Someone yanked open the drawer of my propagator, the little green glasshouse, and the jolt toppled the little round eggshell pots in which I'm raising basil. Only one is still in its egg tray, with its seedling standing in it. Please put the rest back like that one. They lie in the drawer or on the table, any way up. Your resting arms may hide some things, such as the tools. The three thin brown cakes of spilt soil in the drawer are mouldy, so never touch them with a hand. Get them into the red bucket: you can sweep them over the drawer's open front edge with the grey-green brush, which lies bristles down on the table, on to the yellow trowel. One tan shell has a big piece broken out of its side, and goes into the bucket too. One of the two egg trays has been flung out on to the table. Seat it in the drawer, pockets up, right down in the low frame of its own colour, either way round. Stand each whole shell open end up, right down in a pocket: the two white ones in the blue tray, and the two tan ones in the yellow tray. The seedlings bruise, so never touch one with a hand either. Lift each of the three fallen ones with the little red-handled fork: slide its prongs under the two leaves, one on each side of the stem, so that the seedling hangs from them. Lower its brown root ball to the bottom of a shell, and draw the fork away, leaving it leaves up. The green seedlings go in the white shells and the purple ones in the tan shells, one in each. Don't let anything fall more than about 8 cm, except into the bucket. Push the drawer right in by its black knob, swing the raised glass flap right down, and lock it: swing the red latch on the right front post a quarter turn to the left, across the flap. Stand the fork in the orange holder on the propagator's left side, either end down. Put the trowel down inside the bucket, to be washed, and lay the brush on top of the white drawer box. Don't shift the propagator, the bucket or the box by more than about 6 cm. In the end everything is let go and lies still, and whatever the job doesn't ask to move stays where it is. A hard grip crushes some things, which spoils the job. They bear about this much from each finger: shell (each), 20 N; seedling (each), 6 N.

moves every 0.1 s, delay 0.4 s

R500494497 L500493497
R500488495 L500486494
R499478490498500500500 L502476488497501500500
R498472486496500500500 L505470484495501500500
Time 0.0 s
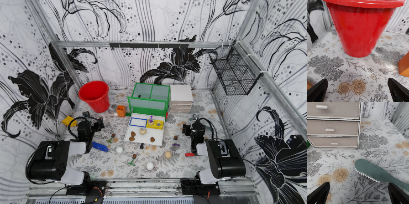C550 R566701373508546588600498492093 L401697378487536592598494517093

R495475483491499501500 L508476481488503500500
R493481483486499501500 L511486481483503500500
R492488479480499502500 L513496477477504500500
R491492475476499502500 L514502473473505500500
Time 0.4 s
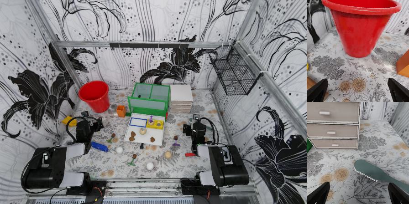C550 R566693370508546589600498492093 L401688374487537592598493517093

R491491471474499503500 L514500469471505500500
R490490468472499503500 L515497466471505500500
R490488464471499503500 L517495463470506500500
R489486460469498503500 L517494459469506500500
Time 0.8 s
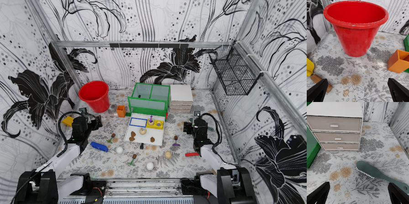C550 R564685368506555584600498494093 L404682371490548587599495514093

R489484457468498504500 L517493457468506500500
R488483455467499504500 L517493456467506500500
R488486454467499503500 L515497457467505500500
R489489455469499503500 L512498458470504500500
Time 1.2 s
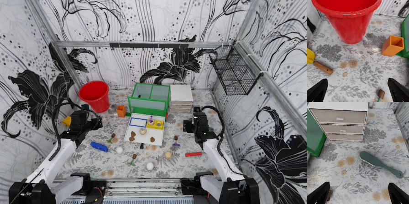C550 R560676362503574567600499497093 L410676363496570571600497509093

R492491459472499502500 L510499461474503500500
R493490461474500502500 L511495461474503500500
R493487462475499502500 L513491461473504500500
R494489469480500502500 L510491467477503500500
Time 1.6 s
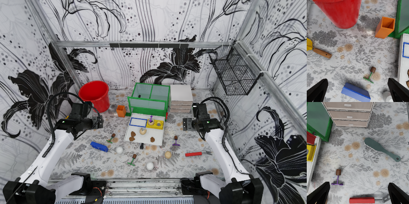C550 R557670356499587549600501499093 L415671356499584553600499503093

R497493475486500501500 L506495471482501500500
R498499481490500501500 L502499475486500500500
R499499486493500500500 L501500482491499500500
R498498492496500501500 L500499489494499500500
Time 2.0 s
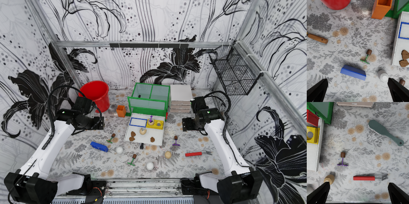C550 R555665350497595530600503499093 L420668349502594535600499498093

R498497494 L500498492496499500500
R498496495 L500497494
R499497497 L500497496
R500498498 L500498497
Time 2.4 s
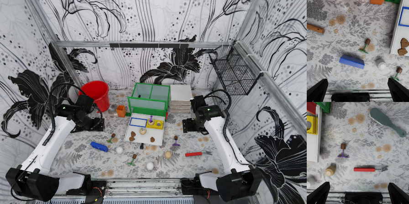C550 R555666346498597523600503499093 L420668344501597525600499498093

L500499497
hold
hold
hold
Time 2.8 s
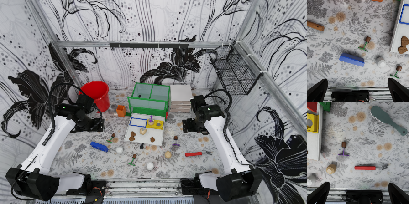C550 R555665345497597522600503499093 L420667344501597524600499499093

hold
hold
L509504503502502501493
L519508505503503502493
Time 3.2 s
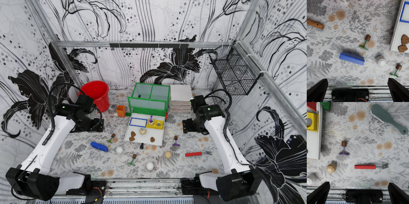C550 R555665345497598521600503499093 L420667343501597523600499499093

L530513508504505503489
L533518510505504505492
L534521512506503506500
L521516511506500505500
L520515512507499504493
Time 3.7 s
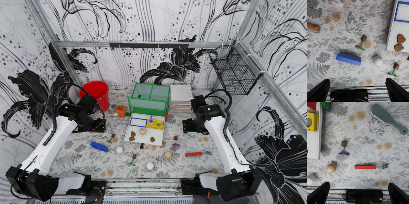C550 R555665345497598522600503499093 L427668343503597524600499493083

L523515514507499505493
L531519514507501506500
L524516512506501505500
L523515513507500504492
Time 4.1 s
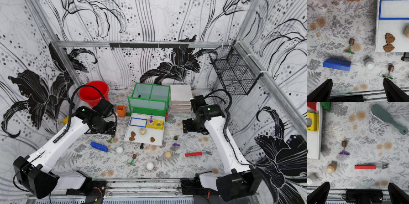C550 R555665345497598522600503499093 L437673345501596527599502487075

L524514513508501505492
L531518514508502506500
L525515512507502505500
L525511515509501504500
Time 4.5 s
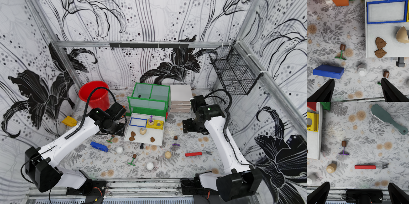C550 R555665345497598522600503499093 L448677347500595531598506482068

L528508517510502503500
L535511518510503504500
L528509515509502503500
L525508515509502503500
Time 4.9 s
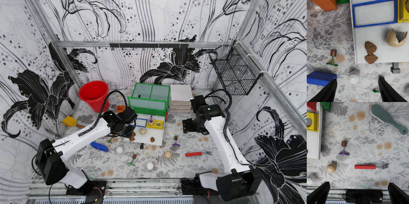C550 R555665345497598522600503499093 L458684348497594534597512477064

L523506515509501503500
L524505516509501503500
L523506513508502503500
L517505511507501503500
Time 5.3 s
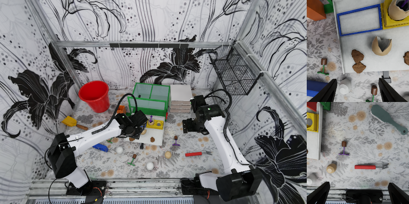C550 R554665345497598522600503499093 L469688350496592538595516472064

L510502510506500503500
L507502510506500503500
L506502510505500503500
L506502509505500502500
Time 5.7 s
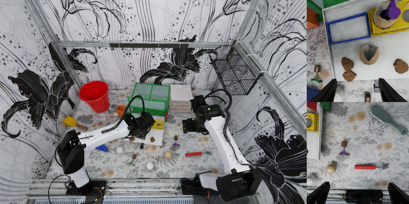C550 R554665345497598522600503499093 L477691352495591542593519470064

L507502509505500502500
L506502508505500502500
L507502508505500503500
L505502508505500502500
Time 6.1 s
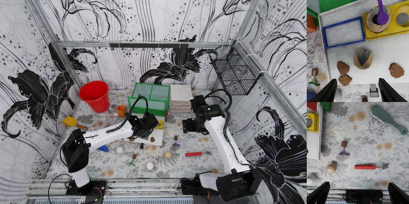C550 R554665345497598522600503499093 L480692353495590544593521469064

L502501507504500502500
L498500506504499502500
L497500506503499502500
L497500506503499502500
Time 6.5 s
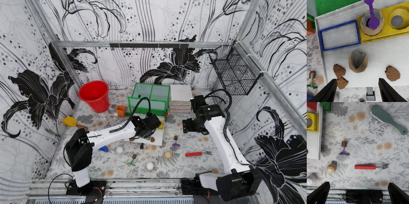C550 R554665345497598522600503499093 L483693354495589545592522468064

L497500506503499502500
L498500505503499502500
L499500504
L499500502
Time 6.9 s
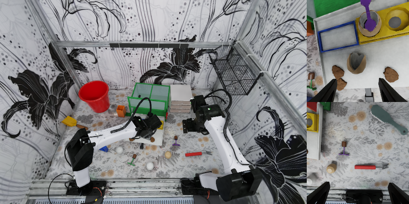C550 R554665345497598522600503499093 L483693354495589546592522468064

hold
hold
hold
hold
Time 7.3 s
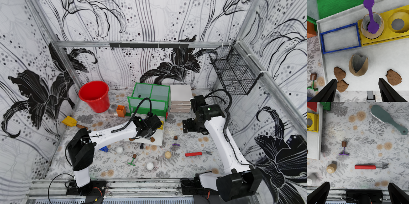C550 R554665345497598522600503499093 L482693355493587548592525469064

L500504502
L499509504
L498519508
L496529511
L493533511
L493531510
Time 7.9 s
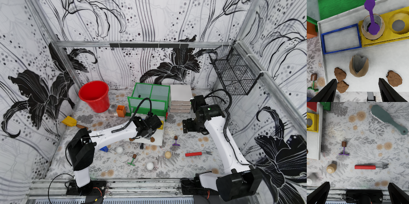C550 R554665345497598522600503499093 L483693356493587549592524470064

L495522507
L497516505
L497511503499501500495
L496510501498501501495
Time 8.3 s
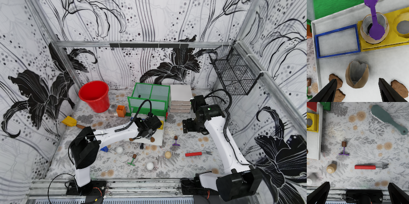C550 R554665345497598522600503499093 L482700359492587549592525471064

L494509499497501501495
L493509498497501502495
L493509498497501502495
L493509497497501502495
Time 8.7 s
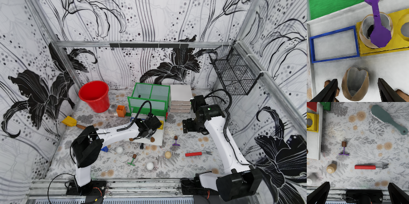C550 R554665345497598522600503499093 L483702360494586550593523471060

L494508498497501502495
L497505498498501501495
L500503499499501500495
L501502498499501500495
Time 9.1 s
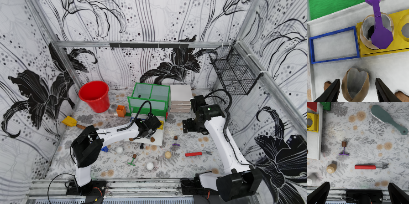C550 R554665345497598522600503499093 L482703360493586550593524471053

L501500499
hold
hold
hold
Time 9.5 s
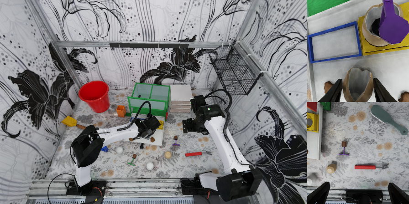C550 R554665345497598522600503499093 L481704360493587548592524470046

hold
L500499500500500500495
L500500500500500500495
L500500500500500500495
L500499500500500500508
hold
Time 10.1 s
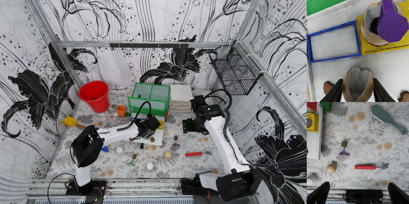C550 R554665345497598522600503499093 L482705360493587548592524469045

hold
hold
hold
hold
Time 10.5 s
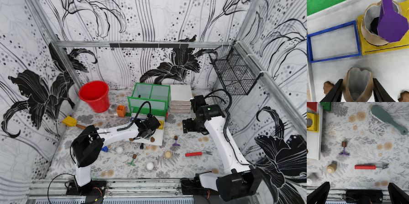C550 R554665345497598522600503499093 L482705360493587548592524469044

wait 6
R491502496501498500495 L500497500
R482504492502496500495 L500494500
R469507487503493501495 L500486500
R464510483504492501495 L502479501
R462511483504492501495 L502473502
R476508490504496500495 L501478501
R476508493504497500495 L498474501
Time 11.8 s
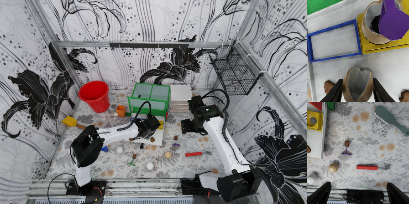C550 R549666344494597522600504505088 L481704360492588547592525469044

R473509494505496500495 L496469501
R465511491506493501495 L497460503502499497500
R474509493505496501495 L498464503503499496500
R474508496505496501495 L490465506502498496500
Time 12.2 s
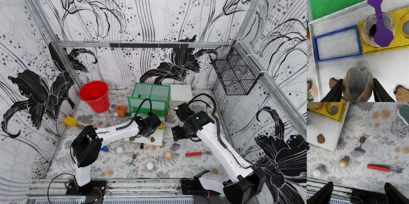C550 R537668339490597524598506516080 L482700360491588547591526469044

R470509497506496501495 L482467509501497496500
R462512495506493501495 L476466513501496495500
R472512497505495500495 L481469511502497495500
R472512499505496500495 L479470512502498494500
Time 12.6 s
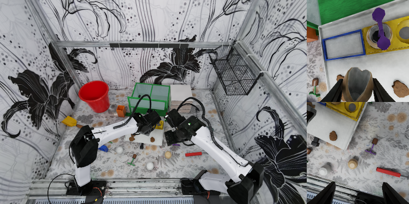C550 R526670335486595526596507526073 L481693361492588547592525469044

R469511500506495501495 L477471514502498494500
R461513498506492501495 L470470519502497493500
R471512500505494501495 L477473515503497494500
R470511501505494501495 L478473515504498494500
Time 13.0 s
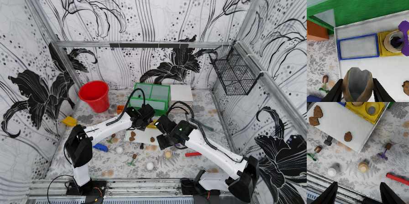C550 R515672333482594528593507536066 L473687365491589545594523474044

R467511501506494501495 L478473516504498493500
R459512499506491501495 L472471520504498492500
R467508501506494502495 L477473517504498493500
R466504504507493504495 L478472517505498493500
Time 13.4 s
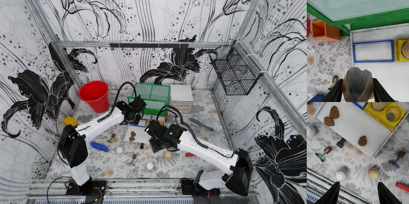C550 R504675331477593529589508545059 L464683371491589544596520479044

R461501506508492505495 L479473517505499493500
R453503505508490505495 L474472520506499493500
R462502504507491504495 L477474517506498494500
R462502505507491504500 L478473517507499494500
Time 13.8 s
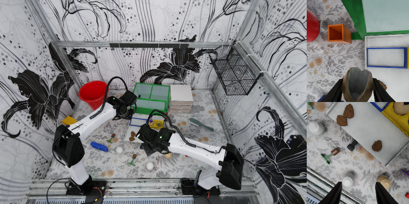C550 R494680329475592529585506553052 L454679376492590543597516484044

R460501506507490504500 L479473519507499494500
R452503506508488505500 L472471523508498493500
R462503504507490504500 L478474519508499494500
R462502504507489504500 L478477519508499495500
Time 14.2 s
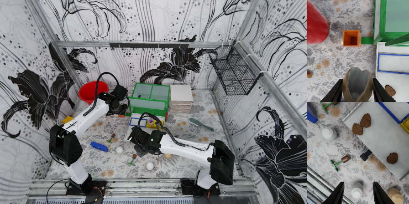C550 R482683329470591529579507561046 L444676382494590543599513489044

R459501505507489505500 L479478521508500495500
R450502506507487506500 L473475527510499494500
R461503503505489505500 L478477524509499495500
R460503503505488504500 L479482525509499496500
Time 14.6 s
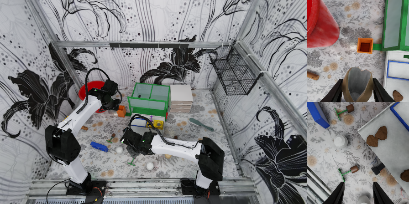C550 R471686329465589529573506568046 L434673387495589545599509493044

R458503503505488505500 L479486526508500496500
R450504505506486506500 L473487531508499496500
R461504502505488505500 L477489527508499497500
R461505503504488504500 L478488527509499497500
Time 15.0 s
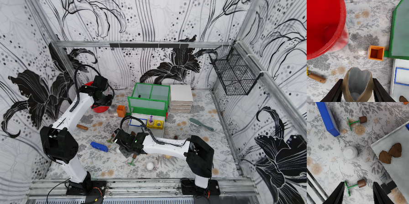C550 R460688331460587529566505575046 L424667392496587549600506498044

R458503504504487505500 L477488528509499497500
R449504506505486506500 L471486533510498497500
R461505503504488505500 L476487529509499498500
R463506504504488504500 L477490527510499499500
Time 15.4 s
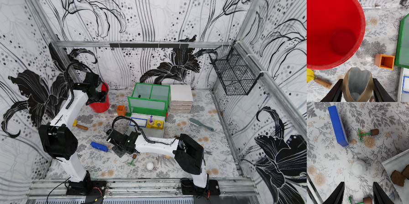C550 R449691333455585527558505582046 L415666397496586551600504502044

R461506506504487505500 L478491528510500499500
R452505509505486506500 L472492532511499498500
R463506507504489505500 L477491529510499499500
R469507507503490504500 L484501526509500499500
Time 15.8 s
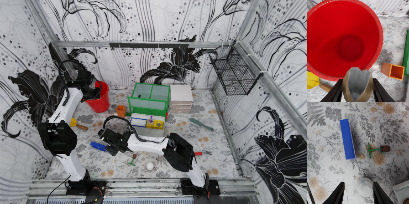C550 R435693335448582524547505588046 L404665404495583555600502507044

R474505508503491503500 L492507525509501500500
R472503509503491504500 L495512525508502499500
R481505508502493502500 L494513520507501499500
R491506505501495500500 L496514517505501499500
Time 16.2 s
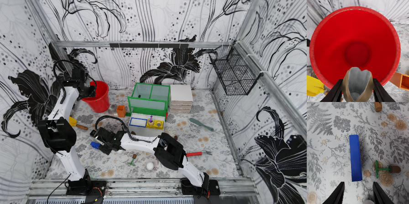C550 R425695336443580520539504592046 L396667409493582557599501511044

R497505502 L498511515505501500500
R499504501 L500509515506501500500
R499505501 L501510513505501500500
R499505501 L501510512505501500500
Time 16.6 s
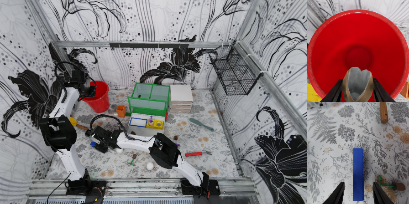C550 R418695338439577518533503594046 L394671412494580559599500510044

R500505501 L501508512505501500500
R500504501 L501507512505501500500
R500502501 L502505511504501500500
L502504511504501500500
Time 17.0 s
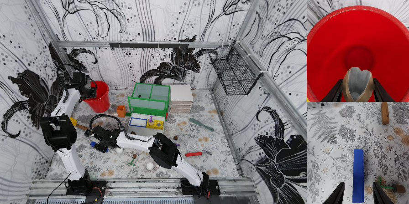C550 R417695338439577518531503595046 L394675414493580560599500510045

L502504510504501500500
L502503509504501500500
L502502508504501500500
L502501508504501500500
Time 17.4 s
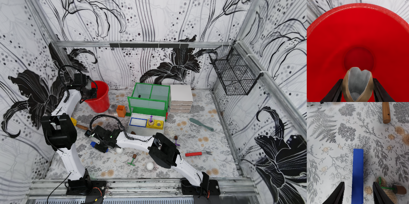C550 R418697339440578517531503595046 L394677415493580560599500510045

L502501508504501500500
L502501507504501500500
L502501507503501500500
L502500506503501500500
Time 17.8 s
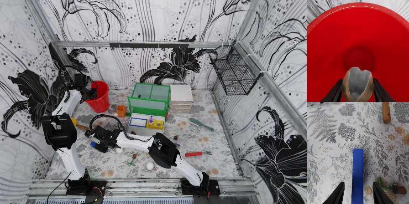C550 R417696339440578517531503595046 L394677415493579561599500510045

L502498505
L502498504
L502499501
L502500500
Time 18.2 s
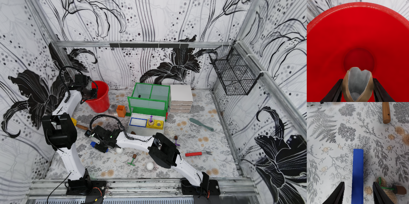C550 R417696339440578517531503595046 L394678416493578562599500510045

hold
hold
L500500499499500500520
L500500499499500500520
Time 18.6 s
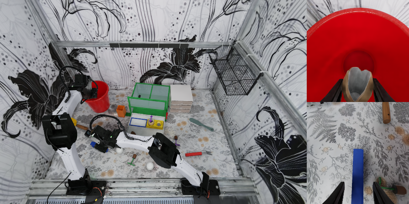C550 R417696339440578517531503595046 L394678417494577564600500510045

L500500499499500500512
hold
hold
hold
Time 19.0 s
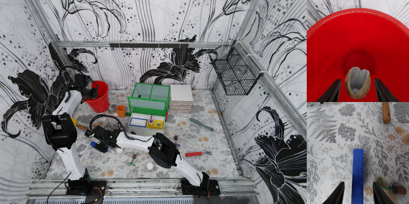C550 R417696339440578517531503595046 L394678417494577564600500510063

hold
hold
L500494499
L501488498
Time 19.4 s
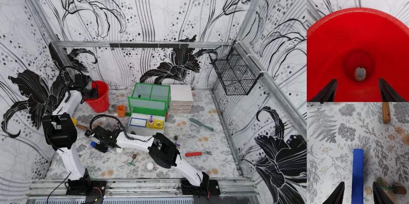C550 R417696339440578517531503595046 L394678417494577563600500510064

L501474493
L502461489
L502461488
L502464488
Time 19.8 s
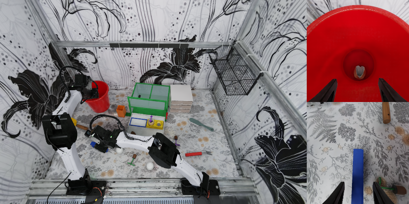C550 R417696339440578517531503595046 L394678417494578562600500510064

L501475488
L501480490
L501481492
L501480494504500500500
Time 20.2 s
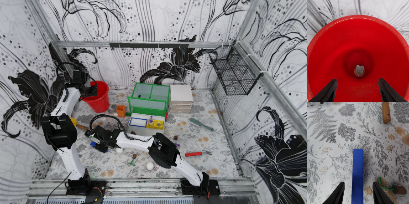C550 R417696339440578517531503595046 L394671416494578562600500510064

L501479495505500500500
L501478496505500500500
L501481496504500500500
L500490498
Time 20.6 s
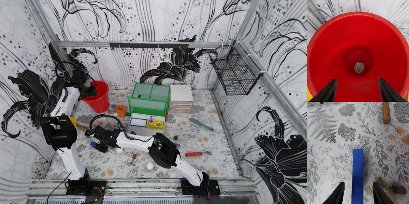C550 R417696339440578517531503595046 L395671414494580560600500509064

hold
L499505500
L499505500
L499505500
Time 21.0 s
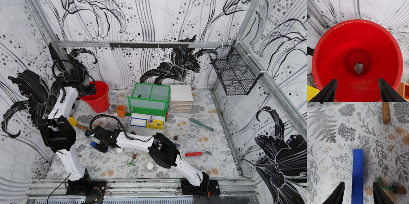C550 R417696339440578517531503595046 L395664413494577564600500509064

L499505500
L499505500
L499504500
L499504500
L499504500
L499504500
R498505500 L499504500
R495509501500501501500 L499504500
R490518502 L499504500
R485525504 L499504500
R485524505 L499504500
R486519505 L499503500
R489510503501501503495 L499503501
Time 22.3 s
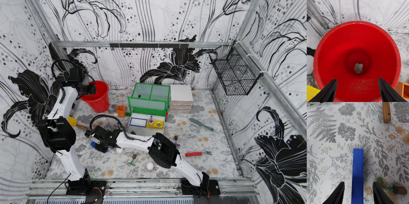C550 R417698339440578517531503595046 L395664413494577564600500509064

R490502503502501504495 L500502501
R493499502501501503490
R494499501501501503491
R496500501501501502494
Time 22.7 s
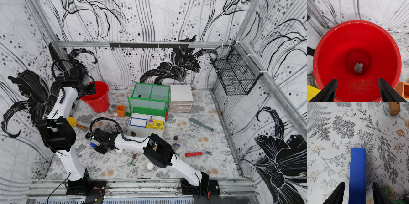C550 R414707340441579516531503595044 L395665413494577563600500509064

R496501500
R497502500
R497502500
R498502500
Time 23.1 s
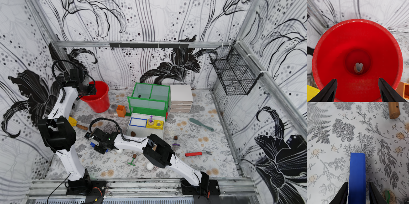C550 R413706340439578517531503595033 L395666413494578563600500509064

R499502499500501500495
R499502499500500500495
R500502498500500499493
R500502498
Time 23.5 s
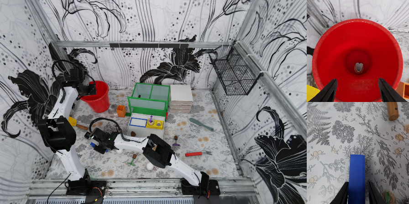C550 R412706341439577518531503595033 L395666413494578563600500509064

hold
hold
hold
hold
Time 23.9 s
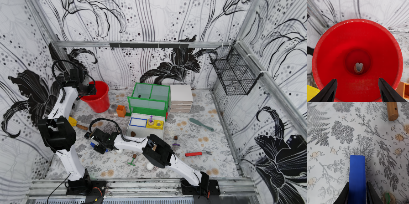C550 R412707340439577518532503595024 L395666413494578563600500509064

R501499501500500500495 L503499496502503501500
R500499500500500500495 L507499491503506502500
R501499500500500500490 L514500480506513503500
R501499500500500500495 L521491471511519505500
R500498500500500500495 L526479468517524506500
R500496500500500500495 L529472472521527506500
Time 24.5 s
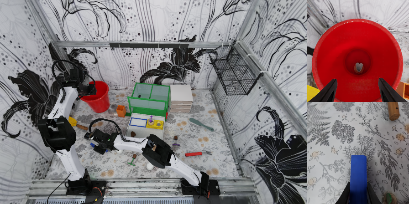C550 R412707340439577518532503595023 L395668413495578562600500508064

R501486500500500500505 L530473475522528507506
R501477500 L531479475520529507506
R500463500 L532483473519529507500
R500450501 L532484471519529507500
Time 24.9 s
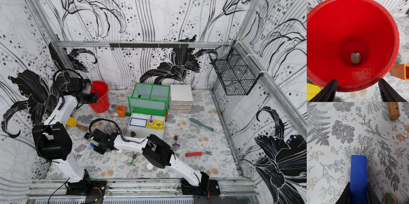C550 R412707340439577518532503595023 L400671400504576565600503491064

R509449498499500502500 L532484470519529507500
R519454495497500502500 L532484469519529507500
R535464491494501502500 L530485471518528506500
R543465490492501504500 L528487471517526506500
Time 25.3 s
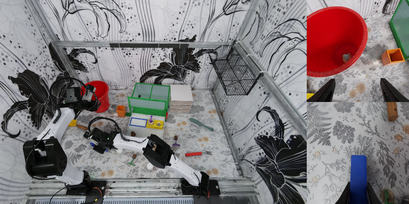C550 R412701340440578518532503595023 L408670390518567572594510467070

R539466491493501506500 L524489476514522505500
R533462496493501510500 L522491476513520504500
R532463496492501511500 L521491476513520504500
R536465493490501511500 L521493474513520504500
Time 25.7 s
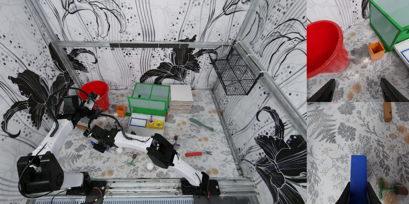C550 R421697337444582514532506594023 L415668381533559574582520447070

R524468495493500510500 L516493480510515503500
R523468495492500510500 L515493480510515503500
R526469494491500510500 L516495478510516503500
R538472490488500509500 L519498473510518503500
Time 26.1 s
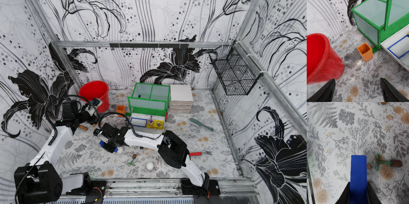C550 R435693336444582508535515592023 L421668374544554572571529435070

R529472493491500509500 L515497478509514502500
R528470494490500509500 L516497477509515502500
R530471493488500509500 L518498475509516503500
R539474490485500508500 L520499471509518503500
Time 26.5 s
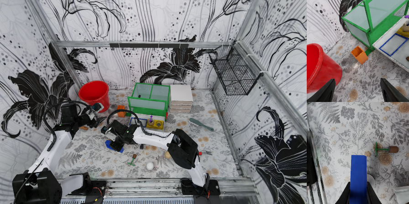C550 R444689335441581502537524590023 L425667369551550569561536429070

R545471492482501507500 L522500467510520503500
R545469493480501507500 L525501463510522504500
R536473491481499507500 L523503466508520503500
R533474490478499507500 L525502463508522504500
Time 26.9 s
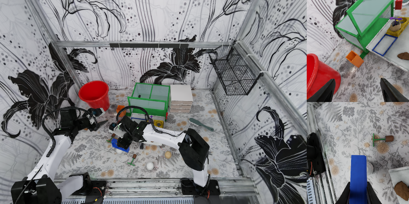C550 R454684335437578496538535586023 L428666364558547566550543425070

R531475491475498507500 L528504459509525504500
R523475493477498506500 L530505454510527504500
R514471496481499507500 L531506451511528504500
R504476493488497507500 L531506450511529504500
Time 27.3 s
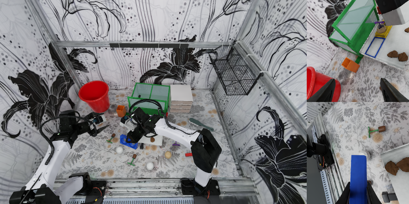C550 R466678339433573487540550576023 L433665357566544560535553423070

R501487489491496505500 L531506450510529505500
R502494488493496503500 L529506453509527504500
R501494491494497503500 L525506457508524503500
R501493493496497503500 L520505464507519502500
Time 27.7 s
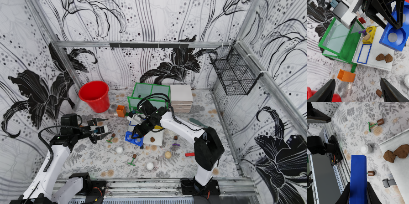C550 R472673342430568478540564566023 L441665346577543548512563423070

R500492494497497504500 L519507473504514501500
R500493495498498503500 L518509480502510500500
R500495497499498503500 L516510486500507499500
R501496499 L512509493501504499500
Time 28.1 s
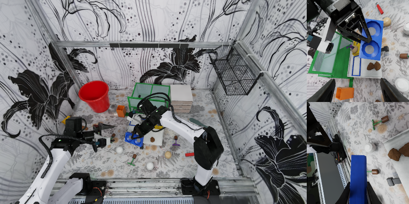C550 R472673340430567473540567563023 L449666336583544533491571430070

R501497500 L508506496
R501498500 L507506498
L507506498
L508507498
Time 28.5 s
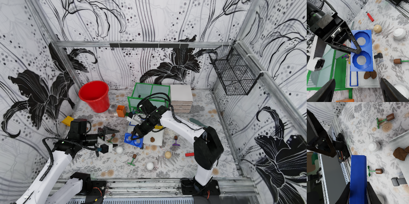C550 R472672338429564470537569562023 L454668331586544526483572433070

L508507499
L505505499
L502504498
L501504498
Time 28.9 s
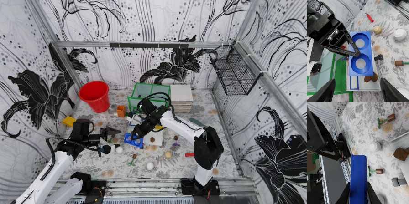C550 R472672339429564470536569562023 L457669332586543525483573434070

L501505496
L501505496
L500506495
L500504496
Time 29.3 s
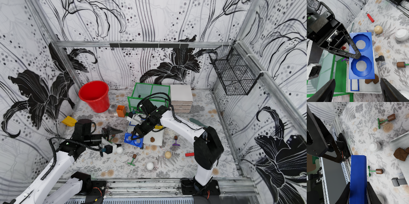C550 R472672339429564470536569562023 L457669332586543526483573434070

L500501497
L501499498
hold
hold
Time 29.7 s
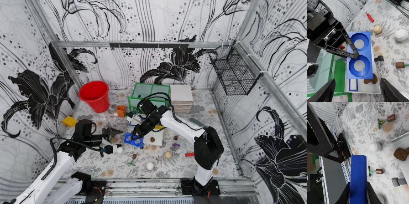C550 R472672338429564470536569563023 L457670332586543526484572433070

hold
hold
L504501501
L508503502500500501500
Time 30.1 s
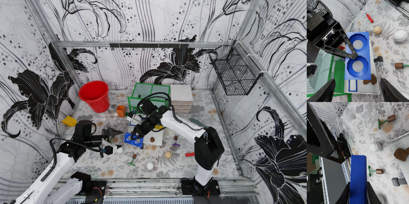C550 R472671338429564470536569563023 L458670331587543526484573433070

L514505504
L516507507500499502500
L515507510500497502500
L510505511500496502500
L507504510501496501500
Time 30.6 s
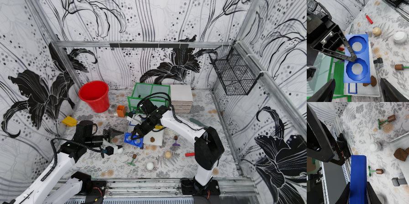C550 R472671338429564470536569563023 L460670330587543524482573434070

L506503509501497500500
L507504508
L507504508
L506502507
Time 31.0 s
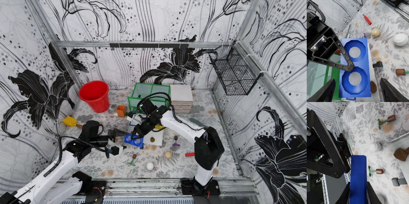C550 R472672338429564470536569563023 L465673332586545524481572433070

L505502507
L505503506
L504503505
L502502505
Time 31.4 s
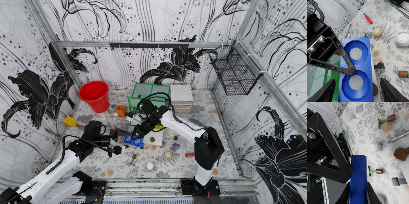C550 R472672338429564470536569563023 L467674333586545524482571432070

L501500505501498501495
L500500504501498501495
L500500504
L500500503
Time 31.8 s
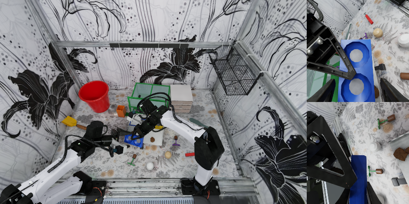C550 R472672338429564470536569563023 L468675333586544524482572433070

L500500503
L501500502
hold
hold
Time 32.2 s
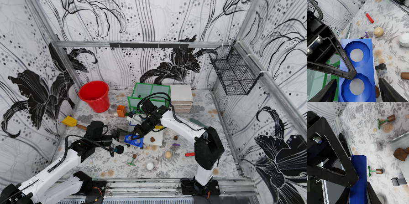C550 R472672338429564470536569563023 L468675334586545526482572433065

hold
hold
hold
hold
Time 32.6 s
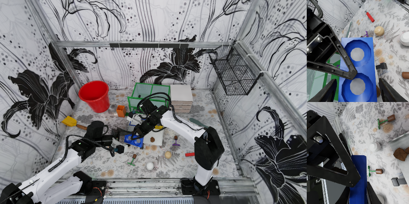C550 R472672338429564470536569563023 L468675334585545526482572433065

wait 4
L500499500500501500495
L500499500500501500495
L500499500500501500492
L500498499500501499494
L500498499
L500498499
L500498499
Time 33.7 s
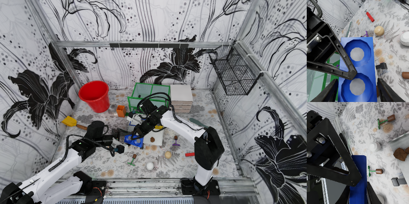C550 R472672338429564470536569563023 L468675334585545526482572432058

L500498499
L500498500500500500495
L500498500501500500495
L500499500500500500493
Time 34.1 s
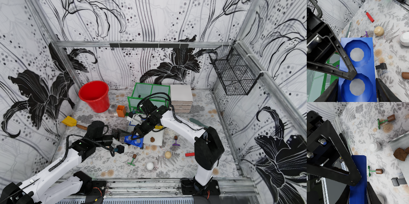C550 R472672338429564470536569563023 L468675334586545525482572432055

L500499500500500500495
L500499500500500500495
L500499500500500500505
hold
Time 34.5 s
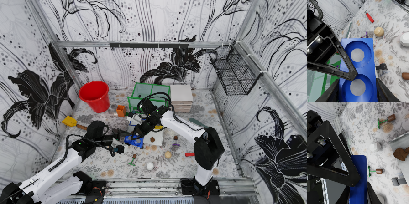C550 R472672338429564470536569563023 L469675334586545525482572433053

hold
hold
hold
hold
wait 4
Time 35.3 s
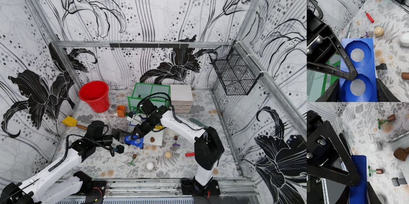C550 R472672338429564470536569563023 L468675334586545525482572432053

hold
R500500501500500500516
R500500501500500500516
R500500500500500500511
hold
R503497502
R506494503
R517486506501500499500 L497497500
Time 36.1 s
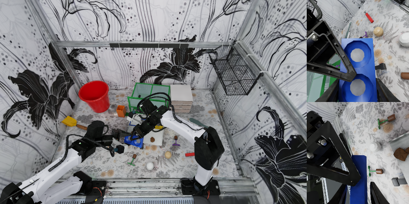C550 R472672338429564470536569563038 L468675334586546525482571432053

R527478508 L494495499
R538478505503502497500 L488492497
R546483500504503495500 L484490494500500501500
R544493497504504492500 L485491492
R545504495503504490500 L484491494493501503500
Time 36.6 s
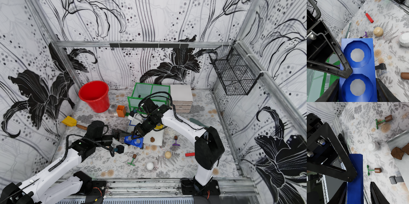C550 R475670341429564472537569562038 L468675334586545525482571432053

R546513493503505488500 L481494496486499506500
R534514492501503489500 L485499497487499505500
R524510494501502492500 L487507502482499507500
R513508495500500494500 L488516507477499509500
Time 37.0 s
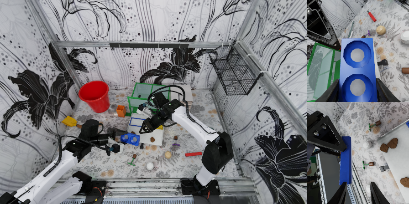C550 R488662344428567481542564565038 L463670334585545527484572433053

R509509495499500496500 L491521521474497510500
R507508494498499496500 L494526527473497510500
R505506495498499497500 L496525516478498508500
R505505496499499497500 L498525518482498508500
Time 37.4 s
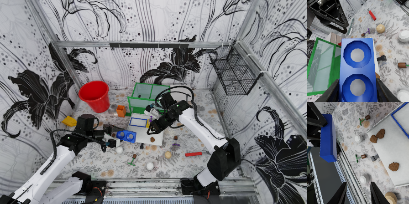C550 R496663343432572486549559565038 L459666338582552525483563424053

R504505496 L500527520483497508500
R504504496 L502531528483497509500
R503504496 L500526519486497507500
R503503497 L502527517487497507500
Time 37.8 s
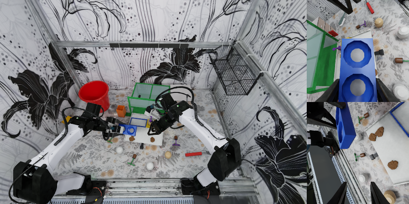C550 R496664342433573486549558565038 L458672347577562514481543412053

R502502498 L504527518486497507500
R501502498 L508531526485497507500
L505529518486497507500
L506530515487498507500
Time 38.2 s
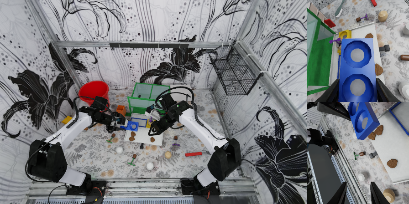C550 R497665342434574485550557565038 L460678357573568508480533408053

L507529516487498506500
L509531520487498506500
L506531515487497506500
L504529508487498506500
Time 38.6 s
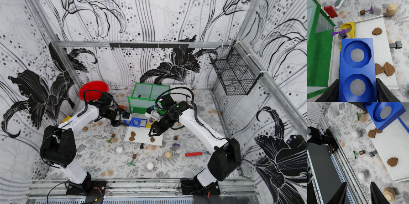C550 R497666341435574484550558564038 L462684367570571504481524405053

L504524505489498505500
L504522503490498505500
L503521500490499505500
L501520498490499505500
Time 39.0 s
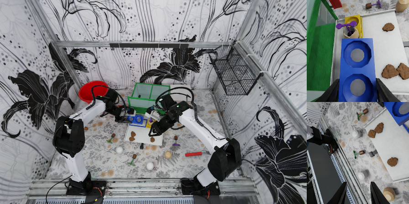C550 R497665341435574484550557565038 L466690376568573500482517403053

L501520498491499504500
L500520496491499504500
L500520495491499504500
L500518495491499504500
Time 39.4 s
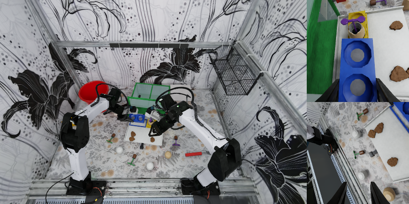C550 R497665341435574484550557565038 L467692380567574499482514403053

L500518495492499504500
L500516493492499504500
L499516492492499504500
L499516492493499504500
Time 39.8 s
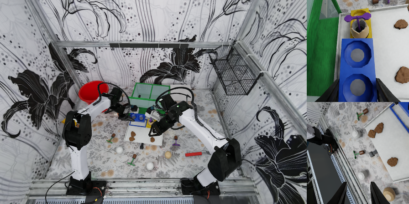C550 R497665341435574484550557565038 L468694382567575498483513402053

L499516492493500504500
L499516492494500504500
L499515493494500503500
L498513493495500503500
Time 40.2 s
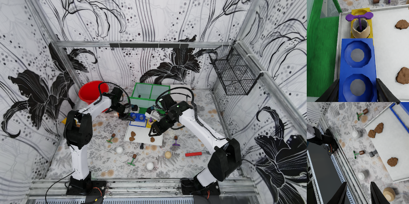C550 R497665341435574484550557565038 L468695382566575497483511402053

L498509494496499502500
L498504496
L499502496
L499502496
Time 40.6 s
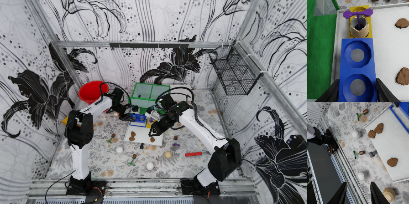C550 R497665341435574485550557565038 L468697381565576494483508402053

L499502497
L499500498
hold
hold
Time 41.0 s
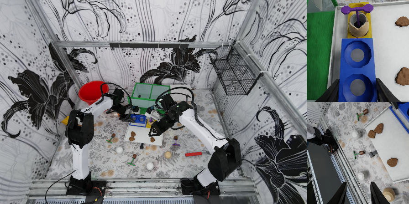C550 R497665341435574485550557565038 L468698381564577494483506402053

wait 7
L501501500
L501504500
L502508500
L502510502500501500500
L502507503
L502506504
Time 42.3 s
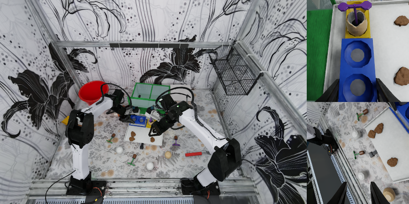C550 R497665341435574485550557565038 L468699380564577493483505401053

L502506504
L502506504
L502506504
L501506504
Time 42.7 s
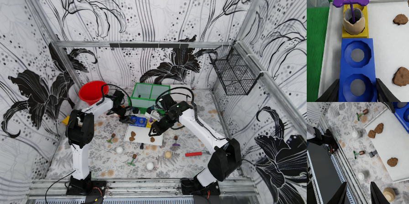C550 R497665341435574485550557565038 L468701379564577492483504402053

L501508503
L501508503
L501506502
L501506501
L500507499
L499508497
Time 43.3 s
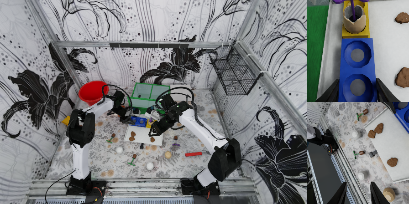C550 R497665341435574485550557565038 L468703380563577492483504402053

L499507496
L499504496
L499503496500500500514
L499502496
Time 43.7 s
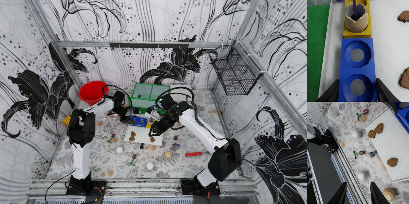C550 R497665341435574485550557565038 L468704380564577493483505402053

L500500497
L500497498500500501495
L500497498500500501495
L499497498
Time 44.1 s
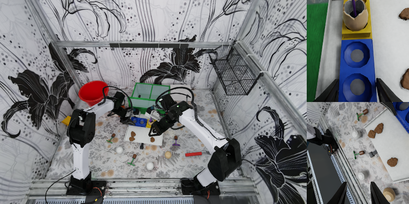C550 R497665341435574485550557565038 L468705380564577493483505402066

L499497499
L499497499
L499497500
L499497500
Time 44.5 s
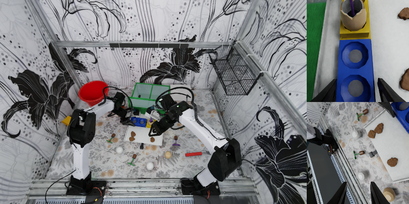C550 R497665341435574485550557565038 L468705379564577493483505402062

L499497500
L499497500
L499497500
L499497499
L499497500
L500498499
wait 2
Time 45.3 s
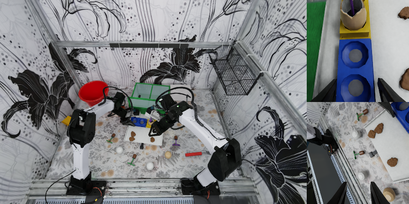C550 R497665341435574485550557565038 L468705379563577493483505402062

hold
R499505496500500497507 L497498500
R499510493500500494507 L495495500
R498521485500500486510 L492485498
R497530479500499479507 L490475495
R498536476501499475511 L486466487
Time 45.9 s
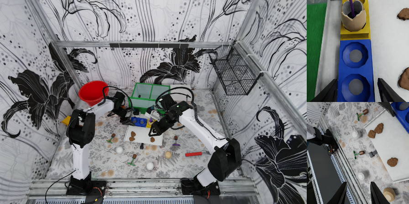C550 R497665341435574485550558564041 L468704379563577493483506402062

R501540477500501472507 L483461481
R505535486500503477500 L486470484
R506537487499504475507 L481479480
R506539484500503473507 L475488475497501500500
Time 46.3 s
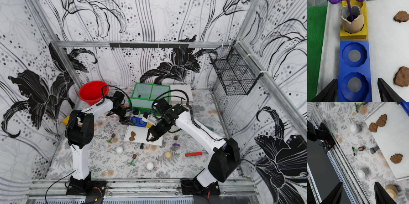C550 R494670335446582483555550567054 L467699378563577493483506402062

R505532486500502478500 L478495479496500500500
R506534483500502476500 L485495487
R507534485500503475500 L493497494
R507531487500502478500 L496501496
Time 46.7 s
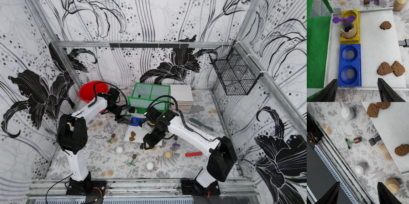C550 R492679329464592483563537568064 L462689372563578494483507402062

R506529486500501479500 L497501498
R507523490502502481500 L497500500
R506521490502502481500 L498500501
R505519491501501483500 L498500501
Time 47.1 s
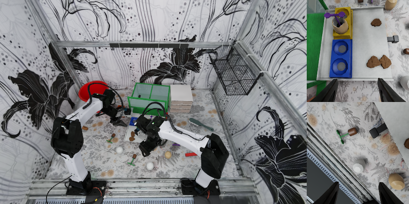C550 R490688322482597482568525569064 L458688368562578493483505402062

R505513495501501487500 L498500501
R505509497502501489500
R505508497502501489500
R504509496502500489500
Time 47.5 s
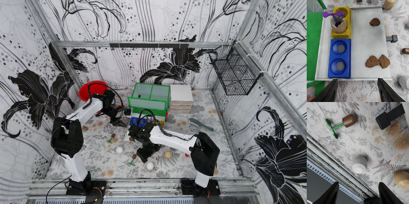C550 R490695318496598482571516569064 L458688368562578493483505402062

R504510496501500489500
R505510496501500489500
R505509496501500489500
R506507498501500491500
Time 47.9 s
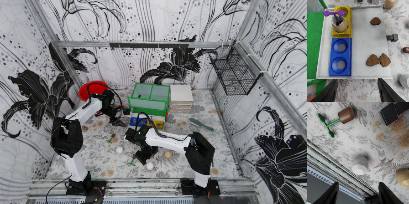C550 R490697316501599483572511568064 L457688368563578493483505402062

R506504499501500492500
R507502500501500493500
R506502501501499493500
R506503501501499493500
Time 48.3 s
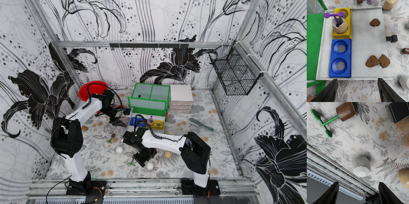C550 R489700315506598483573508568064 L458688368563577493483505402062

R506503501501499494500
R506503500501499495500
R505501499501499496500
R503500499
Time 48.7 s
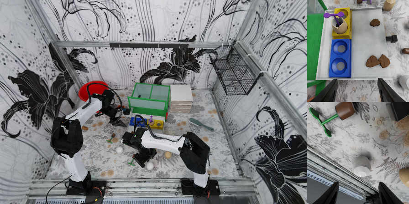C550 R489700315507598483573506568064 L458688368563577493483505402062

hold
hold
hold
hold
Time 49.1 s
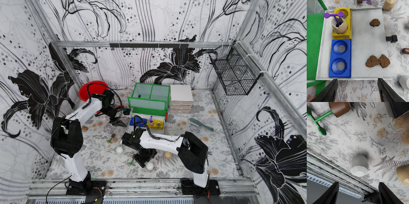C550 R491700315512598484573502569064 L458688368563577493483505402062

hold
R500505500 L502498499500497498500
R500511499 L503496499499494497500
R502521497499501500500 L508489498498488493500
R504532495 L512478500500482489500
R504535495 L516468500500479486500
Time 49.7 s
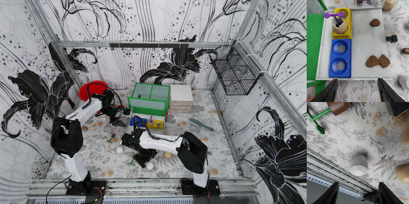C550 R491700315513598484573502569064 L458688368563577493483505402062

R501533496 L520464503500477483500
R497524498 L522464505498478481500
R496519498 L523466505496479480500
R496513498500500502495 L523465505494481478500
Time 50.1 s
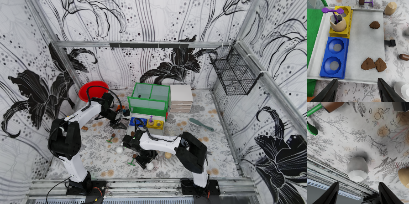C550 R493707314515597483573501568064 L458688364568573497497498400062

R498510498500500501495 L523463505494483477500
R500508498500500501495 L523461504493485476500
R501506498500500501495 L524459503493487476500
R502505498499500500495 L524457502492490475500
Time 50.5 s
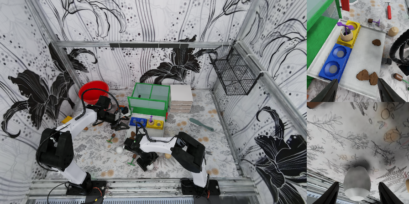C550 R492712314514598484573501568061 L463683362579560509521487403062

R502505498499500500495 L523456501491491475500
R501503498499500500495 L523455500490494475500
R501503498499500500495 L523453499489496475500
R500501498499500500495 L523452498489499475500
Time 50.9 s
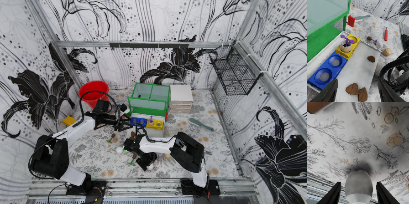C550 R492713314513598484573501568055 L467678361587547513530471409062

R500501499500500500495 L522451496489501476500
R500499499500500500495 L521450494488504477500
R500497499500500500495 L521451493487506478500
R500487499500500500495 L521453493486508481500
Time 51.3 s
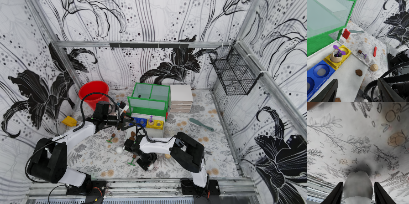C550 R492714313513598484573501568048 L473672359595530512527448419062

R501478500500500500495 L521458492484510483500
R501463500500500500495 L521460491484512486500
R499450501501500501495 L521458490485513487500
R500445504504499505508 L526458491489511490500
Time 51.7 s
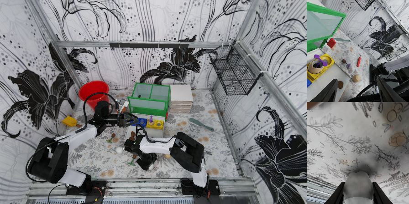C550 R493714313514598484573501568043 L479662357599511503510428432062

R504445507508499508500 L531459491494509491500
R509453511513498511500 L530466493499505493500
R509459517517497514500 L527474497502501494500
R509464522520497516500 L517481502504498495500
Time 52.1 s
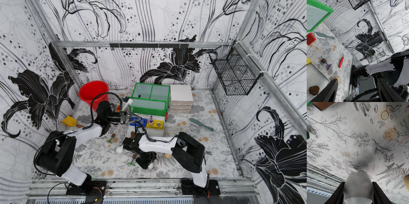C550 R491705314513598484573502568043 L484657354600502491497415448062

R507468526522496517500 L510483506505496495500
R503468529523496519500 L506483508506495496500
R501468532524496520500 L505483508506495495500
R500466533525496521500 L505483508506496495500
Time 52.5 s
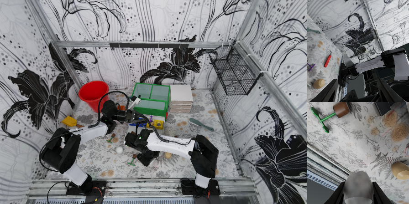C550 R494692315500600496572502570043 L492653350598499482490412454061

R498465533526496521500 L505483507507496495500
R497464533527496521500 L504485506506497496500
R497462534527496521500 L503490504504497497500
R497461534527497522500 L501495502502498499500
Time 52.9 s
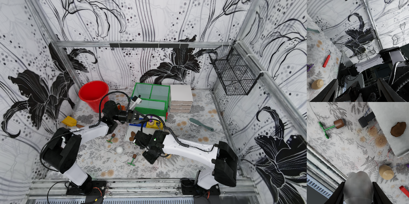C550 R498685320484598514569501572043 L493652350599498483491412454061

R496459534527497522500
R496457533528497523500
R495455533528496523500
R495453533529496523500
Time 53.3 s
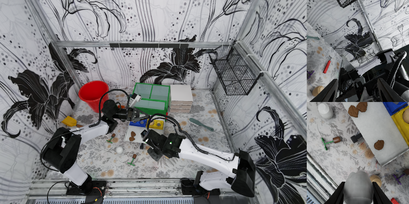C550 R500678326466588532567498574043 L493649352599496486489414449061

R494450532529496524500
R493448529529495524500
R494446528529495525500 L500499498
R494443527530494525500 L500498498
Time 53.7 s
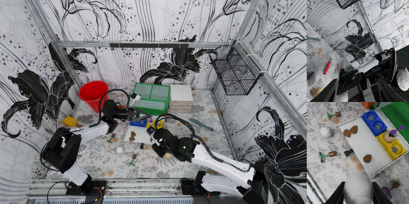C550 R503671332452573548566494575043 L494649353599496487490414450061

R495441526531494526500 L500498498
R495439524531494526500 L499497498
R496439520531494525500 L499497498
R495442514527494521500 L499498499
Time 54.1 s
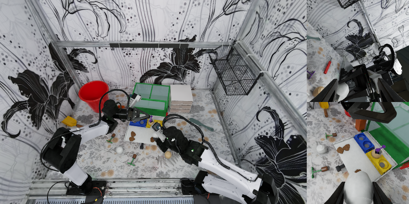C550 R505666339440553560566491574043 L494650353599496487490414450061

R496443511525494519500
R497446509524495517500
R500453509522496515500
R501459506519497513500
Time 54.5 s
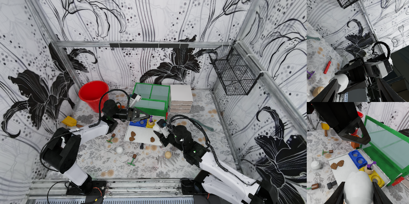C550 R506660345431531566566489574043 L494649352599496487490414449061

R501460505518498512500
R502460504517498512500
R503463505517498511500
R504465505516499511500 L500500499
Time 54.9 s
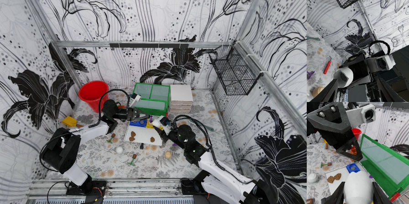C550 R506654348427515566565487575043 L494649352599496487490414449061

R503468502514499509500
R503469499512499508500
R503471498511500507500
R504474499510500506500
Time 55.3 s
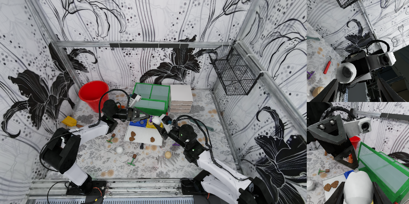C550 R506651350425506566565485575043 L494649352599496487490414449061

R504476499509501505500
R504478499508501505500
R504481499507501504500
R504484499506501503500
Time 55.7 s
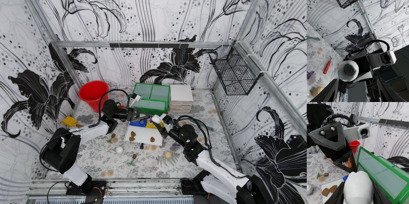C550 R506649350424501565564484575043 L494649352599496486490414449061

R503488499504500502500
R501494500
hold
hold
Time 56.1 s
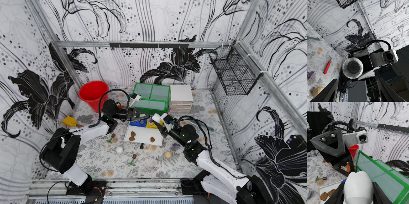C550 R506645350424495565565483574043 L494649352599496486490414449061

hold
hold
L504500500
L508500499501501500500
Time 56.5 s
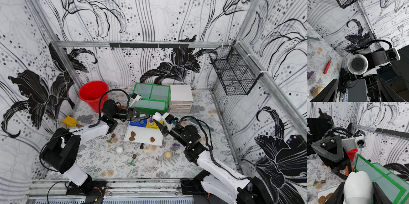C550 R507644349424493565565482574043 L494649352599496486490415449061

L515499499
L519499500
L520500504501498501500
L515504507500497501500
L512508509499497502500
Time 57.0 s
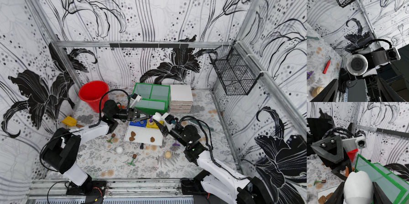C550 R507644349424493565565482574043 L495648351599496484489415449061

L512508509498497502500
L513508508498498502500
L514508507498498501500
R500502499 L512509507
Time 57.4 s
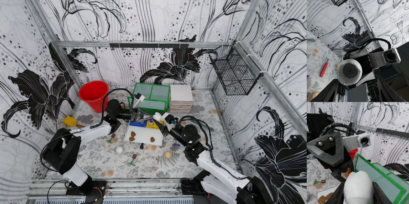C550 R507644350424493565565482574043 L499646349599496484487417446061

R500503499 L511508506
R499502499 L511506507
L509505507
L508505507
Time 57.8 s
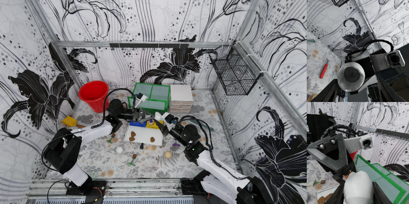C550 R507643350424493565565482574043 L502647349599496484488416447061

L506506506
L506506506
L505506506
L505506506
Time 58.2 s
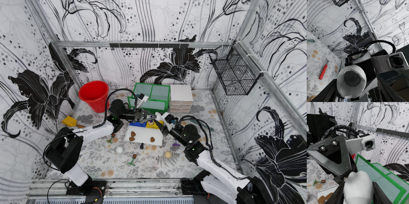C550 R507643350424493565565482574043 L503647349599496485488416447061

L504506506
L502505504
L501503503
L500502501499499501495
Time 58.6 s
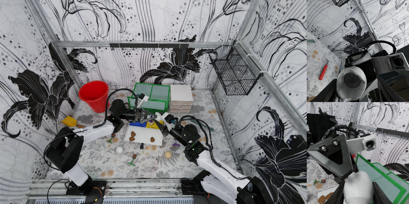C550 R507644350424494565565482574043 L504647350599496485488416447061

L500501501499500501495
L500501500499500501495
L500500500500500500495
L499500500500500500495
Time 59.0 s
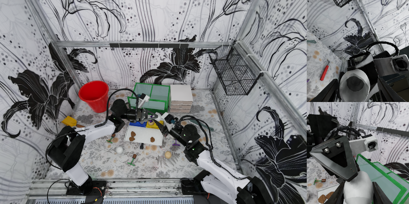C550 R507644350424494565565482574043 L505648351599496486489416447059

hold
hold
hold
hold
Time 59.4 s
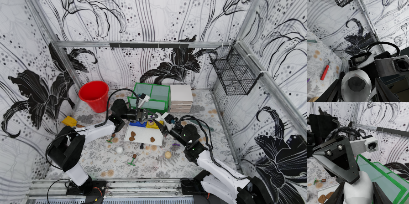C550 R507644350424494565565482574043 L505649351599497486490415448052

L500500499500500500495
L500500499500500500495
hold
hold
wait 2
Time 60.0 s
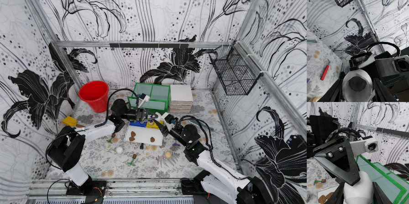C550 R507644350424494565565482574043 L505649351599497486490415448047

L500500500500500500495
L500500500500500500495
L500500500500500500495
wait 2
L500500500500500500508
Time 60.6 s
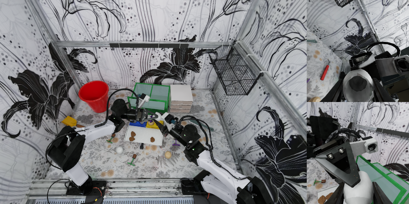C550 R507644350424494565565482574043 L505648351599497486490416447044

hold
hold
hold
hold
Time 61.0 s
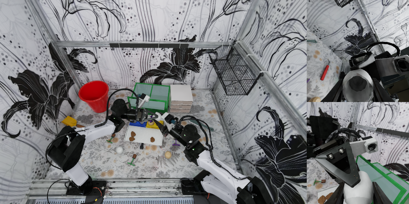C550 R507644350424494565565482574043 L505648351599497486490416447044

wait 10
R501501500500501500516
R500501500500500500516
R500501501500500500510
hold
R504502498
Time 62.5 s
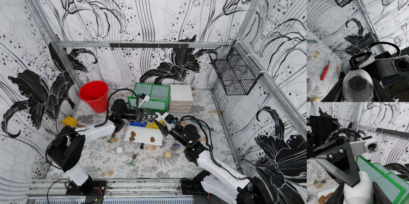C550 R507644349424493565565482574049 L505648351599497486490416447044

R507503495
R517504487 L496500500
R524506480 L492500501
R523509482497501498500 L485498501
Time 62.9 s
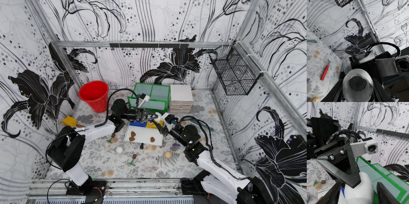C550 R507643349424492565565482574058 L505649351599497486490416447044

R515512487495500497500 L477495501501499501500
R505516496494499496500 L473485504505494502500
R501520502492499496500 L473474504508491503500
R500518503493500496500 L477474507512488507500
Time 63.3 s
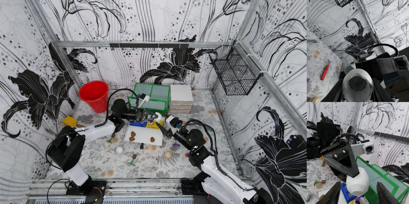C550 R514641343425487565566480572058 L504649351599497486490415448044

R500513503495500497500 L480481514514485510500
R501510503496500498500 L483495522514484515500
R501509503496500498500 L483506525514484518500
R501509502496500498500 L482518525514485521500
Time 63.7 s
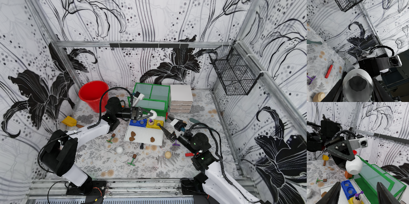C550 R515641341425489565565480573058 L497644352600500493496418443044

R500507502497500499500 L481524524514487522500
R500504501 L481529521515490524500
L481531520515492525500
L482537520515495526500
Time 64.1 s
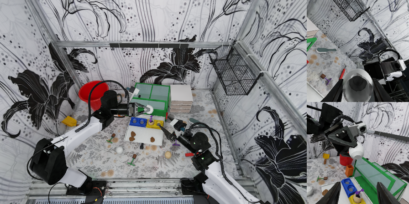C550 R515643341424491565565480573058 L493642359599514509517428432044

L482544521513497527500
L483551521511499527500
L483552520511501527500
L486537514508501520500
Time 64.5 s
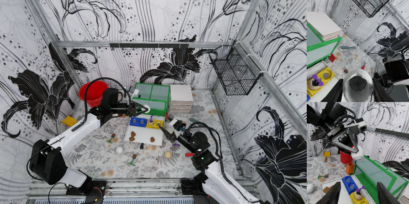C550 R515644342424493565565481574058 L489649364592533522537446425044

L487534513508503519500
R500498500 L488534513508504519500
R500498500 L491529513507504516500
R500498500 L491536512506505517500
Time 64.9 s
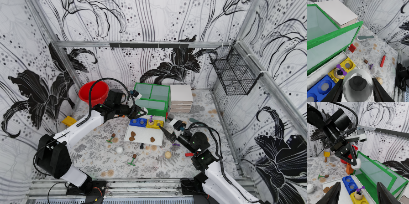C550 R515644342424493565565482574058 L485664369580554526549464421044

R500498500 L492538511505507518500
L494533511505507516500
R500498500 L496531509504507515500
L496527507503506512500
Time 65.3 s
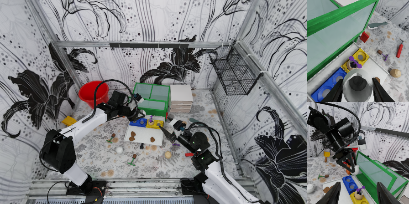C550 R515644342424493565565482574058 L481674373571565527551478417044

L498523507503506510500
L499520506502505509500
L500517505501504507500
L501513504501503505500
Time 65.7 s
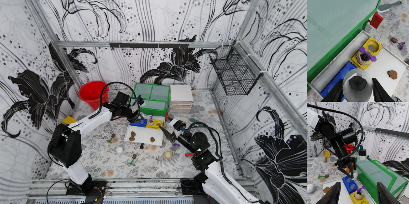C550 R515644342424493565565482574058 L479685376561575526549490413044

L501508503500502503500
L502508503500502503500
L502508503499502503500
L502510503499502503500
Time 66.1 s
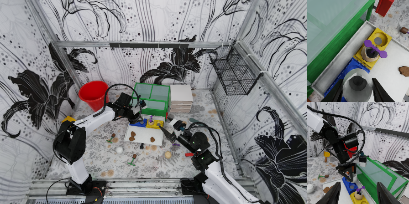C550 R515644342424493565565482574058 L478690377556579525546495411044

L502512502499502503500
L502510501499502502500
L502507501
L502504501
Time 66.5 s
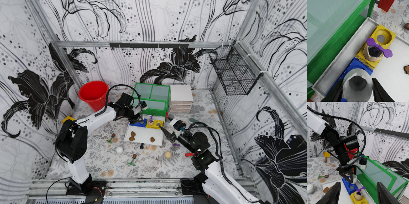C550 R515644342424493565565482574058 L478692378554581525545498411044

L503503501
L503502500
L503502501
L502502500
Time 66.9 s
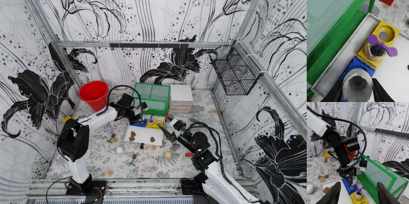C550 R515644342424493565565482574058 L478694378552582525544499410044

L502501499
L501500498
hold
hold
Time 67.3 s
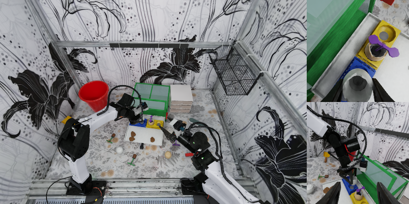C550 R515644342424493565565482574058 L479695379552582524543499410044

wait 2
L501503500
L501506500501500500500
L501510500
L501513500502500501500
L499517500502499502500
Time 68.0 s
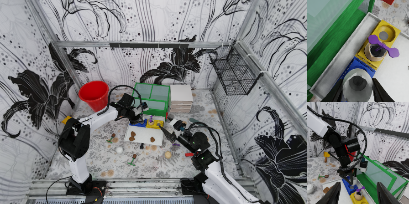C550 R515644342424493565565482574058 L479695378552582523543498410044

L497517500502499502500
L496516501502499502500
L495514502502498502500
L496513502502498502500
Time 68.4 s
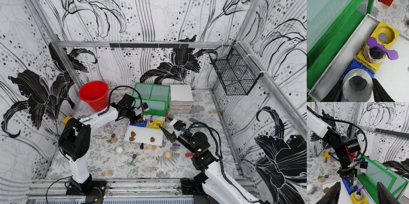C550 R515644342424493565565482574058 L480696378553581524542499409044

L495513502501498502500
L496512501
L495511501
L495509501
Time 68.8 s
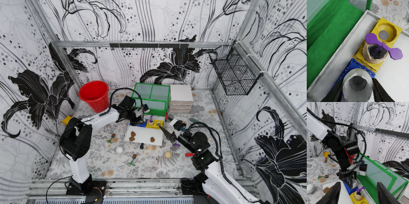C550 R515644342424493565565482574058 L480699378553581524542500409044

L495509501
L495509500
L495508500
L495507500
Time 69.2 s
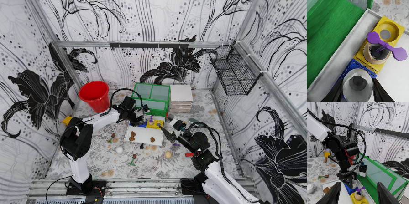C550 R515644342424493565565482574058 L480699378553581525542500409044

L496505500
L498502501
hold
L500500500500500500514
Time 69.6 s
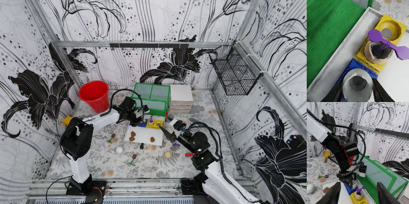C550 R515644342424493565565482574058 L479701378552582525543501410044

L501500500500500500509
L500500499
hold
hold
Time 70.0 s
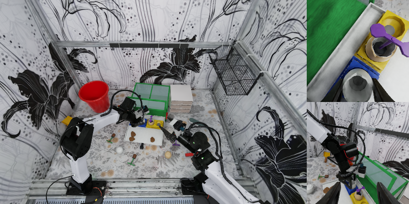C550 R515644342424493565565482574058 L479702378551582526543502410049

hold
hold
hold
hold
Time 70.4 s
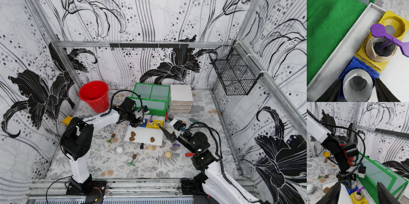C550 R515644342424493565565482574058 L479702378551582526543501410053

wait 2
L499495499
L498491499
L495482497
L493472496
L491460492501501501500
L488450491502502501500
L483453481502505506504
L477464471501508511500
L478479471499507511500
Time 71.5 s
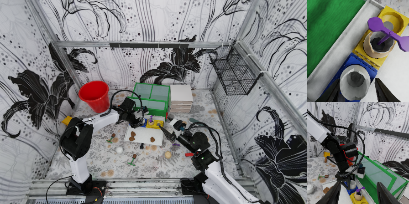C550 R515644342424493565565482574058 L478701376549584523543499410053

L477490467498509513500
L476497463497511515500
L476499462498511515500
L473501459497512516507
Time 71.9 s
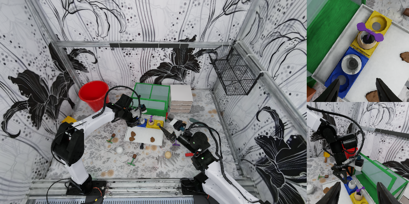C550 R515644342424493565565482574058 L473690370545587522540502408056

L471504459497513516507
L471504462497512515500
L470507461496513515500
L470507461496514515500
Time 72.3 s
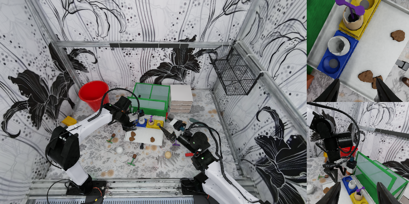C550 R515644342424493565565482574058 L467691361534593515531504405059

L471507463497514514500
L472508466497513514500
L474507470497512512500
L477506475497511510500
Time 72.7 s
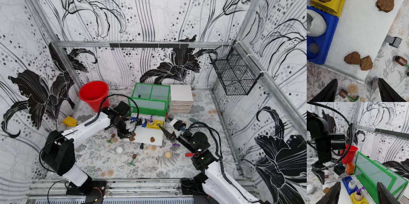C550 R515644342424493565565482574058 L459695350522597508520503402063

L480504478497510509500
L483502481498508507500
L488499486499506505500
L489498488499505504500
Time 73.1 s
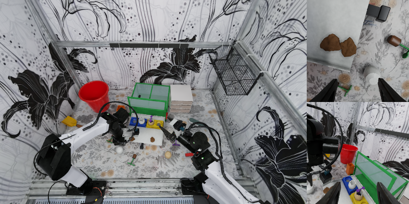C550 R515644342424493565565482574058 L453699342511599503509502400063

L490497489499505504500
L490499488498505504500
L490499487498505504500
L490499487498505503500
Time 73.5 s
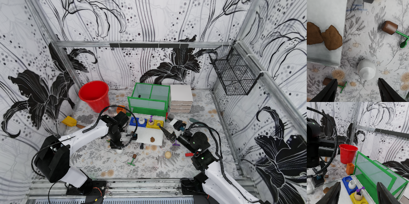C550 R515644342424493565565482574058 L449702338505600501504501400063

L490499487498505503500
L492497490499504503500
L494496492499503502500
L495495494499503501500
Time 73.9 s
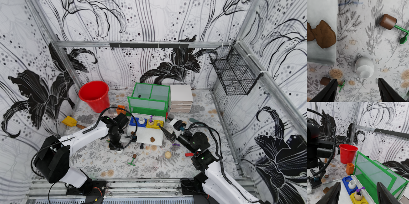C550 R515644342424493565565482574058 L448703336502600500501500400063

L495495494
L495494494
L496494493
L496495494
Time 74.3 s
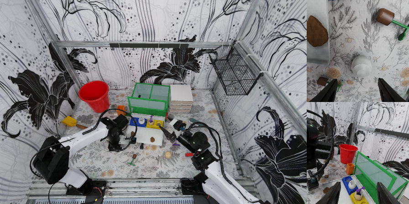C550 R515644342424493565565482574058 L447704335501600500500500400063

L497497495
L498500497
hold
hold
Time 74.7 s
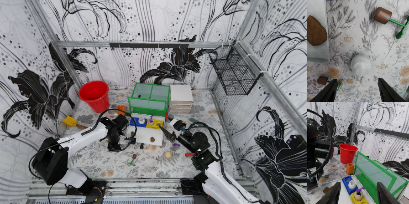C550 R515644342424493565565482574058 L447702334501600500498500400063

hold
hold
R498500499497498501500 L500505500
R496500499494496502500 L500510500
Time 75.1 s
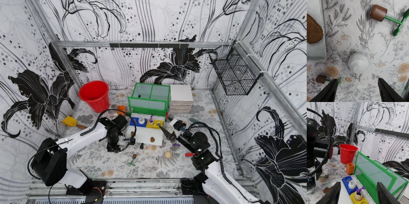C550 R515644342424493565565482574058 L446702334500600499497499400063

R492501498488492504500 L501519501501499501500
R490505498482488505500 L503526503
R488508498478486506500 L503529505
R486510496475484506500 L504529506
R485511494474482507500 L505523508
R485510492474482507500 L506517509502498499500
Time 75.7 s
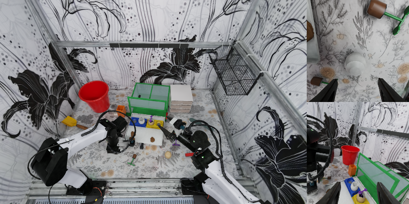C550 R514642342421494561561487578058 L445706332499600498497498400063

R485509492474482508500 L505511508502498499495
R485507491474482508500 L504508506502498499495
R486505491474482508500 L502506504501498500495
R486503491475482508500 L502505503501498500495
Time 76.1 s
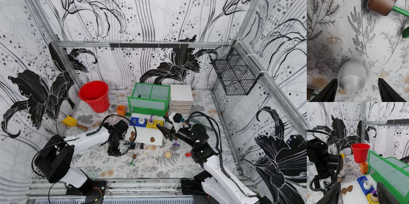C550 R510643344413500550550509586058 L445713332499600498496498400063

R486503490475482508500 L502504503500498500495
R486502490476482508500 L501504503500498500495
R487499490477482509500 L501504502500499501495
R488497491477483509500 L501502502500499500495
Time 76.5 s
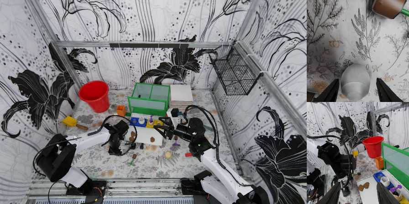C550 R506646344406505534534533588058 L446714333500600499496499400055

R488495491478483509500 L500501502500499500495
R488495492478483509500 L500500501500500500495
R488494492478483510500 L501498500500500500495
R489494491478482510500 L501496500500500500495
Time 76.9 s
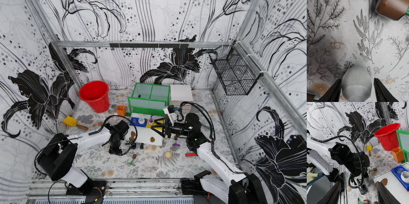C550 R501648344402504518517556581058 L446715333499600499497499400048

R489492490480483509500 L500486500500500500495
R490492490481483509500 L500477501500500500495
R487491489484485508500 L501463501501500500508
R484490488486486507500 L501452501
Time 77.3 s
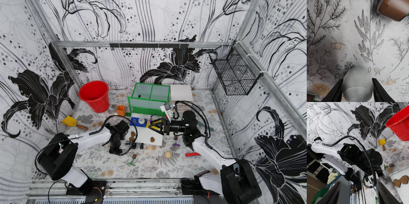C550 R497650345400498503500575566058 L446715333499600499498499400044

R479488487491490506500 L502449499503500495500
R475487489495494504500 L502452497504500492500
R481491493498498503500 L506460494506501486500
R488496499 L510464495508501481500
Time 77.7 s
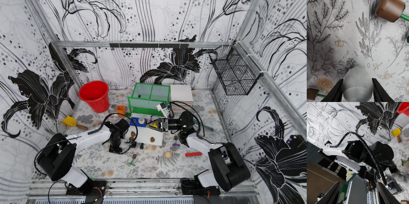C550 R493651344401490489486586549058 L447708334499600499498499400043

R495502504497503500500 L514466498511501477500
R496504505496503500500 L516469499512502475500
R497504504497502499500 L519470501512502474500
R497505503497502499500 L522468504513502473500
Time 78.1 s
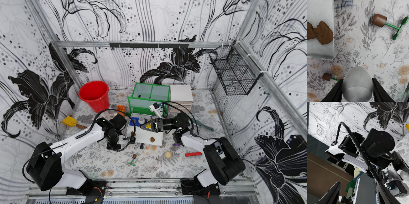C550 R487647340403486482479586547058 L448696334510599507499507400043

R497505503497501499500 L524466505514503472500
R497505503497501499500 L524465506515502472500
R497504502497501499500 L524463506516502471500
R498503502 L525461507516502471500
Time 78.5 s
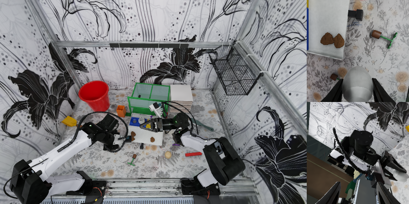C550 R486647340402486483479586546058 L451688333531593518502518402043

R499502501 L525459508517502470500
L525457508517501470500
L524456508517501470500
L524453508518501469500
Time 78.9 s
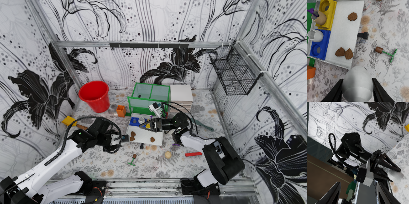C550 R486648341402486484480587545058 L456681333552581529507530405043

L524451508519502469500
L523449507520502469500
L523446506520502469500
L522444505521503469500
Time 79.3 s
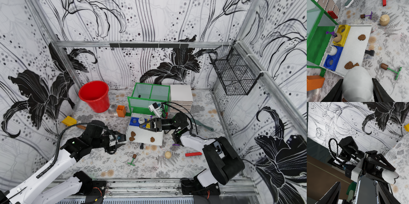C550 R486648341402486485481588544058 L461674334569562539517538409043

L517451503517503476500
L515451502517502477500
L513452501517502478500
L511455500517501478500
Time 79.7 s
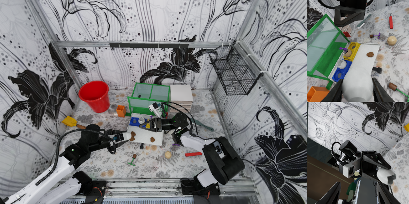C550 R486648341402486485481588544058 L466667335580538546528544415043

L506461501514500483500
L505462501514500484500
L504464502513499485500
L504469501512499486500
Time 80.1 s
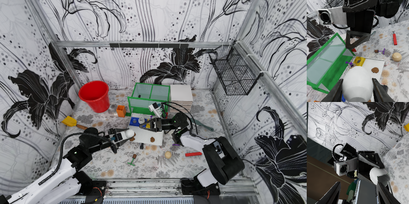C550 R486648341402486485481588544058 L470661336586521547534546418043

L504469500511499487500
L503469500511499487500
L501471500511499488500
L500472500510499488500
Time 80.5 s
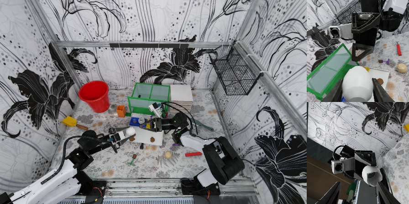C550 R486648341402486485481588544058 L472656336588508547538548421043

L499475500509499491500
L498477499508499492500
L498480498507499494500
L498482498507499495500
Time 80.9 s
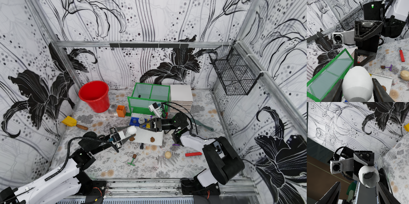C550 R486648341402486485481588544058 L473654336588501548541548423043

L498484498506499495500
L497484499506499495500
L497486499505499496500
L498489499504500497500
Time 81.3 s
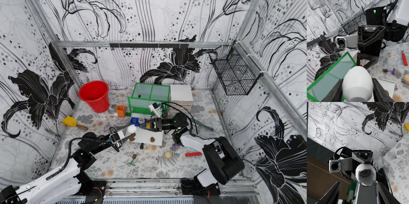C550 R486648341402486485481588544058 L474652336588498548543549424043

L498493499
L499497499
hold
hold
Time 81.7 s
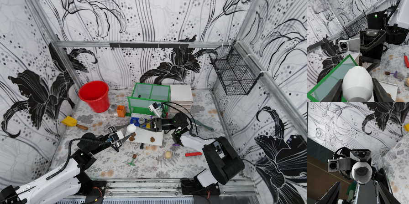C550 R486648341402486485481588544058 L473649336587493548545550426043

L501503500
L501503500
L501503500
L501503500
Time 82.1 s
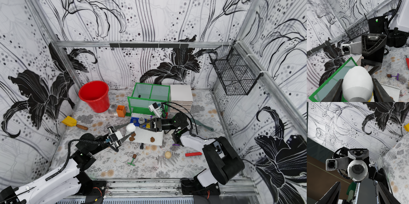C550 R486648341402486485481588544058 L473647336587491548545551427043

L501502500
L501502501
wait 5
R496500499
R492499498501501499500
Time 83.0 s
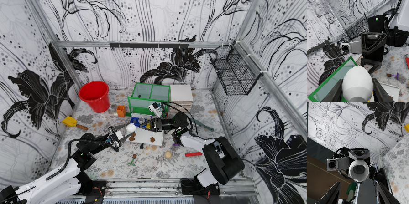C550 R486648341402486484481588544058 L473648336587491548545551427043

R485498497
R482497499
R482494502501503500500
R486491505502504500500
R488492507502504500500
R488493507501503500500
R488492506501503501500
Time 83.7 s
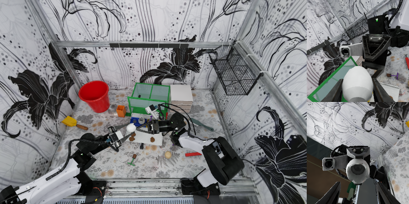C550 R481649338402488482481588543058 L473648336587491548545551426043

R488493505
R490493505
R491492505
R493491505
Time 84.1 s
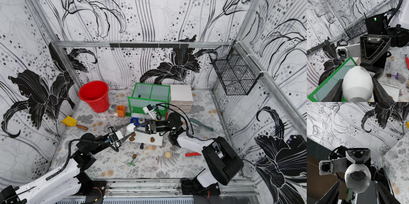C550 R478649338402488483482588544058 L473648336588491548545551426043

R495491505
R496492505
R497492505
R497492505
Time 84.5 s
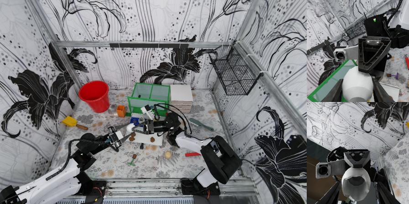C550 R476649338402488484482588544058 L473648336588491548545551426043

R497492505
R497493504
R498497502
hold
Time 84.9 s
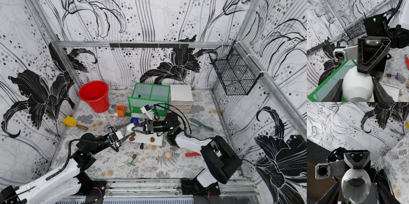C550 R476648339402488484482588544058 L473648336588491548545551426043

R500501500500500500495
R500500500500500500495
R500500500500500500495
hold
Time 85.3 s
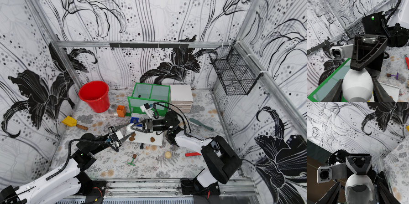C550 R475647339402487485482587546058 L473648336588492548545551426043

hold
hold
hold
hold
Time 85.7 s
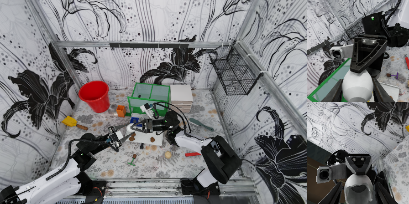C550 R475647340402487486482587545052 L473648336588492548545551426043

R500500499500500500495
R500500500500500500495
R500500500500500500495
hold
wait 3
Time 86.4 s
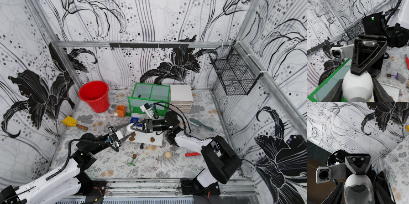C550 R475647340402487486482587545047 L473648336588491548545551426043

hold
R500500500500500500495
R500500500500500500495
R500500500500500500495
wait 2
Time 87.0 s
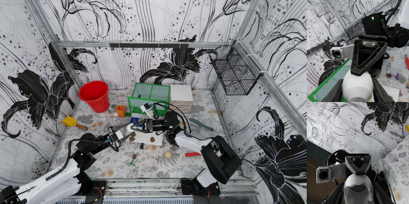C550 R475647340402487486482587545044 L473648336588491548545551426043

R500500500500500500508
hold
hold
hold
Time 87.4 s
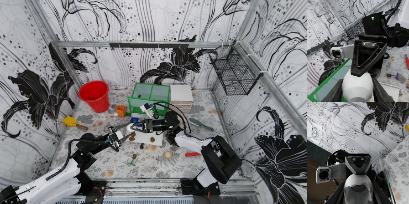C550 R475647340402487486482587545043 L473648336588491548545551426043

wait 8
L499500499500500500515
L499500500500500500515
L500500499500500500509
hold
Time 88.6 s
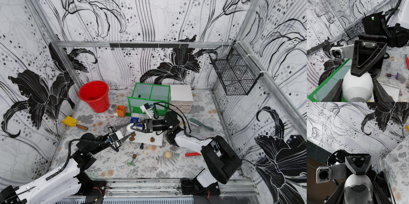C550 R475647340402487486482587545043 L473648336587491548545551426043

L496500497
L492501495
R504500500 L480504489
R508500500 L471510485
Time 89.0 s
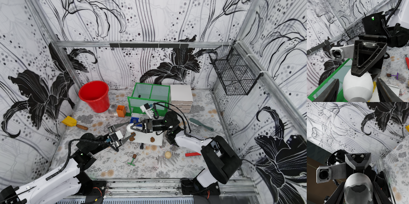C550 R475647340402488486482587545043 L473648336587491548545551426058

R514498501 L465519488497501502500
R520496500 L466527493494502504500
R519482497500502499500 L476529498492504504500
R514468492500503498500 L487528498491506504500
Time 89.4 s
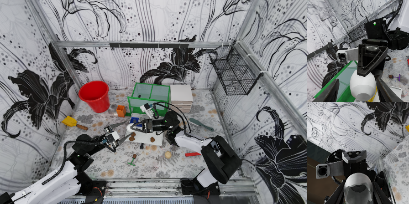C550 R475647340402488486482587545043 L467643333586486549548553430058

R506458491501506496500 L498523495492507503500
R500453496502509495500 L502519495493506502500
R496459502501512492500 L503517496494504501500
R495469506499514488500 L502516499494502501500
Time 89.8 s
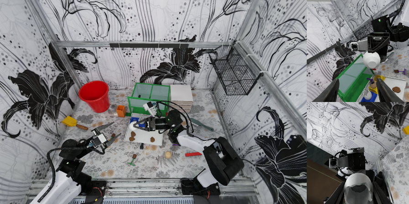C550 R480643341401488488484587546043 L456645333585486551550554432058

R494480512498516484500 L501516500494501501500
R495486514499516481500 L501516501495501501500
R496495516501516478500 L500513501496500501500
R496504519503515475500 L500508501
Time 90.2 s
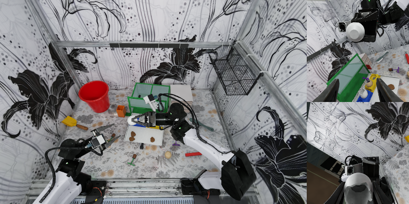C550 R479625339400491496490584553043 L456646332587488547546554429058

R494520523503514472500 L500503501
R495531525503512470500
R497540525503510468500
R499542524504508468500
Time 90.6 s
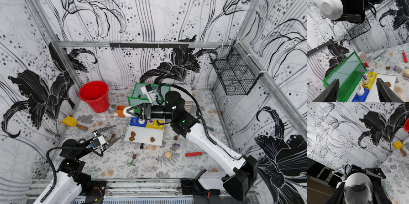C550 R477613342401505510510581557043 L456650332588490547545552427058

R500546524505505469500
R501549523506503470500
R503538515504501478500
R503537514504499479500
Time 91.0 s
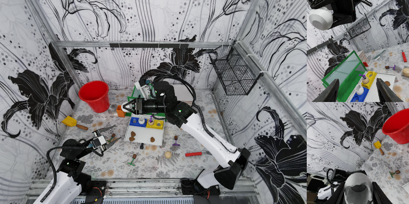C550 R473618350407531522538572558043 L456650332588491547545551427058

R502535514505498480500
R499530514505497483500
R499537515504497483500
R499540516503496482500
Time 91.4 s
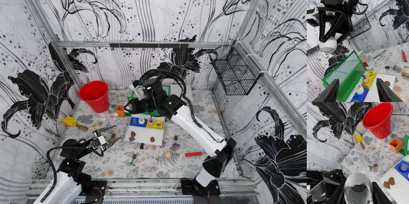C550 R472631358420554526557555561043 L456650332588491547545551427058

R499539517504496483500
R498539518504495483500
R499541517503494483500
R499541518503494484500
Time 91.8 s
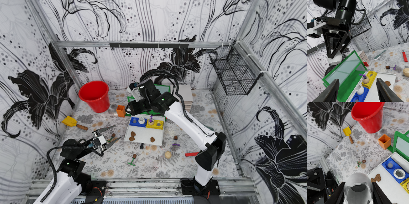C550 R471641362429565526564543564043 L456650332587491548545551427058

R500529512502496488500
R502530512502496489500
R501531514502495489500
R499536518502494488500
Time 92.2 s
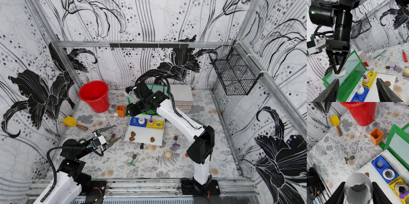C550 R468653369440576525567530569043 L456650332587491548545551427058

R500532515501496490500
R502535514500496489500
R503535514500496489500
R502537517501496489500
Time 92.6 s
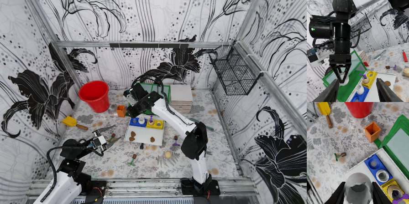C550 R467663372448582524565520573043 L456650332587491548545551427058

R502533513500497491500
R504530511499497492500
R503523511500498494500
R503520511500498496500
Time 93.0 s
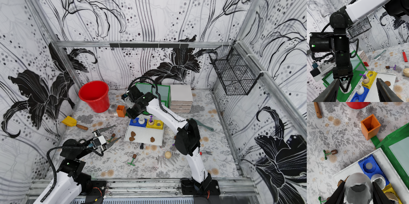C550 R465673377456587523563512576043 L456650332587491548545551427058

R504519510499499496500
R503518509499499497500
R502515509
R502513507499500498500
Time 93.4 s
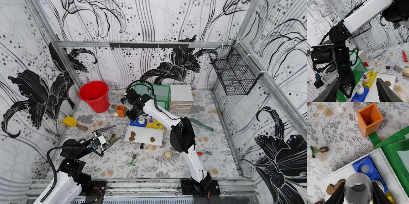C550 R465682379462590522561507579043 L456650332587491548545551427058

R502510507
R502510507499500499500
R502511507
R502511507499500499500
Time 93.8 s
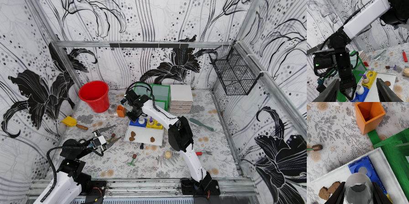C550 R465686380465591521560505580043 L456650332587491548545551427058

R502509506
R502506505
R502504505
R502503505
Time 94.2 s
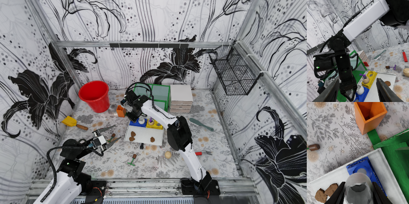C550 R465688381466592520559504580043 L456650332587491548545551427058

R502503504
R502504503
R501503502
R500502500
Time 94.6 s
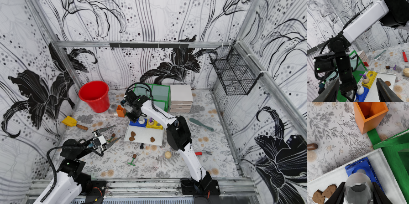C550 R465689382466592521559504581043 L456650332587491548545551427058

hold
hold
hold
R500503499501501500500
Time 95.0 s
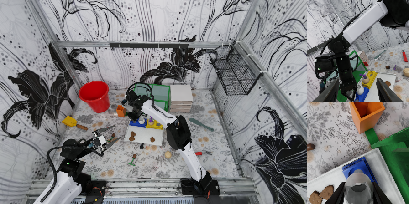C550 R466690383467592520560504580043 L456650332587491548545551427058

R500506499
R501511498502500500500
R503512498
R503508498503501500500
R501497500504501502500
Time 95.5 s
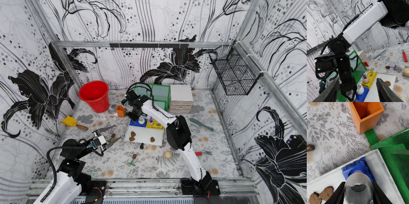C550 R465691383466592521560504580043 L456650332587491548545551427058

R500494500504501502500
R501497499503501501500
R502498498
R503500497
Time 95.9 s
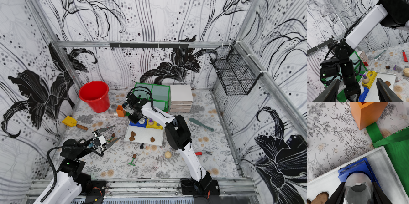C550 R466697383467592521560504580043 L456650332587491548545551427058

R503502497
R503502497
R503502497
R503502497
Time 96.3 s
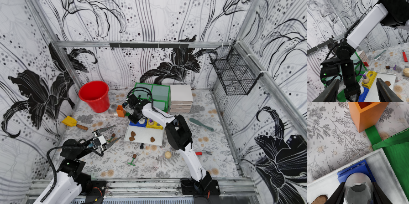C550 R465697383465591523560503580043 L456650332587491548545551427058

R503502496
R503502496
R503502496
R503502497500500498514
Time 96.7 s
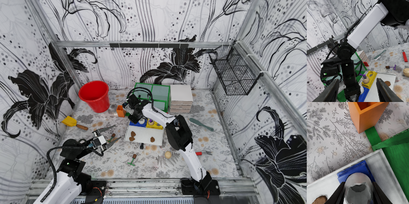C550 R465697384465591523560503580043 L456650332587491548545551427058

R503502497499500498510
R502500497499500499505
R500499496
R500499496
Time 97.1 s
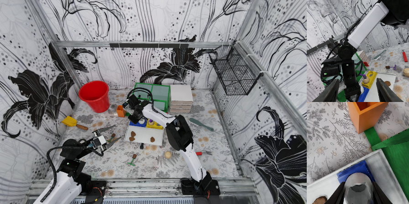C550 R466697383465590525560502580047 L456650332587491548545551427058

R500499496
R500499497
R501499497
R501499497
R500499498
R500499498
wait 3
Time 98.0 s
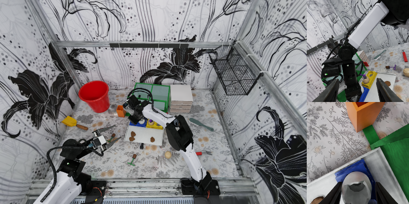C550 R466698383466591525561501579053 L456650332587491548545551427058

hold
hold
hold
hold
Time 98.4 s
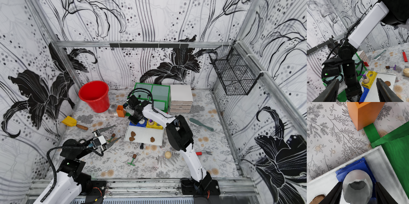C550 R467698383467591524561501579053 L456650332587491548545551427058

R500495500 L504503499497500502500
R500491499 L509507499495499504500
R502481497 L519516499490496508500
R501470498 L525520501486493512500
R505458495 L528524503484490516505
R508449494503500503500 L526531509482486519505
R506455498504500504500 L513528513486486516500
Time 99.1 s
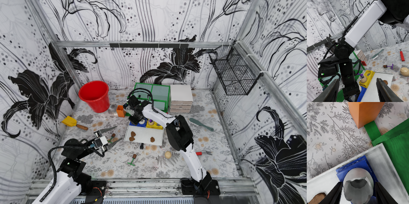C550 R467698382468592523561502579053 L460653330589495546542549424058

R513458496505501504500 L508526513487486514500
R520464492504502504500 L507520512489486512500
R527469489503502503500 L515515506489489511500
R532471489503503503500 L518514505488490511500
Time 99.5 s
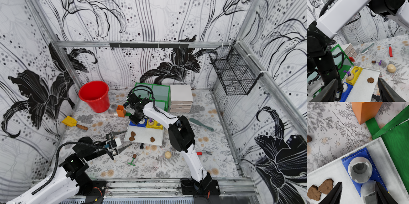C550 R470689378469593521561502580053 L472660327588517545534542416062

R534473491503503503500 L516515506488489510500
R537476492503504502500 L516514505487490510500
R527482497503503502500 L510508504491492506500
R527483497503502502500 L511506504491492506500
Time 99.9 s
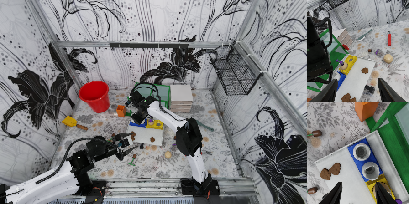C550 R477679372468592522561502579053 L477668328580535549535538415062

R529484496503502502500 L514509502490492507500
R537483493503503502500 L520512500488493509500
R529483497504502502500 L514508501490493506500
R529483497504502503500 L512509501490493507500
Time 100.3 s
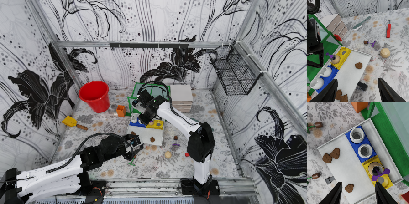C550 R487673368469592523564502577053 L482674329573548549537533413062

R530485497503502502500 L514511500489492508500
R538487494502503501500 L520514499488493509500
R529488498503502501500 L514511499490494507500
R530488498503502502500 L511512499490493508500
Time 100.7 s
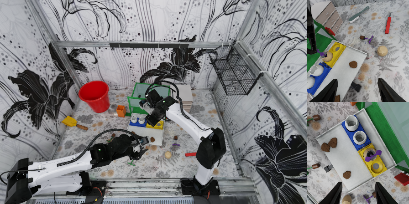C550 R497668364469592525566502575053 L488678328566560546537527411062

R532490498503502502500 L513513499489493509500
R539490496502503501500 L519515498488493510500
R531491499503502501500 L513513498490494508500
R531491501503501501500 L511514497490494509500
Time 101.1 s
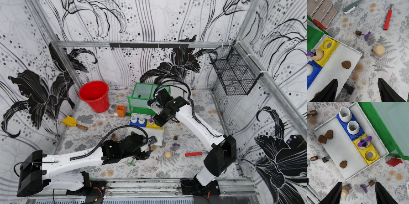C550 R508664361470592526569502573053 L494683328558570542539522410062

R534495502502501501500 L512515497489494510500
R541497502501502501500 L519517496487493511500
R531496502502502501500 L512515495489495509500
R529498503503501501500 L510516493488495510500
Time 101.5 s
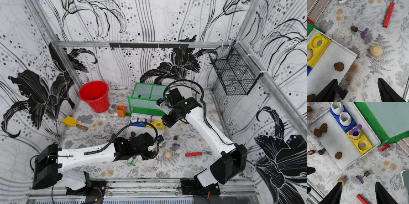C550 R520661358470592527571502570053 L500687328550578537541517410062

R532501506503501501500 L510517493487494511500
R539503509502502501500 L516519494486494512500
R532501510503501501500 L511517493489495510500
R523503511503499501500 L506517491489495511500
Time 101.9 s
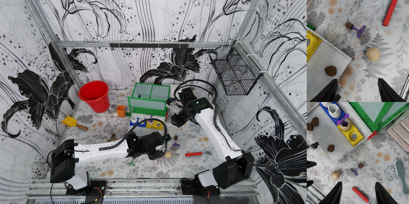C550 R531660358472592528575503566053 L506691328542585531543512410062

R519505512504499501500 L504515491489496511500
R518506514503499501500 L507513493489496510500
R518506515504500501500 L504514492490496509500
R514505516504500501500 L500513492491496509500
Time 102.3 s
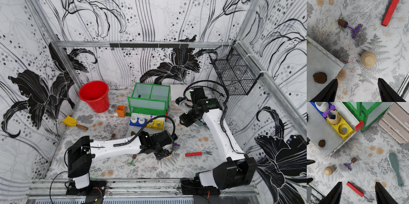C550 R543661359473592529578503562053 L513696327533591524546507411062

R511506516504500501500 L498511493492496508500
R508505516504499501500 L498508494494497507500
R506505516504499501500 L498508494494497507500
R505505517503500501500 L499509494494497507500
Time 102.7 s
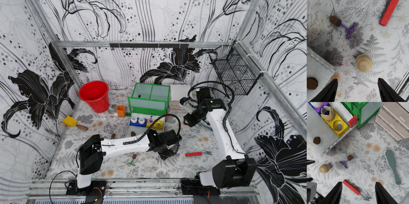C550 R549663360473592529579504561053 L517699327527595518547503412062

R505506517503500501500 L500510494494497507500
R506506517503500501500 L500511494494498507500
R506504516504500500500 L498509494495498507500
R504503514504500500500 L496507494496498506500
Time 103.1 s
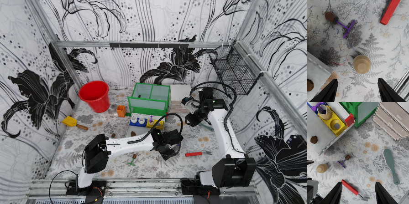C550 R550663361473592529579504562053 L519700327524596515549501413062

R503503513504500500500 L494505494496498505500
R503503513504500501500 L494504495497498504500
R503503513504500501500 L495504496497498504500
R503502513504500501500 L495503496498498503500
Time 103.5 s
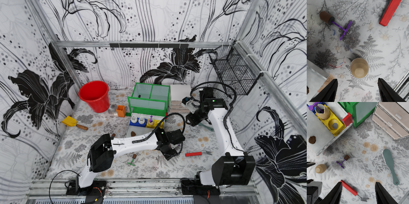C550 R551664362473592529579504561053 L521702327521597513549500413062

R503502511 L496503496498499503500
R501501508 L496503497
R500501504 L498503498
hold
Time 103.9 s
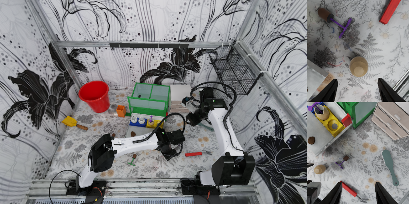C550 R551664363473591530579503561053 L520702326519597511550500414062

hold
L501498501
L501498501
hold
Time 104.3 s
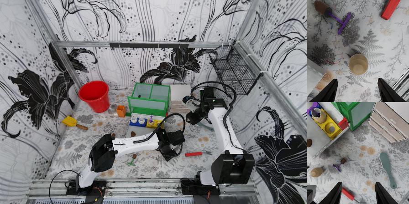C550 R552665365472590532579502562053 L519703325517598510551500414062

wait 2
L501505501
L502510501
L504521501
L504532501
L502537501
L501534501
L502523501
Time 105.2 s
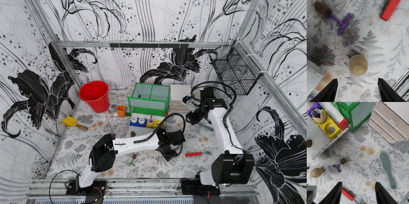C550 R552665365472590532579502562053 L520703325518598510551500414062

L503515501
L502510501500500499495
L500509500500500500495
L498509499499500501495
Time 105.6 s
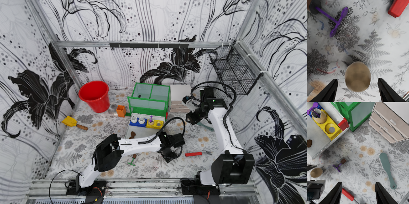C550 R552665365472590532579502562053 L520713326517598510551500414062

L497509499499500501495
L496508499499500501495
L497508499500500501495
L497507499500500502495
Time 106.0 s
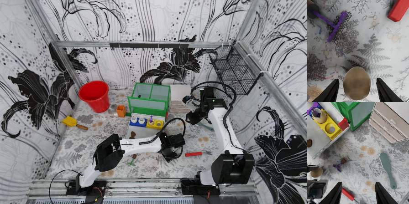C550 R552665365472590532579503562053 L522713326519598510551499414057

L498504500500500501495
L499502500500500501495
hold
hold
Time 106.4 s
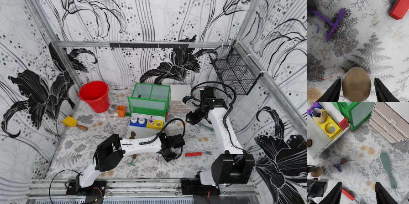C550 R552665365472590532579503562053 L521715326518598510551499414049

hold
hold
hold
L500500500500500500495
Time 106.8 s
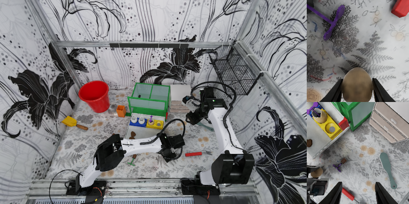C550 R552665365472590532579503562053 L521716326517598509551499414045

L500500500500500500495
hold
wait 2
L499500500500500500508
hold
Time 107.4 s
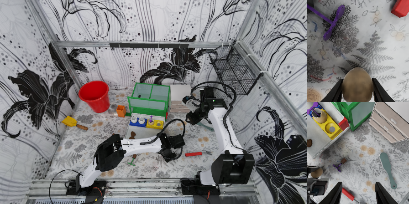C550 R552665365472590532579503562053 L521716326517598509551499414044

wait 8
R494498503498501503500 L500497500
R488497506497501506500 L500494500
R477494509493502513500 L500483500
R467488513492503519500 L500472499
R459484511490504523506 L501456500
R455484507489504525506 L503444501501500496500
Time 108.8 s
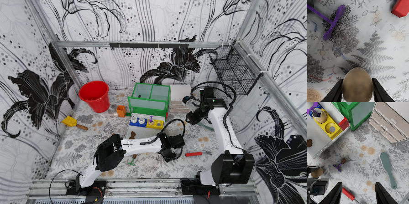C550 R551666365470591530579506560053 L521716326517598509551499414044

R467487502492503519500 L503451502502500496500
R467487500491504520500 L496451503504501491500
R466485499490504522500 L491450505507501487500
R461483499489504525500 L485447509511501480500
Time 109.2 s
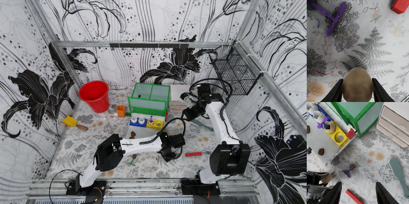C550 R544664369457587524579524556058 L521711325515599509551500414044

R459482499488504527500 L487445516514501474500
R460481497488504528500 L490445522517501471500
R461480496488504529500 L495445525518502469500
R462482494488504529500 L498445525519502468500
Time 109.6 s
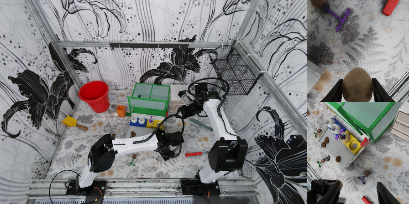C550 R536663369442580518575543549058 L515702324520597511550499414044

R463483491488504529500 L498444524520503468500
R464480488489504529500 L498442523520503467500
R466474486491504529500 L498439523520503466500
R468469485493504529500 L497438522520503466500
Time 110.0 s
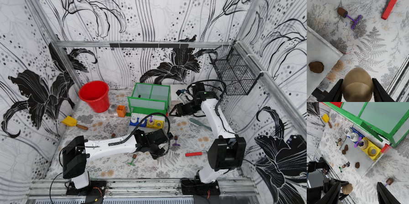C550 R527660368425565512564567537058 L506693327541589521550498413044

R470469485493504529500 L497436520520503466500
R473470486494503527500 L496434518521504466500
R475470487495503525500 L495433517521504466500
R479470489497502523500 L493432517521504466500
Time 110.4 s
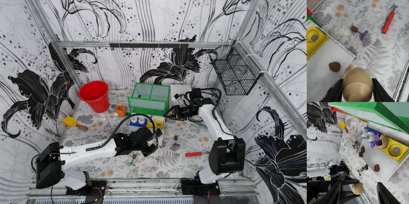C550 R519661363412547509548585521058 L499684332560573533549498413044

R481470489498502521500 L492430515522504466500
R484470490499502519500 L491429513522505467500
R485470489500501518500 L489427511523505467500
R486470488501501518500 L487426510523505467500
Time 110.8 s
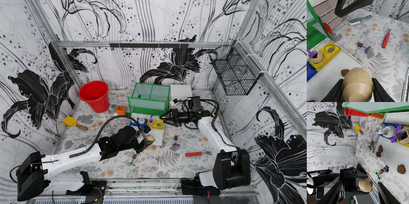C550 R513660356405528511529596508058 L493676336576551541549498413044

R487471486501501518500 L486426508524505467500
R488470482501502518500 L488432504522505471500
R489468480501503519500 L491436501519505474500
R487467482502504518500 L496446497516505480500
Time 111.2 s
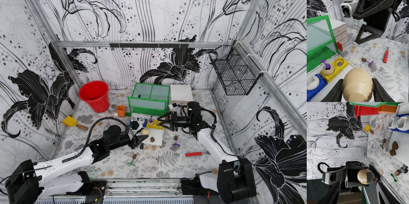C550 R509658352402514513513599498058 L487666341585525546549497413044

R486468487503504516500 L498457496512504486500
R487470492504505513500 L499468496509503490500
R492474496505505510500 L499475498507502493500
R493478500505505508500 L498478499506501494500
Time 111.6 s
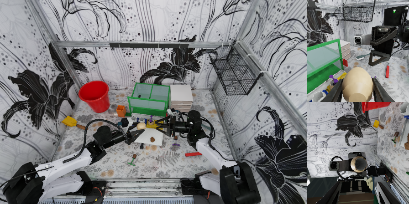C550 R505657344401501513499600491058 L484656343589502546547499411044

R493482502505504506500 L498479500506500495500
R491485503505504505500 L498482500505500495500
R491487504505503504500 L499485500504500496500
R490488505505503504500 L499488500503500497500
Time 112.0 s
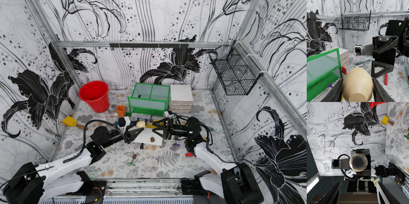C550 R502654342401493515491599489058 L484653343590496544544500410044

R491487505505503503500 L500492500
R494484504506503504500 L500495500
R497483504507503504500 L500495500
R498483505507503504500 L500496500
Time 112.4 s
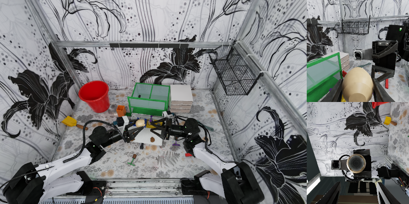C550 R499654342402492515490599489058 L484650343589492544544502410044

R498483504507502503500 L500497500
R498483503507502503500
R498484503506501503500
R499489501505501502500
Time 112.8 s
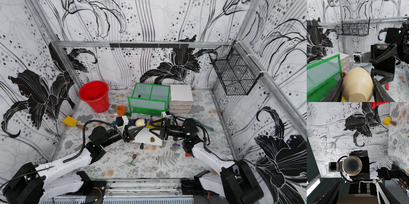C550 R498654342402492516490599488058 L484649343589491544544502410044

R499494501503501501500
hold
hold
hold
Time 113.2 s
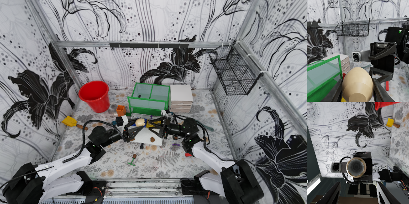C550 R498650343402489517487599493058 L484648343589490544544502410044

hold
hold
hold
R496500500
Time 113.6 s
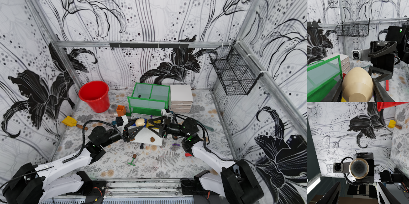C550 R498650343402488518487599494058 L484648343589490544544502410044

R491500500
R484500501
R480502503499500499500
R482503505
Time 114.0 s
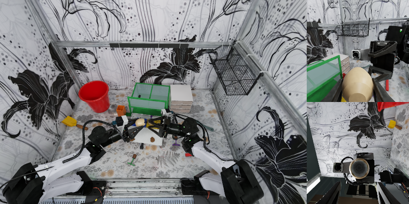C550 R497649343402488518487599495058 L484648343589490544544502410044

R485504506
R488504506
R489504505
R490505505
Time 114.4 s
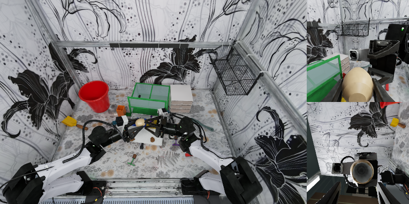C550 R491648342402487515487599496058 L484648343589491544544502410044

R493505505
R493505504
R493505504
R494504503
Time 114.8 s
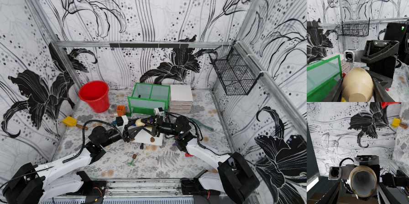C550 R488648343402487516487599496058 L484648343589491544544502410044

R496505503
R498506502
R498506502498500498500
R498506502498500498500
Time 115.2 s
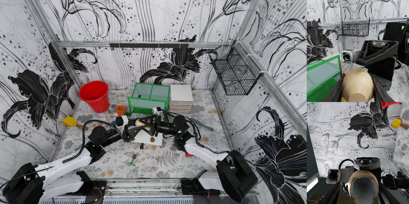C550 R485647344402487516486599496058 L484648343589491544544502410044

R498506502497500498500
R499506501
R499504500498500499495
R500502500499500500495
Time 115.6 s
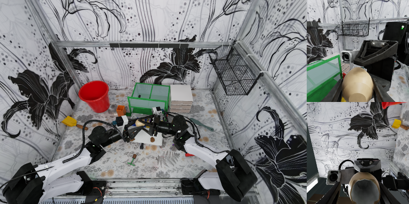C550 R485647344402488517487599497058 L484648343589491544544502410044

hold
hold
hold
hold
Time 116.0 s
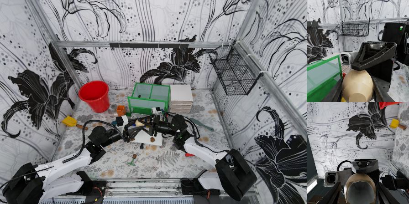C550 R485649344402489517488599495054 L484648343589491544544502410044

R500500500500500500495
R500500500500500500495
R500500500500500500495
hold
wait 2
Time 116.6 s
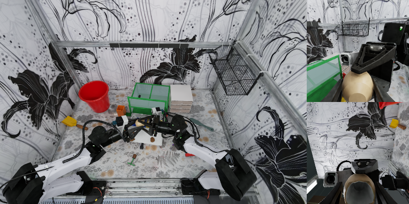C550 R485649344402489517488599495050 L484648343589491544544502410044

hold
hold
R500500500500499500495
R500500500500499500495
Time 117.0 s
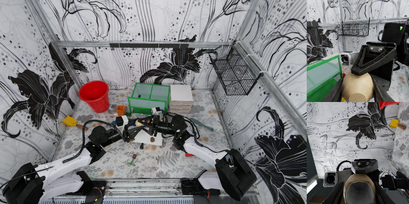C550 R485649344402489517488599495048 L484648343589491544544502410044

hold
hold
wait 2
R501499500500500500495
R500499500500500500495
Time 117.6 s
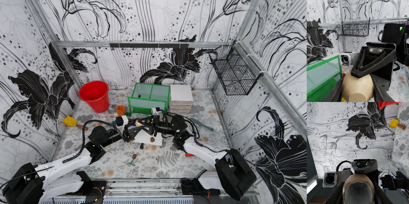C550 R485649344402489517488599494044 L484648343589491544544502410044

hold
R500499499500500500508
hold
hold
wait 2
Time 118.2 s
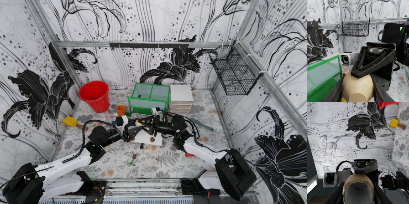C550 R485649344402489517488599494043 L484648343589491544544502410044

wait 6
L500500500500500500515
L500500500500500500515
L500500500500500500509
R501498500
R501498500 L496500498
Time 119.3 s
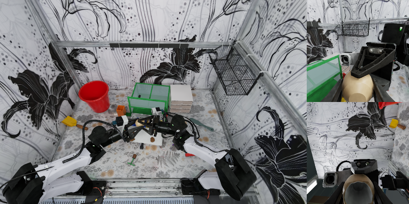C550 R485649344402490517489599494043 L484648343589491544544502410049

L492501496
R504499499 L481503491
R508499498 L471510487
R515498496 L472517488496500503500
R521500496501501499500 L481520490494501504500
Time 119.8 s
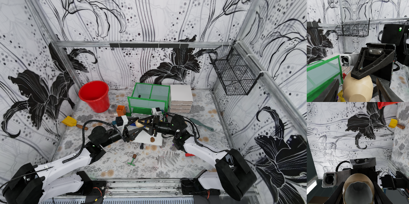C550 R485649344402490517489599494043 L483647342589489544544503410058

R524496494502504496500 L492522496493501504500
R524493493502506492500 L498524500493501505500
R524490494505509488500 L499524502493500504500
R523489499507511485500 L499521503494500504500
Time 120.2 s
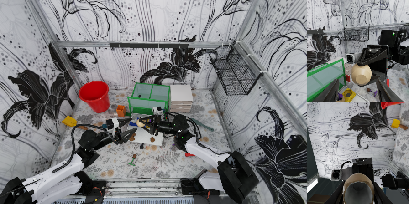C550 R488645344402487517486599498043 L474643338588484544545506411058

R521494506509513481500 L499520503494500504500
R521502511509515478500 L499518503495500503500
R520513515508515474500 L499516502495500503500
R520519516508514473500 L500511502497500502500
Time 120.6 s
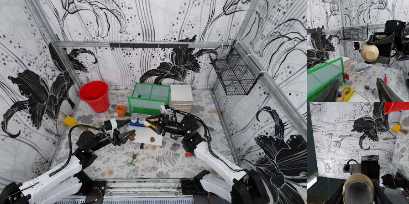C550 R497635340403490522491599507043 L474645337589486543544505410058

R519524517509512471500 L500505501
R519527517509511471500
R518531518510509470500
R516534520510508470500
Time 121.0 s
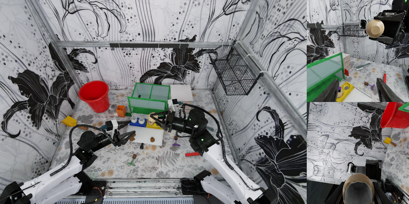C550 R503628341406502534510597520043 L474649338589490544544502410058

R515539522509506469500
R514541523509504469500
R513542524509503468500
R512543524509501468500
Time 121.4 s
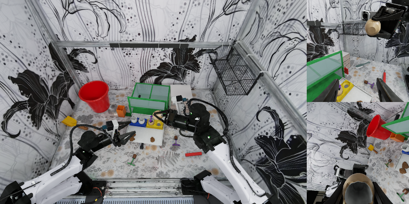C550 R508630344412520544535589530043 L474649338589491544544502410058

R510546525509499468500
R509547525509498469500
R508549525509497470500
R507549525508495470500
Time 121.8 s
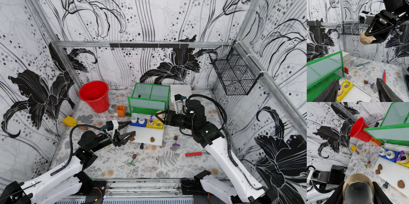C550 R511640351423541549561571537043 L474650338589491544544502410058

R504539518506495477500
R503542518504495478500
R502543518504494478500
R501542517503494480500
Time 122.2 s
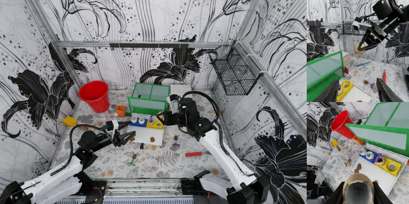C550 R512650358434554552575551542043 L474650338589491544544502410058

R500545518503493479500
R499546519504493480500
R498546520504493481500
R498549520503493481500
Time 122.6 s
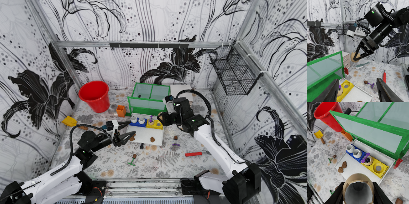C550 R512660363443565550581535547043 L474649338589491544544502410058

R498549518502493482500
R498546516502493484500
R499541513501494486500
R500531508501495490500
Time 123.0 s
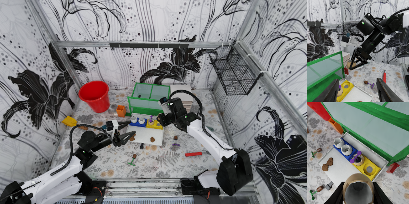C550 R511671369452573548582518554043 L474649338589491544544502410058

R499528506500496491500
R498527505500496492500
R498528504499497493500
R499526503499497493500
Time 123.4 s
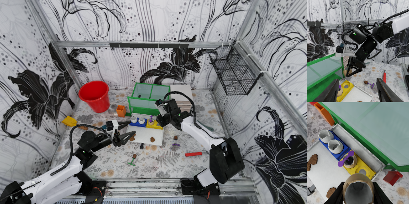C550 R510679373458577547581509558043 L474649338589491544544502410058

R499524502499497494500
R499524502499497494500
R499525502498498494500
R499524501498498494500
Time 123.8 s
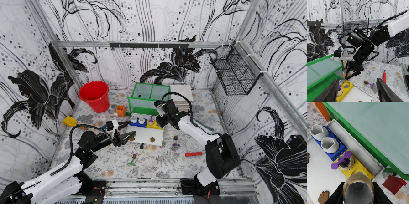C550 R509683375460578547580505560043 L474649338589491544544502410058

R499521500498498495500
R499517499498498496500
R500515499498499497500
R500515498498499497500
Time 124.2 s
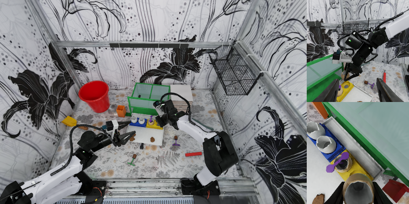C550 R509686376462579547579502561043 L474649338589491544544502410058

R500515498498499497500
R500515498498499497500
R500514498498499498500
R501510497
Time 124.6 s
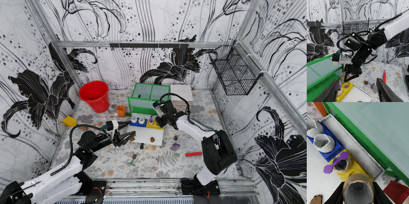C550 R509686376462580547579501562043 L474649338589491544544502410058

R501506497
R500503498
hold
hold
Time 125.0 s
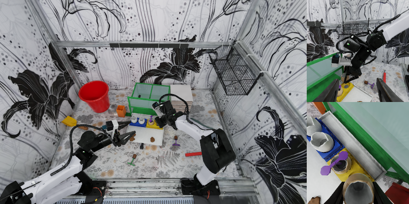C550 R508689376463581546578501562043 L474649338589491544544502410058

hold
hold
R500503500
R500507500501500501500
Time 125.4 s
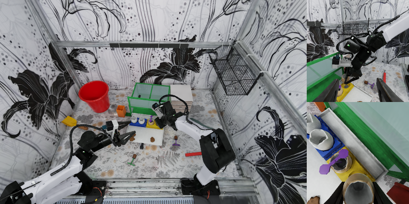C550 R508690376463581546578501562043 L474649338589491544544502410058

R500511500503500502500
R500512500503500503500
R498508502504500503500
R497501505505500504500
R497500506505500503500
R497502505503500503500
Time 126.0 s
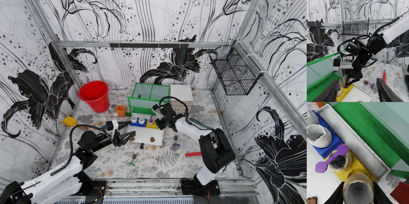C550 R509694375463581545578501562043 L474649338589491544544502410058

R498503505503501502500
R499503504
R499503503
R499501502
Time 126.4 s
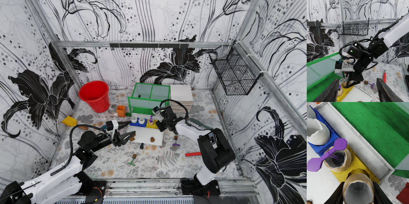C550 R509696375462579548578500562043 L474649338589491544544502410058

R499501501
hold
hold
hold
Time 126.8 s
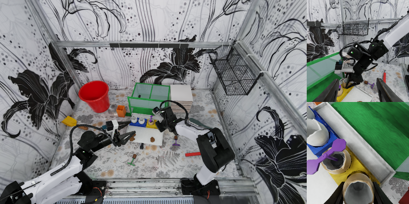C550 R509697376461577550578500562043 L474649338589491544544502410058

hold
R500502500499500500514
R500502500499500500510
hold
R501502499
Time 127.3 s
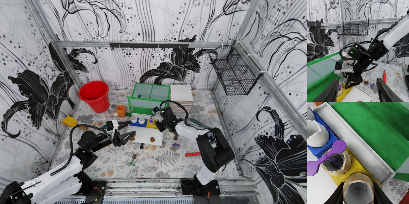C550 R508697376460577550578500562043 L474649338589491544544502410058

R501502499
R501502499
R501502499
R501501499
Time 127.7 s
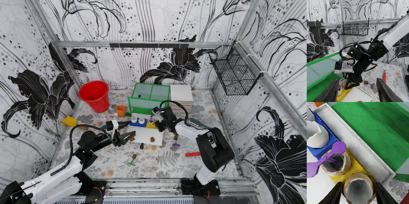C550 R508697376460577550578499562054 L474649338589491544544502410058

R501501499
R501501499
R501501499
R501501499
R501501499
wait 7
R502497498
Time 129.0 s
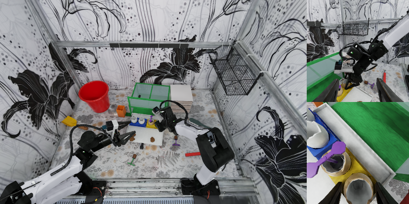C550 R508697376461577550578500562054 L474649338589491544544502410058

R503493497
R505482493
R507471490
R512463487500498499500
R513454488503496500500
R520460486503491497492
R527473481501486493492
R521484485501487494495
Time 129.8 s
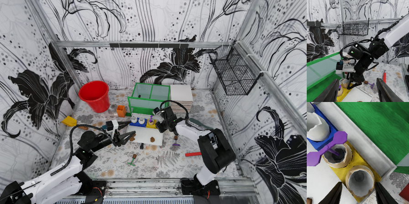C550 R511696372464582545578501562054 L474649338589491544544502410058

R521491483500484492495
R522492481500481492495
R520490484501483494500
R523491482501482493500
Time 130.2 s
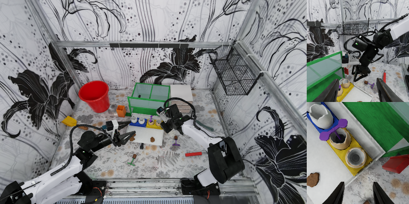C550 R519690367467586539574498567046 L474649338589491544544502410058

R525494478500480491500
R521494481501482493500
R524497479500482492495
R526500476499480491495
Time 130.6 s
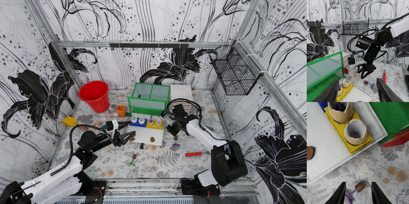C550 R526691361471591529565496576041 L474649338589491544544502410058

R523501478499483492500
R525501477498482491500
R528502476498480489500
R526501480499483490500
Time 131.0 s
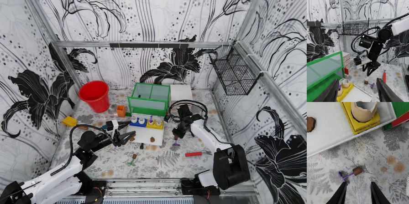C550 R535692355477595521552494585037 L474649338589491544544502410058

R529503477498482489500
R531503476498481488500
R528503480499483490500
R530503477498482489500
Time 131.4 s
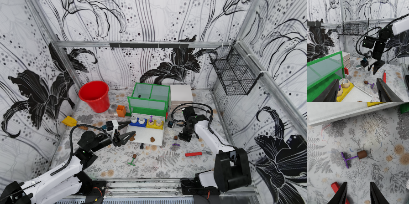C550 R542694348483598512539496592037 L474649338589491544544502410058

R531503477498481488500
R528503479498483489500
R526503481498484490500
R523502484498485491500
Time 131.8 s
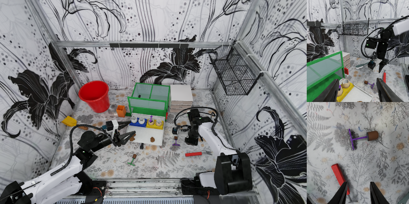C550 R550696342492600505525497597037 L474649338589491544544502410058

R521502485499487492500
R518501487499488493500
R515501489500490494500
R511500492501492496500
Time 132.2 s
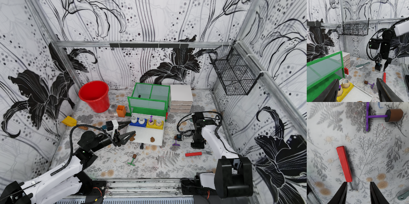C550 R559699335503600499511500599037 L474649338589491544544502410058

R509500493501493496500
R509500494501494497500
R509500493501494497500
R509501493500494497500
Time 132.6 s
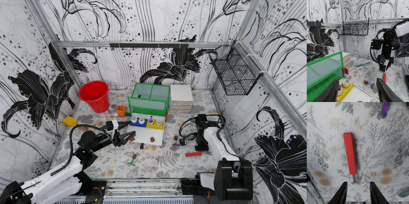C550 R563700332508600498504502600037 L474649338589491544544502410058

R508500493501494496500
R506500495501495497500
R504499496501497498500
R503499498502498499500
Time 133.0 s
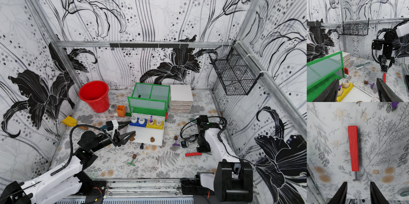C550 R565700330510599497500503600037 L474649338589491544544502410058

R502499498
R502499498
R501499498
hold
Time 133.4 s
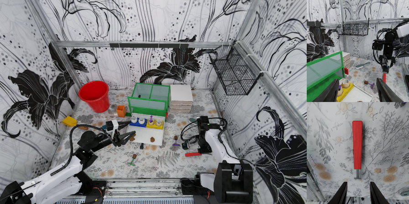C550 R566700330513599496497504600037 L474649338589491544544502410058

hold
hold
hold
hold
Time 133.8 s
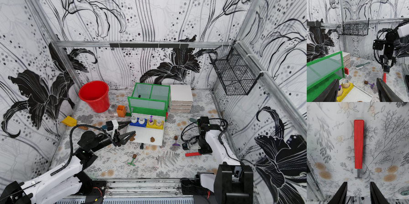C550 R566700329513599498496503600037 L474649338589491544544502410058

hold
R501505501 L500499501496500500494
R501510501 L500498502493499500494
R501519500 L501497504485499500490
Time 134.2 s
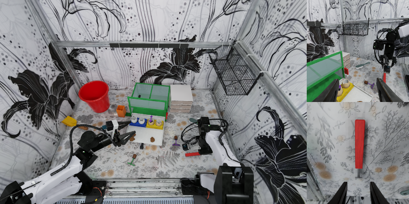C550 R566700329513599498496503600037 L474649338589491544544502410058

R501526501 L501491505480499500493
R501528503 L501487506476499499490
R502526506 L500491507472498500494
R502519509503500500500 L500497507470498501491
R502514510504500500500 L500501506468499502493
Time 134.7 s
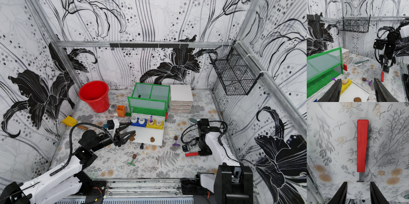C550 R566705327513599497496504600037 L474650338589497545544493411046

R501508509503499500495 L501503505467499502500
R500505507502499500495 L501504504467500502500
R500503505501500501494 L502503502467500502500
R500502502 L501502502468500501500
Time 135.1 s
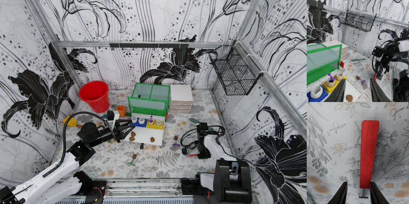C550 R567712327513599497496503600037 L474645341588507546546472416034

R499502501 L501501501468500501500
R498502500 L501501500468500501500
R498502500499500501490 L501500499468500501500
R498501500499500501490 L501499498468501501500
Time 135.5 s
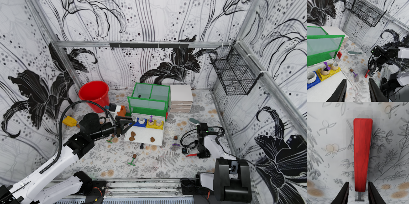C550 R567713328513599500496501600029 L475644344587522544548449429034

R498501500500500501485 L501499498468501501500
R499500500500500501490 L501498497468501501500
R499500500500500500483 L501498496468501500500
R499500500500500500484 L501498495468501500500
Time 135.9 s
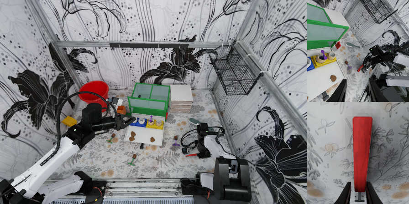C550 R567713328513599499496502600020 L475643346586534537550431447034

R499499500500500500484 L501498494467501500500
R499498500 L501498494467501500500
R499490500 L501497493467500501500
R499482500 L501497493467500501500
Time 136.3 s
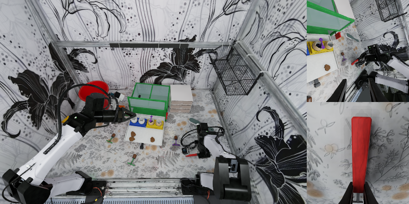C550 R567713328513599499496502600017 L475642349586544527551420469034

R497469501501500501490 L501496492467500500500
R495457503504500502490 L500496492467500500500
R485456506509501505490 L503499491469501500500
R474460505511501508490 L507501490471501500500
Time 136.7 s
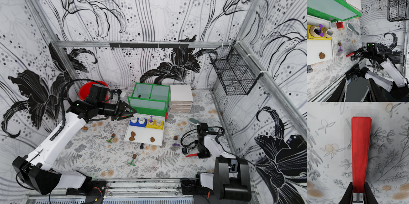C550 R567713328513599498496503600017 L476640351585551515552415494034

R478474501508502507490 L506502488478501500500
R474476504510504510490 L511505487484501499500
R471475508513505511490 L517507486489501499500
R474476511513504510490 L517506489492501499500
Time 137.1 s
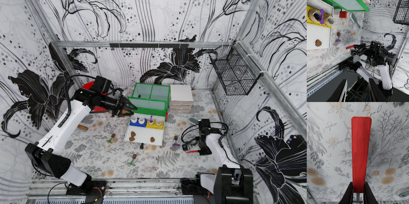C550 R564701330509599508495493600017 L477639353584554502553417516034

R471473514516505512490 L513505491494501499500
R469471517518506513490 L508501495497501498500
R472473515517505511490 L504500497
R470470519519506513490 L504500495
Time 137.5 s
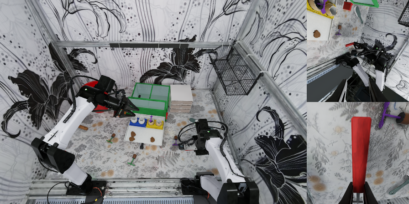C550 R556695330500599517496483598017 L480642351584555496554420526034

R468469521520507514490 L503499494
R473472520518506512490 L503499494
R471469522520507514490 L503499494
R470467524521508515490 L503499494
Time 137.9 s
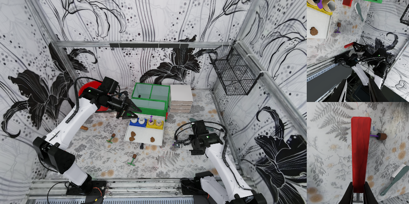C550 R548690331491595529500471596017 L481642351584554496553420527034

R474471521519507513490 L502499494
R473470523520508513490 L501499495
R472468524522509514490 L501499496
R475470522520508513490 L501499497
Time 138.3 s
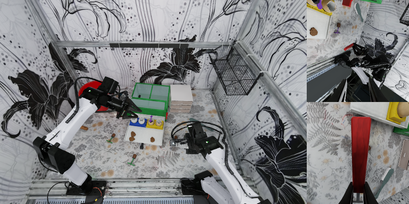C550 R539683334481588543505458590017 L481642351584554496553419527034

R474465524522509515490 L500499497
R472460526524510517490
R475463523521509515490
R473459525523509518490
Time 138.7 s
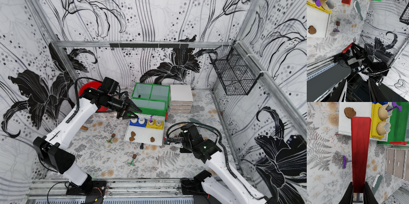C550 R530678336472580554510447584016 L482642350585553494552419528034

R471456527524511519490
R474461523521509517490
R472457523523509519490
R471453524525510521490
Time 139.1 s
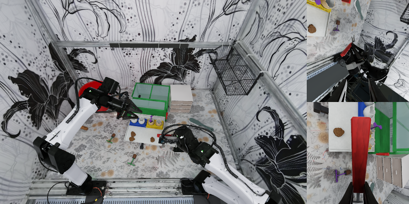C550 R523673339467568565518437575016 L482642350585553494552420528034

R475455520522509519490
R475452521523509520490
R479451521522509521490
R478453518521508521490
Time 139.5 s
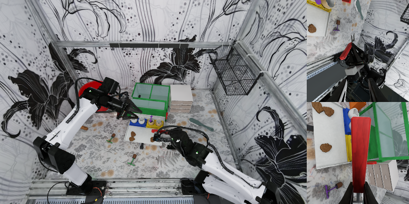C550 R514669342463555575525428565016 L482642350585553494552420528034

R485458514518507518490
R488458512517507517490
R490460511516506516490
R490463510514506515490
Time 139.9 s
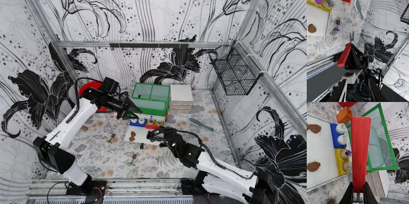C550 R506664345461540583533422554016 L482642350585553494552420528034

R492466508513505513490
R493467506512505513490
R494468506512505512490
R496470505511504512490
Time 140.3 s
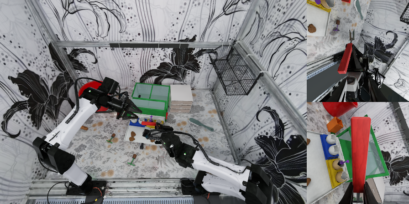C550 R502659347460529587540421545016 L482642350585553494552420528034

R497472505510504511490
R497472505510504511490
R498474504509504510490
R500476503507504510490
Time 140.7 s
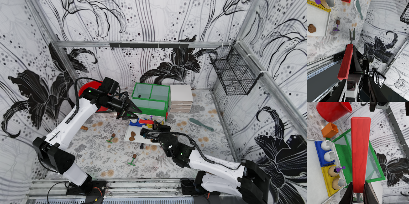C550 R499657348460523589544420541016 L482642350585553494552420528034

R502476502507504510490
R502477502506503509490
R502478501506503509490
R502479501505503508490
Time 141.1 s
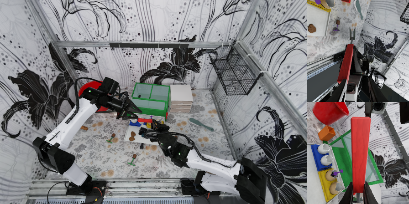C550 R498656349460519589545419538016 L482642350585553494552420528034

R502480501505503508490
R501482501505502508490
R500483501504501507490
R499486500503500506490
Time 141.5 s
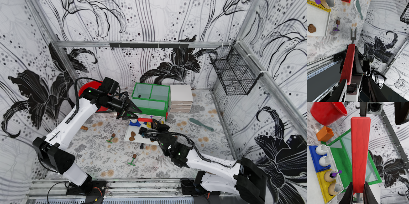C550 R498655349461517590547419536016 L482642350585553494552420528034

R499488500502499505490 L500502500
R498489500502499505490 L500503500
R498490500502499504490 L500503500
R498491500502499504490 L500503500
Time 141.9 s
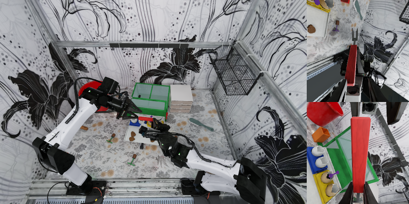C550 R499653349462515592550420533016 L482642350585552494552419527034

R498492499501499504490 L500503500
L500502501
R500507500497500496490 L500502502
R499510500497500495490 L500501502
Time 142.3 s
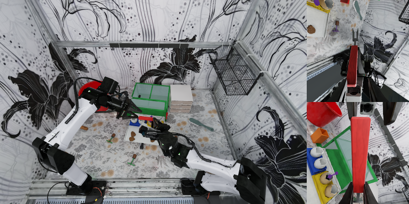C550 R499650349462511592553421531016 L482642350585553494552419527034

R500511500497500495490 L501501502
R500511500497500495490 L501501502
R500509500498500496490 L501501502
R500507500499500497490 L500501502
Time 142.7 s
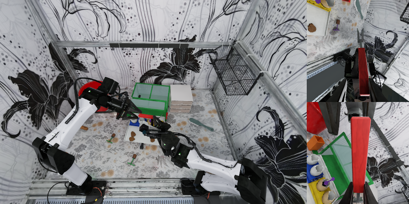C550 R499647349462507592556423530016 L482642349585553494552420528034

R500504500 L500501502
R500502500 L501501502
R500502500 L501501502
R500502500
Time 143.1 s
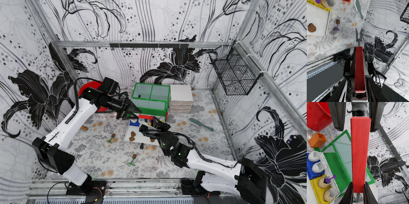C550 R499650349462511592554422531016 L482642349585553494552420528034

hold
hold
hold
R500502500
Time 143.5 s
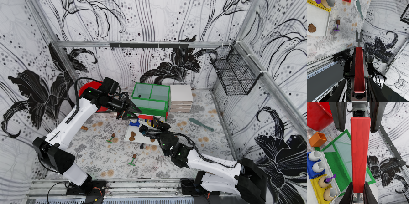C550 R499650349462511592554422531016 L482642350585553493553420528034

hold
hold
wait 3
L504501500
L507504500500501499500
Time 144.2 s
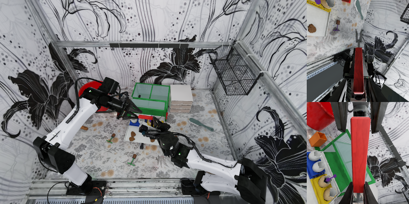C550 R498650349462511592553421531016 L482642350585553494552420528034

L513508500
L515511500498501499500
L516512500
L511508502
L509507503
L508506503
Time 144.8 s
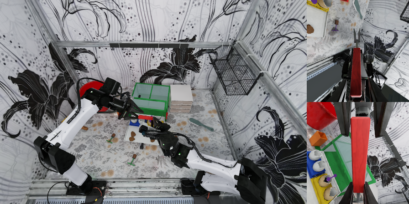C550 R499650349462511592553421532016 L485644349585552492552419527034

L508508502
L508509501
L506508502
L505507502
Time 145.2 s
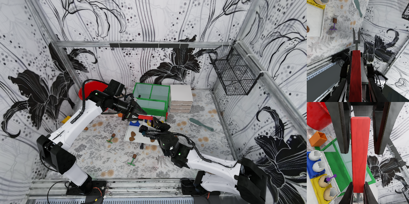C550 R499650349462511592553421531016 L488645349586551492551418527034

L505507502
L504507501
L503505501
L501504502
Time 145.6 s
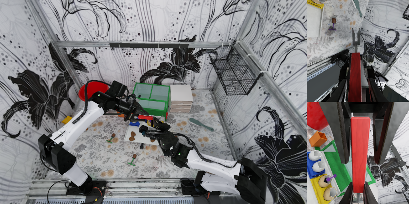C550 R499650349462511592553421531016 L491646349586551492551418527034

L500504502
L500505501
L500504501
L500504501
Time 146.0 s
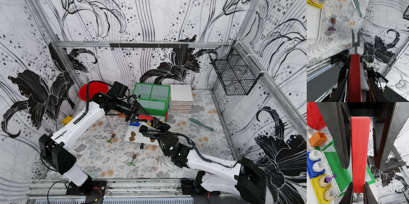C550 R499650349462511592553421531016 L492647349586551492551418527034

L500502501499500500494
L500502500499500500494
hold
hold
hold
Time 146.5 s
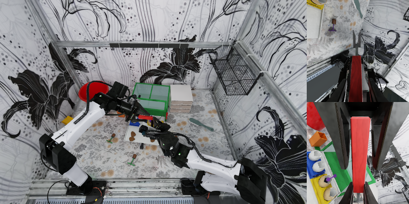C550 R499650349462511592553421531016 L492648349585552492552419528031

hold
hold
hold
hold
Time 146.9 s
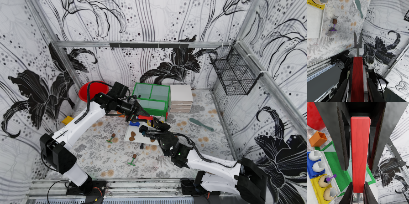C550 R499650349462511592553421531016 L492649350585552492552419528026

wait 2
L500499500500500499491
L500499500500500499491
L500499499500501500495
L501498499
L500497499
L500497499
L500497499501500500490
L500498499501500500490
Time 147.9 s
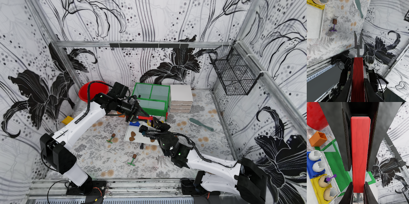C550 R498650349462511592553421531016 L492649349585552491552419529019

L500498500501500500492
L500498500501500499492
L500498500501500499492
L500499500501500500483
hold
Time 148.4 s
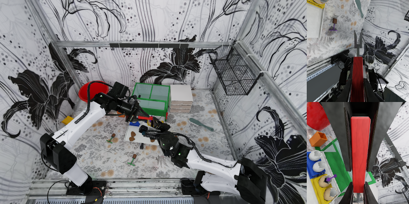C550 R498650349461511592553421532016 L492649349585552491552420529018

hold
hold
hold
hold
hold
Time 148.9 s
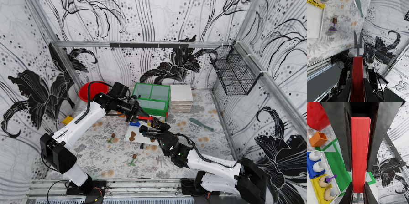C550 R498650349462511592553421531016 L492649349585552491552419529018

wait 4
R500500500500500500516
R500500500500500500517
R500500500500500500514
hold
R502500496
R503500492
R509499482499500500500 L497497501
R516498474498501500500 L493495501
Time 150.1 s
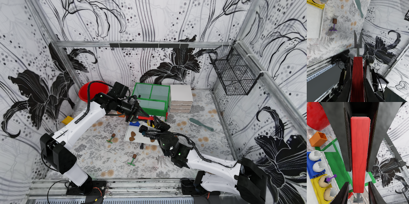C550 R498650349461511592553421532032 L492649349585552491552419528018

R523501487492504501500 L489493498
R527506504487507501500 L486492494501501501490
R530512519481510500500 L492500482504501505490
R531510522478509502500 L501507471508501508490
R525506516481506503500 L505512470508501509490
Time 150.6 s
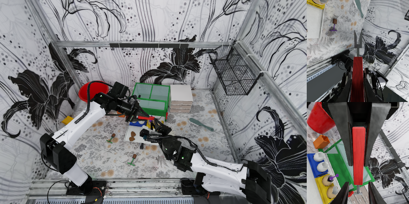C550 R500647342458509590554423533032 L491648349585552491552419527018

R525508508481504503500 L511521471508501511490
R527510502481503503500 L513527479509498513490
R530508500481504504500 L513532481509496514490
R537505495480505505500 L515532480511496515490
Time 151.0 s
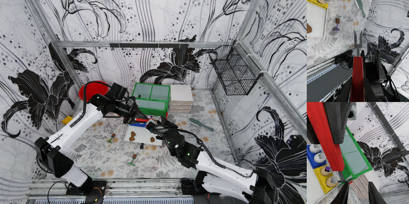C550 R510648350468523592560430538032 L491648341582557492557421520018

R539506489479505505500 L516529482513496515490
R538507486480504504500 L514526487513495514490
R538509480480503504500 L513527490513494514490
R538511476480503503500 L512529493512494514490
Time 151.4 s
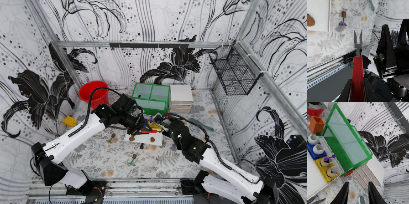C550 R519649353472537589565439546032 L496656330573568495568427510018

R540510473480503504500 L513532493512494514490
R526508478485501503500 L508528500508494511490
R524508475486500503500 L510532500509494513490
R524509472486499502500 L512535500510494515490
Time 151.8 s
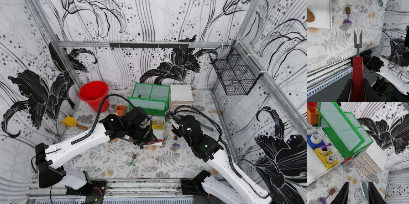C550 R533649351477550584571450549032 L503661322564576503576436498018

R530505471486500502500 L514536498511495516490
R523503474489499501500 L519536494513496517490
R512503476491496501500 L520534497516496517490
R502504481493494501500 L514527502514495514490
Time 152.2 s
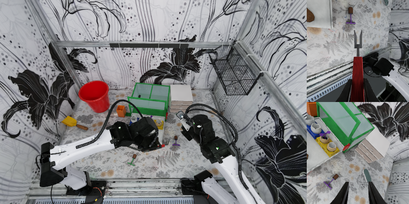C550 R543650346479559578576460551032 L507668318556582510583444492018

R499504486495495500500 L513531503515495516490
R498500490497496500500 L513534504516495519490
R498498492498497500500 L510528507514495516490
R499497493 L510533506515496518490
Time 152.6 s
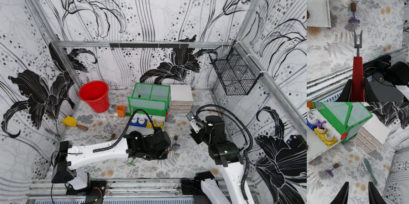C550 R551651341480565574578466552032 L516678311544588520590459482018

R500497494 L508534507516496520490
R500498496 L507527510514496516490
R500500497 L503530512514496517490
L497529513513497517490
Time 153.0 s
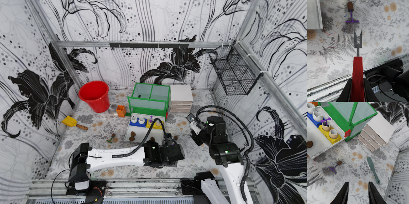C550 R550651340478566572577467554032 L522685309534590529593472477018

L501527514513497515490
L497524513511497513490
L492523512509497512490
L491520510508497510490
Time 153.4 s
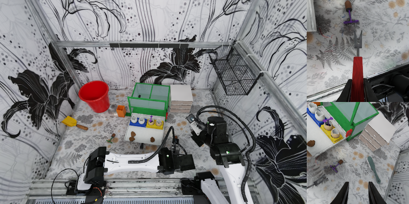C550 R550651339477567571577467555032 L529691309524589538595485475018

L492519509507498508490
L492520509506498508490
L492521509506498508490
L492521508505498508490
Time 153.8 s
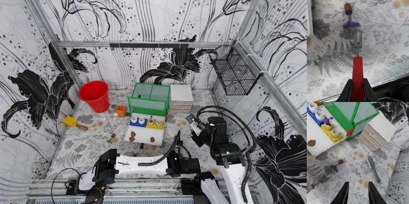C550 R550651339477567571577467555032 L531696311519588543596492475018

L492522508505498507490
L492521507505498506490
L491519507505498506490
L490519507504498507490
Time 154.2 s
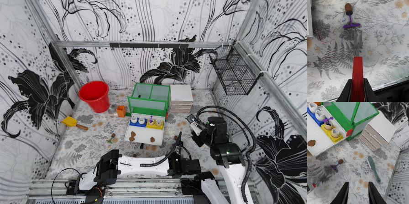C550 R550651339477567571577467555032 L531699311517588545597494475018

L489517507504498507490
L489516507504498507490
L489516507504498507490
L488517507504498508490
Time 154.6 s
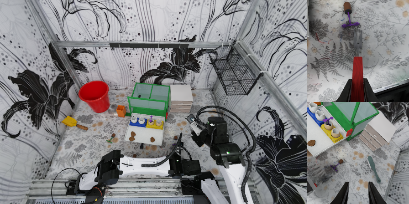C550 R550651339477567571577467555032 L531700311518587545596494474018

L489516506504498507490
L491511504502498506490
L494504503501499503490
L497498501
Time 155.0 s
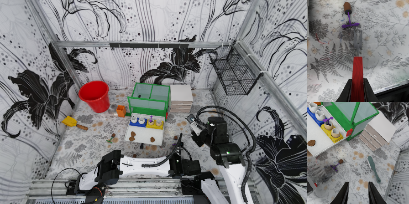C550 R550651339477567571577467555032 L531701312516587547597495475018

L500496500
L500497499
L500497500
L500497500
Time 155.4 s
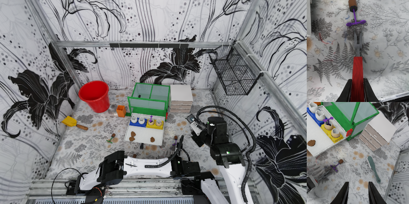C550 R550651339477567571577467555032 L529705313512587548597501475018

L501497500
L501497499
L501497499
L501497499
L501497500
L500499501
L500501502500499499490
L501504503
L501507505
L501507507
L502507508501499499490
L502504508
L502504508
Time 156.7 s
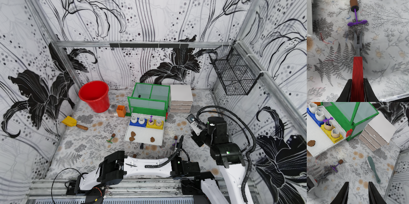C550 R550651339477566571577467555032 L528705313511587549597501476018

L501504507
L500504507
L500504506
L500504506
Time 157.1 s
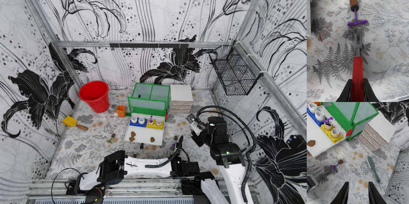C550 R550651339477566571577467555032 L529706314512587549597500476018

L500504506
L500504504
L500504504
L501504505
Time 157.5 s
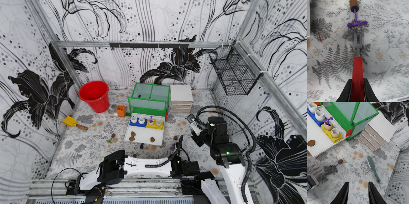C550 R550651339477566571577467555032 L529706314512586549597500477018

L502504507
L502504510
L504504511
L505502511
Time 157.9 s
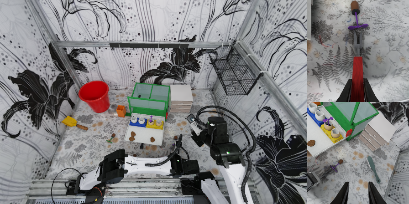C550 R550651339477566571577467555032 L529706316512586549597499477018

L507500509
L507500507
L508500506
L507500506
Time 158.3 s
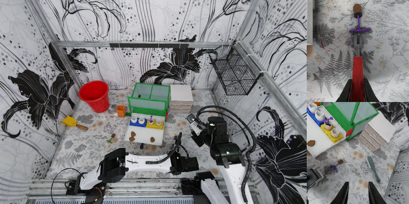C550 R550651339477566571577467555032 L529707319510586550598501478018

L507500505
L506501502
L506501500
L506501498
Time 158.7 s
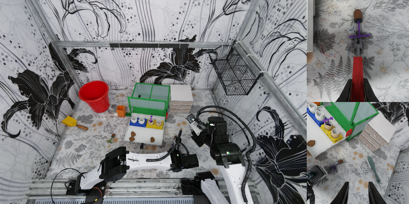C550 R550651339477566571577467555032 L529707322510586550598501478018

L506500498
L506500498
L505501498
L503501498
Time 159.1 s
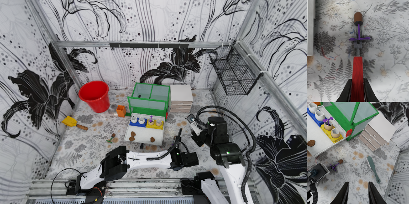C550 R550651339477566571577467555032 L529707323510586550598501478018

L502501498
L501501498
L501500498
hold
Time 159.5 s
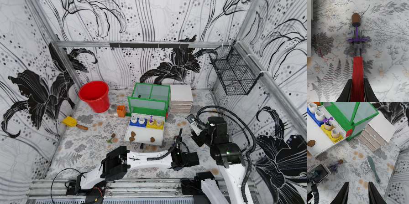C550 R550651339477566571577467555032 L530707323511586550597501477018

hold
hold
hold
hold
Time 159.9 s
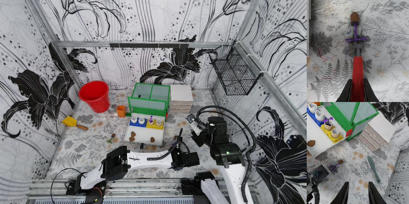C550 R550651339477566571577467555032 L531707323511586550597500477018

L498501500
L497500500499501501490
L495500501499503501490
L493500502499505501490
L492498502500506500490
L491494502499505500490
L493488502503504498490
L493482502507502497490
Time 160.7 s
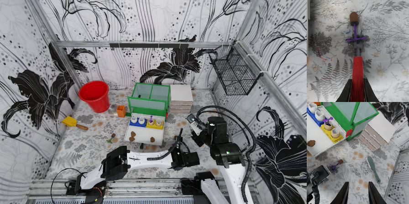C550 R550651339477566571577467555032 L531707323512586550597501475018

L494477505510501496490
L497471509513500495490
L501468513513500494490
L503466514511500493490
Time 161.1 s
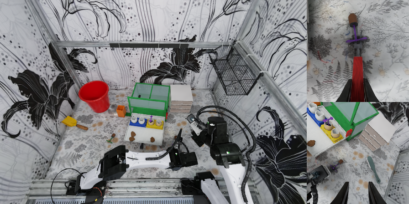C550 R550651339477566571577467555032 L529708324514585551596501471018

L504468515509500494490
L503471516507500495490
L503473517506500495490
L503473521505499495490
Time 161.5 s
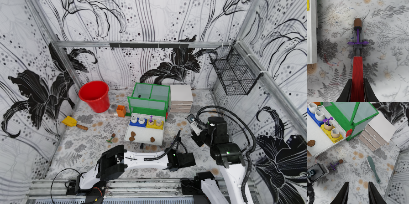C550 R550651339477566571577467555032 L528706326514581557596503471018

L504472522504499495490
L505473521503499495490
L504478519502500496490
L503484516
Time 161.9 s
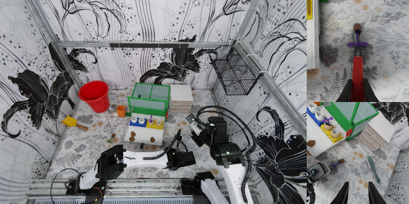C550 R550651339477566571577467555032 L528704329515580558595504470018

L502488514500500499490
L502490513
L502494511499500499490
L500499511
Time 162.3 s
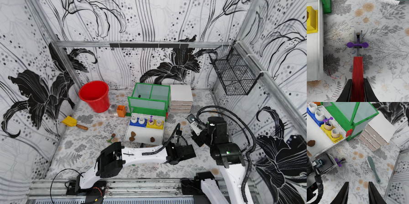C550 R550651339477566571577467555032 L530700334517579559596502471018

L500502510
L501501509499501501490
L501499508
L501498505
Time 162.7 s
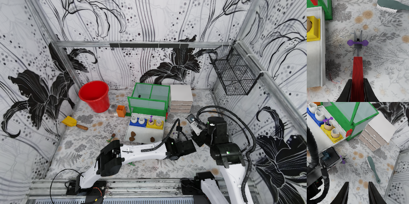C550 R550651339477566571577467555032 L530697337518579559596500471018

L501498504
L501498503
L501497503
L501497503
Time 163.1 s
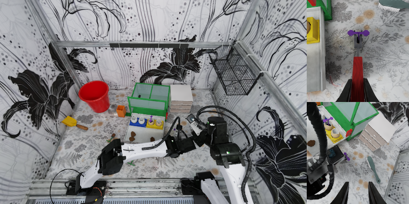C550 R550651339478566571577467555032 L530698339517580558595501470018

L501497503
L501498503
L501498503
L502498502
L502498501
L502498500
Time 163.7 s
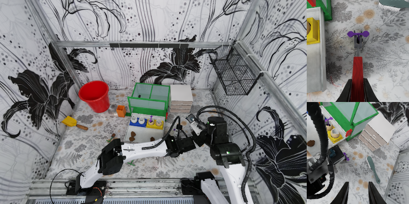C550 R550651339478566572577467555032 L530698340517580558595502470018

L502498500
L502499500
L502499500
L502498500
L502498500
L502499500
L502499500
L502499500
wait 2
R505499499
R511497499
R521498502499498499500 L500499500
R526499506498496499500 L496503500
R523511512496491499500 L495505501
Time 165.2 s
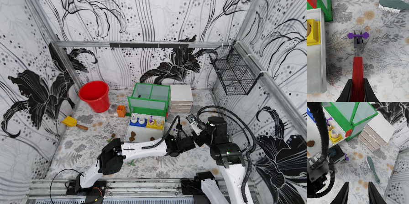C550 R551650339478566572577467554032 L531698340517580558595501470018

R516522517494487499500 L495505502499500502490
R511528519494485500500 L496504503
R511532520494485500507 L496504504500500501490
R514534521495487500507 L496504504
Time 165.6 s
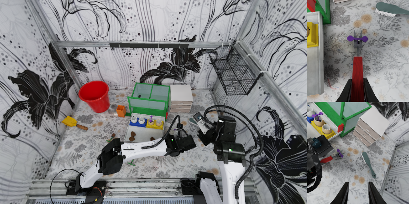C550 R562651341483568571580468550032 L532696341519579558595499470018

R516534523496488499500 L497504504501500501490
R511525517498490499500 L496504503
R512524517499491499500 L495504503501499502490
R514525518498491499500 L494503502502499502490
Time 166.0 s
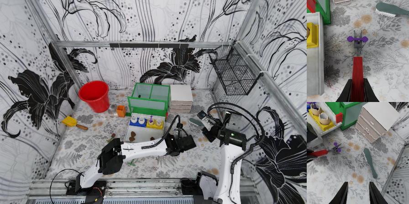C550 R567661347474575561575475562038 L532696341520578559595498470018

R518533522495491500500 L494503502503499501490
R514526517496493500500 L494502502503499501490
R514522518498493499500 L493499502504499501490
R517519520499492498500 L494494501505499501490
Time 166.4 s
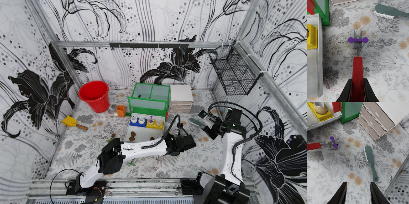C550 R572669353470578555569478569038 L533696341521578559595498469018

R521525525497492499500 L494491501505499500490
R516521519497494499500 L494490500505499500490
R516522518497493499500 L494487500504500500490
R517522518497493499500 L495483499504500500490
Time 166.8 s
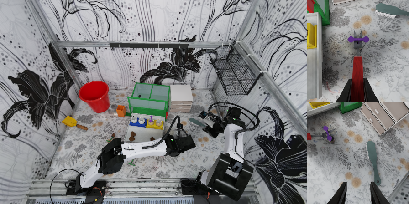C550 R577679359467582547565484574038 L532698342520577560595498470018

R522529522495493499500 L495480499504500499490
R517525515495495499500 L495479499504500499490
R517525514495494499500 L493474500503499499490
R519526515494494499500 L491468500503499499490
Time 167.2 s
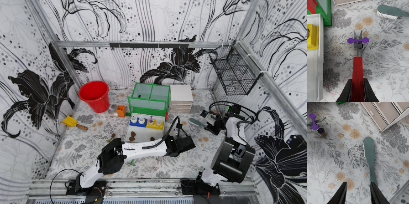C550 R582687365464584541560488579038 L532698343519576562596500470018

R517524512494495499500 L491467500503499499490
R511521504494496499500 L486458503502498498490
R505513497495497500500 L480451506501497499490
R503506497497498500500 L472446510501496499490
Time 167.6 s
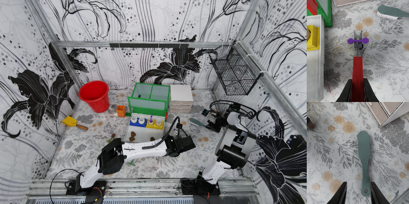C550 R588695373462585536556490583038 L531698343518576562596501471018

R502506496496499500500 L466443514500495499490
R500507494495500501500 L466452512499495499490
R500507493495500501500 L466455511498496500490
R500507494495500501500 L466457508497496501490
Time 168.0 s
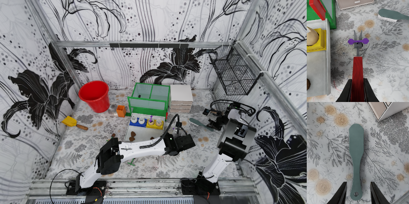C550 R590699376462586533553491584038 L529690343518576562596501472018

R499508493495500501500 L469462505497497501490
R499507494496500501500 L467459506497497500490
R499504495 L467459505497497500490
R500502497 L468460505497497500490
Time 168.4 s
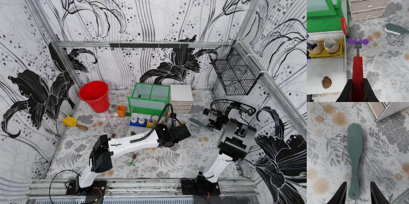C550 R591699375462587533553491585038 L521679348514577562597500477018

R500501498 L470464504498498500490
L472470502498498501490
L475475500
L481478499
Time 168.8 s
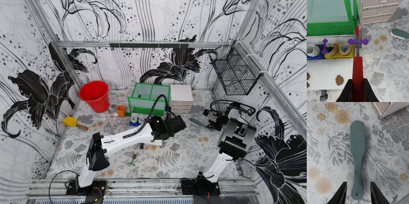C550 R590700374462587530552494585038 L514670352512578561598500481018

L483485498498500500490
L484488498
L486488498
L488491497
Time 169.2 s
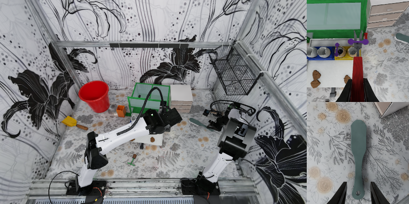C550 R591700374462588529553494585038 L509665354509579560599501484018

L491495497
L492498497
L493497498
L494494498
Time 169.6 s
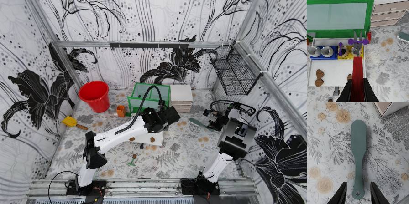C550 R591700374462588529553494585038 L507665354509580559599501484018

L495490498501499497490
L494488498501499497490
L494488498501499497490
L494488498501499497490
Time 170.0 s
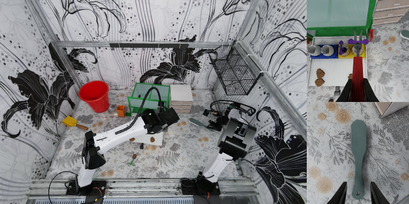C550 R591700374462588529553494585038 L506668354508581559599503483018

L494488498501499497490
L494489498
L495494499
L497499500
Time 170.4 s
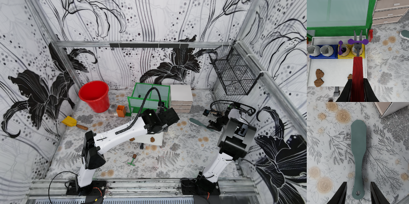C550 R591700374462588529553494585038 L506668354508581559599502483018

L499504501
L500504501
L501504500
L501504500
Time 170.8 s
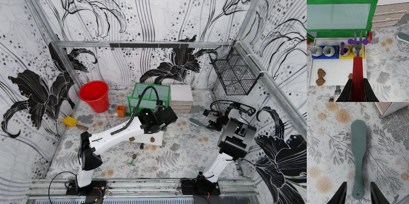C550 R591700374462588529553494585038 L505664354510579560599500484018

L501504500
L501504500
L501503500
L501503500
L501503500
L501503500
L501503500
L501503500
L501503500
L501503500
L500502500
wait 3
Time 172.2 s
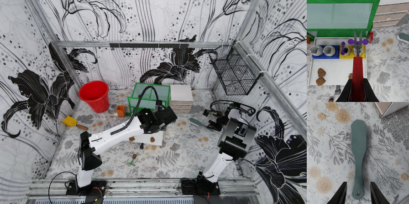C550 R590700374462588529553494585038 L505664354510580560599500484018

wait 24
L500501500
L500503500
L500506501
L500508501
L501508501
L501507501
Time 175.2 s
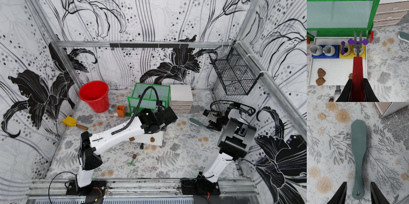C550 R590700374462588529553494585038 L505666354509580559599500484018

L501501502
L501497502501500497490
L501492501502500497490
L500490501502500497490
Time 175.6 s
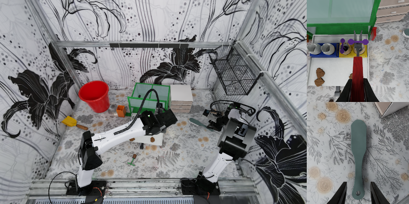C550 R590700374462588529553494585038 L504671354507581558599503484018

L499491501501500497490
L498491500
L498492500
L498493500
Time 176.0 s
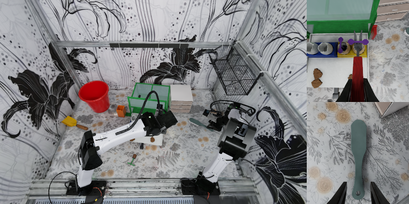C550 R590700374462588529553494585038 L505673354508581558599502484018

L499497501
L499501501
L500506501
L500508501
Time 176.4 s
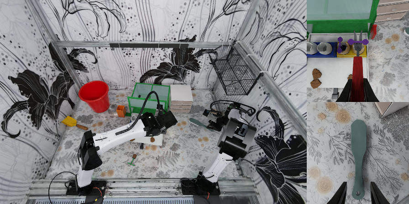C550 R590700374462588529553494585038 L505673354508581558599501484018

L501508501
L502509501
L502508501502500497490
L503506501502500497490
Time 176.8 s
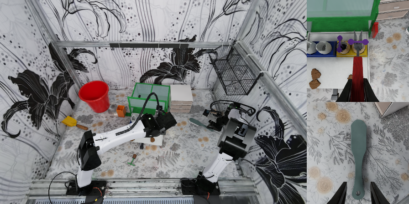C550 R590700374462588529553494585038 L504677354508581558599502484018

L504504501502500497490
L504502501502500497490
L503500501502500498490
L502500500
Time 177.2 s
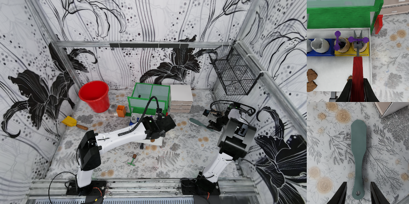C550 R590700374462588529553494585038 L504683354507581558599502484018

L502497499
L501497498
L500497494
L499497491
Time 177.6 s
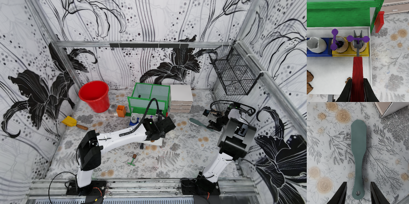C550 R590700374462588529553494585038 L505685354508581558599501484018

L498495486
L497495483
L497495485
L497495487
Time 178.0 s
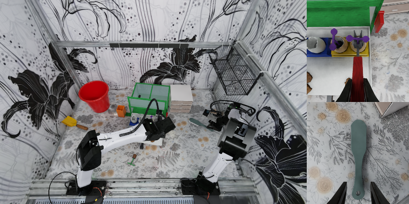C550 R590700374462588529553494585038 L504686354509581558599501484018

L496495490
L495495490
L495495491
L495495490
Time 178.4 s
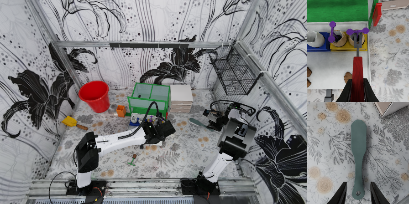C550 R590700374462588529553494585038 L505686349510581558599500483018

L495495490
L495495493
L495495495
L495495498
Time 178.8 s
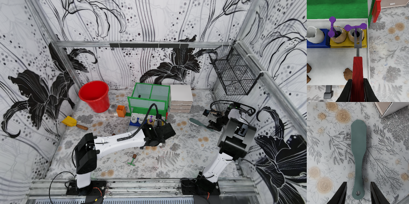C550 R590700374462588529553494585038 L504686347510581558599500483018

L494495498
L495494498
L495494499
L496495499
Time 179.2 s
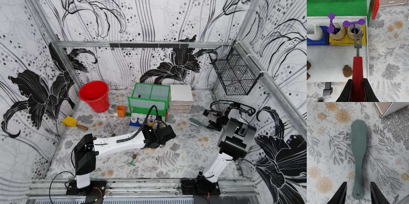C550 R590700374462588529553494585038 L504686345510581558599499483018

L497497499
L498498500
hold
hold
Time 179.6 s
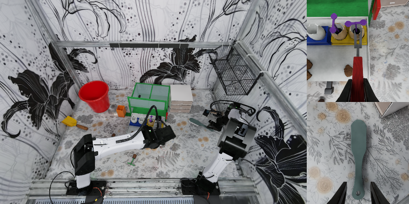C550 R590700374462588529553494585038 L503685345509580559599500484018

hold
hold
L500495497
L500489495
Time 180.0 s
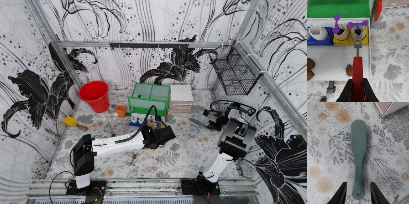C550 R590700374462588529553494585038 L503685345508580559599501485018

L493482484499501499490
L488475475498502498490
L490478479499502497490
L483490475497502499490
L477504472496503501490
L471511466494504503490
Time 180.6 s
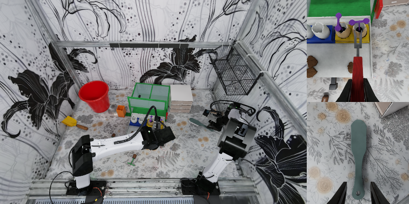C550 R590700374462588529553494585038 L501681341509580559599501484018

L480507474495503502490
L484505474495503500490
L482509472495503499490
L475514465494504501490
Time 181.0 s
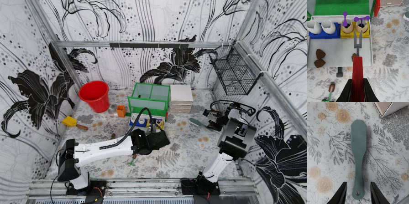C550 R590700374462588529553494585038 L494677333511581558598500481018

L483510472494503500490
L484509473495503499490
L481514471495503500490
L474518466494503502490
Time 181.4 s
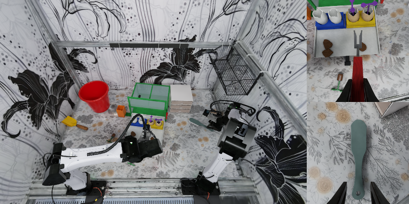C550 R590700374462588529553494585038 L486678324513582556597501477018

L482513473495502501490
L482513474495501501490
L479517472496502501490
L473521466495502502490
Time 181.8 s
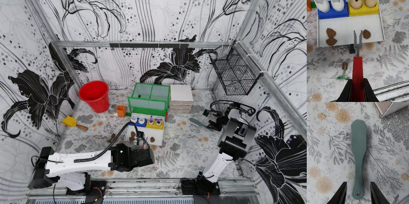C550 R590700374462588529553494585038 L479680315516583554596499473018

L479516474496501502490
L479515476497500502490
L477518475497500503490
L472522470498501503490
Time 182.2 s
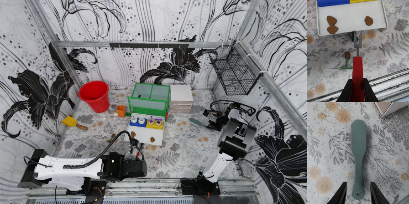C550 R590700374462588529553494585038 L473683306519584551595498468018

L477517478498500503490
L477518480499499503490
L477519481500498503490
L475522479500499504490
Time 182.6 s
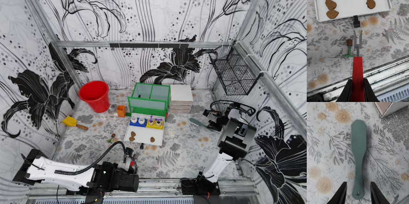C550 R590700374462588529553494585038 L467688297521585548593497465018

L478518484500498504490
L483517491501497503490
L486517494501497503490
L488517497501497503490
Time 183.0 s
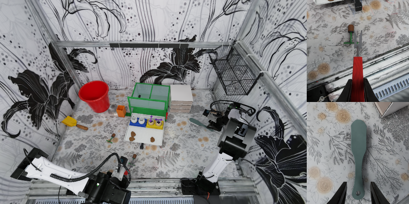C550 R590700374462588529553494585038 L461693289522586546592497461018

L492515497501498502490
L494513497
L495511498
L496511500501499503490
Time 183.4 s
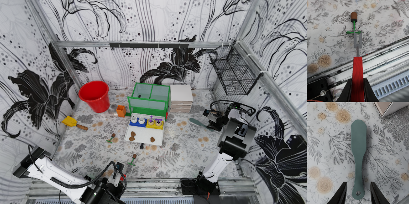C550 R590700374462588529553494585038 L456698286521586546592498462018

L496512501502499504490
L496514501502499504490
L496512501502500504490
L496509501502500504490
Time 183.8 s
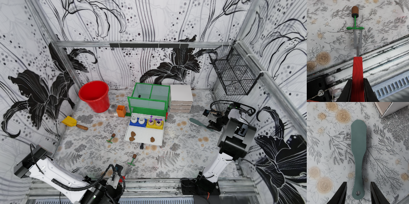C550 R590700374462588529553494585038 L456700285522586545593496463018

L497506502502500504490
L496505502502500504490
L496505502502500504490
L495505502502500505490
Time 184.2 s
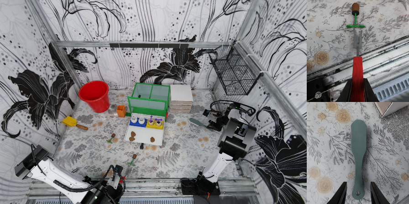C550 R590700374462588529553494585038 L456702284522586546593496463018

L496504502502500504490
L496503502501500503490
L497501502
L497500501
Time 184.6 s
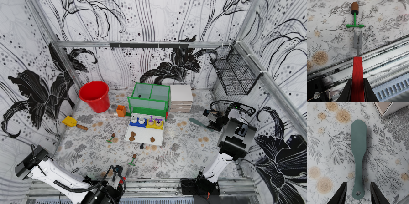C550 R590700374462588529553494585038 L456703284521586546593497463018

hold
hold
hold
hold
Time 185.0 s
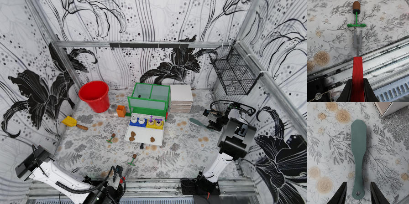C550 R590700374462588529553494585038 L455703285520586547593498463018

hold
hold
hold
L501502500
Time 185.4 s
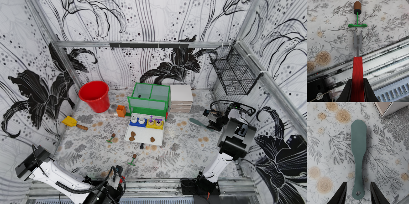C550 R590700374462588529553494585038 L455703285519586547593499463018

L502504501
L503507502
L504511503500501501490
L505511504
L505510504
L506507503
L505505503
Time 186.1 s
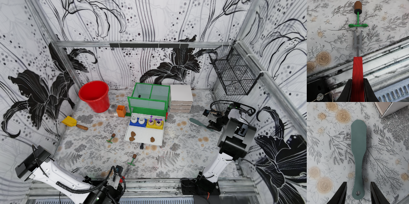C550 R590700374462588529553494585038 L455705286519586547593500463018

L505504501
L503503501
L503503500
L502502500
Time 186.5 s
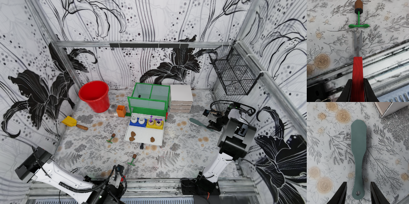C550 R590700374462588529553494585038 L455706287518586547593501463018

L502502500
L502502500
L502502502
L502501503
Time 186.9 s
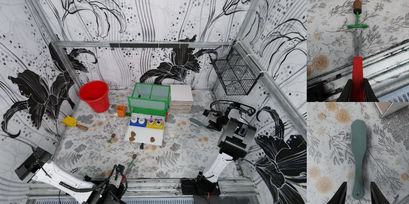C550 R590700374462588529553494585038 L456707287518586547593501462018

L502501505
L502501506
L503501508
L503501508
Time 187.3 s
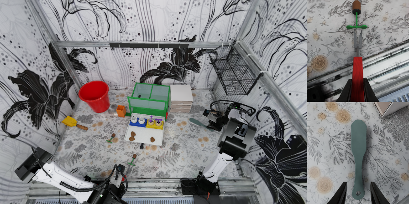C550 R590700374462588529553494585038 L456707288519586547593500463018

L503500508
L503500504
L503500503
L503500503
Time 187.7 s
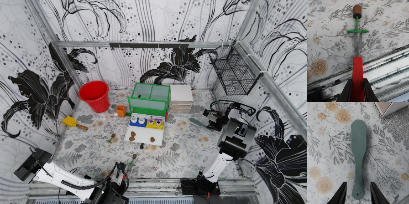C550 R590700374462588529553494585038 L457707291518586548593501464018

L504500504
L503500503
L503500500
L502500498
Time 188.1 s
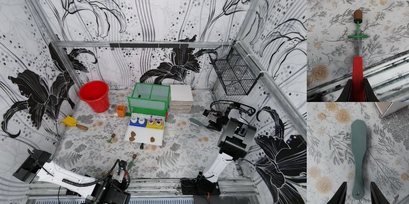C550 R590700374462588529553494585038 L458707293518585549593502463018

L501500497
L501500497
L501500497
L501500497
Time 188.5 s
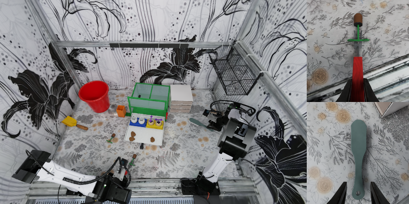C550 R590700374462588529553494585038 L458707295517585549593502463018

L501500497
L501500498
hold
hold
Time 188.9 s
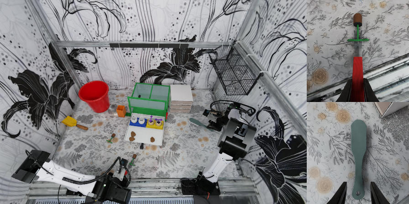C550 R590700374462588529553494585038 L459707294518586548593501462018

L500500499
L499499500
L499495500502500499490
L499491501504500498490
L499485503510500497490
L500480506515499495490
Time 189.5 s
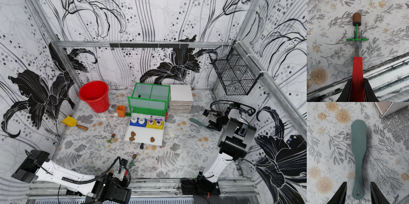C550 R590700374462588529553494585038 L459707294519586547593501462018

L502477512517498494490
L505474518516497493490
L507476520513497494490
L508477521511498495490
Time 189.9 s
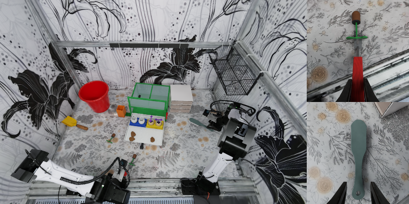C550 R590700374462588529553494585038 L458706293520585549592501460018

L508480521509498496490
L509482520509499497490
L511483519507500497490
L512484519506501497490
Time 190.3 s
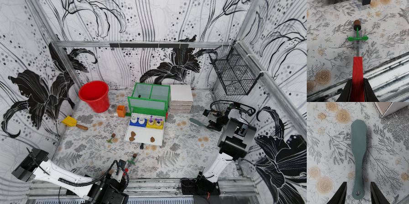C550 R590700374462588529553494585038 L458703295522580555593500462018

L513484519505501497490
L513485517504502497490
L514487515503502498490
L514488514502502498490
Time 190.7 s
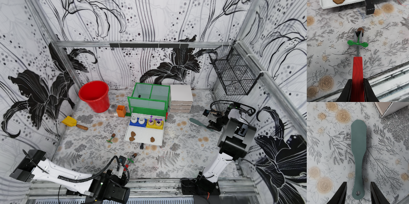C550 R590700374462588529553494585038 L459701300521580557593502464018

L513489510502502498490
L512489509503502497490
L511490509503502497490
L511490511502501497490
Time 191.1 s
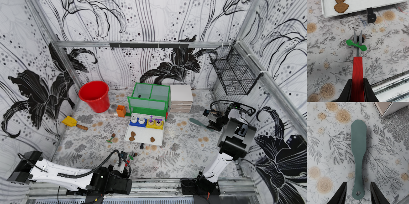C550 R590700374462588529553494585038 L460700305520580557593503464018

L511491511502500497490
L512490511502501497490
L511490508503501497490
L510490506503501497490
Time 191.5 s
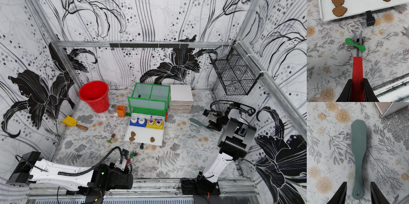C550 R590700374462588529553494585038 L461700307520580556593503463018

L510490504503500497490
L509490504503500497490
L509490504503499497490
L508491504503499497490
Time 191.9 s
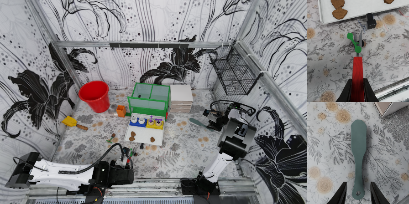C550 R590700374462588529553494585038 L462700309520581556593503462018

L506492504503499498490
L503495504503499499490
L501497504503499500490
L500498504
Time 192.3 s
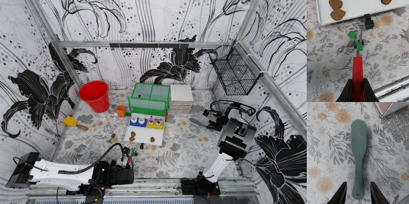C550 R590700374462588529553494585038 L463699309522580555592501462018

L500498503
hold
hold
hold
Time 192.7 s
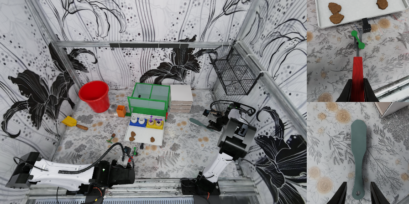C550 R590700374462588529553494585038 L464698309522579557593501462018

hold
hold
L500500499501500499490
L499499499
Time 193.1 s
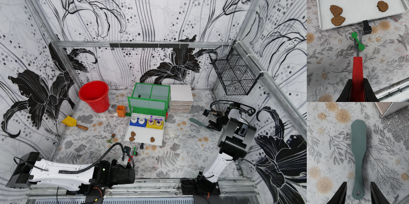C550 R590700374462588529553494585038 L464697310522579558593501463018

L499497498504500498490
L498496497505500497490
L497493497506500497490
L495491498506499497490
L494489500505499498490
L494487500503498499490
L495487501
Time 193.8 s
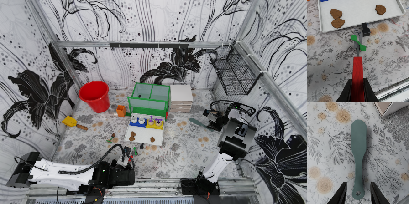C550 R590700374462588529553494585038 L465696309524576561592501462018

L496486500
L496491499
L495494499
L496497499
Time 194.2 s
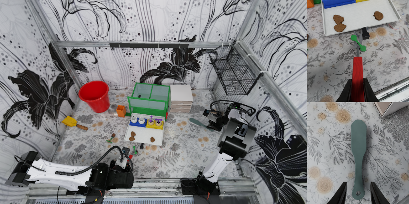C550 R590700374462588529553494585038 L464693309525573564593501462018

L497498499
L498498499
L498497499
L498498499
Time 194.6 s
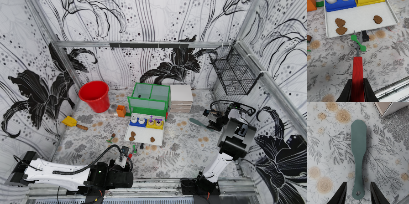C550 R590700374462588529553494585038 L464691310525573564593501463018

L499498499
hold
hold
hold
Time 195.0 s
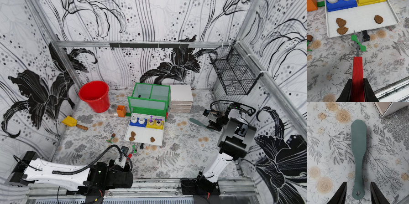C550 R590700374462588529553494585038 L463690309525573564593501463018

hold
L502496501
L504492502499499501490
L507482508499497501490
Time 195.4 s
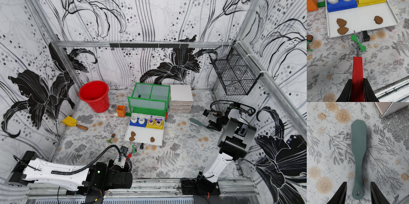C550 R590700374462588529553494585038 L463690309525573564593501463018

L510476513498495502490
L510473524497494503490
L510472531496494505490
L509476537495496506490
L510479539494498506490
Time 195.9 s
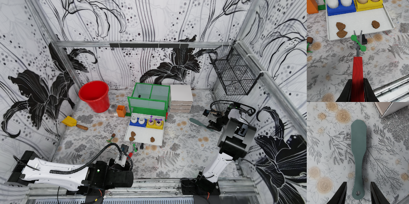C550 R590700374462588529553494585038 L466683311525572565594498467018

L509485537494501506490
L510489535494502505490
L510494526494504504490
L511495527494504504490
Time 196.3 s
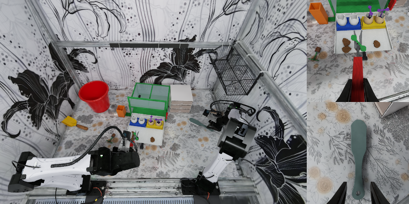C550 R590700374462588529553494585038 L470671324517572567598497479018

L511494530494503503490
L511494529495503502490
L511494532495502501490
L511496531495503501490
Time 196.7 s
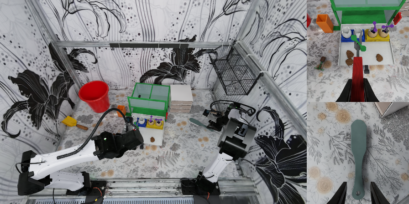C550 R590700374462588529553494585038 L471666336512574566598500482018

L511496530495503501490
L510500527496503501490
L510503522496504501490
L509505519496503500490
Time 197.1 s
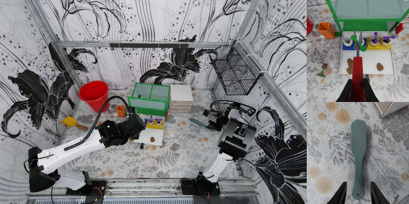C550 R590700374462588529553494585038 L473661347509575565599500485018

L508506514496503500490
L508509511496504499490
L508511508497504499490
L508513508497503499490
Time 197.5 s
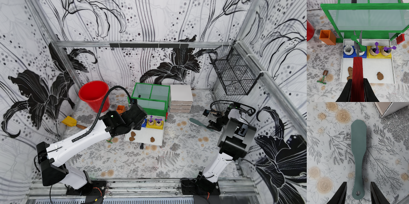C550 R590700374462588529553494585038 L474659355508576565599502486018

L509515507497503499490
L508517506497503498490
L508517505498503498490
L507517504498503498490
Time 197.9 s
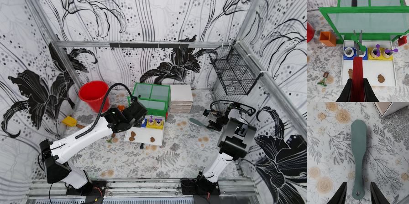C550 R590700374462588529553494585038 L474660358507577564599503486018

L507515503498503498490
L507512503498503498490
L507510503498503498490
L506509503498503498490
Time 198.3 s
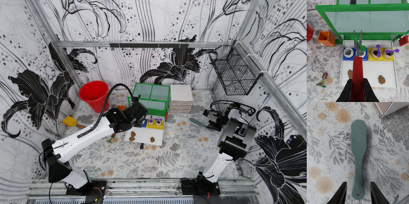C550 R590700374462588529553494585038 L474662358507577563599503486018

L506509502498503498490
L506510502498503498490
L506510502498503498490
L505508502498502499490
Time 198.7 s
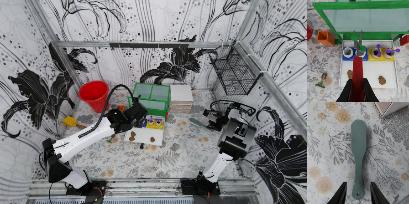C550 R590700374462588529553494585038 L475663358507577564599502486018

L504504502
L503503502
L502502501
hold
hold
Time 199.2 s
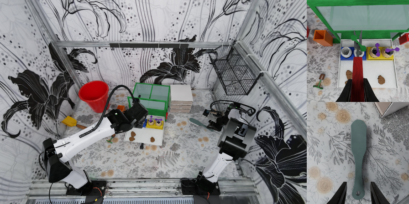C550 R590700374462588529553494585038 L476664359509578562599501484018

hold
hold
hold
L499501500
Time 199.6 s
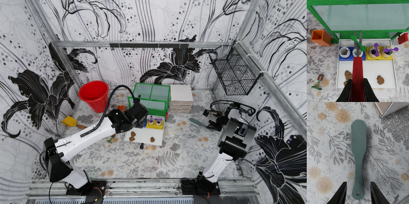C550 R590700374462588529553494585038 L476665359510578562599501483018

L499502500
L498507500
L498511501
L497514501
L498513501
L499509501
L500506501
hold
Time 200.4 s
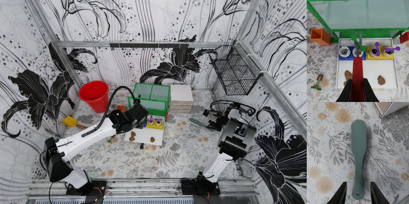C550 R590700374462588529553494585038 L476668359509579561599502484018

hold
hold
hold
L498501499
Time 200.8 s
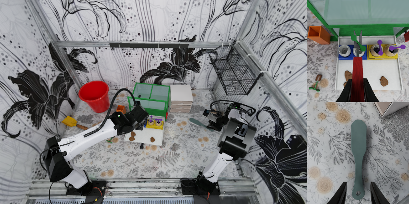C550 R590700374462588529553494585038 L476671359509579561599502484018

L498501499
L499503500
L499504500
L500507500
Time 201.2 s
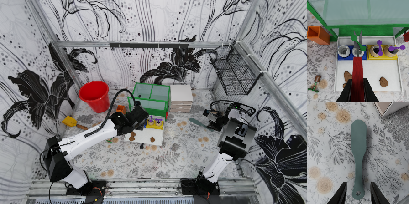C550 R590700374462588529553494585038 L476672359509578561599501484018

L500509500
L500511500
L501511501
L502510501
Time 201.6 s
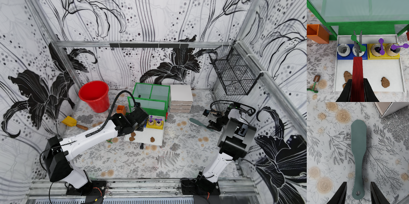C550 R590700374462588529553494585038 L476675359508579561599502484018

L503509501
L503507501
L503507501
L503505501
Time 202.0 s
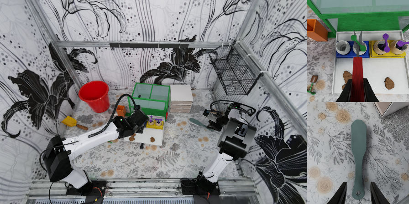C550 R590700374462588529553494585038 L475681359508579560599503484018

L503503500
L502502499
L501501498
L500502494
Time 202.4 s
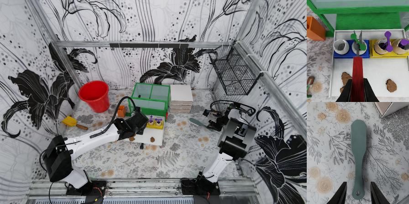C550 R590700374462588529553494585038 L475684359509578561599501484018

L499501490
L498501484
L498497481
L497495478
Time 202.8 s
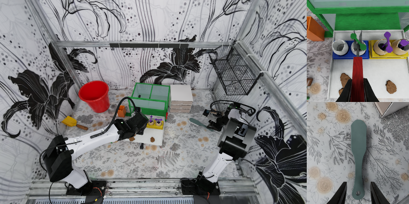C550 R590700374462588529553494585038 L475685359509578562599501484018

L496495478
L495496483
L494497485
L493497487
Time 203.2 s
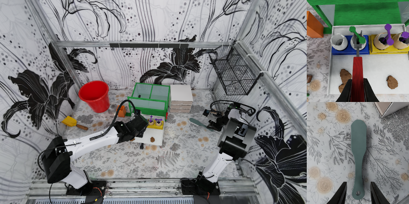C550 R590700374462588529553494585038 L475686355510579561598501482018

L493497487
L493497488
L494497488
L493497488
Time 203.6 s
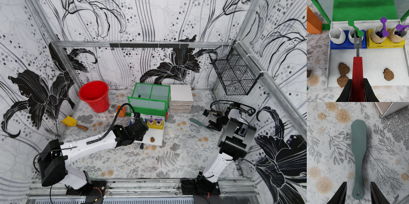C550 R590700374462588529553494585038 L475686351511578561598500482018

L494497489
L493497491
L493497493
L494497495
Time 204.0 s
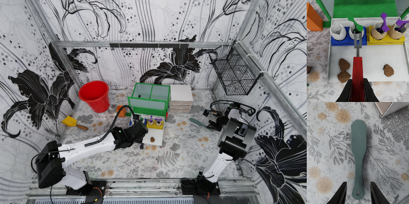C550 R590700374462588529553494585038 L475686348511578561598500482018

L495497496
L495497496
L495497496
L496497497
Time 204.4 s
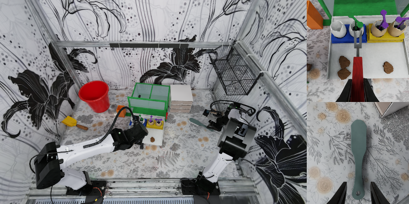C550 R590700374462588529553494585038 L474686346511578561598500483018

L496499498
L497500499
hold
hold
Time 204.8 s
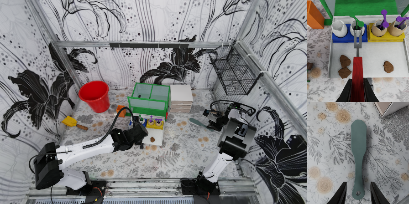C550 R590700374462588529553494585038 L474685345510578562599501483018

hold
hold
L501495498
L501489495
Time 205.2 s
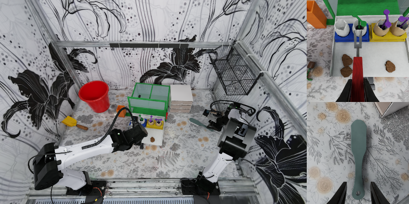C550 R590700374462588529553494585038 L473685345509578562599501484018

L490481494498501501490
L481474496497501501490
L470475500496502502490
L462483503494503504490
L458493503491505506490
L472501500491506506490
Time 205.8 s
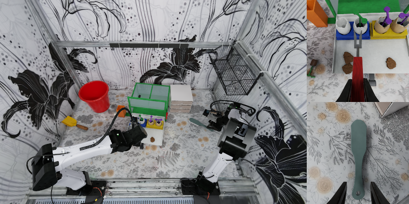C550 R590700374462588529553494585038 L470682343508579561599503484018

L472506496490507505490
L469509492490509505490
L460508492489508505490
L471505493491508503490
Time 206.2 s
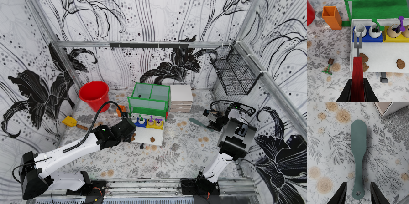C550 R590700374462588529553494585038 L457675346505580559599504486018

L475506490491509502490
L473510486491510501490
L465512484490510501490
L476508487492509500490
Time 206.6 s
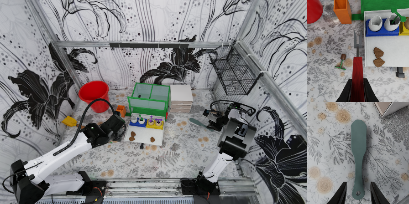C550 R590700374462588529553494585038 L445676345502584554598508484018

L481509484493511499490
L481513480493512498490
L472516476493512497490
L482511482494511497490
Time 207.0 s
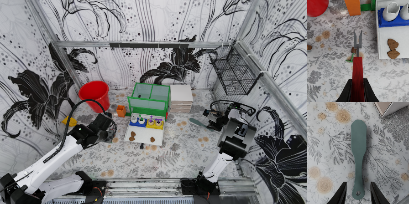C550 R590700374462588529553494585038 L433678341502587548598509481018

L489514480496513496490
L491519478497514494490
L485523473498514493490
L488525474502514493490
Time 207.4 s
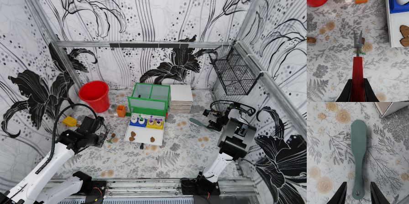C550 R590700374462588529553494585038 L422681335503589545597508478018

L497525477504516492490
L504525481505517492490
L508515490505515493490
L511512496505514494490
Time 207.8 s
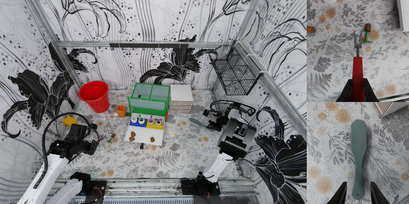C550 R590700374462588529553494585038 L414688327507590543596505473018

L512511499505512494490
L510511501505509495490
L509508503505508495490
L509504506506507495490
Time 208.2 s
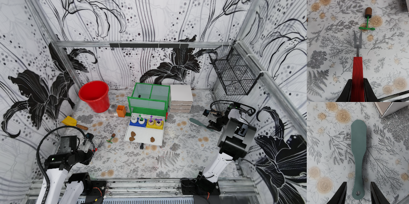C550 R590700374462588529553494585038 L412696321513588545594503466018

L508502506506506495490
L509502507505506495490
L509502507504505495490
L508503508504505495490
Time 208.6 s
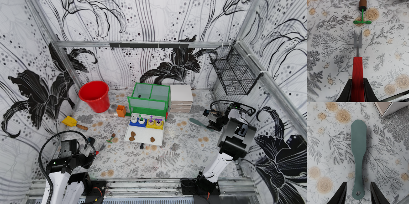C550 R590700374462588529553494585038 L412701319516588545593503462018

L508501507504504495490
L508498507504504495490
L508495508504504495490
L508494508504504495490
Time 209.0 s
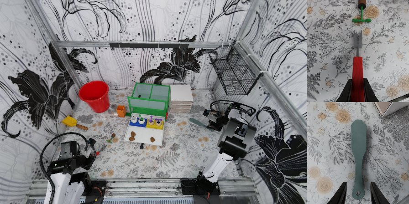C550 R590700374462588529553494585038 L412704319516587546592503461018

L508495507504504495490
L508495506504504495490
L508496505503503496490
L506497504502503497490
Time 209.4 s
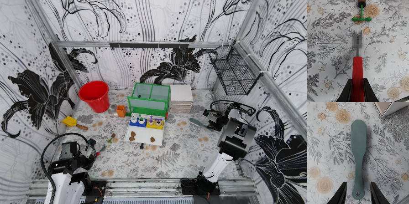C550 R590700374462588529553494585038 L412704319517587546592503461018

L504498502
L502499501
hold
hold
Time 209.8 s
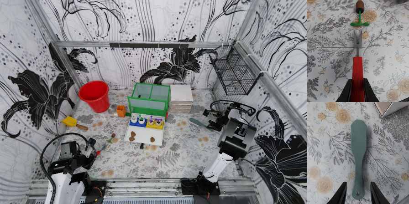C550 R590700374462588529553494585038 L413703321520585549591502459018

hold
hold
L500502501
L500503502
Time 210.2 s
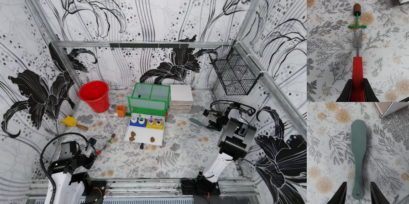C550 R590700374462588529553494585038 L414703321522585548591500458018

L500507503
L500511504498499500490
L500512504
L500510506498497501490
L499506506500497501490
L498504505501496501490
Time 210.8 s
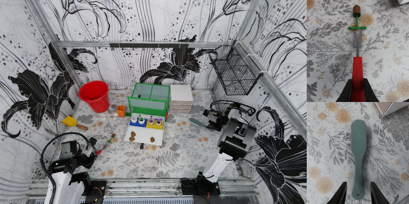C550 R590700374462588529553494585038 L414704322523584548590501456018

L495504503500495501490
L495504502499496501490
L495503501499496501490
L496503500499497501490
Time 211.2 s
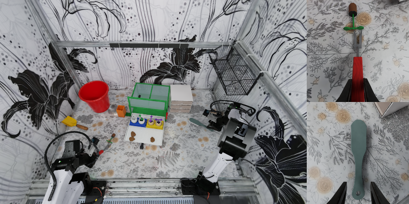C550 R590700374462588529553494585038 L416706323524585547589500455018

L496502500500497501490
L497503500500497501490
L497503501499497501490
L499502502
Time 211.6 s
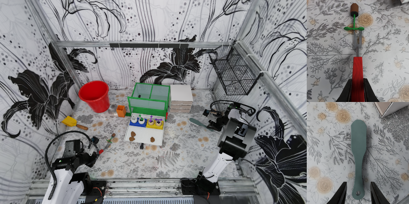C550 R590700374462588529553494585038 L416706324524585547590499456018

L501500505
L503500507
L503499510
L503499511
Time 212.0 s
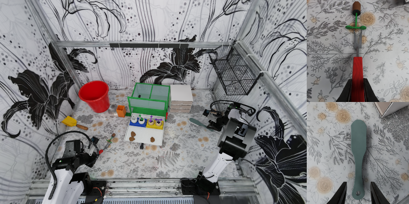C550 R590700374462588529553494585038 L415707324522585547591500458018

L502498511
L501498507
L501498507
L501498507
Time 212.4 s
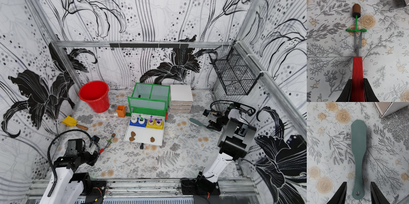C550 R590700374462588529553494585038 L416707326523585547591499458018

L502497508
L501497506
L500497504
L499497502
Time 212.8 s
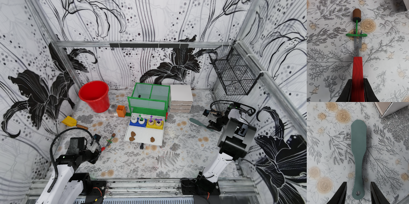C550 R590700374462588529553494585038 L417707329523585548591499458018

L499497501
L499497501
L499497501
L499497501
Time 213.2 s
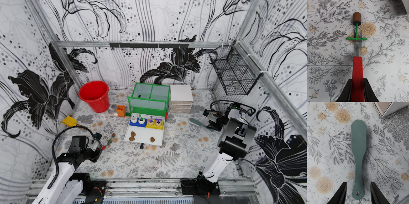C550 R590700374462588529553494585038 L418707330523585548591499458018

L499498500
hold
hold
hold
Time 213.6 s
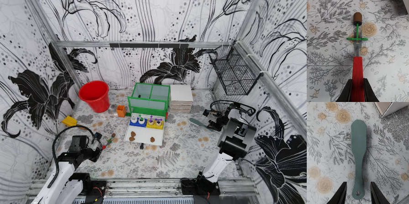C550 R590700374462588529553494585038 L418707330522585547591500459018

L500499501500501500490
L500499502499502501490
L500496503499503501490
L500494504499504501490
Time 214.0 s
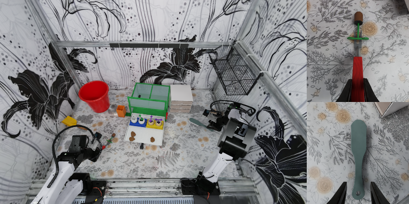C550 R590700374462588529553494585038 L418707330521586547591500459018

L500489503504504499490
L500486502508503497490
L503484503510503495490
L506483505512503494490
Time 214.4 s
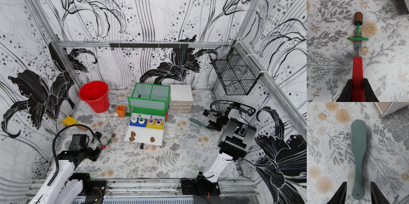C550 R590700374462588529553494585038 L418706331521587545591500458018

L509488507508504494490
L509491509506503495490
L509493512504503497490
L509491515504502497490
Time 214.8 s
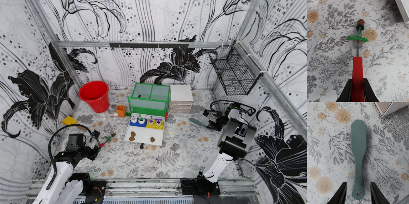C550 R590700374462588529553494585038 L417701332523581553591502458018

L509491517504501498490
L508490519504500498490
L507491519504500499490
L506492520503499500490
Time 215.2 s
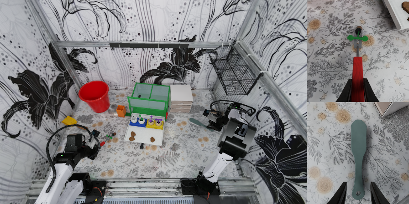C550 R590700374462588529553494585038 L419700333526580554590500456018

L505493519
L505493519502499501490
L504493518
L504493518
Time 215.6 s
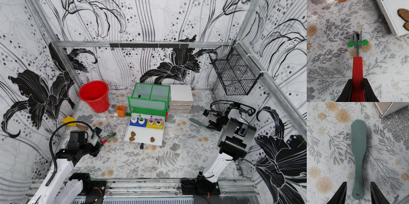C550 R590700374462588529553494585038 L421699337528580553589499455018

L503494515503499500490
L503495515503499500490
L504495514
L504496513503499500490
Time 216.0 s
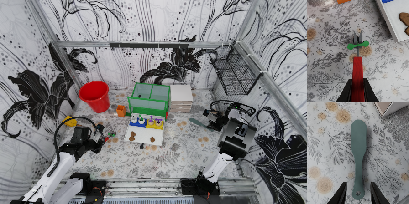C550 R590700374462588529553494585038 L423698341527582551589499455018

L503495511503499500490
L501496510503499500490
L500496509503499500490
L501496507503499499490
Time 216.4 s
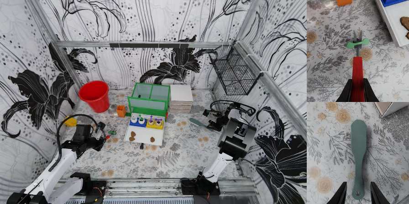C550 R590700374462588529553494585038 L424698343526582551589499455018

L501496506503500499490
L501496506503500499490
L501496506503500499490
L501496505
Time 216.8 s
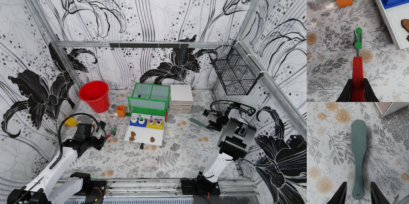C550 R590700374462588529553494585038 L424698344526582551590499456018

L501497504
L501499502
hold
hold
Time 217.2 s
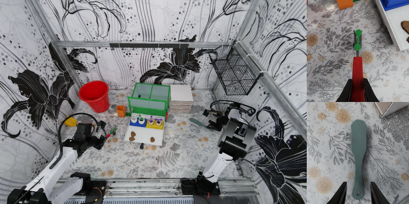C550 R590700374462588529553494585038 L424698345526581552590500456018

hold
hold
hold
hold
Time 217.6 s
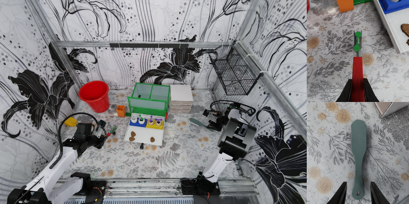C550 R590700374462588529553494585038 L424697346526581553590500456018

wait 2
L500500499501500500490
L499499499
L499498498504500499490
L499496497506500498490
L498493497507500497490
L497492497506500497490
L497490498504500498490
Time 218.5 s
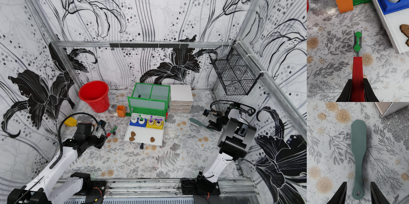C550 R590700374462588529553494585038 L425697346527580554589500455018

L499489498
L499490498
L499489498
L499489499
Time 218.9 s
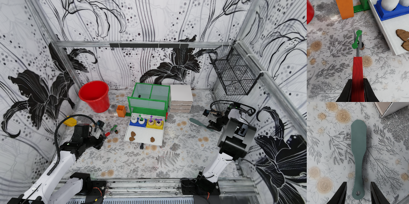C550 R590700374462588529553494585038 L424693346529575559590500456018

L498491499
L498495499
L498495499
L498495500
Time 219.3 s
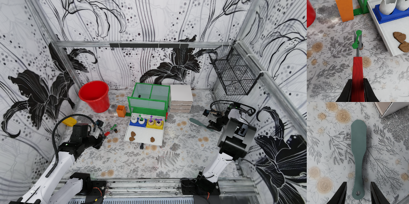C550 R590700374462588529553494585038 L425691345530575559590499455018

L498495500
L498496500
L499497500
hold
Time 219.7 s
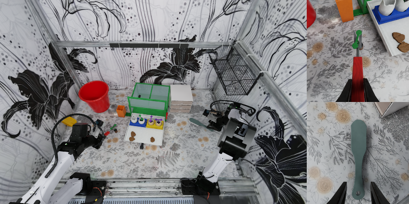C550 R590700374462588529553494585038 L425691345530575559590499456018

hold
hold
hold
hold
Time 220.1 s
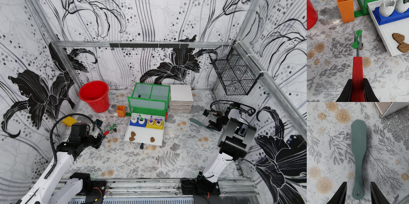C550 R590700374462588529553494585038 L424690345530575559589500455018

L500501500
L500503500
L500505500
L500508500
L500512500
L500516500
L500520499
L500520499
L501519500
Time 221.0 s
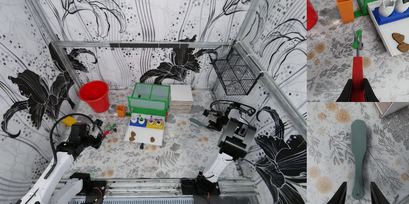C550 R590700374462588529553494585038 L424690345530574560589501455018

L502518500499499500490
L503516500497499501490
L503515500496499502490
L503514500496499502490
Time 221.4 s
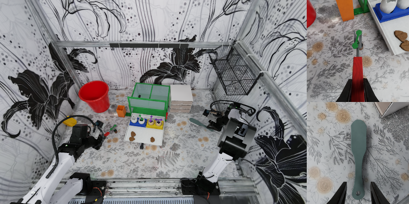C550 R590700374462588529553494585038 L424694345530575560589500455018

L502512500496498503490
L501510500497498502490
L501508500497498502490
L500506501498496502490
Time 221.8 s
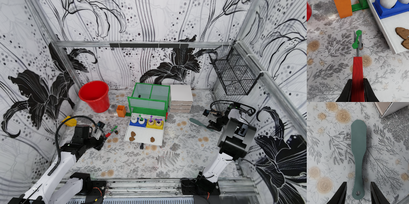C550 R590700374462588529553494585038 L425697345530577557589500454018

L500505501498496502490
L501503500499493501490
L502503500499490501490
L504502499500487501490
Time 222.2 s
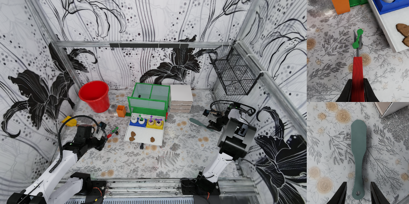C550 R590700374462588529553494585038 L426698345529579555589500454018

L504502498500484501490
L503502499501481500490
L501503499500479500490
L500504499500477500490
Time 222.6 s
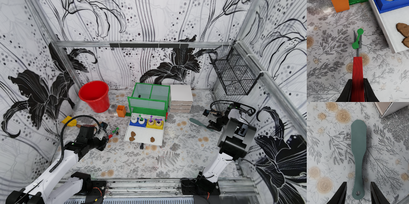C550 R590700374462588529553494585038 L428699344526579555590500457018

L499504499500476501490
L499504500500476501490
L498503501500476502490
L497501502501476502490
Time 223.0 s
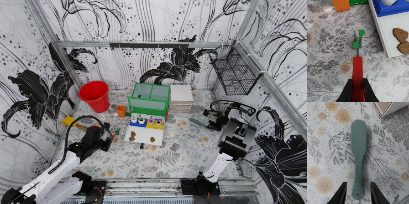C550 R590700374462588529553494585038 L433698343521579558595499467018

L497501502502476502490
L497501502502476502490
L497502502501476503490
L493501502502481503490
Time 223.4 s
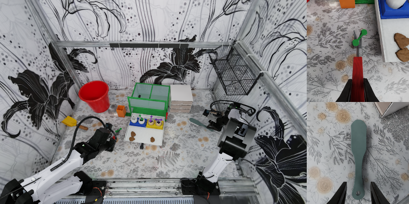C550 R590700374462588529553494585038 L437699342512580559598498483018

L492501501502482503490
L492502500502483504490
L493502500501484505490
L495502500501485505490
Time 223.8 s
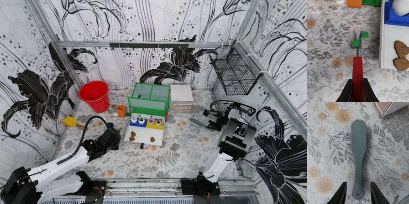C550 R590700374462588529553494585038 L440699343503580560600497499018

L493501500502484505490
L492502500502486505490
L491502499502488505490
L488502499502491506490
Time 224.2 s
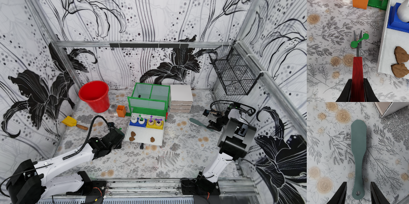C550 R590700374462588529553494585038 L442699343497580559599496510018

L488502499502493506490
L488502499502495506490
L489502499501496506490
L489502498501497507490
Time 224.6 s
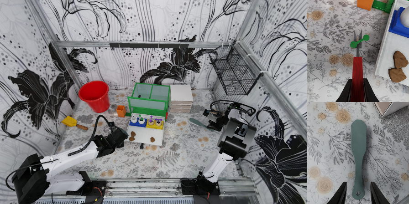C550 R590700374462587529553494585038 L443699343492581559598495519018

L490502499501497506490
L493501499501498504490
L495501500501499503490
L497501500
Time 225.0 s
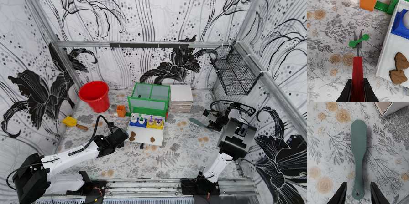C550 R590700374462587529553494585038 L442699343490580559598497522018

L499501499
L499502499
L500502499
L500502499
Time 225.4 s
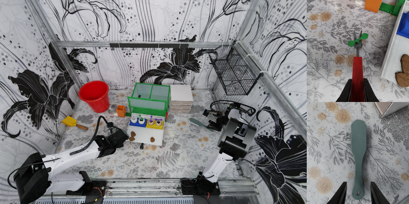C550 R590700374462587529553494585038 L441699343486579560597500523018

L500502499
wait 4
L500500499
hold
L499498499502500500490
L500496498
L500493498504500501490
L500488500506499500490
L499485501506498500490
L497483501506498500490
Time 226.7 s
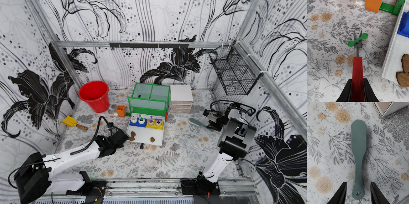C550 R590700374462587529553494585038 L441699343485579560597501522018

L498480502505498500490
L499476502504498499490
L504470506504500498490
L509465510503502497490
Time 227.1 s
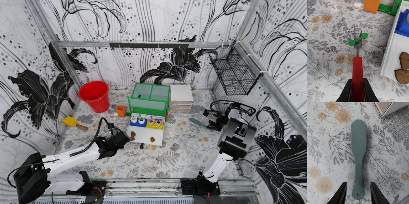C550 R590700374462587529553494585038 L441698342484577562598502522018

L515459515502506498490
L521455519500510498490
L525454522498514499490
L528457523496516500490
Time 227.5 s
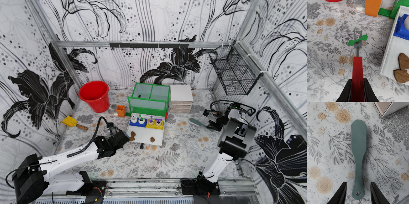C550 R590700374462587529553494585038 L442693342484576563598502522018

L530459523494519501490
L531459522494519501490
L531460521494519500490
L530461519495519500490
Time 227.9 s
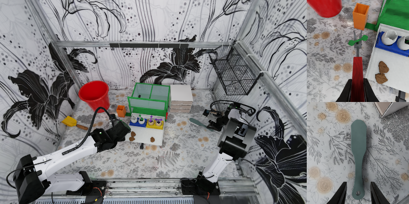C550 R590700374462587529553494585038 L449679349492575565599500512018

L524472515495516500490
L517482510496513500490
L512490505496510500490
L508496503497507499490
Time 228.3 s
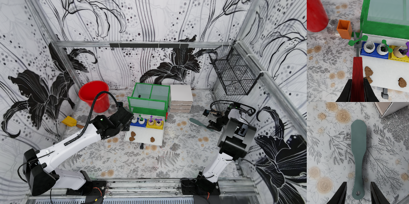C550 R590700374462587529553494585038 L458666358502578563600501496018

L507498503499505498490
L506499504500504497490
L505501504501503497490
L504504504501502497490
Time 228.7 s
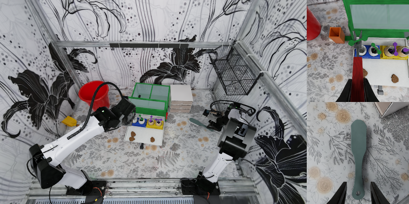C550 R590700374462587529553494585038 L462663360505581559599503487018

L504502505501502496490
L505498505502502495490
L506494506503501495490
L506494505502501495490
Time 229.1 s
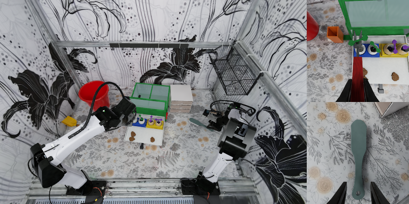C550 R590700374462587529553494585038 L462665359506581558599504485018

L505492505502501495490
L505492505502501495490
L505492505502501495490
L505492505502501495490
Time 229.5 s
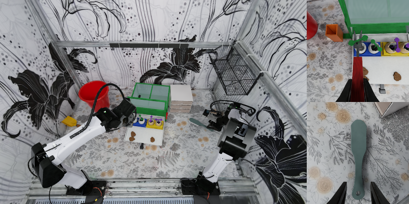C550 R590700374462587529553494585038 L462667360506582557599504484018

L504493504502501496490
L504493503502501497490
L503494502
L501495501
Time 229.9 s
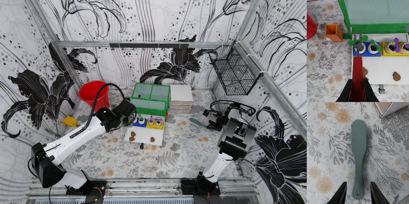C550 R590700374462587529553494585038 L462666360507582557599503484018

L500495501
L500495500
L500496500
L500496500
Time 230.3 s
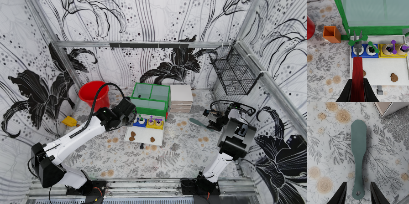C550 R590700374462587529553494585038 L463666361509581558599501484018

L500496500
L500497500
hold
hold
hold
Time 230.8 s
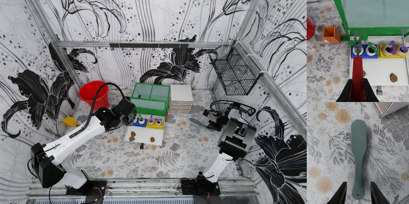C550 R590700374462587529553494585038 L463665361510581558599500483018

hold
L499502499
L499504499
L499508499
L499512498
L498516498
L498519497
L499516498
L500512499
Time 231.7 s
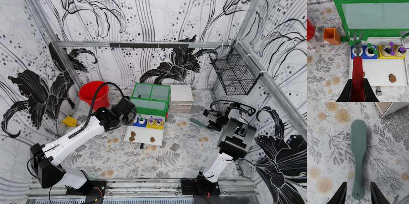C550 R590700374462587529553494585038 L463665361510580559599500483018

L501508499
L500506499
L500507498
L499508498
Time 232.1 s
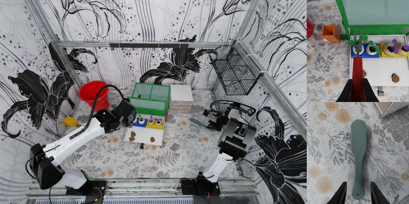C550 R590700374462587529553494585038 L463669360510581559599500483018

L499511498
L499511498
L500511499
L501511500
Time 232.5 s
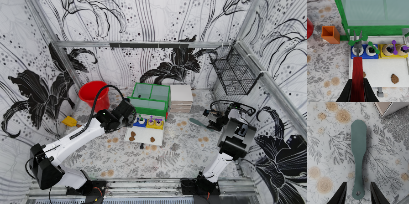C550 R590700374462587529553494585038 L463669361510580559599500483018

L500514501
L501516501
L501517501
L502517501
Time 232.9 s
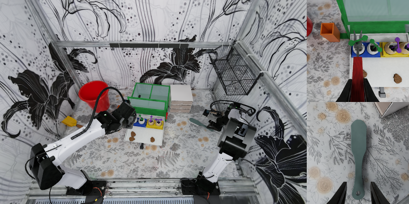C550 R590700374462587529553494585038 L462672360509581558599501483018

L502516501
L503515501
L502512502
L502511502
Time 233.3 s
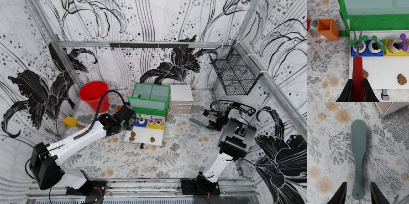C550 R590700374462587529553494585038 L462678360509581558599501483018

L502508502
L501507501
L500506499
L499506497
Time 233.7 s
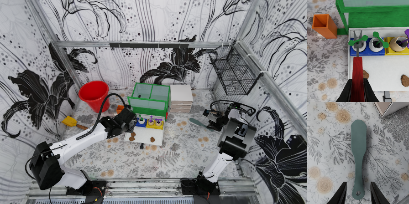C550 R590700374462587529553494585038 L462682360510581558599500483018

L498506493
L498505489
L497503484
L496503483
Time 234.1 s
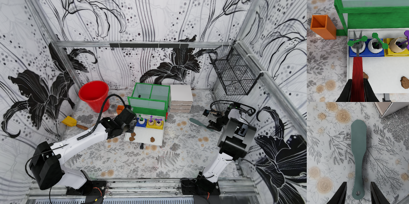C550 R590700374462587529553494585038 L463683360510580559599500483018

L495503486
L493505487
L493506488498498502490
L493506487498498502490
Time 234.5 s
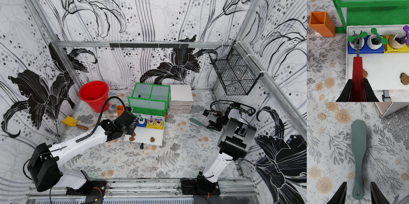C550 R591700374462587529553494585038 L463683356512580559598499482018

L494506488498498502490
L494506488498498502490
L493506488499498502490
L493506491499498502490
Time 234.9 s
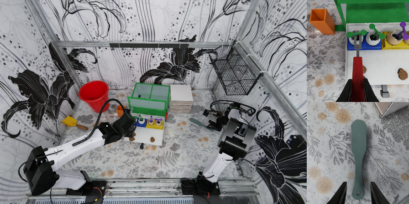C550 R591700374462587529553494585038 L463682353512579560598499482018

L494506493499498503490
L495505496498498503490
L495506496498498503490
L495505497498498503490
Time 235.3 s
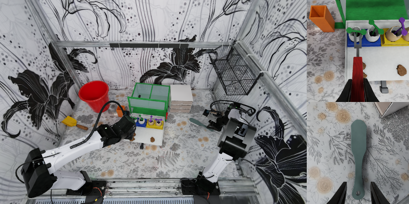C550 R591700374462587529553494585038 L462683350512579560598498482018

L496505497499499502490
L496505498
L497504498
L498503499
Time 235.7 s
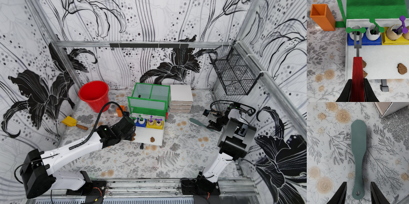C550 R591700374462587529553494585038 L462683350512579560598499483018

L499502499
hold
hold
hold
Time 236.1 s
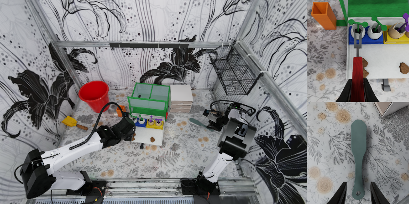C550 R591700374462587529553494585038 L461683350510580559599500483018

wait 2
L500494498
L500489495
L498479492498497498490
L497469491498494495490
L495466495495489490490
L492470496493485487490
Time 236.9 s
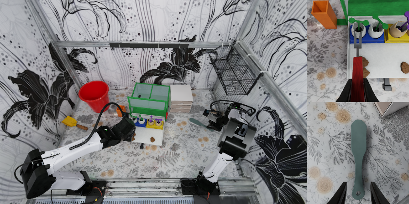C550 R591700374462587529553494585038 L460684349509581558599501483018

L490479498489483485490
L489484501487481484490
L490485503486480483490
L493486505486481482490
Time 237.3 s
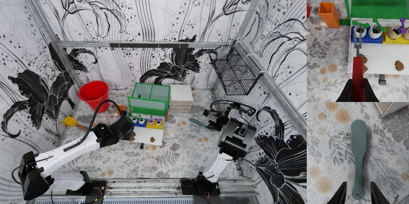C550 R591700374462587529553494585038 L460676347510581557599494491018

L495489507485481482490
L495492507485481482490
L497493508485482482490
L497492509485482482490
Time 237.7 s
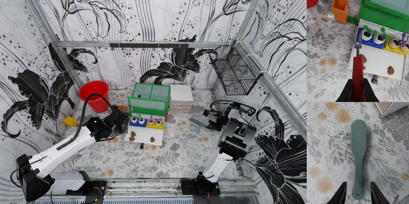C550 R591700374462587529553494585038 L455670349511585552597479513018

L498492511485482481490
L498492513485482481490
L498493514485482481490
L499493515486483481490
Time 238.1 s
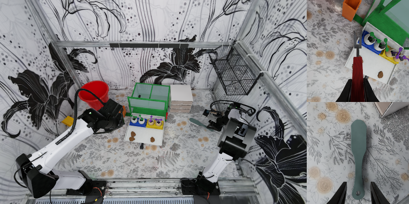C550 R591700374462587529553494585038 L452667353515588544587467536018

L499494516486483481490
L499494517486483480490
L499494520486482480490
L499494521486482480490
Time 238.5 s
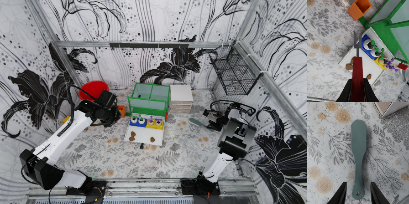C550 R591700374462587529553494585038 L449664359521590538572460557018

L499495523486482480490
L499495524486482479490
L498496525486482479490
L498496526486481479490
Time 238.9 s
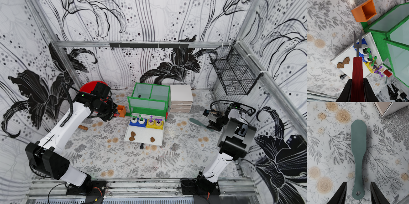C550 R591700374462587529553494585038 L446663366528590533552457574018

L499497528486481479490
L499497530486481479490
L499498532486481479490
L498499533486481479490
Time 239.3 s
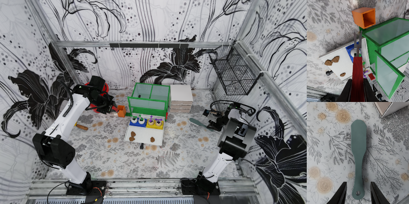C550 R591700374462587529553494585038 L443662376536588530528459587018

L498500533486482479490
L498501533486483480490
L501502524489488483490
L503502514491492487490
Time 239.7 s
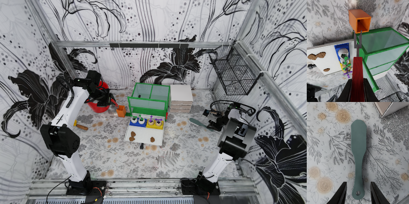C550 R591700374462587529553494585038 L440662387543585530503466594018

L505501502493496490490
L505498500495498492490
L504505500496499493490
L503512500497500494490
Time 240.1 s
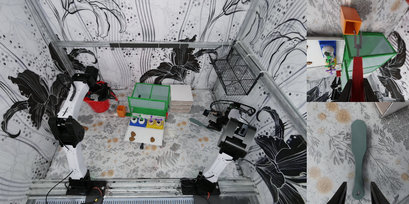C550 R591700374462587529553494585038 L438663397549582530485474595018

L502522501497501494490
L501527501498501494490
L501524503501501494490
L500521506504501494490
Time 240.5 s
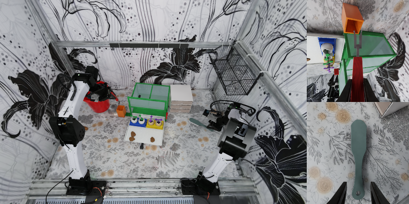C550 R591700374462587529553494585038 L439664397550582529482477596018

L500516507506501494490
L500511508506501494490
L500506507506501494490
L501497507506501494490
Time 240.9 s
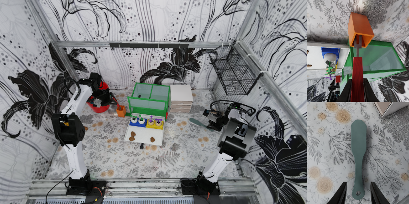C550 R591700374462587529553494585038 L438679396550584523482484597018

L502497505505501494490
L502497503504501495490
L502498502503501495490
L502498501502501495490
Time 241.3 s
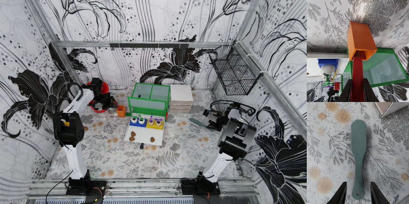C550 R591700374462587529553494585038 L437686398550583525482482597018

L502497501503501495490
L502496501502501495490
L501499500501501495490
L501502500501501496490
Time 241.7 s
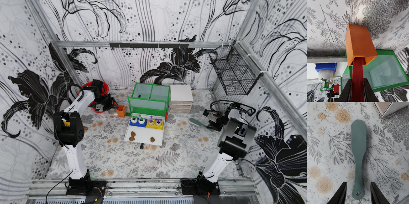C550 R591700374462587529553494585038 L437689398551582526482481596018

L501502499500501496490
L501502498500501496490
L501502499499501496490
L501502498499501496490
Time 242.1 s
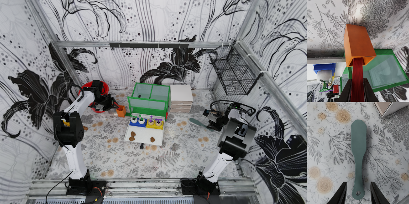C550 R591700374462587529553494585038 L438689399551581528482479596018

L501502498498501496490
L501502498498501496490
L501502498498501497490
L501502498498501497490
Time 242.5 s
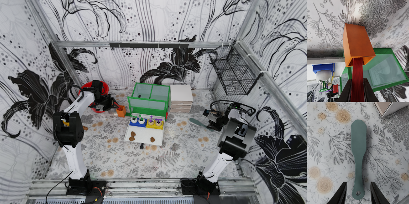C550 R591700374462587529553494585038 L438689399552581528482478596018

L501503498
L501503498
L501503499
L501503499
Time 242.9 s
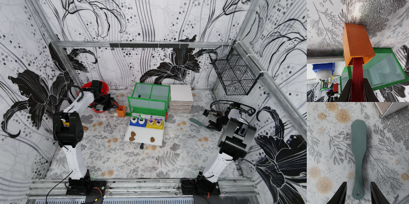C550 R591700374462587529553494585038 L437688399553580528481478596018

hold
hold
L500501500500500501523
L500501500500500501523
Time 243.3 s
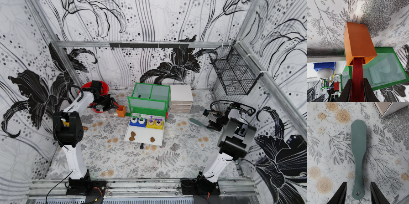C550 R591700374462587529553494585038 L438689399555579527482480596018

L500501500500500501519
hold
L498496499
L495492498
L488481494
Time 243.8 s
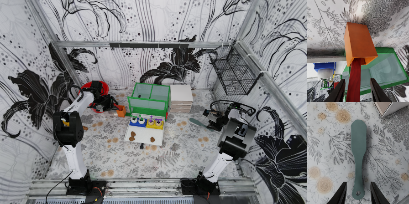C550 R591700374462587529553494585038 L438689398555579527482480596039

L480470492
L474468490502500505500
L472470488503501510500
L473482484503503517500
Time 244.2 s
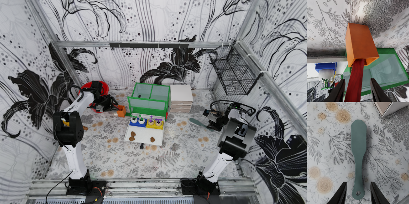C550 R591700374462587529553494585038 L437690397555580525482482597039

L472490483504504523500
L469496484504505527505
L467501483504505530505
L467505483503505531500
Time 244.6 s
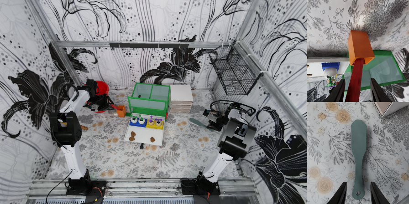C550 R591700374462587529553494585038 L430686395550583524484482597039

L466506483503505532500
L466503486504505532500
L465502488505505532500
L463500491506505532500
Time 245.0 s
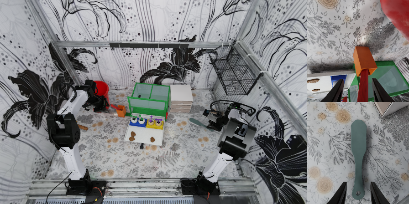C550 R591700374462587529553494585038 L421689390529593522493479598044

L463499492506505533500
L463499494506505533500
L463498494507505533500
L462497494507505533500
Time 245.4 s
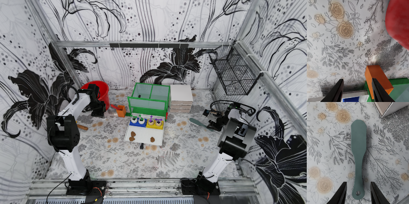C550 R591700374462587529553494585038 L414696384505598518505482598044

L461495495507505534500
L462493497508505534500
L462493498508505534500
L462492498508505534500
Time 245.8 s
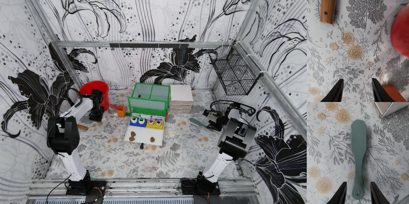C550 R591700374462587529553494585038 L406702379479596518516485598044

L463491498508505534500
L472485503509504526500
L475483504509504524500
L476481505510504523500
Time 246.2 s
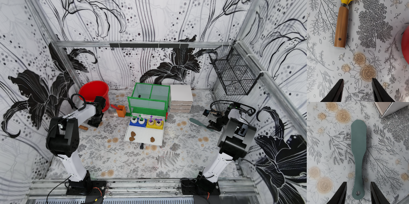C550 R591700374462587529553494585038 L397708374455587519526492596044

L477484503509503523500
L482483503508502518500
L485481506508502517500
L486482506508502515500
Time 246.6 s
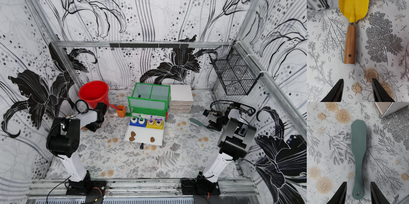C550 R591700374462587529553494585038 L390711372439576523532497595044

L487485502506501515500
L487486501506501515500
L487486502506501515500
L489486502505501513500
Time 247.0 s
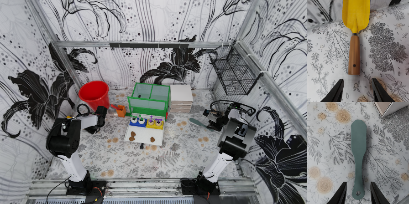C550 R591700374462587529553494585038 L386711371431568526535500594044

L491486502505500511500
L491487502505500511500
L492488501504499509500
L493489500504499508500
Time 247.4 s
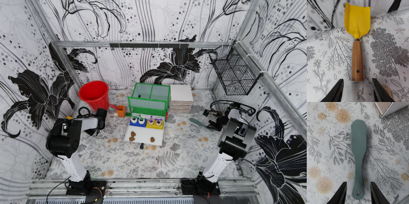C550 R591700374462587529553494585038 L384712370426561528537502593044

L495488502504499507500
L496489501503499506500
L496489500503499506500
L496490500502499506500
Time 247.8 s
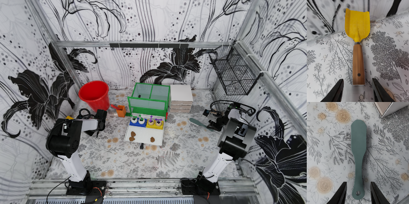C550 R591700374462587529553494585038 L383711370424558530538502592044

L496491500502499505500
L497492500502499504500
L499495500
L500496500
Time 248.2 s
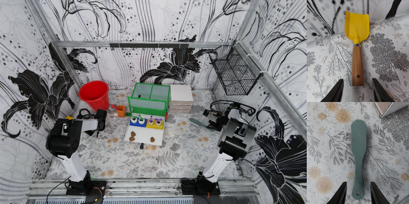C550 R591700374462587529553494585038 L382711370423556530538502593044

L500498500
hold
hold
hold
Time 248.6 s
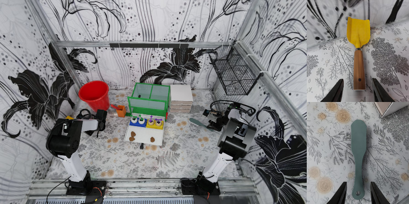C550 R591700374462587529553494585038 L381709370420553530537503593044

L501498501
hold
hold
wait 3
R498505502501499501500 L497504502
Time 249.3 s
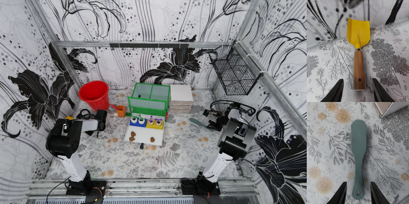C550 R591700374462587529553494585038 L381709370420552530537502593044

R497510503 L493508503
R494520506503499502500 L487516506500499499500
R491530507503499503500 L480524507
R490533508502499503500 L479530506
R490528511502499503500 L483530506498501498500
R491518512503499502500 L489524506498502498495
R493513510503500502500 L493519506499502498495
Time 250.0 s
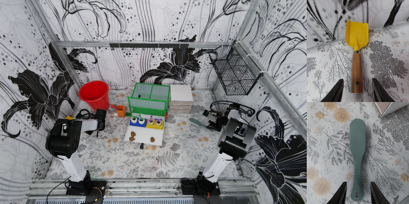C550 R590704374461587531552493585038 L379709372420551531536500593044

R494509506502500502490 L496516504499502498491
R495507503501500502490 L497515502498502498494
R494506502500500502486 L498514500497501498488
R494506501500500502491 L498514499497501499491
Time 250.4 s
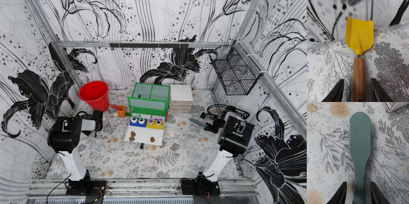C550 R589710376461586531551492585038 L374714373420551530535500594039

R494506500499500502495 L498514498497501499495
R494506500 L498514498497501499500
R495505500 L499512498497500498500
R496503500 L499507499
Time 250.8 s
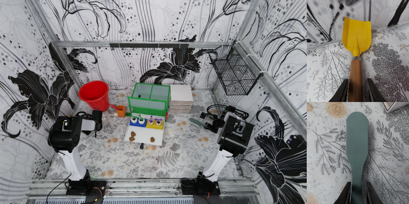C550 R589711377461586532552491585021 L374714374420551531536499593025

R498502500500500501491 L500502500500500499491
R499500500500500501491 L500500501500500500491
R500500500500500501493 L500500501500500500492
R500500500500500500494 L500500501500500500493
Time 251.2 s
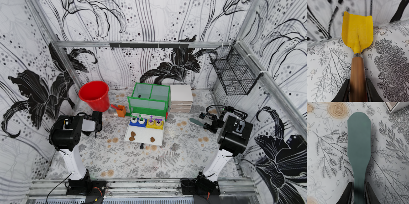C550 R587712377460586532552493585021 L373718374421553530536501593025

R500500500500500500494 L500500501500500500493
R501500500500500500488 L500500501500500500485
hold
hold
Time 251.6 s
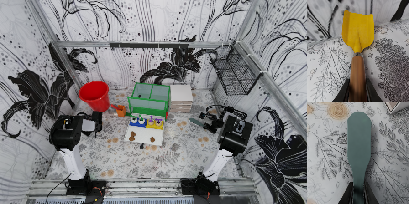C550 R587712377459585532552493585018 L373718374421553530536501593024

hold
hold
R501499500 L500499500
R501498500 L500498500
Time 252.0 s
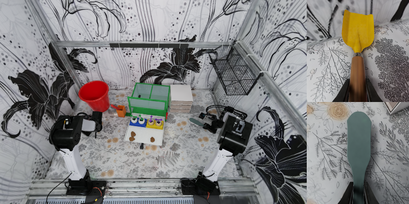C550 R587712377459585532552493585018 L373718374421553530536501593023

R501490500 L500490500
R500482500 L500482500
R498468497 L503468497
R497456495 L505454494501501500490
R488452487503498498490 L512448488503504500490
R480454481504497497490 L519451482503506499490
R474463476503495498490 L523462475500508499490
R467474471501494499490 L528474469497509499490
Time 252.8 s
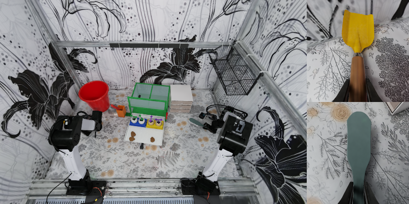C550 R586708375458586530552496585018 L374712372422555529537503593023

R465480470500494499490 L529480466496510499490
R464481470501494499490 L531480465497510499490
R474483479502496499490 L522484473499507499490
R474484481502496498490 L522484474499506499490
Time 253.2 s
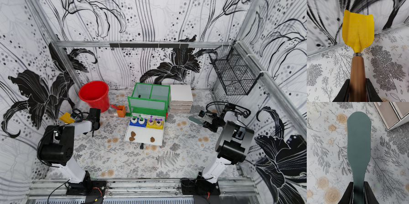C550 R580698370458585531549492587018 L379701368425555536543500590023

R471485481502496499490 L524486471499507499490
R464485477502495498490 L528484465499508499490
R474485482502497498490 L522486472500506499490
R474486484502498498490 L520488471500505498490
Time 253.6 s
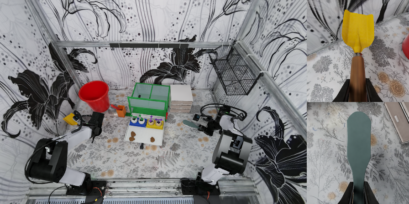C550 R570694363457585529543491590018 L388696360430557542552501585023

R471489485501498498490 L522490469498506499490
R464490482501496498490 L528487465499508498490
R474490487502498497490 L520489471500506498490
R476491491502499497490 L517490471499505498490
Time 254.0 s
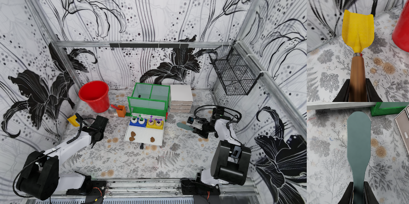C550 R560690357455585528537489592018 L397692353436559548561501579023

R472493492502499496490 L519490470499505498490
R464493492502497496490 L528487468500508498490
R475492497504499497490 L521487475501505498490
R477492503505500497490 L519486475502504497490
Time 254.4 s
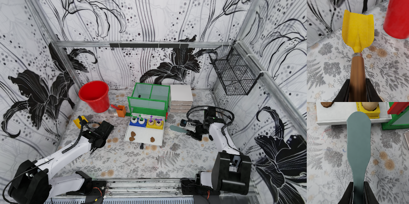C550 R548688352453585525531490595018 L406689346442562553569501573023

R473494506505500497490 L519487473501504497490
R464494507506498497490 L527487470501508497490
R473494508506499498490 L518488476501504497490
R478497515506501498490 L516490476501504498490
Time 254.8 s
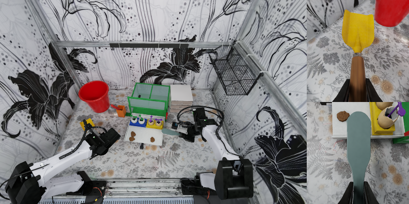C550 R537687349452586520524491597018 L416687339450564558576501565023

R477498520506501498490 L518492475500505498490
R470499522507499498490 L527492472500508498490
R476494522509500499490 L518493479500505498490
R485495523510502500490 L517494480500504498490
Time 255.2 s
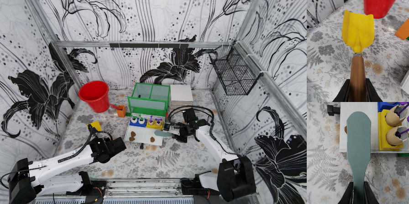C550 R526688347452586517518490598018 L426685331459566562583498556023

R491499522510503500490 L518495479500506499490
R492505520509502500490 L527496475500509499490
R494505516507501500490 L519496481500506499490
R497503512506502500490 L519497483500506498490
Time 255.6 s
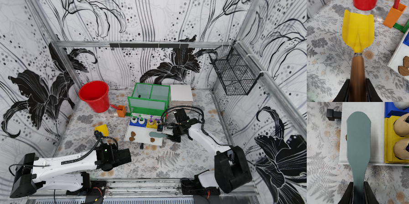C550 R518692349454587515514491599018 L436684325468569565588496547023

R499499511507502500490 L521498483500507498490
R500499509507502500490 L530499480500511498490
R500498508506501500490 L522499485500508498490
R500497508506501500490 L524501486500508497490
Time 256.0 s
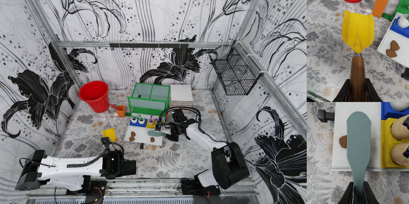C550 R516695351454587516514489598018 L446685318477570567593495538023

R499495509506501500490 L527503485500509497490
R500495508505501499490 L536505483500512497490
R500495508505501499490 L528503486500510497490
R500495507505501499490 L529504488500510496490
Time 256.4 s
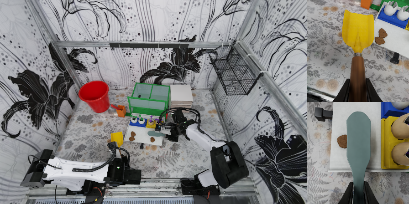C550 R516696352453587517515488598018 L455686313485572568596494527023

R500495507505501500490 L531506488500512496490
R500495505504501500490 L538509485500514497490
R500496503 L531506488500512497490
R500497501 L532508489500512497490
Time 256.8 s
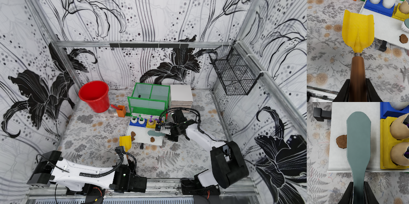C550 R516696352454587519515487598018 L465689308494573568598491518023

R500497500 L534510490500513496490
R500498500 L538514489500514496490
L532510490500512496490
L527512492500510496490
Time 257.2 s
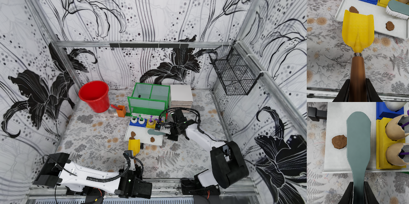C550 R516695354454586521516484597018 L475694304504574567599489507023

L522513495500509497490
L518515496500508498490
L513516496501507499490
L510513497501506499490
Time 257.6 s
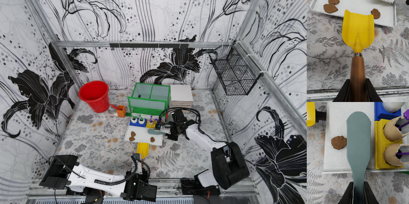C550 R516695354454586522516483597018 L484699302513575565599486496023

L506511498501504499490
L502509499501503500490
L499509499
L498509499
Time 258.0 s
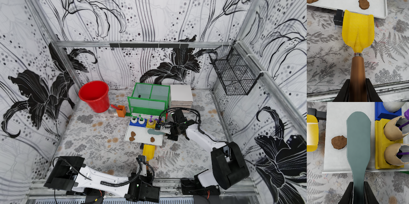C550 R516695354454586522516483597018 L490705301519575564598484490023

L497509499
L497508499
L496505499
L496502500
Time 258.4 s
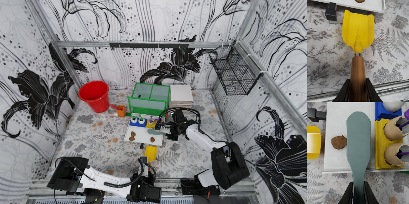C550 R516695354454586522516483597018 L491708300520575563598483489023

L496500500
L496500500
L495500500
L495500500
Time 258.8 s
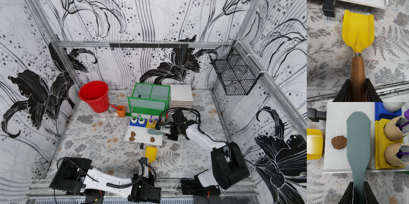C550 R516695354454586522516483597018 L491710300520575563598483489023

L495500500
L497498501
L499497500
L500497501
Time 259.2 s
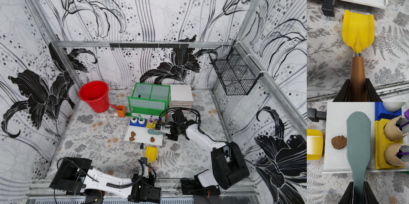C550 R516695354454586522516483597018 L491710301520575563598484489023

L500496501
L500496501
L500496501
L500497501
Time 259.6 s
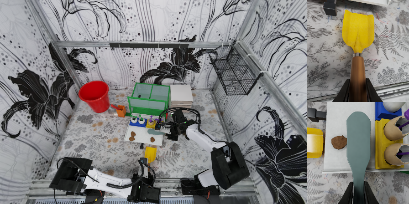C550 R516695354454586522516483597018 L490710300519575563598485488023

L500497501
L500498501
L500498500
hold
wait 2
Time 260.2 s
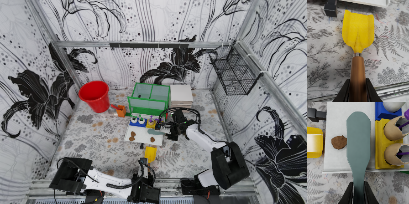C550 R516695354454586522516483597018 L490710301519574564598485488023

hold
hold
R499502499 L500501502500500498490
R499505499499501500490 L501503504501500497490
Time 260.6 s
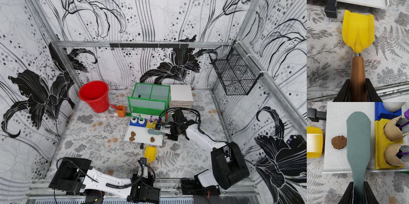C550 R516695354454586522516483597018 L490710301520574564598485488023

R499512499 L502503511501499496490
R498519500 L506503517501500495490
R497520501 L508501523500500495490
R497518502 L509500527500500496490
R496511504 L510499521500501497490
R496505504 L510500514
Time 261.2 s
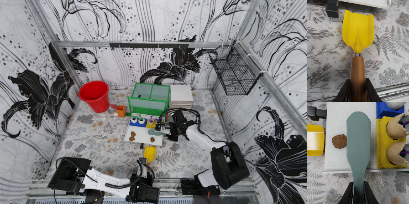C550 R516697353454586522517484597018 L489711302521574564598483488023

R497504503 L508501506499502498490
R497505501 L506501502
R497505498 L504502501
R497505494 L504502501
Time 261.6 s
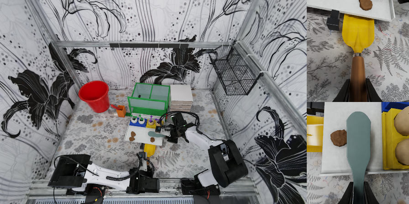C550 R516701353454586522517484597018 L490711310521572566598482489023

R497504487 L504502501
R498503482 L504502501
R498502476 L503502500
R499502475 L502502499
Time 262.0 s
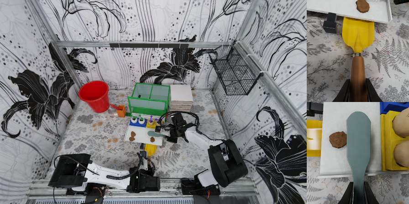C550 R515701353453586522517484597018 L491710310522572566598482488023

R500502476498502498490 L501502499
R502502478499502497490 L500502499
R503501484499503497490
R503500490500503497490
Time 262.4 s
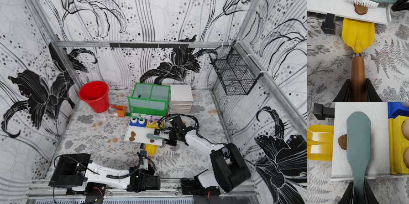C550 R513701347452585522515484597018 L491710311523572565597480488023

R504493496500503498490
R504488498500502498490
R505474497
R505461497 L500500499
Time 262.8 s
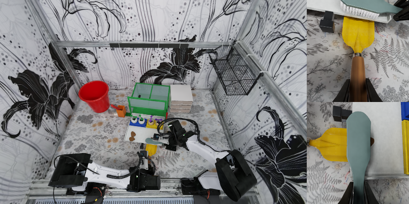C550 R513701341452585521515484598018 L491711310523573565597480488023

R504463500
R504461497502501498490 L499500494
R507464493500501496490 L498500488
R507457492500501496490 L497500484
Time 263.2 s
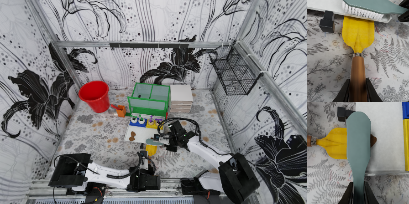C550 R513696339453586521516485598018 L491711310523573565597480488023

R506466495501501497490 L498500487
R504466496501501497490 L497499484
R502466496500501496490 L496498479
R499456498501501497490 L495498473
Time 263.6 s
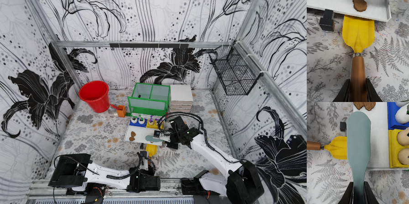C550 R513684339452585523516483597018 L491711308524573564597480487023

R488460508503502497490 L493496471
R481471515502502496490 L490496473503497500490
R482486515501503495490 L489497481503496501490
R482500520502503496490 L481498491503496501490
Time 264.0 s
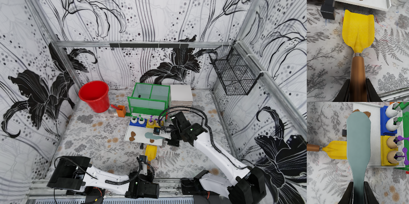C550 R512671338452584524515481597018 L490712301524574562597480486023

R481510523503504497490 L474498500504496501490
R475514529505503498490 L467498504504497501490
R472518533507503499490 L463496506504498500490
R472519534508503501490 L464494506503499499490
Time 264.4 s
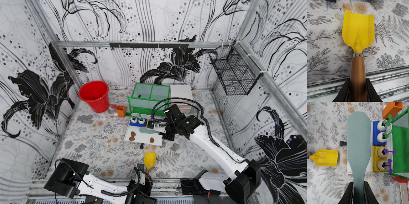C550 R506666341453585524514480597018 L488711292525575561597479486023

R473520534508503501490 L464494508503498499490
R481515527507502501490 L474495507504498500490
R481519525506502501490 L473496507504499501490
R481521524506502501490 L471497507504499501490
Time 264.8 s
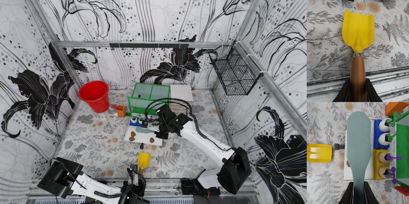C550 R498674348456586525514480597018 L477712293523575562597480487023

R479525525505502500490 L467496508504499501490
R482523522505502500490 L471495508504499501490
R486518520505502500490 L477496507504499501490
R488512518505502501490 L481497506504499501490
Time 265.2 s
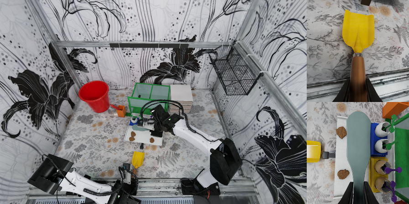C550 R492681354456585527515477596018 L469712294523575562597479488023

R489511516505502501490 L483497506504499502490
R491511514504501500490 L485496506504499502490
R492510512504501500490 L487496506504499502490
R494509510503501499490 L488497505504500502490
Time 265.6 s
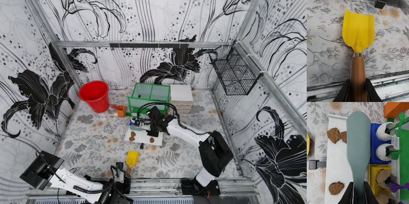C550 R488688358456585528515476596018 L462711295524575562597479488023

R494508510503501499490 L488497505504500502490
R495508509503501499490 L489497505504500502490
R495507509503501499490 L491497505504499501490
R495506509503501499490 L493497505504500501490
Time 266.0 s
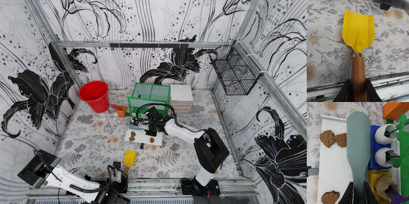C550 R486691360455585529516475596018 L459711295524575562597479489023

R496504507503501499490 L494497504504500502490
R497503506503501499490 L495497504504500502490
R497501506503501499490 L496497504504500502490
R498501506503501499490 L497497504504500501490
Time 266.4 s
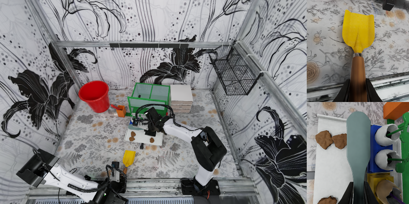C550 R485693361455585529515475596018 L458711296524575562597479489023

R499501506503501499490 L498498503503500501490
R499502505 L498499502
R499502504
R499502503
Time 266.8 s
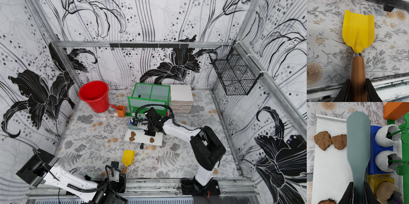C550 R484694361455584529515475596018 L457711296523574563597480488023

R500501502
hold
hold
hold
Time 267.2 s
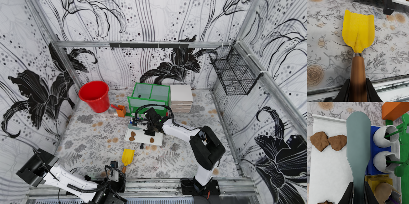C550 R484694362456584531516473595018 L456710297523573565597480488023

hold
R499499499500501500490 L501500502
R499499499 L501500505
R499502499 L502500514500500499490
R499504499 L504500521
R499513499 L507499526
R500522498 L511498526500503498490
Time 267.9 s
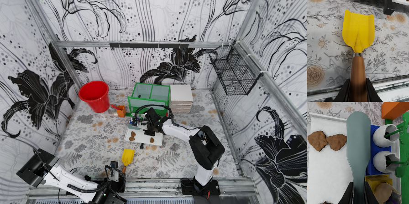C550 R484694363457584532516472595018 L456711297522573565597481488023

R500525498 L513498526500504498490
R500520499 L515498526499505498490
R498509501 L516498522499506497490
R499505500 L517499519498506497490
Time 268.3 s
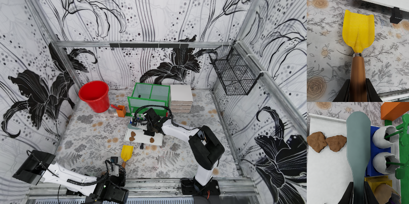C550 R484697363456584533516472595018 L455711305519573566598481492023

R500505498 L516499510498507497490
R501505497 L516498505498506496490
R501505496 L514499500498506496490
R502505495 L512499499498504496490
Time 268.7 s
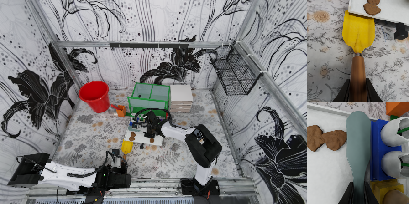C550 R483701363456584533516471594018 L455711314517572567598483493023

R501505491 L510499499498503496490
R501506486 L509499499497502495490
R501506480 L509499499497502495490
R502507476497501498490 L508499499498502496490
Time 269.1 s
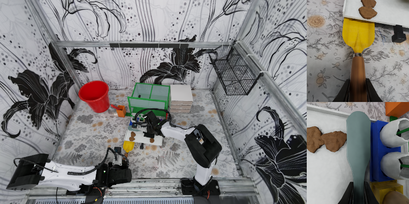C550 R483701363456583533517471594018 L457711316519572567598484490023

R503507472497500497490 L506498498499501497490
R504507472496500497490 L504499499
R505507472496500496490
R505506472495500496490
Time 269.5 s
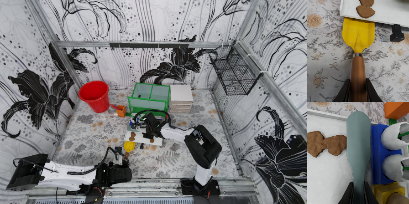C550 R481701361454581536519469593018 L458711316522573565598481489023

R505506471495499496490
R505506470495499497490
R505507470495498497490
R505507471495499497490
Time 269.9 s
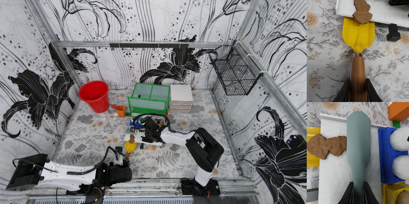C550 R480701355455581537520469593018 L459711316523573565597480488023

R506506476496499496490
R507505480496499496490
R508500484496499496490
R508494487496499496490
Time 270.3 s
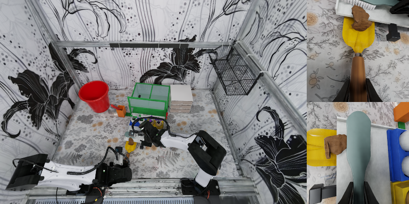C550 R479701349454581537520469593018 L459711316523573565597480488023

R512484489496499496490 L500499500
R514474492496499497490
R524468498496499498490 L498499493
R531463504496499501490 L497499487
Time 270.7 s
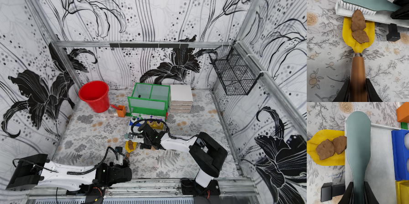C550 R479701347455582536519470593018 L459711316523573565597480488023

R533466506497499502490 L497499485
R537474506497498501490 L495497483
R537482503496496501490 L494496480502497500490
R541486503495495501490 L493496477502497500490
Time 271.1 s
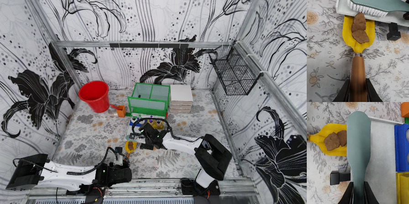C550 R485696345458585532519473595018 L459711313524573564597480487023

R544495502495495501490 L492497478502496501490
R544504499494494500490 L492498480503495501490
R541509496494493500490 L493498482503495501490
R533510495495493501490 L508497486503495501490
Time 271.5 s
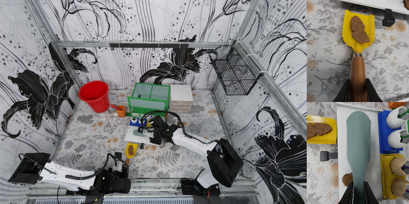C550 R497690350458585531522476595018 L460711305527574562596478484023

R526508495497493502490 L521496491503495501490
R514502494498493503490 L521496497504496501490
R505497494500494503490 L525497498504498500490
R499493494500495503490 L529498500504498501490
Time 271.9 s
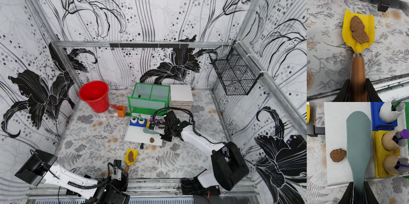C550 R512694353459587527523482596018 L460711296526575561597479485023

R499494494500496503490 L531499501503499501490
R500493495500497502490 L532498501503499500490
R500493495500497502490 L526498502503500501490
R500494495500497502490 L522499502504501503490
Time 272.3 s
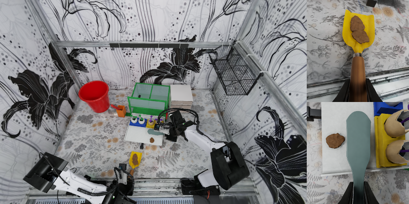C550 R516696353458587524521484596018 L470711293524574562597479488023

R501497497 L518499502504501503490
R501499498 L513499503504501503490
L508500505504501504490
L506500506504501504490
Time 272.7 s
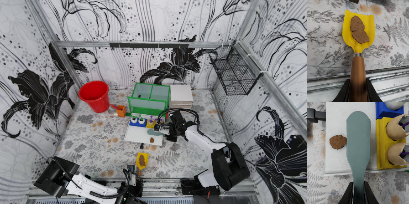C550 R515695352456587523518483597018 L480711291525574562597476490023

L505500506504501504490
L506500505504501503490
L506500505504501503490
L507500505504501503490
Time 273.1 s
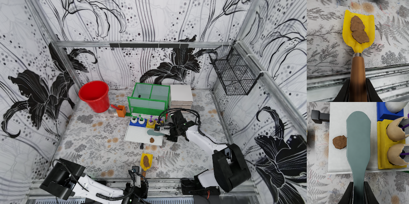C550 R515695352455586522517484597018 L485711290525574562597476489023

L505500505504500503490
L503500506504500503490
L499500506504500504490
L497500507504500504490
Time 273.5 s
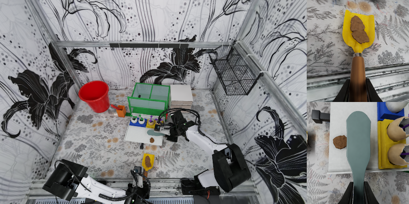C550 R515695352455586522517484597018 L487711290525574562597476489023

L497500507504500504490
L496500507504500504490
L496500506503501504490
L497500504502501503490
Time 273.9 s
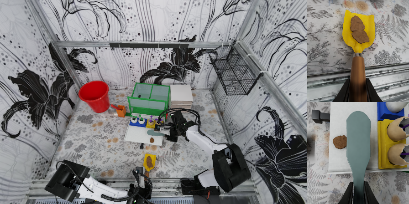C550 R515695352455586522517484597018 L489711290526574562596476489023

L498500502
hold
hold
hold
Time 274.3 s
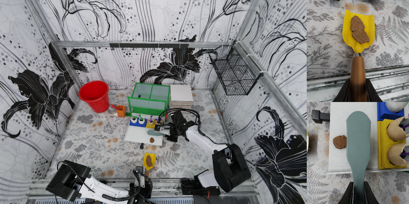C550 R515695352455586522517484597018 L488711291524573564597479488023

hold
R501500501 L501501503
R501500502501500499490 L501501506
R501502502 L502501514
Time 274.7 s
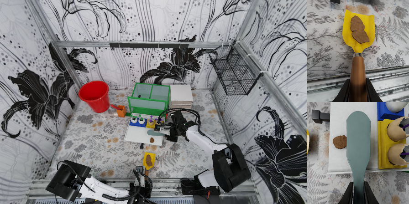C550 R515695352455586522517484597018 L488711292523573564597480488023

R501505502 L504501520500499499490
R501514502 L504501524
R500522503 L505501526
R500523503 L506500526499502498490
R499519505 L508498526499503497490
R499510507 L509497522498503496490
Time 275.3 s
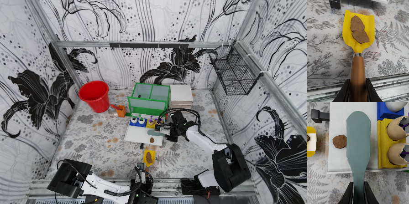C550 R516695352455586522517484597018 L489711298521573566598481490023

R499506506 L511496517498504495490
R500505504 L511496508497504495490
R500505503 L509496502497504495490
R500505501 L508496497496503495490
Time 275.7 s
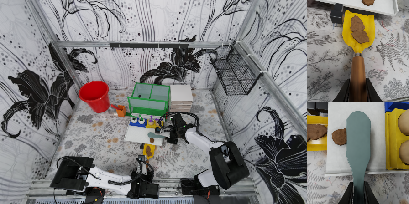C550 R516701351455586522517484597018 L488712308518572567598484491023

R500505500 L506497496496502495490
R500505495 L505497496496501495490
R499506491 L505497496496501495490
R500506486 L505497496496501495490
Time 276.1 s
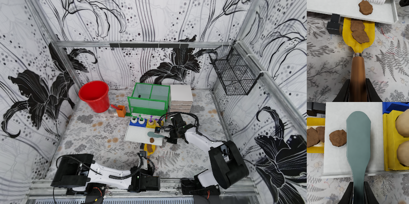C550 R516701352454586523517483597018 L490712311519571568598485489023

R499506480 L504497496497501495490
R499506476497500498490 L502498497498500497490
R499506475497501498490 L501500498
R500506476496501498490
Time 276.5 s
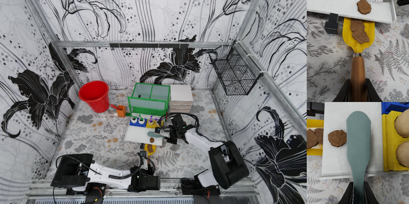C550 R515701352454585525518481597018 L490711311520572566598483488023

R500506476496501498490
R501506479496501498490
R501506482496502498490
R502502487497502497490
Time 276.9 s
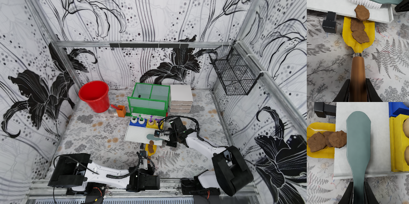C550 R514701346453585525516480597018 L491711311522573565597480488023

R502497490497502497490
R504488492497501497490
R504478493497501498490
R509467495 L500500496
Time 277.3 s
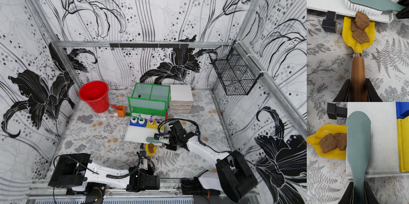C550 R514701342453585525517481597018 L491711310522573565597480488023

R513463497 L499500492
R513471496 L499500493
R512480493 L498500487
R508486492498497499490 L496499485
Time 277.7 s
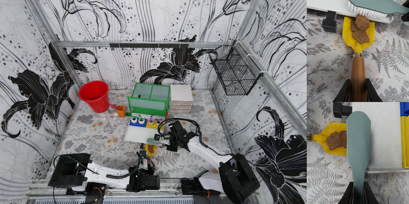C550 R515697340455586523517483597018 L491711310522573565597480489023

R507486494 L496499483
R503485496 L497498490
R500487498 L498497494
R497490498 L498497495503499501490
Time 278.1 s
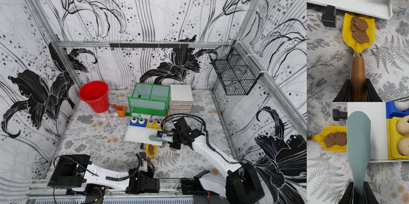C550 R519691340456587524519483597018 L491711306524573564597479488023

R497491499 L497497495503499501490
R497490500 L497498494503499501490
R496490501 L498497494503499501490
R497491501 L498497497503499501490
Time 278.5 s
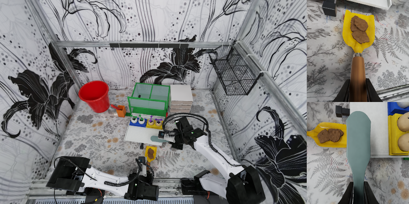C550 R521690339457587523518483597018 L490711302524574563597478489023

R498494501 L499497498504499501490
R499498499 L498498499504499502490
L498498500504499502490
L499498502504500502490
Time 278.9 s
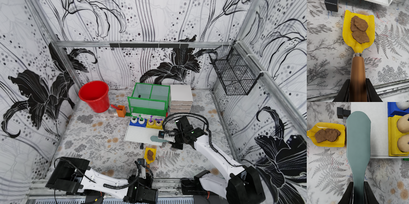C550 R520688339456587523517483597018 L489711299524574562597478489023

L499499503504500502490
L499499504504500503490
L499499504504500503490
L499500503503500502490
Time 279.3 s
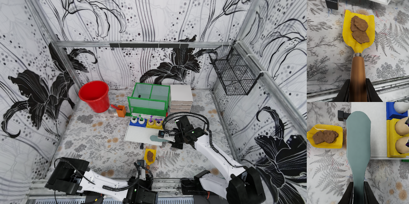C550 R520687339455586523516483597018 L489711298525574563597477489023

L499500502
hold
hold
hold
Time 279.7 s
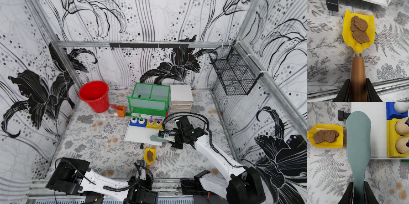C550 R520687339455586523516483597018 L489711298523573564597479489023

hold
hold
R502490502499503500490 L500495498501500500490
R503480502499505500490 L499490497503500500490
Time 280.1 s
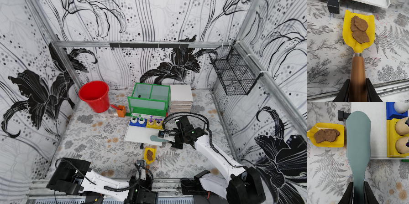C550 R520687339455586523516483597018 L489711299523572565597479489023

R508460507499510501490 L498478496505500499490
R513448510497516501490 L497468497508499498490
R519442516495521501490 L487460508507498498490
R523445518492525501490 L479454518506497497490
R526456523489527500490 L468453531504496497490
R527465525487529500490 L459457541503495500490
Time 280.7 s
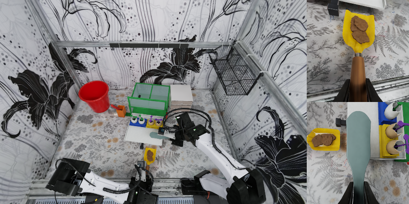C550 R521672343454584530525480595018 L489706297523569568597481486023

R525476525487527499490 L456468542502496503490
R522484524489525500490 L460475537501498505490
R520491522490522500490 L466481529501500505490
R520495525491522500490 L469484527500501504490
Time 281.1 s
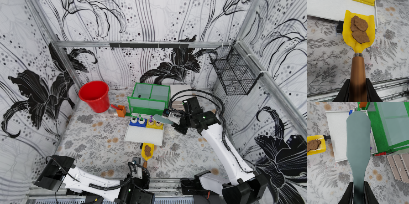C550 R526653352458582538545483588018 L484693303525566571596475490023

R519496529492522500490 L469485526499501504490
R518497531493521500490 L470486526498502503490
R519501533493521500490 L472486525497502503490
R519505535494522500490 L473488524497503502490
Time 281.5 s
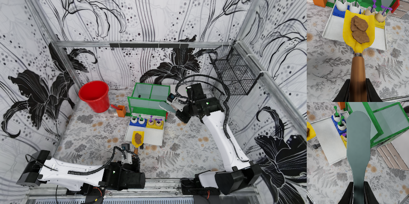C550 R532645361464584541563489577018 L473684315520564574597476494023

R519507536494522500490 L476489523497504502490
R519512539495522501490 L477490523497504501490
R519514542495522501490 L479489524497505500490
R519516542496521501490 L482488524497505499490
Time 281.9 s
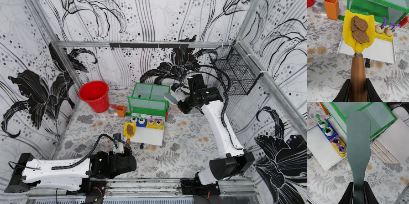C550 R536642372471585544576493564018 L462678325515564575598478499023

R518519545497521501490 L484487523498506498490
R518521544497520500490 L487486523499507496490
R518522547498520500490 L489482525500507495490
R515517537499516500490 L499482519501508494490
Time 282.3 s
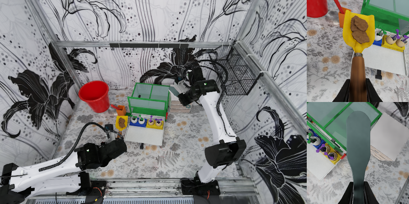C550 R541644384477586545587498549018 L450674335509566575598482504023

R514520536500515500490 L501480520502509493490
R514522537500516500490 L500477524503509492490
R515525544500517500490 L492475531504506492490
R514523537500514499490 L500477525505507493490
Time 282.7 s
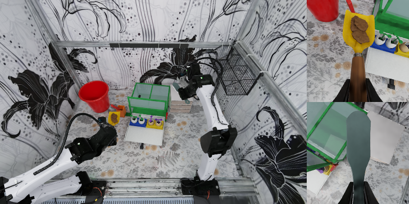C550 R545650396483588545594500534018 L440673342504569572599486509023

R514527535500513499490 L501477527506508493490
R514528535500513499490 L497476530506508493490
R514528540501514499490 L490473536506506493490
R513527535501512499490 L489472539508506493490
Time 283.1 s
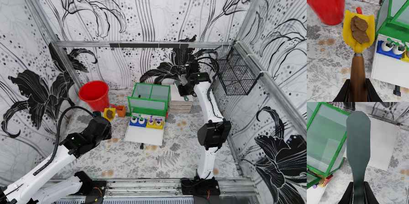C550 R547656405487588545597503523018 L433670348503571570598486511023

R512525526500510499490 L491472540509508493490
R510519519500508499490 L491473540509508493490
R508511516501506498490 L490472541509508494490
R507509513501505498490 L489471543510508494490
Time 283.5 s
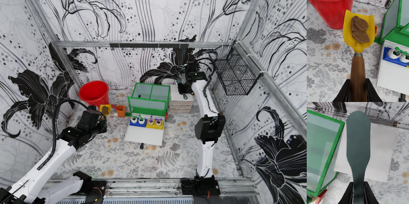C550 R549662414490588546599504514018 L425668356501573568598486513023

R507510509500504498490 L489471542511508495490
R507511507500504498490 L487472543511507495490
R507511507500504498490 L486473544512507495490
R507512507499503497490 L485473544512506496490
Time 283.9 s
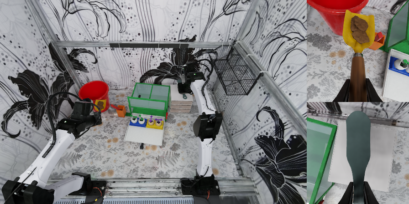C550 R550664417491588546599504510018 L417667365501575567598484516023

R506512505499503498490 L485475543512506496490
R505511504498502498490 L487475540512506497490
R503505502 L489475537512506497490
L491476533512506497490
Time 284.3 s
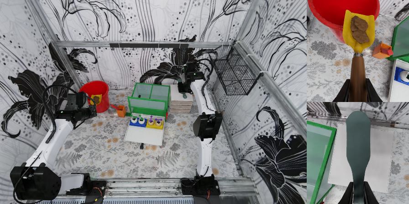C550 R551664418492588547600504509018 L408666375500575566597484518023

R499498500 L496476528512507497490
R499496500 L498477525512506497490
R499497500 L499478524512506497490
R499497500 L499478523512506497490
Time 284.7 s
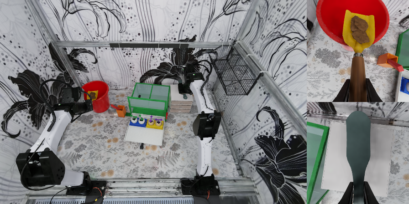C550 R552668418495589545600502507018 L401666383500575566597483519023

R499497500 L499477523512506498490
R499497500 L500477522512506498490
L500477522512506498490
R499502498 L500478522512505497490
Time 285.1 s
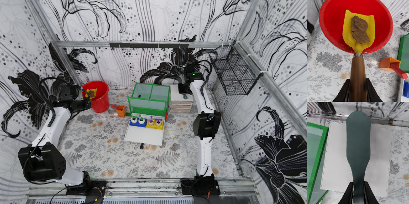C550 R552668419495589546600502507018 L398666386500575566597483519023

R499503498 L500478520512505497490
R499504498 L502477518512505497490
R500503498 L504476517512506498490
R500503498 L505476516512506498490
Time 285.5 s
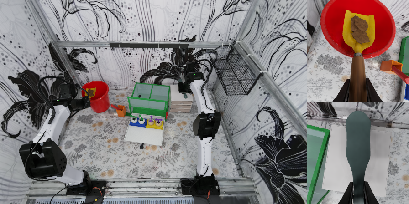C550 R552666419495588547600502507018 L396666388500575566597483519023

R500503498 L505477516512506498490
R499503499 L505477515511506498490
R500503499 L505479514510505498490
R500503499 L504482511509504498490
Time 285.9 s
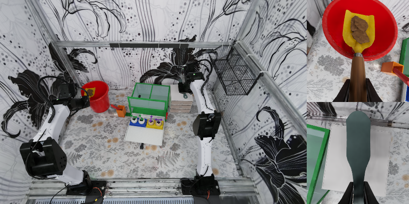C550 R552666419495588547600502507018 L396666389500575566597483519023

R500503499 L504490508506503499490
R499502499 L502496503503501499490
hold
hold
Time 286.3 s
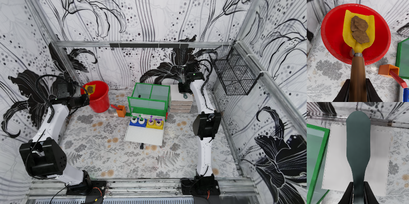C550 R552667419495588546600502507018 L396662392504570572597480514023

L500502498
L500502498
L500502497
L500502498
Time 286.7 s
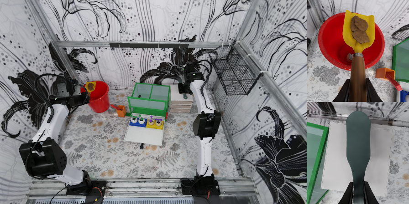C550 R552667418495589546600502507018 L397660394505567574597479512023

L500502498
L500502498
L500502498
L500502498
L499502498
L500501498
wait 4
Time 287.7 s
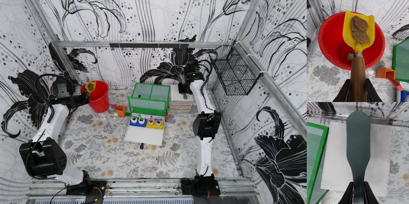C550 R552668418495589546600502507018 L397661393505567574597479513023

hold
R500502500 L498499499499503503490
R500506501 L496500499499505505490
R500511501 L491500500498510510490
R499509502503500500490 L486499502497514514490
R499503503505500500490 L484499505496517517490
R499498503505500500490 L485501508496520519490
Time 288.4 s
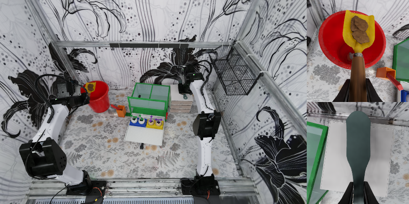C550 R552672418495590543600502507018 L396662392505569572597481512023

R500499503504500500490 L488507509494522519490
R500499502 L489511509493522519490
L489510510493522519490
R500498498 L489509510493522519490
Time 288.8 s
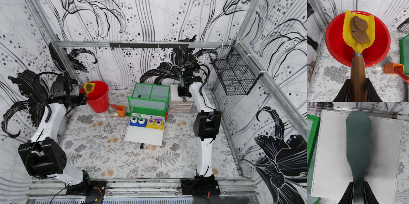C550 R552675418495590544600502507018 L392659393503570571600495502023

R500498497500500499522 L488508510493522519490
R500498496499500499522 L487509511493522519490
R500498497499500499517 L487510511493522520490
R500495498 L487511511493521520490
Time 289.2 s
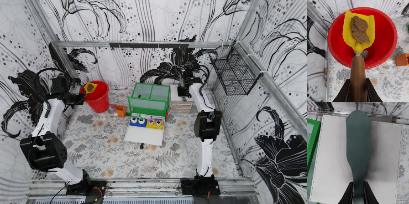C550 R552676419495588547600502507018 L389661395502575566598513482023

R500488497 L488511511492521520490
R500482496 L488511512492520519490
R500468494 L489511512492520519490
R500458493 L490513512492520519490
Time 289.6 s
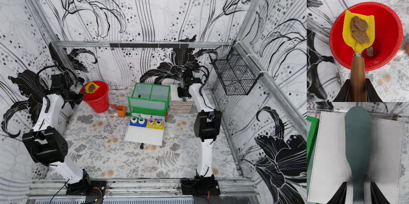C550 R552677419495589545600502507038 L386661398501578562588529463023

R498460484501501500500 L491513512492520519490
R496471474498502499500 L493513513492521519490
R492495461492503499500 L496513513492519518490
R487502454492505498500 L497513512492518516490
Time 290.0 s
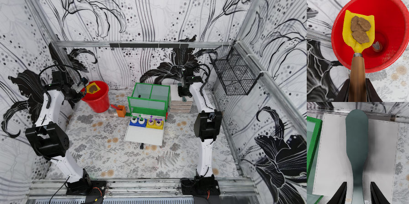C550 R552669418496588547600501507038 L383661402497581559573542446023

R487505455493506498500 L499514511492516514490
R486504459496507498500 L500514510492514513490
R486504463498508498500 L500514510492513513490
R485506463499509497500 L500514510492513513490
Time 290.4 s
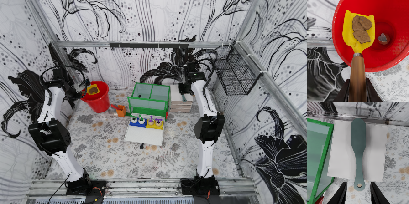C550 R550662409497590544600500505038 L380662405491582556554551434023

R489503475501508498500 L500514508493510509490
R488503477503508497500 L499516507493510509490
R488505476503508497500 L500517508492511510490
R484509469502509496500 L500516510492512511490
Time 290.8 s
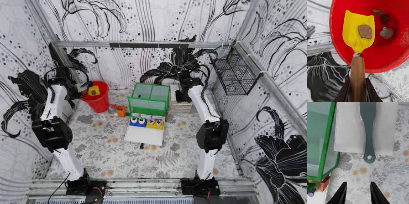C550 R545664393502593538600497501038 L380662408487583554539555426023

R487505478503507497500 L501516509493510509490
R487504479504508497500 L501517508493510509490
R487506477505509496500 L501517509492510510490
R483509470505509495500 L501518511492511511490
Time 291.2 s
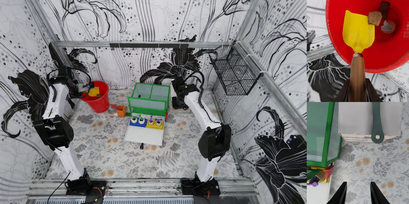C550 R540667383507593537600493497038 L379662410483583553526556421023

R487507478505507496500 L501518510492509509490
R488506480507508496500 L501519508492509509490
R487508479508509496500 L501518509492510510490
R483511472508509495500 L501519510492511511490
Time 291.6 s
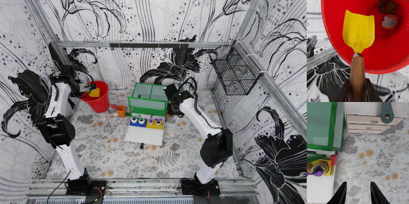C550 R534669373512592538599489494038 L380663413479583553514556418023

R485507479507507496500 L501519509492509509490
R487507481509508497500 L501520509492508508490
R486509480510509496500 L500521509493507508490
R482512474511508495500 L499523510492507508490
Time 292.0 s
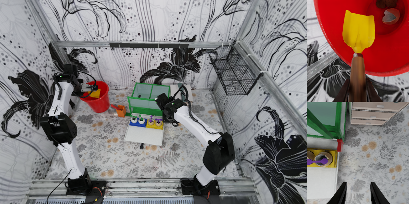C550 R527672363517589541598486490038 L380664415475582551501553415023

R485508481510507497500 L500522508493506506490
R487510483511507497500 L499524510494505505490
R486512483512507497500 L499526508494503504490
R479516478513506496500 L498527510495503503490
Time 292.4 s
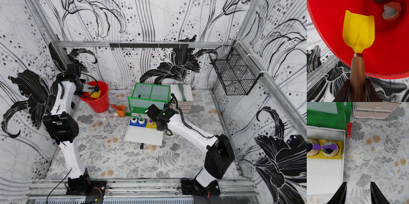C550 R520675355520586547598484487038 L381665417472582550492550414023

R483514484511505497500 L499527509495502502490
R483517487512506497500 L499529510495502502490
R482518486514505497500 L499529510495502502490
R476520483516504497500 L498531510495502502490
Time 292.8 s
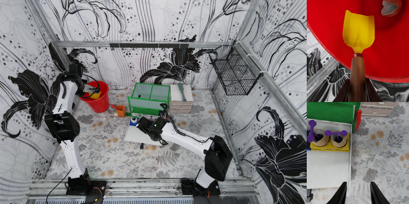C550 R513678346521581554598485484038 L380667419470582550487548413023

R481517486513503498500 L499529509495501502490
R482516489514503500500 L500527507495501501490
R480516490516503501500 L500525506495501501490
R474520487518501501500 L500524505496501501490
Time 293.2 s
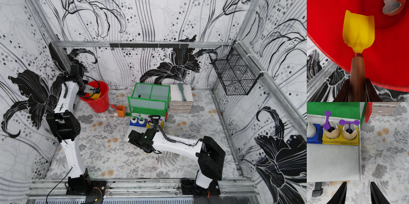C550 R504683339521575562598487482038 L379670420469581549485547413023

R479518489514500499500 L500523505496501501490
R479515493514500501500 L501522504496502501490
R479511497515500503500 L501520503495502500490
R477512497515499503500 L502521502495502500490
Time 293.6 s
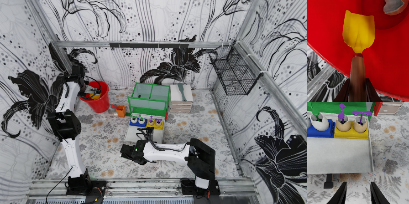C550 R496688333519568571598492481038 L379672422468581549485547413023

R477511496514498503500 L502520502495501500490
R480507498512499503500 L502520502495501500490
R486503501510500502500 L501518502496501500490
R488503502509499501500 L500511501497501500518
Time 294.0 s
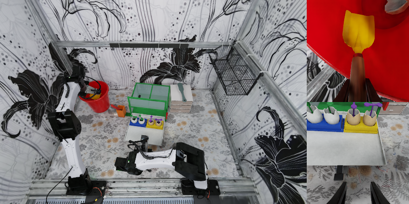C550 R490693328516561577598496483038 L379673422468581549485547413023

R489504502508499500500 L500502500499500500518
R490505502508499499500 L500498500500500500515
R490506501507499499500
R490505501507498499500
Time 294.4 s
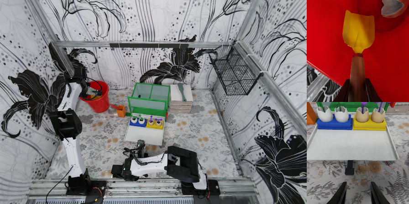C550 R485696327512556582599502484038 L379678423468583546484543411033

R490505501507498499500 L500501498
R492504501507498498500 L500501498
R494503501506499497500 L501501499
R496502502505500497500
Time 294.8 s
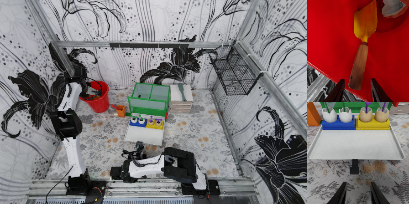C550 R483697326510554583599505485038 L379677423468582547483544412040

R498501502505500497500
R500501502504500496500
R501502502504499496500
R501502502503499496500
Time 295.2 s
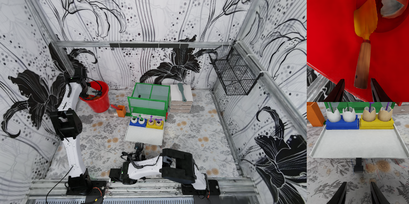C550 R481698326509552585599506486038 L379677423468583546483543411040

R501500501502499497500
hold
hold
hold
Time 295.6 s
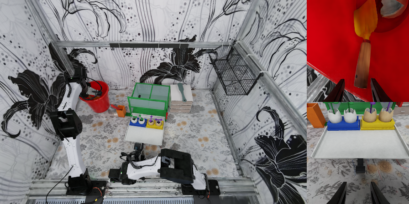C550 R480698326509550586599506486038 L379677423468583546484543411040

hold
hold
hold
L500496498
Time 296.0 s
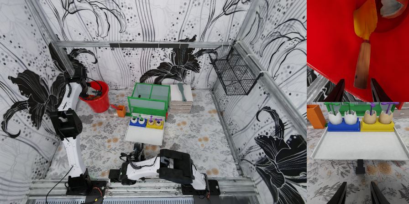C550 R480698326509549587599505487038 L379678423468583546484543411040

L501492497501500499500
L503481491502499497500
L505469486503499495500
L505463482505495490500
L505457479508492487500
L503458477510487483500
L500463476511484480500
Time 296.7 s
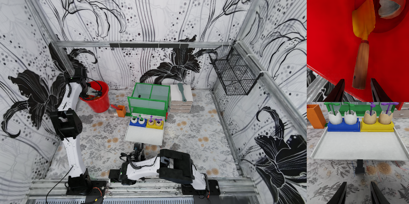C550 R480698326509549587599504487038 L380678421469584544484541410040

L499473476510482478500
L500482477509482477500
L502485479509481476500
L504483481510481476500
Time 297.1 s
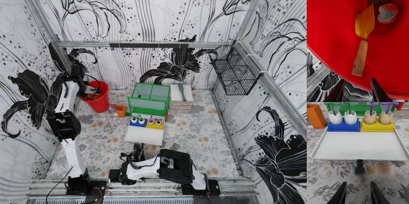C550 R480698326509549587599504487038 L381670417475585547498548412040

L511478485511483476492
L518475488512485476492
L531475492510491476485
L542476494509495477489
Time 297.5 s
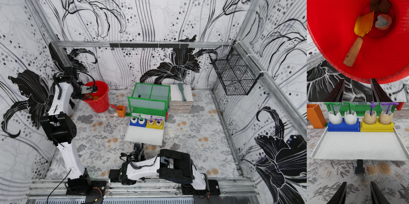C550 R480698326509549587599504487038 L380670410483587545525548416040

L546478496507499478494
L552480495506501479489
L554479495506503479490
L554479493505503479494
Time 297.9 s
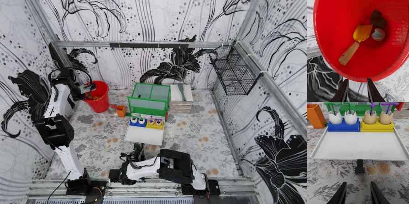C550 R480698326509549587599504487038 L384667407495587549545546424023

L539479495505502484500
L539478496506502483493
L542478495506503482494
L549478494506503480500
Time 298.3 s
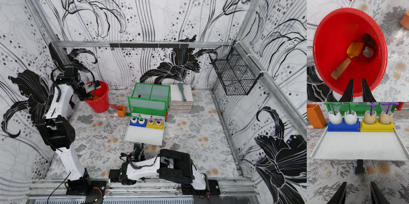C550 R480698326509549587599504487038 L399666407511586550552538423013

L537477495506503485500
L541475496506503484496
L543475496506503483500
L548476495506503480500
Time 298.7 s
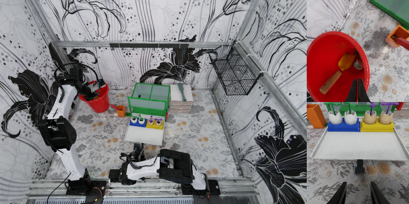C550 R480698326509549587599504487038 L410666406523583550556530423002

L536477495506503484500
L539475496507504483500
L542473496507504482500
L548473495507504480500
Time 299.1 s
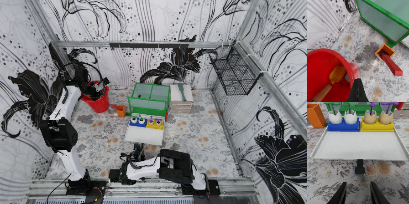C550 R480698326509549587599504487038 L422664406535579550558523422000

L538474495506504484500
L539472496507504483500
L539471496507504483500
L539473495507503482500
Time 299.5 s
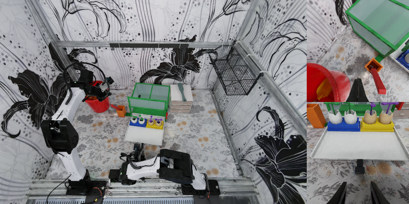C550 R480698326509549587599504487038 L433664405547573550560515421000

L536472495507503484500
L533472495507504485500
L526471497507503487500
L522472496507503488500
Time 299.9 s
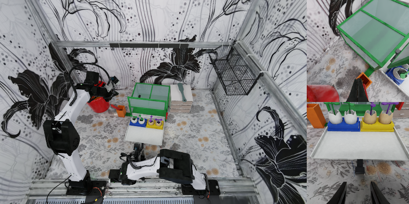C550 R480698326509549587599504487038 L444663405557566549560508420000

L518473495507502490500
L516475494507503491500
L514475494507503492500
L514475494507503492500
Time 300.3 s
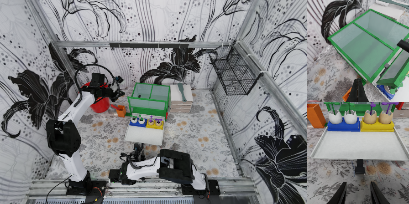C550 R480698326509549587599504487038 L453662405564559549559503419000

L512475494506503493500
L511476493506503493500
L510476493506503494500
L508477493506503495500
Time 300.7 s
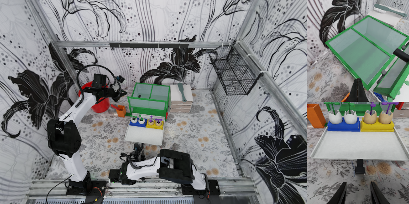C550 R480698326509549587599504487038 L456661405567556549559500419000

L506478493506503496500
L504479493506503496500
L503479493506503496500
L503479493506503497500
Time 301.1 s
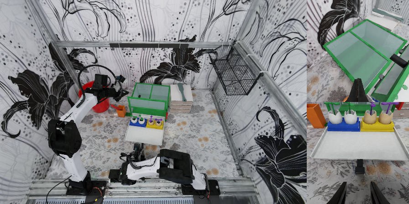C550 R480698326509549587599504487038 L458660406569554549559498419000

L504480493506503497500
L503482494505502497500
L502487496504501498500
L501495498
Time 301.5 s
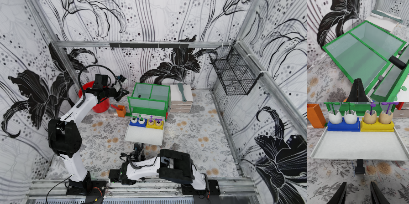C550 R480698326509549587599504487038 L459660405570553549558498419000

hold
L500504501
L500503501
L500503501
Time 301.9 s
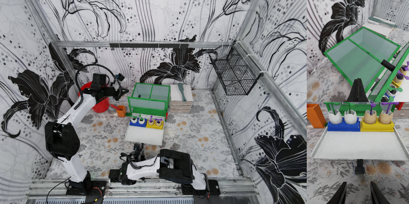C550 R480698326509549587599504487038 L460654404572548551557501418000

L500503501
L499503501
L499503501
L499502501
L499503501
L499502501
R501503504 L499502501
R502507507 L500502501
R503514514500501499500 L500502501
R507520520 L499502501
R507523524 L499502501
R507524522 L500502501
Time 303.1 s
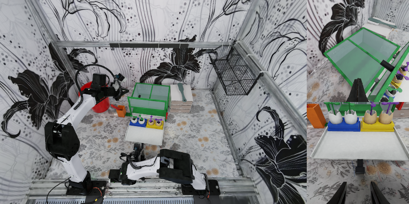C550 R480698326509549587599505487038 L460654404572548550557501418000

R502520516 L500502500
R501516512 L500502501
R500512508500499499495 L499502501
R502509506500500498495
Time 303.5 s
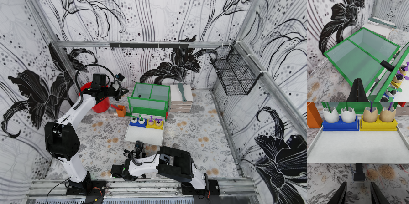C550 R482703332511550586599504485038 L460654404572548550557501418000

R503508504500500498492
R504508503500500498492
R504507503500500498492
R503507503500501499495
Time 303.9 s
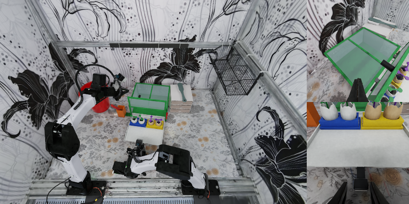C550 R481705335509550586599505486034 L460654404572548551557501418000

R502506503
R501504502
hold
hold
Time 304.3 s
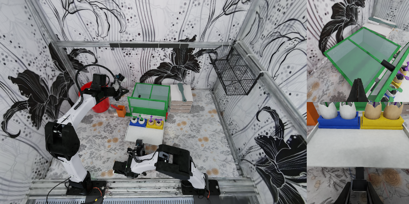C550 R482706335510550586599503486024 L460655404572548550557501418000

R500500500500500500495
R500500500500500500495
R500500500500500500492
R500500500500500500495
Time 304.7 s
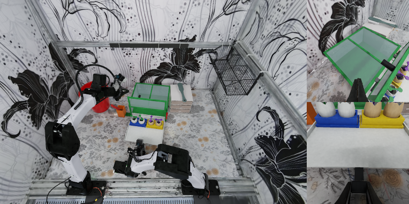C550 R482707335511550586599503486024 L460655404572548550557501418000

R500500500500500500495
R500500500500500500506
hold
hold
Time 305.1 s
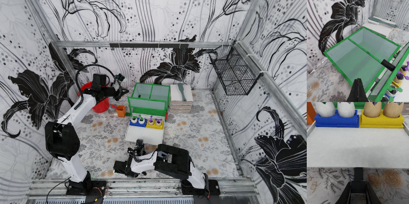C550 R482707335511550586599503486023 L460655404572548550557501418000

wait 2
R500500503
R501500505
R502499515501500500500
R503499523
R505499533502499500500
R505499539502499501500
R506499543502499501500
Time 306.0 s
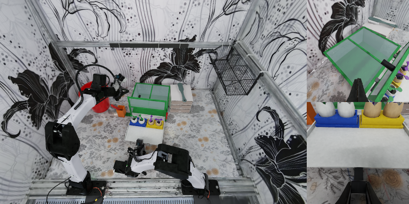C550 R483707338511549587599502486023 L460655404572548550557501418000

R505499544502499501500
R505499545502498500500
R506499545502498500500
R506499545502498499500
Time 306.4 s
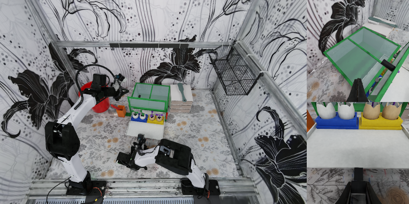C550 R484707348512546588599503485023 L460655404572548550557501418000

R506499546503498499500
R506499546504498499500
R506500546504498499500
R505500544504499498500
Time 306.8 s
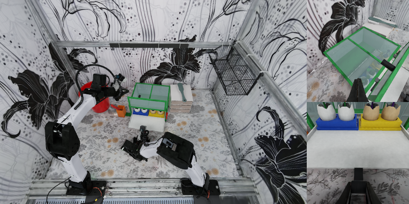C550 R487707362511545589599504486023 L460655404572548550557501418000

R505500542503499498500
R504500534
R502500525
R501501518
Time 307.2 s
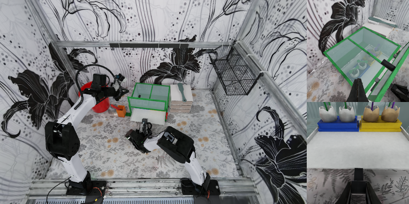C550 R489707375511541590599504486023 L460655404572548550557501418000

R501501514
R500501511
R499501508
R499501506500499499514
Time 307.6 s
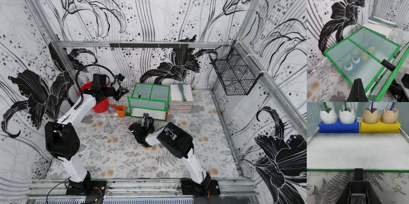C550 R490707384511539591599504486023 L460655404572548550557501418000

R499501505499499499513
R499500505500499500508
R496497503
R494497502
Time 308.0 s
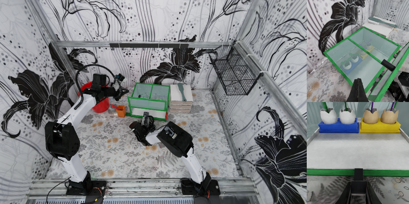C550 R490707385511539591599503486027 L460655404572548550557501418000

R494496502
R495497502501499502507
R497497501501500501507
R498499501
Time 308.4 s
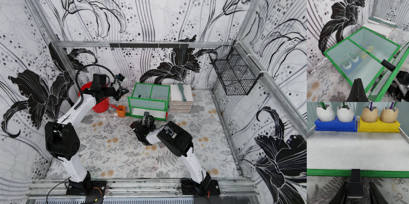C550 R491708386512540591599501486035 L460655404572548550557501418000

R499499500
hold
hold
R501498498
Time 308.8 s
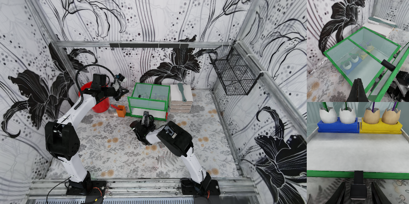C550 R490707387511540591599503487041 L460655404572548550557501418000

R501497496
R500490487
R499482478
R502471470500501500495
R508460466501501500495
R527451472503502501492
R543449477505503500492
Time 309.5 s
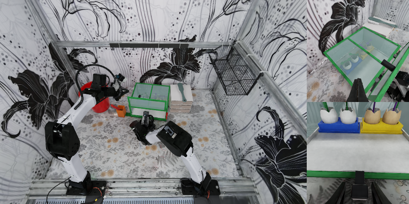C550 R489708385511540591599502488041 L460655404572548550557501418000

R557453481506504498492
R562455485507503497492
R559463489507503498492
R552469491507502498492
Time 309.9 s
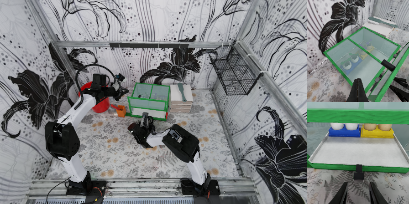C550 R493695376508539592599504490031 L460655404572548550557501418000

R541476492506500499492
R528483493504499499492
R524488494504498500493
R521491494504498500494
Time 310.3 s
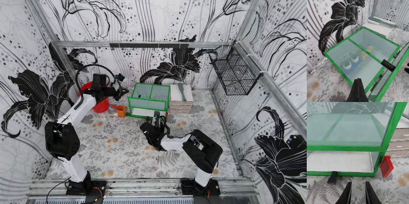C550 R511684372512533594599503486020 L460655404572548550557501418000

R522494493503498500495
R518492494503498501495
R514491495504498501500
R512493496503498501500
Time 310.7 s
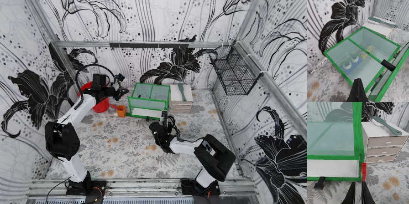C550 R520681371513530595599502485008 L460655404572548550557501418000

R511495496503498501500
R508494496
R508495496502499502500
R509495496502499502500
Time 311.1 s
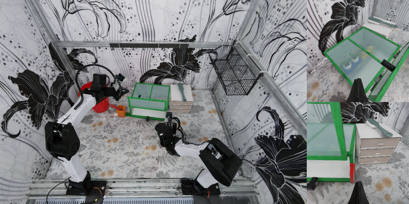C550 R525680370513528595599501486000 L460655404572548550557501418000

R510497496
R508497495
R504496496
R502496496
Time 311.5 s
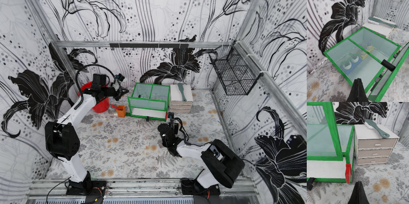C550 R527680370513527595599502486000 L460655404572548550557501418000

R502497496
R502497496
R502497496
R502497497
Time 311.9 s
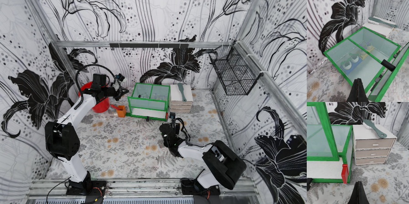C550 R529680369513527595599502486000 L460655404572548550557501418000

R501498499
hold
hold
hold
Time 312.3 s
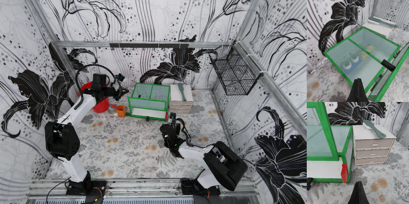C550 R529679369512526596599503486000 L460655404572548550557501418000

hold
L503504501
L506509503
L511518508
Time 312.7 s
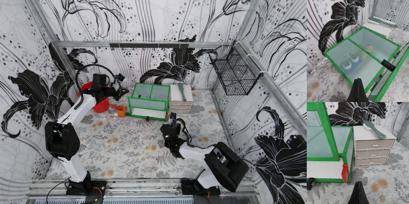C550 R529679369512526596599503487000 L460655404572548550557501418000

L516528512
L516535513
L515537511
L508526503
L503514495
L498502483
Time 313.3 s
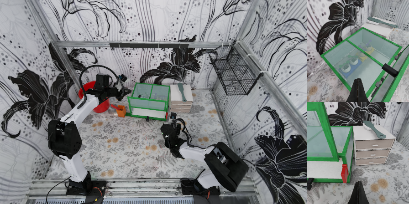C550 R529679369512526596599503487000 L465660406573548549556501417000

L496496470
L496492460
L498490455
L501495453501502498500
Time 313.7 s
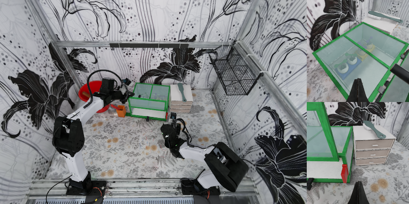C550 R529679369512526596599503487000 L466667406571549550557501418000

L503500453501503497500
L505508454500504497500
L507513456500505497500
L508518460499505497500
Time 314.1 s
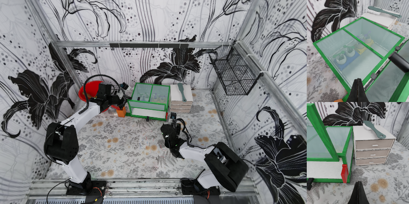C550 R529679369512526596599503487000 L462667396568550553560502420000

L508523463499505496500
L507527470500505496500
L504531476500503497500
L503531485501502497500
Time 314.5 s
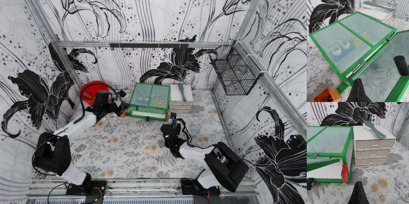C550 R529679369512526596599503487000 L461672385568550554561503421000

L502531491502501497500
L502534500
L503540505
L503541511
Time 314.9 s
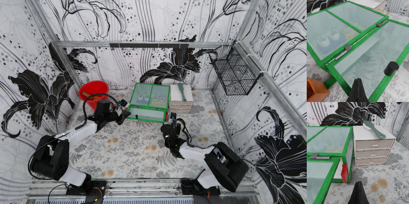C550 R529679369512526596599503487000 L462683378570549551558501419000

L503538514
L503531520
L504524524
L504512528
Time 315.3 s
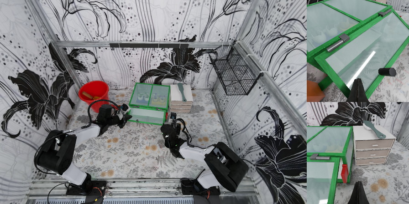C550 R529679369512526596599503487000 L463693380571548551558501418000

L502509525
L500506523
L499504522
L498502520
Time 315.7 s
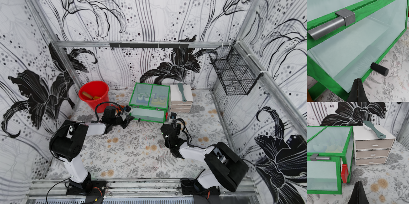C550 R529679369512526596599503487000 L465702387572549550557500418000

L497501517
L496500512
L495499510
L493498510502498501500
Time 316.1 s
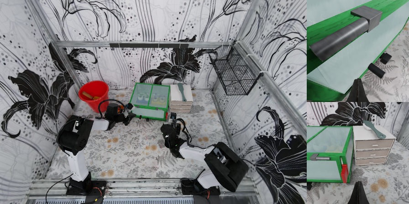C550 R529679369512526596599503487000 L467704393573548549556500417000

L493498510503498501500
L492497510503497501500
L492496508504497501500
L487490501504497501500
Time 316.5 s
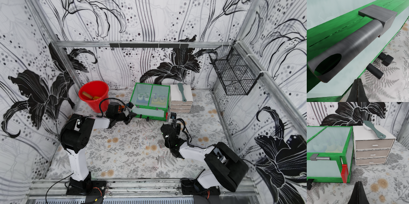C550 R529679369512526596599503487000 L468705393574549547555497416000

L482485494504497501500
L475477485503495501514
L472470476502495501510
L477466468500492501521
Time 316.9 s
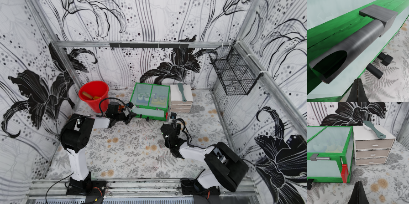C550 R529679369512526596599503487000 L467705394574549546554497416000

L479469464498488501513
L479478461494482502523
L478483460491478502515
L478486461489475502523
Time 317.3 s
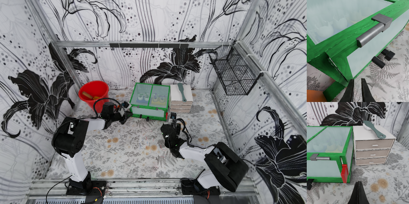C550 R529679369512526596599503487000 L458695390568547556562503422019

L477488461488474502516
L474492461487473502515
L471496460486472502507
L473502462486475502500
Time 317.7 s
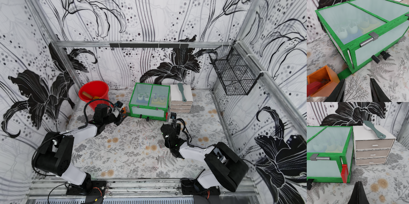C550 R529679369512526596599503487000 L451683382554548569577505437049

L475507465487478503500
L481513474488485503500
L488515481491491502500
L494512487493495501500
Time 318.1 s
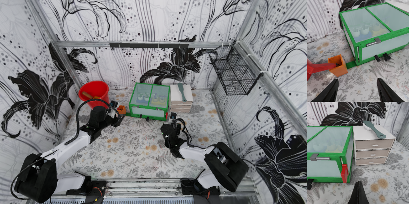C550 R529679369512526596599503487000 L446675374538550578589503455060

L498508489495498500500
L501506489496500499500
L502504490497501499500
L502503491
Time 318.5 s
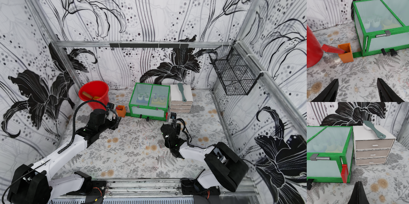C550 R529679369512526596599503487000 L441677370526557578594503467060

L502502494
L501504496
L501506497
L501505498
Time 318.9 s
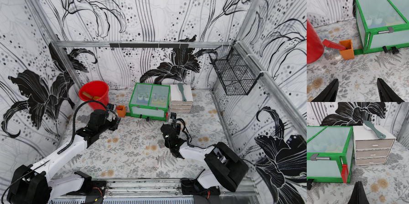C550 R529679369512526596599503487000 L441677369526558577595502467060

L500504498
L500502499
hold
hold
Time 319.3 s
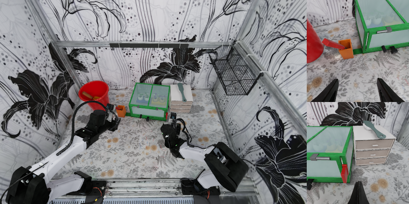C550 R529679369512526596599503487000 L441678368525559577595502467060

hold
hold
R499503505
R499505509
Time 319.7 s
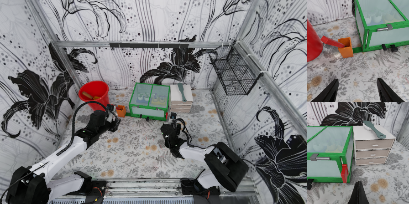C550 R529679369512526596599503487000 L441678368526559576594501467060

R497511520
R494515529500499499500
R491511531
R488504529503497502500
R488495520505497503500
R489492514505497503500
R491492508504498502500
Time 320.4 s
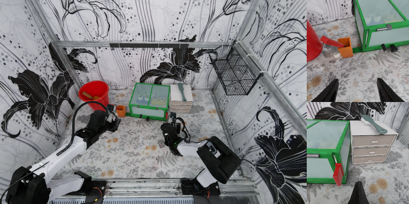C550 R531686375516529594599499484000 L441678367526559576594501467060

R492493507503498502500
R493495506
R492496506
R490497505
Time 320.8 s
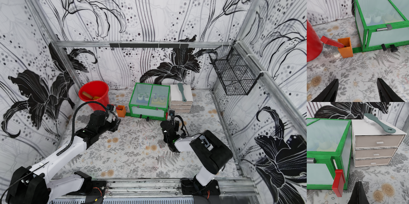C550 R530687378514527595599500485000 L441678367526559576594501467060

R488497504
R487497503
R485497501
R484499500
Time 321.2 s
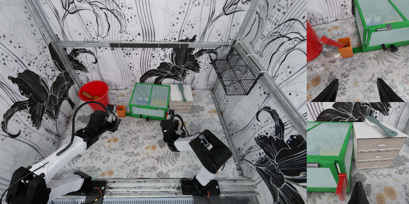C550 R528685380513526596599502486000 L441678367526559576594501467060

R486503499
R485506499
R484508499
R485511498
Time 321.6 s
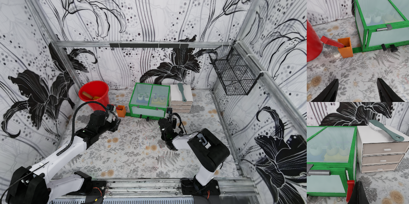C550 R525683381512524596599503487000 L441678367526559576594501467060

R486513498
R490515498
R492515498
R495512497
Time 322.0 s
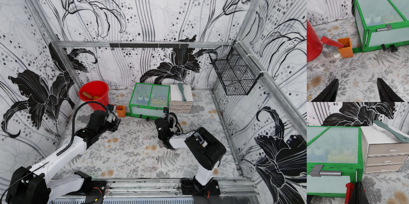C550 R520684382512524596599502487000 L441678368526559576594501467060

R497510497
R498508497
R499508497
R499508496
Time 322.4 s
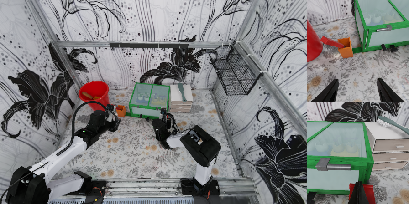C550 R518687382512525596599501487000 L441678368526559576594501467060

R499508496
R499507495
R499507494
R498500486
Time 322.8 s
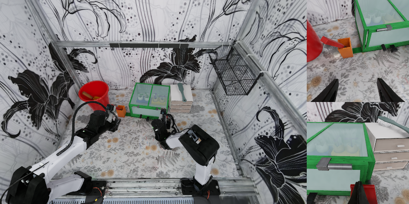C550 R517687383512524596599502487000 L441678368526559576594501467060

R498494479
R501486470496499499512
R505479465495498499512
R514480464492493499524
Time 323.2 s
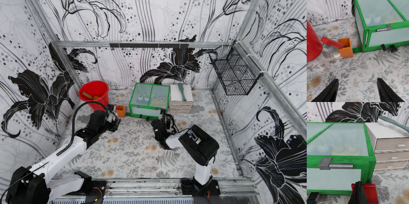C550 R517688382512524596599503487000 L441678368526559576594501467060

R520487465488489497516
R523497465483483495523
R521502466481479494515
R520507467480477493523
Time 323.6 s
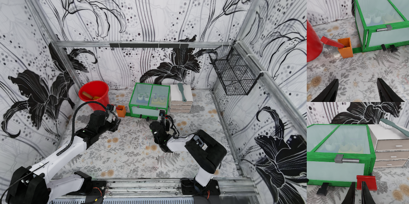C550 R515679374507525597600505492019 L441678368526559576594501467060

R516512467480477491516
R510517470481479491509
R507519472482481491500
R506517476485484492500
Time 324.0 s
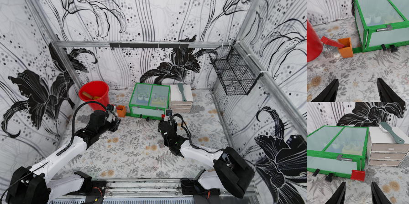C550 R523671366492534594600506507048 L441678368526559576594501467060

R505511479488486494500
R504504482491488496500
R503500485493490497500
R502497488495492498500
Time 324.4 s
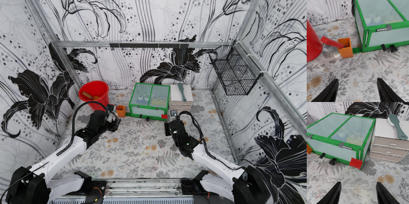C550 R526673361479548585597503522056 L441678368526559576594501467060

R503495489495492499500
R504495489495492499500
R504494490497493499500
R501496491498495499500
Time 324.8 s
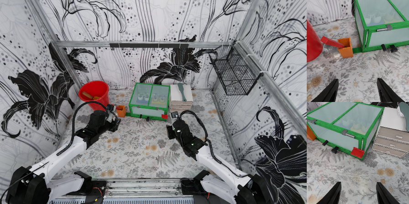C550 R528674357473555579595502531057 L441678368526559576594501467060

R499497493499496499500
R500497495
R500496496
R500495497
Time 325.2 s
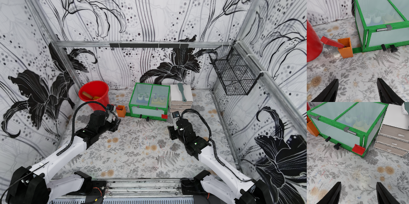C550 R529673356470558576593503535057 L441678368526559576594501467060

R500495498
R500496499
hold
hold
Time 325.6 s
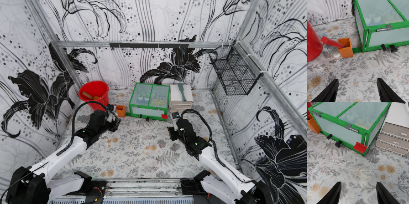C550 R529674355469559575593502537057 L441678368526559576594501467060

hold
hold
hold
hold
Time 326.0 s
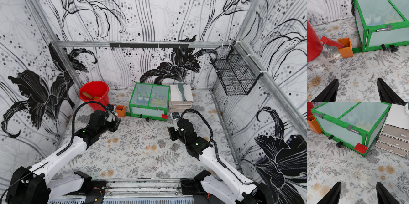C550 R528673354468558575593502538057 L441678368526559576594501467060

hold
hold
hold
hold
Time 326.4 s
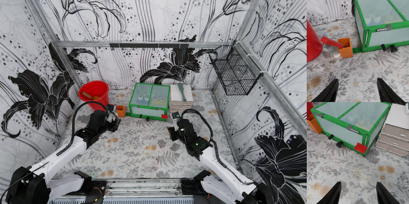C550 R528673354468558575593502538057 L441678368526559576594501467060

hold
hold
hold
hold
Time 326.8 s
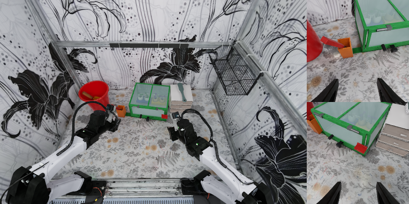C550 R528673354468558575593502538057 L441678368526559576594501467060

done
